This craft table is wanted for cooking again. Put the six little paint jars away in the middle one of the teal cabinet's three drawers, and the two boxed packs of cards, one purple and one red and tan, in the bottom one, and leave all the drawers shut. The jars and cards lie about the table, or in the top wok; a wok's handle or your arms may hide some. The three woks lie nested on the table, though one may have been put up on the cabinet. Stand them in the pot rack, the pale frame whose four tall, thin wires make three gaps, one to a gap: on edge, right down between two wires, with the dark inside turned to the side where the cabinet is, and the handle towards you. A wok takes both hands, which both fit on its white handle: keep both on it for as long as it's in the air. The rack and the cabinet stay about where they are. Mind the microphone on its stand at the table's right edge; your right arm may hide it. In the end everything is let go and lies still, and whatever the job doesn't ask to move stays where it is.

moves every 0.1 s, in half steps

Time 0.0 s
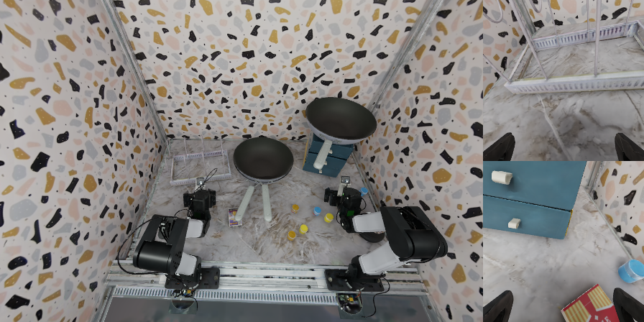C550 R614706378528544585596482478094 L445702375470542586595520523095

R478494493 L510500499498500492500
R455486485498498500500 L520498499495502484500
R434476476496498500500 L530496498493502476500
R428466470496500500500 L538484504494504470500
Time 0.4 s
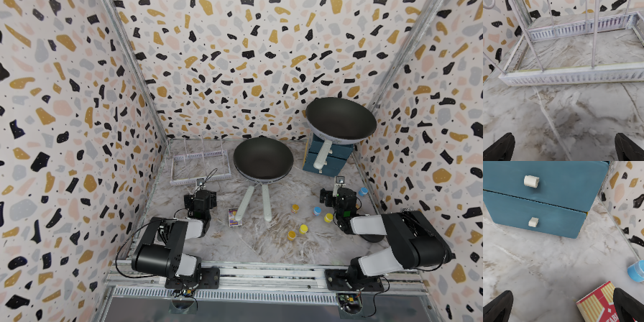C550 R603703376523545586597482484094 L448704374474548584597514522095

R436470466494504500500 L543480507496504466500
R442474463492508498493 L542486504492504464500
R444468463492508498493 L544492499490504465500
R444462461492508500500 L546490499490504465500
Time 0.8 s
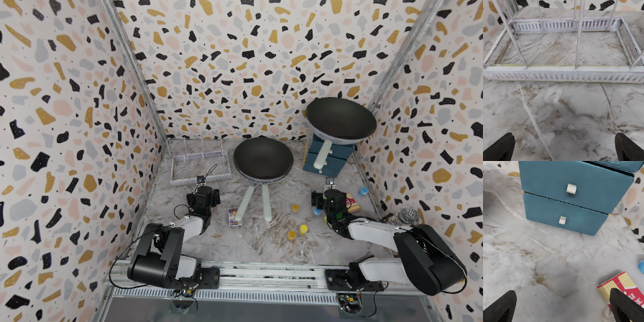C550 R592699371520548586597480488088 L452703374482554582598502520095

R466470470494510500500 L538488500494504472500
R470470466494510500494 L538486500496504470492
R466470460494508498494 L540482502496504468492
R449456455494504500500 L544478503496504464495
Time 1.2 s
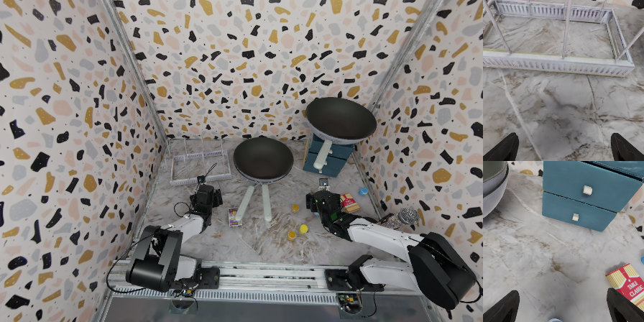C550 R583696366518551584598480491082 L457704373491560579598490519087

R466458468498506500500 L538474506498504472500
R472458466498508500494 L538474504498504470495
R471462458496508498494 L542476502496504468495
R455452451496504500500 L546472503496504464500
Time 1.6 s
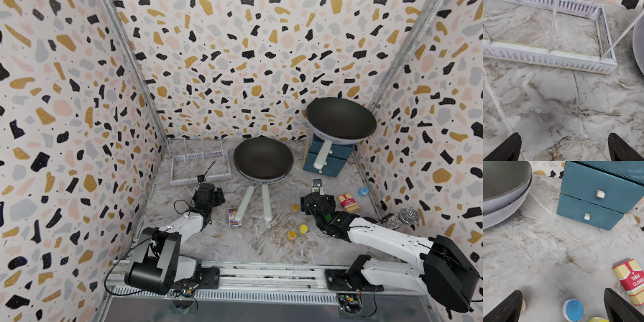C550 R573690360516554583598480494077 L462703373500564577596478519083

R470454462 L540470504498504472500
R476456459500506500495 L540470502498504472500
R477458453498506500495 L544470499496504470500
R461448446500502500500 L548466501496504466500
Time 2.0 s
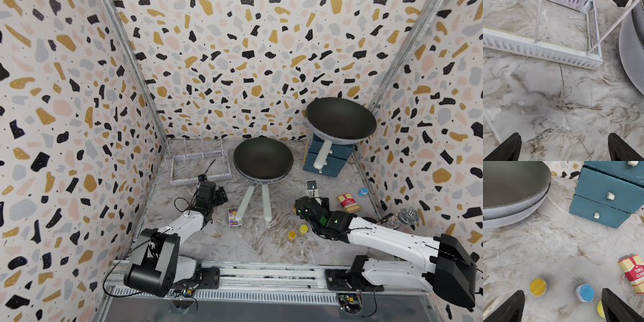C550 R565685354512556582598482498072 L467702372509567574592467519082

R476454461 L540466504498502470500
R478462459500504498494 L540466502498502470491
R477468455500504494494 L542464498496502468491
R459460446500500494500 L548460497496504466495
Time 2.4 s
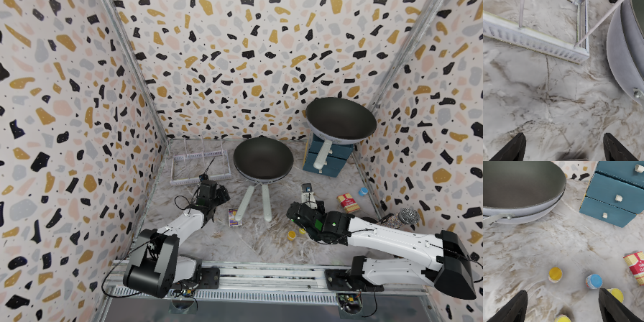C550 R556679347507558581599483503066 L472701371518568571587455521074

R474464461 L540460502498504472500
R478466463504506496493 L542460500496504470500
R476468459504506494493 L544462497494504468500
R457462448504502494500 L550458495494504466500
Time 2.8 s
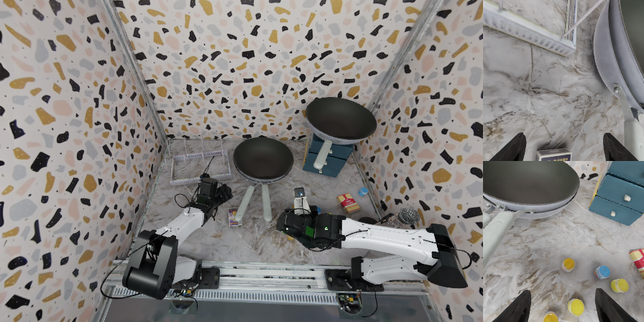C550 R548675339505559580598483506060 L477699370527568568581445522074

R470468464504504496500 L542460498496504472500
R474474465506506494500 L542458496496504470491
R470478464506508492500 L542454496496504468491
R449476455506504492500 L548450493494504464500
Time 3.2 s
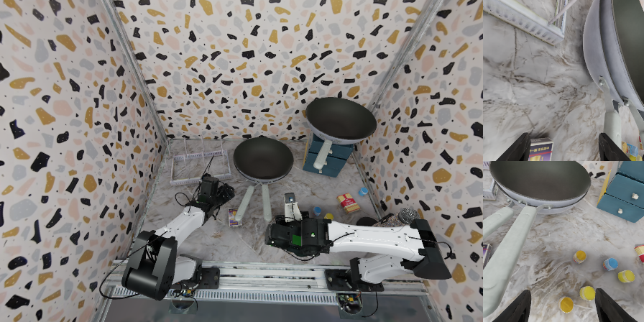C550 R538673332505561579598483508060 L482697369537567565573436525065

R466478468508504494500 L540454498496504472500
R470484474508506492500 L544450495494506468500
R465488476507508490500 L548448491492506464500
R457490477509506489500 L550450491492506464500
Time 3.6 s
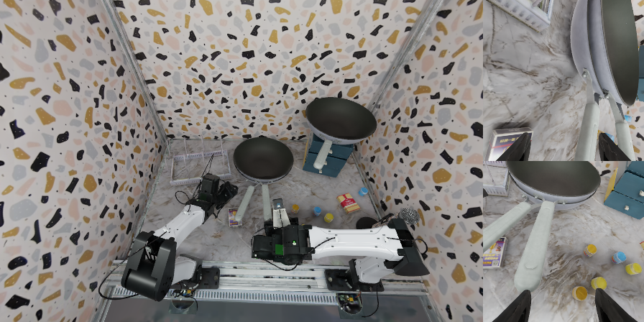C550 R528673327506562578598482507060 L487693368546565561564428528065

R457502481507506488500 L555444489490506461492
R463506488507508486500 L561438486487508455492
R472510504507506488500 L567430484485508449495
R483516513507504488500 L569428484483510447500
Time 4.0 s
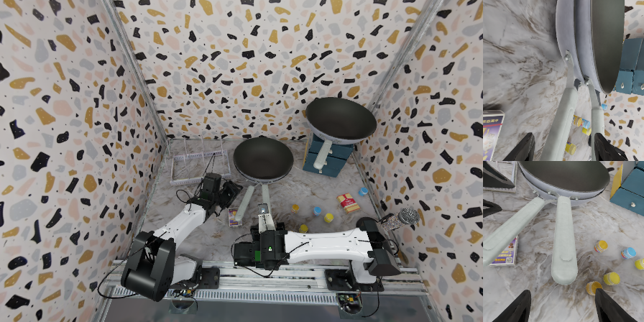C550 R520677325510562578598479505060 L494689366559560554550420534057

R503506514507502490500 L571424484483510445500
R505496512508502494500 L569422488483510443500
R505490510508500494500 L554434493489508457500
R507490510508500494500 L548440495490508461500
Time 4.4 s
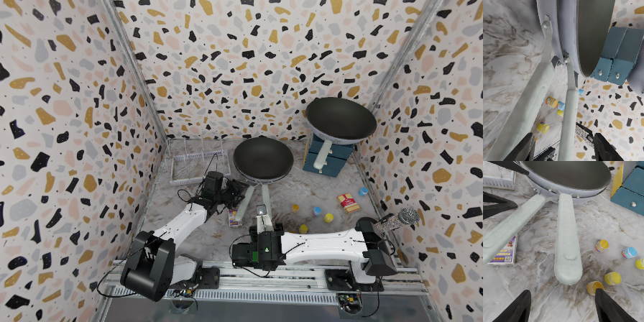C550 R519678325510562578597478505060 L502683363573550547532415541057

R507490510508500494500 L546444497492508462500
R507490510508500494500 L546446499492508464500
R507490510506500494500 L544450499494508466500
R506492508506500494500 L538454500494506470500
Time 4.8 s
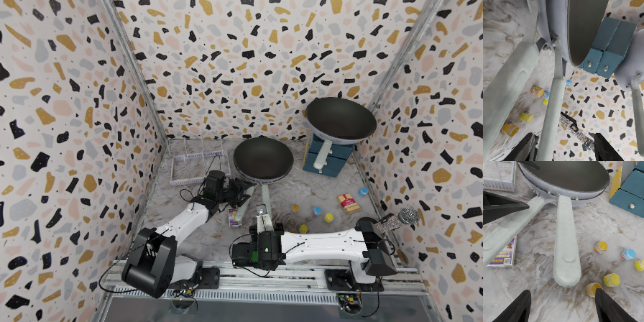C550 R520677326511560579597477504060 L508679362581541543519414547057

R504494506504500494500 L534458502496506472500
R502496502 L530464500497506476500
L528470502497506478500
L528476500497506478500
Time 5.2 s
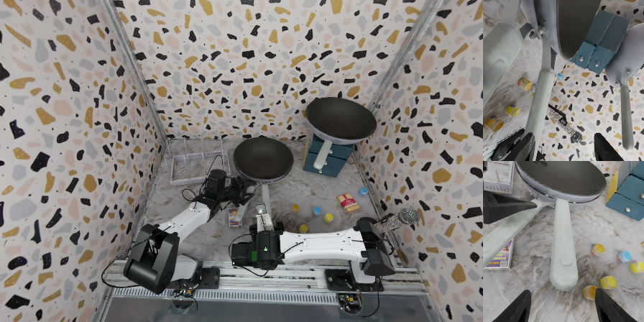C550 R520677327512559580597474504060 L510677363584536541512414550057

L526478500499506480500
L520482499499506484500
L514482497501506490500
L512484497504504492500
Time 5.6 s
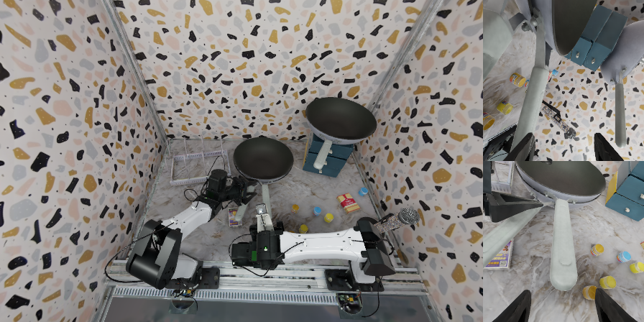C550 R520677327512559580597474504060 L512676363586532540508414551057

L510486497504504494500
L508488498504504496500
L508492496
L506494498
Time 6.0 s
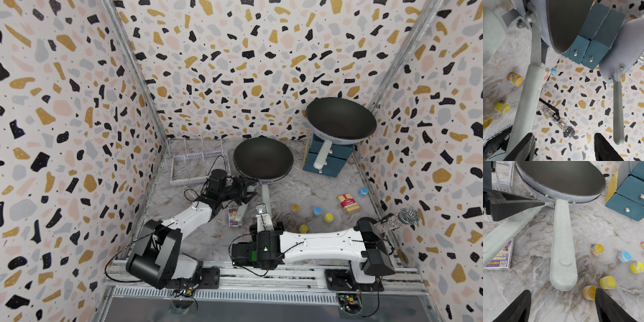C550 R520677327512559580597474504060 L513675363587530539507414550057

L506494498
L502496500
hold
hold
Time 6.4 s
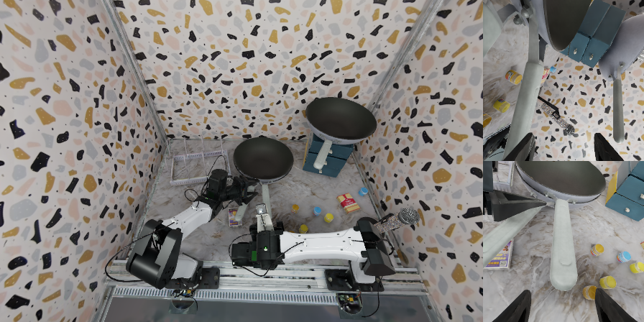C550 R520677327512559580597474504060 L513675363587530539507414550057

hold
R503512516
R506524532
R511536547
R513540551
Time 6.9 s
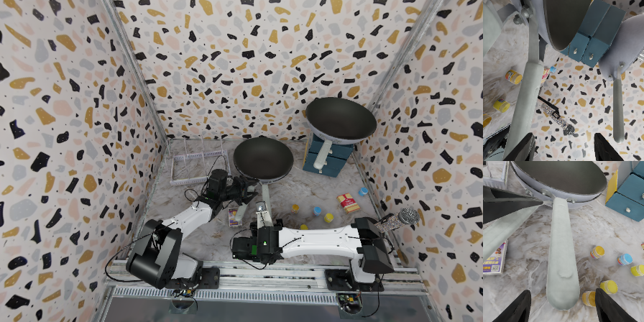C550 R522681332515559579596472503060 L513675363587530539507414550057

R507528544
R500514536501496510500
R495500520501496512460
R497490510501498510460
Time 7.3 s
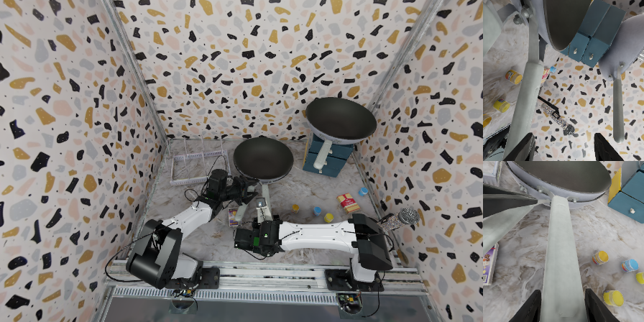C550 R523686337515559579596471503036 L513675363587530539507414550057

R496488502501498510460
R500488500500498508470
R500488500500498508470
R500488500500498508470
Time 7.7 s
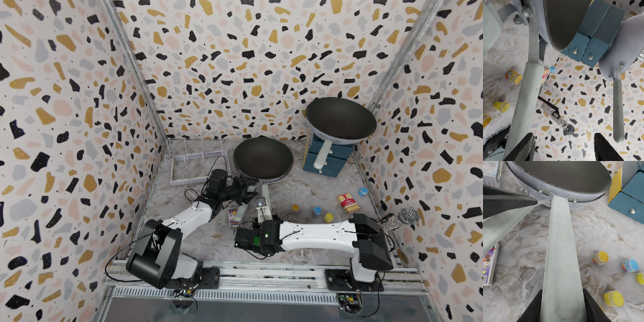C550 R523686337515559579596471504031 L513675363587530539507414550057

R500470502494500506490
R498454504488500507490
R496436506484500507490
R498426508480500505490
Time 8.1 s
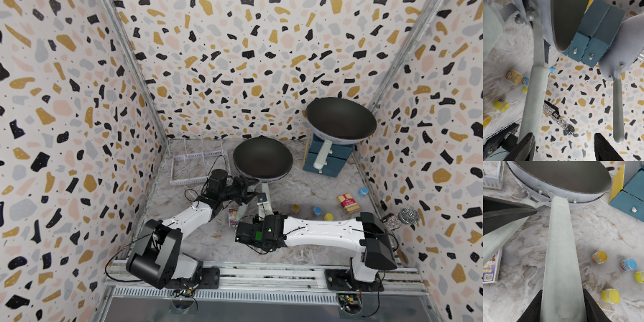C550 R523681338513564575596474505031 L513675363587529539507414550057

R501422510480500503490
R502422508480498501490
R504428508480498499490 L514504505
R506436506482498497490 L531506512
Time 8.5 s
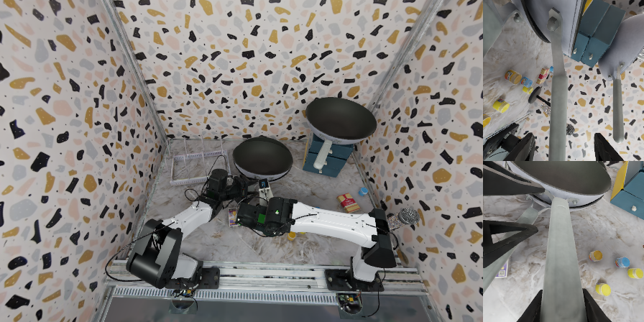C550 R522668340511573568597478508031 L514675363588530538508414550057

R504460502488498495490 L543510517
R504488498494500492490 L547508523
R502508498498500492490 L546504527502494498500
R500512500500502492490 L544500529502494496500
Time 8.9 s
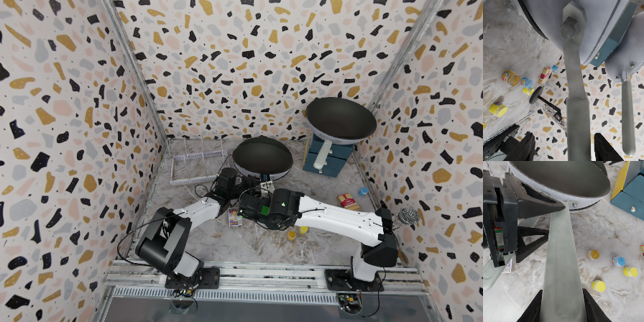C550 R523663340510575565597479510031 L523678366588531535510414551057

R500512500500502494490 L536498528502494496500
R500512500500502494490 L529498524502494498500
R498512500500502494490 L517496517502494498460
R498510500 L509496512502494498460
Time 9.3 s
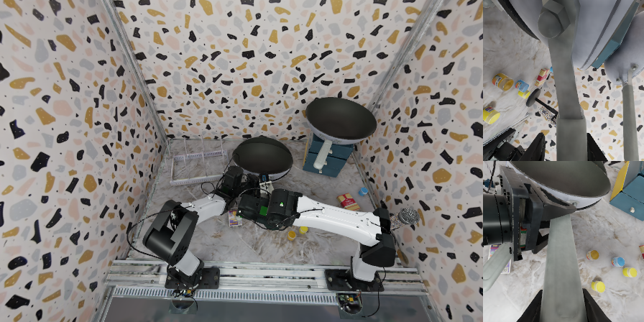C550 R522665340511575566597477509031 L527677368588530537508414550020

R500506500 L500498508502494498463
L500506502500496500480
L500506502498496500481
L500506502498496500481
R506498496502500506490 L502500500502496506490
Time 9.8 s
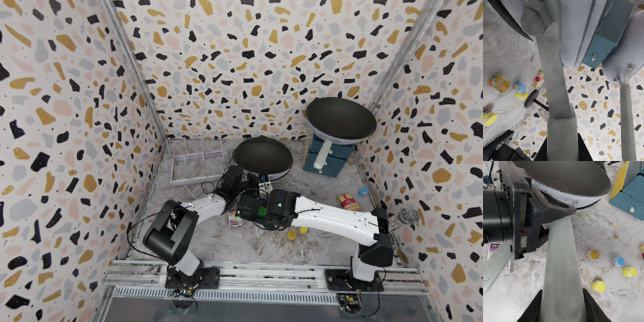C550 R522665340511575566597477509031 L527677368588530537508414550020

R512496491507500512490 L504494498507496514490
R517494489513498521490 L504488496511494521490
R519486489516498527490 L502478494516496527490
R517480489520496531490 L498468494518496529490
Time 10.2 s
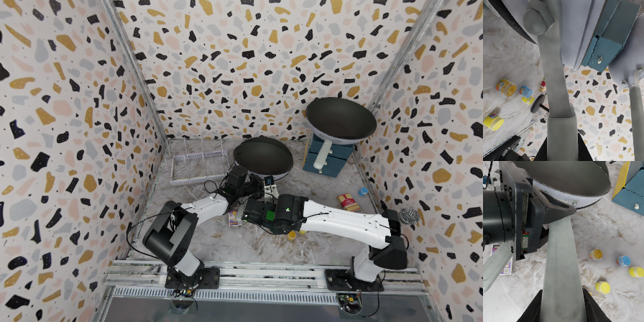C550 R525666339506573568599485508031 L529678367584537539516414548020

R513474489522496531490 L494460496522496529490
R512474491524496533490 L492454500528496530490
R508472496526496533490 L490446505532496528490
R506470498528496532490 L486440509536496530490
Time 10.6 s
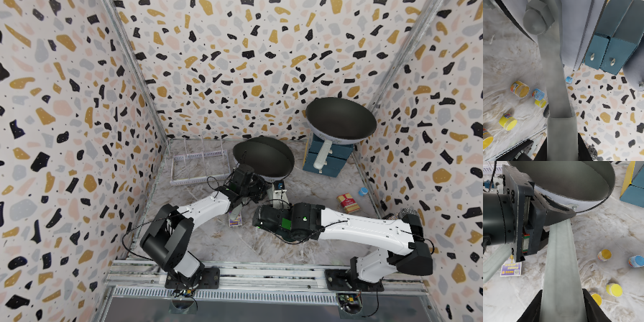C550 R527667336495569572600499508031 L529678365578549539529416547020

R504468500530496530490 L485432513540496530490
R502468502532496530490 L481428517544496529490
R500468504532494530490 L481422519548498529490
R498466506532494530490 L479418521550500529490
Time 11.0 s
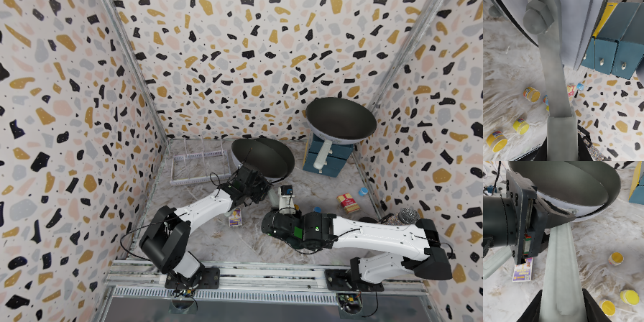C550 R528667335485561577599513509031 L528678364569558542541420544020

R496464508532494530490 L479412523552500529490
R495462510534496530490 L479406525554502529490
R493460510534496530490 L481400525556504529490
R491460511534496530490 L481398525558506531490
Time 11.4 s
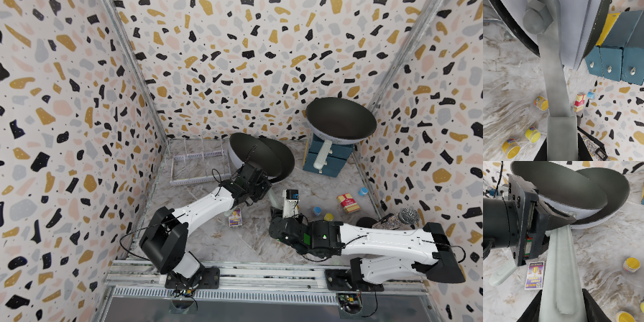C550 R527668336476551582596527512031 L526677365559565547552424540020

R489460513534496530490 L481396525558508531490
R485460513532494530490 L479396523558508531490
R483460513532494530490 L479398521556510531490
R486460509525494523490 L485404517549512523490
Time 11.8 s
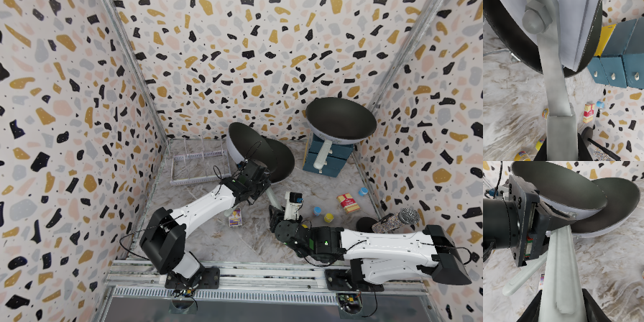C550 R526668337469539587591538515031 L523674367549568555562429532020

R486460509525494521490 L487406515545512521490
R484460507523494519490 L489406513543512519490
R484462507523494521490 L487408513543514521490
R482462507523494521490 L487410511543514521490
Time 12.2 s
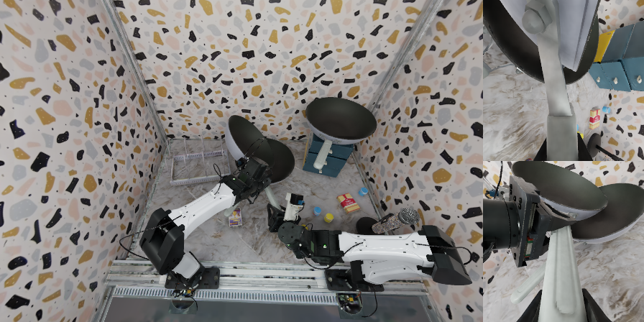C550 R524667338466530589588544518031 L521671369544568559568432528020

R481464509521492521490 L487412511543514521490
R480464507519492517490 L486414509541514520490
R482464503517492513490 L490418507537514516490
R486464501513492509490 L496422504535514512490
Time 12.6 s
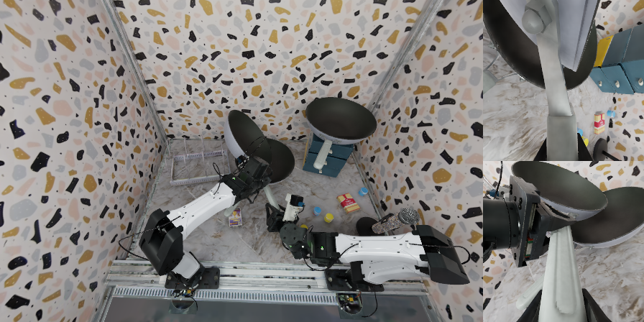C550 R523667339465524591585548520031 L519669370540567562571435525020

R490466499512492507490 L498426504533516510490
R490468499510492507490 L500430502531516510490
R490468499510492507490 L500430502531516510490
R492472498508492506490 L500434502529516508490
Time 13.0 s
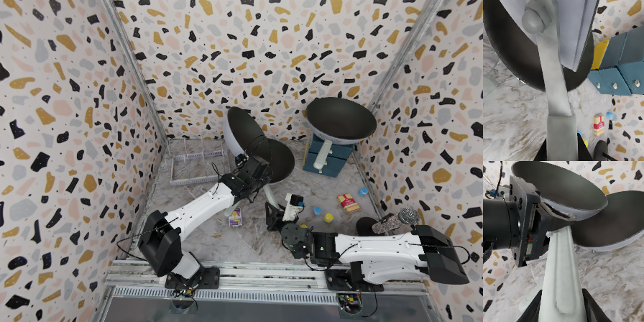C550 R522665340464521591585548522031 L518666370539566565572435523020

R494478498506492506490 L504446502525516509490
R496488496502494504490 L508462502519516509490
R500496498 L510476501514516507490
L508488500508514506490
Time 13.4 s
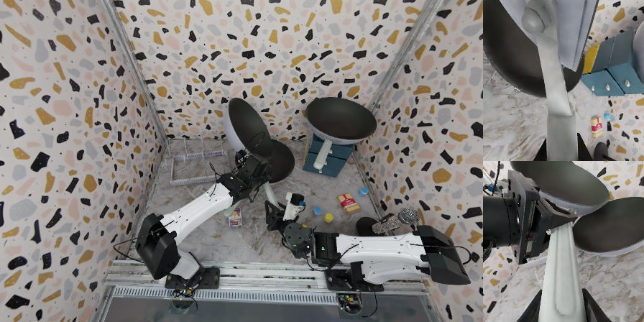C550 R521662339462518591584548525031 L519661370539561569574435516020

R500504498 L504494500506512506490
R500504498 L502498500504508504490
R502504498 L502500500502508502490
R502504500
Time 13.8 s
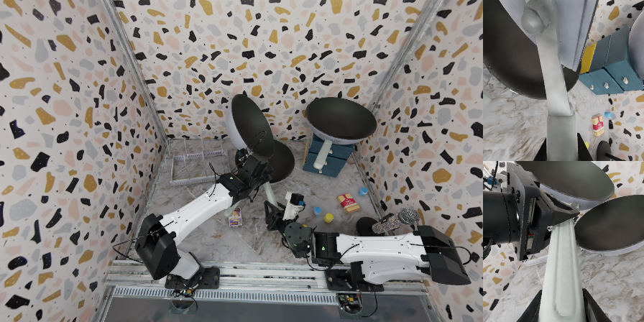C550 R521662339461518590583549526031 L519660371540560569576436511021

R504504500 L500504498
R504504500 L502506496
R504502500 L500506498
R504502500 L500506498
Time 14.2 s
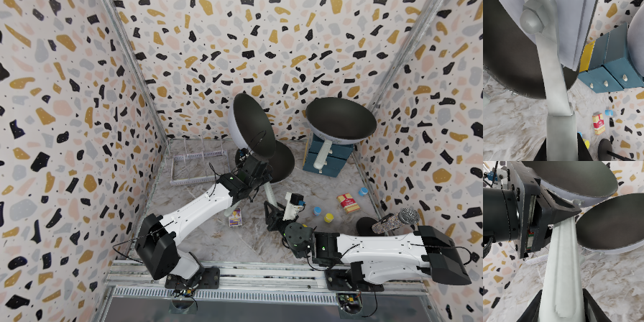C550 R521662339460518590583549527031 L520660370541560569576436509021

R504502502 L498506498
R504502502 L498506498
R486484503498502506490 L480488499496496504490
R468468504499500512490 L462472500494494508490
R444448507499498518490 L436452504495494516490
R424434508499498524490 L416438505495492522490
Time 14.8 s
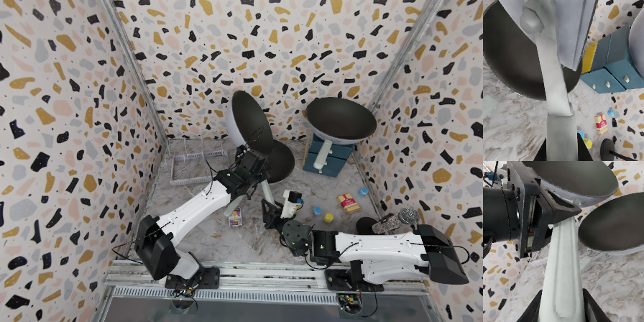C550 R517658340459517589580553527031 L516655371539562568579440510021

R412434509500496526490 L404436504497490524490
R410440507500494528490 L398440502498488526490
R410448505500494528490 L398448500496488526490
R410452505500494528490 L400452498498488526490
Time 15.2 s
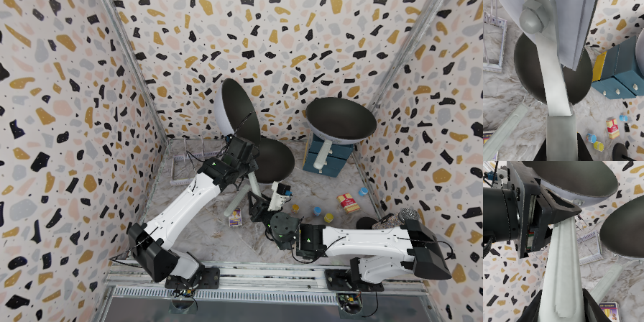C550 R504649342455512588573562529031 L503645373530566569585449512021

R430466502499496522490 L422464495497490520490
R430470500499496524490 L419468493497488520490
R424468501500494526490 L415466493495488522490
R430472500499496524490 L424470495497490520490
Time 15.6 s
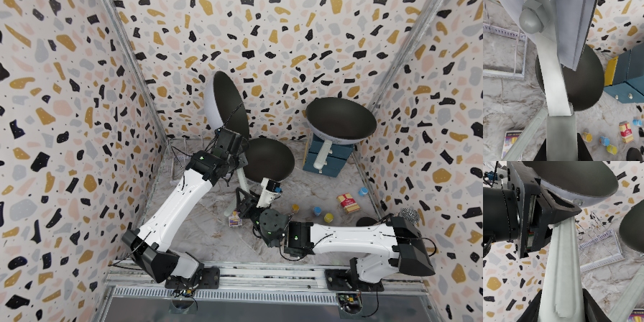C550 R492642342451506587565569531031 L490639373520568570590459514021

R426472500498494526490 L415468493495488522490
R420476499496494526490 L411472493493488524490
R428480498495494524490 L421476493493488522490
R424482497494494526490 L415480493491488525490
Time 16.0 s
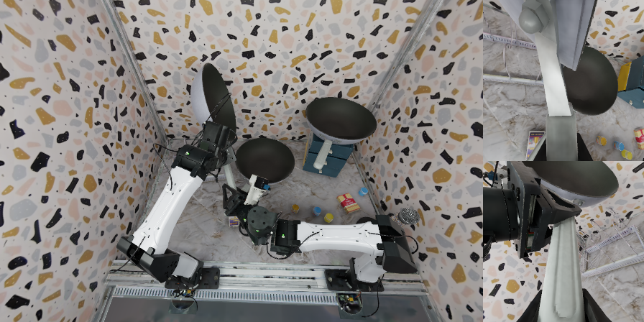C550 R484638341448502585558574533031 L481634372513570571592466517021

R420486497492492529490 L413486493490488527490
R428492498492494527490 L424490497489488525490
R424494499490494531490 L420492495488488527490
R420496497486492533490 L416496495486488529490
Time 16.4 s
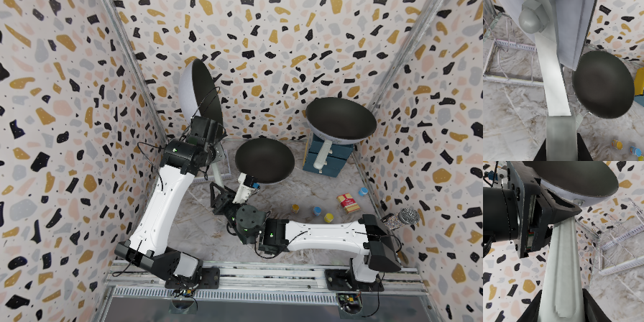C550 R473634340445499583549580534031 L470630371503572570595476521021

R428500498488494529490 L426500498485490525490
R424500497486492531490 L420502495484488527490
R418502495484492533490 L414502495484486529490
R430506498484494529490 L428506496483488525490
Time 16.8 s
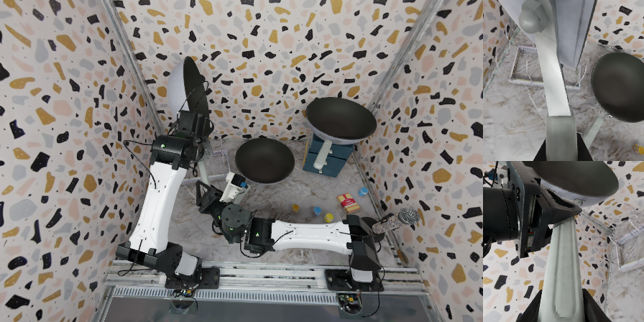C550 R463630339442495582539586533031 L459628370493574567596487525021

R434510498484494529490 L430510496483488525490
R438514498484494527490 L436512498483488523490
R436514500484494527490 L432512500483488525490
R436518500486494527490 L432514498485486525490
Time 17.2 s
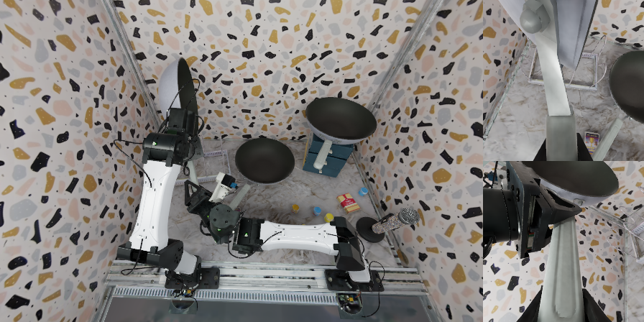C550 R455629338441493580529591529031 L450627369485575564596496527021

R452522503489494521490 L450514501487488519490
R456522503489494519490 L454516501487488517490
R456524503491494517490 L456516501487488515490
R454524503491496519490 L454514501487488517490
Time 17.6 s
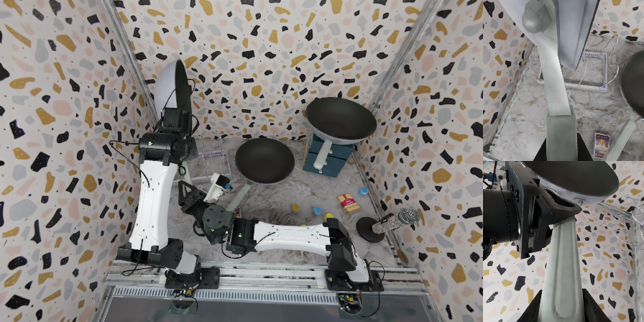C550 R451628338440492579523593527031 L445627369480575563596502528021

R462526504493496514490 L462516502489488515490
R464528504493496512490 L464518502489488513490
R464528506493496512490 L464518504489488511490
R462530504493496512490 L460518502489488513490
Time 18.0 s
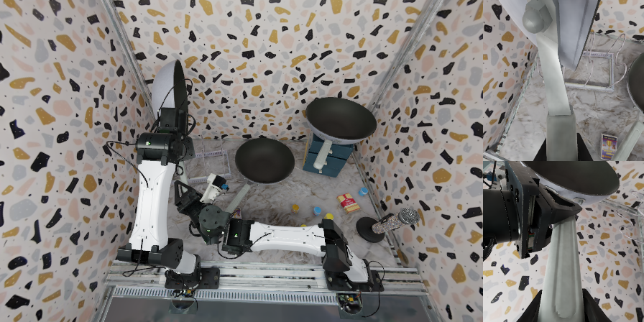C550 R448628337439491579520594526031 L443627368477575562596505529021

R462530506493496512490 L460520502489488513490
R462532506493498512490 L462520504489488513490
R466532506495498512490 L468520504489488511490
R472532506494498508490 L472520504490488509490
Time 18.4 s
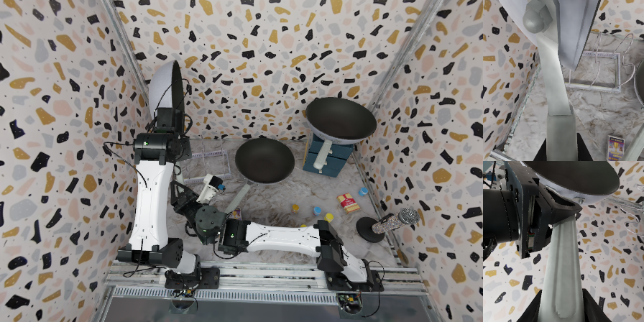C550 R445628337439489578516595526031 L440626368475575561595508529021

R478534507494500506490 L478520503490488507490
R478534507494500506490 L478522505490488507490
R478532507494500506490 L478522505490488507490
R478534507496500506490 L478522505490488507490
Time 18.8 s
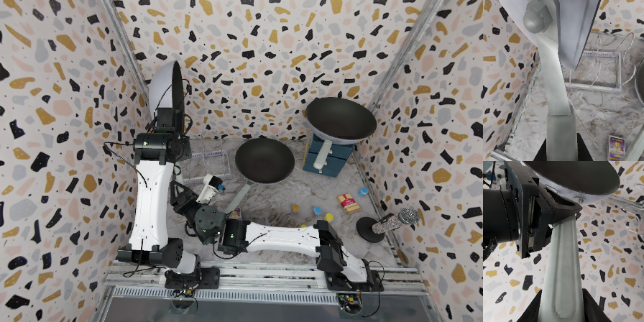C550 R445628337438490578516595525031 L440627368474575561595509529021

R480532507496500506490 L480520505492488504490
R480532507496500504490 L482518505492490504490
R482532507 L484516505492490502490
R483532509 L486514505494490502490
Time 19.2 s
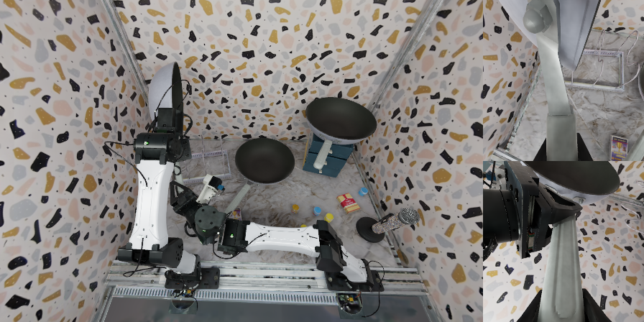C550 R445628337438490578515596524031 L439627368473575560595510530021

R482530507 L486514505494492502490
R482530507 L486512505494492502490
R482530507 L486512505494492502490
R482530507 L486512505494492502490
R482530507 L486512505496492502490
R482530507 L486512503496492502490
R484530507 L486512503496492502490
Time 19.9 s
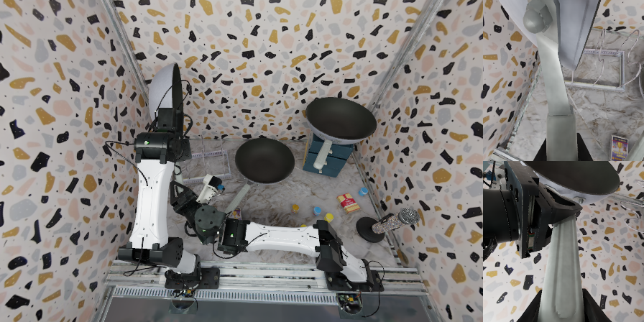C550 R445629337438490578514596524031 L439628368473576559595511530021

R484528507 L488510505496492502490
R484528507 L488508505496492502490
R484528507 L488508503496492502490
R484528507 L488508503496492502490
R484528507 L488508503496492502490
R484528507 L488508503496492502490
R484528507 L488508503496492502490
R484528507 L488508503496492502490
R484528507 L488508503496492502490
R484528507 L488508505496492502490
R474528506 L478510503496492502490
R462530504 L466510502496492502490
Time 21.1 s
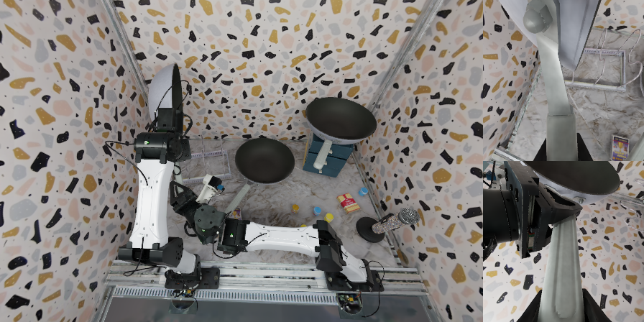C550 R444629337437490577514596523031 L438628368472576559595511530021

R468538506498500504490 L468520502496490504490
R478546505498498504490 L482528501494490502490
R490548505 L492530502496490502490
R492536504 L494516500498490502490
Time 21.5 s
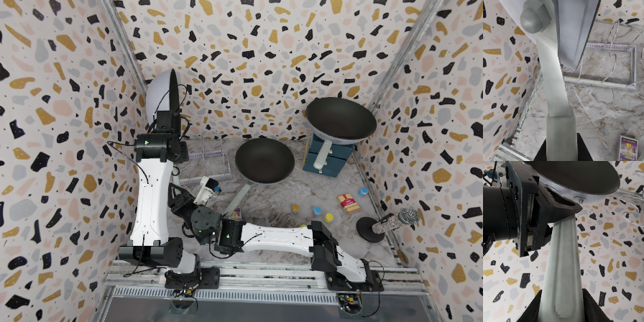C550 R441633338436491577513597522031 L435633368469578555594514532020

R496530502500498506490 L496508498502490504490
R498526500498498506490 L496504496504488504490
R500528502498496506490 L496508498504488504490
R498526500498496506490 L496506496504488504490
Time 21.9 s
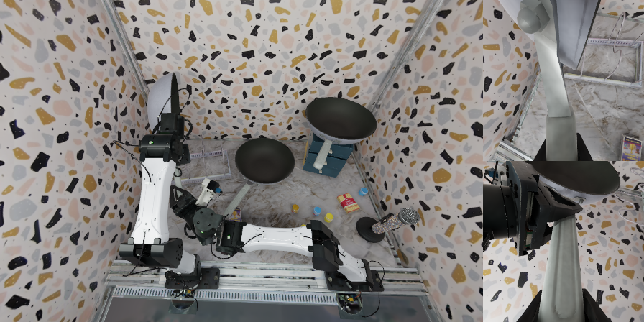C550 R442636338435491576512597521031 L435636369468579552593516533021

R498520500500496506490 L496498496506488504490
R496512498500498506490 L494490494508490504490
R494508498500498506490 L494486494508492504490
R494506498 L494484494508492502490
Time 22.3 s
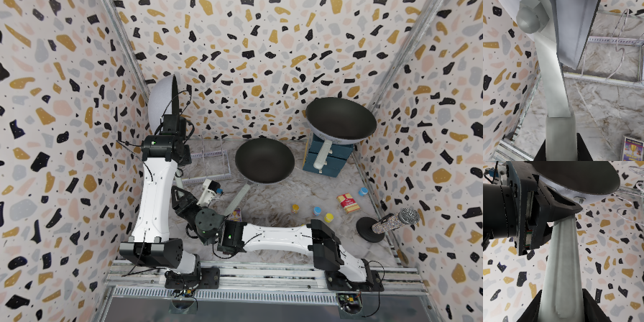C550 R442637338435491575511597521031 L435638369467579551592517534020

R494506498 L494484494508492502490
R494506498 L494484494508492502490
R494506498 L496484494508492502490
R496508498 L496486496508492502490
R496508500 L496488496508494500490
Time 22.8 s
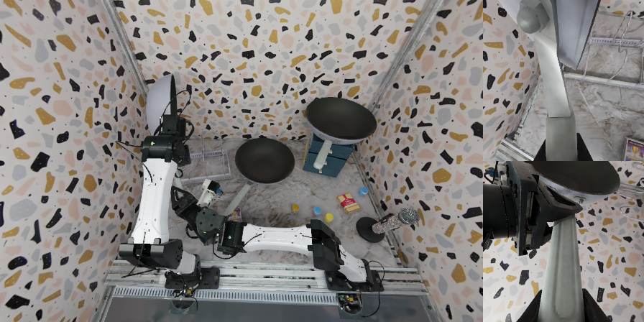C550 R442637338434490574509597522031 L434637368465578551592518536020

R496508502 L498490498508494500490
R496510502 L500494502506496498490
R498512506 L500496504504496498490
R498514508 L502498506
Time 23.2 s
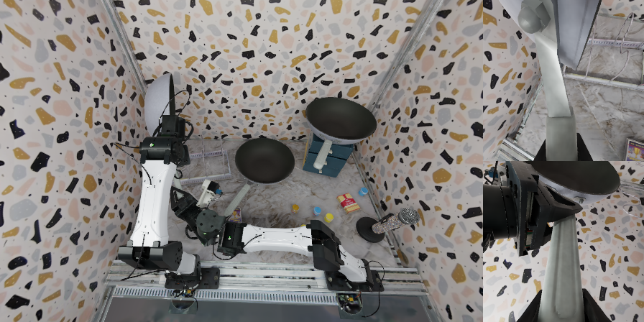C550 R442636337433488574508597522031 L434636367464577552591519536020

R498514506 L502498506
R498514506 L502498506
R498514506 L502500506
R498512506 L502500506
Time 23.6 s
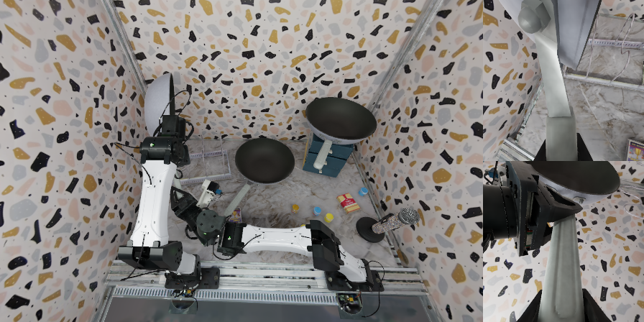C550 R442636337433488574507597522031 L434636367463577552591519536020

R498512506 L502500506
R498512506 L502500506
R498512506 L502500506
R498512506 L502500506
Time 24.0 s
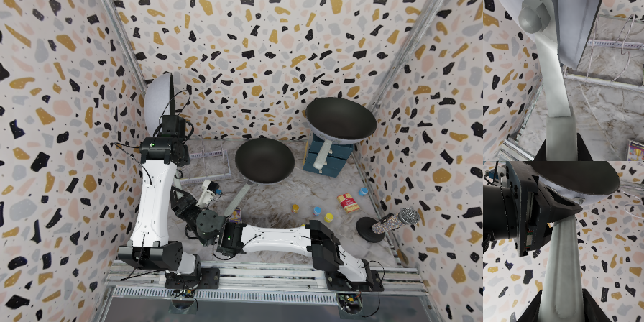C550 R441636337434487574506597522031 L434636367463577552591519537020

R500512504 L502500504
R500512504 L502500504
R506520506500502494490 L512508505
R514526507500504494490 L520516507502502494490
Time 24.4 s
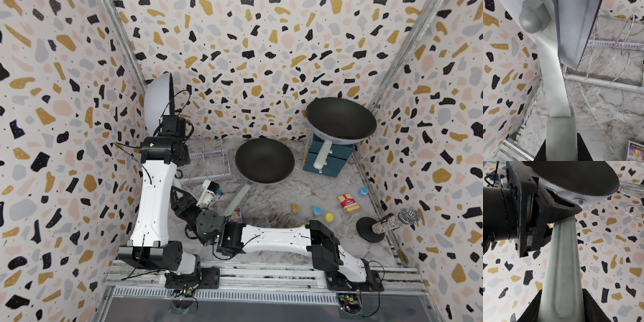C550 R442636337435487575506597522031 L434636368463577552591519537020

R510544505500504494490 L516534507
R504558504500502492490 L510548505
R500562498500500492490 L506550500
R498558492502498494490 L502544494506500498490
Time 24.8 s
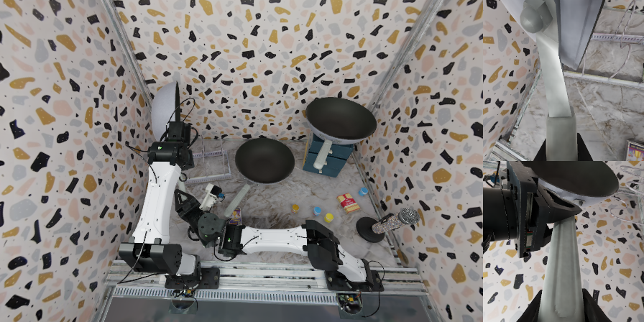C550 R443645339437490577508598519031 L436645369465579551592518535020

R500552492502496496490 L501538490
R501548490500496496490 L503536490502498498490
R505544490498494496490 L505534488500498498490
R509544489498494496490 L507534488498498498490
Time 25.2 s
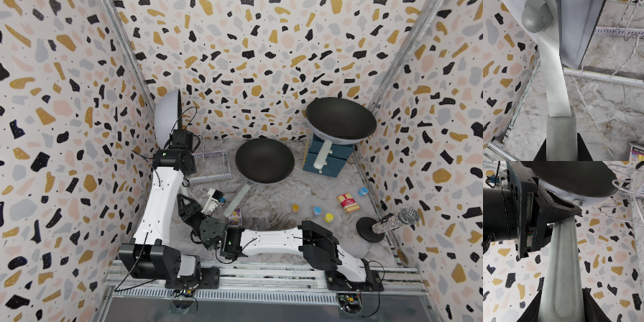C550 R444652339436491577508598518031 L436653369465580549592518536020

R512544491496494496490 L509536487498498500490
R514542491494494496490 L511534489498498500490
R512538491494494494490 L509532489498498500490
R512536491494494494490 L509532489498498500490
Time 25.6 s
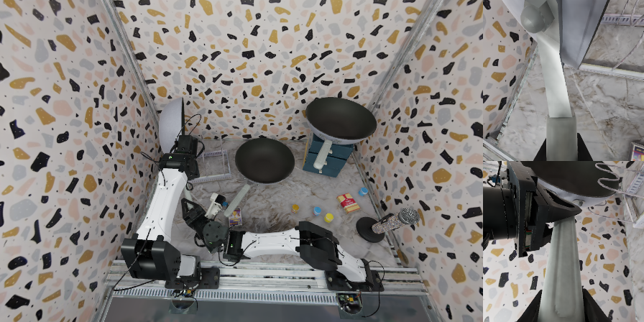C550 R445659339436493577508598515031 L438661369465582545591519536020

R512538491492494494490 L507534490498498502490
R510540493492492496490 L505536490498498502490
R510542493492492496490 L505538490496498504490
R510542493492492498490 L505538490496498504490
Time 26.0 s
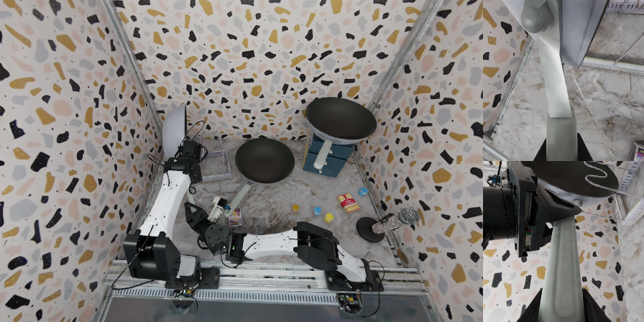C550 R447666338436496576509599512031 L439668368465584543591519536020

R508542496492492498490 L503536490496498504490
R506542496490492499490 L499538490
R502540496492492496490 L496536492496498502490
R498538496494494494490 L494534492496498500490
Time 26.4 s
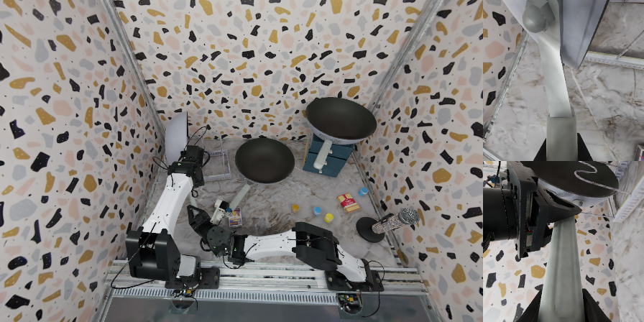C550 R448671338435499576509599509031 L440674368465584541591520537020

R496536496496494492490 L492530492498500498490
R492540496495494488490 L489534491498500494490
R490542495495494486490 L491536490495500490490
R490540495495494484490 L491534490495500490490
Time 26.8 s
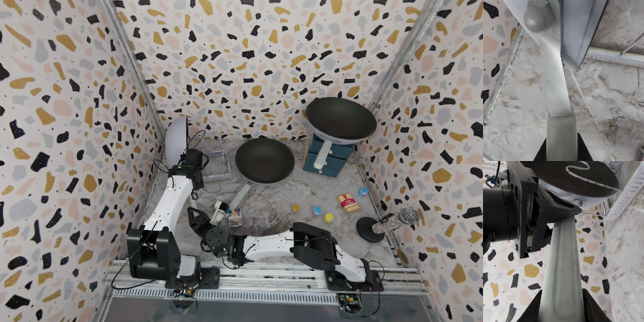C550 R447675338434502575512599507031 L439680368467586540591517537020

R492540496497496486490 L493534490498502492490
R494546496497496488490 L495538490498502494490
R496538496498496492526 L498528492498502496537
R496530494498496492526 L499522490496504496537
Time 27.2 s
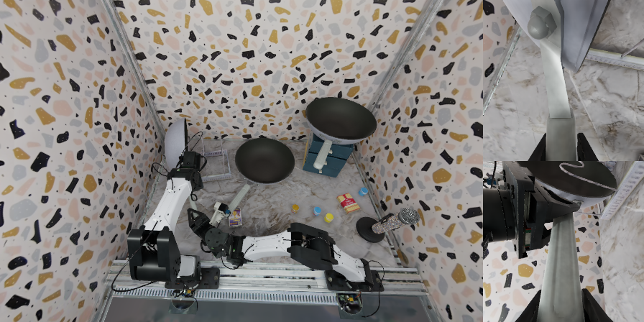C550 R447680338434505575515599506044 L438681370469584545591512540041

R498524494498496492522 L499522484492504498529
R497494490 L500542464476508499500
R497470486502494504500 L499556452466508500500
R495464486504494504500 L499560448464510502500
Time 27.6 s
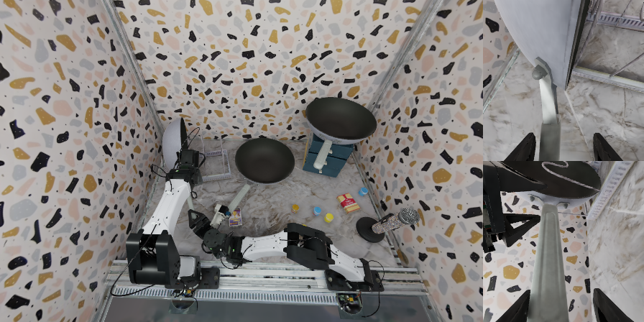C550 R447686339435510575519598504056 L438677373469580551590508543056

R495464486504494504500 L501560448464510502500
R510462471504494504500 L509538441466508502500
R524462459504494504500 L515506441470506500500
R531458452504496506500 L519480445478504501500
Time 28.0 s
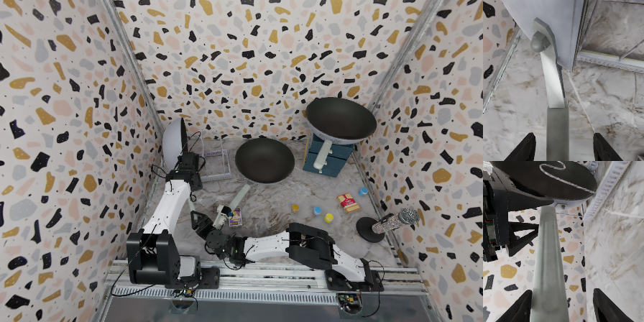C550 R450687338435512575522597504056 L438681368470585544591512539056

R527450446505496510500 L519462455486502501500
R521448451505498512500 L520460459490502501500
R518448461503500512500 L512466459490500501500
R514444473503502512500 L508472461490498503500
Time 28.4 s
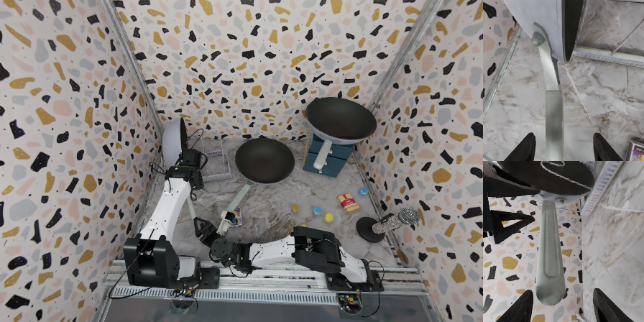C550 R454687331434512574523597505056 L441675366471586543592512537056

R515446477503502512500 L506478464492498502500
R513448477503500512500 L506480466492498502500
R513452475503500512500 L502478468494498502500
R511454475503500512500 L502474472494498502500
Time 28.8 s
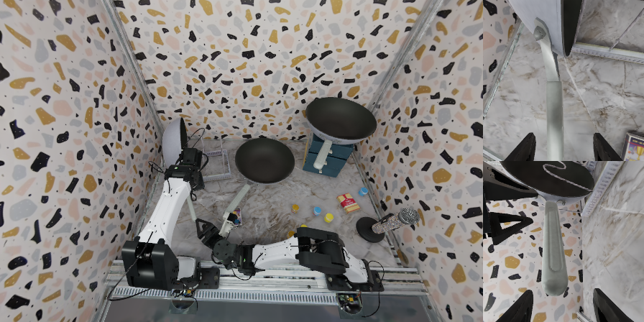C550 R456686330434512574523597505056 L442673364472586542592512537056

R511452475503500512500 L502474472494498504500
R507452480503500512500 L502480474494498504500
R503452484503500514500 L500488474494498504500
R499454488503500514500 L497492476494498504500
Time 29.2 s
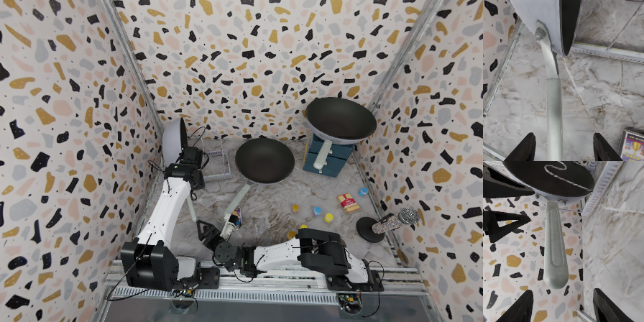C550 R457685328434511574522597505056 L443671363472587542592512537056

R499456488503500512500 L497492478494498504500
R499458488503500510500 L495492480494498504500
R499460488503500510500 L495492480496498504500
R499462488503498510500 L497492482
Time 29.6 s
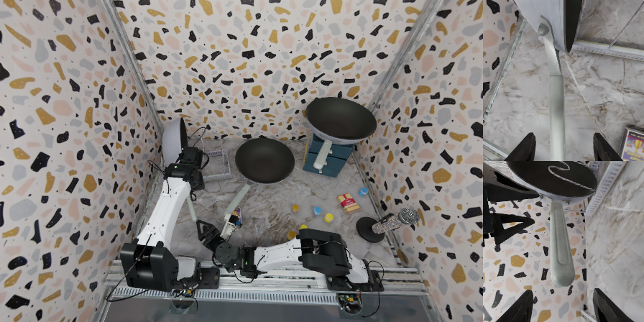C550 R457682327434509575520598506056 L443671362471587541592513537056

R500472494502500508500 L497494488
R500486498 L498498494
hold
R500506500
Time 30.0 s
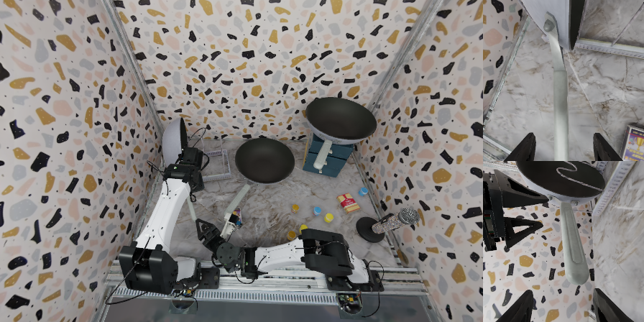C550 R457679327434506575517598507056 L442670360470587540592514537056

R498506500
R498506500
R498506500
R498506500
R498506500
R498506500
R498504500
R498504500
R504504504494498492500 L508502504502500492500
R508504508487498487500 L516502505505498484500
R515500517479498477500 L529504508508498469500
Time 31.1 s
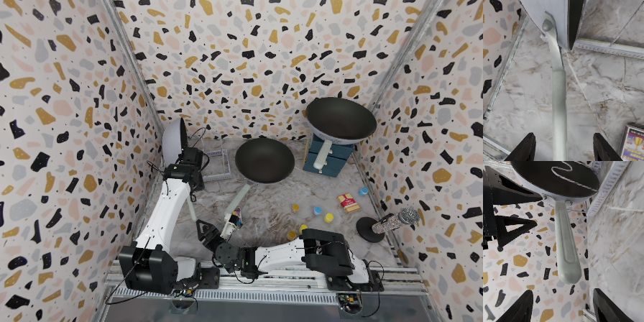C550 R458681327434512574522597504056 L443670360472587540592512538056

R521488523470498472500 L541504512514496459500
R526480529464498468500 L547504513517496449500
R532484536462500464500 L553504511519494445500
R540500534459500458500 L557506511519496441500
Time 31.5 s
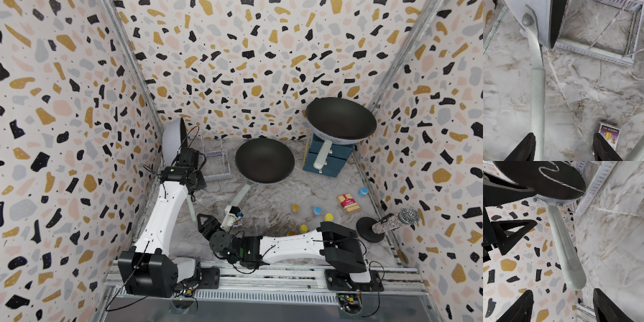C550 R460676330436530571534593491056 L448670362489588546590490541056

R548518529457500452500 L559506513519496441500
R555526523455498451500 L559504517520496439500
R563524520453500451500 L559500517522496439500
R569522518453500451500 L559496519522496439500
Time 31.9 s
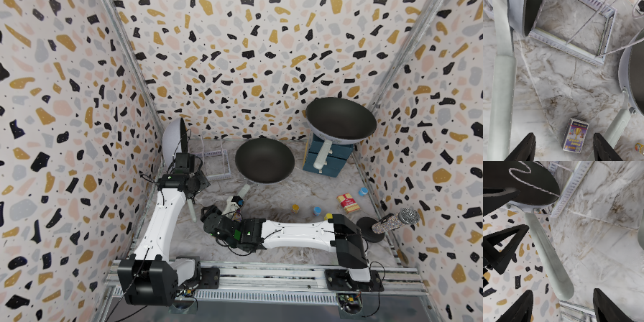C550 R465675335445554563552582475056 L455672363509584553582464544056

R573520516453500451500 L559492521522496439500
R577534513453500449500 L557490521522498439500
R581554511451500445500 L555490519524498438500
R583574507451500443500 L551486517524500436500
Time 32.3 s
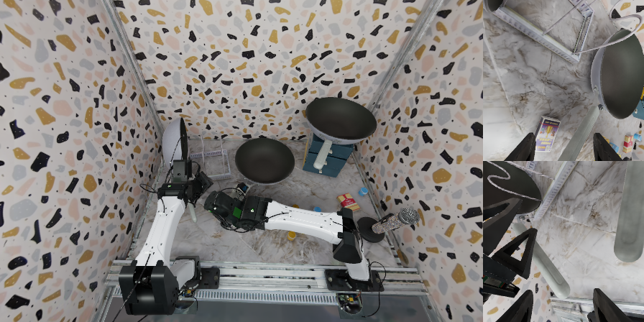C550 R472670339454573551564567462056 L461674365527575560567440544056

R584580505450500441500 L551482519524500436500
R580574499453500445500 L549476519524500436500
R574564500457500450500 L549476517526502438500
R566562494463500456500 L545474515526502438500
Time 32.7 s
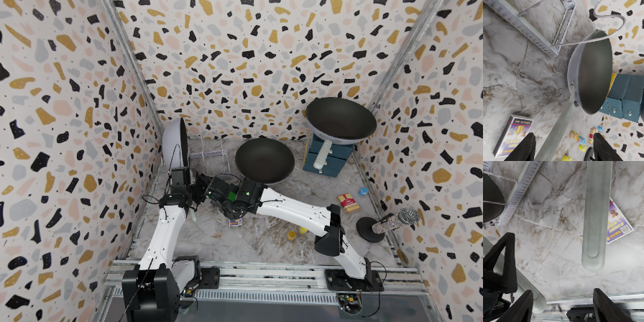C550 R479676342469588537575546452056 L467676367543560567546421541056

R558562493468500460500 L541470516526504438500
R546554491474500467500 L539468516526504438500
R538544492480500475500 L535466512527504442500
R536536492487500479500 L529464508523506455500
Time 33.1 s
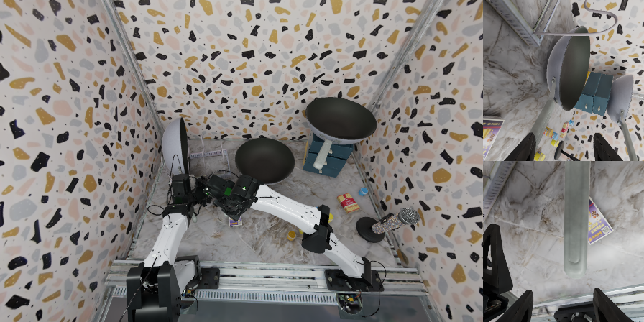C550 R482680341478593528579534449056 L471677368555543572522410537056

R530528496489502485500 L525460509524506459500
R524524501491502488500 L523460511526506460500
R520522501493504490500 L523472509522506463500
R516520503495504490500 L522480507518506467500
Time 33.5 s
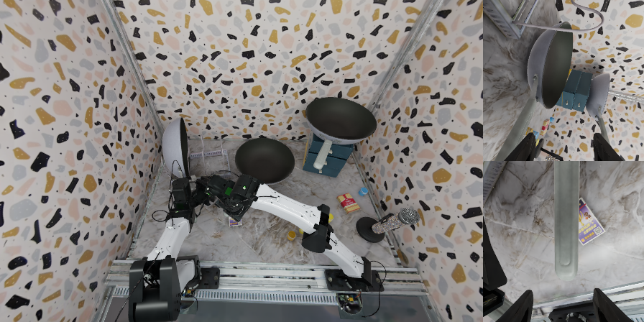C550 R484681341482595526580530448056 L473676371560527576503405531056

R512518501496502492500 L518474505517506477500
R506512500 L514472499515506485500
R502506500 L514476495514508491500
L514488491510510495500
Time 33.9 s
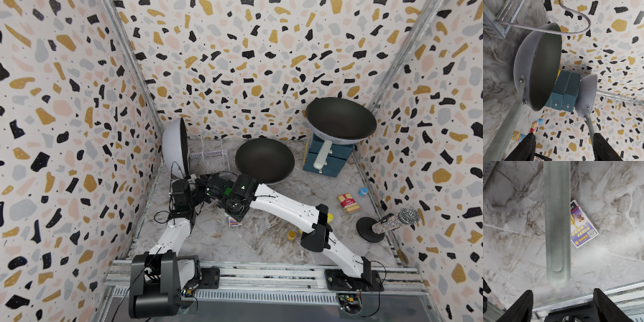C550 R485683340484596524581527448056 L473673372560520578497404527056

L513496489506510498500
L513500487504510498500
L511502489502508498500
L508500494
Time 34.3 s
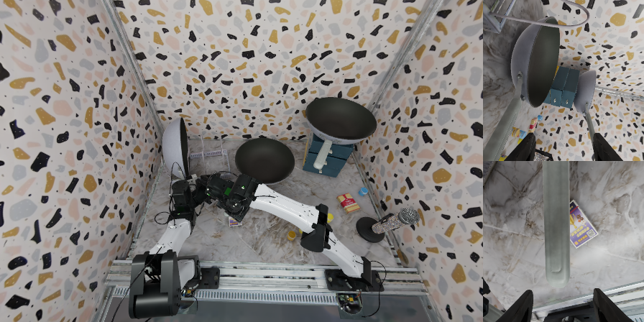C550 R485683340484596524581526448056 L474672371563518576497403525056

L506498498
R498496502
R498494502
R498494502
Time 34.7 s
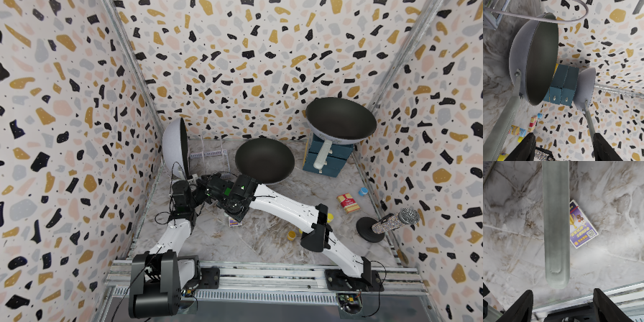C550 R485683340485596524581526448056 L475672371564517575497403524056

R498494502
R498494500
R494514506
R491532511
R487552515
R483548517
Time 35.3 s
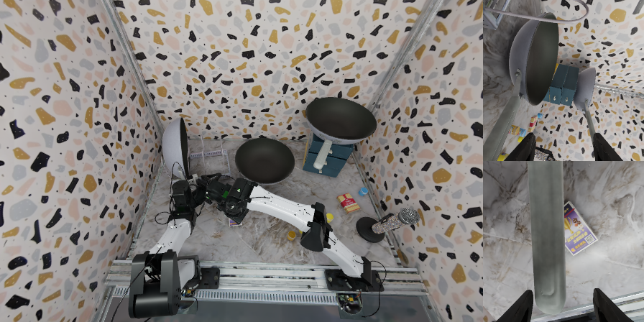C550 R485692342488597523581523447056 L475672371564517575497403525056

R481532517504500508500
R485526515506498508500
R504506502506492502500
R525492490508486496500
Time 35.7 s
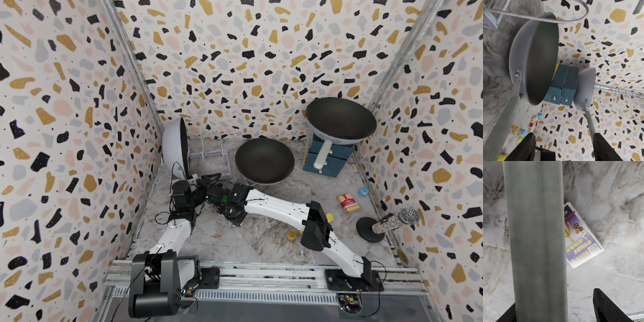C550 R485701342490597522582521447056 L475672371564517575497403525056

R541470484510480491500
R551460479511476489500
R555460479513474485500
R559470480515472481500
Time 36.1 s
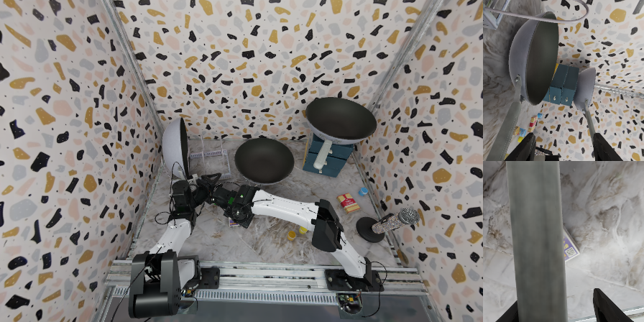C550 R493699340494597522588516455056 L475672371564517575497403525056

R561476482515470479493
R563480480515470479493
R563478482517470479494
R561476484517470481500
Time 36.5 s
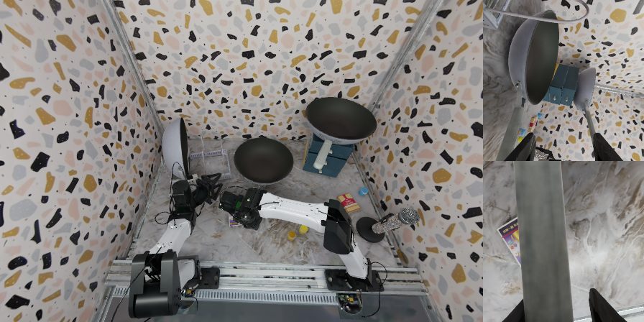C550 R503699337501597525594508466048 L475672371564517575497403525056

R559476486519468481500
R559476488519468481500
R560476492519468481494 L520508497
R560476494519468481494 L538516494
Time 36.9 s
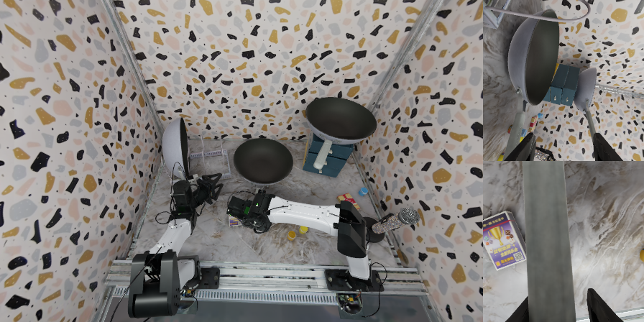C550 R514698334506595530598500480042 L478673370565518574498403526056

R560478496521468481495 L558526491
R562478498521468481500 L562530492
R560480500521468481500 L562524498504492500500
R558478505521468483500 L558518503508488500500
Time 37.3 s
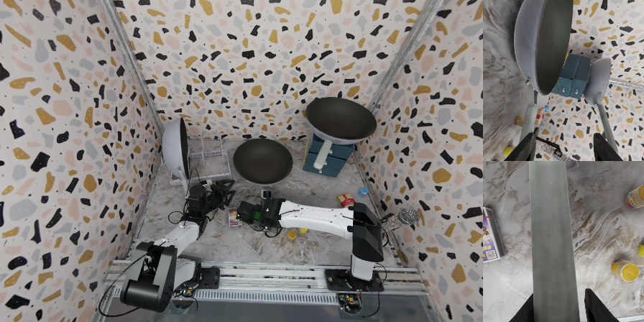C550 R522698334510593536599493492040 L490680367568522570501404529056

R558480507523468483494 L556512505510488497500
R559480509523468483494 L554512505510486497500
R557480511523468483500 L554510505510486495500
R555480513523468483500 L554508505512486495500
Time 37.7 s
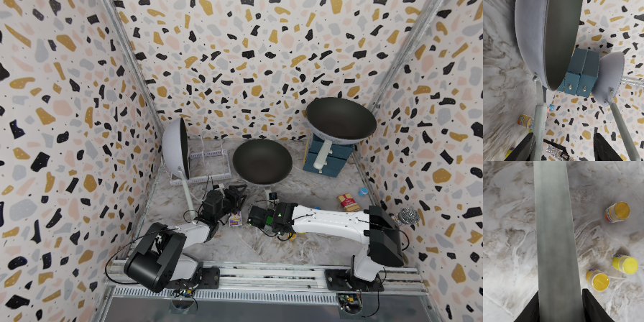C550 R532697333512590543599485505034 L503686365567524570503404529056

R555480515523468485500 L554506507512486493500
R557480517525468484500 L554506507512486493500
R555482519525468484500 L556502507512486491500
R553482521525468484500 L561496510514488491500
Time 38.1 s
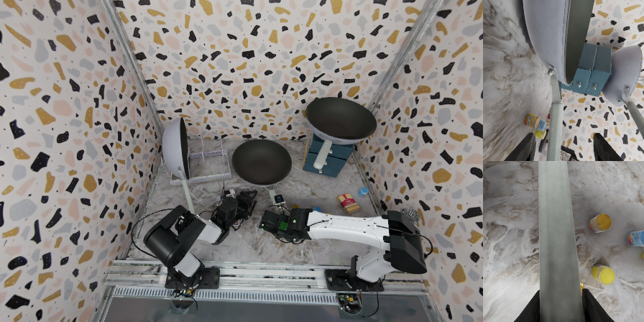C550 R541697333510586551596478518034 L514694362566526570505405530056

R554482527525470484500 L563488512513488489500
R552484527523470485500 L561486514513488489500
R535482524521478489500 L539482514511488489500
R525484521519482491500 L533484514509488489500
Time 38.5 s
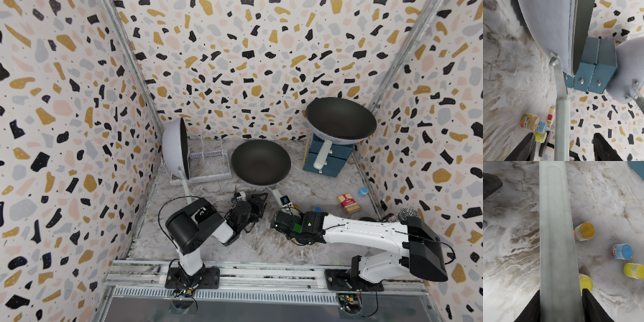C550 R548696335507582557592472528034 L524696362566523572505404527056

R519484519518484493500 L529488512507490490500
R523488519516486493500 L533492508508492492500
R521486517514488493500 L528494506506494494500
R513486515514492495500 L523492509506494494500
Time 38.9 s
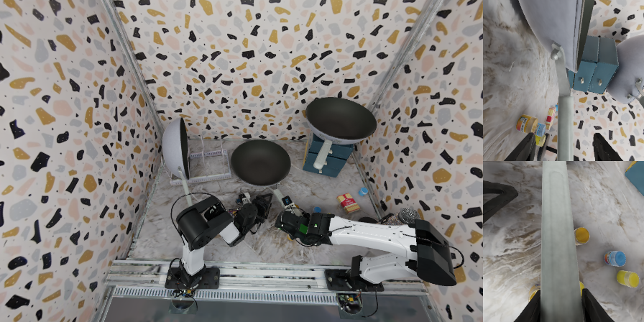C550 R551696337505580560589469533034 L530698361565522573504403526056

R507488512512496495500 L519490509506494492500
R507488510510498497500 L517492509504494494500
R507490510510500497500 L514494505504496494500
R507490510510500497500 L514492507504496494500
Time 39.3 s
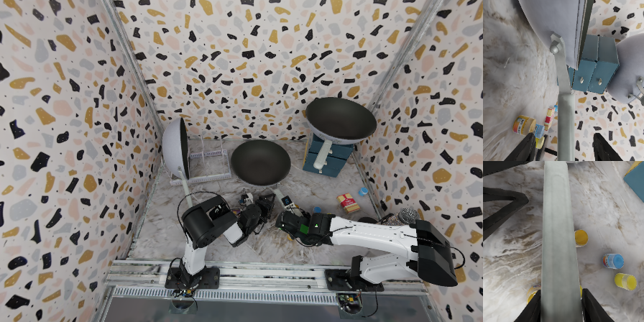C550 R551696337505579562588467534034 L532698361564521574503403525056

R506490508508500500500 L514496505504496494500
R504492506 L510494505504496496500
R502494504 L506490506504496496500
L502488508504496494500
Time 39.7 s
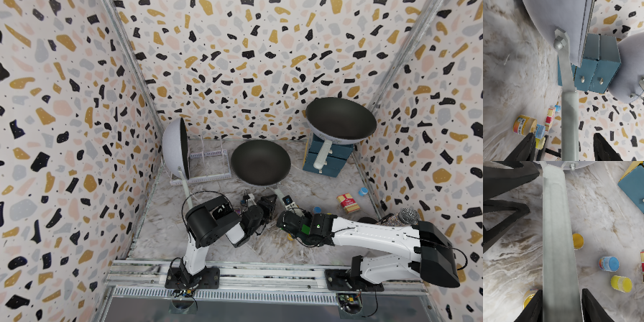C550 R551694338505576564588466533034 L534699361564521574503403525056

L500488508502496494500
L500490508502498496500
L500490506
L500492506
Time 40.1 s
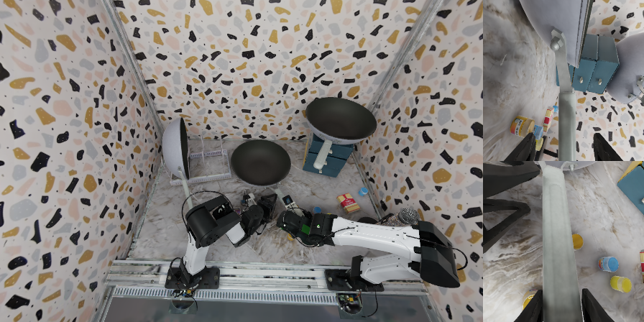C550 R552694338505576564588466533034 L534699362564520574501403525056

L498494504
L498496504
hold
hold
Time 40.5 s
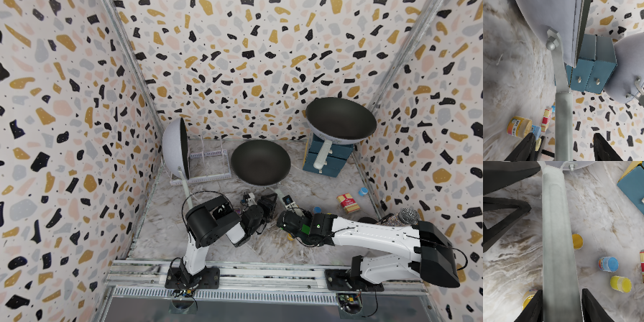C550 R552694338505576564588466533034 L534698362564519575500403524056

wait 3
R502502496500494500500 L513504513500496500500
R504504496500488498500 L524508529500492500500
R504502496500486498500 L532510540500490500500
R498498496500486500500 L533514544500488500500
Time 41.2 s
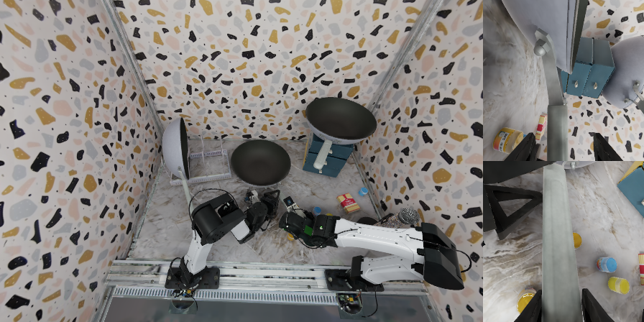C550 R553695338504576565586464536034 L539697367562516577497403522056

R494498496498490502500 L524518535498490502500
R492500496498492502500 L518522529496492504500
R492500496496494502466 L507520514494494506460
R492500496496496502466 L502518506494496506460
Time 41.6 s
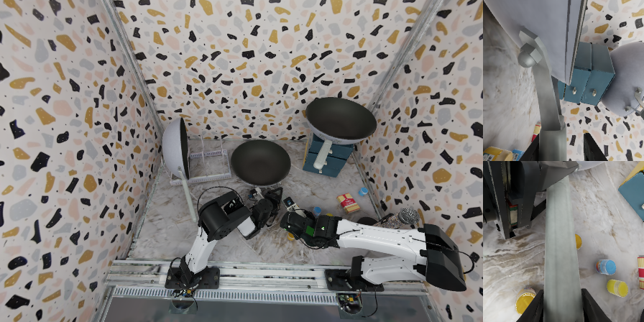C550 R553695338503576565585464538031 L542699372559516579496403522029

R494500496496498502469 L498516500496498506463
R494500496498498502469 L498502502500498502480
R494500496498498502469 L498502502500498502481
R494500496 L498502502500498502481
R494492496497498510490 L496490500498498508490
R494482496497498518490 L494478500499498516490
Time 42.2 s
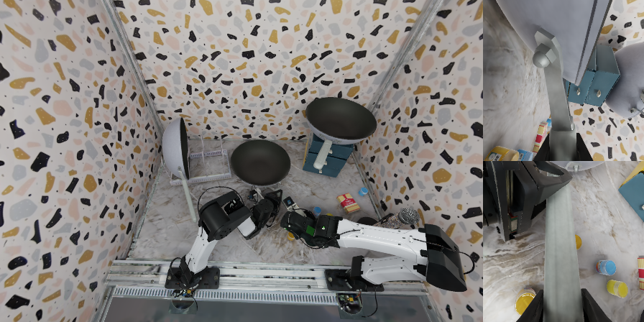C550 R553695338502576565585465539032 L542700371558518579498403524021

R492470496498498526490 L492464500500498526490
R488462495500498532490 L486454499500498532490
R484458499502498536490 L486444499504498536490
R482454501504498538490 L482436503508498538490
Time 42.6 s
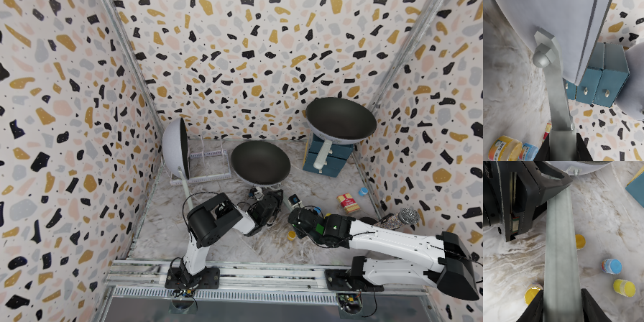C550 R553691337491578562588477541031 L542697369556530577510405530021

R480452505504500538490 L480428507512498539490
R476448507506500540490 L479418509516498541490
R472444508506500540490 L475412512521498543490
R470444508508500542490 L473408512521498543490
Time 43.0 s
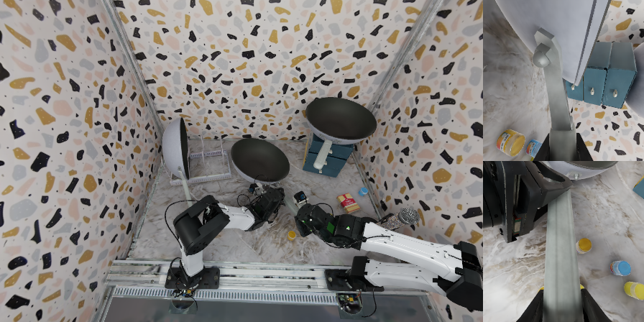C550 R552685336478576562591494540031 L540690369550542576526409533021

R468444508508500542490 L471408512521498543490
R468444508508500542490 L471406510521498543490
R466444508506498540490 L469404510523500543490
R464442508506498540490 L467402510523500543490
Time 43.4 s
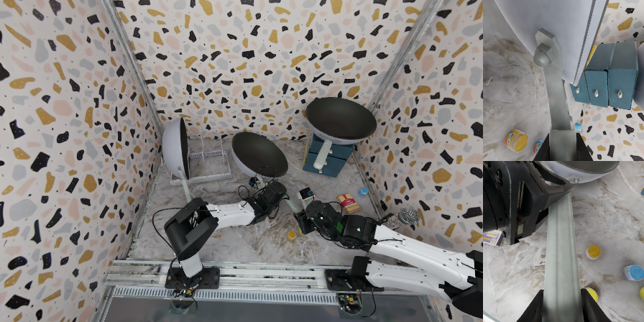C550 R550680336468571562592508539031 L538684369544549575539414533021

R462440506506496540490 L465400510523500543490
R460438506508496540490 L462396508523500545490
R456436507508494540490 L461392510523500545490
R454434507510494541490 L458390508523500545490
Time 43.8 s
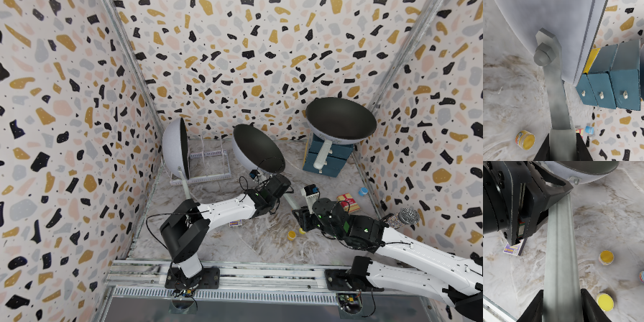C550 R548674337458565563590523537031 L536677370536556575553422533021

R452434505510494539490 L456392507523500545490
R452432503510492539490 L456392505523500543490
R452436503510490535490 L456394503522500539490
R454438503510490533490 L458398502522502537490
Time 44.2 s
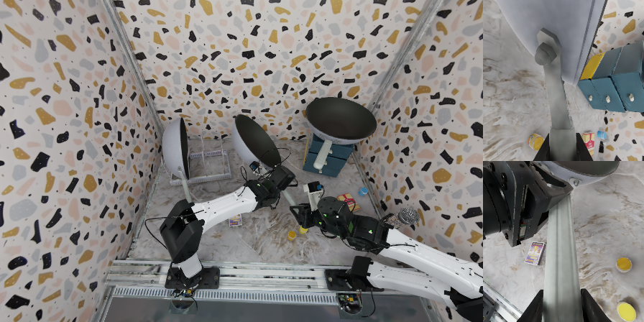C550 R544668337449557564586537536031 L532669370527561575565432532021

R460450502509490523490 L466414502522502529490
R468460502511490515490 L476426501521502521490
R474470502511492509490 L482438503521504515490
R478472501510492507490 L486440503521504511490
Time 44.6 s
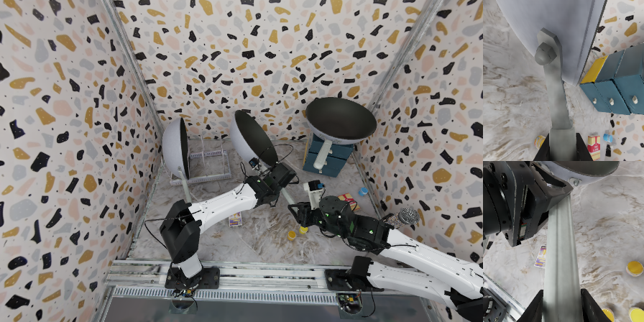C550 R542666337445554564583542536031 L530667370523562575569435533021

R478472501510492507490 L488440503523504511490
R478472501510492507490 L488440503523504511490
R480474501510492507490 L488444503521504511490
R482478501508492506490 L492452502519506509490
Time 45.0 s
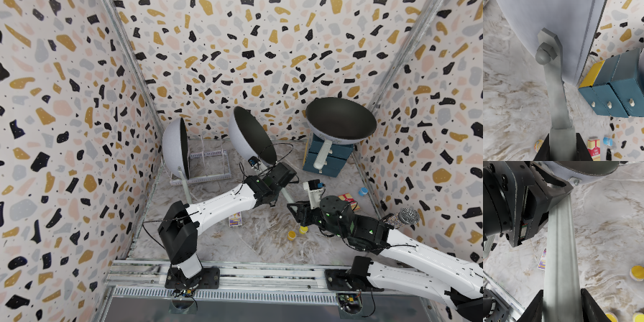C550 R541664338443551565582543539031 L528663371520559578570436530021

R488486499504494502490 L498464502512506507490
R494494498 L506482500506508504490
L510494499502508502490
R500506496 L510502497500506500490
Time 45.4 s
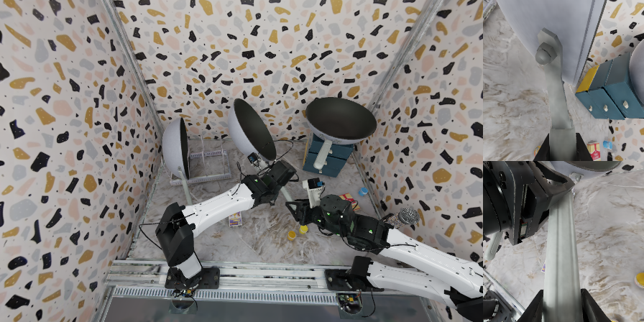C550 R539662338441548565581543541031 L527658371519555581572436526021

R502506496 L510506497
R502506496 L510506495
R502506496 L508506496
R502506496 L508506498
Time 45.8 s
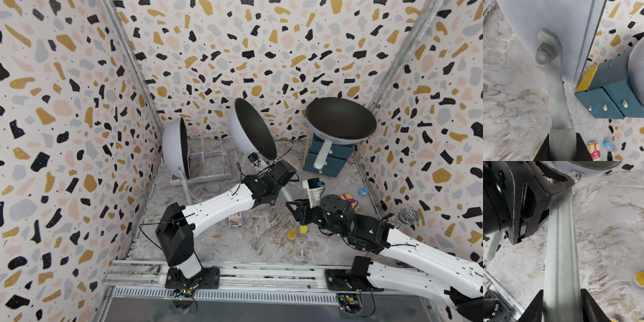C550 R539662338442549565581543541031 L528658371520555581573436526021

R500506496 L506508498
R500508496 L506508498
R500506498 L506508498
R500506498 L506508498
R500506498 L506508498
R482490501496498508490 L486492501494502506490
R462476504495498516490 L468476504493502514490
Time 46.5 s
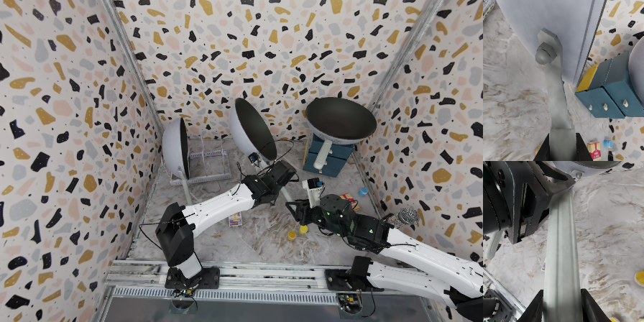C550 R539662338441550564580544540031 L527658371519556581574437526021

R436456510494498526490 L444454509491500525490
R421438515496498534490 L427434514492498531490
R413436517498498538490 L417430515494498532490
R411442517500496538490 L415438513494496532490
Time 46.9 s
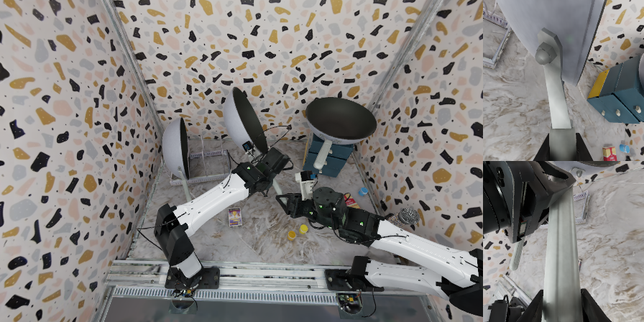C550 R528654341434542562573556539031 L517649374511560579582450527021

R430462510500496528490 L434460508493496524490
R428464510500496528490 L434462506493496522490
R425464512500496530490 L430460508493496524490
R435470512500498526490 L440468508493496520490
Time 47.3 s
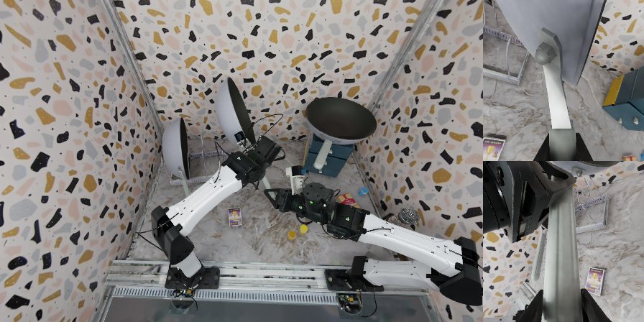C550 R515648343427532561563567540031 L505642377500562578589464529021

R431468512500498528490 L436466510493496522490
R427468512498498528490 L434470510493496522490
R437476512497498524490 L444478509493496518490
R430474510496498526490 L438476508491496521490
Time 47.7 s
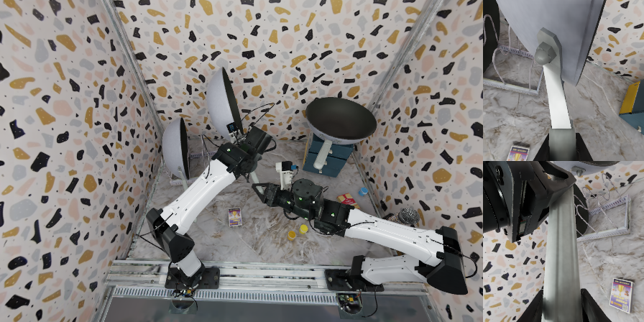C550 R507644345424525560555573540031 L497637378493562578592473530021

R424472508494498530490 L434476506489494523490
R434476508496498526490 L444480505489494519490
R434476506494498528490 L440482502489494521490
R432476502492498529490 L440486500485494521490
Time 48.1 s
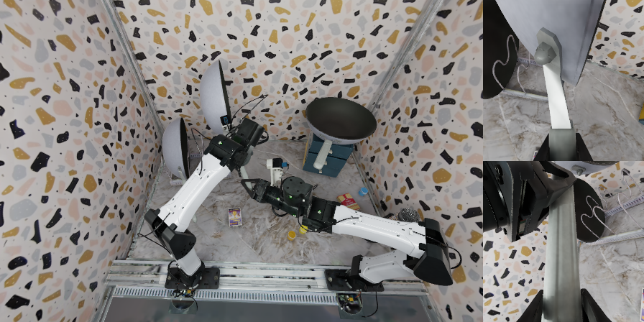C550 R497640346420517558545581538031 L488632380484563576594486531021

R434476500490498529490 L440488498485492521490
R440478500490498529490 L446490495485492519490
R452486495491498525490 L455496491485492515490
R458488496489498523490 L461502492485492513490
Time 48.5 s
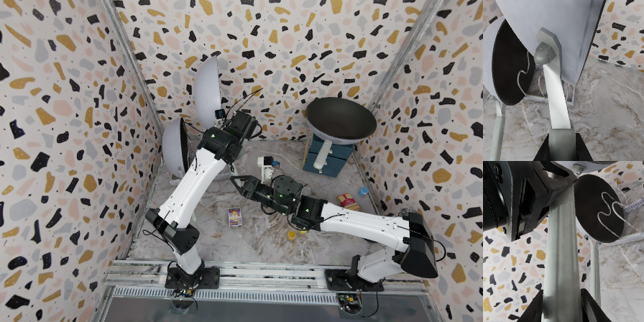C550 R488636347418509556534587536031 L480628380475563573595500532021

R460490496489500521490 L463504492485492511490
R462492494489500521490 L465504490487492511490
R462492494491500521490 L465504488487490511490
R464492494491500521490 L465504488486490509490
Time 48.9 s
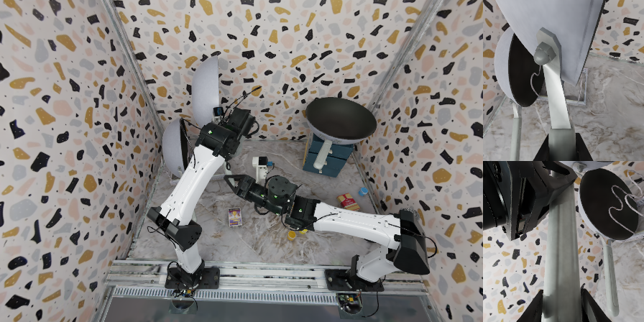C550 R483633346416505555526591532031 L476627379470564571594510532021

R464492494491500521490 L465506488486490509490
R466494494491502521490 L465508488486488509490
R474500496493502516490 L473512490488490505490
R476500497493502516490 L475512489490488503490
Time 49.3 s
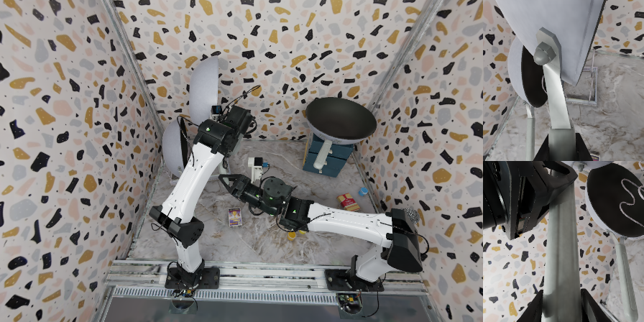C550 R479632345416501554520594529031 L472625379465564568593518531021

R478502497493502514490 L475514489490488503490
R476500497493502516490 L473512490490488503490
R476502497493502516490 L473512490492488502490
R476502497493502516490 L473512490492488504490
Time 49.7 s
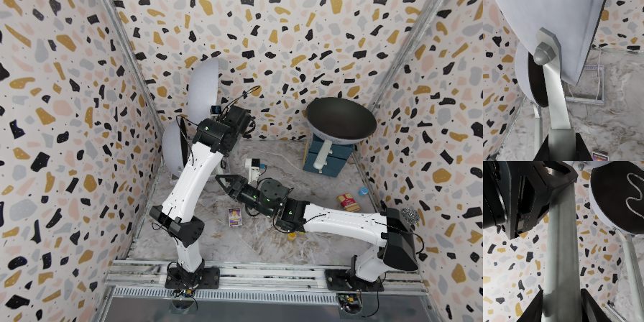C550 R477631344416498554515595527031 L470625378461564567592524531021

R476504497493502516490 L473512490492488504490
R480504497495502514490 L477514489492488500490
R486504499497502510490 L481514491494486498490
R490506501496502508490 L485514491496486494490
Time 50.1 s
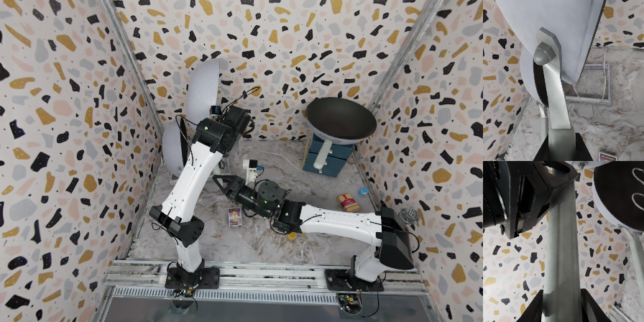C550 R475631343416495553511596526031 L468625378459563566591528530021

R492506502496504506490 L488514493496486492490
R492506502496504506490 L488514493496486492490
R492506502496504506490 L488514493496486492490
R494506504498504506490 L490512495498488492490
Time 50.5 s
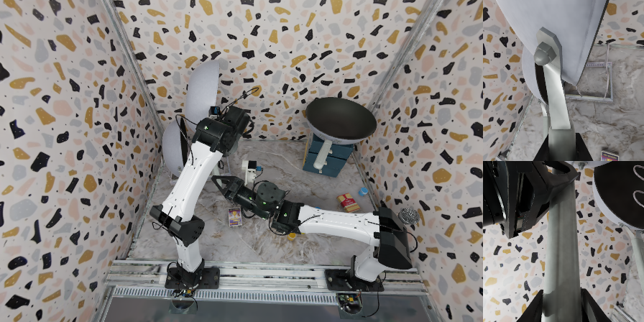C550 R474631343415494553510596525031 L467626377458564564591529531021

R498504504 L494510496500488492490
R502500506 L498506498502490492490
R504500508 L502504498504492492490
R507500510 L504504500504494492490
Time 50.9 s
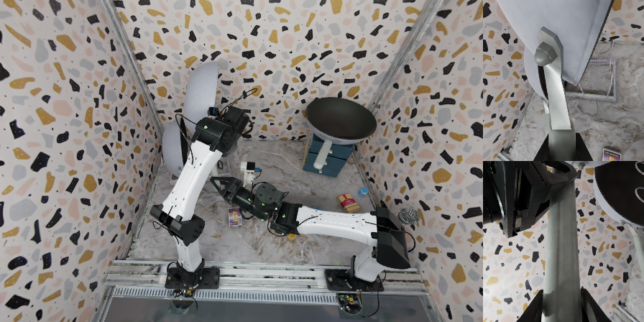C550 R473632342415494553508596525031 L466626377457565563590530532020

R507500510 L504504502504494492490
R507500510 L504502502504494492490
R507500510 L504502502504494492490
R507498510 L504502502504494494490
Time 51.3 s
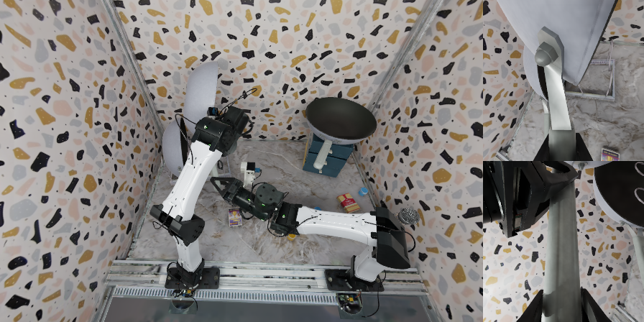C550 R473632342415494553509596526031 L466626377457565562590529532020

R504496508 L502502502504496496490
R504496508 L502500502504496496490
R504496506 L502500502504496496490
R504496506 L502502502504496496490
R496498506 L494502500504496498490
R490500505498500502490 L488504499504494498490
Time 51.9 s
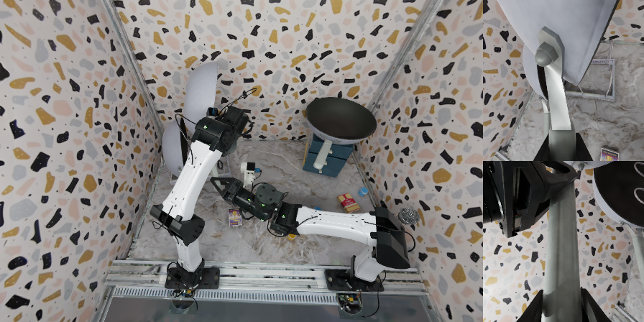C550 R473633342415494553508597525031 L466627377457566561590529533020

R494506504498498506490 L490510499502492500490
R500506504500496506490 L494508498506492502490
R506508506502496508490 L500506498508492504490
R506502504502496506490 L500502498508492504490
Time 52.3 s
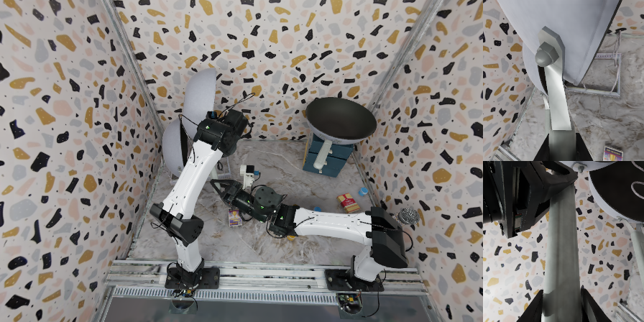C550 R472636342415493552506597522031 L464631376454568558589531534021

R506498502504494506490 L502494500510492505490
R506498504504494508490 L502494500510492505490
R508504504502494508490 L502500502510492507490
R508504506500494508490 L504504502508494508490
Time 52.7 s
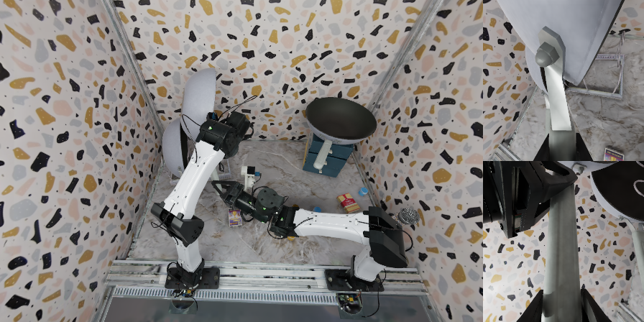C550 R473638342414490550502597523031 L465633376451566557587532537021

R504500504500494506490 L502502502506494506490
R502494506 L502494504508496506490
R502490506 L502490504508498506490
R502490504 L504492504508498504490
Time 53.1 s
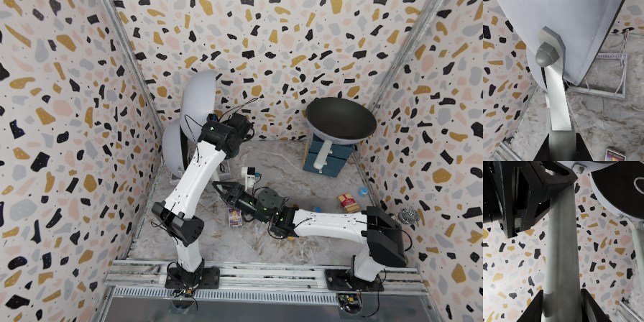C550 R473638342414489549501597523031 L464633376450566556586533538021

R502490504 L504492504508498504490
R502490504 L504492504508498504490
R502490504 L504492504508500504490
R502490504 L504492504508498504490
R502490504 L504492504508498504490
R502490504 L504492504508500504490
R502490504 L504492504508500504490
R502490504 L504492504508500504490
R502490504 L504490504508500504490
R502490504 L504490504508500504490
R510494505498498502490 L510498505504498506490
R516498507494496504490 L516504507502496506490
R514518507494496504490 L512524505502498506490
R508534504494496502490 L508542504502498506490
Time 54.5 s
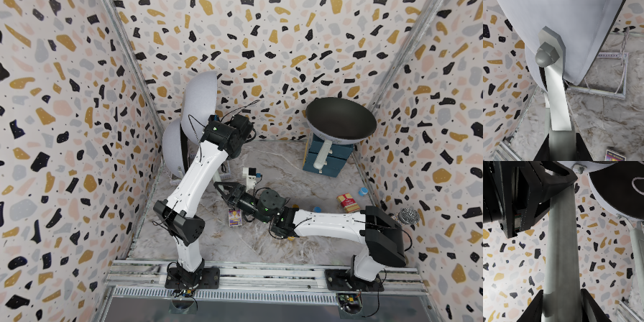C550 R475641343413489549500598522031 L465636376449566555586534538021

R504544502 L504552502
R500544504 L500546502508500502490
R498538504504498498490 L498536502512500497490
R498534502506498494490 L498534500512500493490
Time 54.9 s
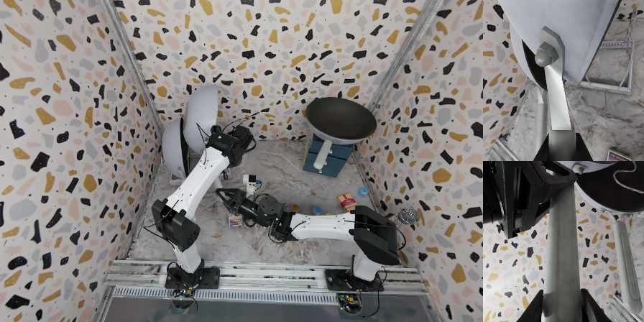C550 R475651342413492548501598518031 L465647376448567552585536538021

R496532502505498490490 L496534500511500489490
R494532502505498488490 L494534500511500485490
R492532502505500488490 L492534500511500485490
R490534505503500488490 L492536500509502487490
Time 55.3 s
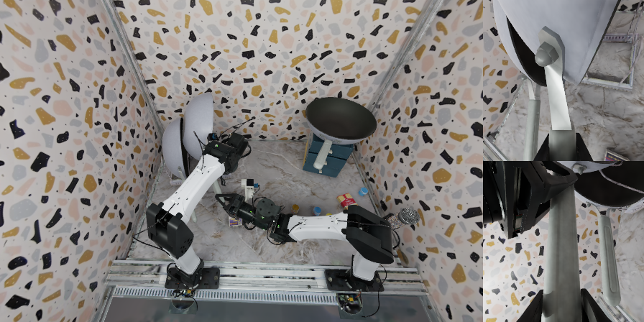C550 R473659341411497546507598518031 L463656375451571551586530540021

R490534505503502490490 L494536502509502487490
R490534507503502490490 L494536502509504489490
R490534507504504492490 L494536500509504489490
R488536505502502492490 L490540499507502490490
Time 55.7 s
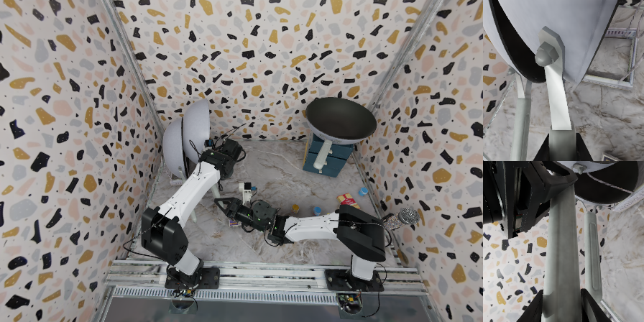C550 R472666341411502546513597520031 L461664375455573552588525541021

R488538505500502492490 L490544497505502490490
R488536505500502492490 L490542499505502490490
R490534505500502492490 L492538498507502490490
R490528505502504492490 L492532498507502490490
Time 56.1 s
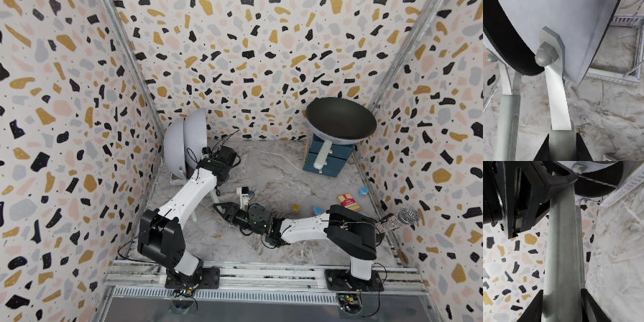C550 R470675341411508545518597518031 L459674374459576550589521541021

R492522506502504492490 L494524498509502489490
R492518508503504490490 L494518498509502487490
R492512508503504488490 L494514500509502485490
R490510509503504488490 L492512500509502485490
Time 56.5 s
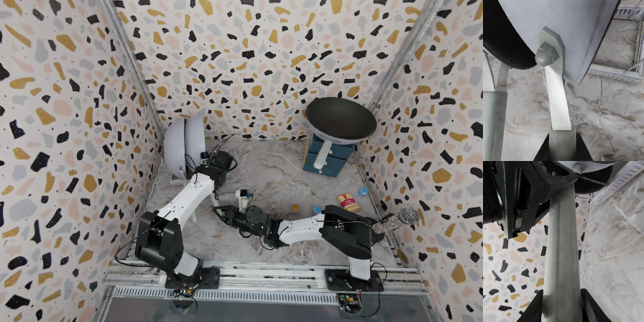C550 R470681340412513545524595518031 L458680374464578551590515542021

R488510509503504488490 L490514499509502485490
R486510509503504488490 L488514499509502485490
R486512509503504490490 L490512501509502489490
R488516509502504494490 L492518500508502494490
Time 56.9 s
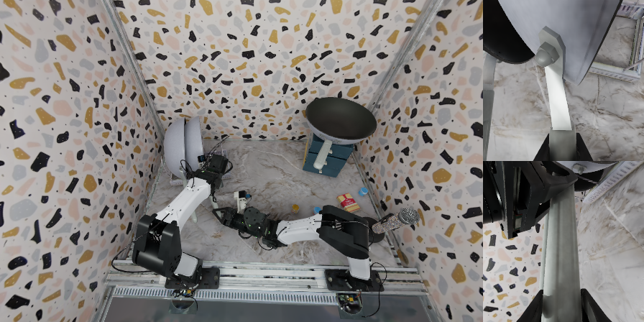C550 R469685340413518545530593521031 L457684374469579552590507542021

R490510509498504498526 L494514498506502498537
R492504506496504500526 L494508496502502500537
R494498504494502500522 L492506494500504502528
R496494502494502500500 L485510487495506510500
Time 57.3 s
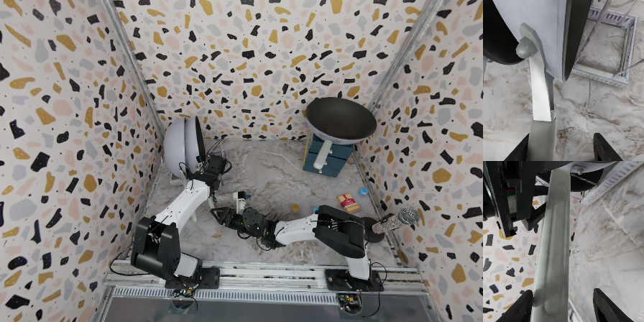C550 R468686341413517546530593522056 L459684375473578556589498545056

R498494502494502498500 L483514485491506513500
R498496502494502498500 L483514485491508515500
R498500502494502498500 L483514485491508515500
R517498491494502496500 L493494476493508512500
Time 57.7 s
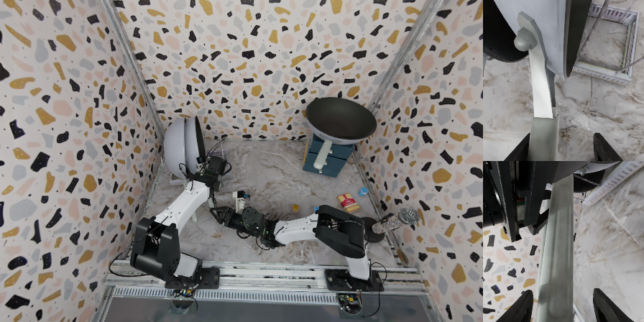C550 R468686341413517546530593522056 L458685374473579555590500543056

R537494482494502498500 L500472470495504510500
R551488475 L504456464496502508500
R555476475 L506452466496500506500
R547472479 L502456472498498506500
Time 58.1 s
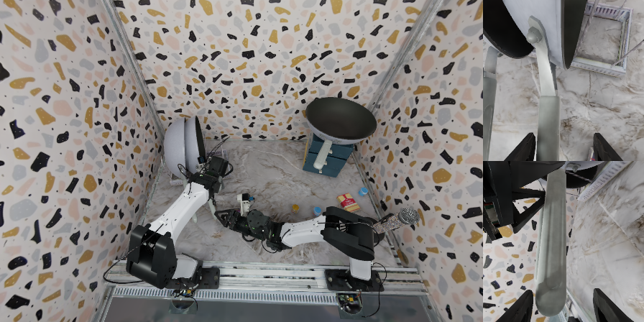C550 R473686337413520545532593520056 L460680370474579556592502540056

R539476486 L498466474496496506500
R535480490 L497474478496496506500
R532482492 L495476480496496506500
R530480492 L495474484498496506500
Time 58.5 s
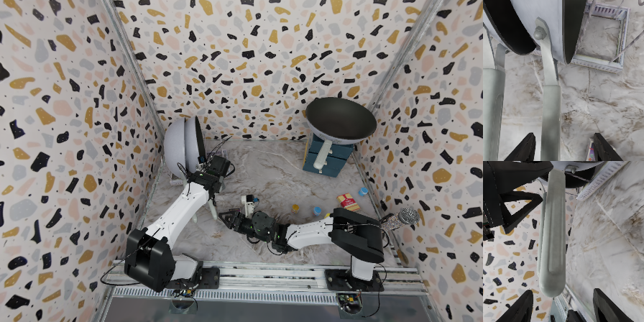C550 R477685336413521545532593520056 L461676367474580555592502540056

R528478492 L495474484498496506500
R528476492 L497474486500496506500
R528478492 L495474486500496506500
R522480495 L493478490500496506500
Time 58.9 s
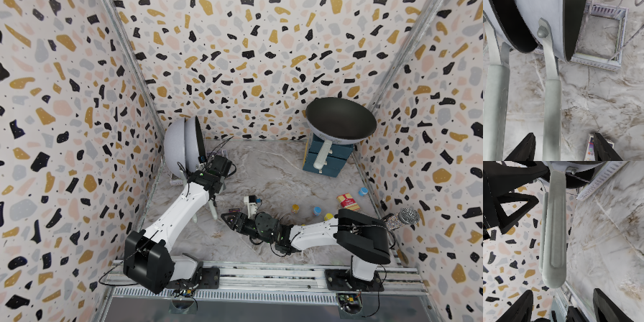C550 R480684334413521545532593520056 L462674365474580554591503540056

R518482497 L492482494500496506500
R514484499 L492486496500496506500
R514484499 L494488496500498506500
R514484499 L494488498500498506500
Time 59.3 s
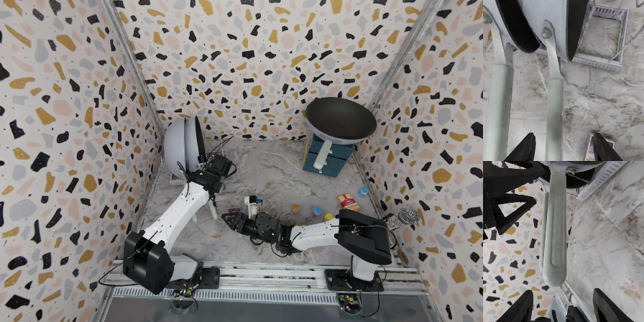C550 R480684334413521545532593519056 L462673365472579554591504541056

R514484499 L494490498
R510482499 L496496498
R504486502 L498500498
R502494500
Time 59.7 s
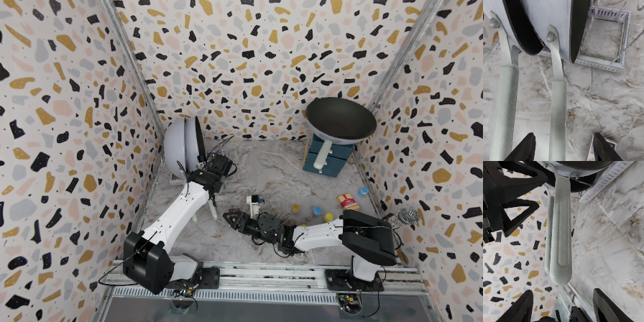C550 R481682334413519546530593520056 L461672365471579554591505542056

hold
R502504500
hold
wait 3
R513484511498502496500 L516494503500502492500
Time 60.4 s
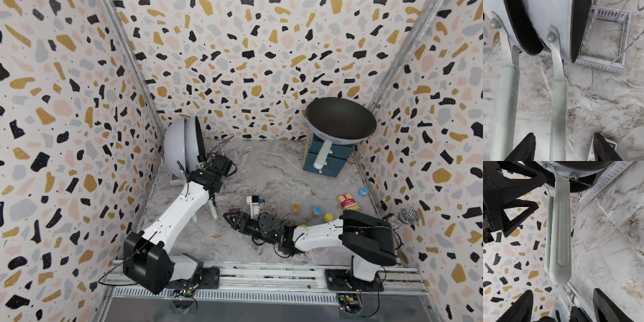C550 R482682334413519546530593519056 L461672365471579554591505542056

R525468521496504492500 L532488504499504484500
R542452532493506486500 L550482505498508474500
R551446541493506482500 L562486502496510468500
R549456543491506479500 L564492498492510466500
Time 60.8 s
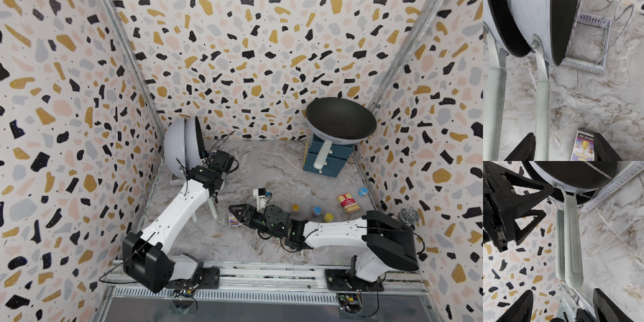C550 R488671338416520550533593517056 L467667366480579557592495540056

R548462537488504475500 L568494496492512464500
R550468529486502471500 L568494494492512464500
R556468527486500467500 L572492494492512462500
R539484518488498473500 L556496495492510470500
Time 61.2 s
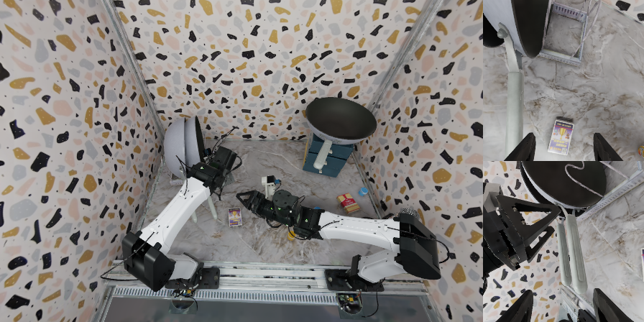C550 R496661344419529552540591512056 L476664366495582558591480536056

R545486513488498473500 L556496497492510470500
R553488509488500469500 L562494494492510468500
R565472512486502469500 L572488496494512464500
R551470509491500477500 L558490497496510470500
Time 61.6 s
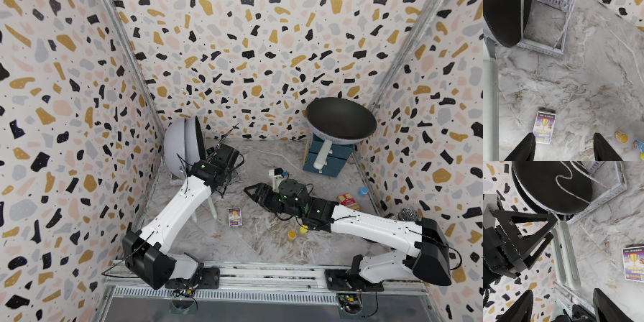C550 R503655346424539552549587506056 L483662366507582556589469533056

R556470505491500479500 L560488496496510470500
R564484498486502475500 L566484498496512466500
R576478499484504471500 L580476499498514462500
R558478499489502479500 L564482500498510468500
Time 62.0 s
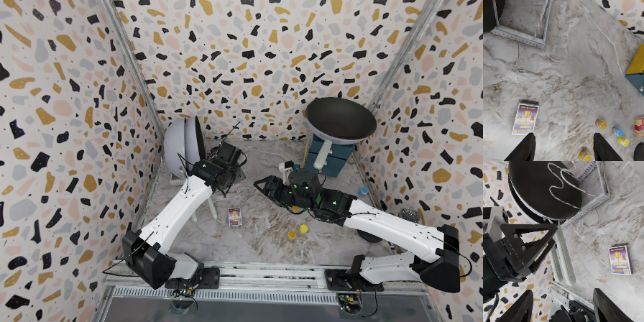C550 R514647347429547553555583501056 L491659365522581555585457530056

R562476494489504481500 L568482500498510468500
R570486490485506479500 L572478498498512466500
R582480491483508477500 L582472497500514462500
R566480494487506483500 L566476500500512468500
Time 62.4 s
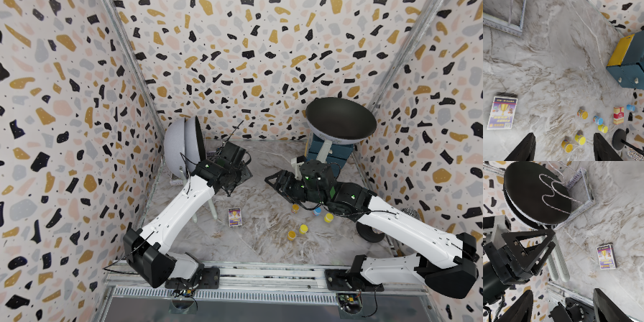C550 R522643347434553554560580494056 L499656364532578553581448528056

R570482492485508485500 L568474498500512466500
R576490490483508483500 L574470498500512464500
R588486493481512483500 L586466495500514460500
R566486492485508487500 L570472496498512468500
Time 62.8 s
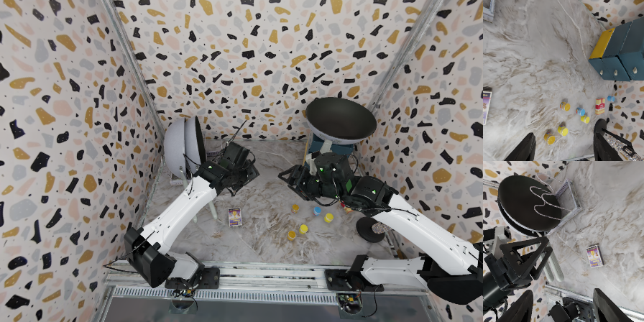C550 R533638347441559555563577486056 L507654363544573552574438525056

R568486492483508489500 L570468498498512468500
R574492498481510487500 L574464496498512466500
R588490503479514487500 L584460493500514460500
R564494498483508489500 L568468494500514468500
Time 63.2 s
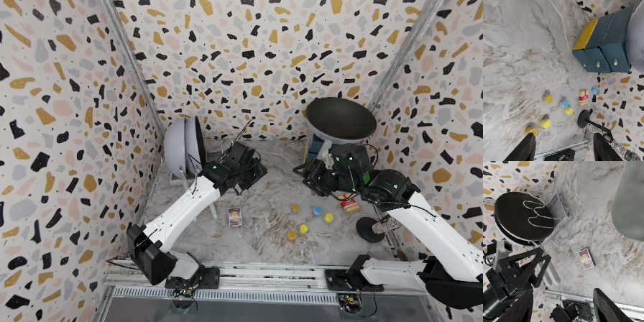C550 R545634349448563557563574476056 L516650361555567549566429524056

R562498500483506487500 L568466496500514466500
R567500508483506487500 L574466494498514466500
R581494521481510485500 L586462491498516462500
R555502513483504487500 L568470492498514468500
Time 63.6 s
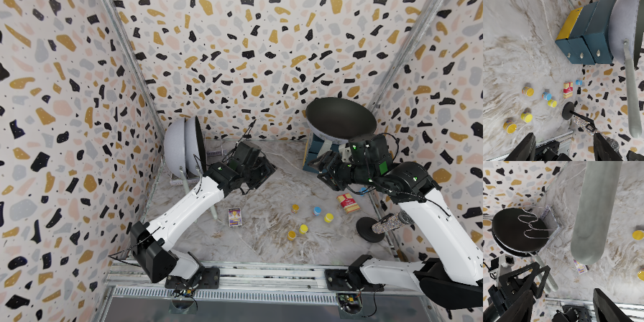C550 R557630352455567559562571468056 L525647360565561546558421522056

R547510517481502485500 L566464496498514466500
R552516525481502485500 L568460496498514464500
R566508540481508485500 L582458491498518460500
R548510527485504489500 L568466492500516468500
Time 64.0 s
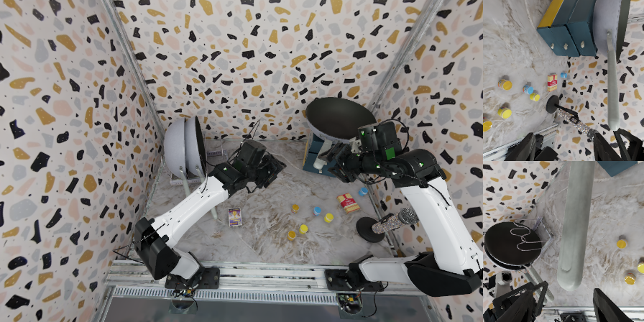C550 R566629358463572559563566460056 L533643360574552543547415522056

R540512530485502487500 L566464494500516466500
R542514538485502487500 L566464494500516466500
R555510557485506485500 L576464494498518462500
R543514542485502489500 L562474492498516470500
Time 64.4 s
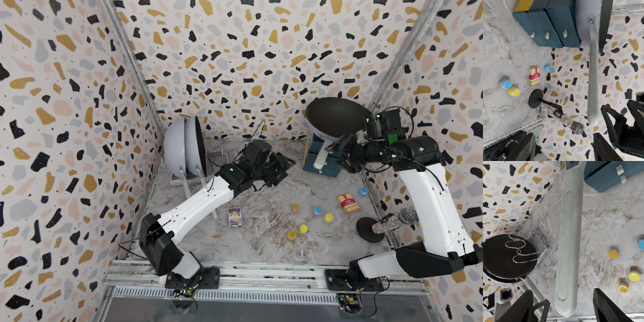C550 R573628366469575559564562454056 L541639359582542539536409521056

R537520542485502487500 L558476495498516472500
R537522546487502485500 L556476497500514472500
R542520562487504485500 L560478496500516470500
R533522546487504487500 L548482495501514476500
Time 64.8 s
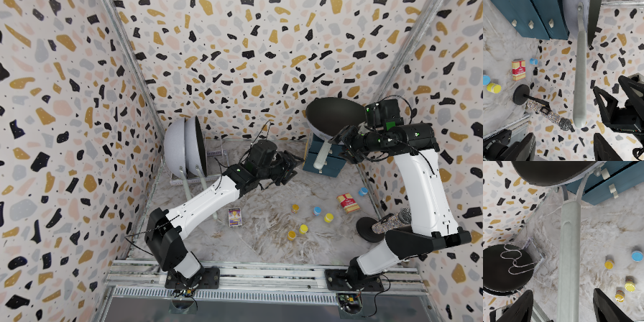C550 R578628375474577558565558451056 L548636360587533536527406522056

R528530540487504487500 L544486497501514478500
R526530533487504487500 L538490498501512480500
R528526536489504489500 L540496498501512482500
R526528537489504489500 L536498496501512484500
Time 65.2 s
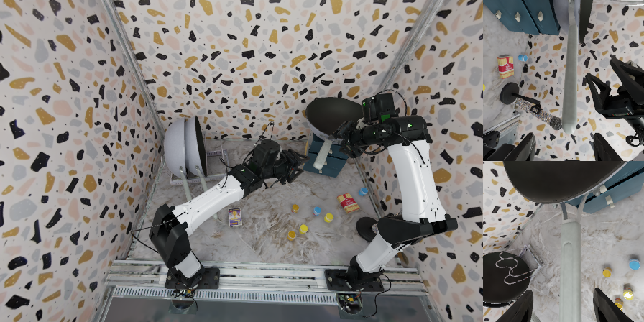C550 R581630382479579557567554449056 L553635360590527535520404522056

R522530525489502489500 L530500494501512488500
R517530519489502491500 L522500495503510490500
R515530517492502492500 L516502493504510494500
R513530517492502492500 L512502493504510494500
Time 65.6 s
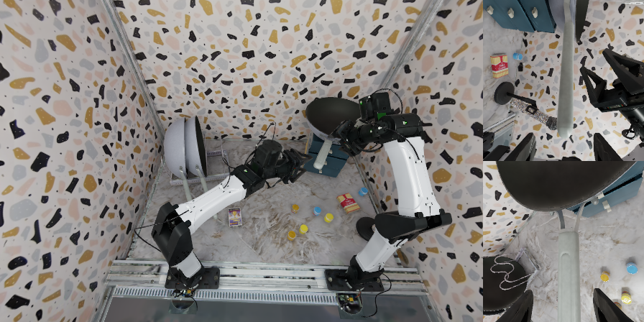C550 R582631383481580557567552448056 L555634361591525534518404521056

R513532521492502492500 L512506493502510496500
R512536525490502493500 L512506493502510496500
R512538527490502493500 L512508493502510496500
R509534523492502494500 L510508493502508496500
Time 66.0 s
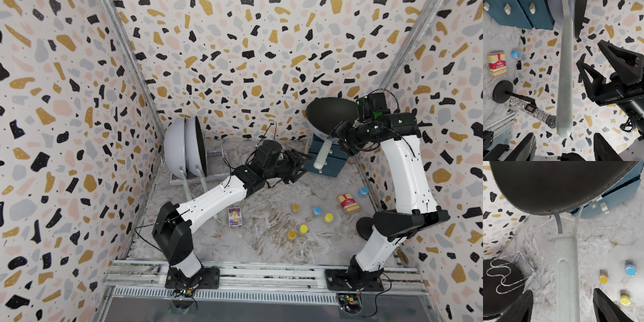C550 R582634385483582555568550446056 L556635360592523532517404521056

R509524517494502494500 L506506496
R509518512494502496500
R509518510494500496500 L500496500
R509518510494500496500
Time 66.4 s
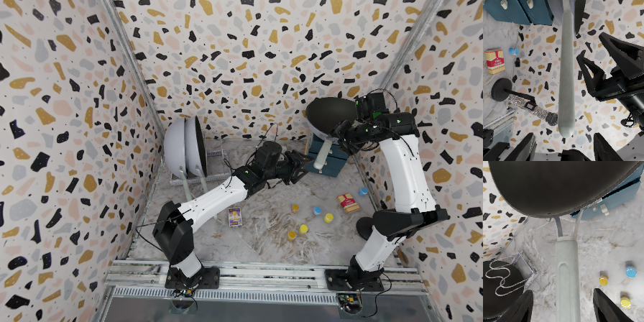C550 R583634386484582555568550446056 L556635360593522530516403520056

R509520510494500496500
R508518508494500496500
R506512504
R504504500
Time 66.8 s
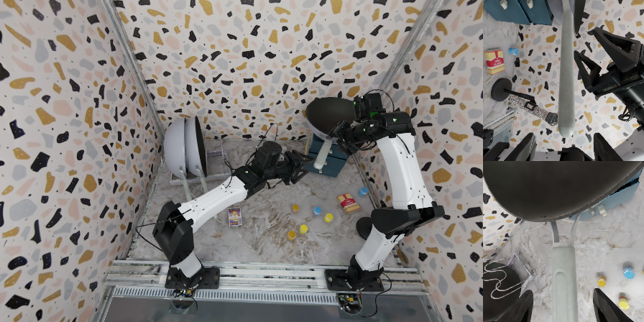C550 R583636388485583554568548445056 L556635360593522530516403520056

R502500496
R502498496
R502500496
hold
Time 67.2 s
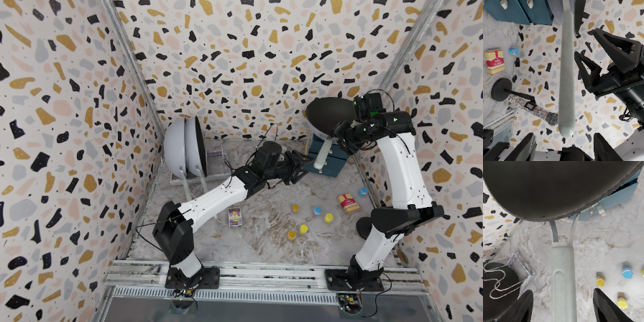C550 R584636387485583553569547445056 L556635360593522530516403520056

hold
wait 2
R498512508 L514502505
R497524518 L529506508
R496538528 L543506513
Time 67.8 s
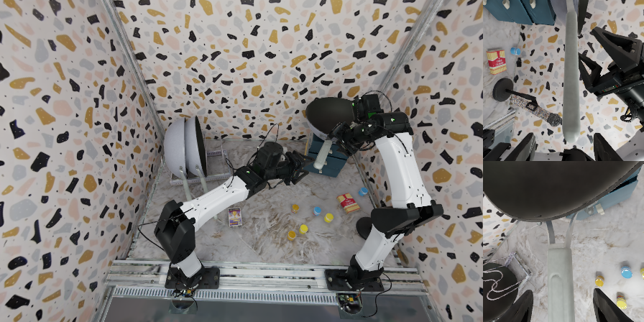C550 R584640388486585551569546444056 L558637360593523529518404521056

R494538532 L553500513
R494532536508500502500 L553488515
R494528536510500501500 L549482515504496496500
R494516532512502501500 L541478516504496494500
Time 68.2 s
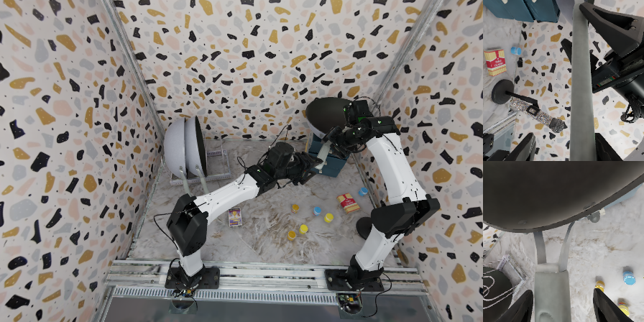C550 R583648392486586549569544443056 L566640362593525528519404521056

R496506528512502501500 L533480512504496494500
R497494518512500501460 L521482511504496494460
R497490510510500501460 L512480507502496494460
R498492504506500502464 L508480506502498494463
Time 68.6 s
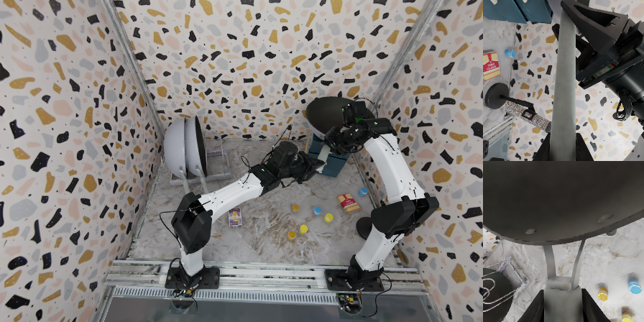C550 R583649395486584552570546445030 L569639363593523530518403518021

R500494502504504502471 L506492504498498498479
R498494502504504502471 L508492504498498498480
R500494502504504502471 L508492504498498498480
R498478500508504500490 L504480500502498496490
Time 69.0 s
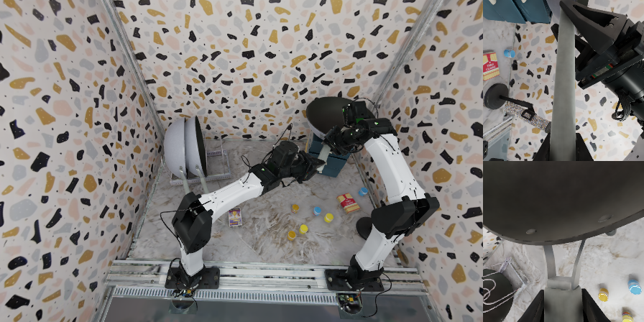C550 R583649395486584552570546445030 L569638363593522530517403518021

R496462496510502497490 L502472496506498494490
R496442494514502495490 L498460492510498491490
R496422494518504493490 L495446490513498489490
R492402496524502493490 L491436490519498489490
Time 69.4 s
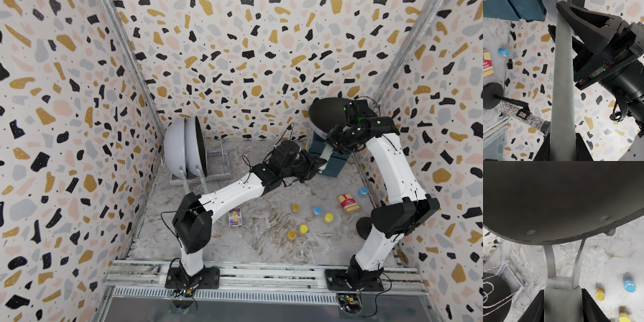C550 R585646394490585552570543443030 L570635362594519530514403517021

R484390501530498492490 L487432491521498489490
R480384503532496492490 L485432491525498488490
R480384503534494494490 L485432491525498490490
R480392503532494496490 L488438493525496490490
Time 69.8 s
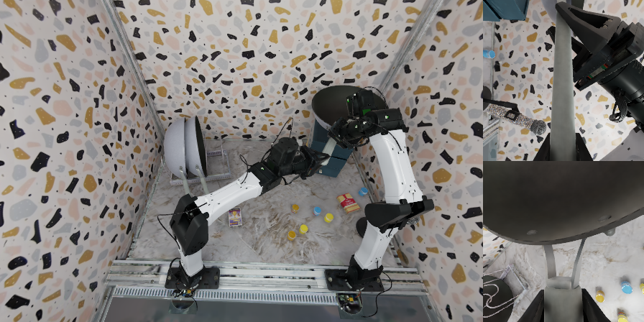C550 R585635393496581558572543445030 L569627361594512531509401511021

R480402503530494496490 L490446493524498493490
R480424503526494498490 L490460495520498495490
R480444503522494501490 L490474497516498499490
R482460501516494503490 L492484494510498499490
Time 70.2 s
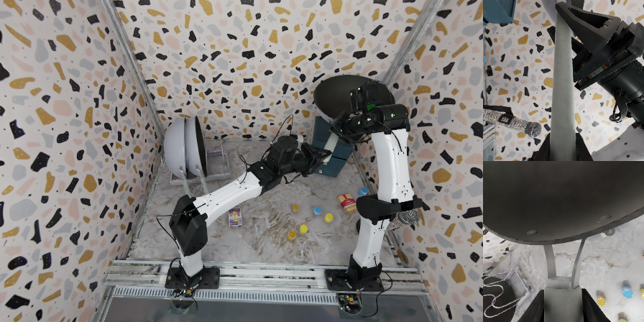C550 R585629394497579562573544448030 L569623361594508532506400506021

R482460501516494503490 L492486494510498499490
R480460501516494503490 L492486494510498499490
R480460503518494505490 L490484497510498499490
R480462503516494505490 L490486497510498501490
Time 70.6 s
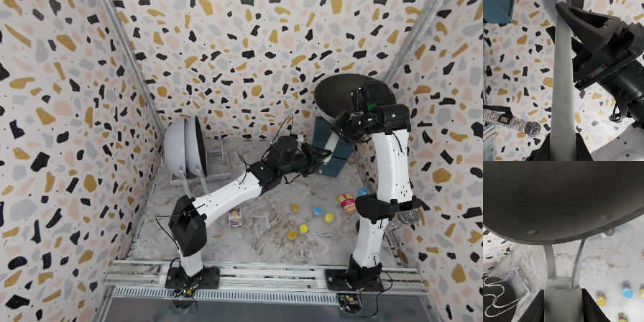C550 R584628394497578563574544449030 L569622360594507532506400505021

R482470505514494503490 L492490498508500500490
R486472505512496503490 L494492498508500500490
R492474502510496503490 L498494498506502500490
R496478500508498504490 L500496498
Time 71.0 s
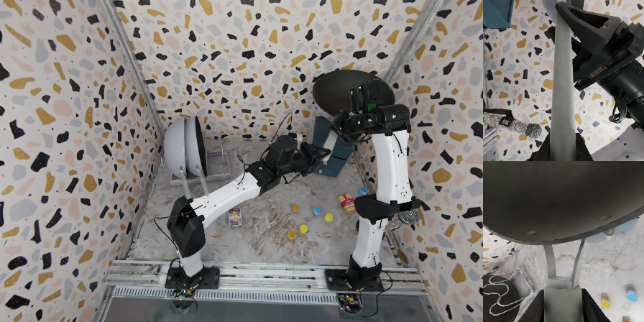C550 R583625394496575566574546452030 L568621360594507534507400501021

R498488502506498502490
L502506500
L504508498
L504506498
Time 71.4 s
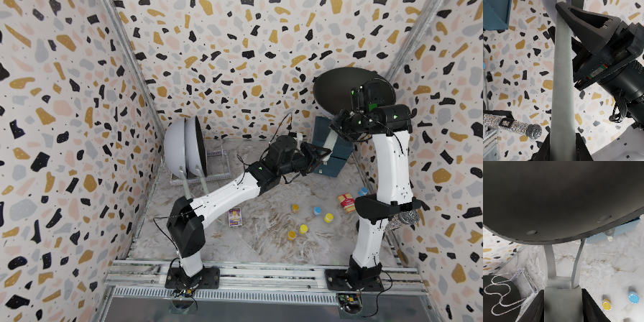C550 R582625394496574567574547452030 L568621361594506534507400500021

L504504498
R502492498
R502490498 L504500498
R502492498 L504500496
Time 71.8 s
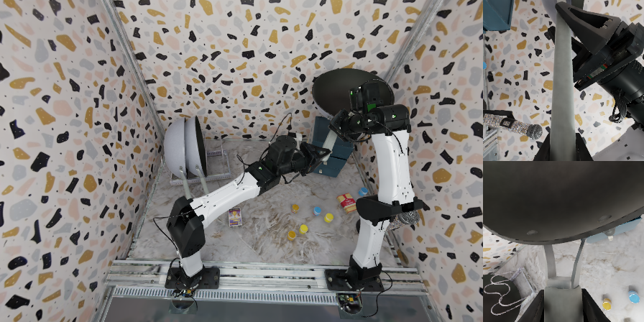C550 R582626394496575566574547452030 L568621361594507534507400501021

R502492498 L504500498
R502492498 L504500498
R502492498
R502494500
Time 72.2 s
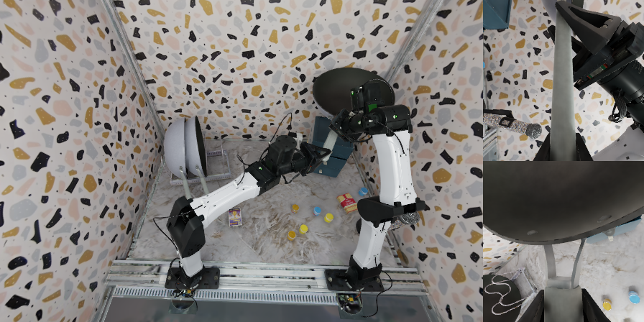C550 R582625394496574567574547453030 L568621360594506533506400500021

hold
hold
hold
hold
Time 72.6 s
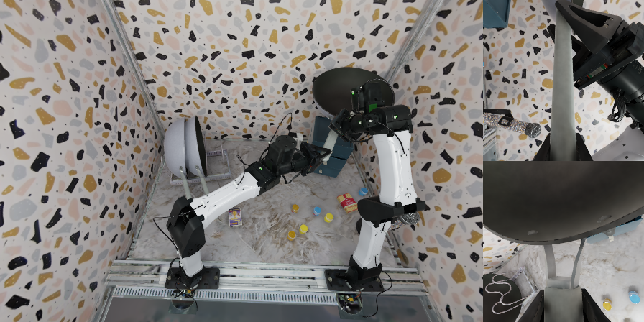C550 R582625394495574567574548453030 L568620360594506533506400501021

hold
L500504502
R502504502 L500508502
R502506502 L500508504
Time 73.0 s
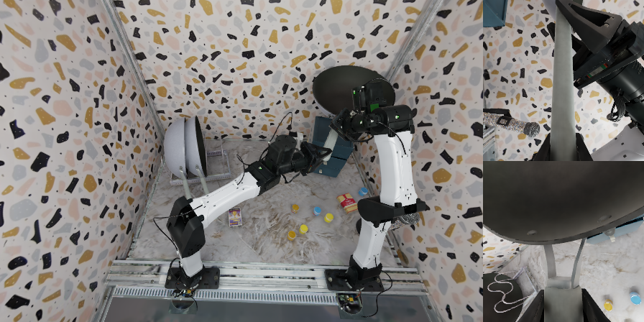C550 R582624394494573568574549454030 L568620360595505532505400500021

R502506502 L500510504
R502506502 L500510504
R502508502 L500510504
R500508502 L500510504
R500508504 L500510504
R500508504 L498510504
R500508502 L500510504
R485512491496494498490 L495514488498490500490
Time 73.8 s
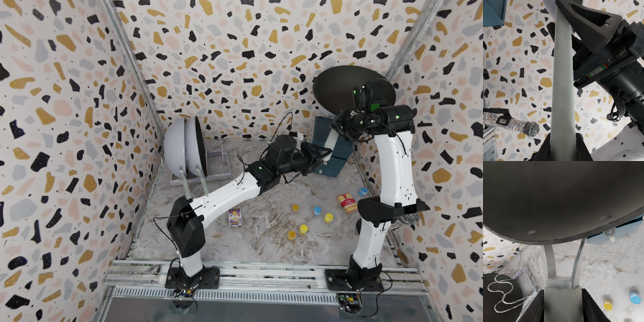C550 R582624394494573568575548454030 L568620360595505532505400501021

R471518478496486498490 L490518473496482498490
R458520466498476494490 L488526459500474496490
R451506459506472494490 L485524449506468494490
R448498465512468491490 L485522453514466493490
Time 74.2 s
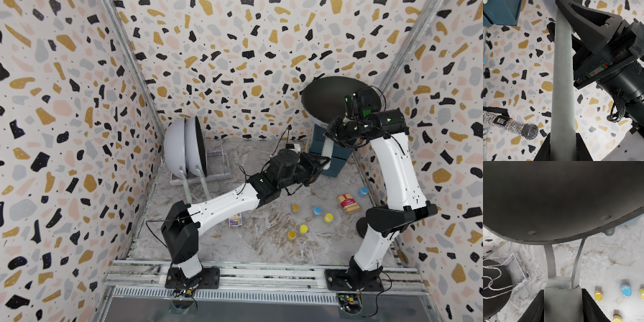C550 R577631389490578562582542460030 L567625354590504543501400508021

R446502473514468491490 L484528465518462493490
R441512485514468491490 L481538479516462493490
R437522492512468493490 L477544487514462495490
R436526496510470495490 L474546494514464497490
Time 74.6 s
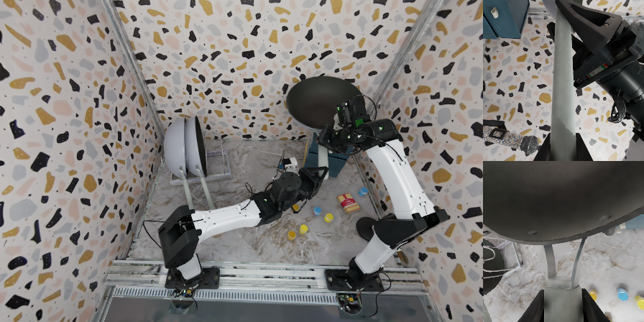C550 R570636387484577562590538477030 L566631350581497559493400505021

R434526496510470497490 L470544496514466499490
R434528496510474497490 L468544498512470501490
R436528496508476500490 L466544500512472501490
R438528496508478502490 L466544500512474503490
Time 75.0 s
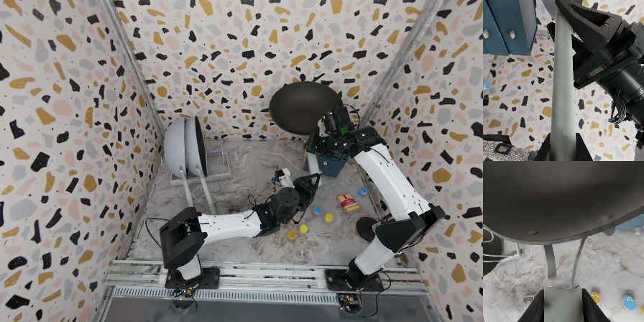C550 R559645387476577559593535492030 L560641350570494571489401503021

R440532496506480502490 L464544502510476505490
R440536494504482504490 L464546500508478508490
R441536491502484506490 L462546498506480508490
R441542489500486506490 L460548496507482510490
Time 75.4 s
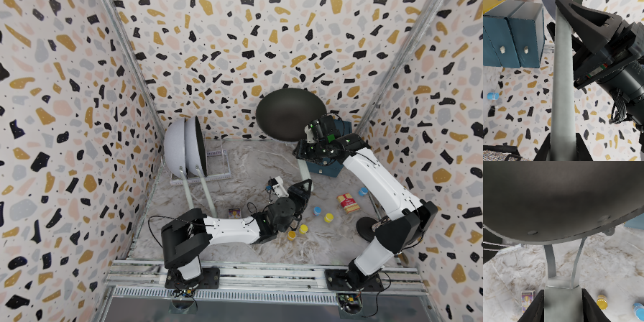C550 R551652387471578556594535500030 L556648350564495577489401503021

R441546489498486506490 L460550494505482510490
R445552487496488508490 L457552493501484512490
R445558485494490508490 L457554491499486512490
R447564481490492509490 L459558488497488514490
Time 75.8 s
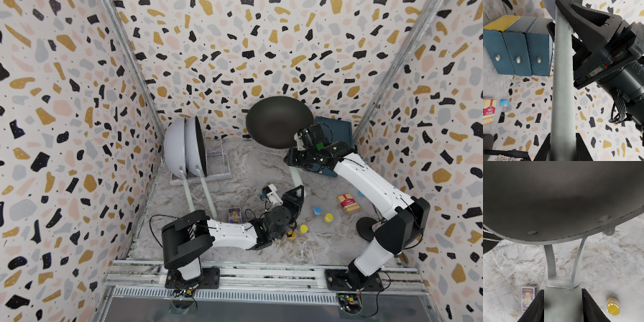C550 R544661385466578552593536506030 L551656349558497581490401504021

R449566479488494509490 L457558487495490514490
R451570479489494511490 L459560484493490516490
R451576477487494513490 L459566484491492517490
R454582475485494513490 L463568482489492517490
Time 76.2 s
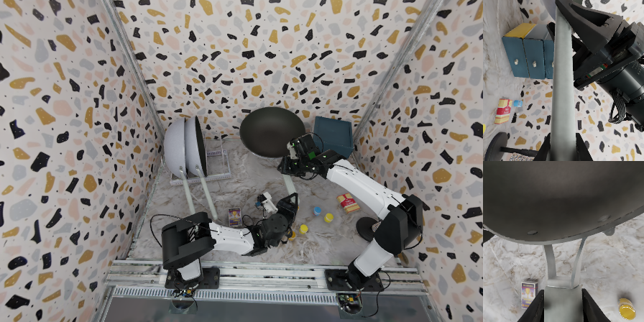C550 R538672382462580547592540507030 L547665346556503583493401508021

R458582474485496513490 L465568482489492517490
R467580476485494511490 L473568486491492517490
R475580479487494511490 L481568487491492515490
R481574485488496507490 L488564495493492512490
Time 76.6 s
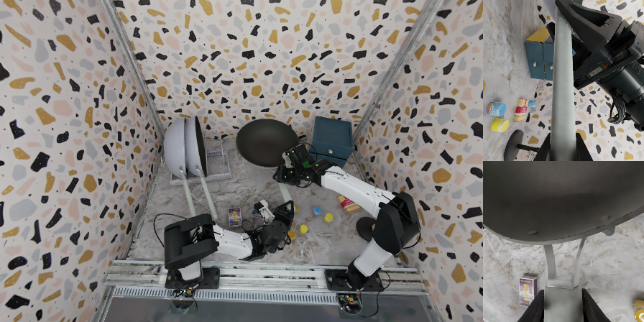C550 R535684378458581541590544506030 L544675343553511584497401515021

R487570489488498505490 L490560497495494510490
R490564493490498505490 L490556501496496508490
R492562494490500505490 L488554501496498508490
R494562492488500503490 L488552501496498508490
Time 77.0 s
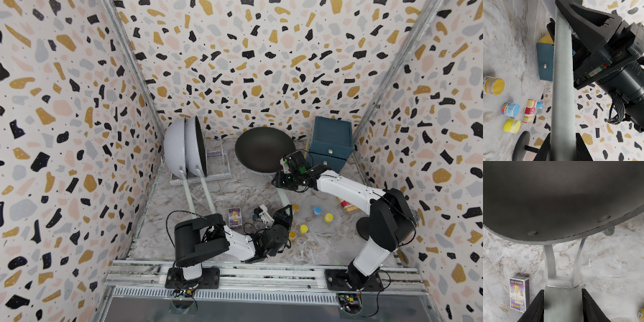C550 R534693377457582538590544506030 L544683343552514584496402518021

R494558492488500503490 L490548499496500508490
R496544494490502503490 L490536499498500508490
R496538494490502505490 L490532499498500508490
R498534494490502505490 L490528499499500510490
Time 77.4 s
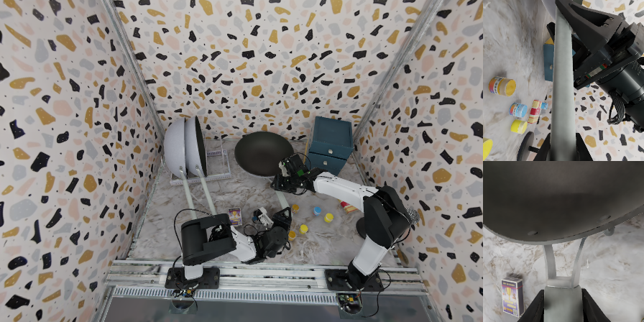C550 R534698377458583536590543506030 L544687343551515584496402520021

R498530494490502505490 L492524496499502510490
R498530492490502503490 L492524496498502508490
R498530492490502503490 L492524496498502508490
R500532492490502503490 L492526496498502508490
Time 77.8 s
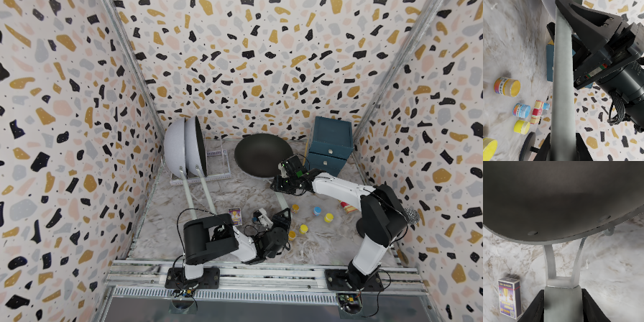C550 R534701377458584535590543506030 L544689343551516584496402522021

R500534492490504503490 L492528496498502508490
R500534492490504503490 L492528496498502508490
R500534492490504503490 L492526496498502508490
R500530492490504503490 L492522496498502508490
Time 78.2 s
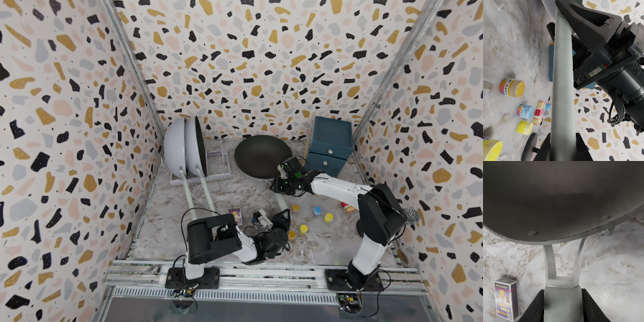C550 R533703377457584534590543506030 L544691343551517584496403522021

R502526492490504503490 L492520496498502508490
R502526492490504503490 L492518496498502508490
R502526492490504503490 L492518496498502508490
R502526492488504503490 L492516496498502508490
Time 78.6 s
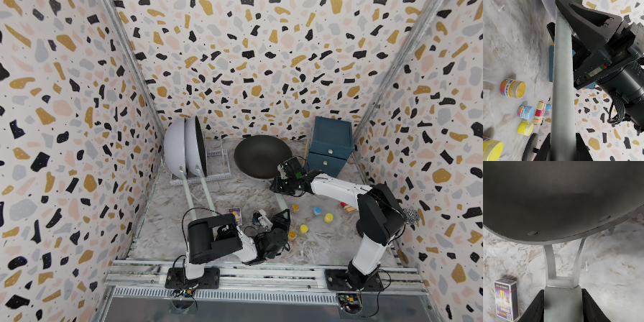C550 R533703377457583535590544506030 L544692343551517585496403522021

R502524492488504503490 L492516496498502508490
R501524490490504501490 L494514496498502508490
R503522490490504501490 L496512496498502506490
R507520490490504499490 L496510498
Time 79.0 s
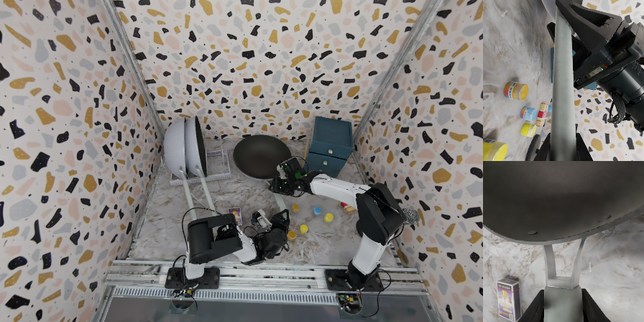C550 R532704377455583534589546506030 L543693344550518585498402521021

R509520489490504499490 L498508498
R507518490492502496490 L498508498
R507518490492502496490 L500506498
R507518490492502496490 L500504498
R507518490492502496490 L500504498
R507516490492502496490 L500504498
R507516490492502496490 L500504498
R507516490494502496490 L502504498
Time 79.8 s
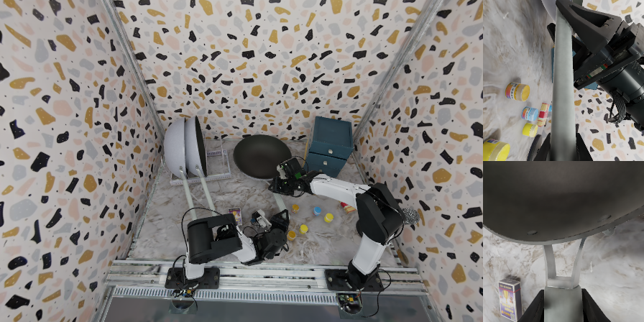C550 R532704377455582534588547505030 L543693343550518585499402521020

R507516490494502496490 L502502498
R508516492494502496490
R508516492494502496490
R508514492494502496490
R508514492494502494490
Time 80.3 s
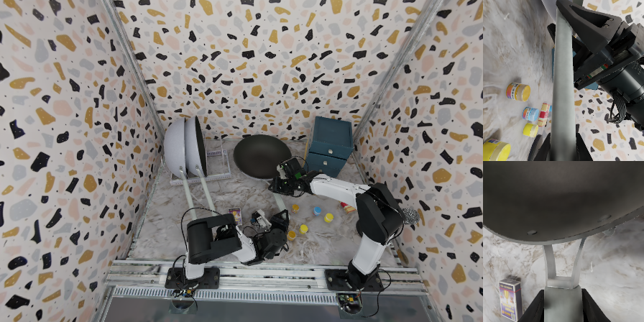C550 R532704377454582534588547505030 L542693343550518585499402522020

R508514492494502494490
R508514492494502494490
R508514492494502494490
R508514492494500494490
R508514492494502494490
R508514492494502494533 L502502500498500498540
R508514492496500494533 L502502500498500498540
R510510491498500494527 L502496500502500498534
R506488498506494496500 L500470508510496491505
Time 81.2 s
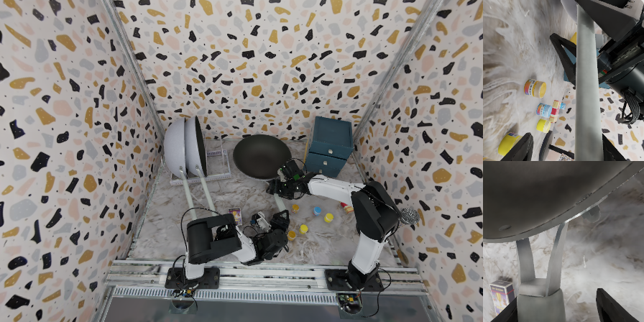C550 R533709375457586529589545497062 L543698342552526581504404528061

R500474506512492499500 L501464510511494489500
R498474508512492499500 L501464510511494489500
R498474508512492499500 L500464508511494489500
R498476508510494501500 L501468510509494489500
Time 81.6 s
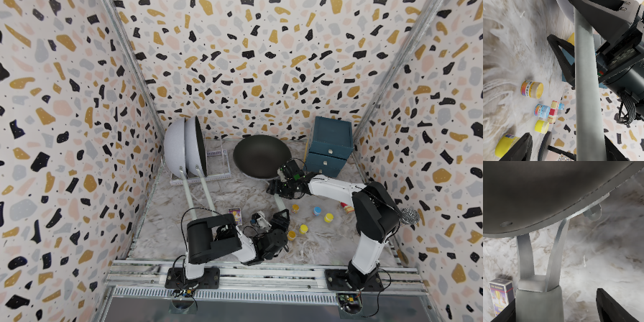C550 R533708375457585529589545500062 L543697342551524582504403526062

R508462498508496502500 L489470489507496490500
R519450491 L478472467504498492500
R531436480 L465474444502498494500
R539436474 L460466434502498492500
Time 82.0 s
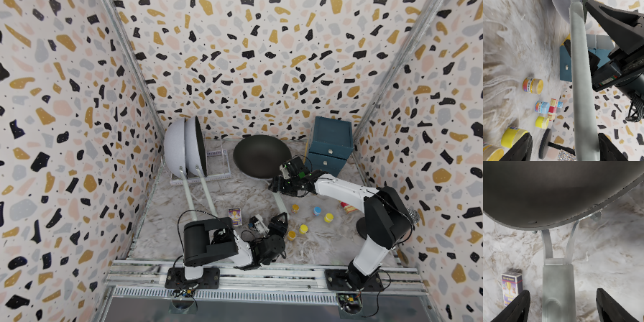C550 R535698374455583533589546504062 L540695337552521583503403523062

R541450476500504496500 L459460450501496490500
R541466478500504494500 L456468467500496494500
R550486493505510488500 L446460497500494498500
R561502508513514483500 L439450518502496502500
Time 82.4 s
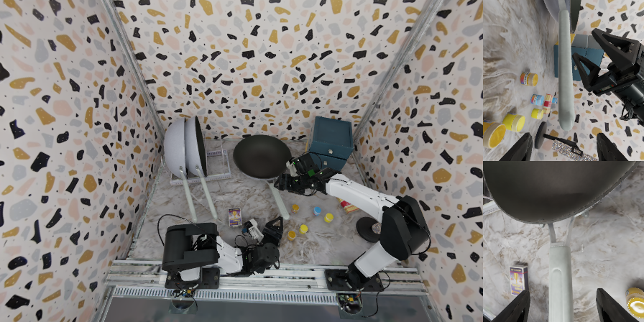C550 R541690372457582537589545505062 L533689331552518583501402521062

R549512511511514485500 L455462517
R551514521515514485493 L453466525502500508500
R552510535521516485493 L454472527503506514500
R561506542527518484500 L440462534503506514500
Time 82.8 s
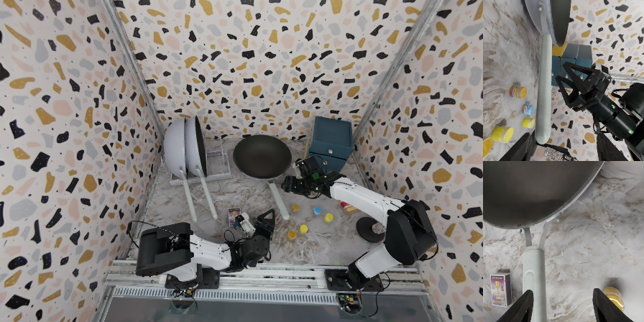C550 R550693373467583545593536501055 L523679338548516586500402518062

R546500539523514489500 L459468520503508510500
R547498543525514488494 L463476518503512512500
R549498547529516488494 L459484522501514514500
R561502550531518484500 L446474533501512512500
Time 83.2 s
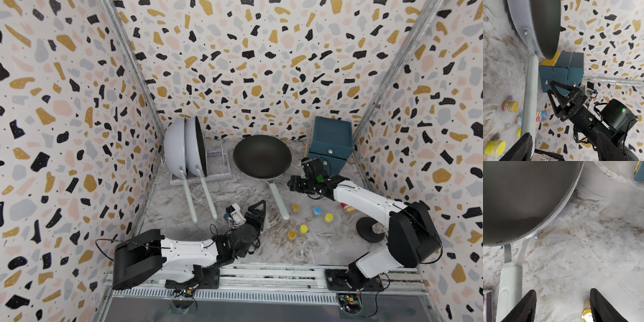C550 R556694377474580554595531500050 L516674343548515587502401516062

R549500543525516488500 L463476518500512508500
R549494547527516488494 L467482516500516508500
R553492549529516488494 L463486520500516508500
R563494550531518484500 L448474533502514504500
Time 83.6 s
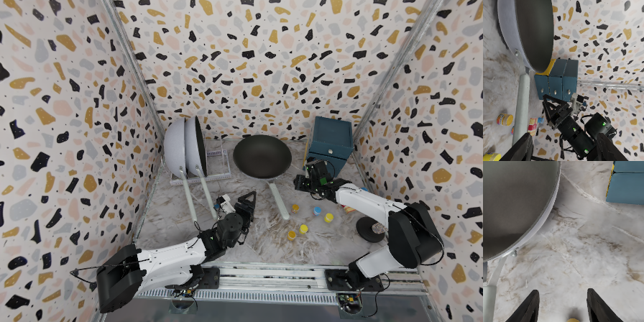C550 R564695382483576563597524497044 L506668349547513587503401514062

R553492543527516488500 L465478516500514502500
R551490543527516488494 L471484512500518502500
R555488543529516486494 L467482514500518500500
R565488546531518484500 L449468525504516496500
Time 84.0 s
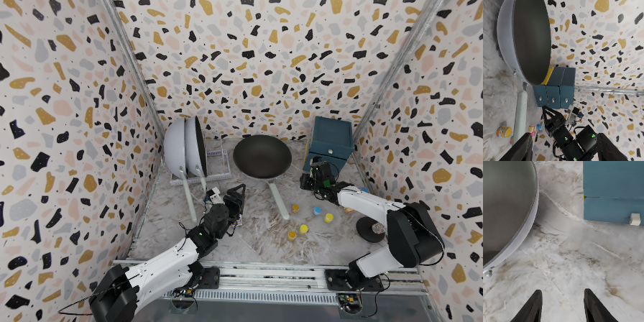C550 R572696386493570571598517493039 L497666355546513588503401513062

R552490539527516488500 L467468512504516494500
R552488539527516488495 L472466506506520494500
R552488539529518486500 L468462504508520494500
R562492540531520484500 L447454513510516493500
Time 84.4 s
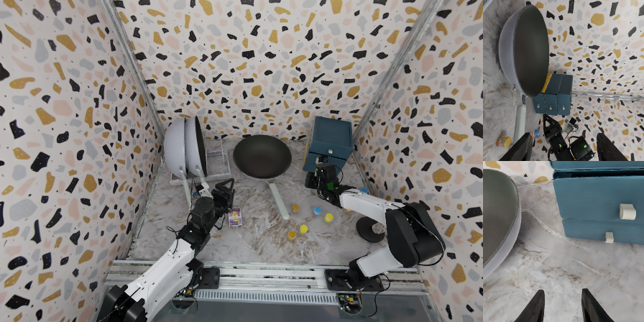C550 R581694391503560580599511488034 L484664361545512589501401513062

R552496533525518486500 L466454504510516493500
R552500535523518487500 L472454496512520497500
R554500535525518486500 L463452490514520499500
R560502536525520484500 L444450495516516499500
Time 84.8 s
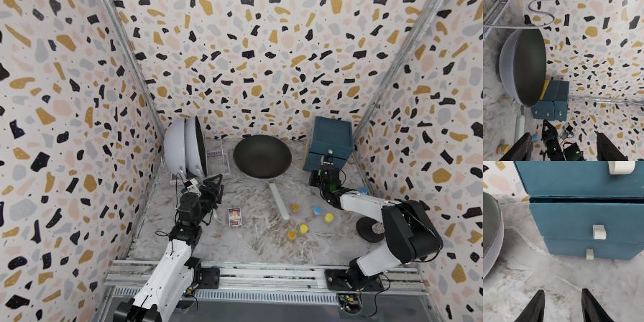C550 R587694394512552585598506483034 L475662363544510589500401511062

R548502527521516489500 L465452490514516499500
R542498528521514489500 L481456483514522501500
R536496528521512491500 L485458481514522503500
R538502528519514491500 L475462483514516503500
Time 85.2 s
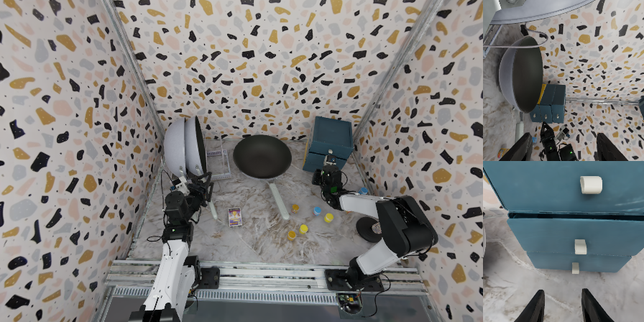C550 R593693398519544588598502478034 L466659364545507589501400508062

R533506522516512493500 L481462485512516503500
R525504517512510495500 L497464484512516503500
R521504515512510495500 L499462484512516503500
R519506515510510497500 L499466486510514501500
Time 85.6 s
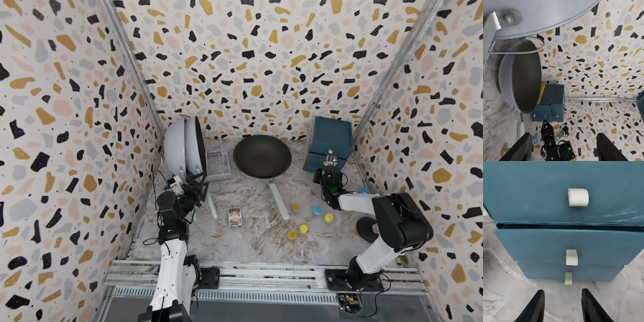C550 R596693400523538589597500475034 L462658363547506588502400505062

R519512515508508498500 L495468488510512501500
R519512515508508498500 L495468488510510501500
R519510517508508498500 L495466488512510503500
R517508517508508498500 L495464488512510503500
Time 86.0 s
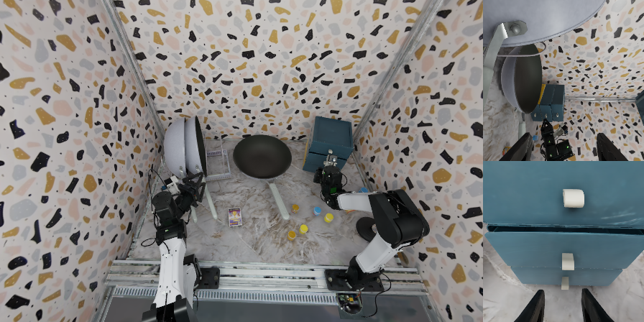C550 R598694401525536590597498474034 L459658363547506588501400506062

R515506515508508500500 L497464488512510503500
R513504513508508500500 L505462490512510503500
R511502511508506502500 L509464489512510503500
R509502510506506502500 L510466491512508503500
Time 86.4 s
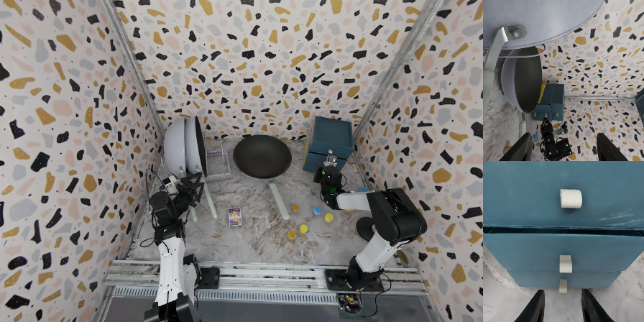C550 R598694402526535590596498473034 L458658362548506587501400506062

R508504508504506502500 L510466491512508503500
R508506508504506502500 L508466492512508501500
R508504508 L506472494510506501500
R504500506 L504480494506504502500
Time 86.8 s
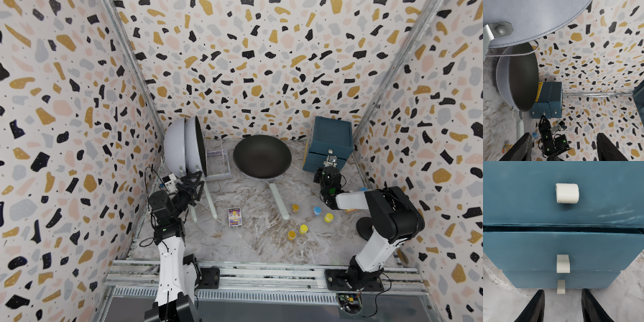C550 R599695402528534590596497471034 L459655362551503586503400502062

R502494504 L504490496
R500494504 L502494498
R498496504
L498504500
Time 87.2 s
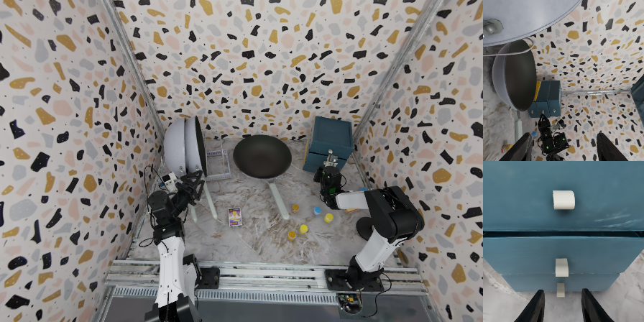C550 R599694403528533590595498470034 L459653362551502586503400500062

L498504500
R500504498 L498504500
R500504498 L500504500
R500504498
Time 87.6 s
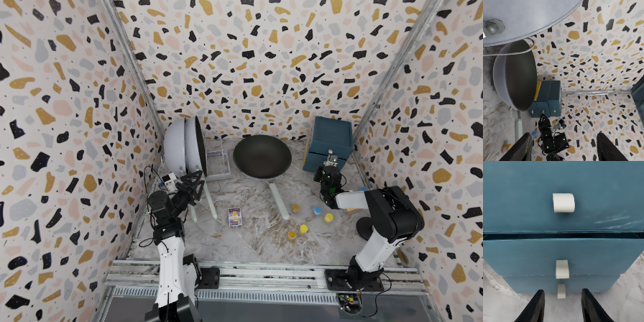C550 R599694403528533590595499470034 L459654362551502586503400501062

R500504498
R500504498
R500504498
R500504498
R500504498
R505504510
R507506518
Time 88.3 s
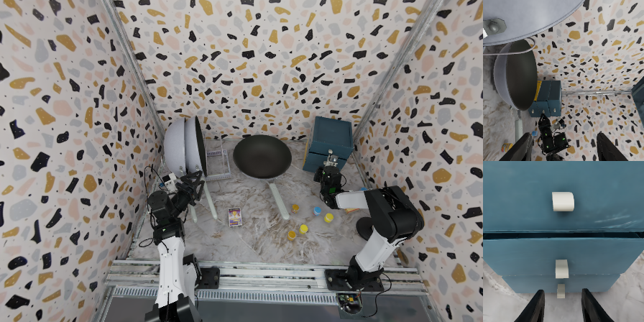C550 R600695404529533590595499470034 L459654361551502586503400501062

R508504526
R503498522
R499496518
R499498518
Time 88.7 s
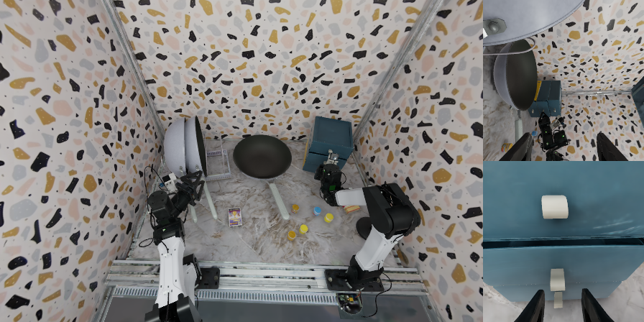C550 R602695406530533590595499468034 L459654361551502586503400501062

R499500520
R499502522
R499500520498494500500
R497500514498494498500
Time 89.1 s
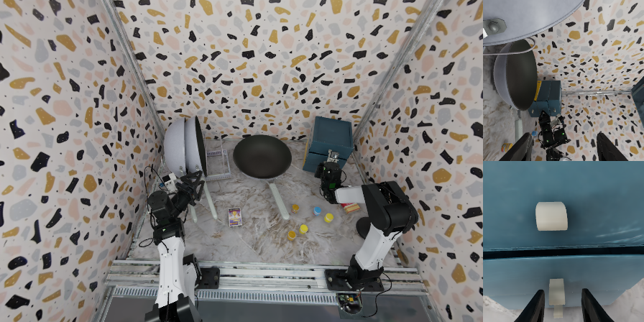C550 R603695409530533590595500468034 L459654361551502586503400501062

R494500508498494498500
R492502504498494498500
R492502504498494498500
R492502504498494498500
R492502504498494498500
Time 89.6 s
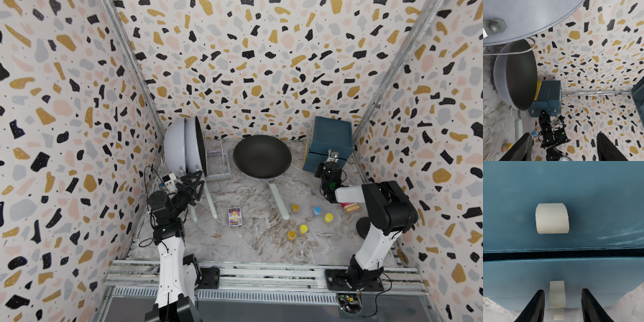C550 R602695410529533590595500469034 L459654361551502586503400501062

R494500504
R496500502
hold
hold
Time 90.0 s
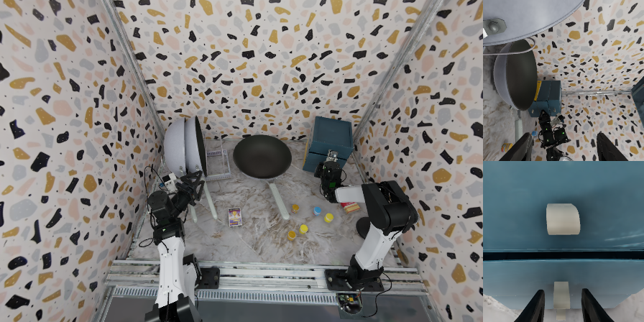C550 R602695410528533590596499471034 L459654361551502586503400501062

hold
hold
R502500500500502500466
R502498500500502500466
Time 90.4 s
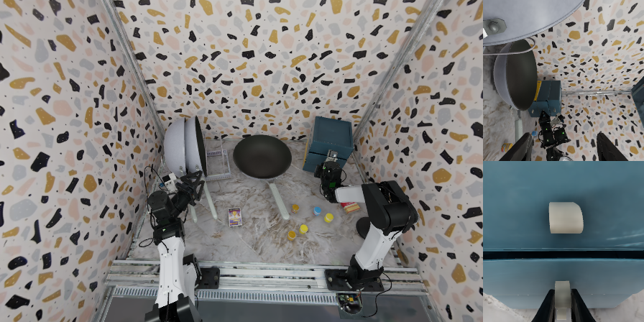C550 R602695410527533590596499471014 L459654361551502586503400501062

R500498500500500500487
R502498500500502500487
R502498500500502500487
R502498494
R499498488
R497500482
R497500476
R496500472
R498500472
R500500474
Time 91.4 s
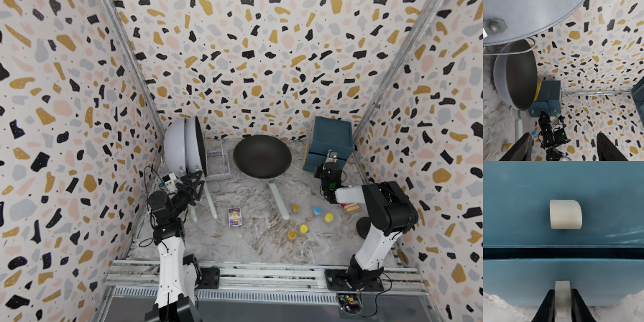C550 R601695409527533590596499472014 L459654361551502586503400501062

R501500478
R501500478
R501498480
R503500480
R503498484
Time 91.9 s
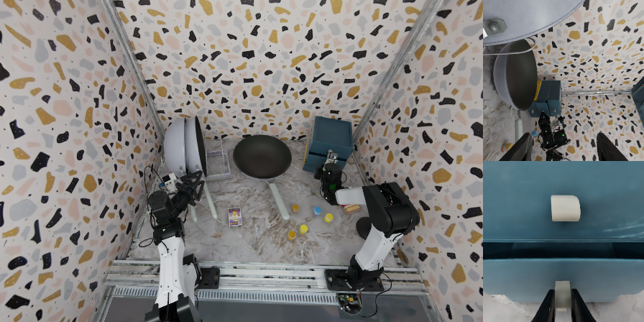C550 R601695407527533590596499472014 L459654361551502586503400501062

R503500490
R506500494
R506500498
R506500498
R506500498
R506500498
R506498500
R506500500
R506500500
R506500500
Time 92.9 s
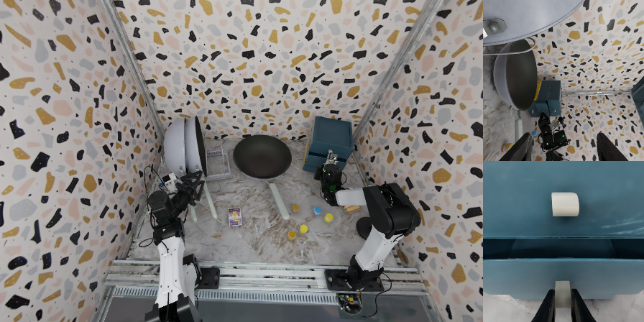C550 R600695407527534590596499472014 L459654361551502586503400501062

R506500500
R504498500
hold
hold
R495498476
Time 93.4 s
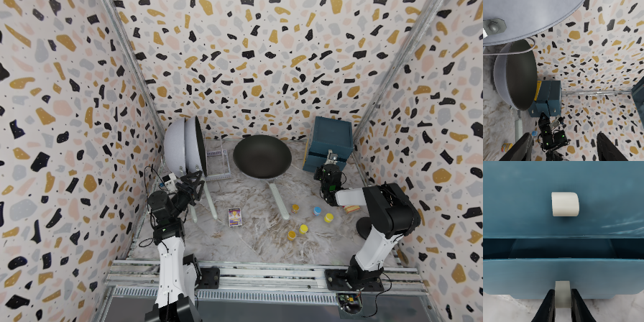C550 R600695406527534590596499471014 L459654361551502586503400501062

R487500453
R482500429
R481498419
R486498439
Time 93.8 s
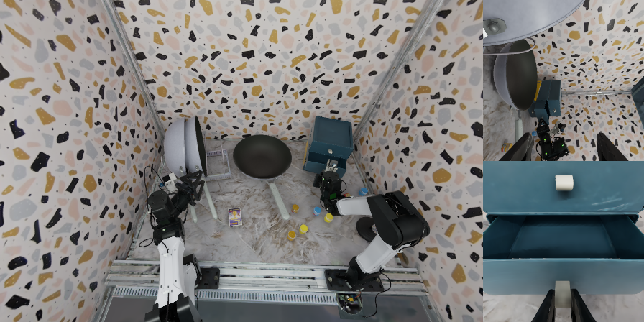C550 R597695395527534590596500472014 L459654361551502586503400501062

R486498439
R482498437
R486498441
R489498445
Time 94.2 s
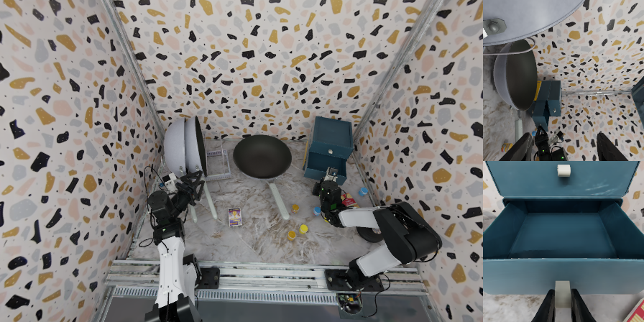C550 R593695384527534590596499472014 L459654361551502586503400501062

R487496455
R489496457
R494496462
R497496476
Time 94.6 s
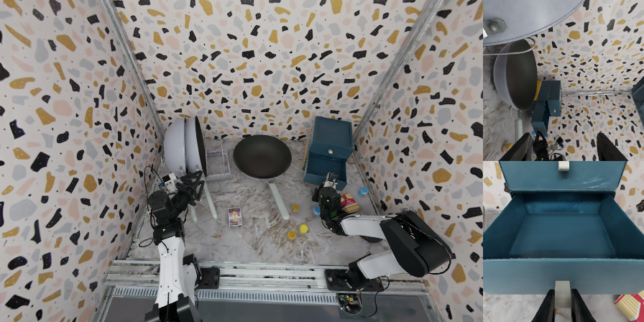C550 R591695378527534590596499472014 L459654361551502586503400501062

R497496480
R497496482
R497496482
R499496482
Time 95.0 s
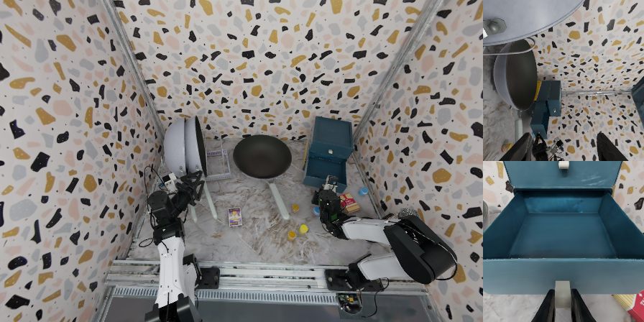C550 R590695375527534590596499472014 L459654361551502586503400501062

R499496484
R499496482
R501496486
R502496492
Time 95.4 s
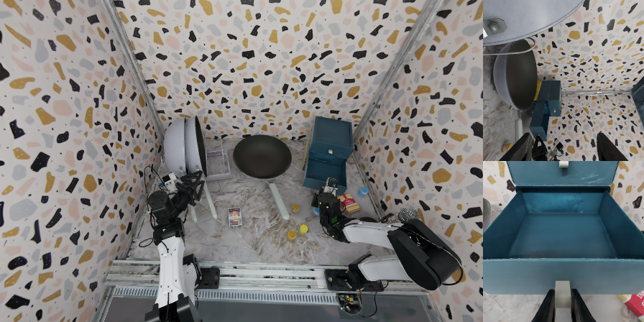C550 R590695372527534590596499472014 L459654361551502586503400501062

R504496498
R502496500
R502496500
R502496500
R504496502
R504496502
R502496500
R502496500
R502496502
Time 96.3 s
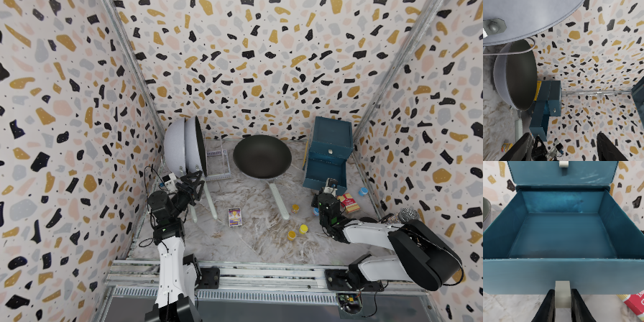C550 R589695372527534590596499472014 L459654361551502586503400501062

R502496502
R502496502
R502496502
R502496502502500498515
R502496502502500498515
R500496502502500500513
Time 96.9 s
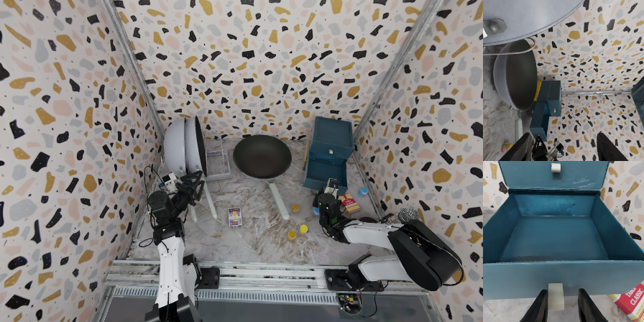C550 R592694371533531589594496467028 L459654361551502586503400501062

R484502505500492506500
R480504505498490508500
R480506505498488508500
R475490491496490508500
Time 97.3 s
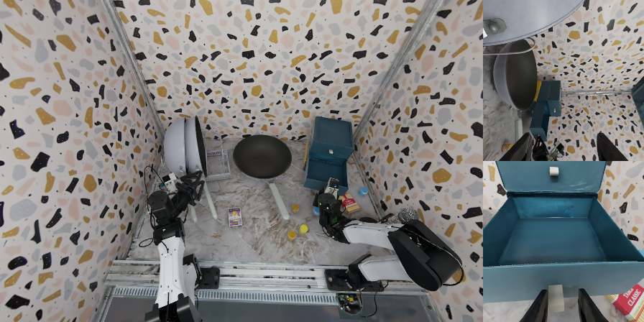C550 R592693371533531589594496466028 L459654361551502586503400501062

R473474480496490508500
R484460473493496510500
R498454472487502511500
R527460480477508511506
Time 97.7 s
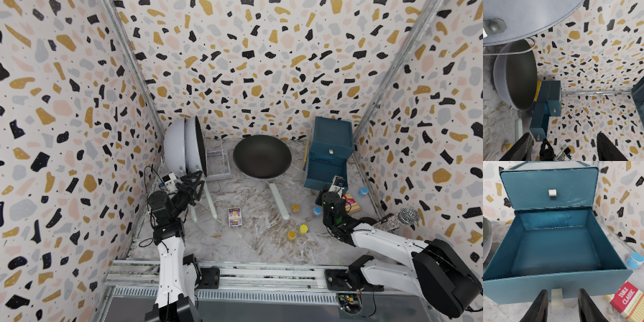C550 R592683368532530590594503465029 L459654361551502586503400501062

R547468483471512512506
R566486492465514514508
R568502500463512516505
R554514503463506516500
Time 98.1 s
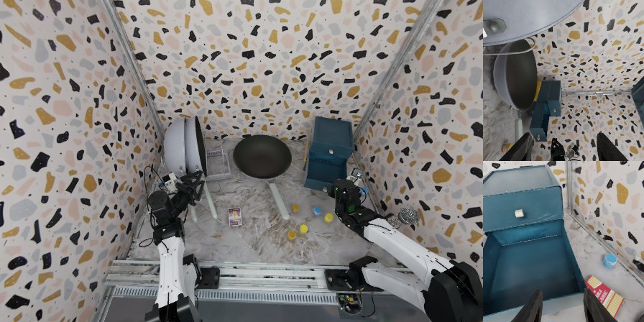C550 R606675369543538582587505451038 L459654361551502586503400501062

R549522509465502518506
R549528517467502522506
R551530523469502524500
R550536525471502524506
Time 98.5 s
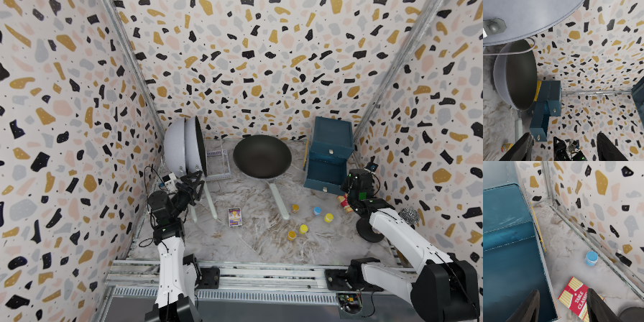C550 R619676371548551571581505441045 L459654361551502586503400501062

R546540529471502524506
R546544531471502524500
R523534523479496519500
R521540521481496521505
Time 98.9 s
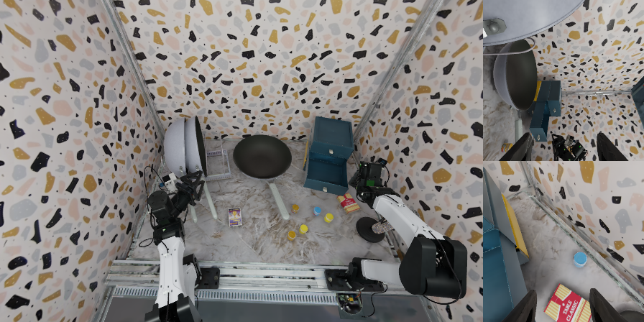C550 R630681374550562561575504434050 L459654361551502586503400501062

R525550521479500521505
R540560528477504521500
R523548521481500519500
R517552515483500519500
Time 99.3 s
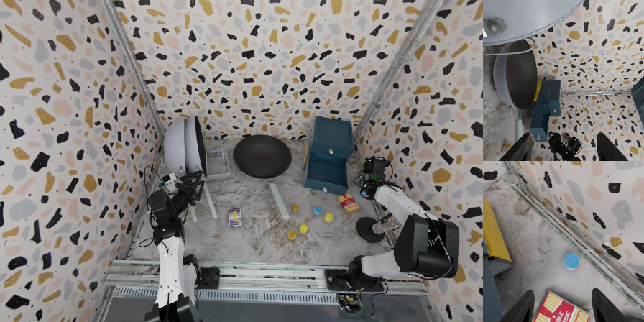C550 R638689377550570552571502429054 L459654361551502586503400501062

R519556515481502519500
R527566518479506521500
R515554513483502519500
R505550510487502517500
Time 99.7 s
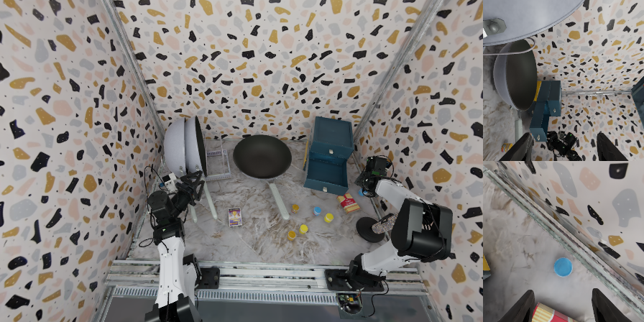C550 R644697378549576543567499426054 L459654361551502586503400501062

R498544508489502517500
R503548512491502517500
R502548508491502517500
R496536506493500514500
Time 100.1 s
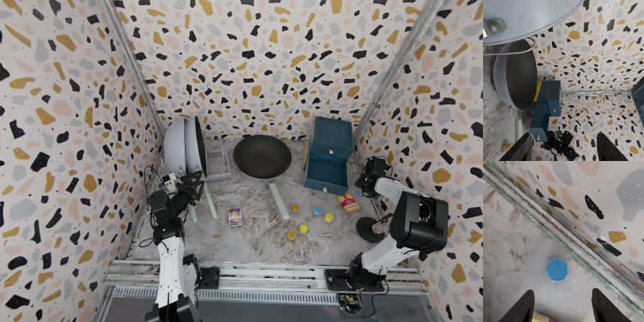C550 R647703378549579537564496424054 L459654361551502586503400501062

R493526512497500514500
R491522517499500514500
R493524514499500514500
R493528512497500514500
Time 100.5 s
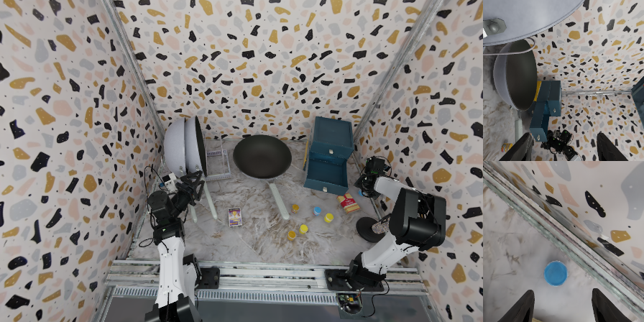C550 R648706379548580535563496423054 L459654361551502586503400501062

R491528511499498512500
R491526513499498512500
R489522513499498512500
R488520509499498512500
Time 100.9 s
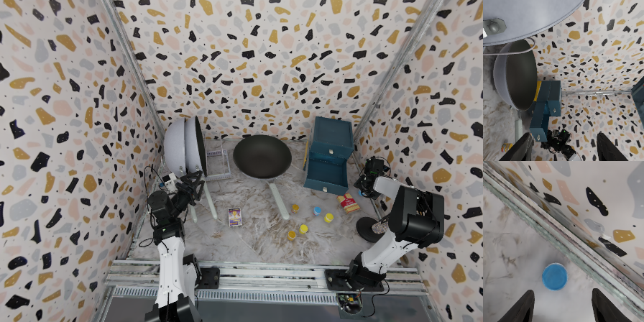C550 R649708379548581534563495422054 L459654361551502586503400501062

R488516509499498512500
R486512509501498512500
R486512509501498512500
R487510511501496512500
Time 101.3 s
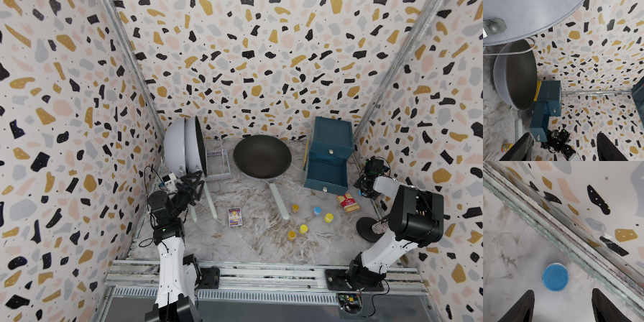C550 R648708380547581534563497422054 L459654361551502586503400501062

R488510507499496510500
R490508503498498508500
R494506496
R496506494
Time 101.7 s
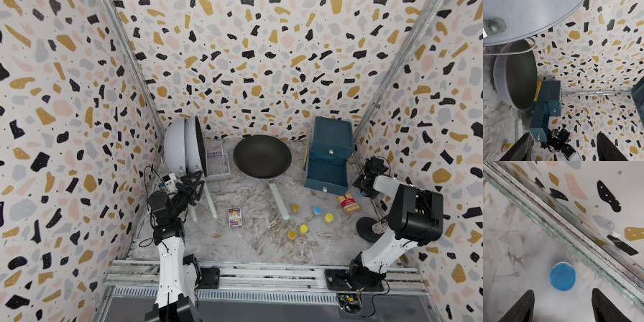C550 R647709381543583535564500423054 L459654361551502586503400501062

R498504496
hold
hold
hold
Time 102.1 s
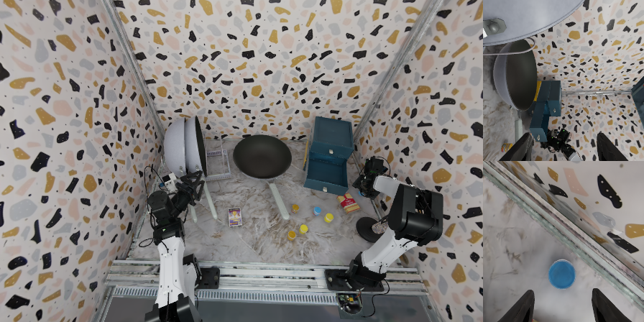C550 R647710380543583535564499423054 L459654361551502586503400501062

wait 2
R506514504
R513530509
R517544513
R521546515
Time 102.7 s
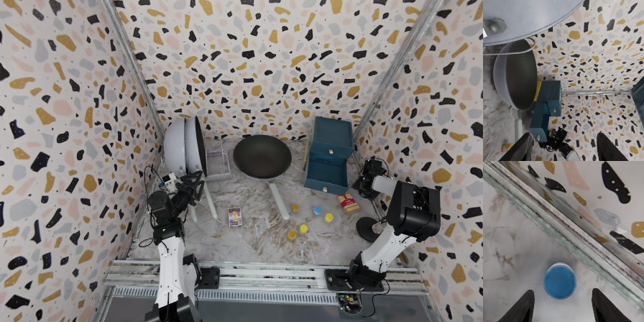C550 R648715380543584532563498422054 L459654361551502586503400501062

R517536517
R515528517506496496500
R507516514504496496467
R502510508504496498467
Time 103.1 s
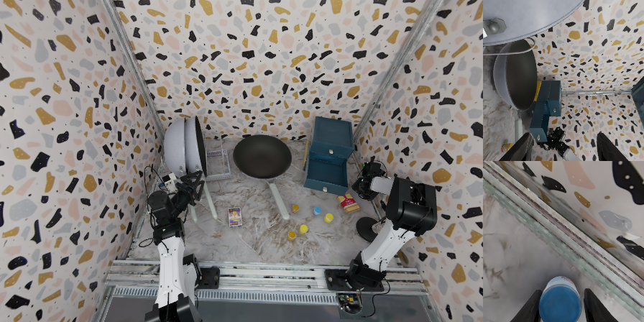C550 R650719382543584533562499422036 L459654361551502586503400501062

R500504504502496498482
R500504502502496498488
R500504500500496498488
R500504500500496498488
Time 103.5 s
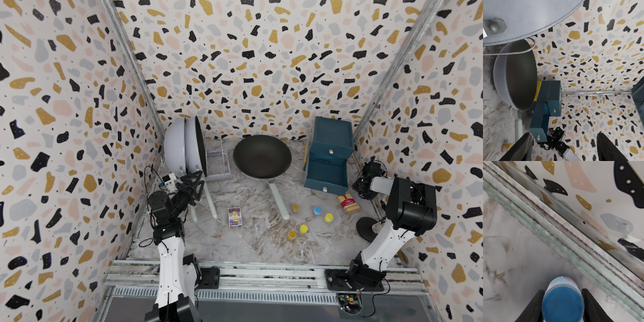C550 R651719383544583534563499422033 L459654361551502586503400501062

R494482492
R487460487
R483442483
R481422481
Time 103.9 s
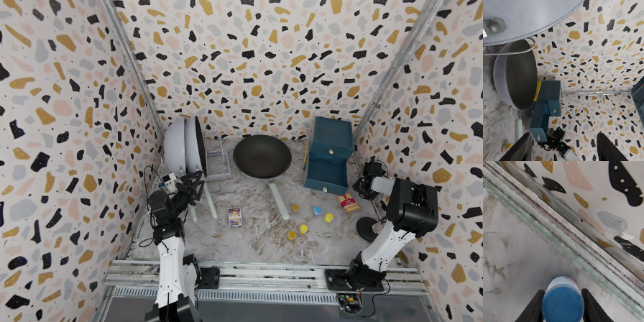C550 R650717381543584533563498422033 L459654361551502586503400501062

R485432489
R488452495
R490470501
R490474503
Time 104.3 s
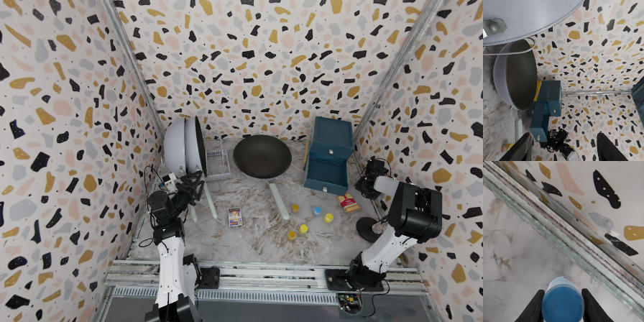C550 R649713379543584532563498422033 L459654361551502586503400501062

R492472506
R494472508
R500474508506502498490
R502484504
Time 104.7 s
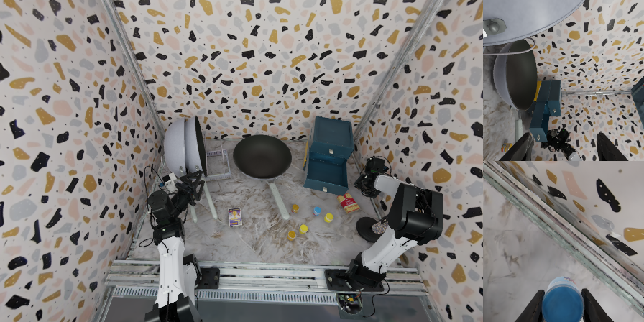C550 R648709381543583534564499423033 L459654361551502586503400501062

R502496500
R502502496
R502502498
hold
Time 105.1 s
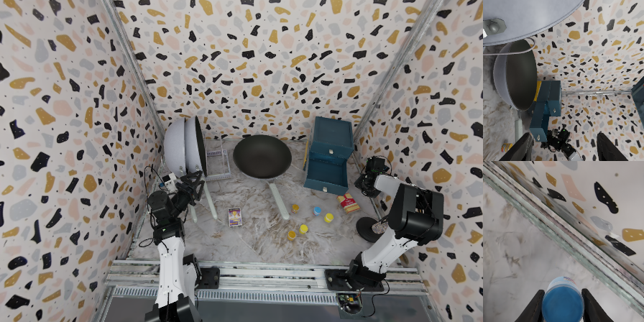C550 R648709380543583534563499422033 L459654361551502586503400501062

hold
hold
hold
R492480502500494500490
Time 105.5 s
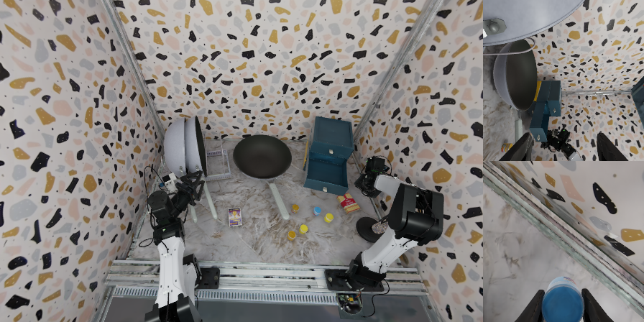C550 R648709380544583534563499422033 L459654361551502586503400501062

R482458505500488500490
R459426514502478500490
R437400526504470500490
R416390529502462502490
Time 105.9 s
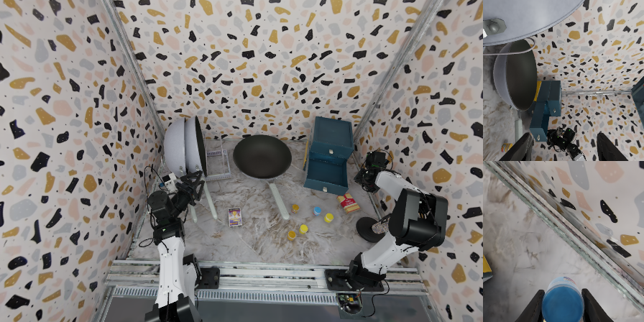C550 R641694385542581542571500429033 L459654361551502586503400501062

R403396526500460502490
R397412520494456504490
R393428514492456502490
R397452514490458503490
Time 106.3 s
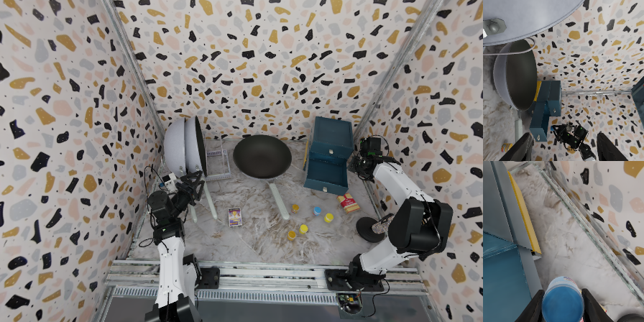C550 R627680390534580550582500443033 L459654361551502586503400501062

R401472512490460503490
R424488506490468505490
R426504510490468505490
R423516517490466503490
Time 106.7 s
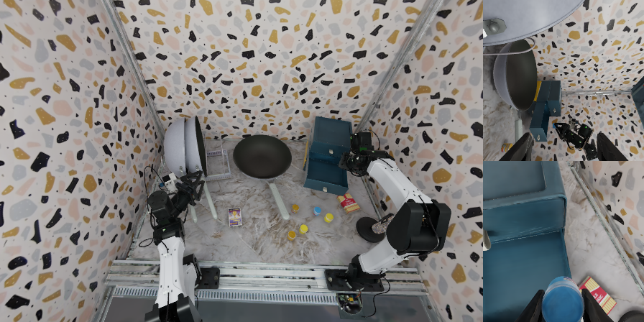C550 R615676391526581553590499456033 L459654361551502586503400501062

R437520518492472502490
R447534519492474502490
R461550518492478502490
R471572516494482502490
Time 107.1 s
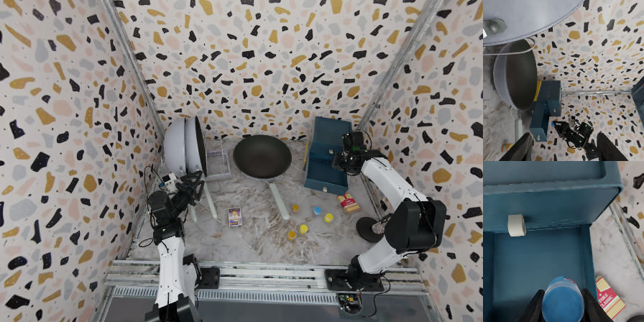C550 R607678393521582554594498466033 L459654361551502586503400501062

R477592513494486504490
R485600509494488504490
R489592511496490504490
R491572515500492504490
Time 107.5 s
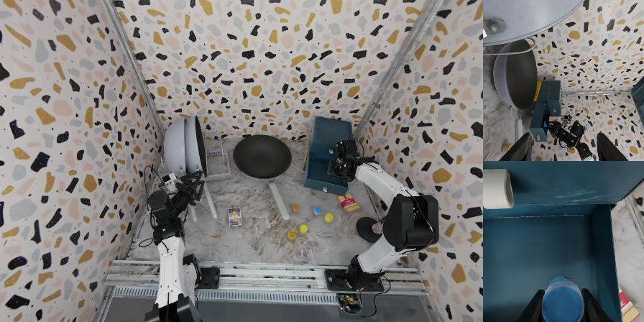C550 R606689392519583552595498469033 L459654361551502586503400501062

R491560517502494504490
R493556514502494504490
R493556510500494504490
R492548508498494504514
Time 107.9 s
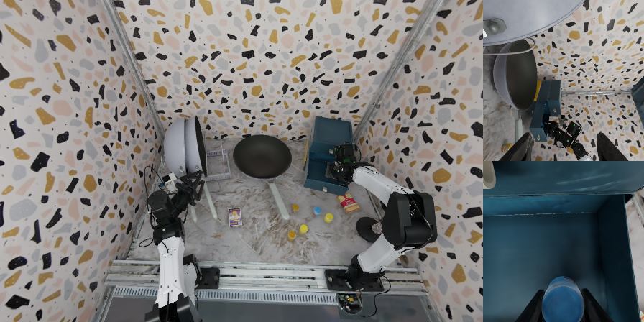C550 R606694393519582553595498469034 L459654361551502586503400501062

R492538506498494504509
R492530506496494504506
R494532500494494502500
R494534498494494502500
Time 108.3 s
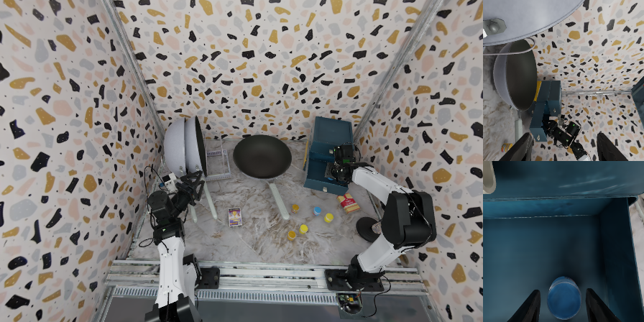C550 R606694394519582555595499469042 L459654361551502586503400501062

R494534498494494502500
R494530498494494502500
R496498498494496502500
R498464500
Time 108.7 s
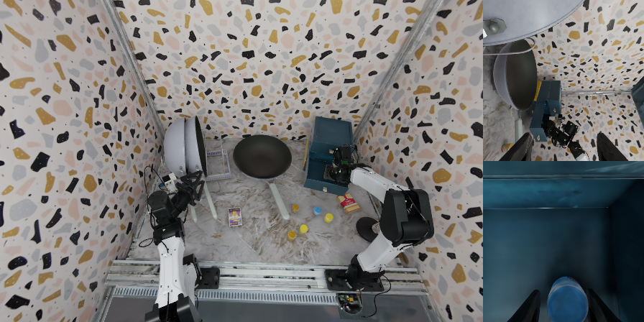C550 R605698394517583552596499471042 L459654361551502586503400501062

R500430500
R502406502
R504404498
R503410490
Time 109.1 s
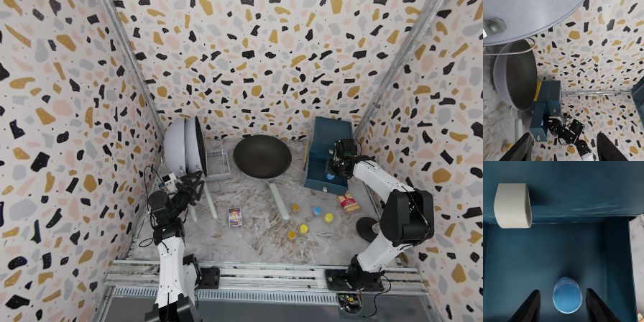C550 R604689396516583553596500472042 L459654361551502586503400501062

R503436484
R503454484
R505468484
R503468490
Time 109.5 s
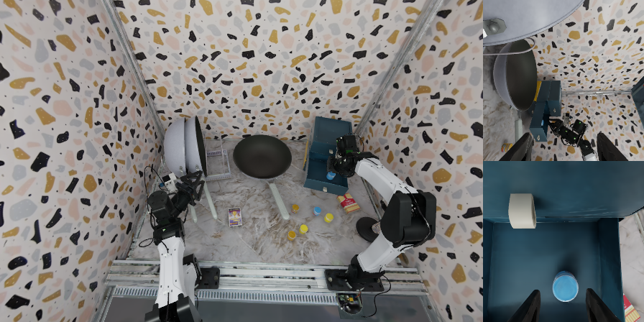C550 R604686395516585551596499472042 L459654361551502586503400501062

R504466494
R504464496506502500500
R504466498508502500500
R502474500506500500500
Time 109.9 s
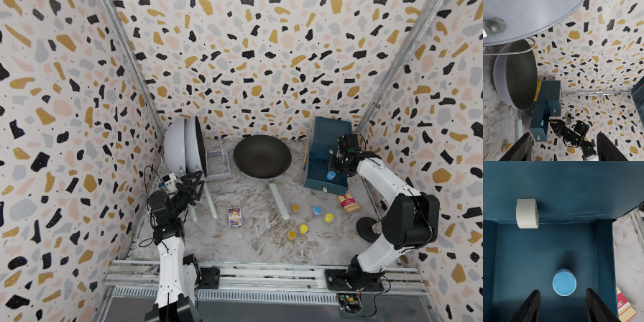C550 R604681394516583553596500472042 L459654361551502586503400501062

R502488500
hold
R500506500
R500506500
R500506500
R502506502
R502506502
R500506500
R500506500
R500506500
R502504500
R497502488498494498500
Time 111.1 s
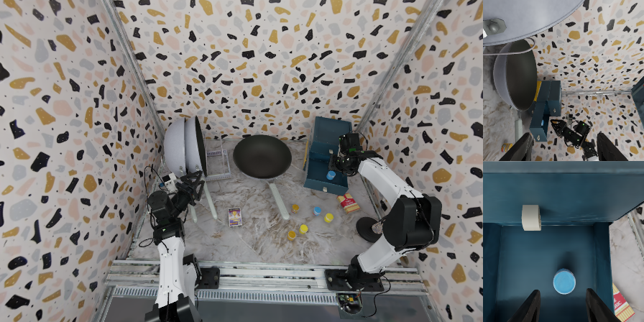C550 R604681394516583553596499472042 L459654361551502586503400501062

R495500476496486498500
R491498454492472496500
R486492435490462497500
R485484423490454497500
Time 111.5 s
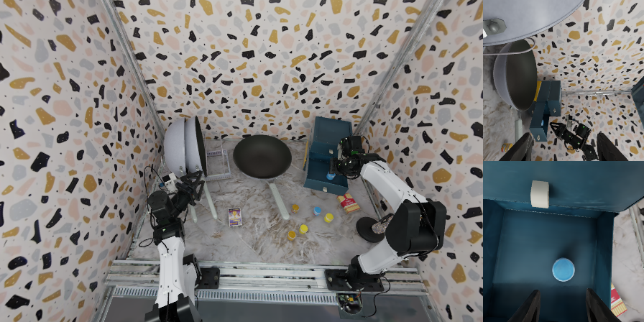C550 R603681389511585552599496484042 L459654361551502586503400501062

R483484417488450495500
R481492415486446495504
R479500413482444493500
R477510411482444493505
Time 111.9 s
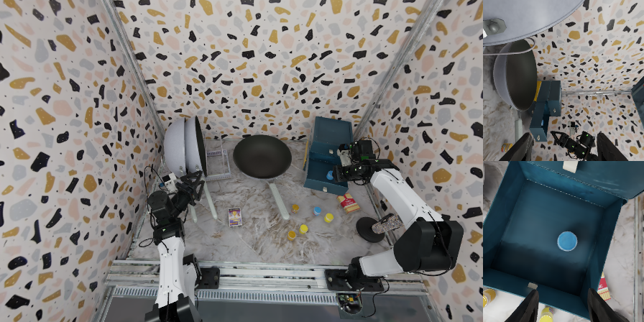C550 R602677378503587550599492509046 L459654361551502586503400501062

R477514409482444493500
R479522409482444495500
R481526413482444495500
R481534419480444497500
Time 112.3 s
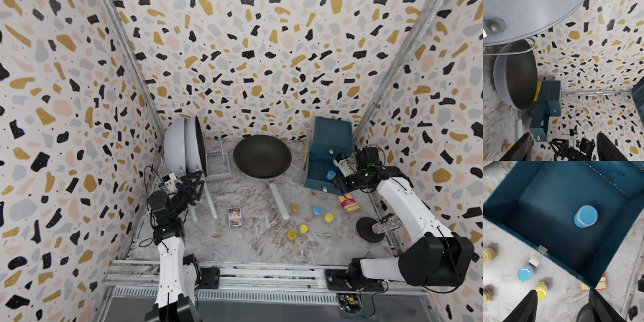C550 R600679366495590543593489534048 L459654361551502586503400501062

R479542421480442497500
R482552427480442499506
R484556429482442499506
R486562437482442501500
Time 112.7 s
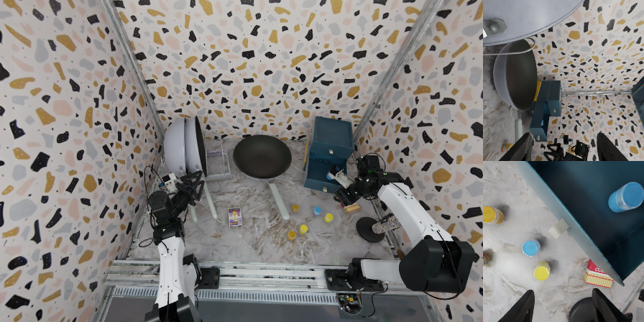C550 R599686357488594532581491558053 L459654361551502586503400501062

R484564441482442501500
R485570447484444501500
R485570453484446503500
R488558465486460505500
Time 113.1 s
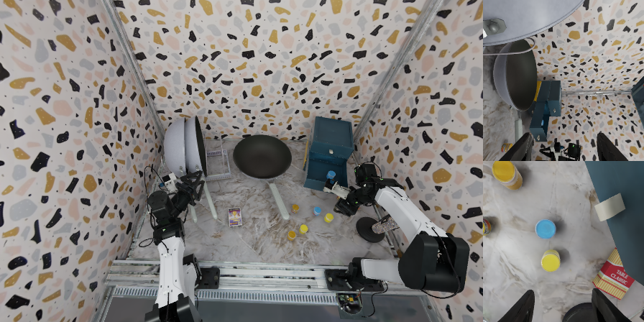C550 R599696350483596521563494577053 L459654361551502586503400501062

R489550477488466505500
R489542483492472506500
R489542481490476507500
R489538479490480507500
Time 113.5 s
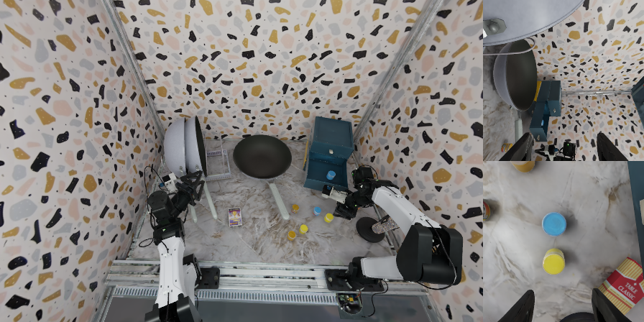C550 R599702349481597516552496585053 L459654361551502586503400501062

R487532481490484507500
R487530483492488506500
R487530483490490509500
R487530481490490509500
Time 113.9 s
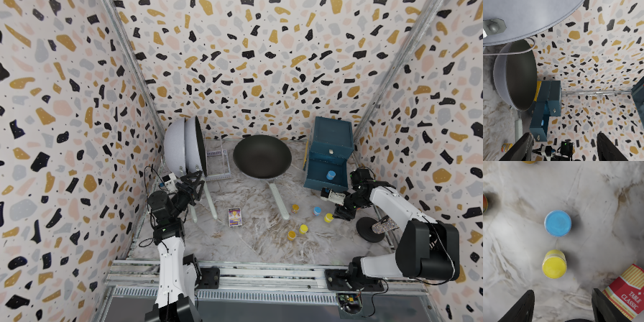C550 R599705349481597514547496588053 L459654361551502586503400501062

R487530481490490509500
R487526481490492509500
R487518481490494509500
R487514481492496508500
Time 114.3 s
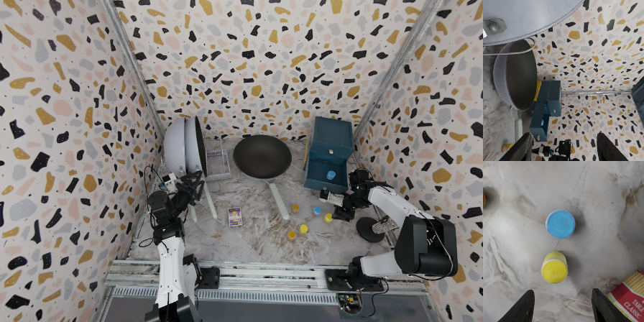C550 R599707349481597513544497590053 L459654361551502586503400501062

R487512481492498508500
R487512479490500509500
R487510479490500509500
R489508481490500507500
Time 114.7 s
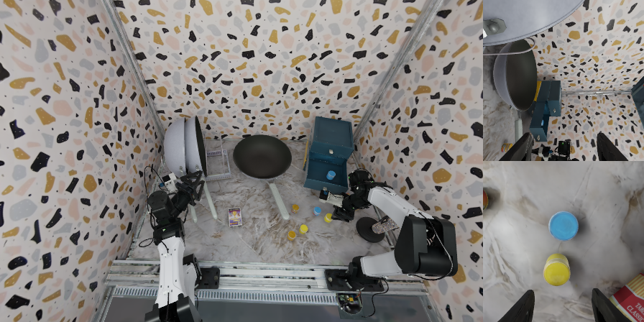C550 R598708348479597512543498590053 L459654361551502586503400501062

R493506484492500504500
R495504490
R498502492
R500502496
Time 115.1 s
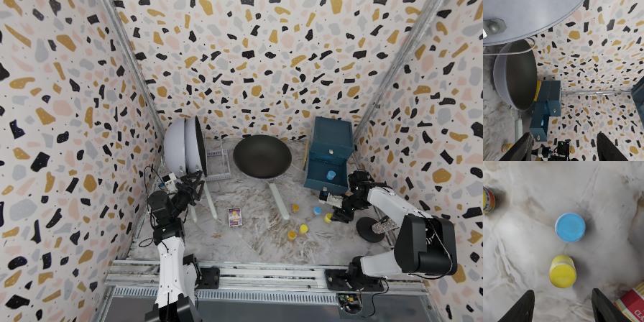C550 R597708347477597510543501590053 L459654361551502586503400501062

hold
hold
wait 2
R500516502
R498534504
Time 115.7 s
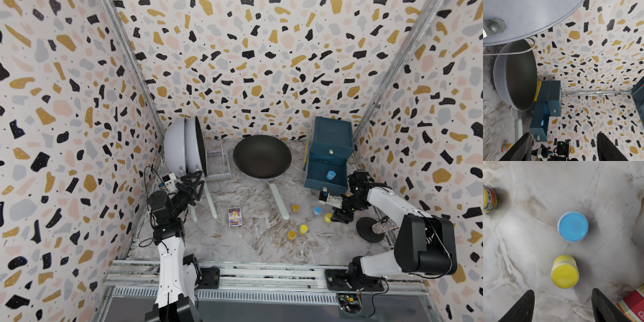C550 R597710346477597508543503590053 L459654361551502586503400501062

R496550506
R497552516
R497542524508502500500
R495542516
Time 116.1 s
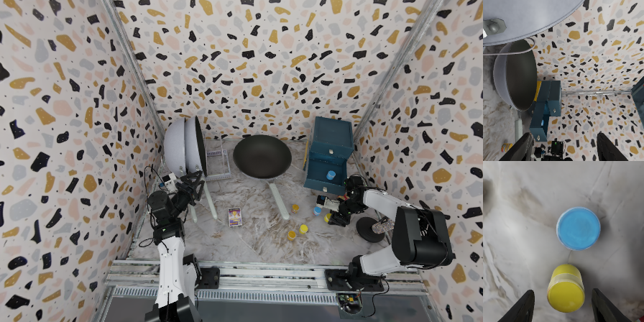C550 R597718346477597507543504590053 L459654361551502586503400501062

R497524514506502500467
R497506520510500499467
R497498520508500500483
R497498518508500500487
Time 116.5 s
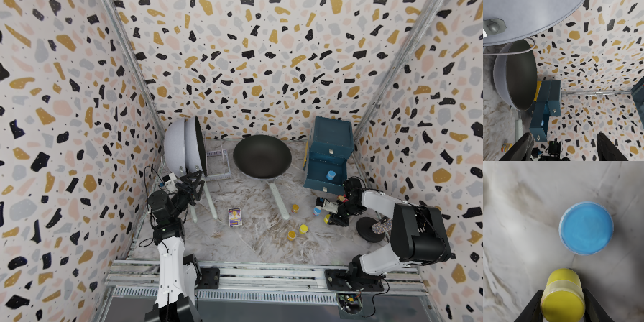C550 R597720345477597506544505590034 L459654361551502586503400501062

R497498518508500500487
R497498518508500500487
R499474516508500500490
R503450514506500500490
R506432508
R508416504
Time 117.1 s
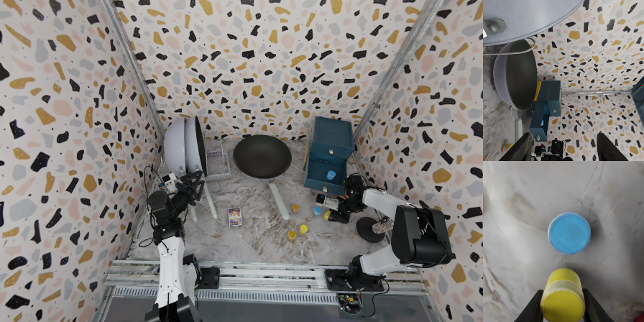C550 R597715349477597510544501590034 L459654361551502586503400501062

R508438494
R503462484
R503482482
R503484486
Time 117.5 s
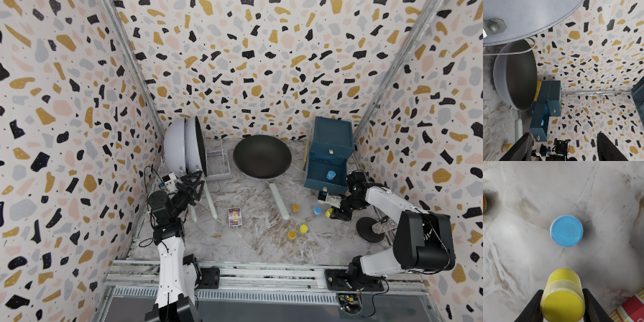C550 R597711348477597510544501590034 L459654361551502586503400501062

R504484492
R506484494
R504484498
R504486502
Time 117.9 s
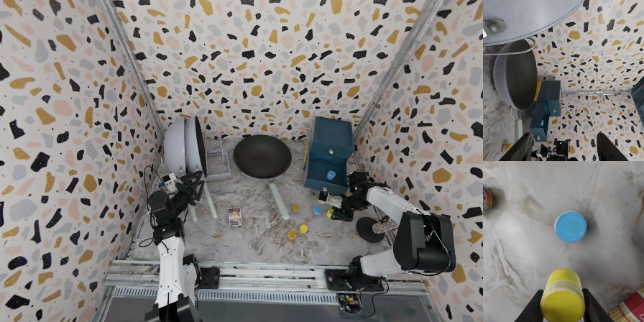C550 R597709347477597509544502590034 L459654361551502586503400501062

R500492502
hold
hold
hold
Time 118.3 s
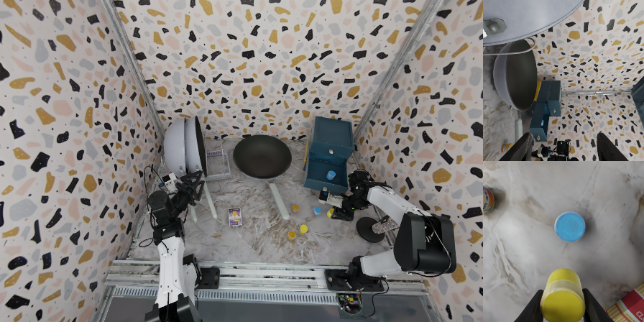C550 R597709347477597509543502590034 L459654361551502586503400501062

hold
R500486506500508498490
R502470508500516498490
R503450520498530498490
R503442524496542498490
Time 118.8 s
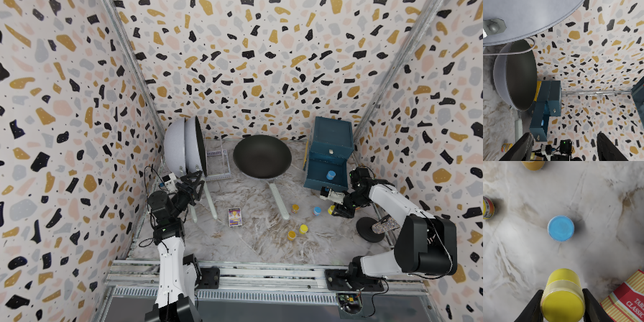C550 R598703350477597512550501587034 L459654361551502586503400501062

R506440528494552496490
R505442524490556495490
R505444522488560495490
R505446522486562495490
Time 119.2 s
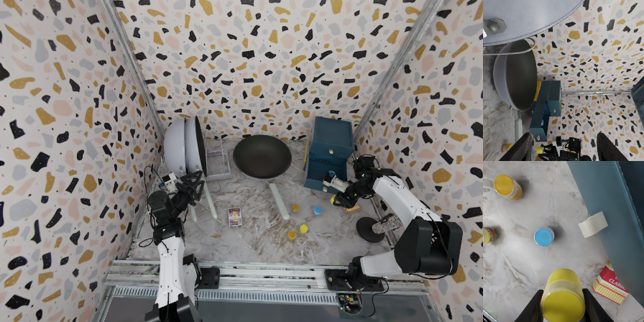C550 R598691356480597517570501572034 L459654361551502586503400501062

R507452522486564495490
R509456521484564495490
R509462523484564495490
R512466527486564495490
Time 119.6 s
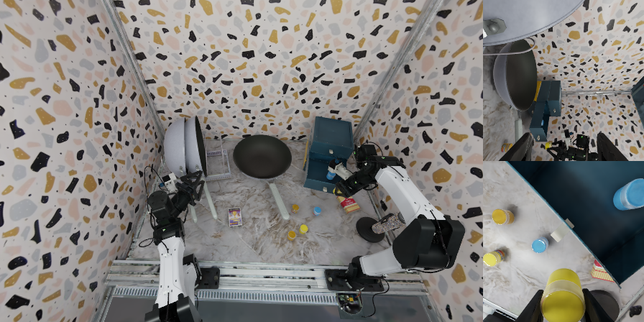C550 R598681361485597519587503549034 L459654361551502586503400501062

R512474531486564493490
R512480535488564493490
R514490541488564493490
R515498545488564493490
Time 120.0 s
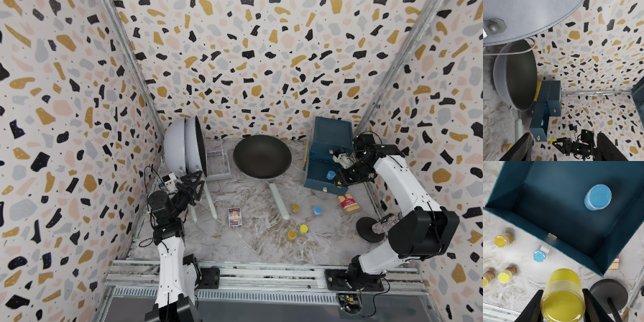C550 R599675367491598519597505522034 L459654361551502586503400501062

R517508551488564493490
R515516555490562493490
R515524553489560491490
R515530551491558490490
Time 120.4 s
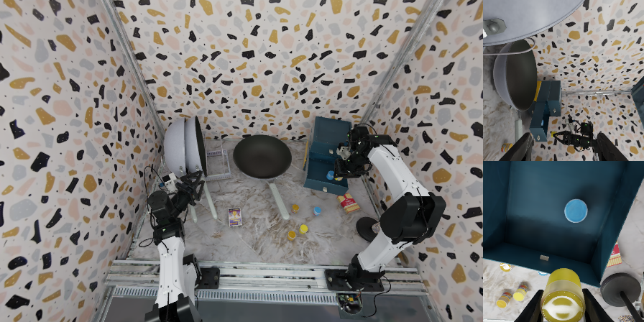C550 R600676375496599516600505494034 L459654361551502586503400501062

R514534541491552490490
R514540533493546490490
R511558521495532490490
R509576517497520490490
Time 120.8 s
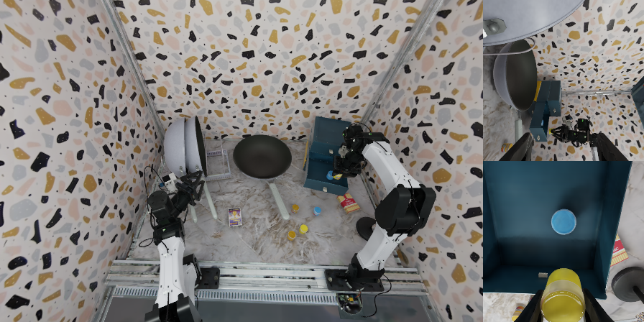C550 R601681379499599513597504475034 L459654361551502586503400501062

R507586514499512490490
R505584514501508490490
R505568520503506490490
R505556524505504490490
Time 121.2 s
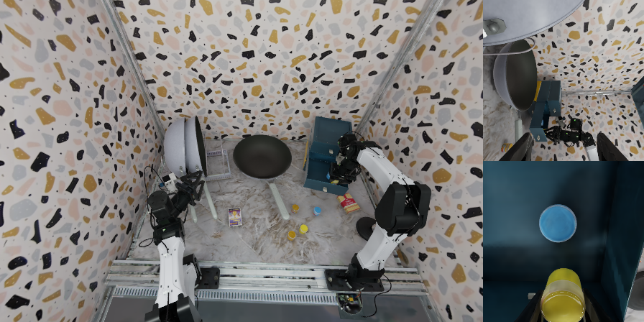C550 R601691378500599511596503472034 L459654361551502586503400501062

R505550522505502490490
R505554516503502490490
R505546512501502490514
R505534512501502490508
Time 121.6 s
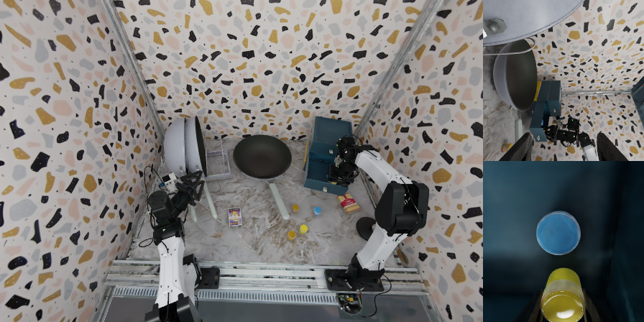C550 R601695379500599513596504472040 L459654361551502586503400501062

R505526512499502490505
R504526508497502490500
R504524502498502492500
R506518498498502494500
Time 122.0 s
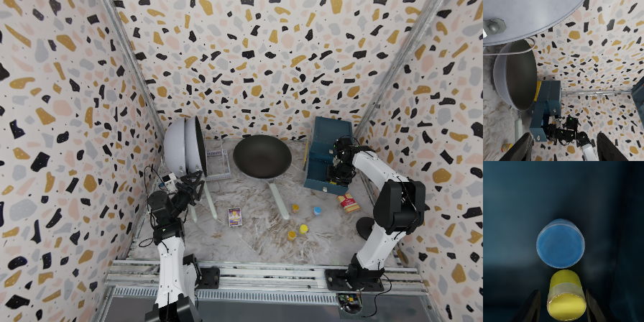C550 R602698380503599513596501472042 L459654361551502586503400501062

R506508498
R502478502
R500458502
R500430500
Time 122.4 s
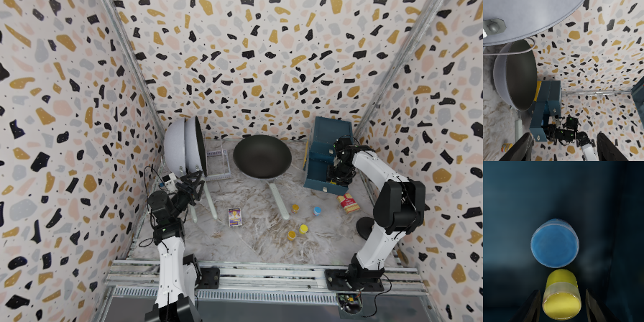C550 R602696381505599513596499471042 L459654361551502586503400501062

R498412500
R498416492
R499428484494500500500
R499458480492500500500
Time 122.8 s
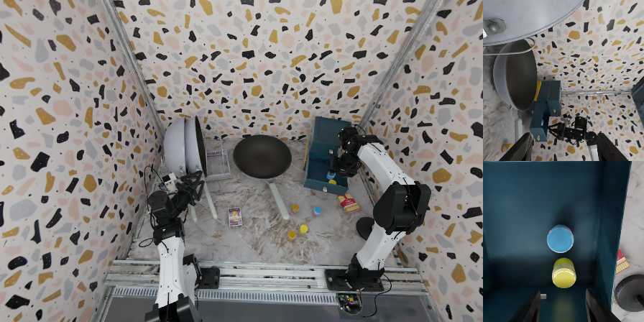C550 R602683383505598517596500471042 L459654361551502586503400501062

R497480480490500501500
R497494482492500502500
R497494488494500502500
R498492494
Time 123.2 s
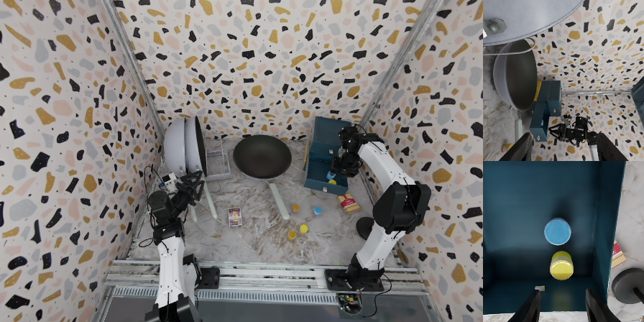C550 R602682381505599513596499471042 L459654361551502586503400501062

R498490496
R498492498
R498494498
hold
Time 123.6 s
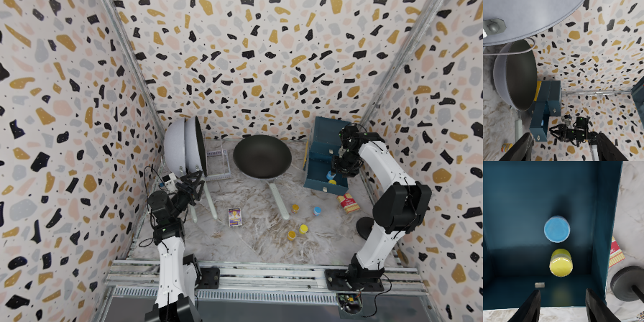C550 R602682381505599512596499471042 L459654361551502586503400501062

hold
hold
hold
hold
R485494491502492500500
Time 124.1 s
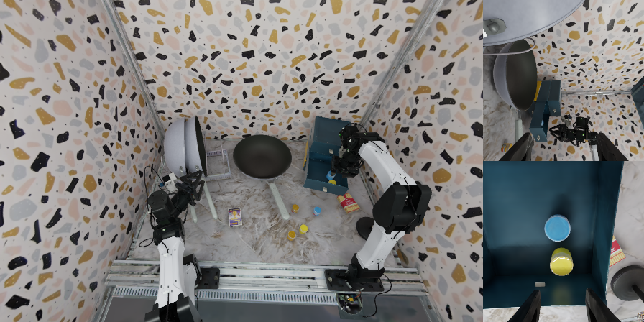C550 R602681380505599512596499471042 L459654361551502586503400501062

R473488480502484500500
R452484461504472500500
R435478444506462502500
R451476453508468502500
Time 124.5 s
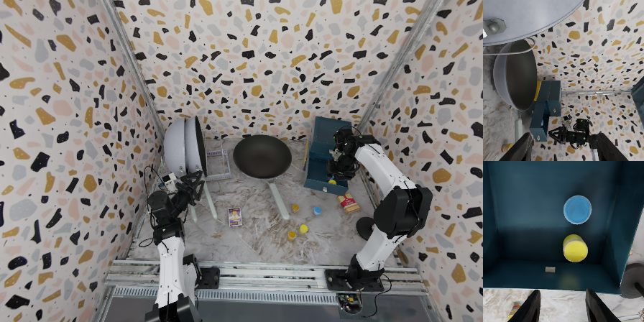C550 R595681375503599512598499482042 L459654361551502586503400501062

R450480461510464501504
R446494461510460499500
R431518456508452500506
R425526456510448499500
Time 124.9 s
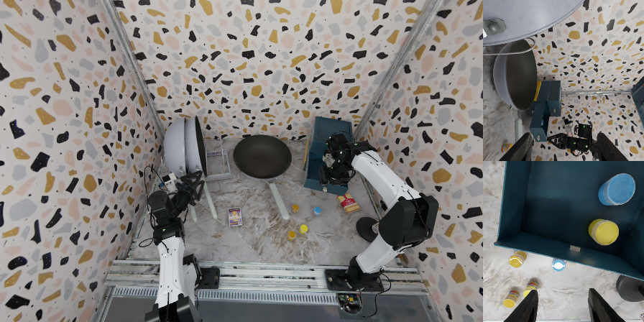C550 R586681368500599514600500502047 L459654361551502586503400501062

R432536468512450501500
R435544478514450503500
R453532491514462503500
R452536495514462505505
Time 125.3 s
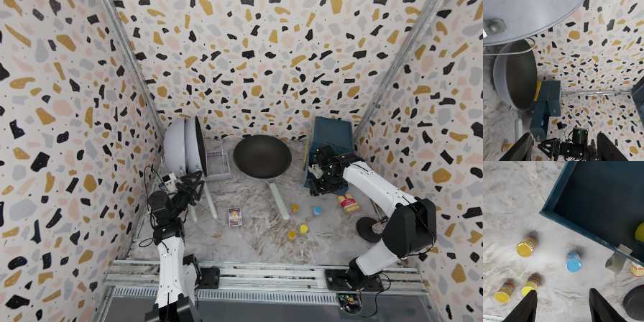C550 R577689363496599514597500524050 L459654361551502586503400501062

R448538495514460505505
R453534493512464505500
R451538489512462505500
R453538493514464507500
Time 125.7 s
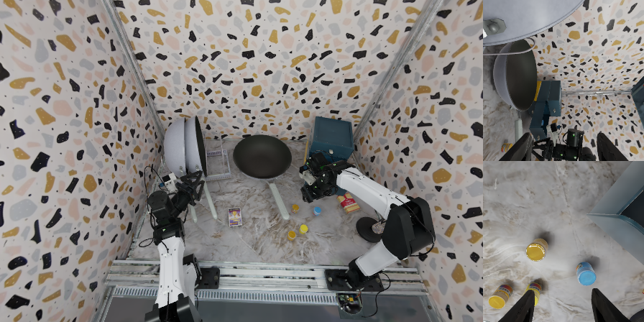C550 R570697361493599515592501540053 L459654361551502586503400501062

R457536491512468505500
R462530494512470505500
R466524500512474505500
R472526498510476505500
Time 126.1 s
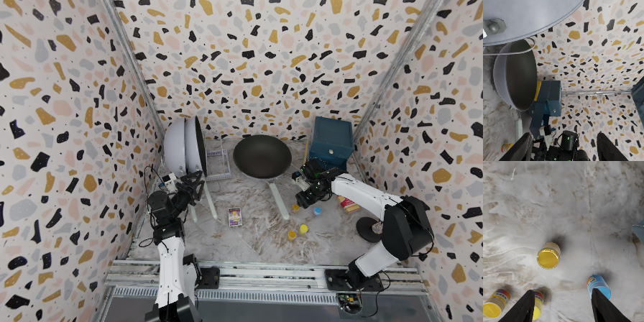C550 R565702359490598516585500552053 L459654361551502586503400501062

R476524495508478506500
R482524495506482504500
R484522497506484504500
R486522497504486502500
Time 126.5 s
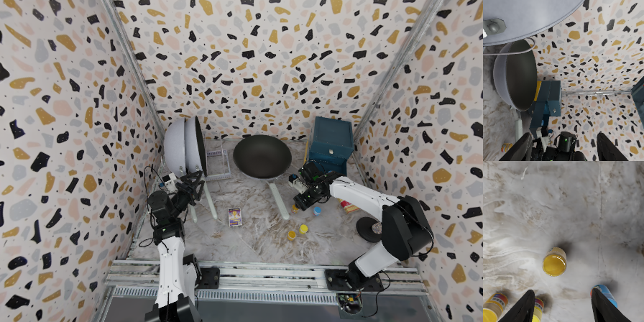C550 R563705359487598518582500558053 L459654361551502586503400501062

R488524497504488502500
R490526495502488502500
R492528492500488502500
R492522492500490500500
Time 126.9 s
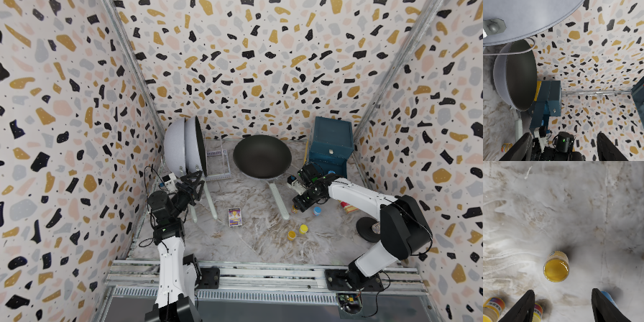C550 R562707359486597518580500560053 L459654361551502586503400501062

R494516494500492500500
R494512492500494500500
R496512492
R498512492
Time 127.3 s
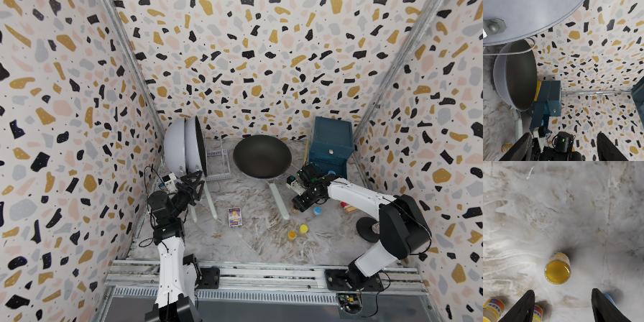C550 R562708359486597518579500561053 L459654361551502586503400501062

R498512494
R498510494
R498506496
R498504498
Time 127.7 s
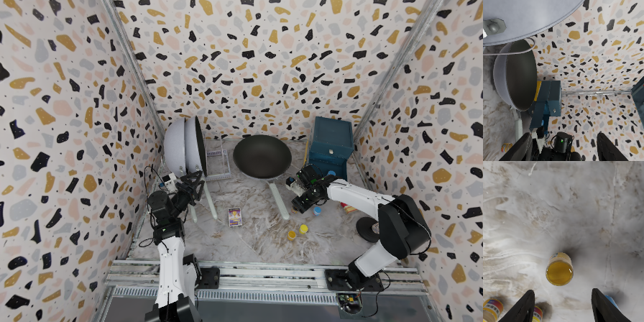C550 R561709358486597518578500563053 L459654361551502586503400501062

hold
hold
hold
hold
R498518500
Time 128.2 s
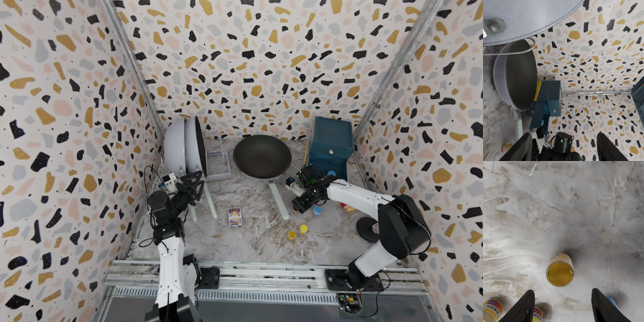C550 R561709358485597518578500563053 L459654361551502586503400501062

R496534502
R494548504
R493552510
R491542515
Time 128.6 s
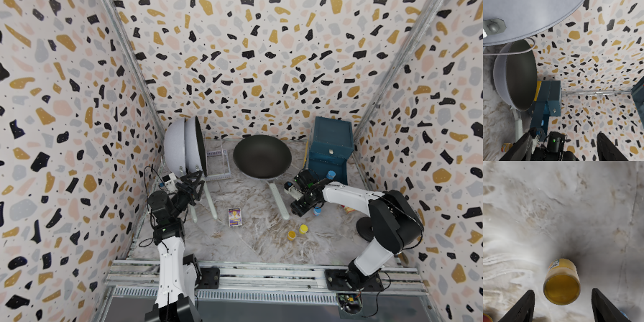C550 R561717358487598515577501563053 L459654361551502586503400501062

R489532517506502504500
R491514515506502504467
R493502512506502504467
R495496510504502502482
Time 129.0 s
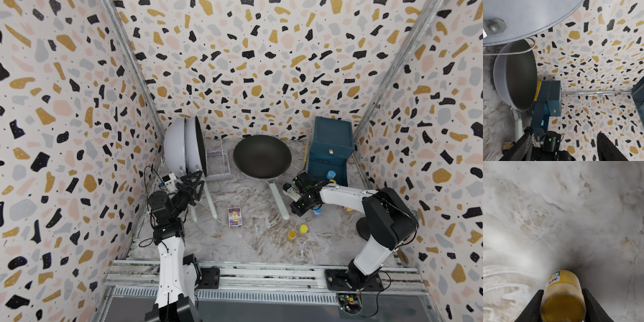C550 R560721359485597517577500564034 L459654361551502586503400501062

R496498506502502502487
R498498504502502502487
R498498504502502502487
R502474500
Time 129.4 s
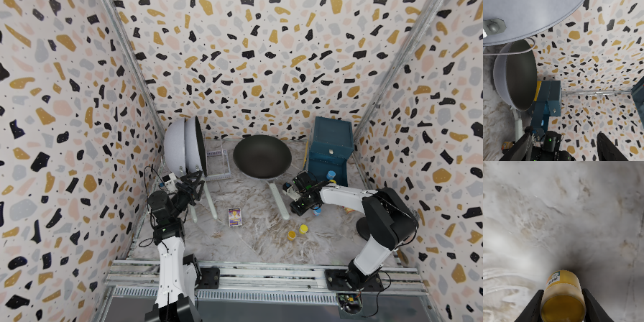C550 R560721359485597518577500564034 L459654361551502586503400501062

R504450498
R506430496
R504410500
R500424504
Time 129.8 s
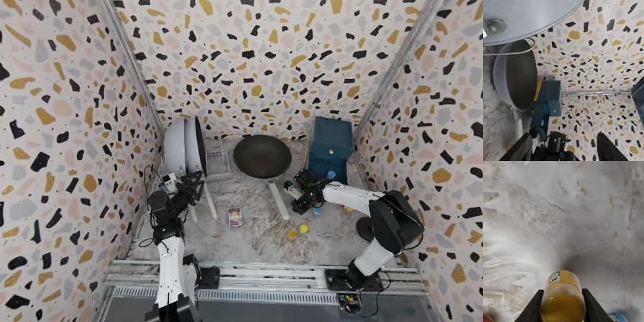C550 R560714359485597518577500564034 L459654361551502586503400501062

R502450500
R506474498
R504480498
R502480502
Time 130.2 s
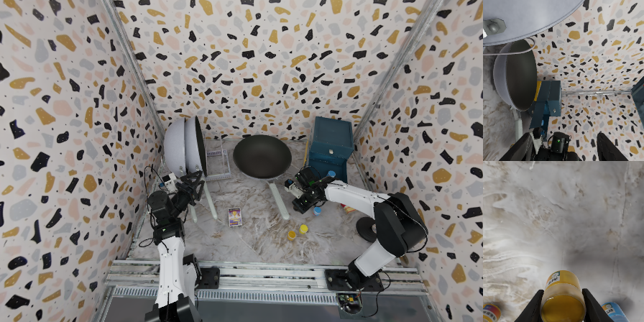C550 R561712358486598517577501564034 L459654361551502586503400501062

R500478506
R498478508
R498480508
R498488506
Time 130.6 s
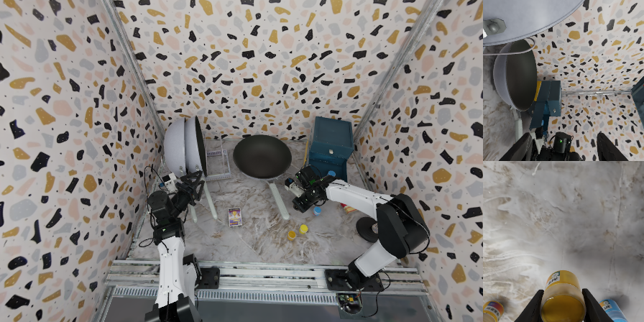C550 R560709358485597518577500564034 L459654361551502586503400501062

hold
hold
hold
R506476506500496498490
R510452507500490498490
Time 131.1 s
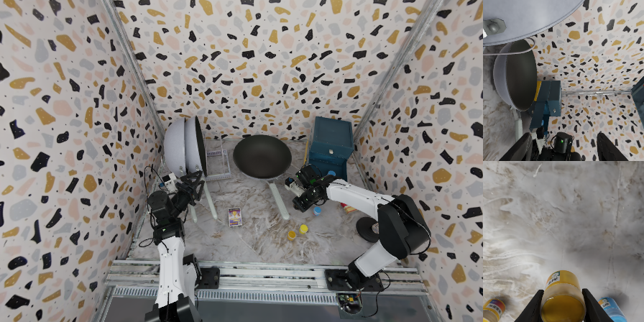C550 R560708359485597518577500564034 L459654361551502586503400501062

R527418518500480500490
R547396523498470498490
R566388526496460496490
R573390522494452494490
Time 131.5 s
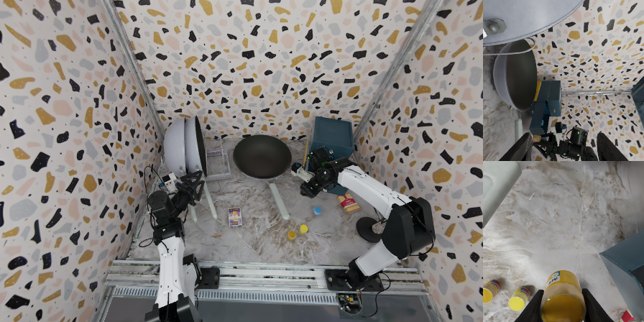C550 R567688368481596522571498571034 L459654361551502586503400501062

R575418518490450493490
R573448518486448493490
R567490522482450493490
R564512526480454493490
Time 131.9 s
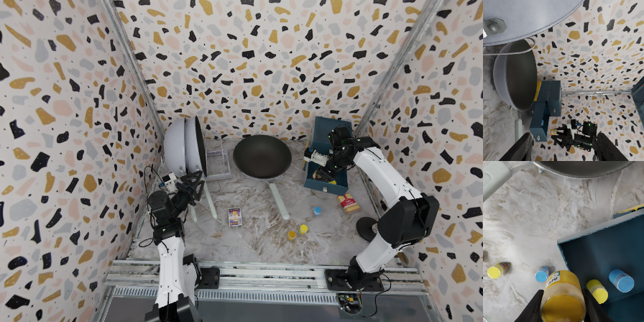C550 R579674376479596519556495582034 L459654361551502586503400501062

R552520525484458497490
R548526533486460499490
R548532539488460501490
R538534534488466501490
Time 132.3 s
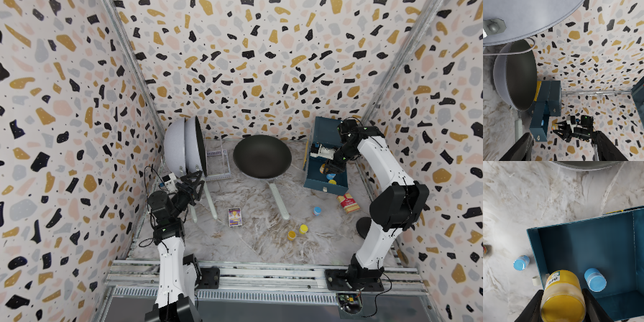C550 R589675384478597514543496590034 L459654361551502586503400501062

R534546526488468501490
R527550520486468501490
R517568511488474503490
R508588504490482503490
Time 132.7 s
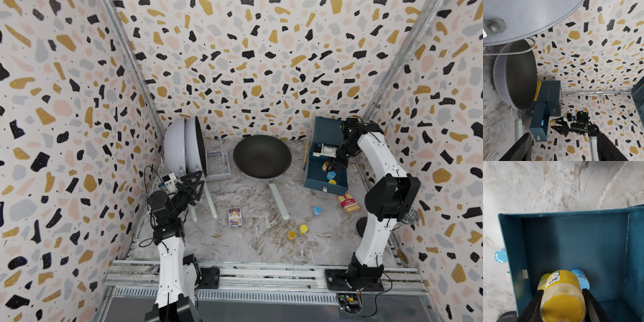C550 R593680389478597510532498595034 L459654361551502586503400501062

R500596492490488503490
R496592494492492502490
R498570504500494504490
R498558506
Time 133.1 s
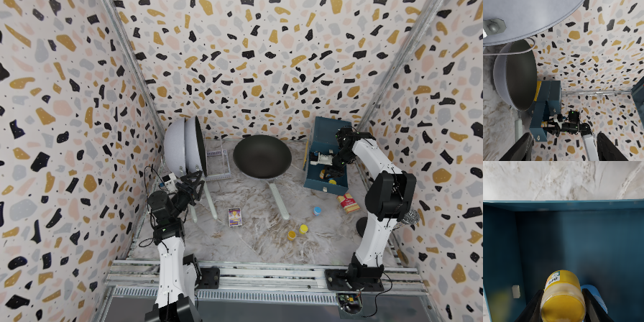C550 R593692388477597505530502595034 L459654361551502586503400501062

R498552504
R498546502
R498534498498498502514
R500526496496498502508
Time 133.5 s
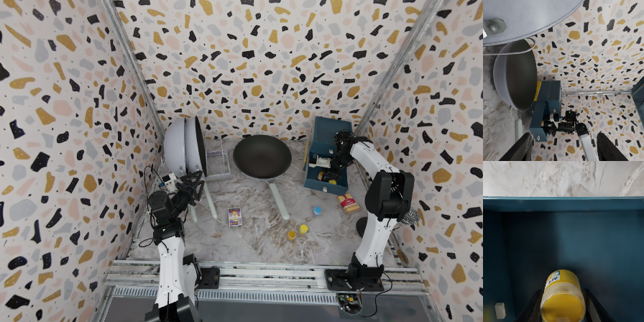C550 R593696389477597507529500596044 L459654361551502586503400501062

R500520494496498502505
R499520490494498502500
R499520488494498502500
R499520488492498502500
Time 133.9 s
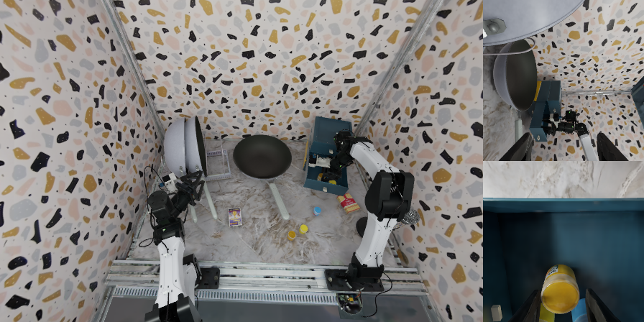C550 R593697389477597508529499596042 L459654361551502586503400501062

R499518488494498502500
R500492492
R500470494
R500438498
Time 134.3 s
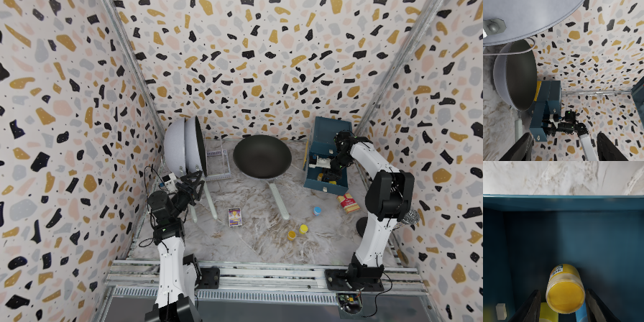C550 R593695389476597507529500596042 L459654361551502586503400501062

R500416500
R500420496
R499436486492500500500
R499468482488500501500
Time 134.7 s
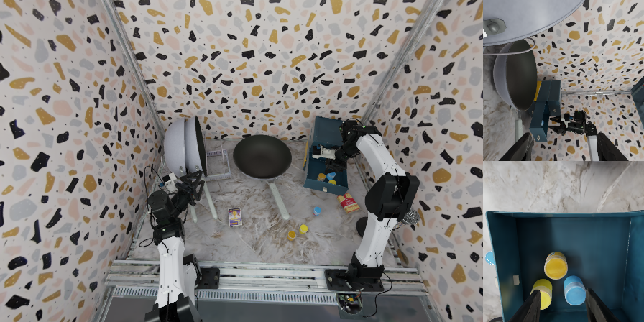C550 R593681391476596511529496596042 L459654361551502586503400501062

R499494482486500501500
R499510486488500501500
R500512492490500501500
R500508498
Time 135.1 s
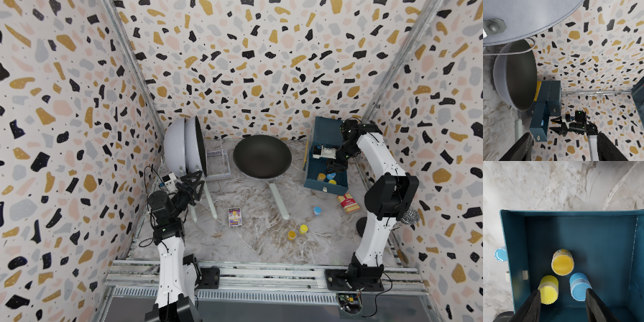C550 R593681389476597507529500596042 L459654361551502586503400501062

R500506500
R500504502
hold
hold
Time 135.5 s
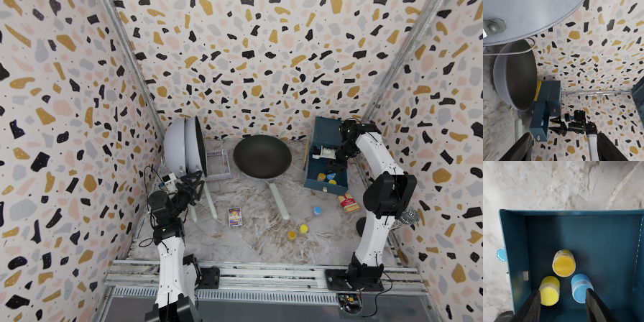C550 R593682389476597505529502596042 L459654361551502586503400501062

hold
hold
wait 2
R491494481502504500500
R480486461502508500500
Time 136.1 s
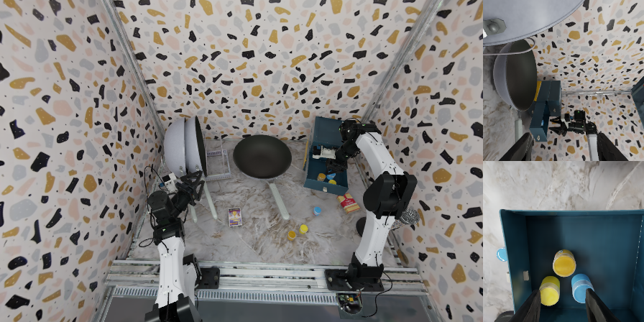C550 R593683387476597504529503596042 L459654361551502586503400501062

R466480436502516498500
R458460428508520498500
R452454433512522497500
R454470435512524497505
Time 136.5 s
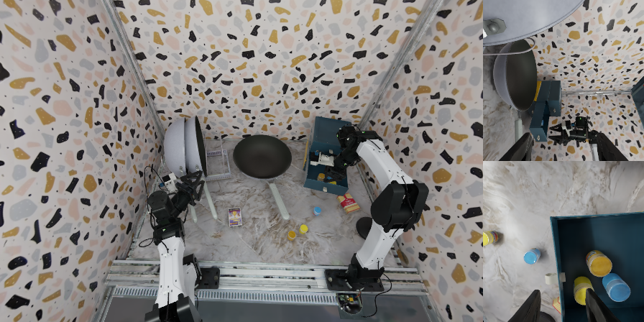C550 R587680375476597504536505593042 L459654361551502586503400501062

R460492432510526495505
R464506438508526494500
R467516442508526494500
R469522446510528495500
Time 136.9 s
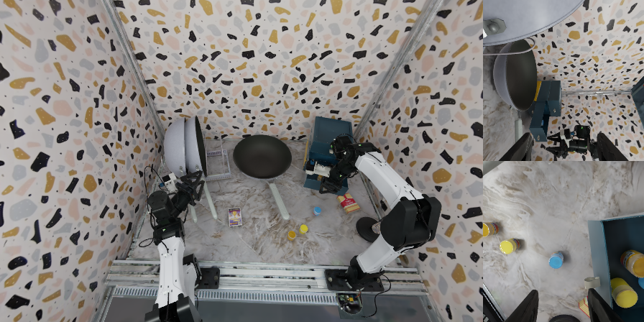C550 R580682363477597505544506590046 L459654361551502586503400501062

R469532444510528495500
R478520465512522495500
R480522469514522495508
R480528467514524497508
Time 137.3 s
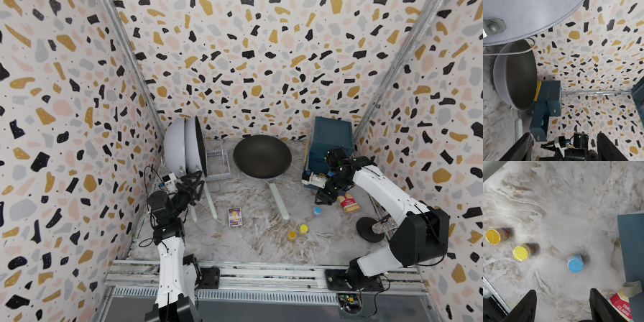C550 R576687354479598507552505585051 L459654361551502586503400501062

R475542449510524495500
R482526467512520497500
R482528473514522497500
R482534469514524499500
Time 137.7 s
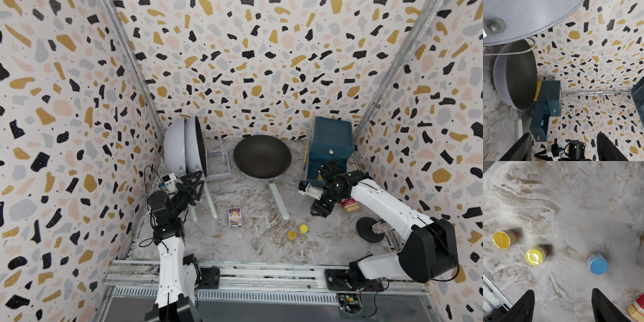C550 R572694345481598508558505581053 L459654361551502586503400501062

R477542455512524499500
R484528473512520499500
R485522485514522499500
R487522491516522501500
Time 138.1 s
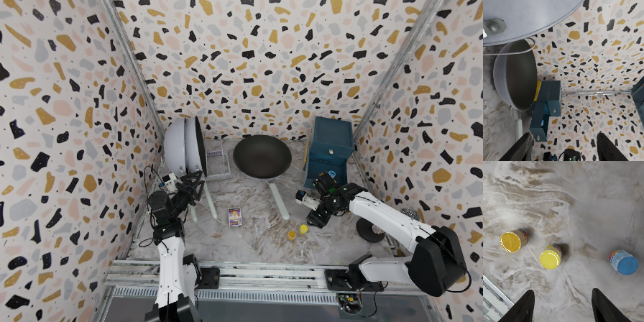C550 R569700337482598509563505577053 L459654361551502586503400501062

R487528485514518499500
R491524486514518499500
R492514498514516501500
R494512504514514501500
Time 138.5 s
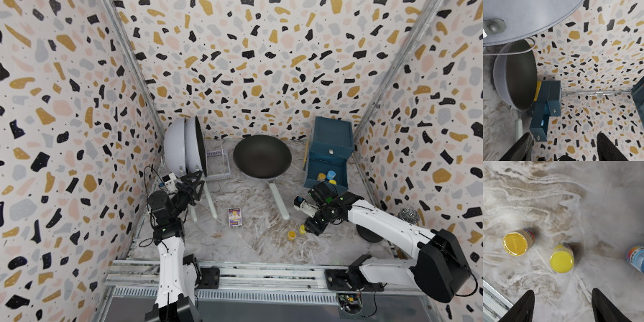C550 R567705333483598510567505574053 L459654361551502586503400501062

R496510508514512501500
R496512506514510501500
R496514506512508499500
R496514506512508499500
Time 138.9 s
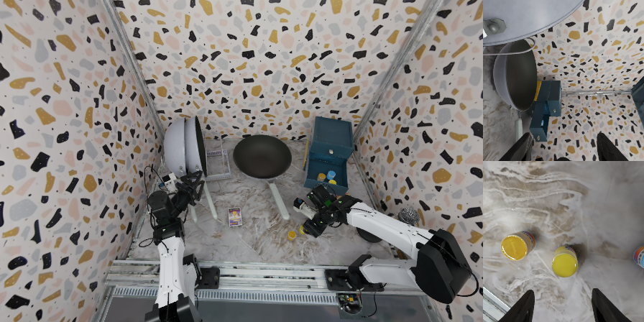C550 R566707332483598511570504572053 L459654361551502586503400501062

R496514506514508499500
R498512506512506499500
R500506508512506499500
R501500512512506501500
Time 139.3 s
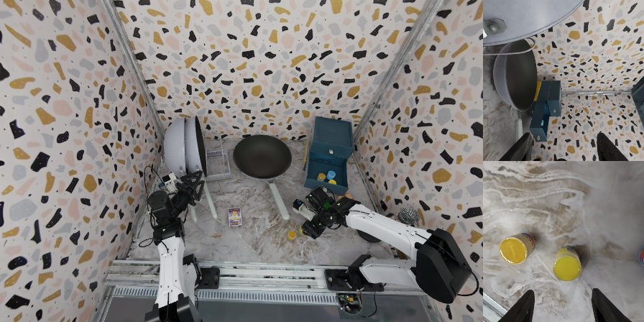C550 R566709332483598512571504571053 L459654361551502586503400501062

R501500510512504499500
R502500508510504499500
R502500508510504499500
R500498508510502499500
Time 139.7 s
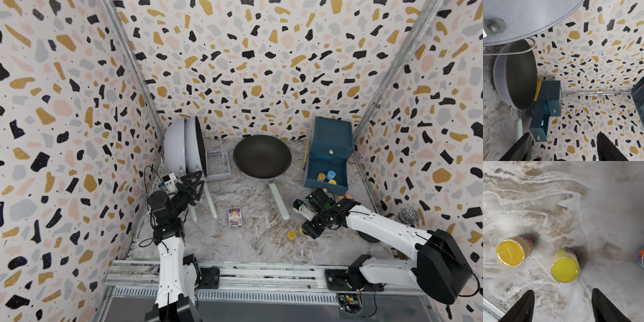C550 R566709332483598514572502570053 L459654361551502586503400501062

R500496506508502500500
R498496506
hold
hold
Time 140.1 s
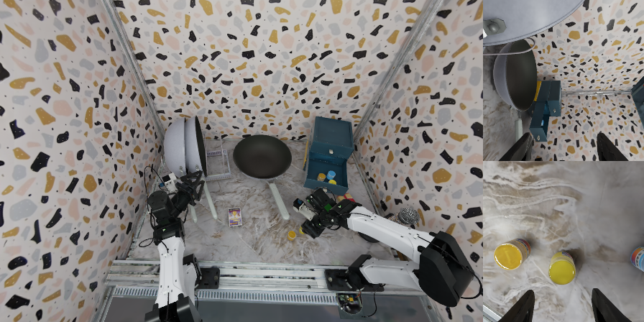C550 R566708333483597517572500569053 L459654361551502586503400501062

hold
hold
R498520500
R496536504
R494552506
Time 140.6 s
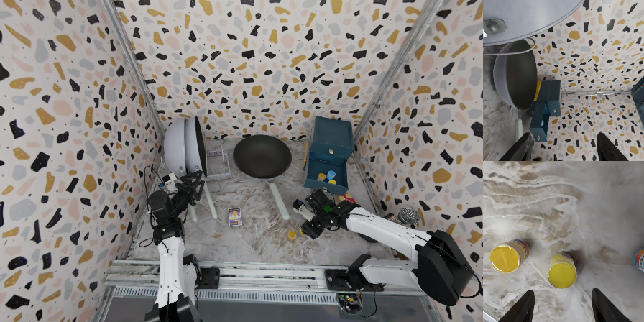C550 R566713333484597517572500569053 L459654361551502586503400501062

R491558511
R489548515
R487538515
R489522515504500504467
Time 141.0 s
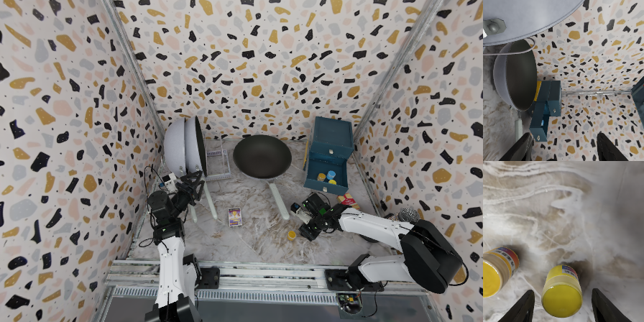C550 R566719334484597516572500569046 L459654361551502586503400501062

R491512511502500502467
R494506506500500502483
R498506502498500500488
R500506500498500500488
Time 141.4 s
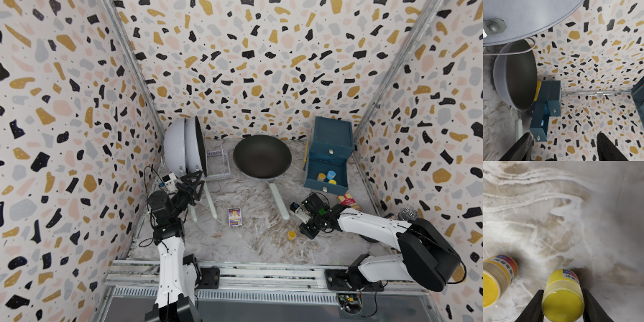C550 R565719335483597518572500569034 L459654361551502586503400501062

R500506500498500500488
R502482498
R506458494
R508438494
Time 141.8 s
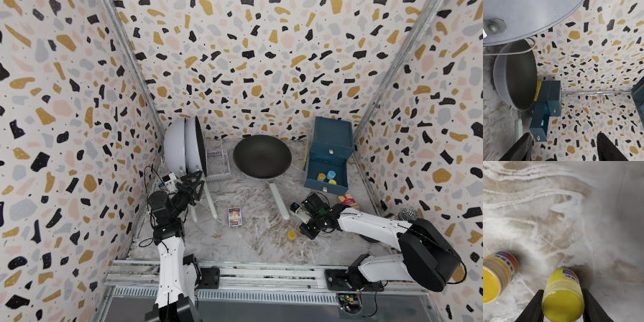C550 R565718334484597516572500569034 L459654361551502586503400501062

R506420496
R504436500
R506462496
R508484492
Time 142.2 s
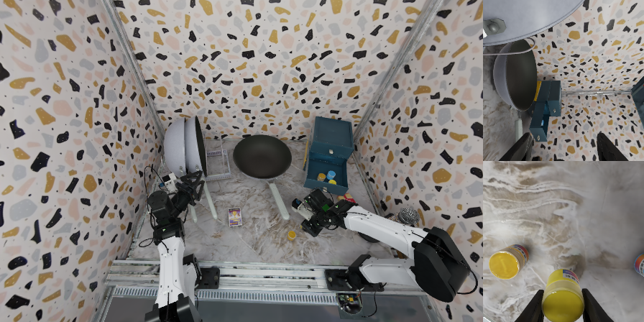C550 R565711334483597517572500569034 L459654361551502586503400501062

R506486496
R502484500
R498484504
R496486506
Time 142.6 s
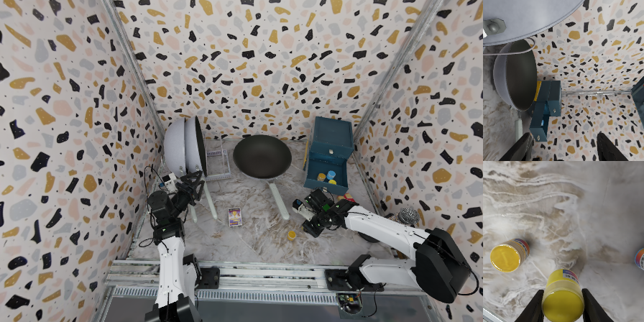C550 R566710333484597516572500569034 L459654361551502586503400501062

R496492506
R498496502
hold
hold
R501480510500496500490
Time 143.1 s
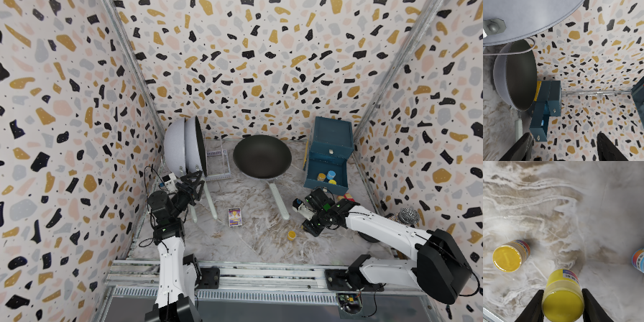C550 R566709334484597517572500570034 L459654361551502586503400501062

R503462520500492500490
R509438546500484500490
R516430563498478498490
R523430577494472494490
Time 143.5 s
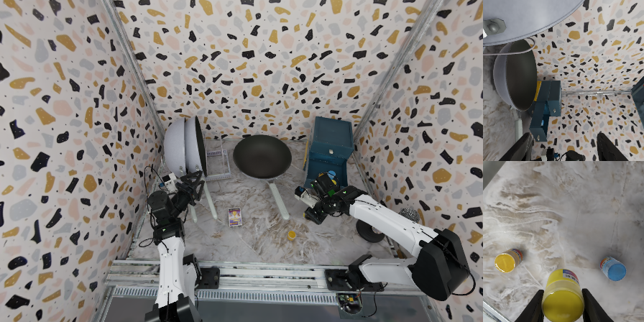C550 R567696345481596521569498572034 L459654361551502586503400501062

R527436579490466493490
R529438578490464495490
R531438578490462495490
R526454565488464497490
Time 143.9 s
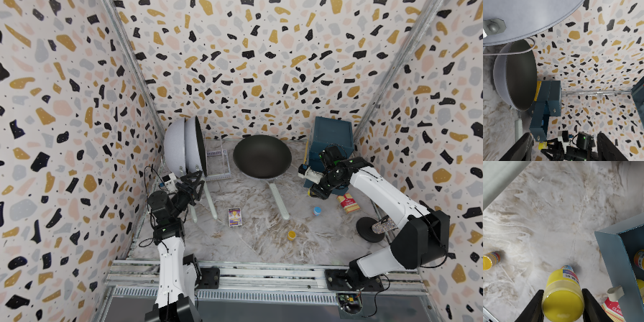C550 R572682363481596520560495580034 L459654361551502586503400501062

R521468555488466497490
R521484545486468499490
R511498521484474499490
R514506529486476501490
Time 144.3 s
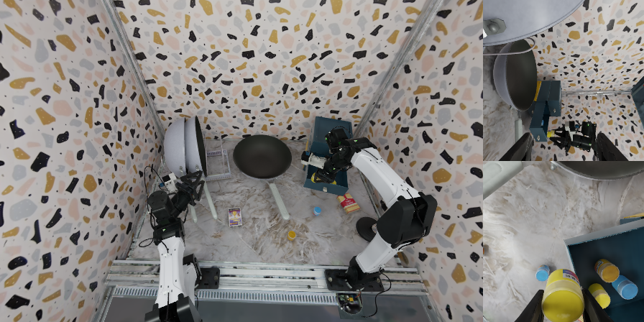C550 R577676374480596517549495587034 L459654361551502586503400501062

R514510539486474501490
R517510555488474501490
R520522565488474501490
R518532559486472501490
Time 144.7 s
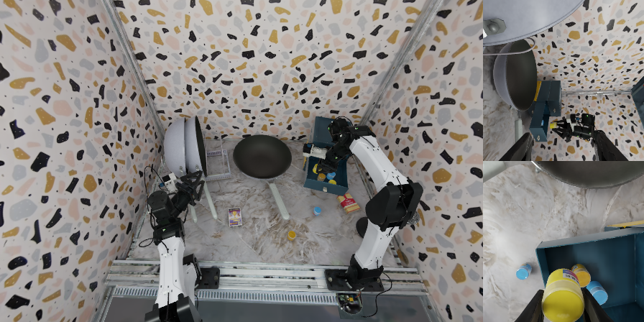C550 R581675388479597515539495592034 L459654361551502586503400501062

R510534533484478503490
R505546518484480503490
R502554508484480503490
R496572504486484503490
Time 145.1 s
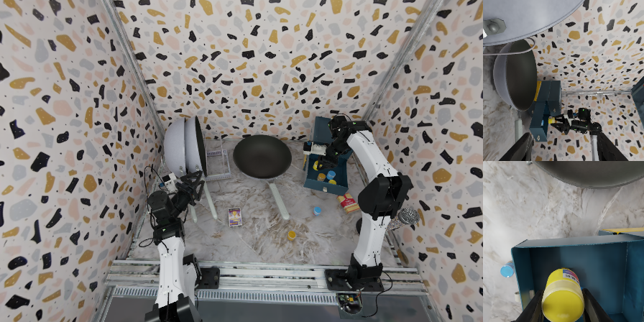C550 R583678391478597510532497595034 L459654361551502586503400501062

R494590504488490503490
R492596496490494503490
R492590498492496504490
R490570503
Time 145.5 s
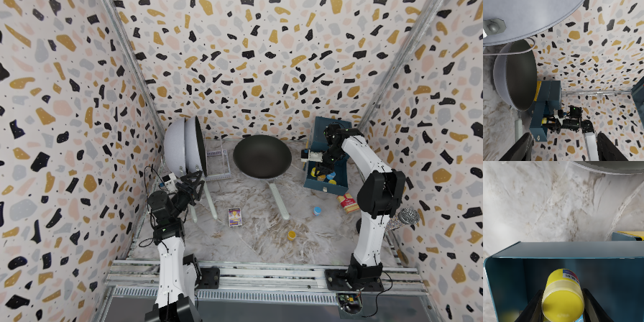C550 R583690391478597505529501596034 L459654361551502586503400501062

R490554505
R492548502
R492546498
R492536496498500504514
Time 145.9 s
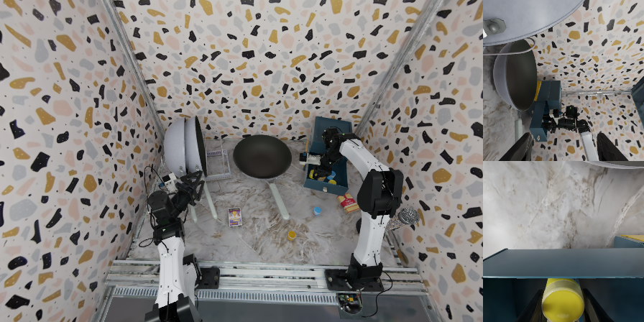C550 R583696392478597506528500596034 L459654361551502586503400501062

R494526494496500504509
R494516494496500504506
R493514490494500504500
R493514488494500504500
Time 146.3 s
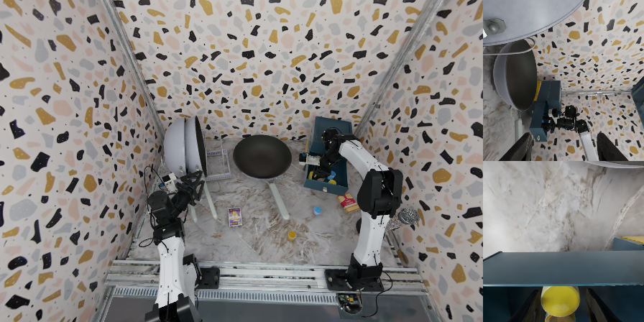C550 R583697393477597508528499596042 L459654361551502586503400501062

R493514488494500504500
R495514488494500502500
R497488490
R498464494
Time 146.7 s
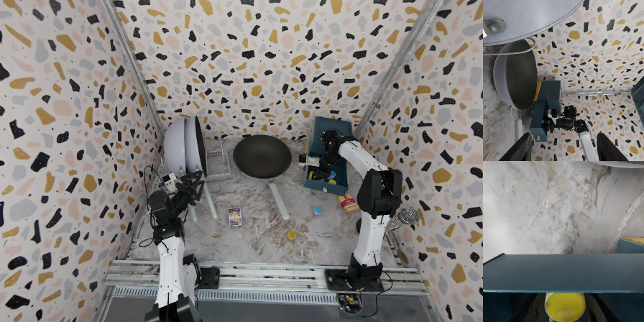C550 R583698392476597506528501596042 L459654361551502586503400501062

R498434498
R498414500
R500420494
R499440484490500501500
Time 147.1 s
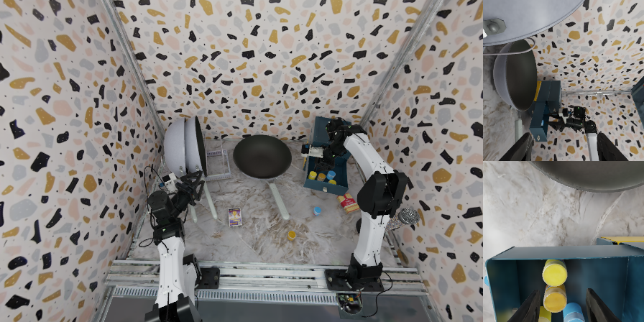C550 R582683394476596512528495596042 L459654361551502586503400501062

R501478480486500499500
R501506480484500499500
R501522484484500497500
R500520492488500499500
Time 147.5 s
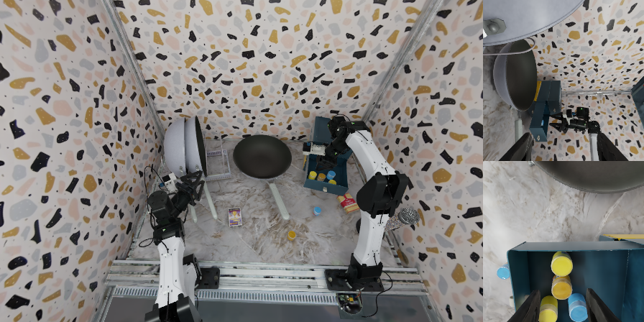C550 R582680392475597509528499596042 L459654361551502586503400501062

R500518496492500498500
R500514500
R500510500
R500506500
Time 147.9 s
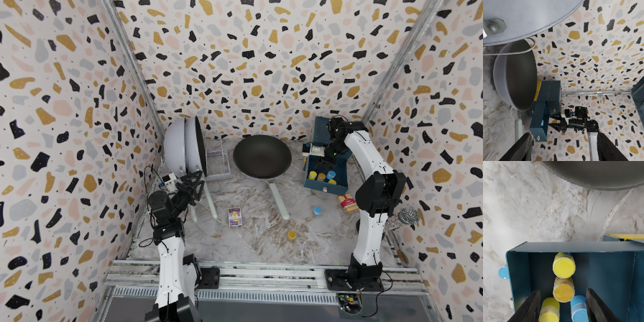C550 R582681392476597506528501596042 L459654361551502586503400501062

hold
hold
hold
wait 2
R499494480500504502500
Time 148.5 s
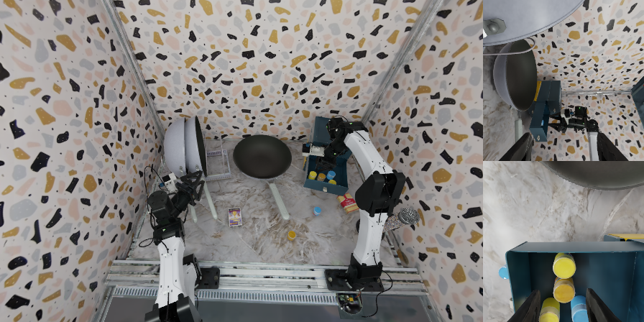C550 R582682392476597506528502596042 L459654361551502586503400501062

R500486460502508502500
R502480432504512506500
R501460420512516507500
R500450432519516509500
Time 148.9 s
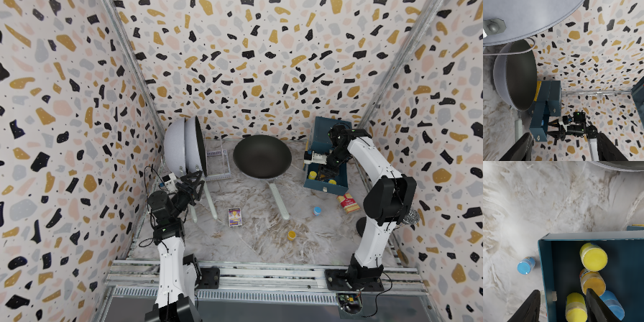C550 R583682380476597503532505594042 L459654361551502586503400501062

R500460438519516511506
R502482436515518511506
R504496434511518509500
R508506433511518509500
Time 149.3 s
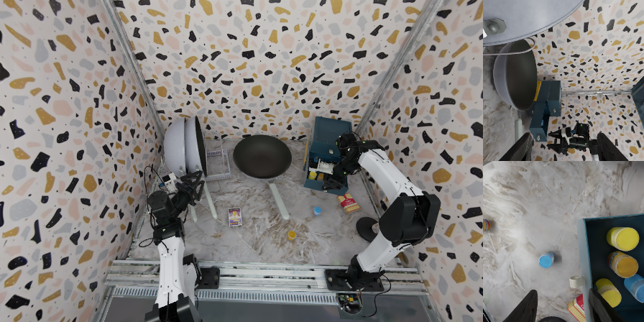C550 R584681367474596507539504592048 L459654361551502586503400501062

R508512439515518511500
R507514453513516509500
R508526461513516511506
R506540470515518511506
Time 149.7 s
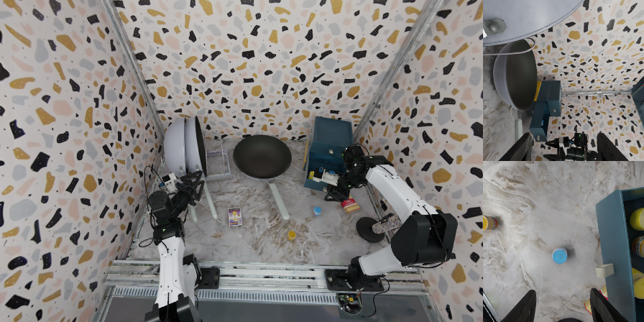C550 R586685357471595511545503589052 L459654361551502586503400501062

R505536476513514509500
R501542488513514509500
R500546502517514511500
R502550500513514509500
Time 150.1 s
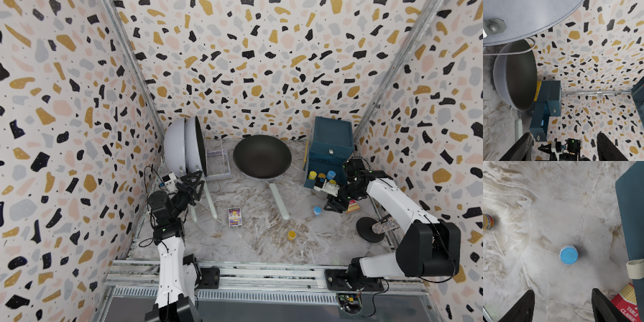C550 R587695351470594513551504586053 L459654361551502586503400501062

R500546506513514509500
R497534520517512509500
R495532520517510509500
R497526518514510507500
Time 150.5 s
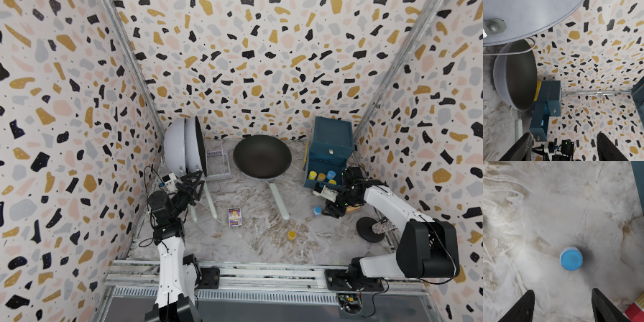C550 R587703351468593516554504584053 L459654361551502586503400501062

R497514516512508505500
R497512516510506505500
R497514512508506506500
R496518508506506506500
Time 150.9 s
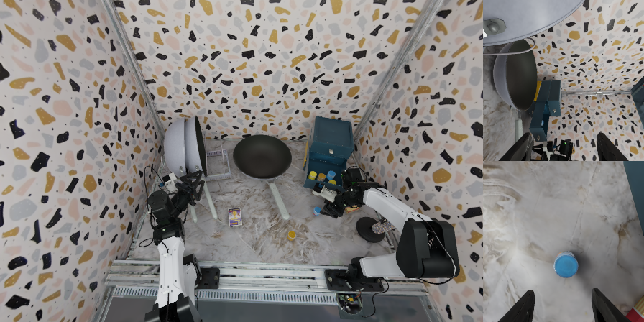C550 R587705353468593520556501583053 L459654361551502586503400501062

R496522506504506506500
R496522506504506506500
R496520506504504506500
R496514504504504504500
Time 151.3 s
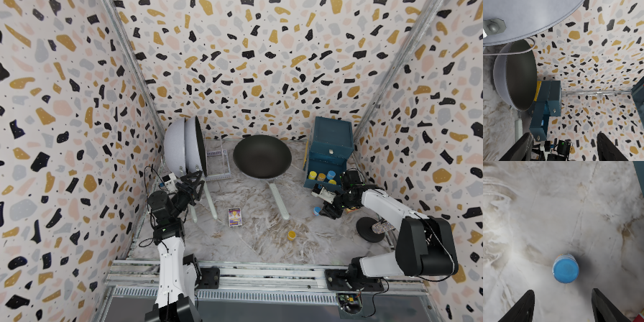C550 R587708353468592521557501582053 L459654361551502586503400501062

R496508504504504504500
R496504502
R496504500
R498506498
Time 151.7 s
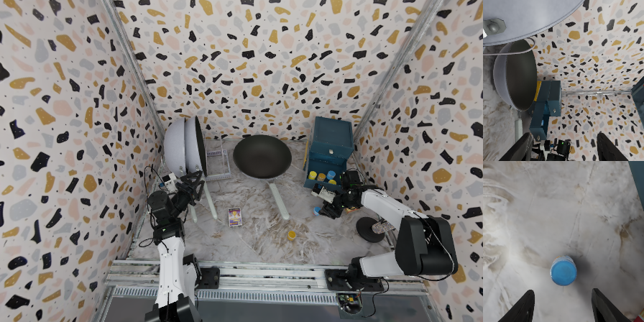C550 R587708354468592522558501582053 L459654361551502586503400501062

R498506498
R498502498
R498498502
R498496504
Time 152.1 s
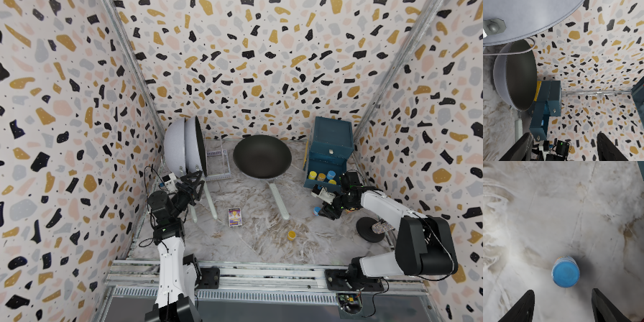C550 R586709354467592522558501581053 L459654361551502586503400501062

R500496502
R500496502
hold
hold
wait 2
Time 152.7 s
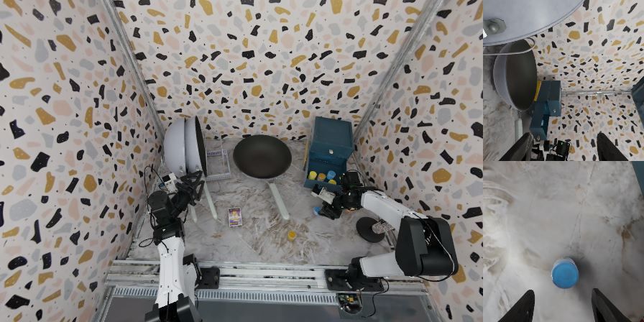C550 R586709354467591523558501581053 L459654361551502586503400501062

hold
hold
R498516502
R494532506
R491548511
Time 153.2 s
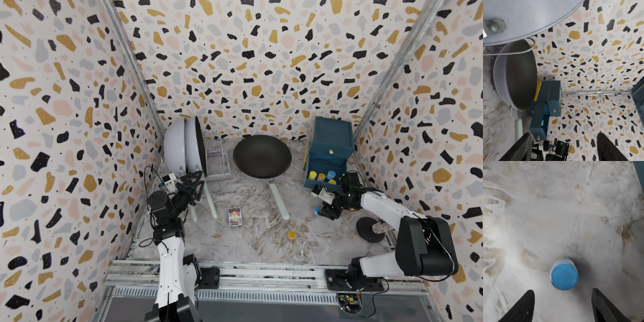C550 R586711354467591524559500581053 L459654361551502586503400501062

R489560513
R489556515
R489546515
R491526515502498500467
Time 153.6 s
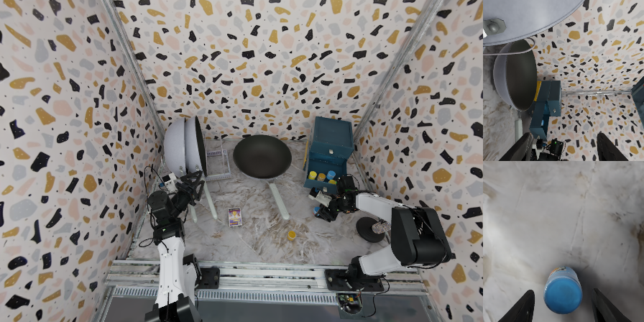C550 R586718355466591523560502580046 L459654361551502586503400501062

R493516510502498498467
R494512504500498498483
R494512500498498498488
R494514498496496498488
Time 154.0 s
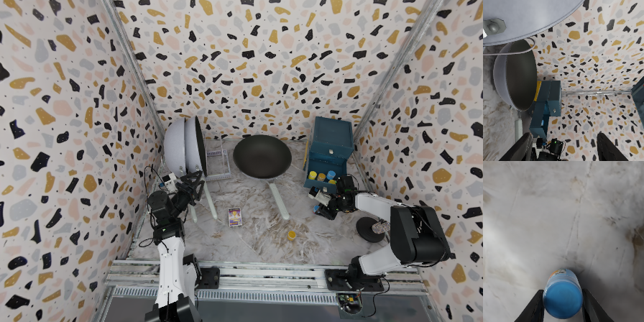C550 R585718357466591525560500580034 L459654361551502586503400501062

R494514496496496498488
R500488494
R507464490
R511444487
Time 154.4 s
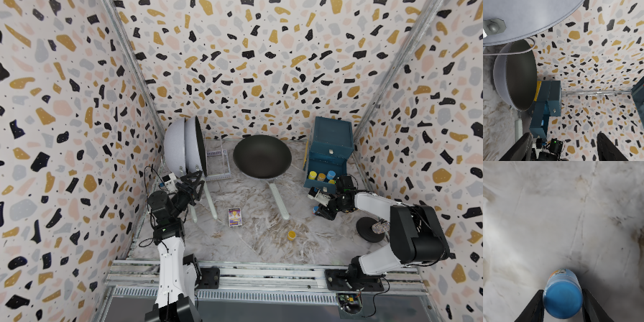C550 R585717356466591522559503581034 L459654361551502586503400501062

R515426491
R512436497
R512460495
R508480494
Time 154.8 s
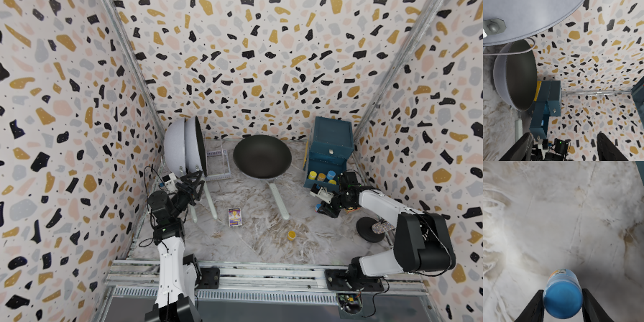C550 R585711355466591522558502581034 L459654361551502586503400501062

R508486498
R508484504
R508484506
R506482508
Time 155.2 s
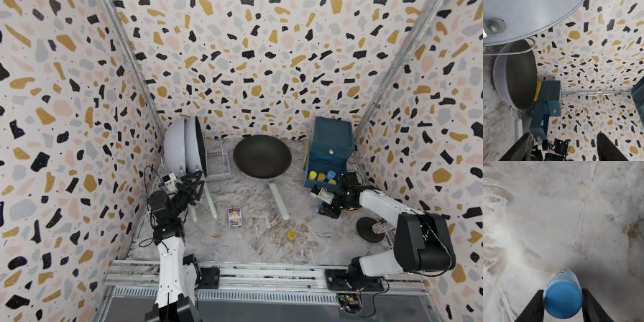C550 R586710354466592521558503581034 L459654361551502586503400501062

R502484508
R500490506
hold
hold
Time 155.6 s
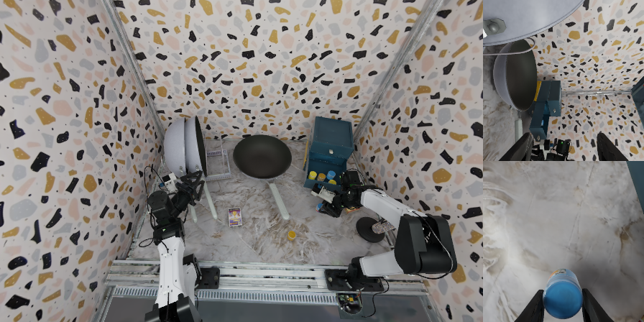C550 R586709355466591522558501581034 L459654361551502586503400501062

hold
R502476502502504500490
R506450504504506500490
R515408513508510498490
R523382517508512498490
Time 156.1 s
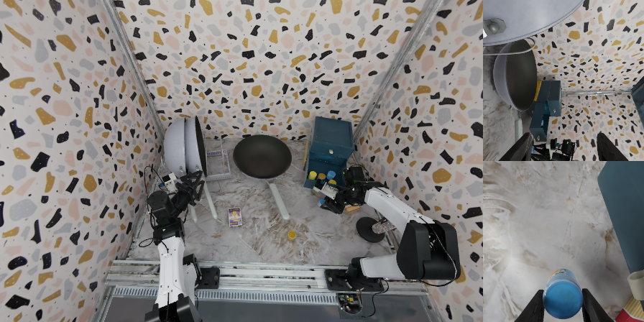C550 R587699357467590528559497581034 L459654361551502586503400501062

R527380522506516498490
R529392522502518496490
R526424531498518496490
R525448543496518496490
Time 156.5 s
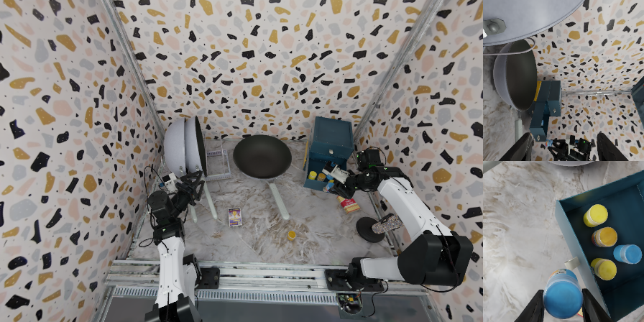C550 R591676366470587539564488576034 L459654361551502586503400501062

R520484561492518498490
R516508573492518498490
R514516567494516498490
R512518573498516498490
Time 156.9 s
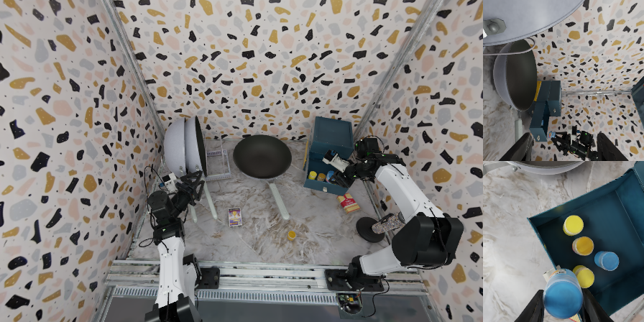C550 R593676375471588538568491573034 L459654361551502586503400501062

R513518585502516498490
R512520599504516498490
R509520582504512498490
R511520582504514498490
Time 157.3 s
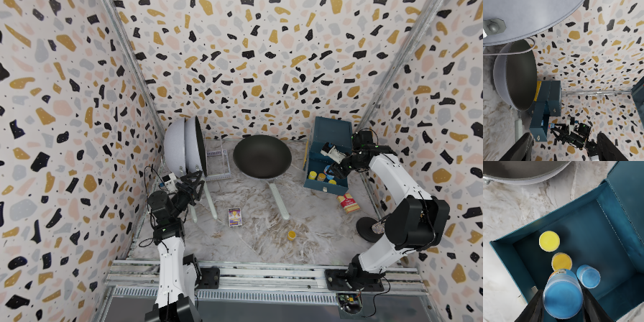C550 R594678386473588539572491569034 L459654361551502586503400501062

R513518585506514498490
R513516581506514498490
R515520577506514498490
R516522569506516498490
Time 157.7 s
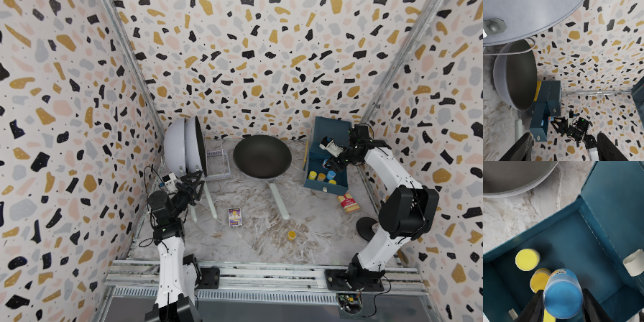C550 R595679397475587542574489566034 L459654361551502586503400501062

R513542555506514498490
R510564539504512498490
R507580524502508498490
R507590516498506498490
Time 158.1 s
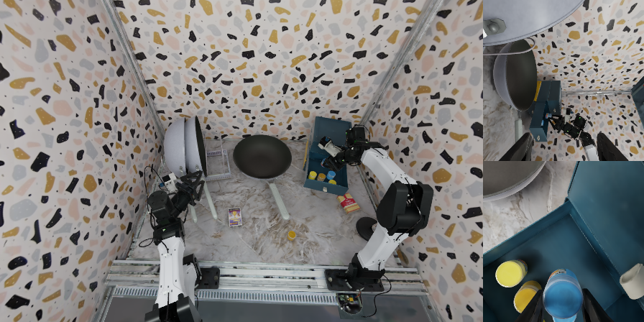C550 R596685400477586545576488564034 L459654361551502586503400501062

R507582516500506498490
R507570518502506498490
R507560516502506498490
R507558516502506498490
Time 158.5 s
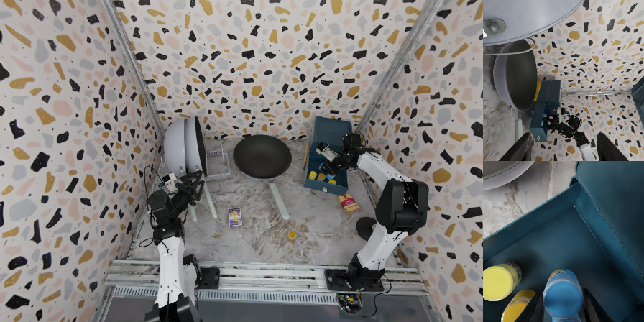C550 R596692401477586545576487564034 L459654361551502586503400501062

R507550514500506498514
R507542510498506498509
R507532510498506498505
R506530506498506498500
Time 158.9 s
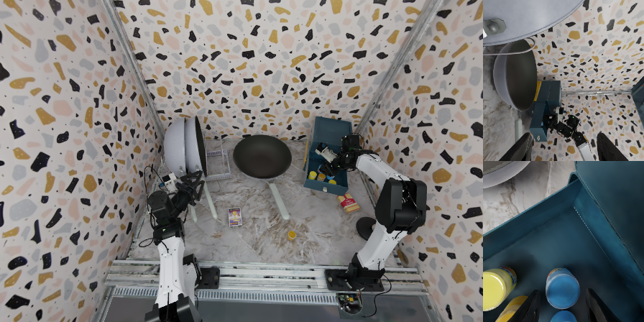C550 R596694402477586546576486563042 L459654361551502586503400501062

R506532504496506498500
R506532504496506498500
R506530502496506500500
R504502500
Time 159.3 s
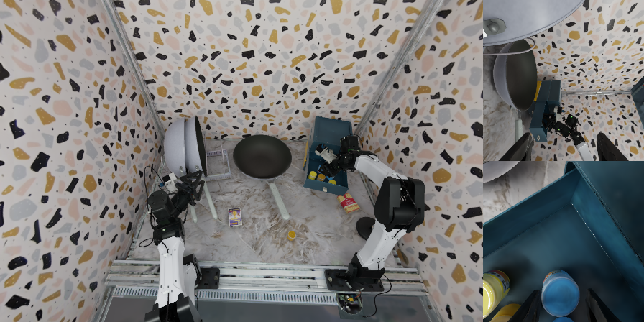C550 R597697402478586546577487562042 L459654361551502586503400501062

R502470498
R500436500
R500408502
R500404502
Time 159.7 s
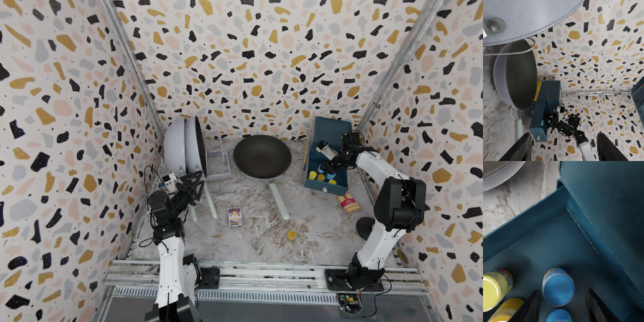C550 R597691404478586546578487561042 L459654361551502586503400501062

R500414492
R497442484
R497460484
R499470486
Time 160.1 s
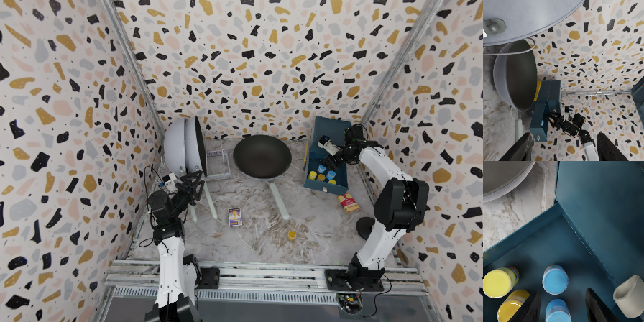C550 R597686403478587545578488561042 L459654361551502586503400501062

R498470492
R498466496
R498466498
R498468498
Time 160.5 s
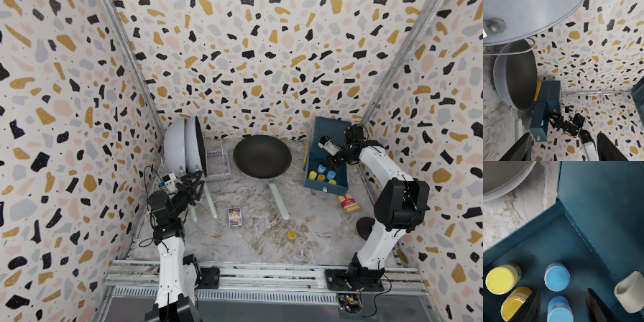C550 R597685403478587544578489561042 L459654361551502586503400501062

R498474498
R498480498
R498488500
R498496500
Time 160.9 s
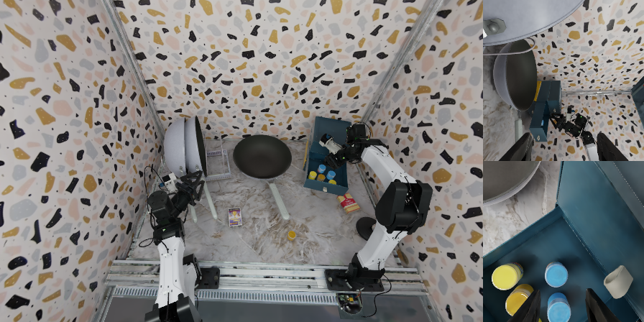C550 R597682402478586546578487561042 L459654361551502586503400501062

hold
hold
R487496481498490498500
R474492461498482498500
R460488440496472498500
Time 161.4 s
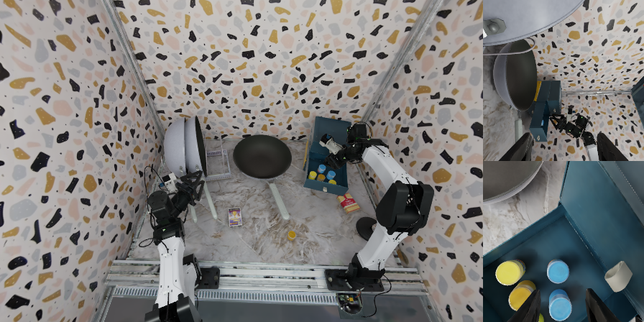C550 R597680400478586546577486563042 L459654361551502586503400501062

R445490423496464498500
R439500421494460498500
R435512418490458499500
R437518416490456499500
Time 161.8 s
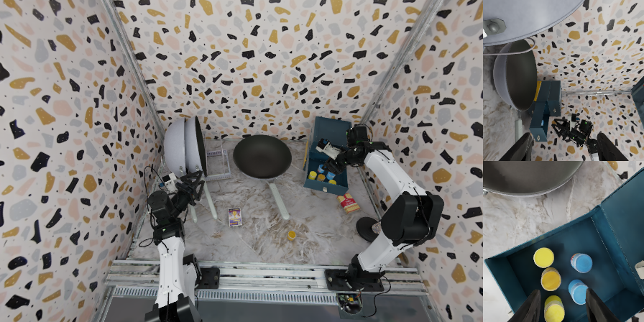C550 R589676390473587542565484574042 L459654361551502586503400501062

R439520415490456499500
R437524412490456501506
R437524412490456501506
R439528411490456501500
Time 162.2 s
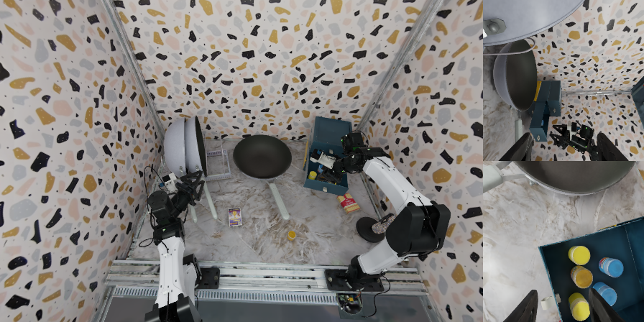C550 R581677378467588534549485586047 L459654361551502586503400501062

R439536411488456501500
R443542409488458501500
R442546407488458501500
R458536432490468501500
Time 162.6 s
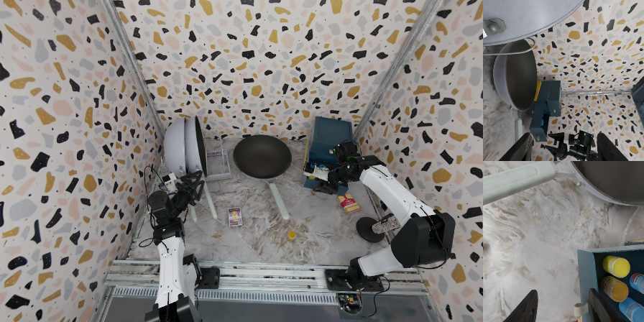C550 R573680366463590525532487594047 L459654361551502586503400501062

R460536434490468501506
R460542432488466501506
R453554415486462501500
R462542432488470503500
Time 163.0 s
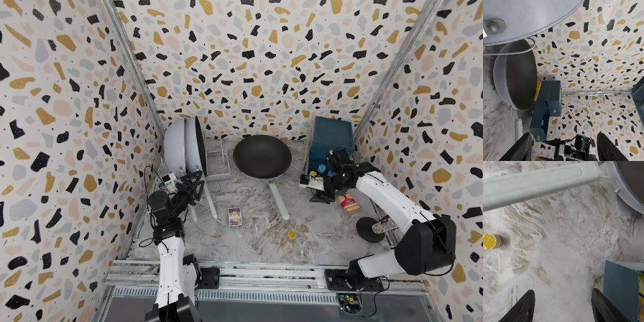C550 R568685357461591516518490598053 L459654361551502586503400501062

R464542434488470503500
R462544432490468503500
R455556417488462501500
R464544434488470503500
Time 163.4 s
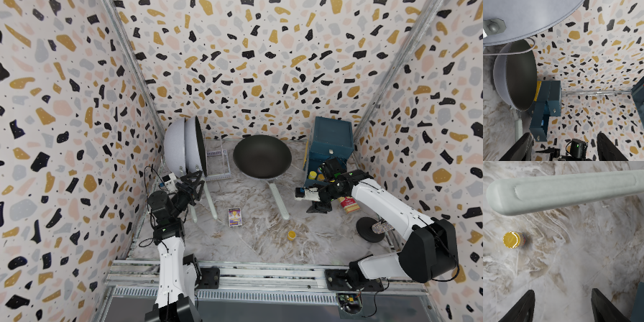C550 R563690347461592507503493600053 L459654361551502586503400501062

R466544440490470503500
R466548438490468503500
R461558422488462503500
R472546438490472503500
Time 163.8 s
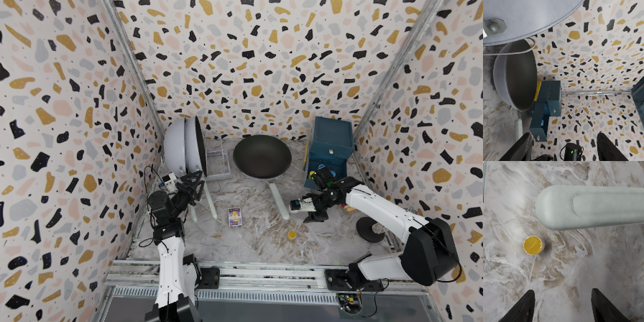C550 R558697337461592498487497599053 L459654361551502586503400501062

R475542449490474505500
R477540455492476504500
R477544451490476503500
R479544451490478503500
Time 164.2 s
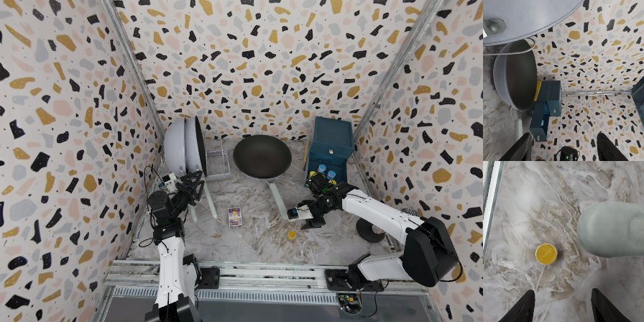C550 R556700334461592495479497598053 L459654361551502586503400501062

R486536463490484503500
R488534469490486501500
R490534473490486501500
R490538471488486501500
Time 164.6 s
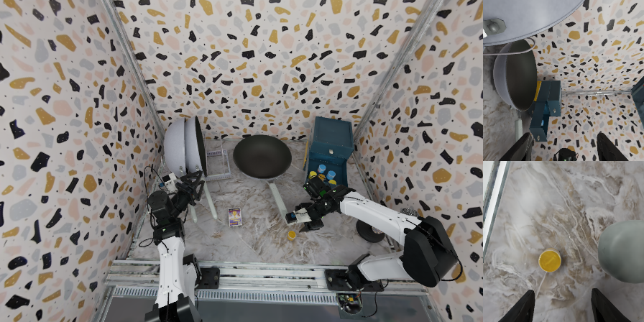C550 R554702332461592494474495597053 L459654361551502586503400501062

R494542468486488499500
R494542468486488499500
R494540468486488499500
R494538468486488499500
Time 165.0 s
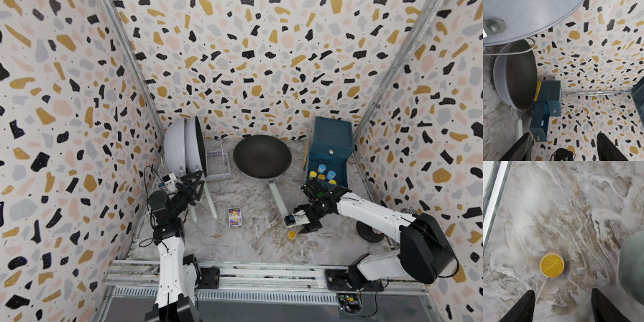C550 R553705332461592492471496596053 L459654361551502586503400501062

R496534470488490499500
R498528472488492501500
R500524472488494501500
R500524474488494499500
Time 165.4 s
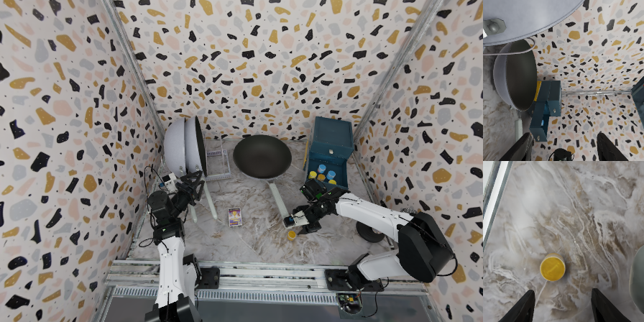C550 R553706331461592491470496595053 L459654361551502586503400501062

R502522474486494499500
R500522474486494499500
R503520476488494499500
R503514482492496498500
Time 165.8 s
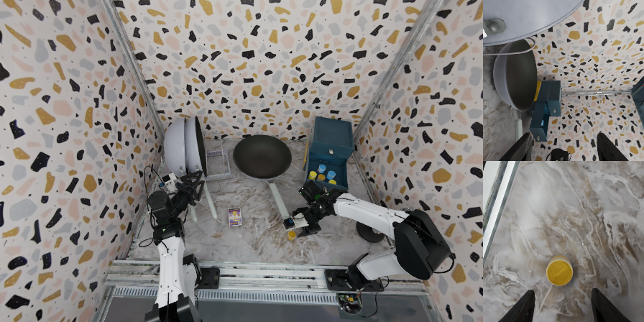C550 R553708329462591487468500595053 L459654361551502586503400501062

R501506488
R500500496
hold
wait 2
R496518500
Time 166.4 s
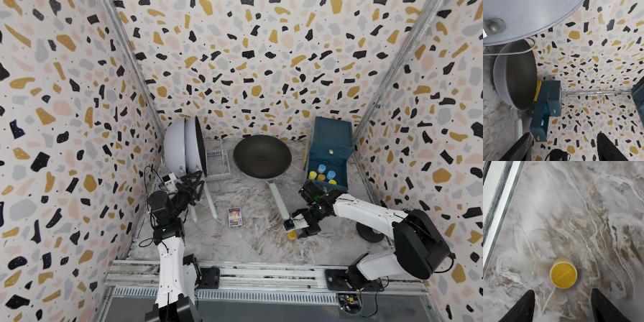C550 R552709328462591485467501594053 L459654361551502586503400501062

R492534500
R490550499
R484552503
R482544507504504502500
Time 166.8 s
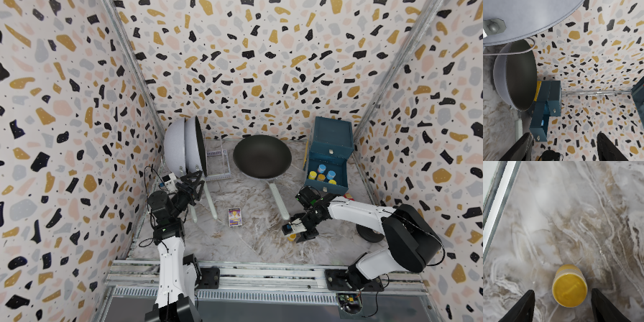C550 R552716326463591482465504594053 L459654361551502586503400501062

R483536511506504504500
R489520513506506504468
R491508515504506502468
R495500512504506502483
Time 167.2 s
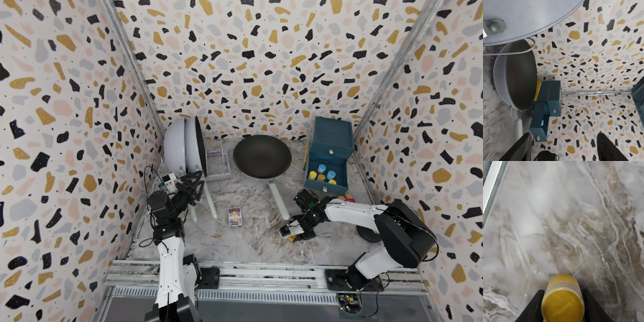C550 R551720326462591483466503594033 L459654361551502586503400501062

R497500510502504500488
R496500508502504500488
R496500508502504500488
R503476510
R507454512
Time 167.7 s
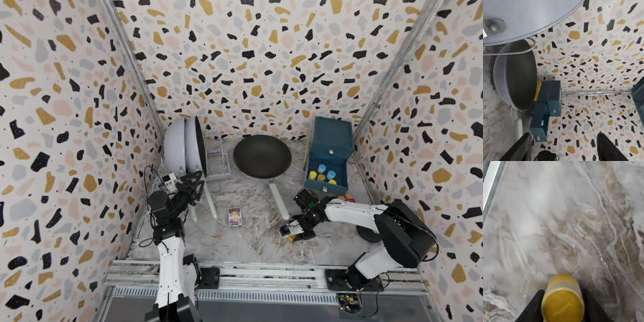C550 R550719326462591484467503594033 L459654361551502586503400501062

R511434513
R513420513
R514438507
R516464499
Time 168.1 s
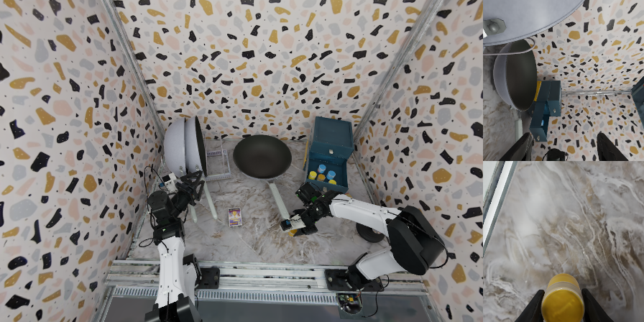C550 R550711329461591486468501595033 L459654361551502586503400501062

R514482493
R512486497
R508486502
R506486506
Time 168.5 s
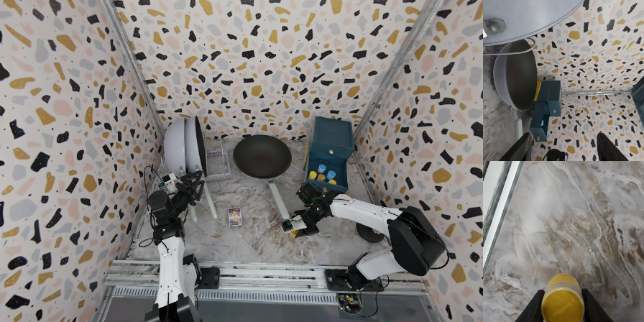C550 R552711327462591484467503594033 L459654361551502586503400501062

R504486506
R500488506
R498492504
R498496502
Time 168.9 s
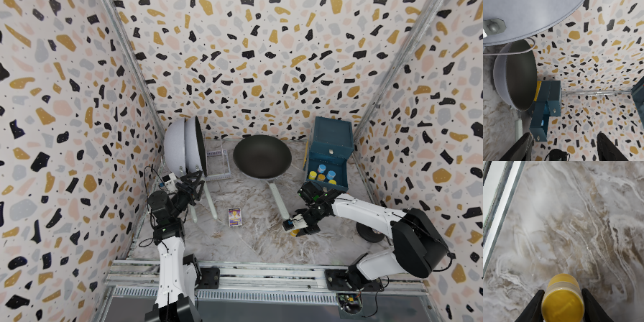C550 R552709328462591485467502594033 L459654361551502586503400501062

hold
hold
R503482512502506500490
R507462520504512502490
R519438547506524502490
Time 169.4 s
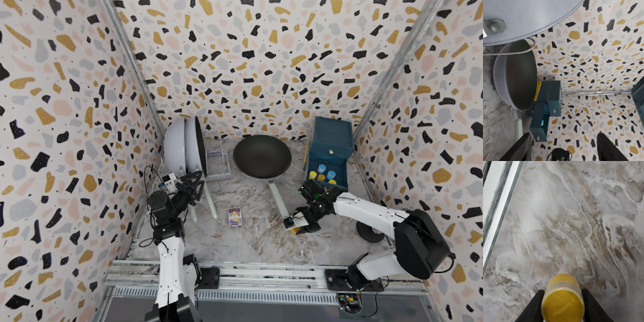C550 R552705330460591488469499595033 L459654361551502586503400501062

R530426566504532500490
R541424584502540498490
R547430591502542498490
R552440593498544496490
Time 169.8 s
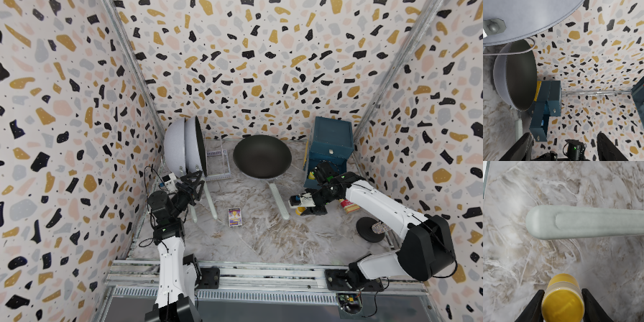C550 R558690346456590503489491599033 L459654361551502586503400501062

R554448597496544494490
R547464587494540494490
R543476578496534496490
R538484568494532496490
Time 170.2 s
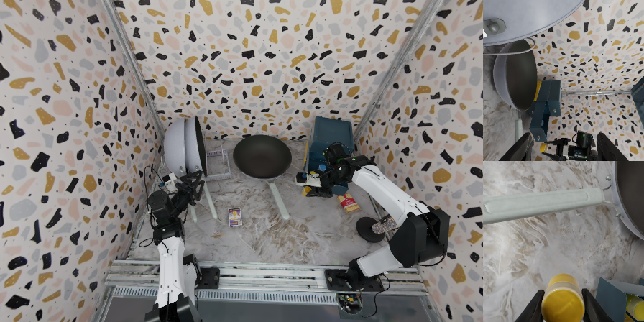C550 R565680361457589513508489599033 L459654361551502586503400501062

R527496546494524496490
R527498554496524496490
R532500560496526498490
R539496580498530498490
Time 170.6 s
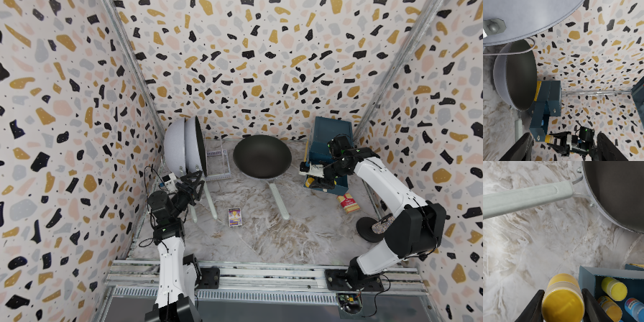C550 R569677370459589519519488597033 L459654361551502586503400501062

R530502564498524498490
R528506562498524498490
R530510566498524498490
R539508584498530498490
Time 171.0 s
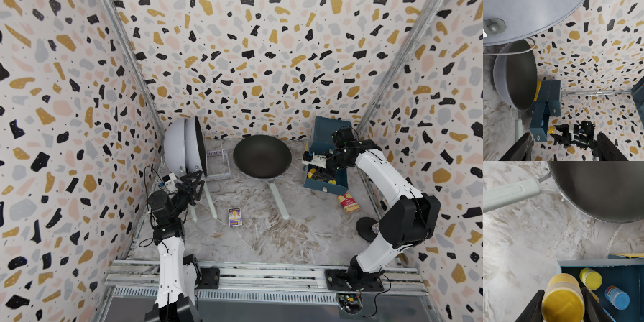C550 R574674380461589525529487595033 L459654361551502586503400501062

R532512568498524498490
R532518568498526498490
R532522572498526500490
R537522586500530500490
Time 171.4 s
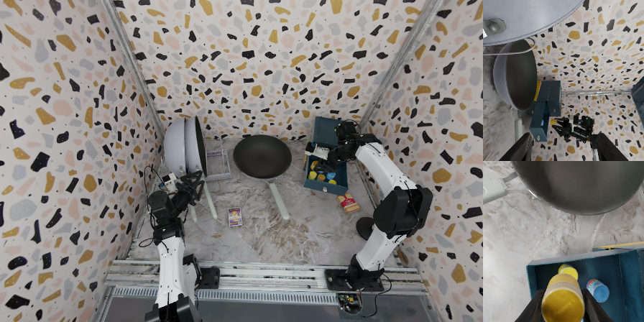C550 R579674390463588529540486591033 L459654361551502586503400501062

R544530594500532500490
R544534594500534500490
R530530572502526500490
R524536561502526500490
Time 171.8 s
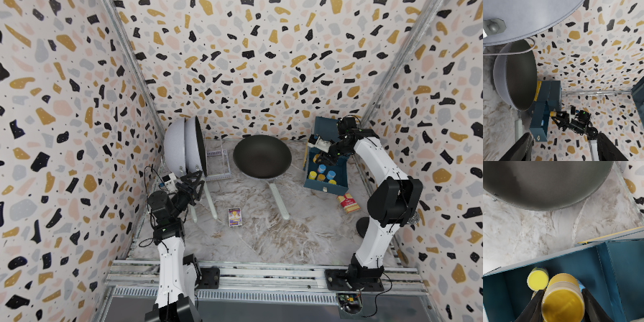C550 R584677401467588534551487585033 L459654361551502586503400501062

R521544553502524500490
R517564545502520500490
R512588537502516498490
R510598525500510498490
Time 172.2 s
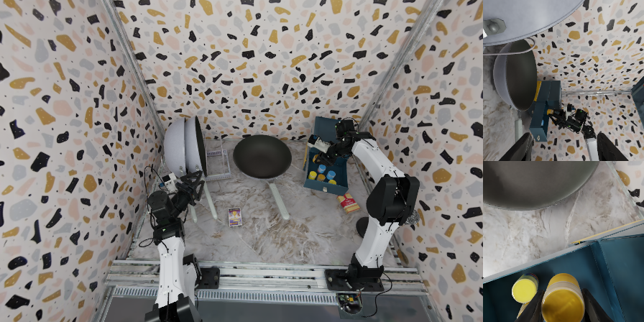C550 R586683404469588536556487581033 L459654361551502586503400501062

R507592522500508498490
R506572526504506498490
R505564524504506498490
R505562522504506498490
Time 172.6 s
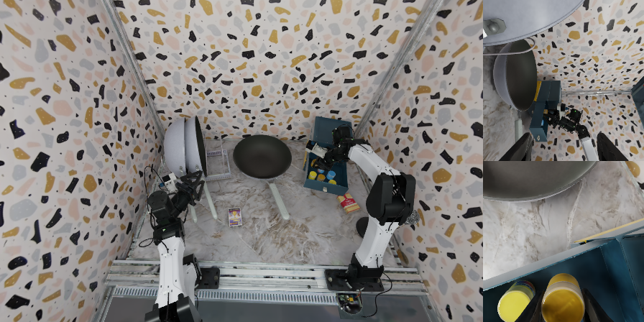C550 R586691405470588537557486581033 L459654361551502586503400501062

R505562518502506500490
R505552516500506500514
R505542514500506500509
R505534514500506498506
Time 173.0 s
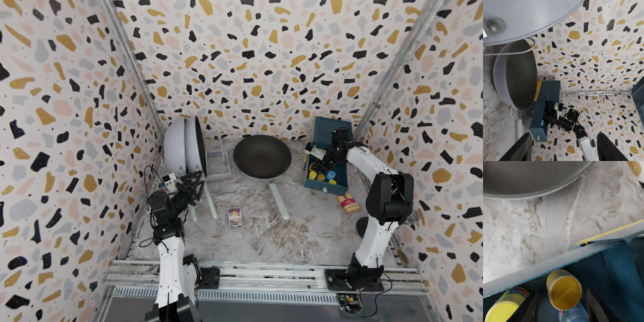C550 R586694406470587538557484581043 L459654361551502586503400501062

R505534510498506498500
R504536508496506498500
R504536506496506498500
R504534504496504498500
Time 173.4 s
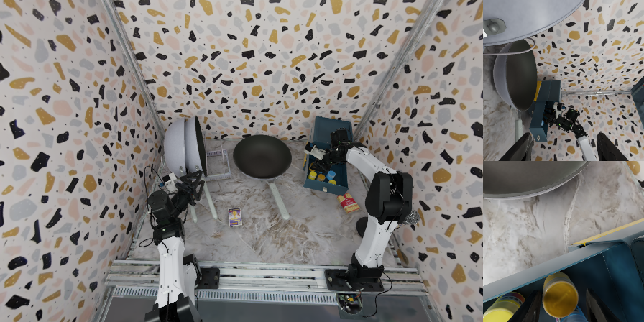C550 R586696406470588538558485580042 L459654361551502586503400501062

R504502502
R502468502
R500432502
R500408504
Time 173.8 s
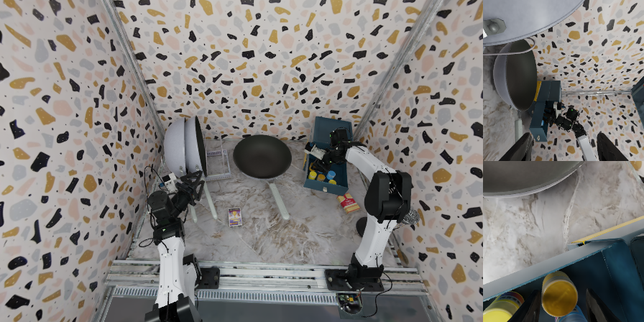C550 R587692408471588538559484579042 L459654361551502586503400501062

R498408498
R498420492
R499454484494500500500
R499474482494500500500
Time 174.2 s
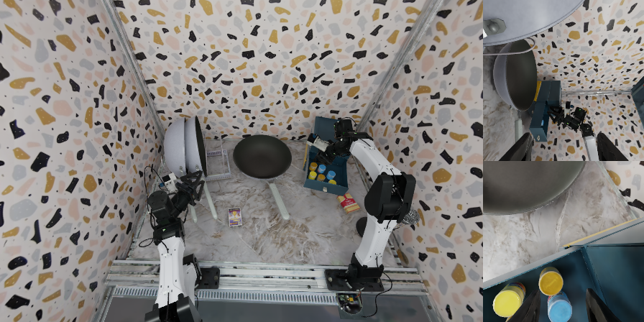C550 R587683408471587540559483579042 L459654361551502586503400501062

R499488484494500500500
R497488488
R498486492
R498486494
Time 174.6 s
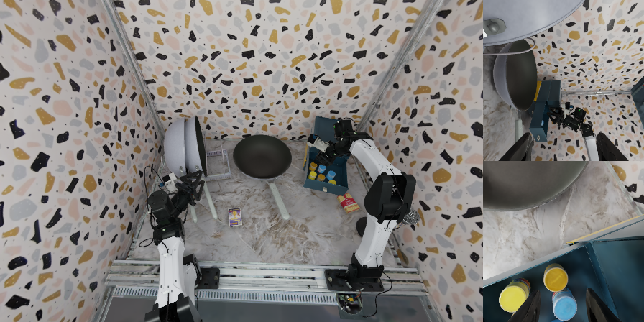C550 R587684407471588537559486579042 L459654361551502586503400501062

R498484498
R498484500
R498488500
R498492500
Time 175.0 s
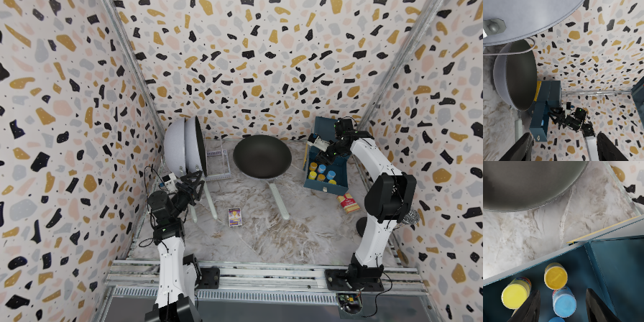C550 R587683407471588537559486579042 L459654361551502586503400501062

R500496500
R500494500
R500494500
R498496500
R500496500
R500496500
R500496500
R498496500
R500496500
R500496500
R500490496506506502500
R497484490510514505500
R496482472516526507500
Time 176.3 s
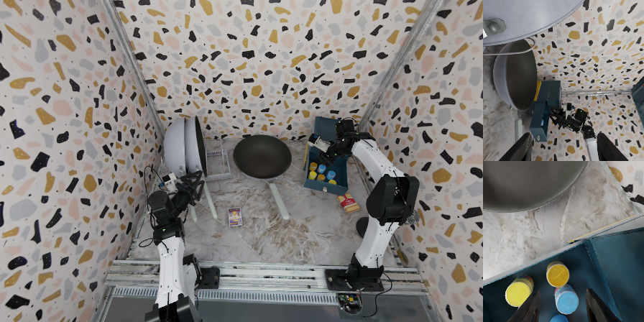C550 R587682405472587540562485577042 L459654361551502586503400501062

R496482462521536511500
R491484452527542512500
R485482455531546512500
R487482453535550514500
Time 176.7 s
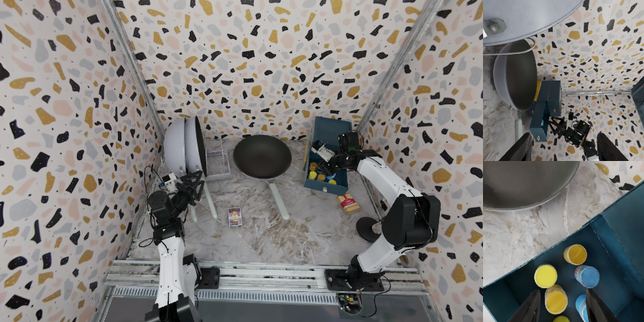C550 R585680392477582553575481563042 L459654361551502586503400501062

R489482453537552514500
R495484450537554516495
R499486450539554516495
R503490452539554518500
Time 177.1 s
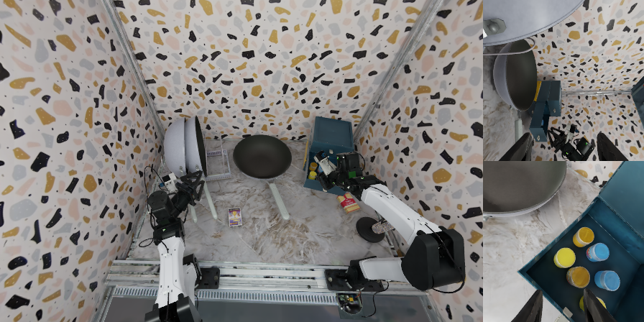C550 R582679379485571569588477542038 L459654361551502586503400501062

R509496451539556518500
R516504459539556520500
R522510465539556520500
R531518476539556522500
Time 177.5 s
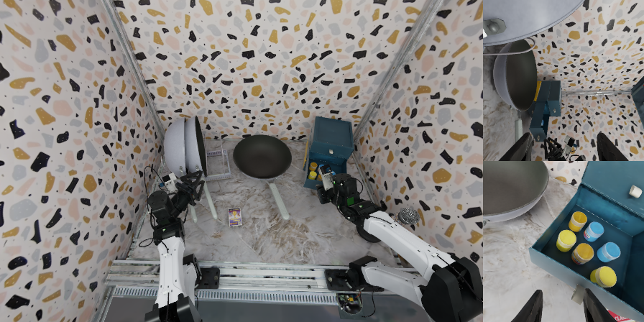C550 R582682369497559581596479519038 L459654361551502586503400501062

R533522484541558524500
R536526494541556524500
R536526500542556526500
R537522508541552524500
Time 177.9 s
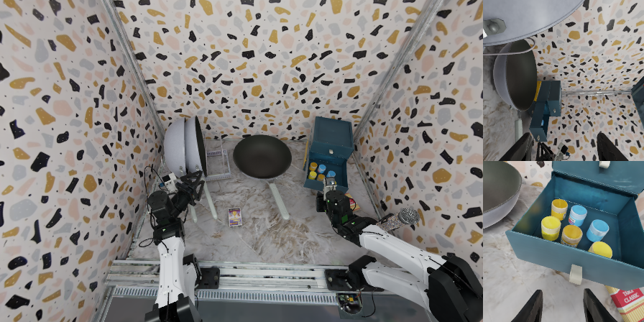C550 R586691365512547587599486494038 L459654361551502586503400501062

R533522514539548522500
R527512520535540520500
R523502525531532518500
R520488533527524514500
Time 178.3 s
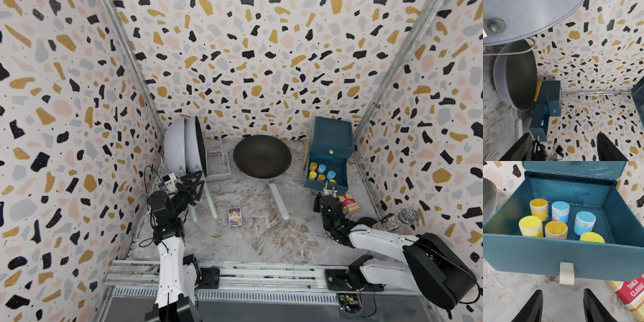C550 R589695368523537590597494477038 L459654361551502586503400501062

R520488533521516509500
R520490531514512505500
R516490525510508503500
R509490523508506502500
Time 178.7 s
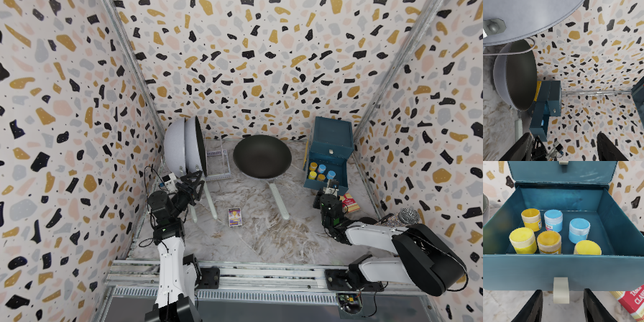C550 R591695371527535590596497473038 L459654361551502586503400501062

R506490526506502502500
R506492528
R506496526
R504498526
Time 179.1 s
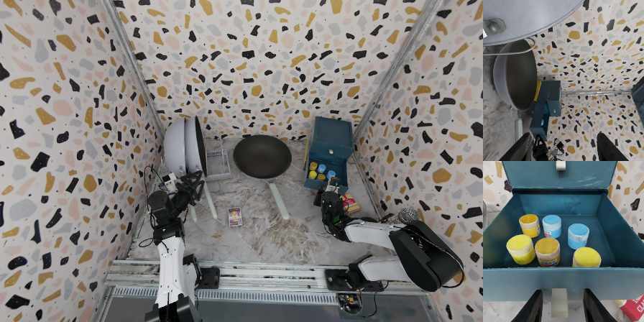C550 R592695373527534590596498472038 L459654361551502586503400501062

R501498522
R501496518
R499496514
R499496514
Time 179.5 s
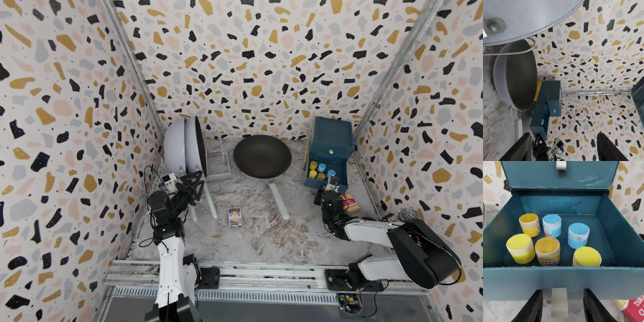C550 R592695374527534590596498472038 L459654361551502586503400501062

R499496514
R499496514
R499496510
R498494506
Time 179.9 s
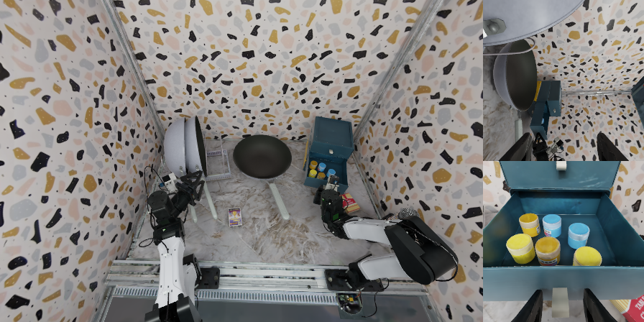C550 R592695375527534590596498472038 L459654361551502586503400501062

R498494504
R498496502
R500496502
hold
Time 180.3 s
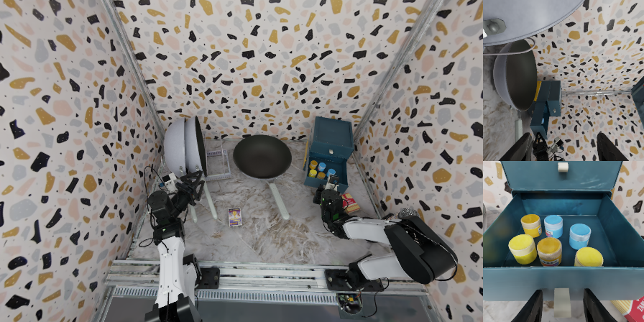C550 R592695376527533590596498472038 L459654361551502586503400501062

hold
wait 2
R507498522
R513498545
R520498569
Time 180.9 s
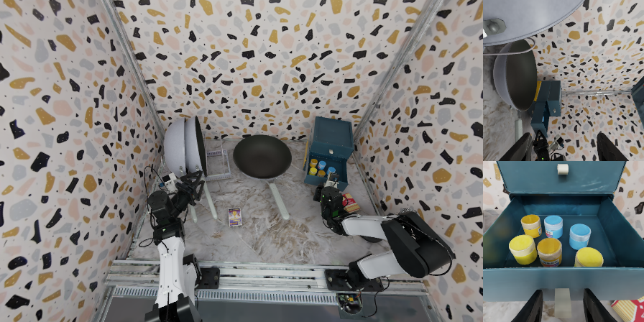C550 R593694380527533590596499472038 L459654361551502586503400501062

R523498579
R518500559
R518500559
R518500565
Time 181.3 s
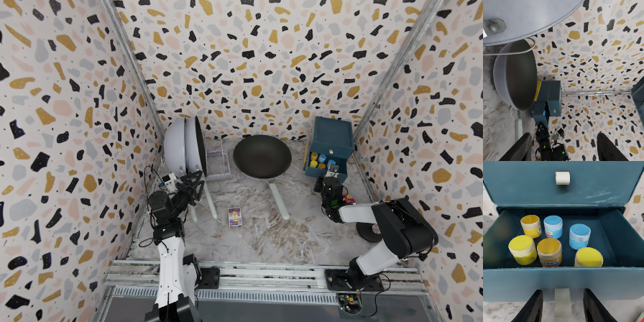C550 R597695391527533590596499471038 L459654361551502586503400501062

R515500555
R516502559
R518502563
R513502551
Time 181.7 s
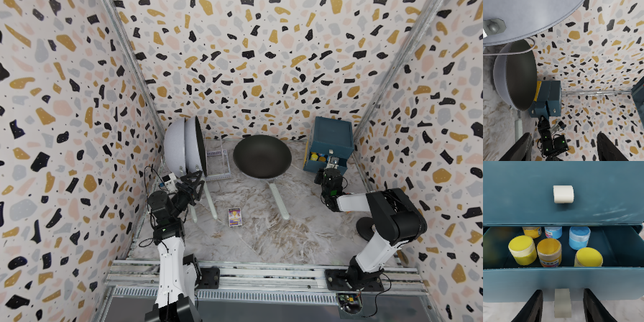C550 R600694402528533590596499471038 L459654361551502586503400501062

R511502547
R510504541
R511508545
R512508541
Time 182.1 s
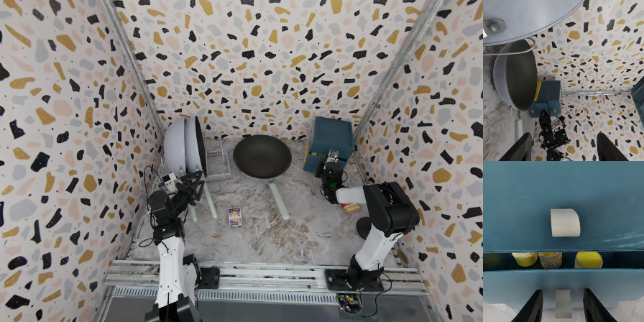C550 R602694410527532591596499471038 L459654361551502586503400501062

R508510534
R508510530
R505510518
R502512508
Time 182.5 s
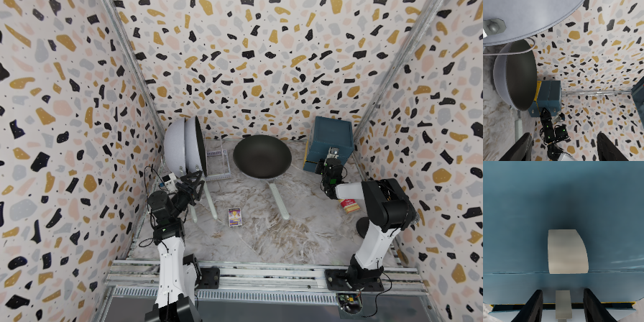C550 R603694414527532591596499471038 L459654361551502586503400501062

R495508486
R492504472
R490502463
R490502461
R490498461
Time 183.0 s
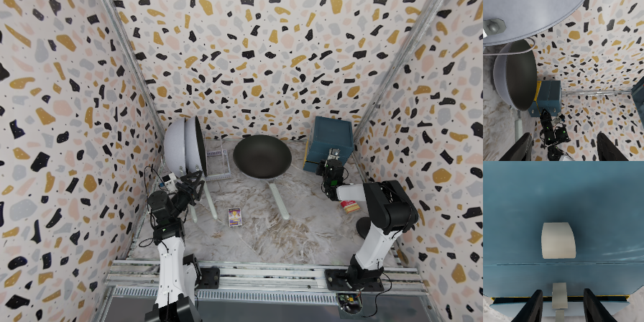C550 R604693412527532591596499471038 L459654361551502586503400501062

R488500463
R486504461
R486506463
R490504463
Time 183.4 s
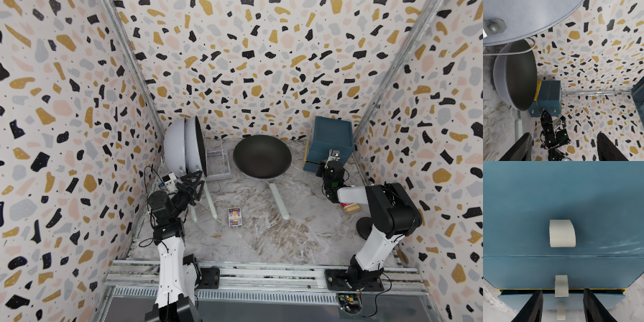C550 R602692409526531591596499473038 L459654361551502586503400501062

R490506463
R492506464496504500500
R494508470494504500500
R497512476494504500500
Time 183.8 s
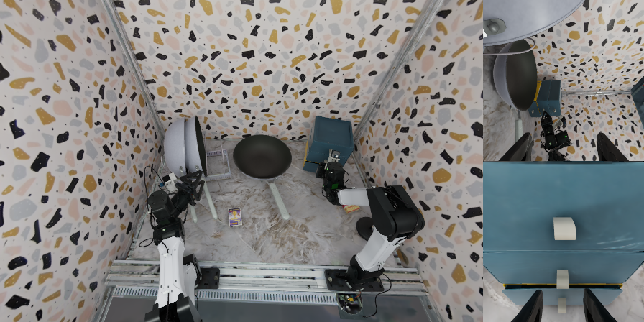C550 R601691407526531591596499473038 L459654361551502586503400501062

R497512478494504500500
R497514478494502500500
R497514478494502500500
R497512482
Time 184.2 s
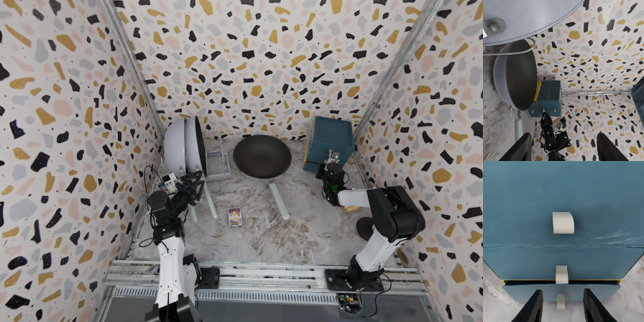C550 R601692406527532591596499472038 L459654361551502586503400501062

R499508488
R500506492
R500506496
R500506498
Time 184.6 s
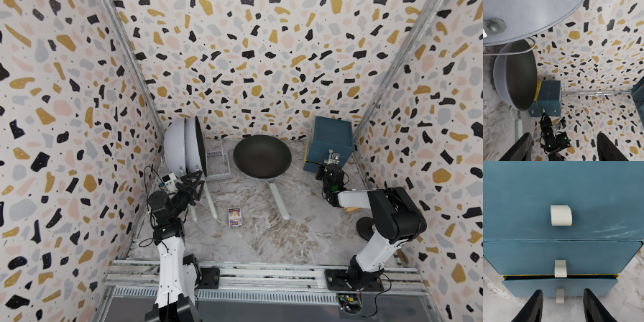C550 R601692405528533590596498471038 L459654361551502586503400501062

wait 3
R498518500
R498536500
R496558498
R494574498
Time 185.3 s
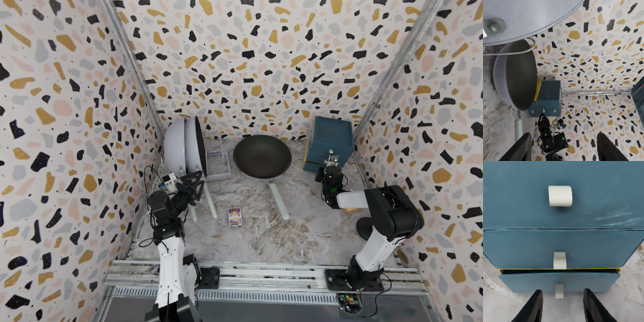C550 R601697403527534590596498471038 L459654361551502586503400501062

R496566498
R496548502
R498530506508502502500
R498528508508502502500
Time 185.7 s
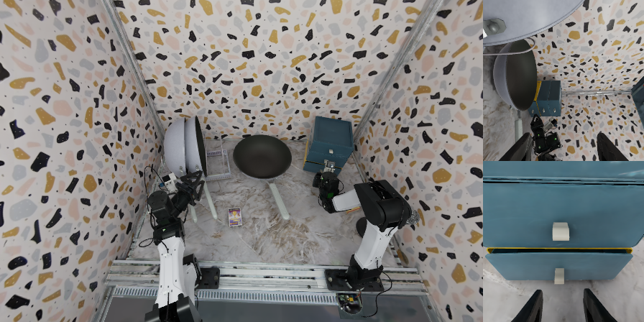C550 R601706403528535590596498471038 L459654361551502586503400501062

R498530504
R498524504
R498522504
R500522504
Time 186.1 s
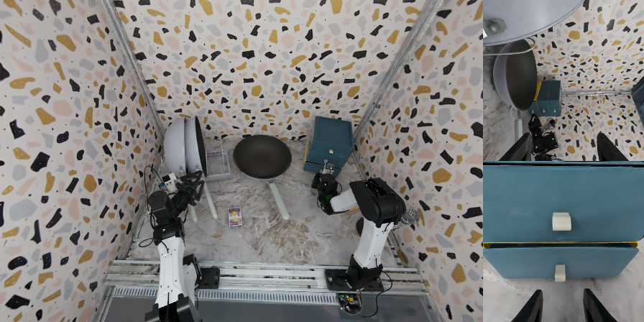C550 R600708403528534590596498471038 L459654361551502586503400501062

R500526504
R500530504
R500530504
R500524504
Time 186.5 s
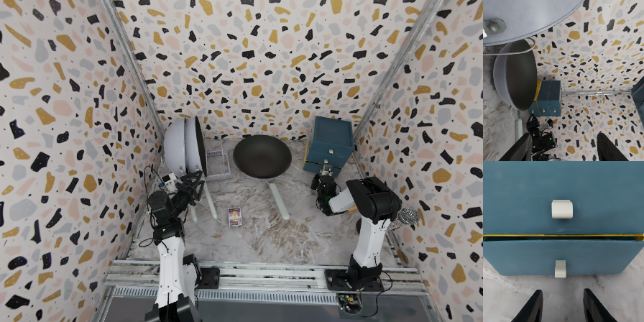C550 R600712403528534590596498471038 L459654361551502586503400501062

R500516504
R502508504
R502508504
R500510502
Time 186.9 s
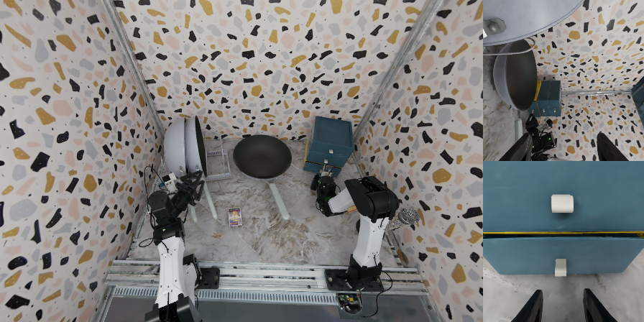C550 R600713403528533590596498471038 L459654361551502586503400501062

R502506502
hold
R502498502
R500498502
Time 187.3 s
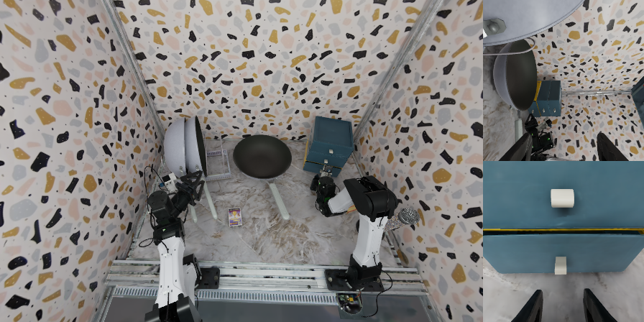C550 R600713403528533590596499471038 L459654361551502586503400501062

hold
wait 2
R505500514
R507500524
R508502528
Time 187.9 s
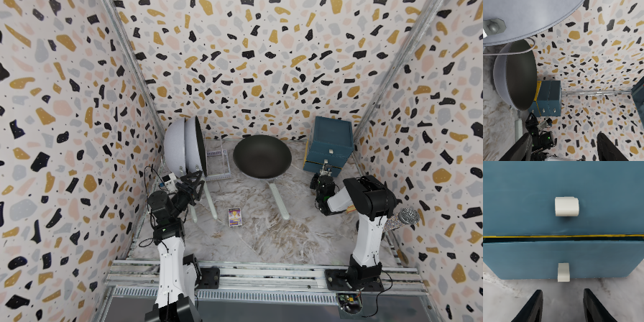C550 R600712406528532591596499471038 L459654361551502586503400501062

R507506518
R507512512
R505514512494496498500
R505514516494496498500
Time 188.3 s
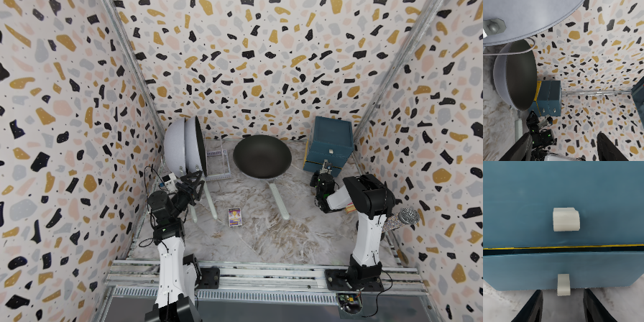C550 R601712408529531591595500470038 L459654361551502586503400501062

R505512518494496500500
R505512518494496498500
R501512512494496498500
R500514504492496498500
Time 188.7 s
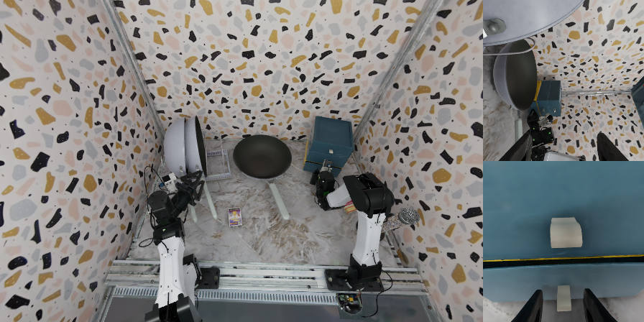C550 R602712411529531591595500469038 L459654361551502586503400501062

R500514500492496498500
R500512500494496498500
R500510500494496498500
R498510500494496498500
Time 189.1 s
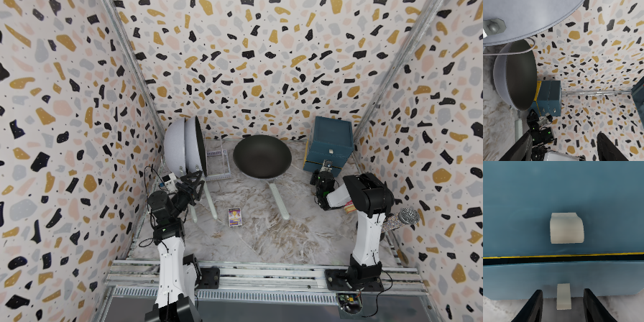C550 R602713411529532590595500470037 L459654361551502586503400501062

R500508500496496498500
R500504500
hold
hold
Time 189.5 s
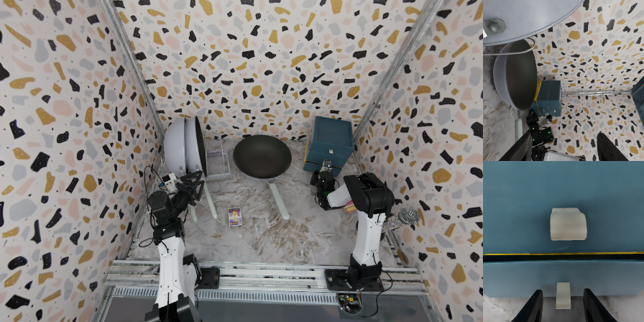C550 R602713411527533590596499471037 L459654361551502586503400501062

R498502500500500500463
R500500500500500500463
R500500500500500500485
R498500500500500500488
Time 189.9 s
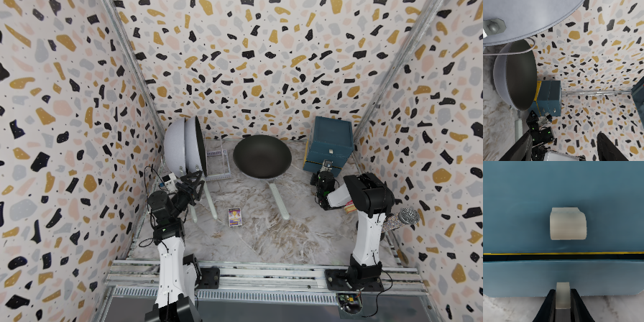C550 R602714411528533590596499471012 L459654361551502586503400501062

R498500500500500500488
R498500500500500500488
R498500494
R495500488
R493500482
R495500476
R494502472
R494500474
R497500478
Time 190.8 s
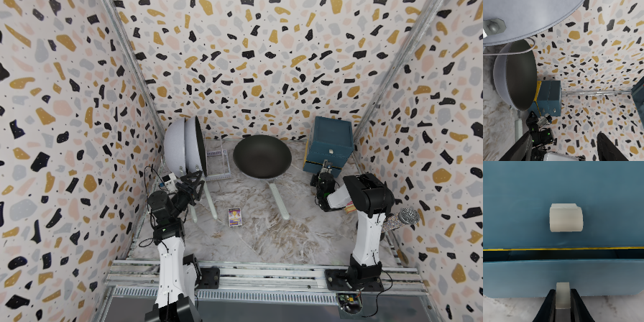C550 R602714410527532591596499471012 L459654361551502586503400501062

R497500480
R497502482
R497502482
R497500482
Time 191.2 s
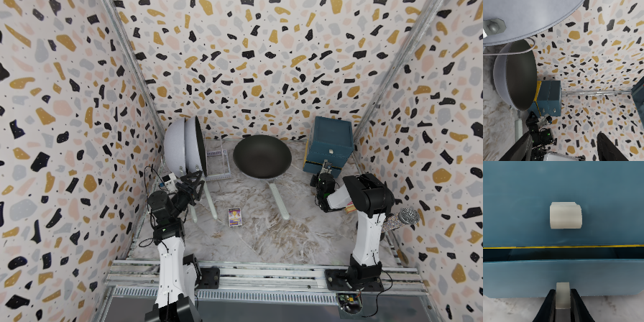C550 R602714409527532591596500471012 L459654361551502586503400501062

R499502484
R499500490
R502502496
hold
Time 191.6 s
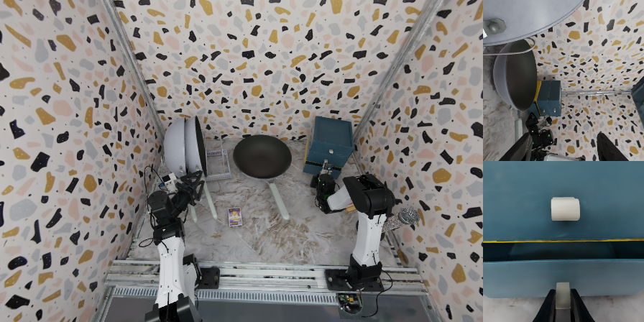C550 R601713407528532591596499471012 L459654361551502586503400501062

hold
hold
R495502476
R487500451
R480500427
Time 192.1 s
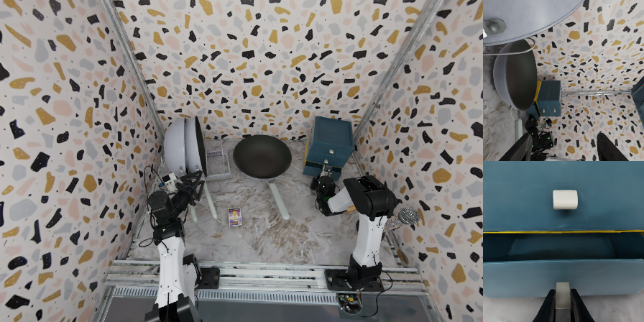C550 R600713402528533590596499471012 L459654361551502586503400501062

R475500419
R480500439
R480500439
R478498435
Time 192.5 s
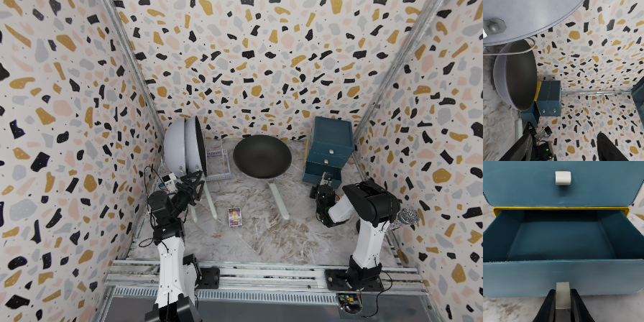C550 R597713391528534590596498471012 L459654361551502586503400501062

R480498441
R483498445
R483498455
R483498455
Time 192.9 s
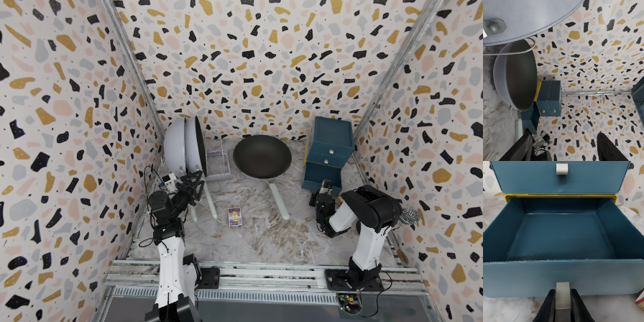C550 R594713381528534590596498471012 L459654361551502586503400501062

R486496463
R491496477
R491496479
R491496481
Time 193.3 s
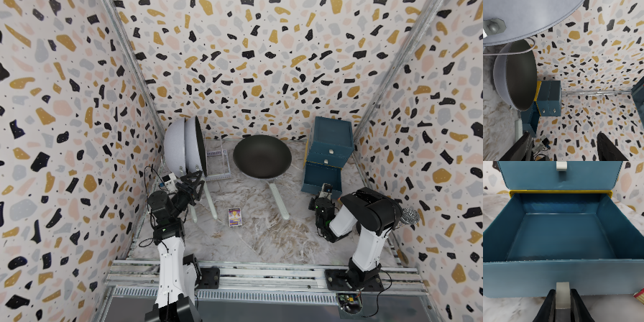C550 R592713376528534590596498471012 L459654361551502586503400501062

R491496479
R491496481
R493496482
R493496482
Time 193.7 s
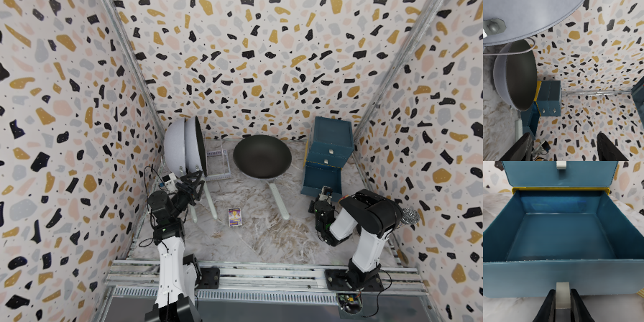C550 R591713373528534590596498471012 L459654361551502586503400501062

R493496486
R496496492
R496496498
R498496502
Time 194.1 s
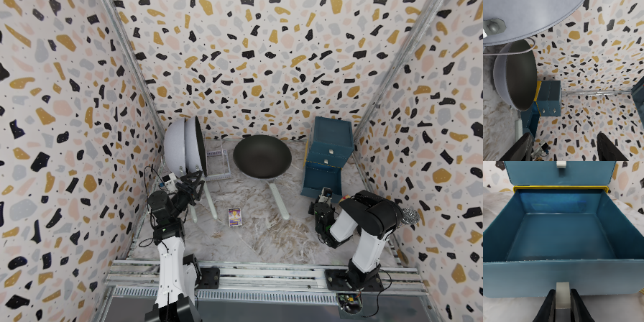C550 R591713372528534590596498471012 L459654361551502586503400501062

R498496502
R498496502
R498496502
R498496502
R498496502
R498496502
R498496502
R498496502
R498496502
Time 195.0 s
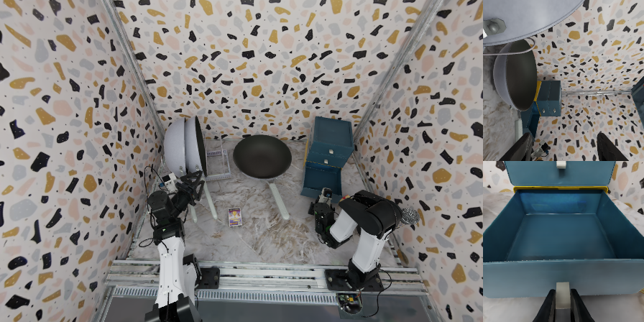C550 R591713372528533590596498471012 L459654361551502586503400501062

R498496502
R498496502
R498496502502500500521
R498496502502500500521
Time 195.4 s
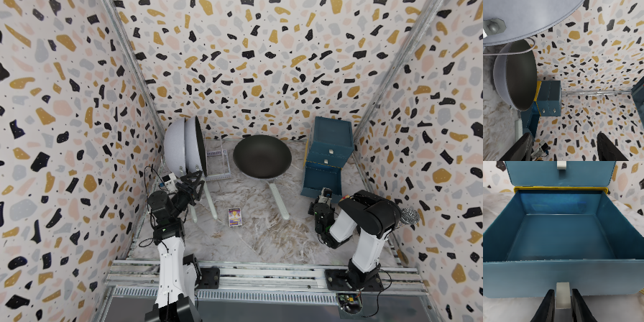C550 R590713372528532591596497471032 L459654361551502586503400501062

R498496502500500502517
hold
R502502502
hold
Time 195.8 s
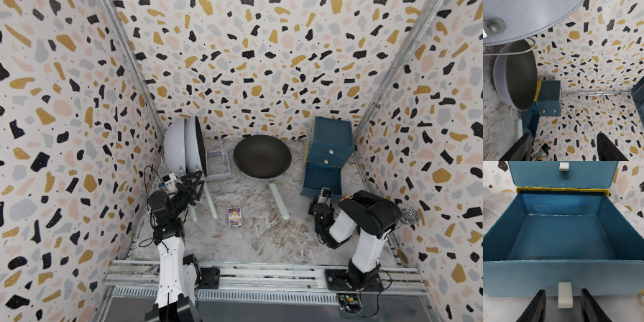C550 R590713371528533590596496471032 L459654361551502586503400501062

R498488492
R493474484
R493456476
R494456470
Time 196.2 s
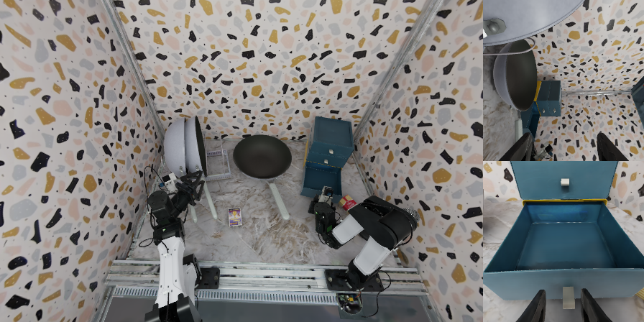C550 R589706371527530592596501472032 L459654361551502586503400501062

R506468470488498497500
R514482473478494493500
R529496478465484488509
R535506486453476487509
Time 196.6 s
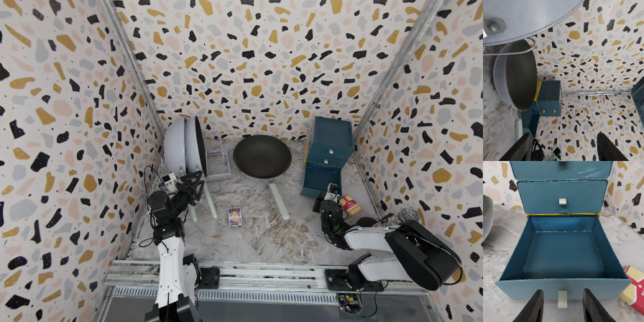C550 R592697368525533591596500473038 L459654361551502586503400501062

R536512494445468485514
R524518497439460486509
R516530493435456486514
R511536489433454488509
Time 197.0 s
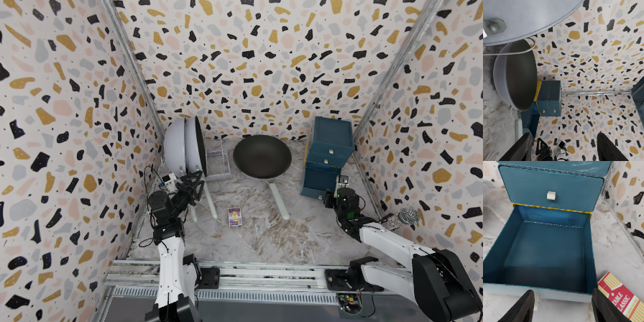C550 R601695369518554582598489486058 L459654361551502586503400501062

R509536485435452490514
R509530485438454494509
R513532481438454496514
R517534479440454500510
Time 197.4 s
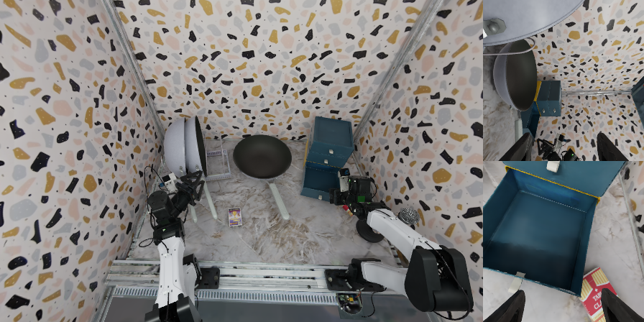C550 R607696370510572569599484502074 L459654361551502586503400501062

R527534474442454501515
R534536472444452505510
R542538471446450507505
R542538469453452511500
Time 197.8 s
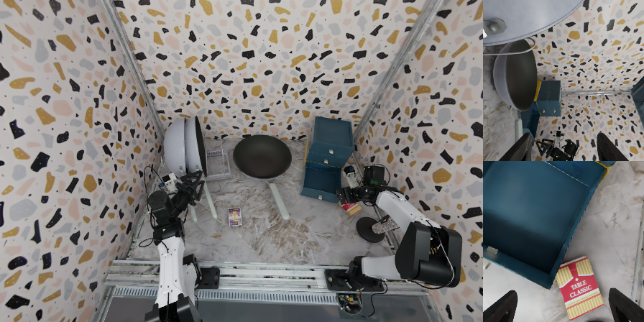C550 R618700368501587549597487521086 L459654361551502586503400501062

R520530473465458510500
R508530473473462512500
R505526480479468511500
R507526488481472513500
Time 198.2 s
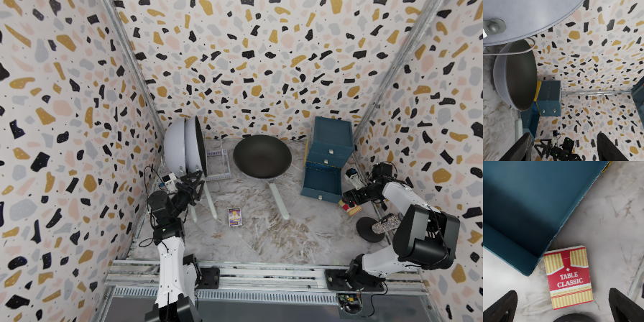C550 R623704366494593535593493536086 L459654361551502586503400501062

R511522489485478511500
R502520492489480511500
R494518492491484511500
R492518494493486510500
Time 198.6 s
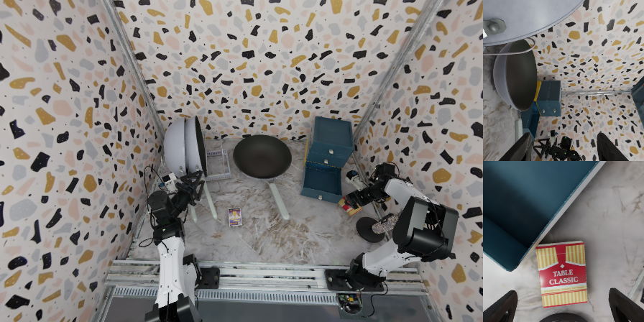C550 R626707365491595529590495542086 L459654361551502586503400501062

R492518498493490510500
R494518498493492510500
R494518500493492510500
R494512498495494510500
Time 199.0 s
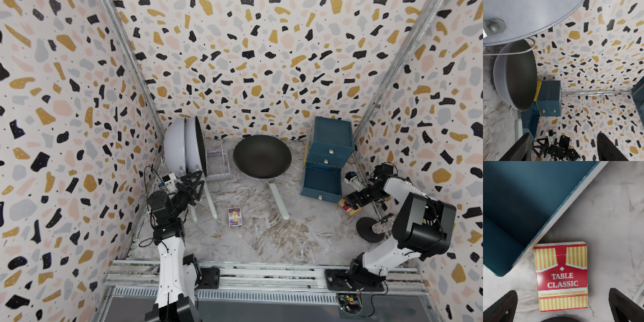C550 R626710365490596527589497545086 L459654361551502586503400501062

R492506496497494510500
R490502497497496510500
R490502497497496510500
R490502497497496510500
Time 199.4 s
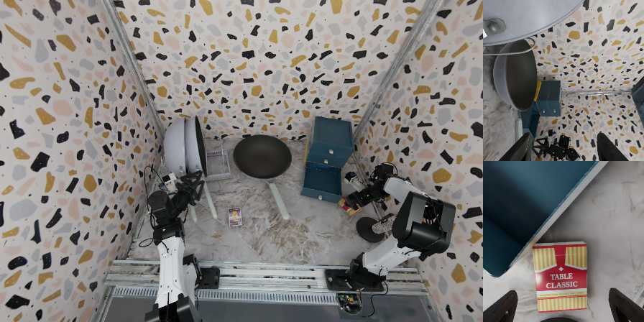C550 R626710365490596526589497546086 L459654361551502586503400501062

R490502497497496510500
R490502497499498510500
R492502496498498508500
R494502498
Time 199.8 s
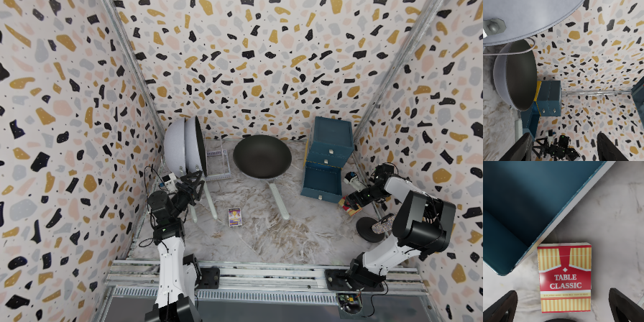C550 R625710365486596525588501547086 L459654361551502586503400501062

hold
hold
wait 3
R502512504
R502528506
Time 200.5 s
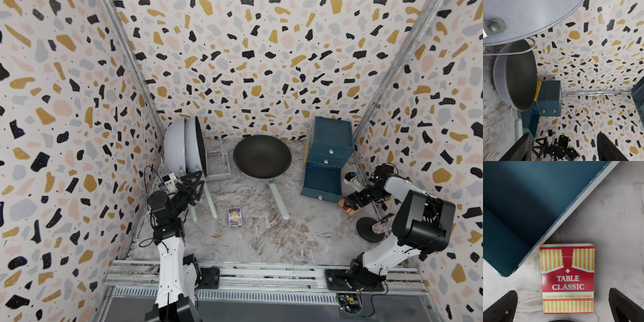C550 R625711365484596525588502547086 L459654361551502586503400501062

R502538508
R502540508
R500538502500498498500
R500530500
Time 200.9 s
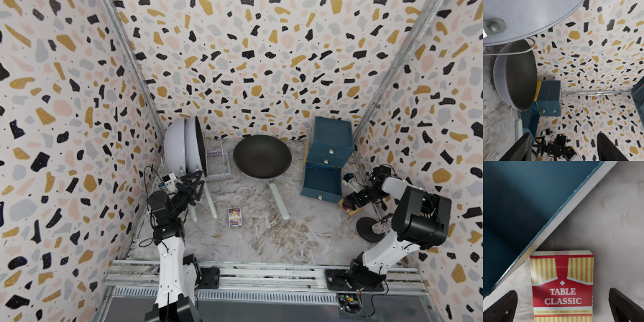C550 R626715367485596525588502548086 L459654361551502586503400501062

R498528498
R498528498
R496530496
R496530496
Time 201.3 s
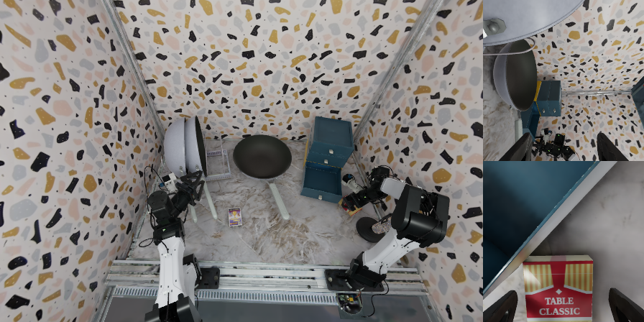C550 R626718368485595525588501548086 L459654361551502586503400501062

R496528494
R498522494
R498518492
R496516492
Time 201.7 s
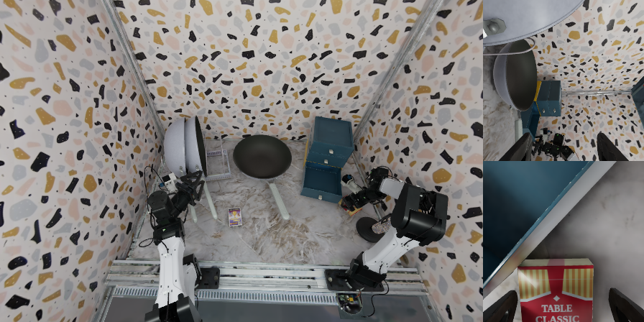C550 R626719368485595526588501548086 L459654361551502586503400501062

R495514490
R493514488
R495512490
R500506496
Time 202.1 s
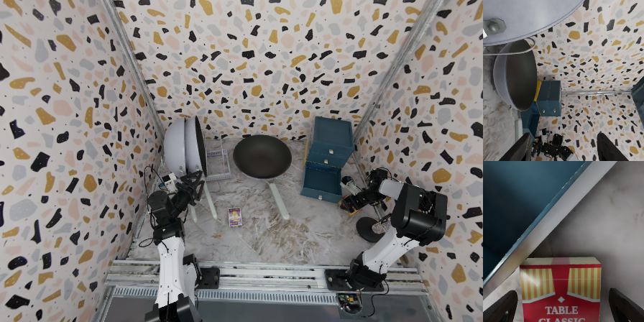C550 R626721367484596525588502548086 L459654361551502586503400501062

R502504500
hold
hold
R500500498500500500466
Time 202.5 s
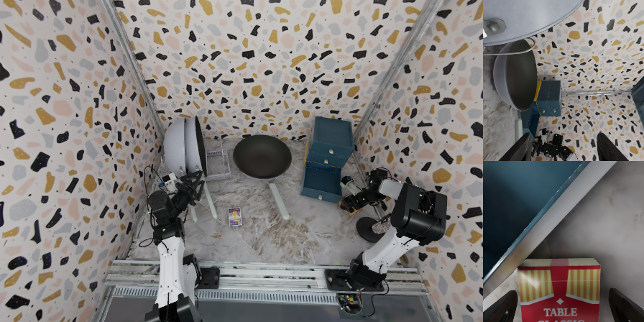C550 R626721367485596525588501548078 L459654361551502586503400501062

R500500498500500500466
R500500498500500500482
R504500500500500498489
R504500500500500498489
R502500500500500498489
R504476496
R506452492
R507432490
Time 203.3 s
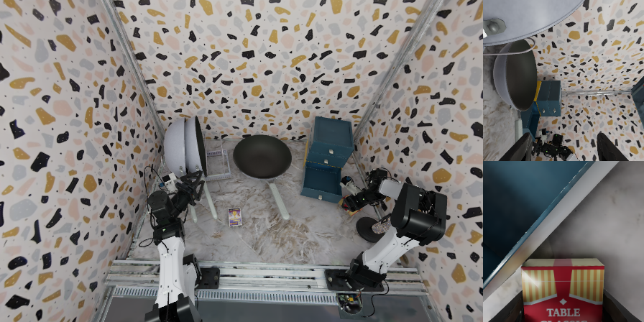C550 R625721366484596524588503548064 L459654361551502586503400501062

R508412492
R508416504506500500490
R509424519514500497490
R510438525516500497490
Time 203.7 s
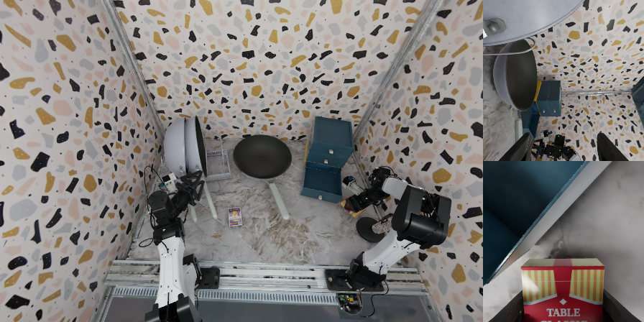C550 R626717362484597518588505548064 L459654361551502586503400501062

R505448522514500499490
R505450524516500499490
R508448526516500499490
R508452528516500499490
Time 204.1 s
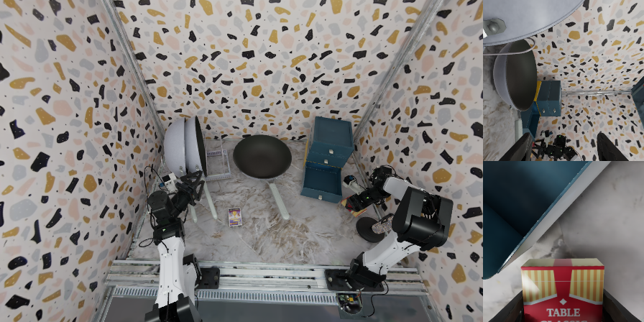C550 R626713363485597520588504548064 L459654361551502586503400501062

R503466522514500499490
R497486512508498502490
R492500502
R494506500
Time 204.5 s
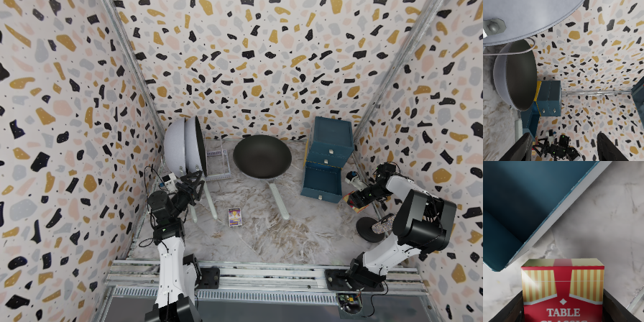C550 R627710365486596525587501549064 L459654361551502586503400501062

R496506500
R496506498
R498506498
R498506498
R498506498
R498506498
R498506498
R500506498
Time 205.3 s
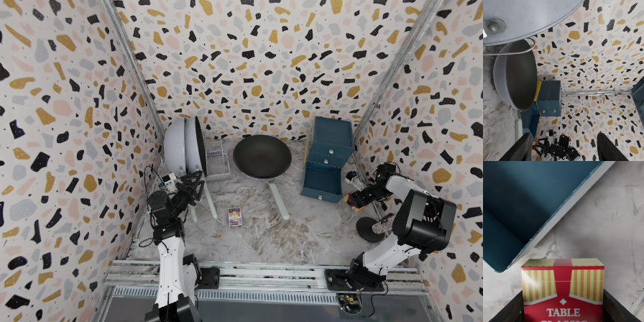C550 R627710365485596525587501549064 L459654361551502586503400501062

R504486506
R507464514
R504444530500498500490
R501428546502496500490
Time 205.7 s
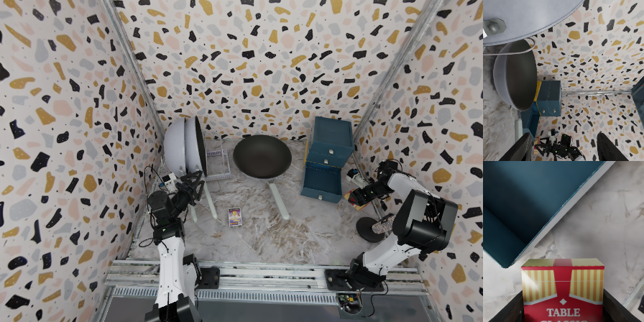C550 R628705368485596526587500549064 L459654361551502586503400501062

R481438553502494500490
R453454549498494500490
R426478540492494502490
R420490537490498503490
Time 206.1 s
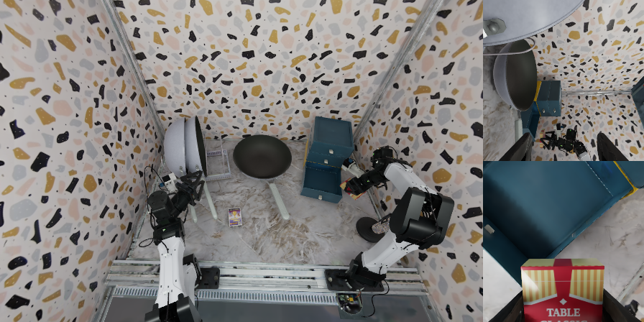C550 R620697376484595527584499555064 L459654361551502586503400501062

R426494538492502500490
R434498544496504498490
R437498552498506496490
R443500553498506496490
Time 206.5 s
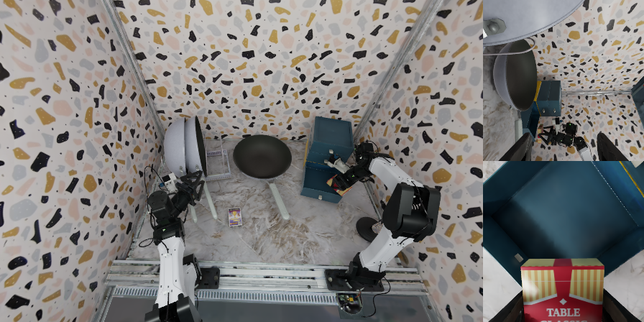C550 R607698382481595523582503558064 L459654361551502586503400501062

R445502559500506496490
R448504563500508496490
R463514558500508494490
R475524552502508494490
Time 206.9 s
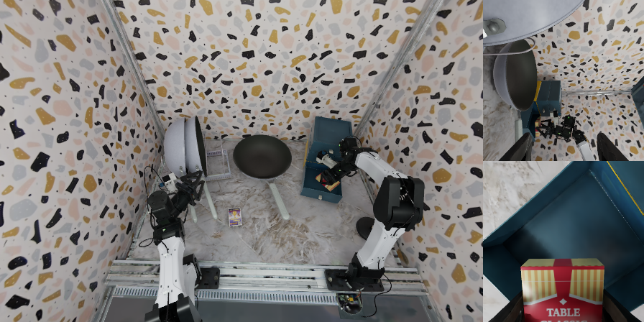C550 R597701389479596521581504559064 L459654361551502586503400501062

R494544534502508494490
R506560526504508492490
R509566521504506492490
R509568514504506494490
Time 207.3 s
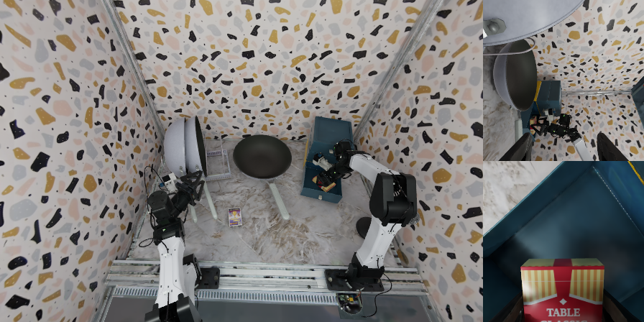C550 R596709391480596521582504558064 L459654361551502586503400501062

R507558514504506494490
R507546516504506494490
R507536520506504494490
R507536520506504494490
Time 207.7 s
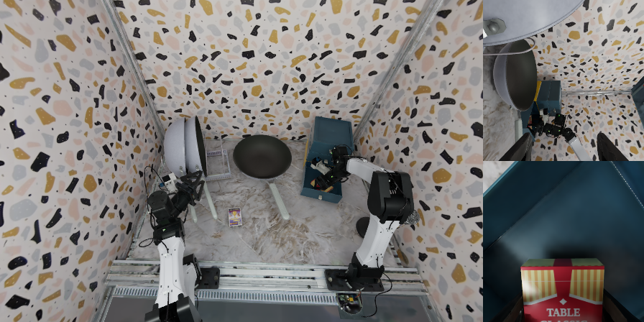C550 R596716391480596522582504557064 L459654361551502586503400501062

R509528514504504494514
R509520510502504494510
R508512508502504494506
R508514500498504494500
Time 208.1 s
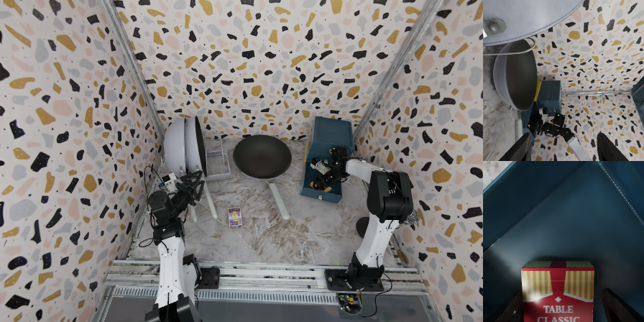C550 R596717394480595525582502557074 L459654361551502586503400501062

R508516494494504494500
R508516494494504494500
R508516494496504494500
R506494494496504494500
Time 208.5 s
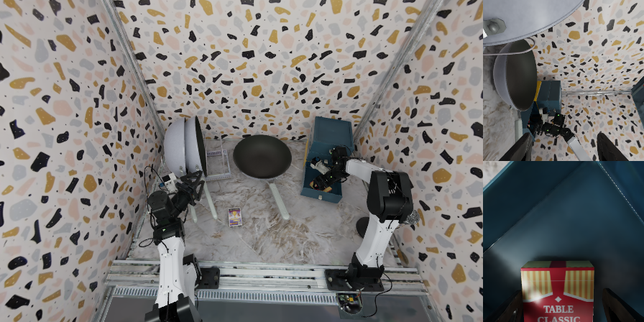C550 R596717393481595525582502557073 L459654361551502586503400501062

R506470494496502494500
R506442496
R504414498
R502404500
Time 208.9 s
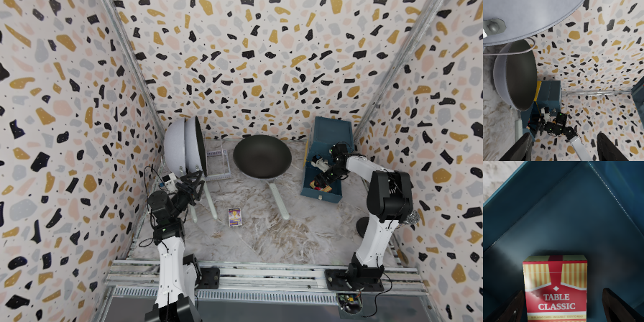C550 R597712394484596523583501556073 L459654361551502586503400501062

R500404494
R499430486
R497454482
R497472482
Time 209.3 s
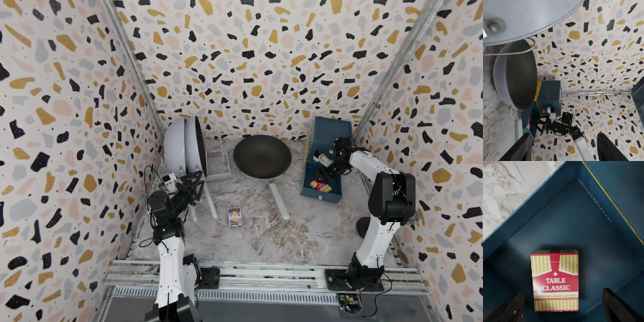C550 R597705394484596523583500556073 L459654361551502586503400501062

R497476488
R498474492
R498474494
R498474496
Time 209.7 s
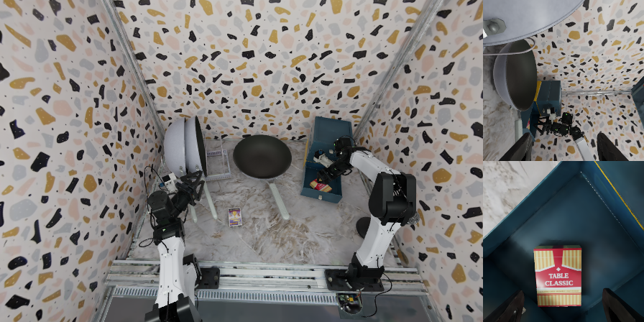C550 R597704393484596522583501556073 L459654361551502586503400501062

R498478500
R498486502
R496496502
R496504500
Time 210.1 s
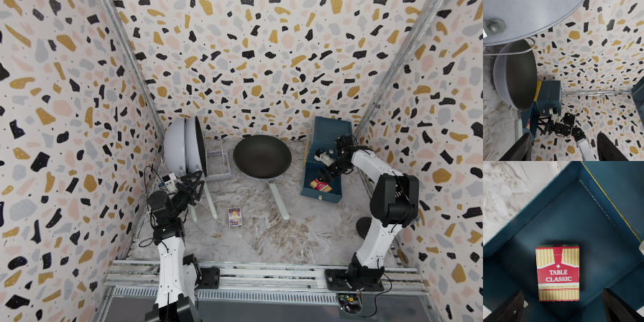C550 R597701393484596523583500556073 L459654361551502586503400501062

R498504500
R498504500
R498504500
R498504500
R498504500
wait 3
R477494491498502502500
R457484483498504502500
R432474472496508502500
R424464464496512502500
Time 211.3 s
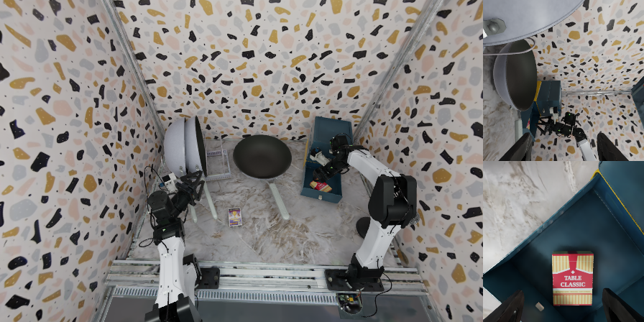C550 R589699392482596523582502557073 L459654361551502586503400501062

R425464458494516500500
R460478464492516498500
R464484466492518496500
R460482468492518494500
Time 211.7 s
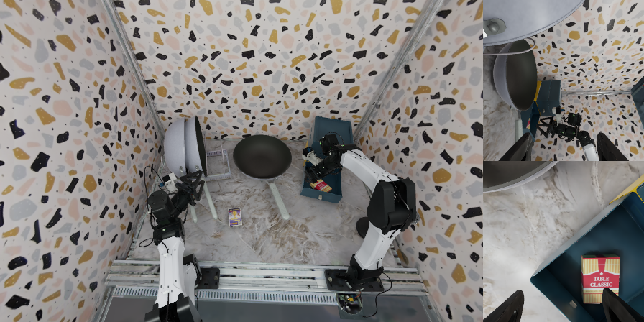C550 R578694387481596522584504554073 L459654361551502586503400501062

R444474467494518494500
R450470473496516496500
R451464479498518496500
R451462483500520496500
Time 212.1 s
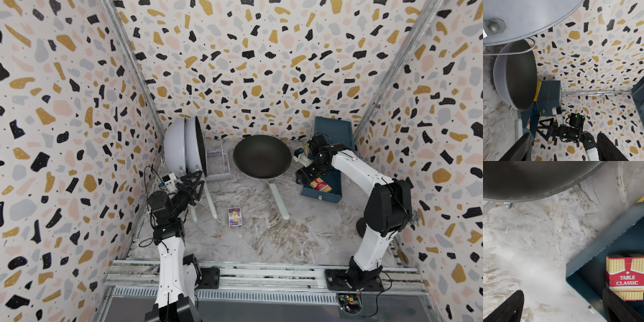C550 R567691383482596520586506551073 L459654361551502586503400501062

R443460481500520496500
R451470483500516496500
R451476483498518496500
R451482483498520496500
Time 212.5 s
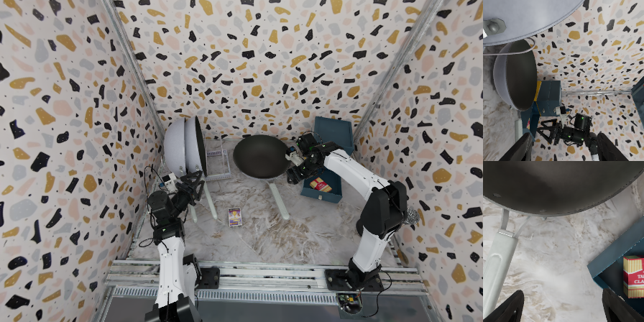C550 R555686380481596521587507548073 L459654361551502586503400501062

R439484482498520496500
R449494487498516494500
R449506487496518494500
R449516487496520492500
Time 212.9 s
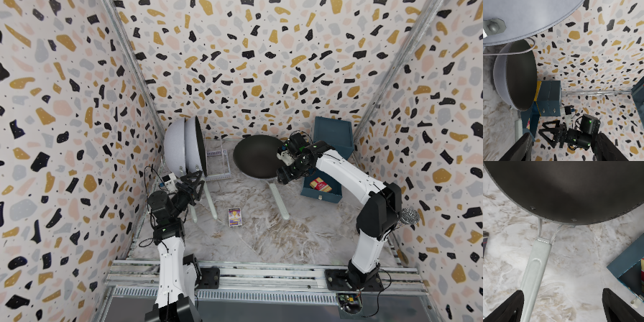C550 R544682377480595522589508545073 L459654361551502586503400501062

R437518486496520492500
R447516489496516492500
R449520489498518494505
R451526487498522492505
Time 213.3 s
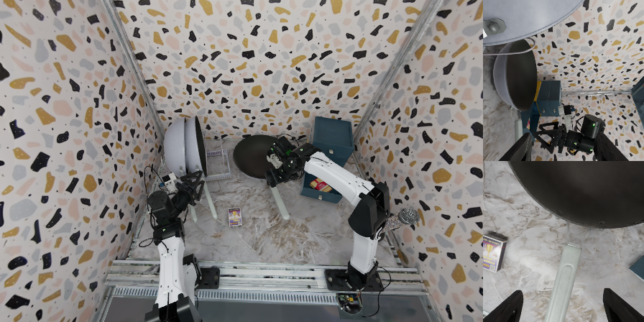C550 R532682373480596521590509542076 L459654361551502586503400501062

R441530483498522492500
R447526487498518494500
R449532485498520494500
R451536485498522494500
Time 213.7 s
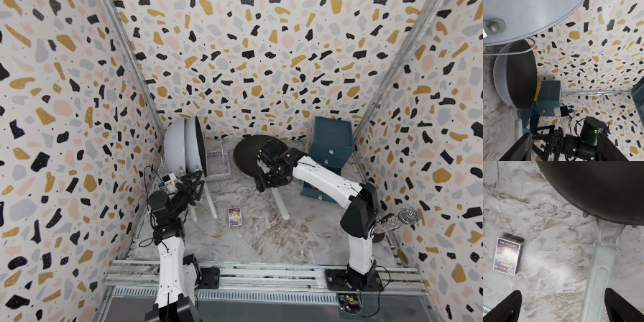C550 R521684368480596520592511538078 L459654361551502586503400501062

R443542483500522494500
R451540485500518494500
R453544485500520494500
R451544487502522496500
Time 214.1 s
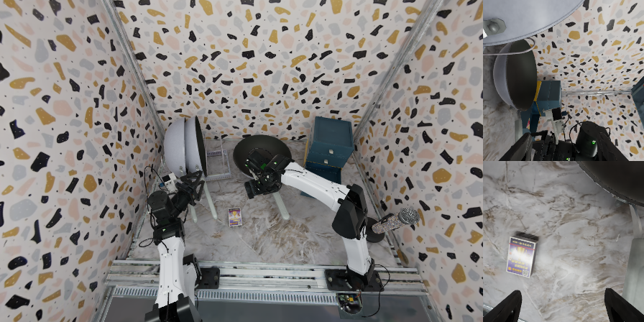C550 R512689362482597518594511533078 L459654361551502586503400501062

R441548485502524496500
R451544487502520496500
R451550485502520496500
R455554485502522496500
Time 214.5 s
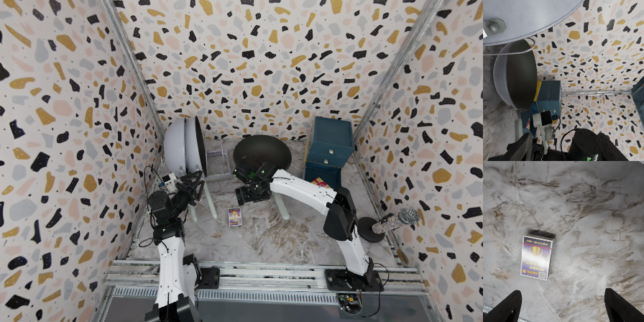C550 R503694356483597517595512527078 L459654361551502586503400501062

R449556483502524498500
R459550488504520496500
R467548492504518496500
R474544498504518496500
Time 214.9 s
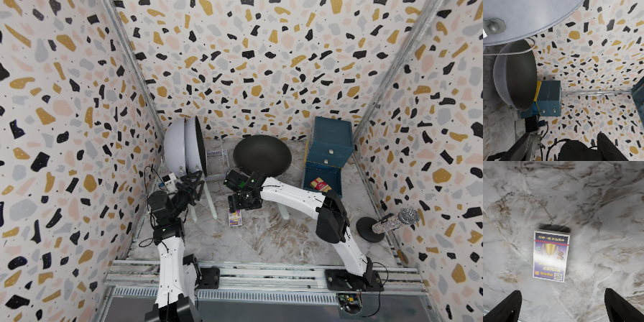C550 R496700351483597516597513522078 L459654361551502586503400501062

R476544501504518498500
R478544499504516496500
R484538501504514496500
R488536505506512496500
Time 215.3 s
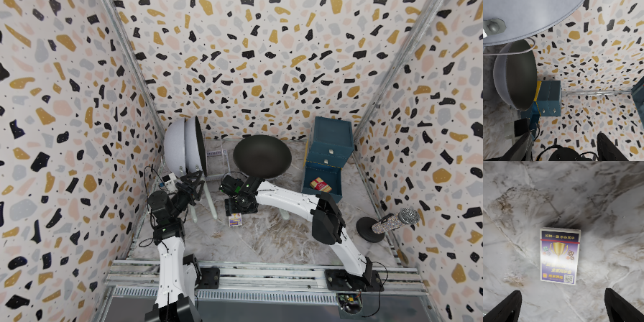C550 R492704348483597515597514517078 L459654361551502586503400501062

R492534508506512496500
R493536510506510494500
R496540508504510492500
R496544506504510492500
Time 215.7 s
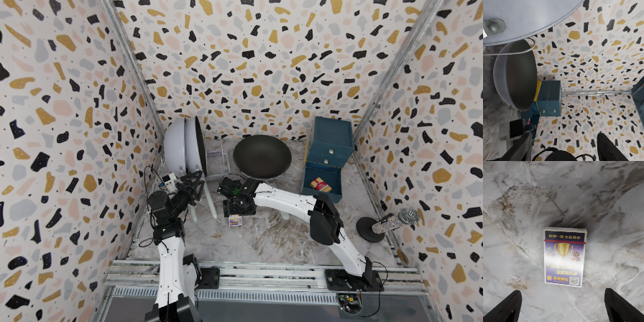C550 R490706348483597515598515515078 L459654361551502586503400501062

R496540506506510494500
R496530508506508494500
R501530510506508494500
R507530512506506492500
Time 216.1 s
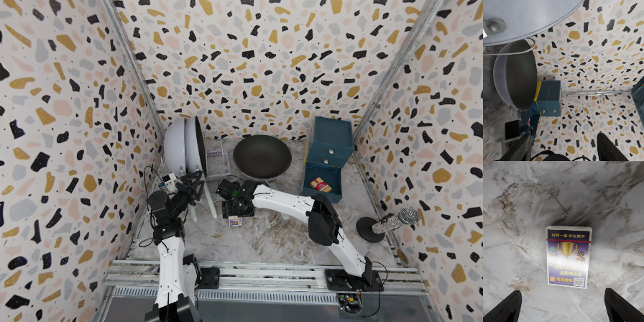C550 R489707347482597515598516513078 L459654361551502586503400501062

R507528514506506492500
R509528514506506492500
R509528512506506492500
R507524512506504492500
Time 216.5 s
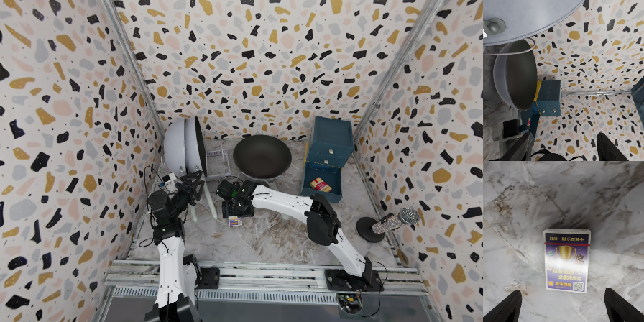C550 R489708348484597516598514512078 L459654361551502586503400501062

R506516508504504494500
R504508504
hold
hold
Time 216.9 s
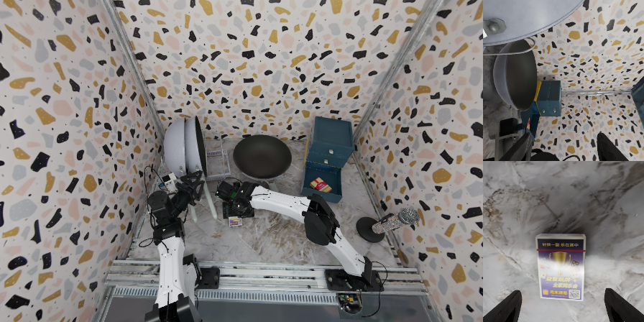C550 R490711349486597518599512511078 L459654361551502586503400501062

hold
R500496498
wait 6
R498512500
R496526500
R494536502
R496544500
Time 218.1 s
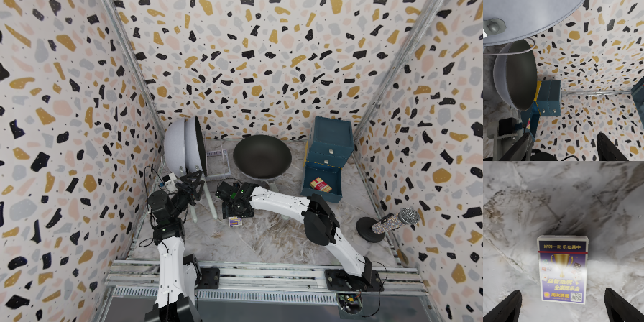C550 R489712349485597519599513511078 L459654361551502586503400501062

R496546500
R498544500
R498542500
R500540498
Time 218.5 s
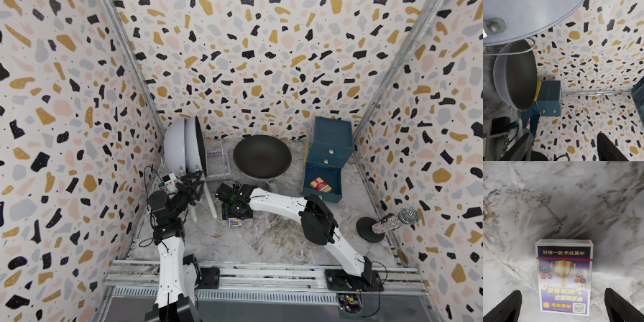C550 R489715350485597519599513511078 L459654361551502586503400501062

R500540498
R500542498
R500540498
R502534498
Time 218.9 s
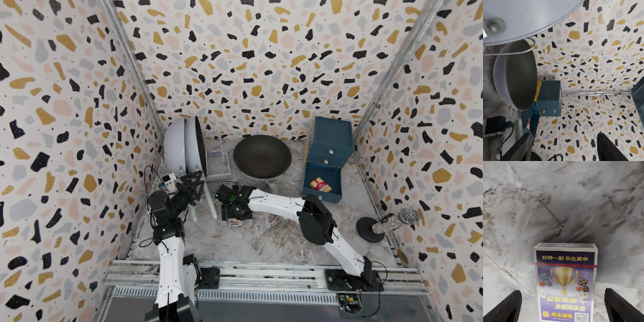C550 R488717350485597519599513511078 L459654361551502586503400501062

R504528496
R504524496
R504524496
R504524496
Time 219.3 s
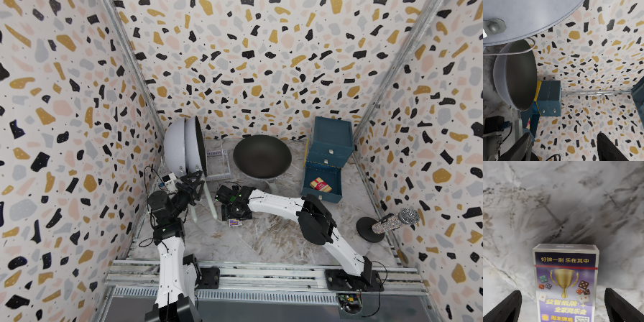C550 R488718350485597519599513511078 L459654361551502586503400501062

R504522496
R504516496
R502506498
hold
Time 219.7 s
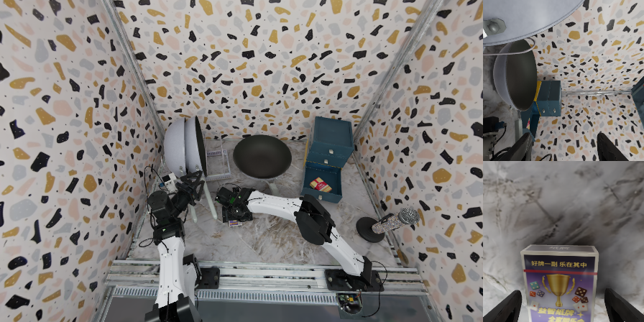C550 R489721349487597518599512511078 L459654361551502586503400501062

hold
hold
hold
R500498500500500500467
R498498500500500500467
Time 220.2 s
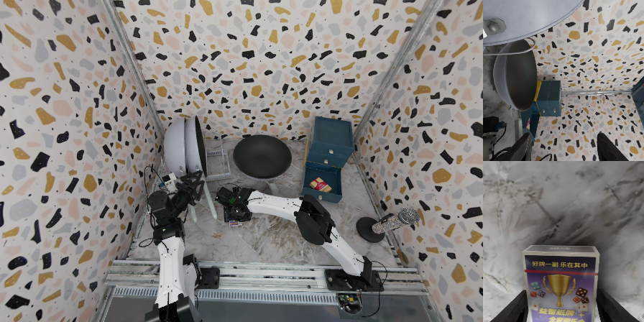C550 R489721349486597518599512511061 L459654361551502586503400501062

R498498500500500500483
R500498500500500500487
R500498500500500500487
R500498500500500500487
R502474498
R504450496
R506430494
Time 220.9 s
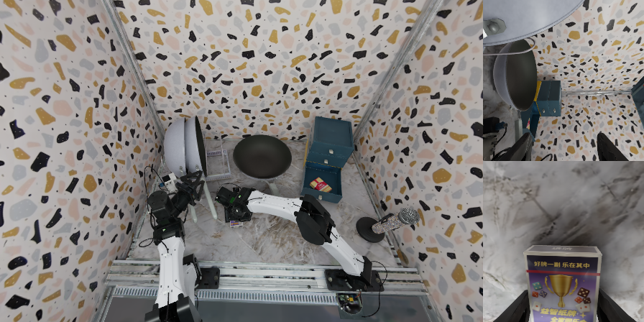C550 R490720349488598517599510511059 L459654361551502586503400501062

R502412494
R498422498502500506490
R498434498502502508490
R498444500504502508490
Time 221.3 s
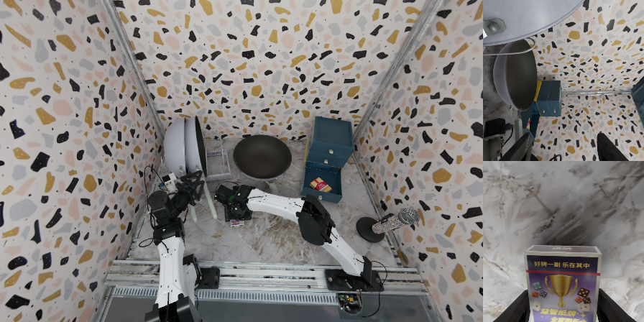C550 R490717348491598516599508511059 L459654361551502586503400501062

R494446502505502510490
R492444504505500510490
R490444505505500510490
R490448507505500510490
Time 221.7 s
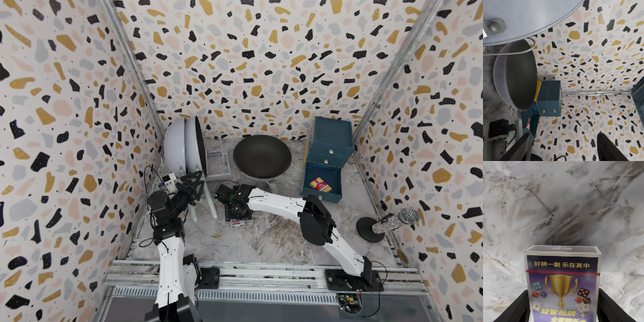C550 R490714348490598516599509510059 L459654361551502586503400501062

R490460505505500510490
R494480504502500506490
hold
R500512500
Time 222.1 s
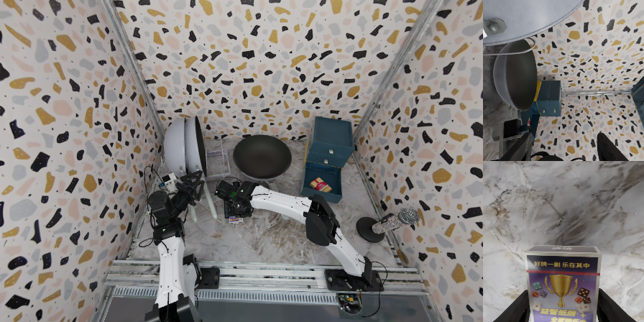C550 R489708348485597518599513511059 L459654361551502586503400501062

R500514500
R500514502
R500514502
R500514502
R500512502
R502512500
R502512500
R502512500
R504512500
R504512500
R504512500
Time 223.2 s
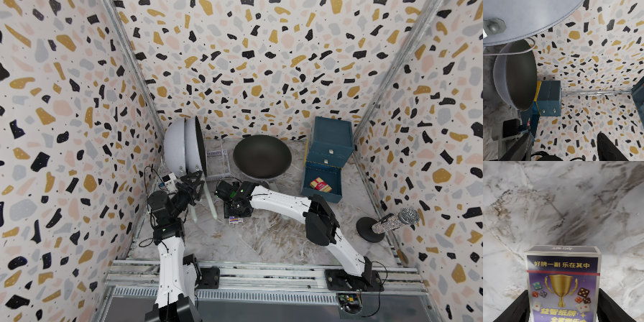C550 R489709348485597518599513511059 L459654361551502586503400501062

R504510500
R502506498
R502504498
hold
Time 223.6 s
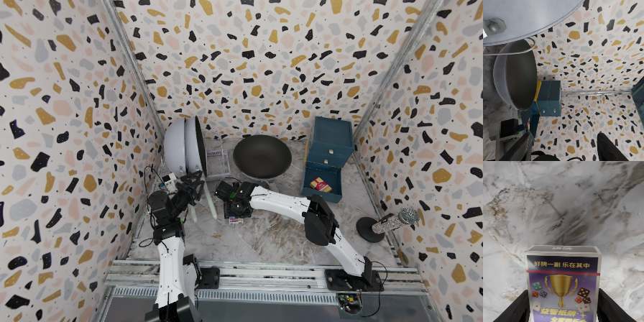C550 R489710348486597518599512511059 L459654361551502586503400501062

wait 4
R510482505
R519464511500496500490
R543438523500494498490
R566412538502490500490
R591386555502488502490
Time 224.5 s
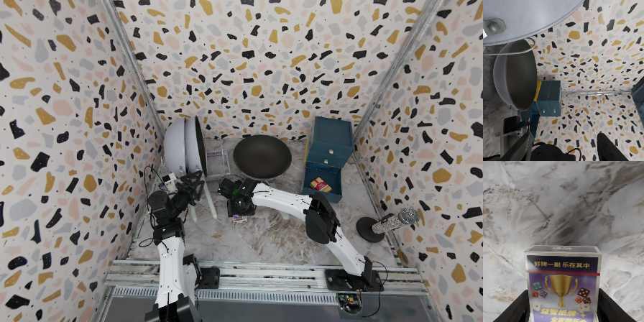C550 R495708351489598515599509512059 L459654361551502586503400501062

R604364562504486504490
R574386540504488506490
R566412526504486504490
R561432518502484502490
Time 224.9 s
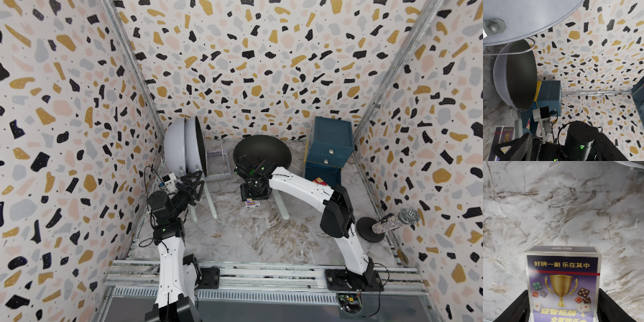C550 R507695360488598516598510515059 L459654361551502586503400501062

R569436518500482500490
R557438517500488502490
R566434524502490504490
R570436524502488504490
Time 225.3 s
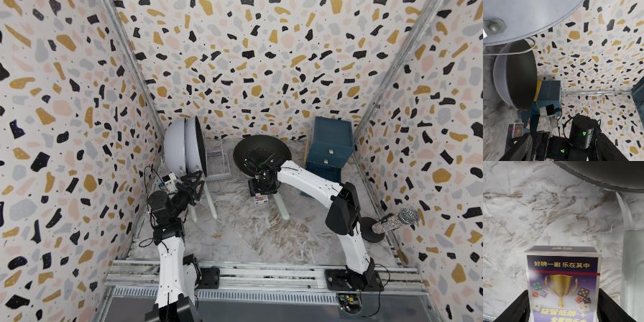C550 R517692365489598514598509518059 L459654361551502586503400501062

R578438525502486504490
R563442518504488504490
R567450518504488504490
R569456516502486504490
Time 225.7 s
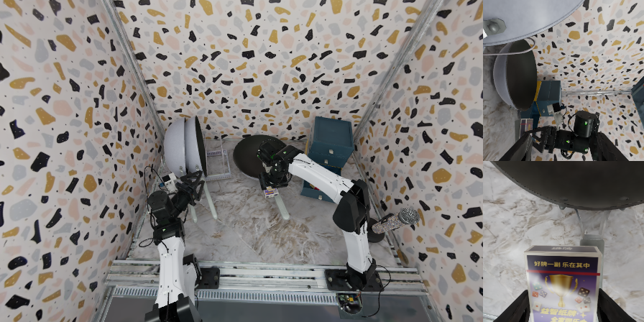C550 R527689370489599512597508521059 L459654361551502586503400501062

R579460519502486504490
R565460516504490504490
R567464516504490504490
R567468514506488506490
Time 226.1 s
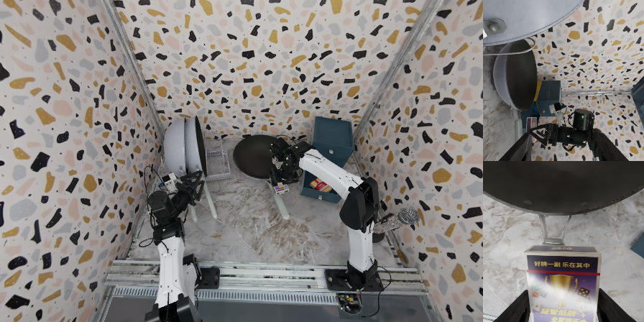C550 R539689373490599510597507523059 L459654361551502586503400501062

R577472515506486506490
R561468516506488508490
R559468523508488508490
R557474521510486507490
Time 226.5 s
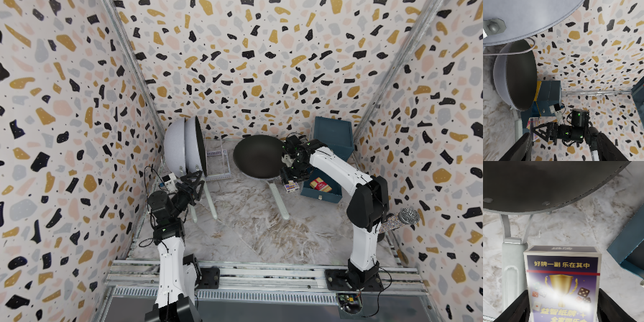C550 R551690377490599509596507525059 L459654361551502586503400501062

R569480518508486508490
R555476515508488508490
R557474519510490507490
R559476519511488509490
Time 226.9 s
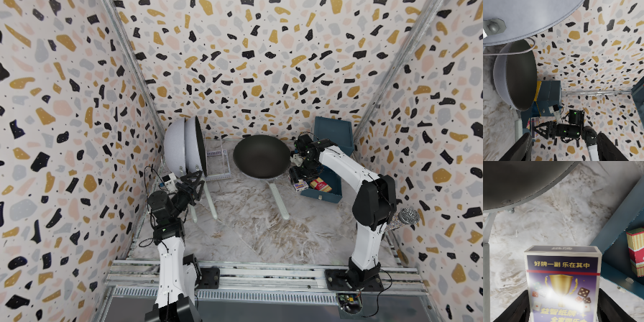C550 R562693379490599507596508528059 L459654361551502586503400501062

R569480518511486509490
R555476517510488507490
R555476517512488507490
R557478517512486507490
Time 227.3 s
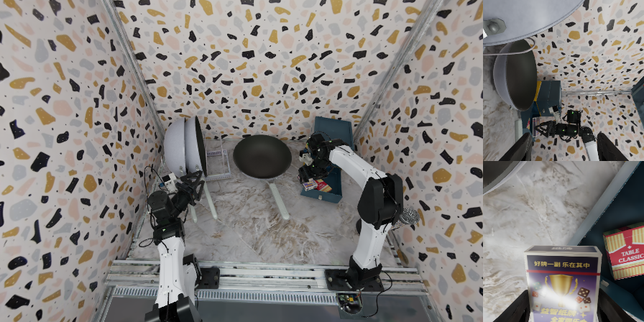C550 R573695382489599507595509530059 L459654361551502586503400501062

R567484518510486507490
R555478517510488507490
R557480519510488505490
R555488517508486508490
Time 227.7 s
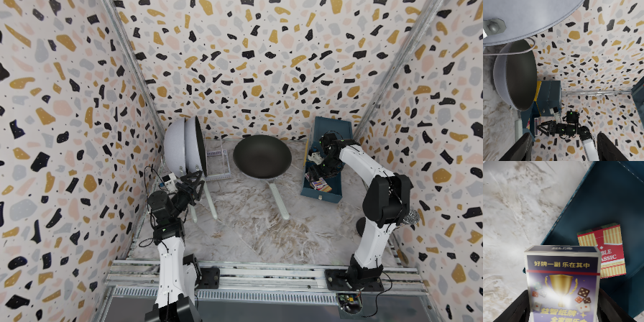C550 R584696385487599509594509532059 L459654361551502586503400501062

R555492515508484508490
R561502518506486506490
R561514518506486506490
R539532514504486506490
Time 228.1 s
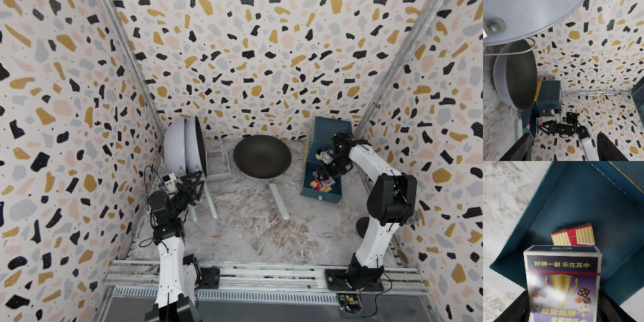C550 R595697387486598511593509535059 L459654361551502586503400501062

R523546511502486506490
R504552506502488506490
R494550506502492506490
R490542507504494506490
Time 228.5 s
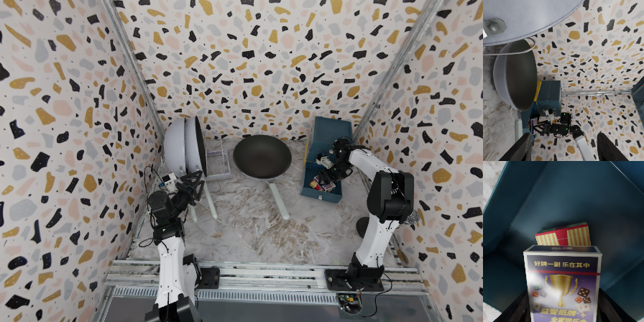C550 R598707387486599509592510539059 L459654361551502586503400501062

R493532510506496506490
R493526510506496506490
R492524508506496506490
R492514506504496506514
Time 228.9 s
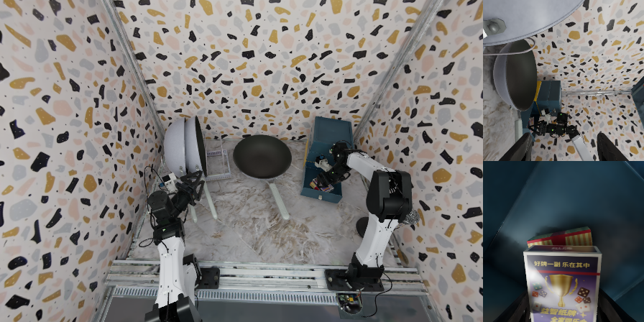C550 R598712387486598510592509539060 L459654361551502586503400501062

R492506506502496506508
R492498506502498506505
R492498504502498506500
R492498502500498506500
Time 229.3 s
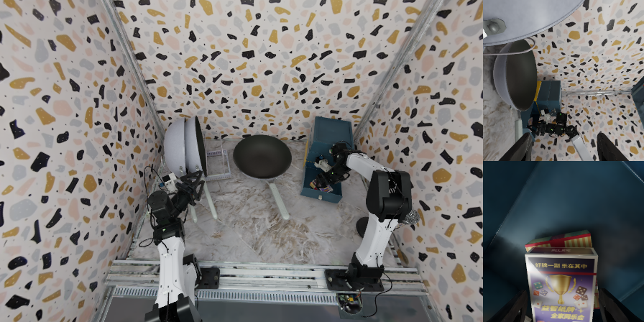C550 R598712388485598511591509540067 L459654361551502586503400501062

R492498500500498506500
R494498498
R496482498
R500466498
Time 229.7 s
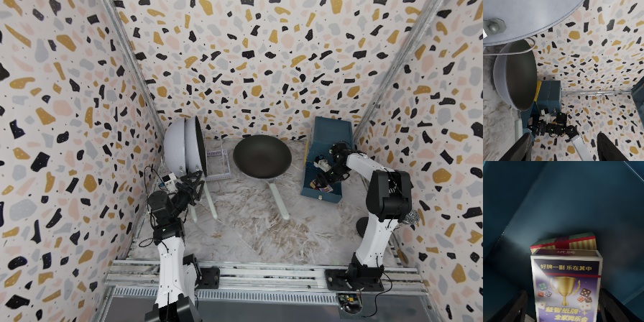C550 R597712388483598511591511540067 L459654361551502586503400501062

R502446500
R502428502
R502426500
R502430494
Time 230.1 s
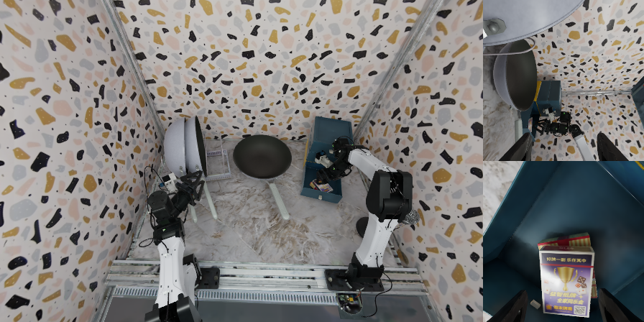C550 R597705389483598510591512540067 L459654361551502586503400501062

R503446490
R501458490
R502468492
R502468496
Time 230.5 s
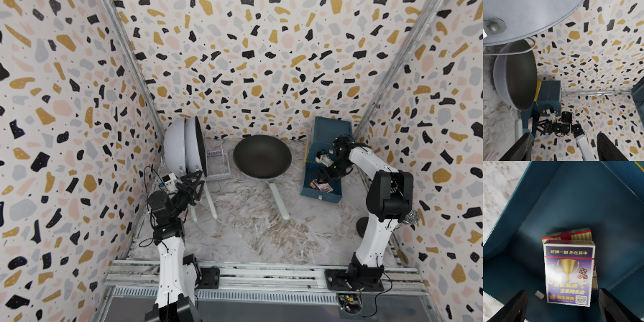C550 R597704388483598508591513540067 L459654361551502586503400501062

R502468500
R504468500506500500500
R502468502506500500500
R502474504506500500500
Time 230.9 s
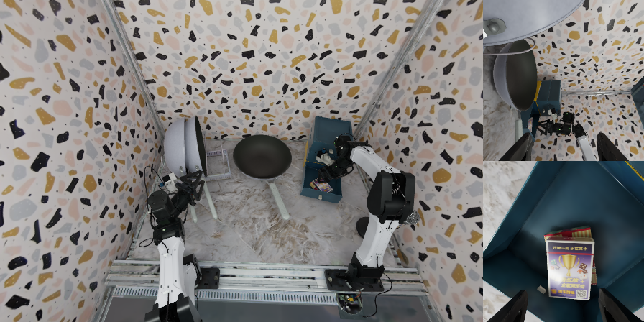C550 R597701388483598510591512540067 L459654361551502586503400501062

R502486504
hold
R502506498
R502506498
R500506500
R500506500
R500504500
R500504500
R500504500
R500504500
R500504500
R498500494506504500500
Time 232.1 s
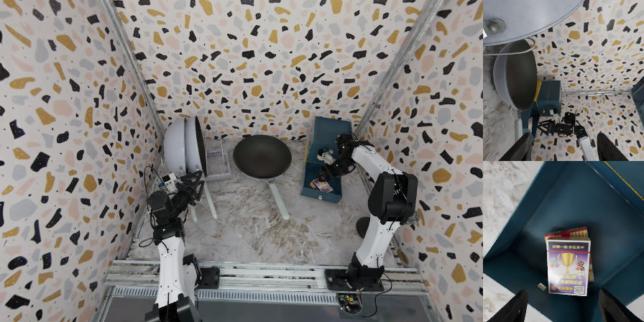C550 R597699388483598511591511541066 L459654361551502586503400501062

R495496490512508499500
R489492479524516499500
R483480477536524498500
R479474477548528495491
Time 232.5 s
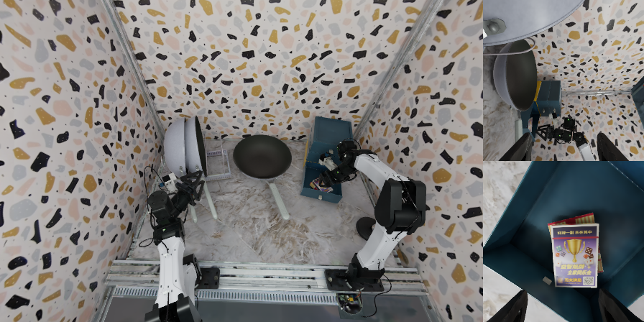C550 R596700381484597519593509535064 L459654361551502586503400501062

R473474484554530493491
R473478488556532493490
R477482489558536495494
R482482493560536496492
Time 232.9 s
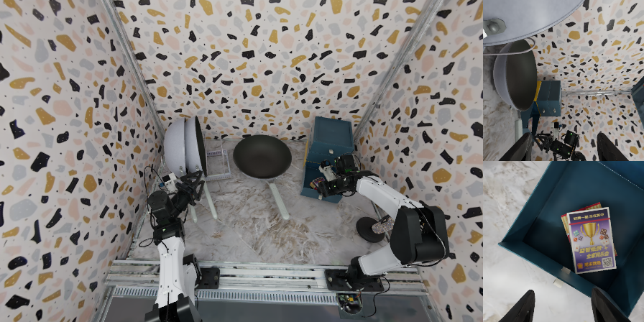C550 R591700372490591541597499526051 L459654361551502586503400501062

R484482493562538496495
R488482499562538498492
R492484500564540498494
R500488506564540500491
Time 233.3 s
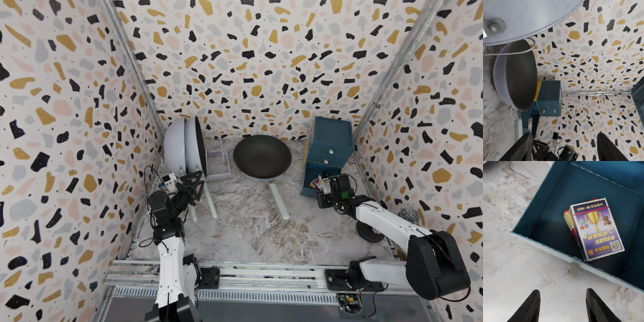C550 R587702366498579561599492514041 L459654361551502586503400501062

R505492510564542502494
R513494515566542504494
R515496519569542508500
R520496525571542510500
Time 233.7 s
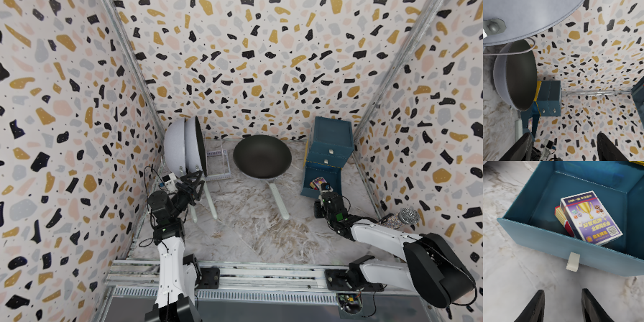C550 R587710363509565576599488499034 L459654361551502586503400501062

R518498529569542510500
R518488533567540512500
R516472535567538514500
R514454541565532516500
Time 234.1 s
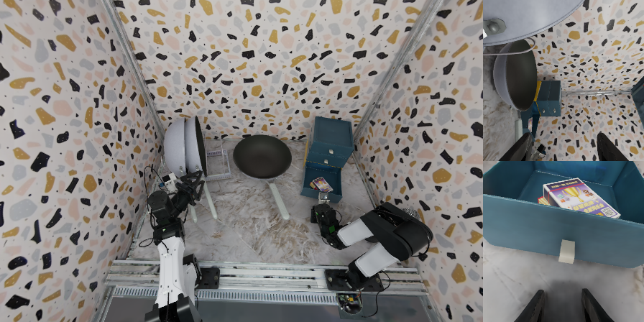C550 R590719364520551583598487484034 L459654361551502586503400501062

R512448541557526517500
R513444543547520515500
R512446541537516514500
R512454539527512510500
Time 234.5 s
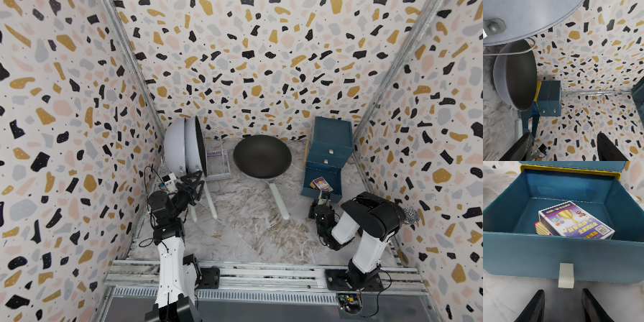C550 R590716370523539589597495477034 L459654361551502586503400501062

R514464527520510507500
R513478519512508503500
R509486515510504501500
R509488519508504502500
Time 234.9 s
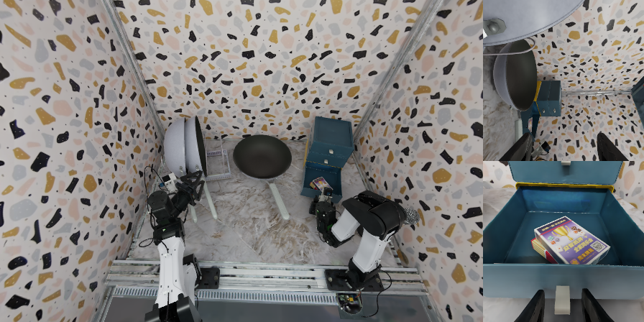C550 R591714373525536590597497474034 L459654361551502586503400501062

R507490520508504502500
R507488522508504504500
R505488520508504504500
R505488514508502504500
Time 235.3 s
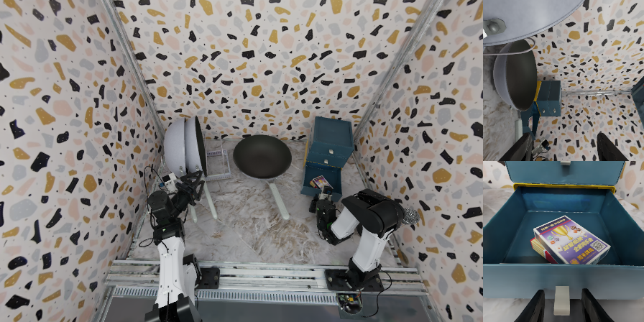C550 R592714375525536590597497474034 L459654361551502586503400501062

R502488508508502502500
R502488506508502502500
R502488506508504502500
R502488506508504504500
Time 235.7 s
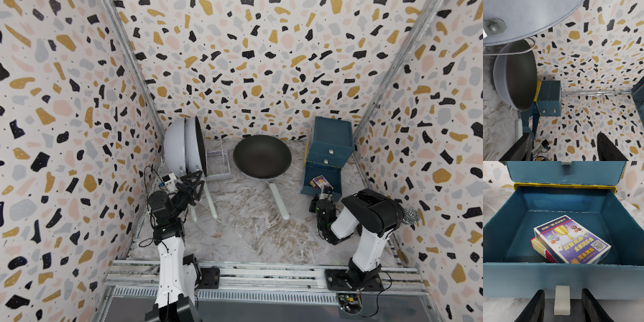C550 R592714375525536590597497475034 L459654361551502586503400501062

R502486506508504504500
R502488506508504502500
R502488504506504502500
R502488504506504502500
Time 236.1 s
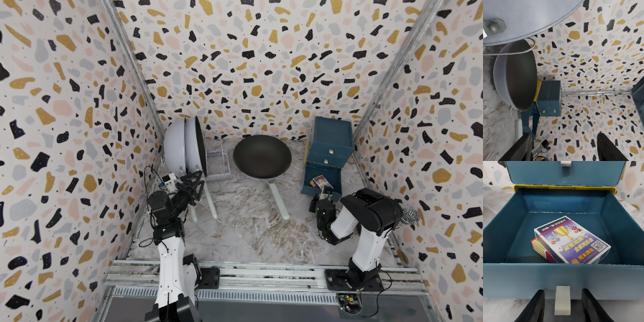C550 R592714375525535590597497474034 L459654361551502586503400501062

R502488504
R502490502
R502492502
R500494500
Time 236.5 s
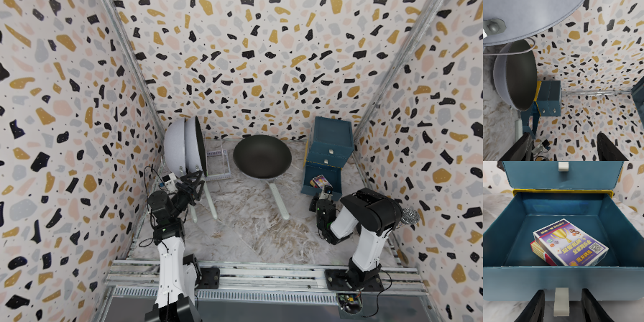C550 R592713376526533591596498473034 L459654361551502586503400501062

hold
hold
hold
R507498522
R513500543
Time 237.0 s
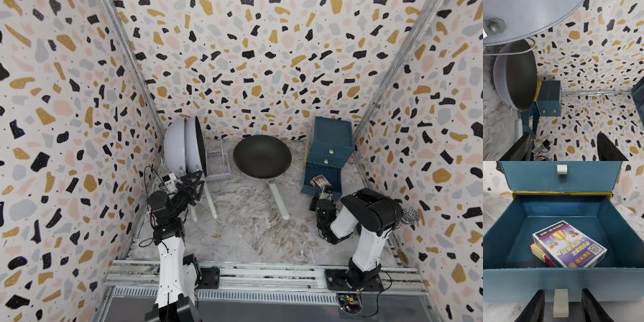C550 R593712377527532591596499472034 L459654361551502586503400501062

R518502571
R521508583496496498500
R514520561492492496500
R511528557490490497500
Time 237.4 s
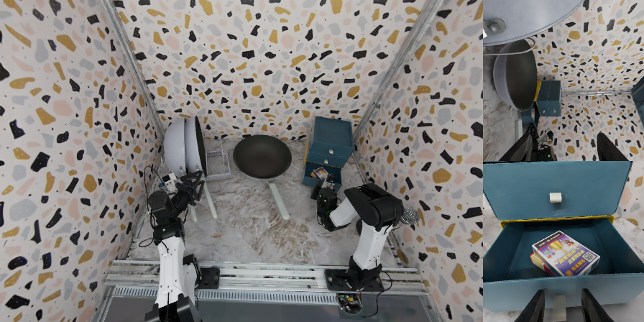C550 R597708390529528591595502469034 L459654361551502586503400501062

R512534561486490497500
R507536552486490497500
R509538558484490495500
R510540562484490495500
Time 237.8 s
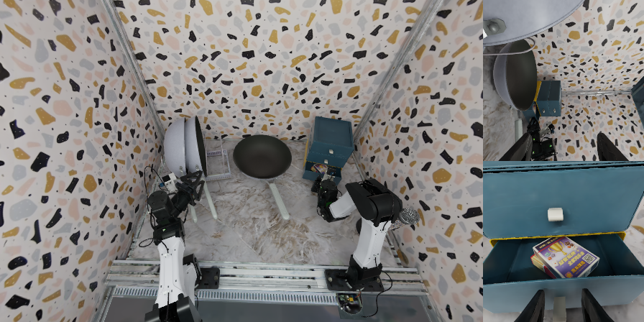C550 R600708400529527592595502469034 L459654361551502586503400501062

R507542548484490495500
R505544544484490497500
R502544538484490497500
R504544540484490497500
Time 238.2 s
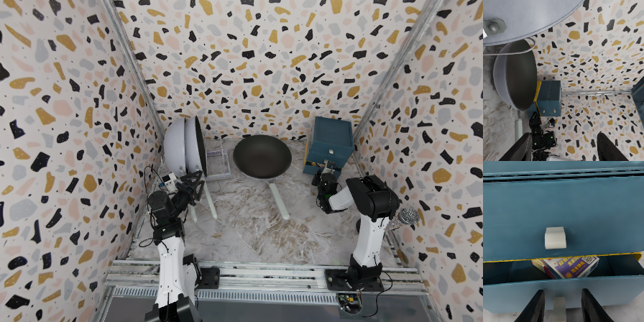C550 R603708408530527591595502469034 L459654361551502586503400501062

R504544540484490497500
R502546532484490497500
R500546528484490497500
R499546518486490497500
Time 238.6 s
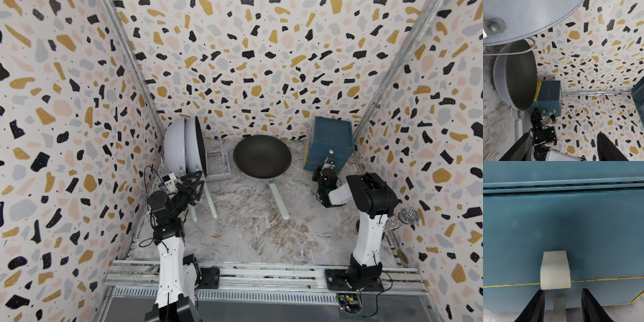C550 R604708414530528591595502469034 L459654361551502586503400501062

R494546508486490497500
R491542486486490497500
R488536473486492499500
R486534463486492499500
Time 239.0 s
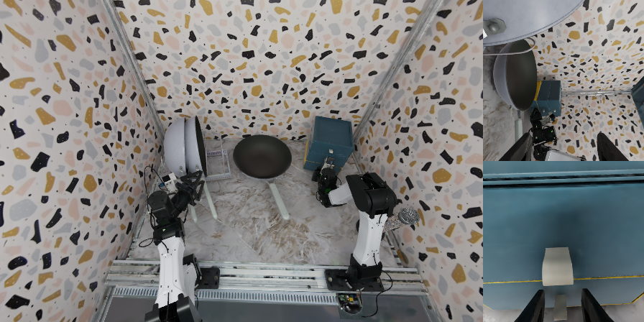C550 R604709413529529591595501470034 L459654361551502586503400501062

R486532463486492499500
R486516467490492499500
R484506473494494498500
R482508471494494498500
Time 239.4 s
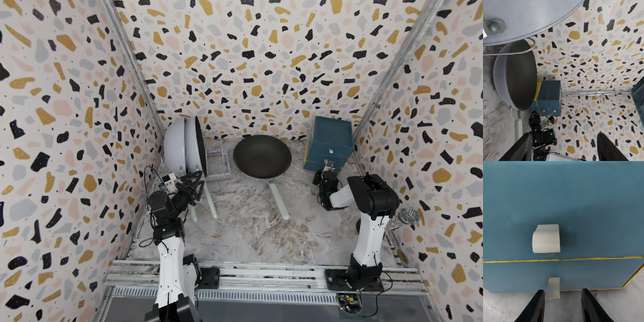C550 R604710409529531591595500470034 L459654361551502586503400501062

R480512471494494498500
R482514471494494498500
R484512471494494498500
R486508475494494500500
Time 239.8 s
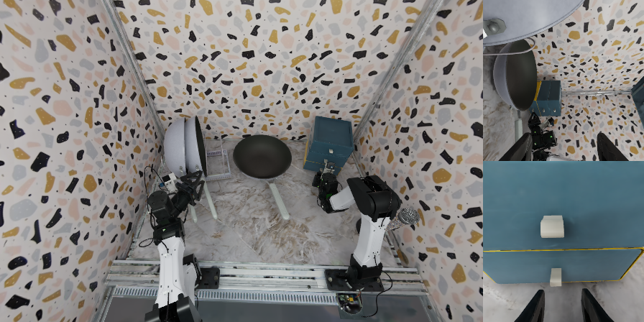C550 R603710406528531591596500471034 L459654361551502586503400501062

R489508481494496500500
R489512487494496500500
R489518487492496500500
R489520487492494498500
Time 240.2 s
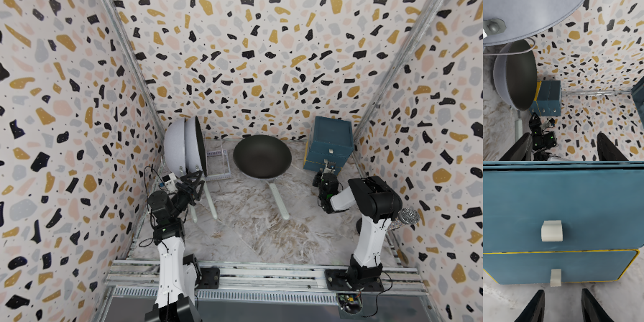C550 R603709406528531591596500471034 L459654361551502586503400501062

R489520487492494498500
R489518489492496500500
R492512492494496500500
R494508496
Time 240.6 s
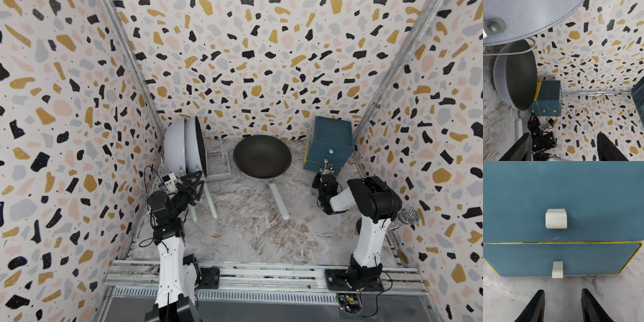C550 R602710405527533591596499471034 L459654361551502586503400501062

R496506498
R498504498
hold
hold
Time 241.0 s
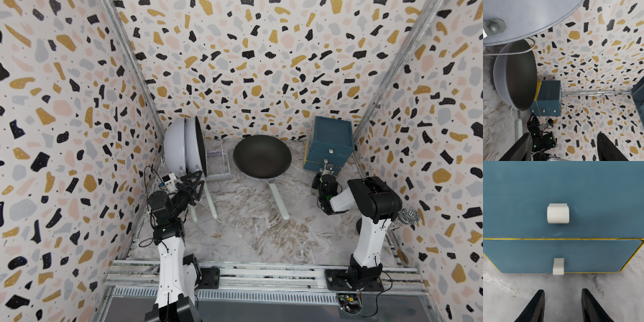C550 R601711404526534590596499472034 L459654361551502586503400501062

hold
hold
R483494487498498498500 L522506507498502498500
R466486472494496498500 L543512513496504498500
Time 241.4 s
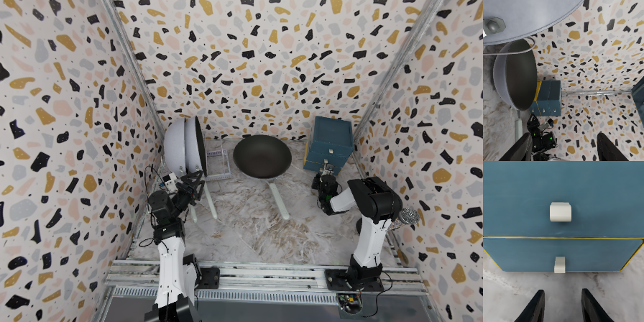C550 R600711403525535590597498474034 L461654362553502585503400501062

R447478457488492497500 L567518518494508496500
R443472451486494495500 L571522522494504496500
R453480449484498495500 L564524524492500496500
R457488446480500493506 L561524520492496496500
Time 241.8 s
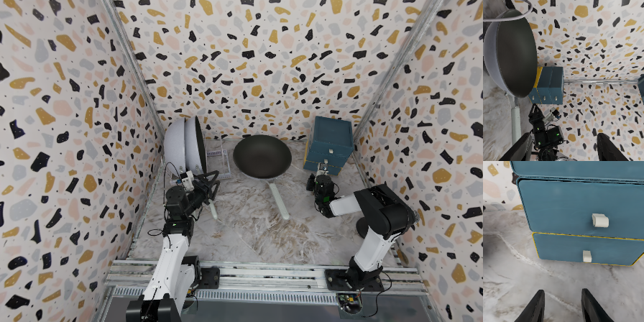C550 R587702396517538591598498483036 L477658364561507579503400507062

R459494442475500491505 L561522516494494496500
R456492440473500492500 L567520514496496496500
R475500455479502491500 L541516514498492498500
R477498457479502491500 L539520512498490498500
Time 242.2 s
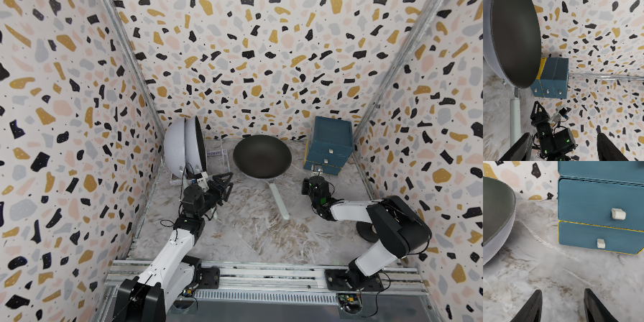C550 R579699389514545588599495487039 L488661364563509577503400509062

R474490459481502491500 L546520505498490498500
R455472455482500493500 L566528502496494498500
R468470472490502497500 L544522505496492498500
R474470469490504495507 L536526506498490498495
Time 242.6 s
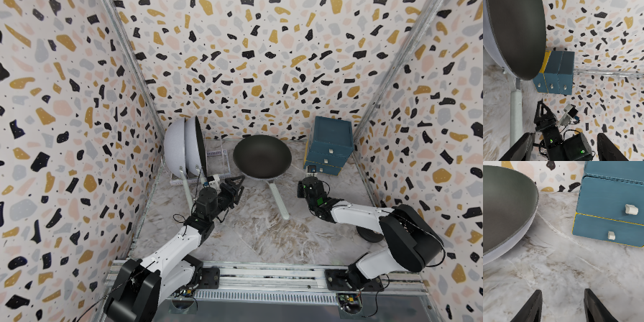C550 R571695382510550586600494492040 L498665363564512576505401512062

R476478461486502493507 L540530504498490498495
R459468452484498493500 L558542497496494498500
R470468468490500495500 L540530500498494498500
R476468465490502495500 L532530502498492494500
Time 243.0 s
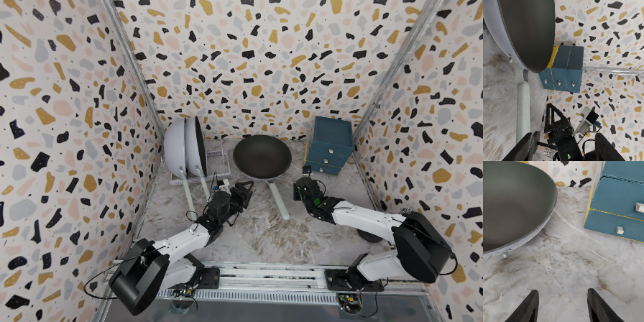C550 R563690376506555583600493498045 L507672362564516575507401515058

R477476457487502491500 L536532502500492494500
R465468446485498491500 L552550497496496494500
R478468461492502492500 L536538498498496494500
R484470459492502492508 L528532502500496492500
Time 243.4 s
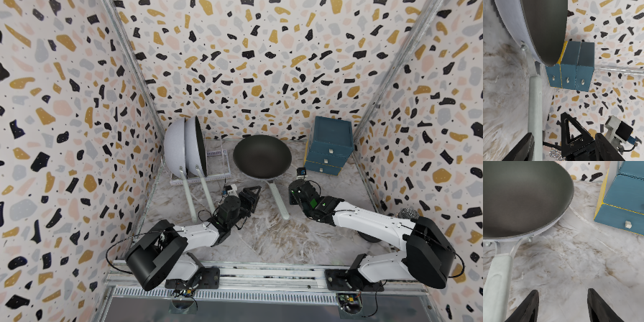C550 R556686368502560580600493503047 L515681361564519574508402519058

R483476451489502491508 L528532506499498488500
R470470438487498489500 L540552504497502490500
R481472457494500492500 L528538500498502492500
R489476455491502490500 L524524505499502488500
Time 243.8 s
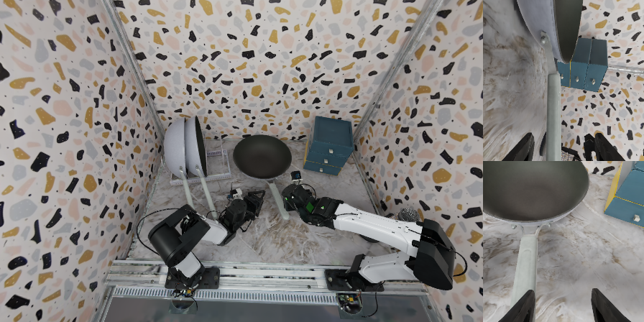C550 R549682359498565576599492509053 L520690361566522572508403522058

R493484444489502487500 L523514509501502486500
R478478431489498487500 L529532510499504488500
R487482453493500488500 L524522507499506490500
R497494452491502486500 L529502510501506488500
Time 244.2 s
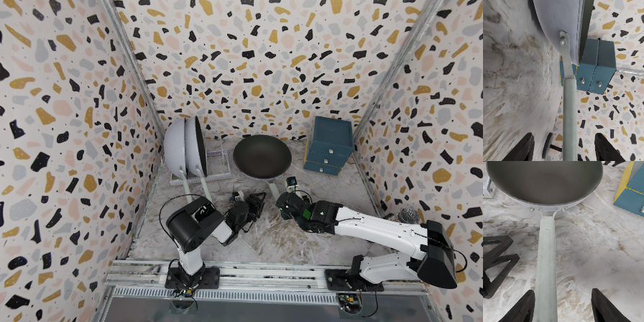C550 R544680349496570572598491515053 L522697363566523572506403525058

R501500452489502485500 L529490514503506488500
R495500446489500485500 L531498516501506490500
R498498464493502486500 L523508511500506492500
R502508472493502484500 L514506503498506494500
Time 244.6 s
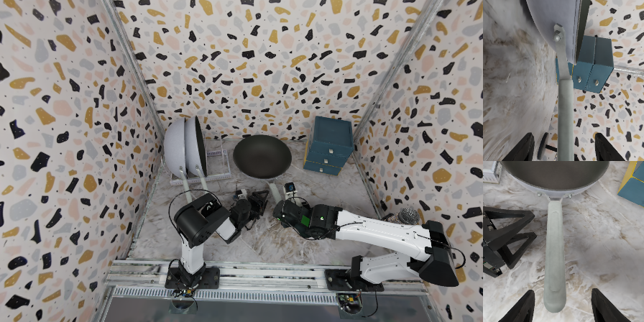C550 R542679341495573568598489518053 L526697365568520571503403524058

R505514476493502484500 L508500500500504496500
R501514476493500484500 L508496500
R499510478493500486500 L506496500
R499508484493502488500 L506496500
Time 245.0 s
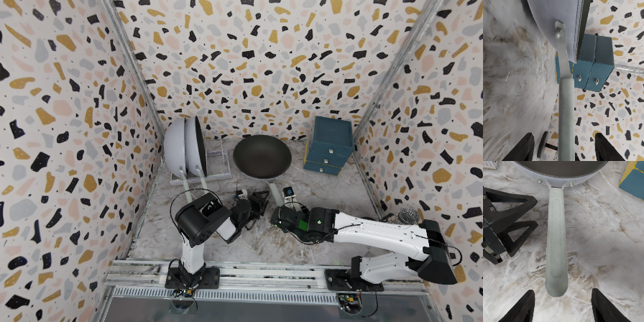C550 R541680336498576565597486520053 L526697365569519570503403524058

R499506488495502490500 L506498500
R500512492495500490500 L504500500
R500516492493498488500
R498520492493498488500
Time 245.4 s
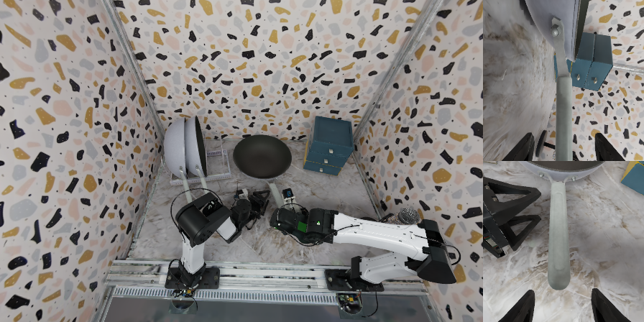C550 R541681335498577563597486520053 L527697365569518570502403524058

R498520494493498488500
R498516496495498490500
R500510500497500490500
R502508500497500490500
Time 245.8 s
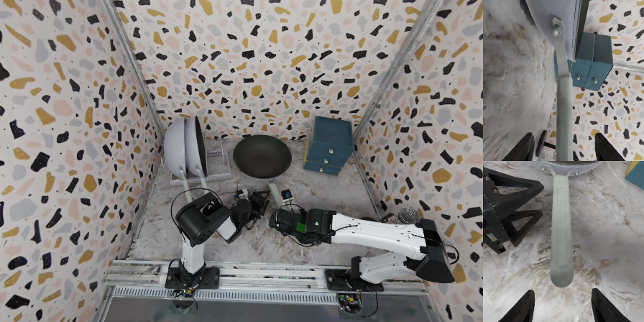C550 R541683334498579561597486522053 L527697365569519570502403524058

R502508502499500490500
R502508502499500490500
R500504502500500492500
hold
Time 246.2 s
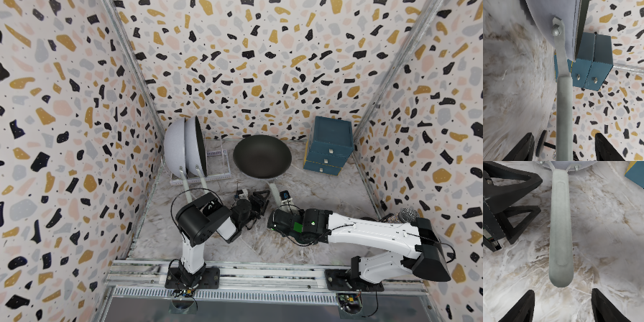C550 R541684334501580560596483522053 L527697365569519570502403524058

R500496502
R502498502
hold
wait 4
R501512512 L511504511
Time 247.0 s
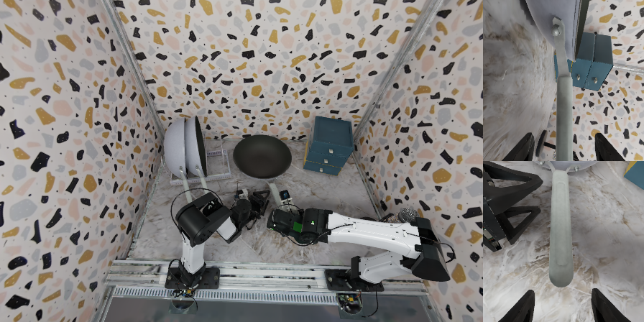C550 R541684334501580560596482522053 L527697365569519570502403524058

R501526520 L523506521
R500540530 L534510530
R502550534 L536512532
R500552536 L536516532
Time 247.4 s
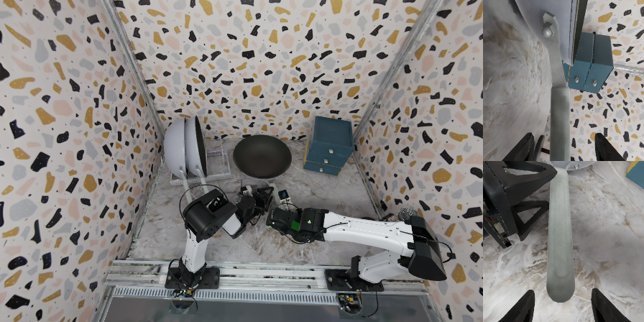C550 R541688337502579561596481521053 L532697370570517570501403523058

R496548534 L536516530496500500500
R494542530 L529516522
R493536524 L525518515
R493524514498496502460 L514516505496500502460
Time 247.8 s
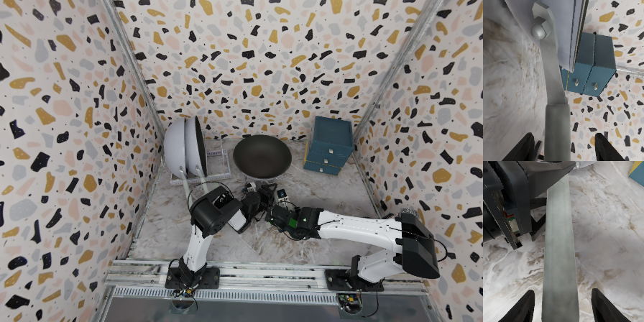C550 R541694342503578562596480521034 L537698375570516570500403523039

R494518508498496502460 L508514502496500504460
R496514504498498502466 L502510498496500504461
R498514502498498502470 L502504498498500502480
R498514502498498502470 L502506498498500502481
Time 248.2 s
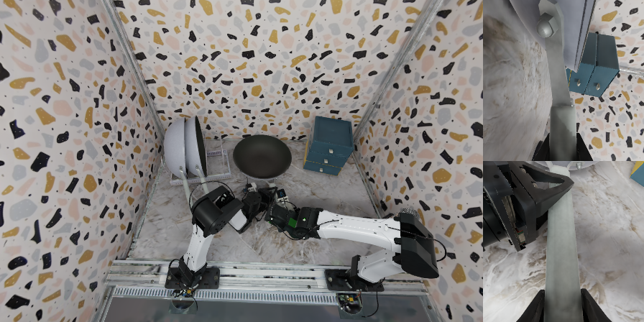C550 R541694342502578562596480521031 L537699375570517570500403523021

R498514502498498502470 L502506498498500502481
R500502502498496508490 L500492498498498508490
R500490502499496516490 L500480498499498516490
R500476500499494524490 L498466496499498524490
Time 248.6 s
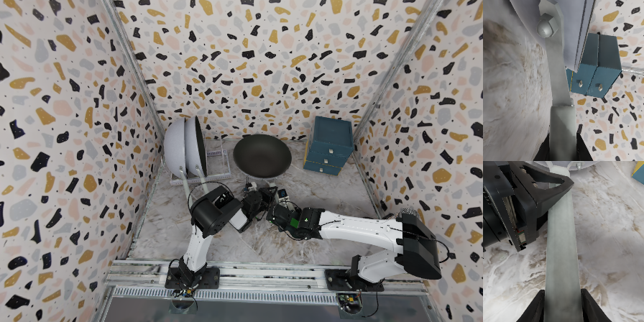C550 R541694342499578562596484521031 L537699375569520570505403524021

R498466500500492530490 L494454494502496528490
R494460500502492532490 L492444496504496532490
R492456502504494532490 L490436499508496532490
R490452505506494534490 L490428501512498533490
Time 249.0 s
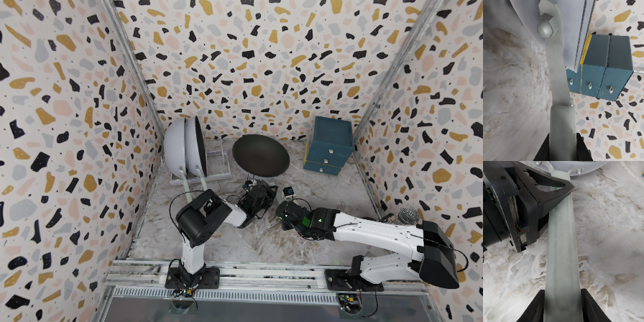C550 R541689341486578561597499524031 L536696374564534569519406529021

R490450507506494534490 L488422503516496533490
R488446507508494536490 L488412507522496533490
R486442509510494535490 L486404509526498535490
R483438511512496537490 L487396511528500534490
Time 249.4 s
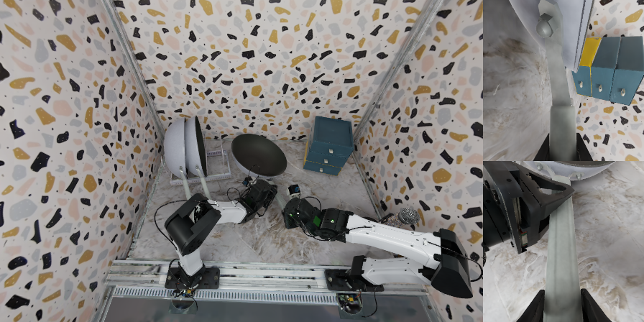C550 R540685341473575561596514525031 L534692373556546568533412533021

R481434511514496537490 L485390513530500536490
R479434511514494537490 L485388513532500536490
R477434511514494537490 L483388511532500536490
R473434510512492539490 L481388509532500536490
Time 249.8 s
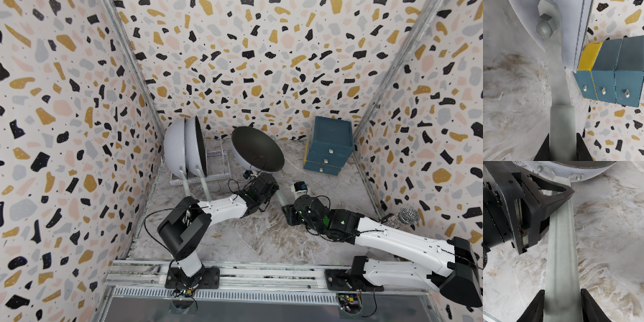C550 R539679342463568563593528525031 L532685374548553569547417531021

R471434510514492539490 L479386509530502538490
R466432508514490539490 L476384507530502538490
R464430508514490541490 L476382507530502538490
R462428506514488539490 L474382506532502538490
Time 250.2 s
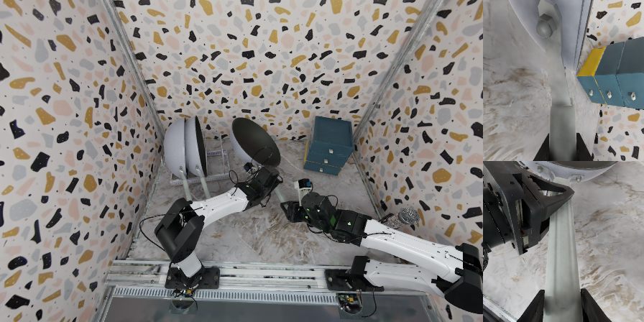C550 R537673343452560564587543525031 L529677375539560570560426530021

R462428504514488539490 L476384503530502538490
R462432504516488537490 L478386501530502534490
R462434502516488533490 L478390501530504532490
R470446502516488525490 L486408499527506522490
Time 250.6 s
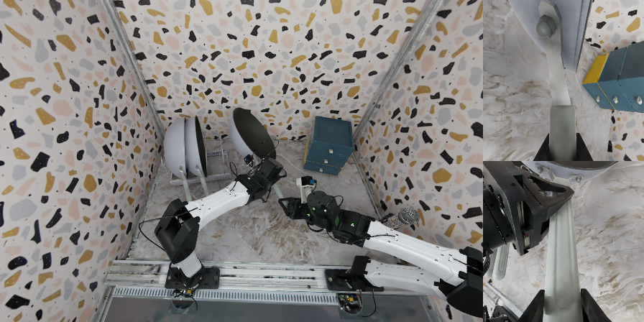C550 R534668344444551565580555526031 L526670376529563572570435528021

R476456499513488517490 L494422498525506515490
R480464499513488511490 L500430496525506509490
R482466499513488509490 L502432496524508507490
R484466499514488507490 L504430498524508505490
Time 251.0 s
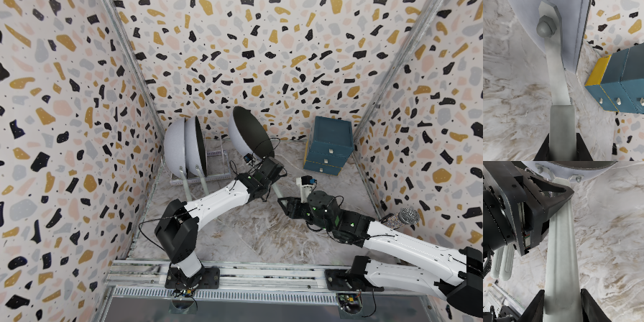C550 R533667344442550565578557526031 L525669376526563573572437529021

R484466499514488507490 L504430498524508505490
R486468499514490505490 L506434498522508505490
R488474499512492503490 L510444497518510503490
R492484498506494502490 L514462495512512501490
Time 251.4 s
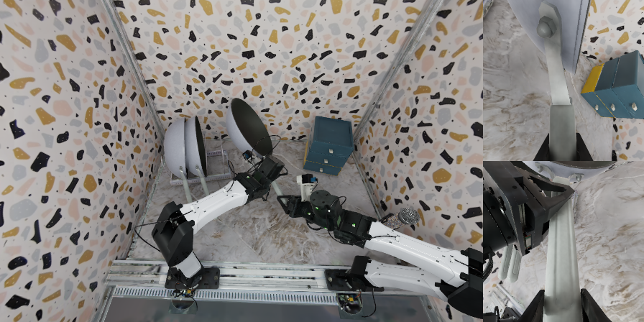C550 R532663344439544566576558531031 L523662377523557579573437525021

R494496496 L518482495506512500490
R498504496 L520494495502512498490
R498506494 L520500495498512498490
R498506496 L518502493498510496490
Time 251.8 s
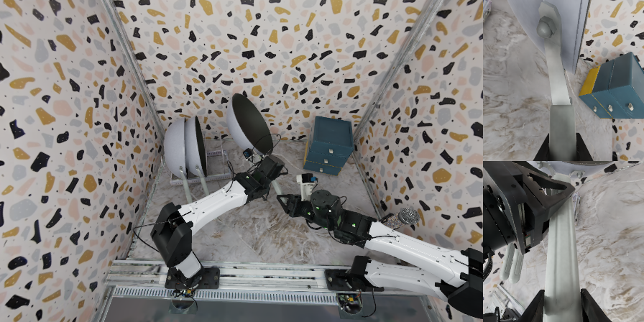C550 R532662344439543566575557533031 L523660377523555580575437522021

R498506496 L516502493496510496490
R498506496 L514504493496508496490
R498506496 L514504493496508496490
R498504496 L512504493496506496490
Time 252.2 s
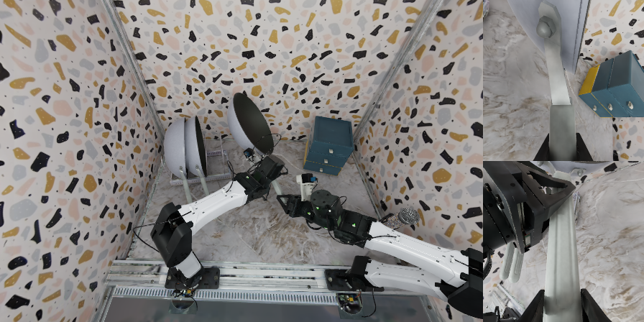C550 R532662344439543566575557533031 L524660377524555580575437520021

R500504498 L512504495496506494490
L510504495496504494490
L510502495496504496490
R498502498 L508502496498502496490
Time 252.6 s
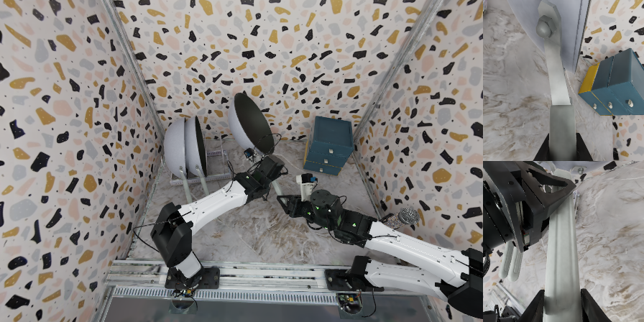C550 R532663344439544566576557532031 L524660376525555579576438520021

L508502498
L508500498
L506500498
L506500498
L506500498
L506500498
L506500498
L506500498
L506500500
L506500500
L506500498
R482492503501498510490 L490492499498498502490
R468484504499496520490 L474484500497496510490
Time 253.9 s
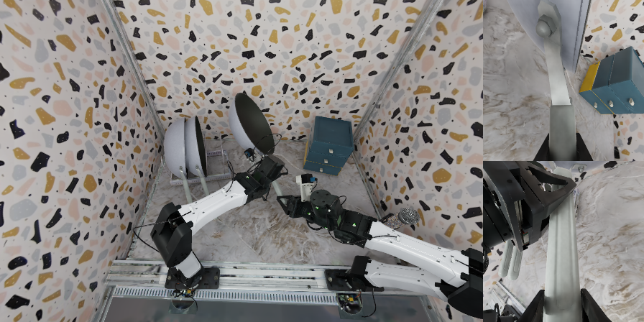C550 R531663344438545565575558532031 L524661376525557579577439520021

R450472505500494530490 L454472501495494520490
R436462508500494538490 L440458502498492528490
R430454508502492542490 L434450502500490532490
R426452506501492544490 L428448500502488536490
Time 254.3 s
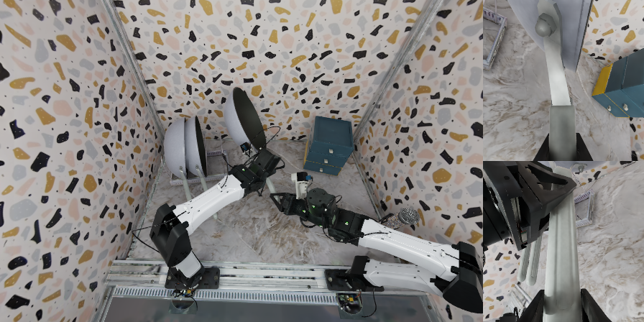C550 R524660345431536563565568533031 L516656377516561577584451522021

R426450504503490544490 L428448498502488536490
R424450502501490544490 L428448496504486536490
R426452502501490544490 L428452496504486536490
R426452502501490546490 L428454496502484536490
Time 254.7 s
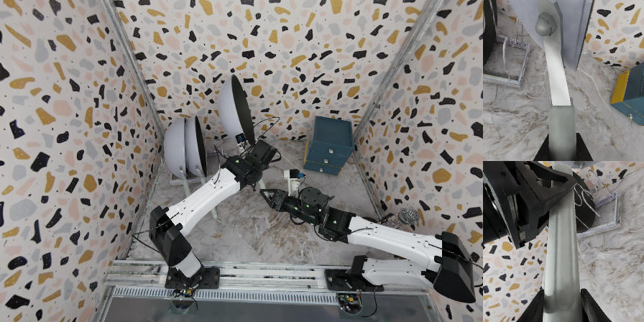C550 R514654346423522560551578537031 L506648378502562578592467523021

R428450502499490546490 L430456496502484534490
R430450504499490546490 L430458496502482534490
R440456504494492542490 L440470498500482530490
R448464503492494539490 L448482497498482526490
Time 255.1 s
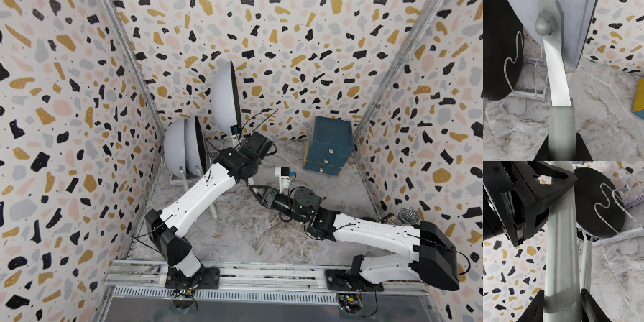C550 R504648346418506556535584542031 L496639378490560580596484525021

R460472504490494535490 L458492498495482522490
R464476504488494531490 L462500500495482518490
R466478504488494529490 L462504500495480516490
R466480502488494529490 L462506500497480516490
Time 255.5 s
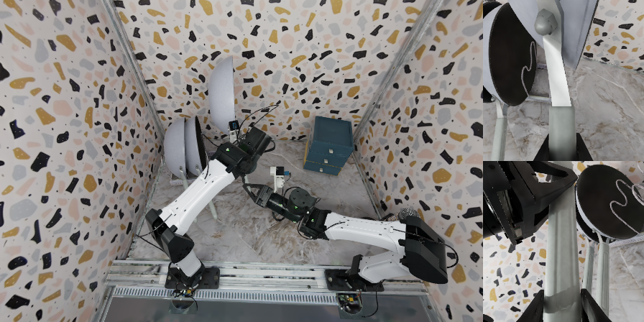C550 R498646346416498554524587542031 L492636377483559579596494526021

R466480502488494529490 L460506498497478516490
R468480504486496529490 L462506500497478516490
R468480504486494529490 L460508502497478516490
R468482504486494529490 L460510502497478516490
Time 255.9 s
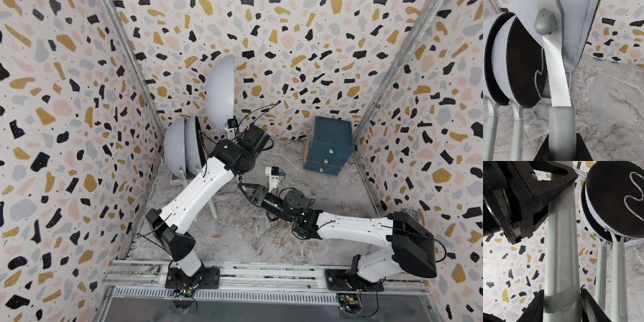C550 R493644346415491552515590541031 L488634377476559577596504527021

R470486504486494529490 L460514502497478516490
R474486506486496527490 L464514502499478514490
R478486505485496525490 L468514502499478512490
R480488507487496523490 L468514504501476510490
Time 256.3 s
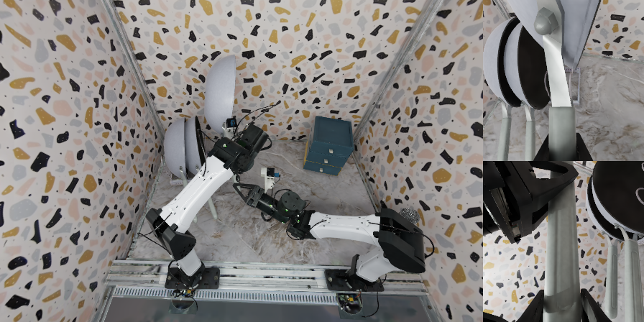C550 R490644345414486550508591540031 L484634377471559576595512527020

R481488509487498523490 L468514504501476510490
R481490509487498523490 L466516504503476510490
R485490509487498521490 L470516504502476508490
R492490508489500517490 L476516503504478504490
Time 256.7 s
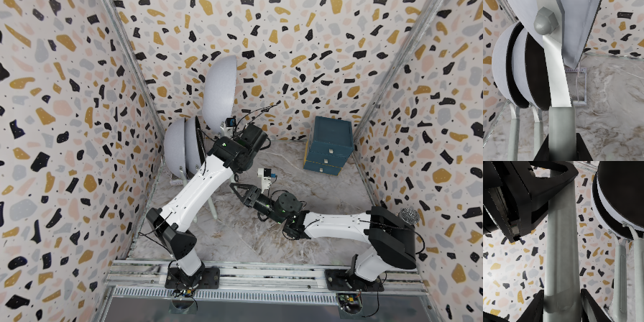C550 R487644345415482548502592539031 L482633377468558575595517528020

R496490508489500515490 L480518505504478502490
R498490508489500513490 L482518505504478500490
R499492510489500513490 L482518505504478500490
R498490508489500513490 L482518505504478500490
R498490508489500513490 L482518505504478500490
R499492510487500513490 L482518505506478500490
R498492508489500513490 L482518505506478500490
R498492508489500513490 L482518505504478500490
R498490508489500513490 L482518505504478500490
R498490508489500513490 L482518505506478500490
R498490508487500513490 L482518505506478500490
R498490508487500513490 L482518505506478500490
R499498510487498511490 L478526503506474500490
R497506510489496511490 L474532504504472500490
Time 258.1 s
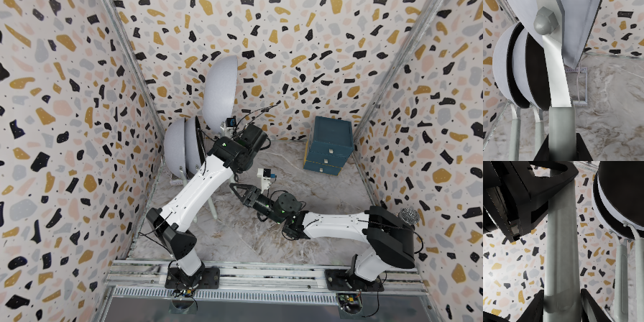C550 R487644345414481548502592539031 L482634377467558575594518527020

R501512510489494511490 L476538503506470498490
R507512510489494511490 L480538503506468498490
R513514511490494509490 L484538503508468496490
R517512511490494509490 L486536505510468495490
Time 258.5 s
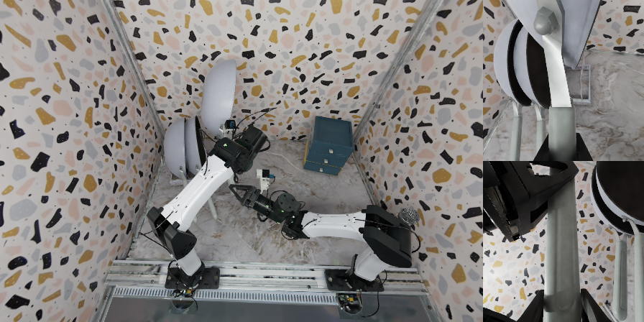C550 R486646345413482545500593538031 L481636377465559573594519530020

R519516513491494511490 L490538505510468495490
R519514513491496511490 L492538504510470497490
R517508513491498511490 L492532506510472497490
R513502511491500511490 L490526505510472497490
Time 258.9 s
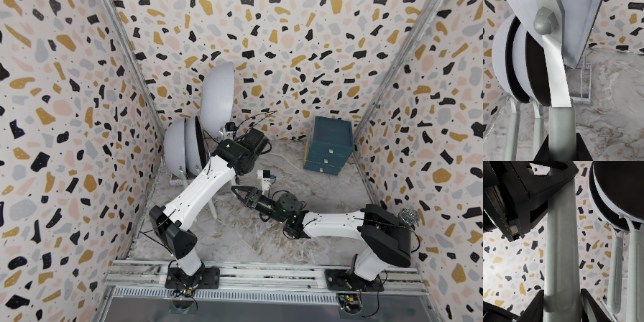C550 R488649345411482543500593538031 L481638377463559572593518532020

R511498513489500511490 L490522507510474497490
R511498513489502513490 L490522507510474499490
R511498513489502513490 L490520507510476499490
R511498513489502513490 L490520507510476499490
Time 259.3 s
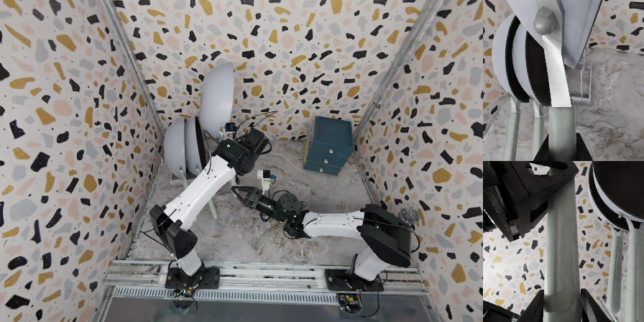C550 R488649345411482542500593538031 L481639377463559572593519533020

R511496511491502511490 L490520507510476497490
R511496511491502511490 L490520505510476497490
R511496513491502511490 L490520505510476497490
R511496513491502511490 L490520507510476499490
R511496511491502511490 L490520505510476499490
R511496511491502511490 L490520505510476497490
R511496511489502511490 L490520505510476499490
R511496511489502511490 L490520507510476497490
R517492513485500511490 L494520506506472498490
R525486513481498509490 L498520506500470496490
R531482512476496507490 L500520506496468496490
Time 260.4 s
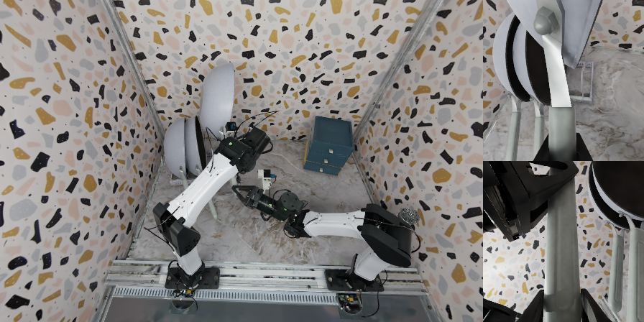C550 R489648346411482541498593535031 L482639377461561570592520534020

R533480510474494504490 L502520502496466492490
R524500507478496503490 L494536498498468494490
R514520505480496505490 L488552497502468494490
R508540506484500507490 L484570497504470496490
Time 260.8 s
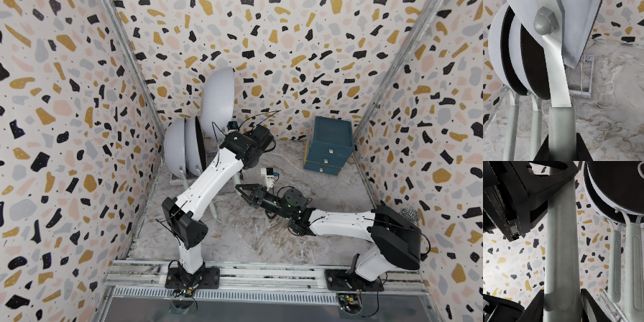C550 R491649345409487539499595530031 L483642377460565564591521535020

R504552508486502507490 L482578499508472498490
R503548512490504507490 L480572501510472495490
R505538514492506504490 L480562501514472491490
R511532515494510502490 L486556501513472487490
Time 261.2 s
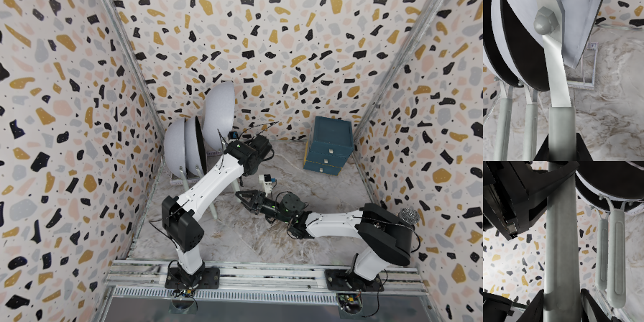C550 R491660344407491536500597524031 L483654376460569561591523534020

R515532515494510498490 L490554501513472483490
R515530515494512498490 L490554501513472481490
R513530515494512496490 L486556501513472481490
R509532515494512494490 L484556499513472479490
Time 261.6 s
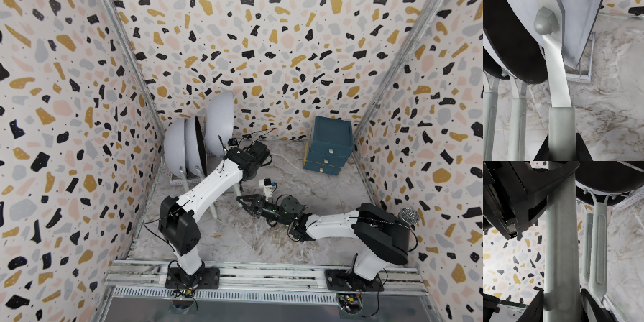C550 R492666343407497536505597522031 L484662375463572559592519534020

R507530514494514494490 L482556499513472479490
R505530514496514496490 L480554497513472481490
R505530514496516496490 L480556497511472481490
R503530516496516498490 L478556497511472481490
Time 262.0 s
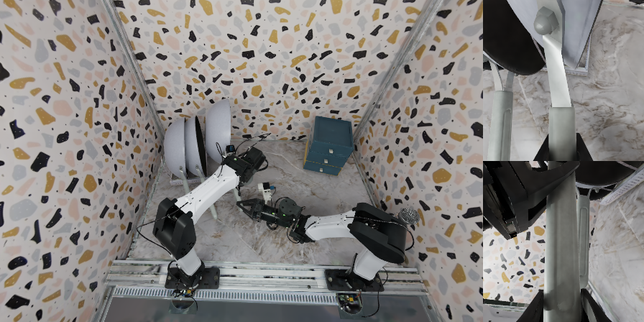C550 R492673342406504534512597520031 L483670374468575557593514534020

R503528518496518496490 L478554497511472481490
R503522520496518498490 L478548499511472483490
R503518520496518498490 L480546501509472483490
R503518522494520500490 L480546501507472484490
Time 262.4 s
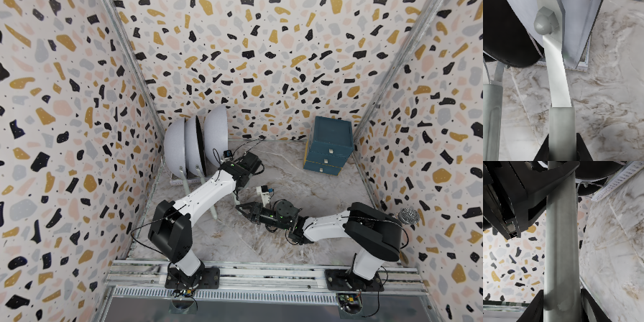C550 R491678341406509534516597520031 L482676373471577557593509534021

R503518522494520498490 L480548501505472484490
R503518522494520498490 L480546503505472484490
R501516524494520496490 L480546503505472484490
R503522524496520498490 L480550503507472484490
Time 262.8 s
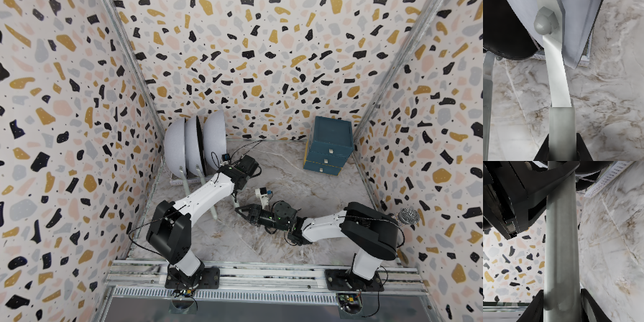C550 R491683340407513533520596518031 L481681373474579555594506535021

R504526526496520500490 L480552505507472486490
R504516528498522502525 L482540507507474488537
R506502528498522504525 L484526507510474491537
R508492528498522506523 L480516505510472493528
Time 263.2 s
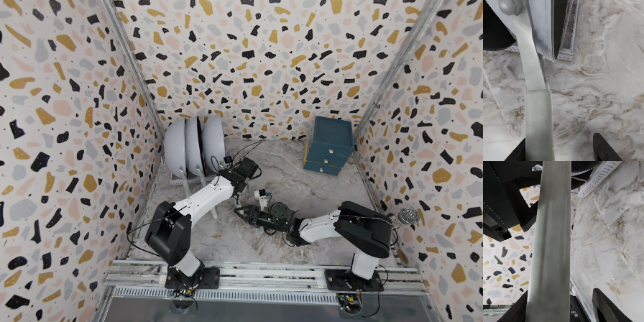C550 R490686341407516534523596518055 L488684373487581557595493531056

R507488524498518506500 L442524499503466510500
R507490520496518506500 L426528500501462518500
R507492520496518506500 L420530499499462522500
R505494518494516506500 L422530497499464522500
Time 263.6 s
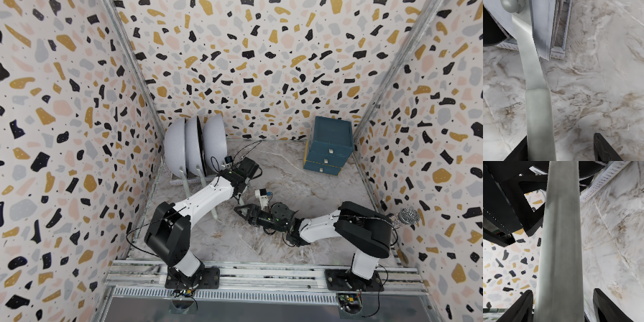C550 R491685342409513538522596518056 L488685373489581557594489534056

R524494507494512504500 L431508486499466524500
R542494496494508502500 L446484475501472524500
R555494483496506500500 L466462472503480520500
R557484481 L477448475507484518500
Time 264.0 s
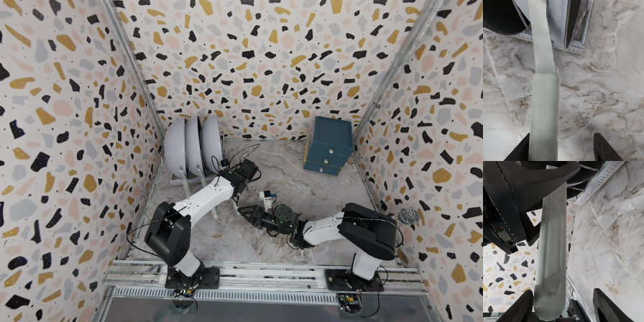C550 R495686341410514540522596516056 L485685369482583552592494540056

R549480485 L479444479511486515500
R541486490 L475448483511486515500
R536494492 L473450488513486515500
R532496492 L473450492513486513500
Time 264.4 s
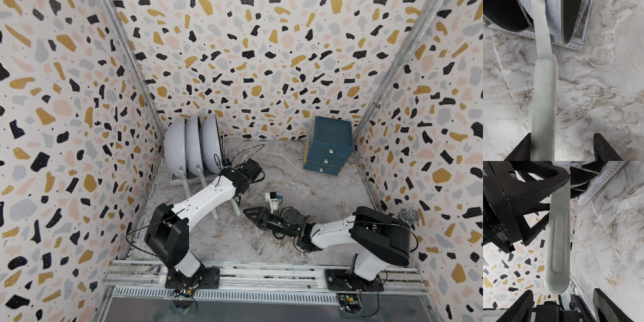C550 R500683338410513540521596516056 L487681366481584551591496541056

R530494492 L474454494513488513500
R530494494 L476454495513488513500
R530494494 L476454495515490513500
R530496494 L478454495515490513500
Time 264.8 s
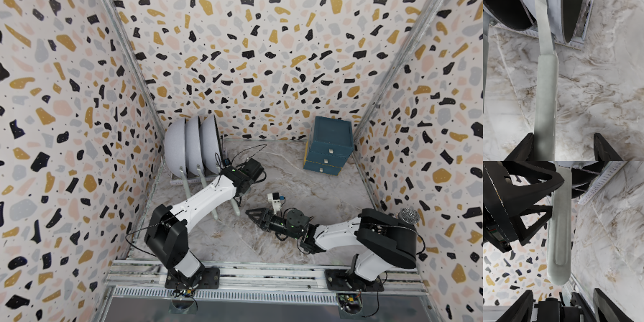C550 R502682337409513541521596516056 L487679364480584551591496541056

R526500496 L476458499515490513500
R520502499 L474462504515490513500
R516504503 L472466506515490513500
R516504503 L472468508515490513500
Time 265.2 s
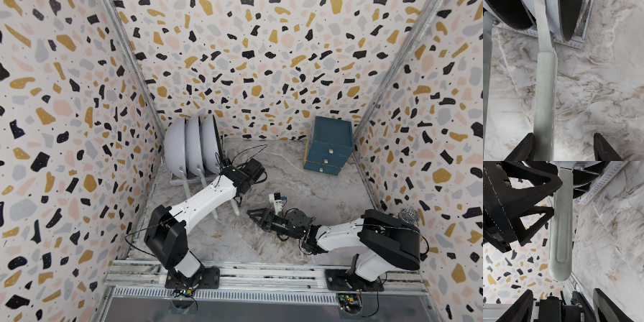C550 R503682336409512541520597517056 L487678363480584551591497541056

R516504503 L472468508515490513500
R516504503 L474468508517490513500
R512506501 L476470507515490511500
R508506500 L478478507513492511500
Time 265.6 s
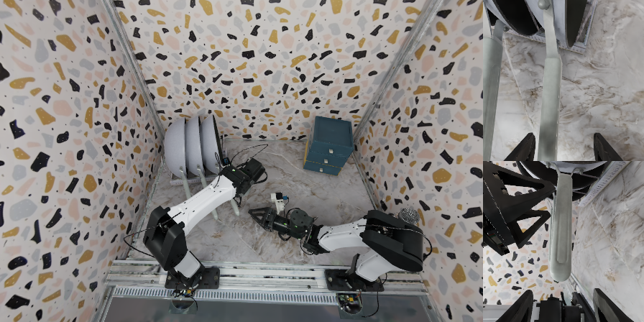C550 R505681337410512542520597516056 L486675364477582553590497544056

R504508498 L482486507509494510500
R502506498 L488494505504496508500
L494498504
hold
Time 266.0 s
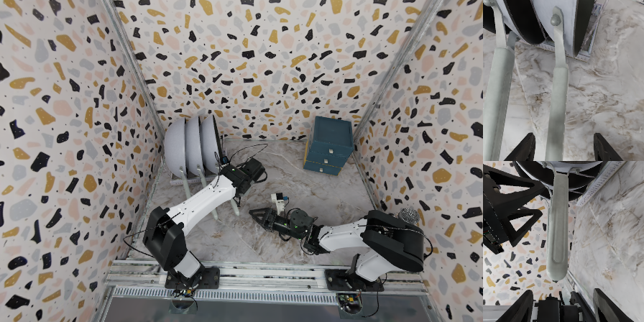C550 R505682337410513542521597515056 L484673364473579555589499546056

hold
L502504500
L502504500
L502504500
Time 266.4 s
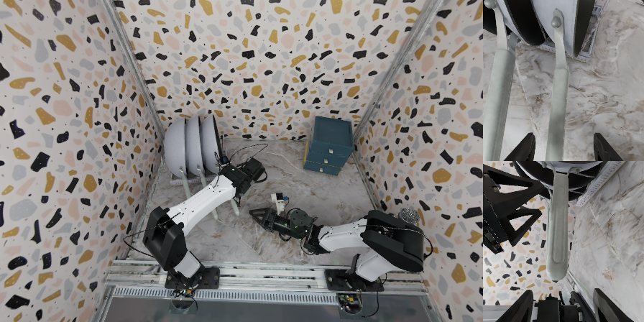C550 R505682337410513542521597515056 L484673364473579555589499546056

L502504500
L502504500
L502504500
L502504500
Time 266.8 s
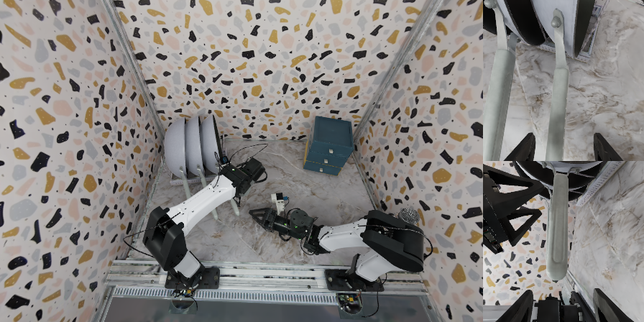C550 R505682337410513542521597515056 L484673364473579555589499546056

L502504500
hold
hold
hold
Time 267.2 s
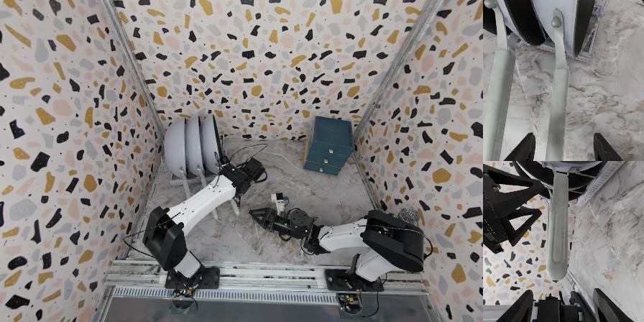C550 R505682337410513542521597515056 L484673364473579555589499546056

done
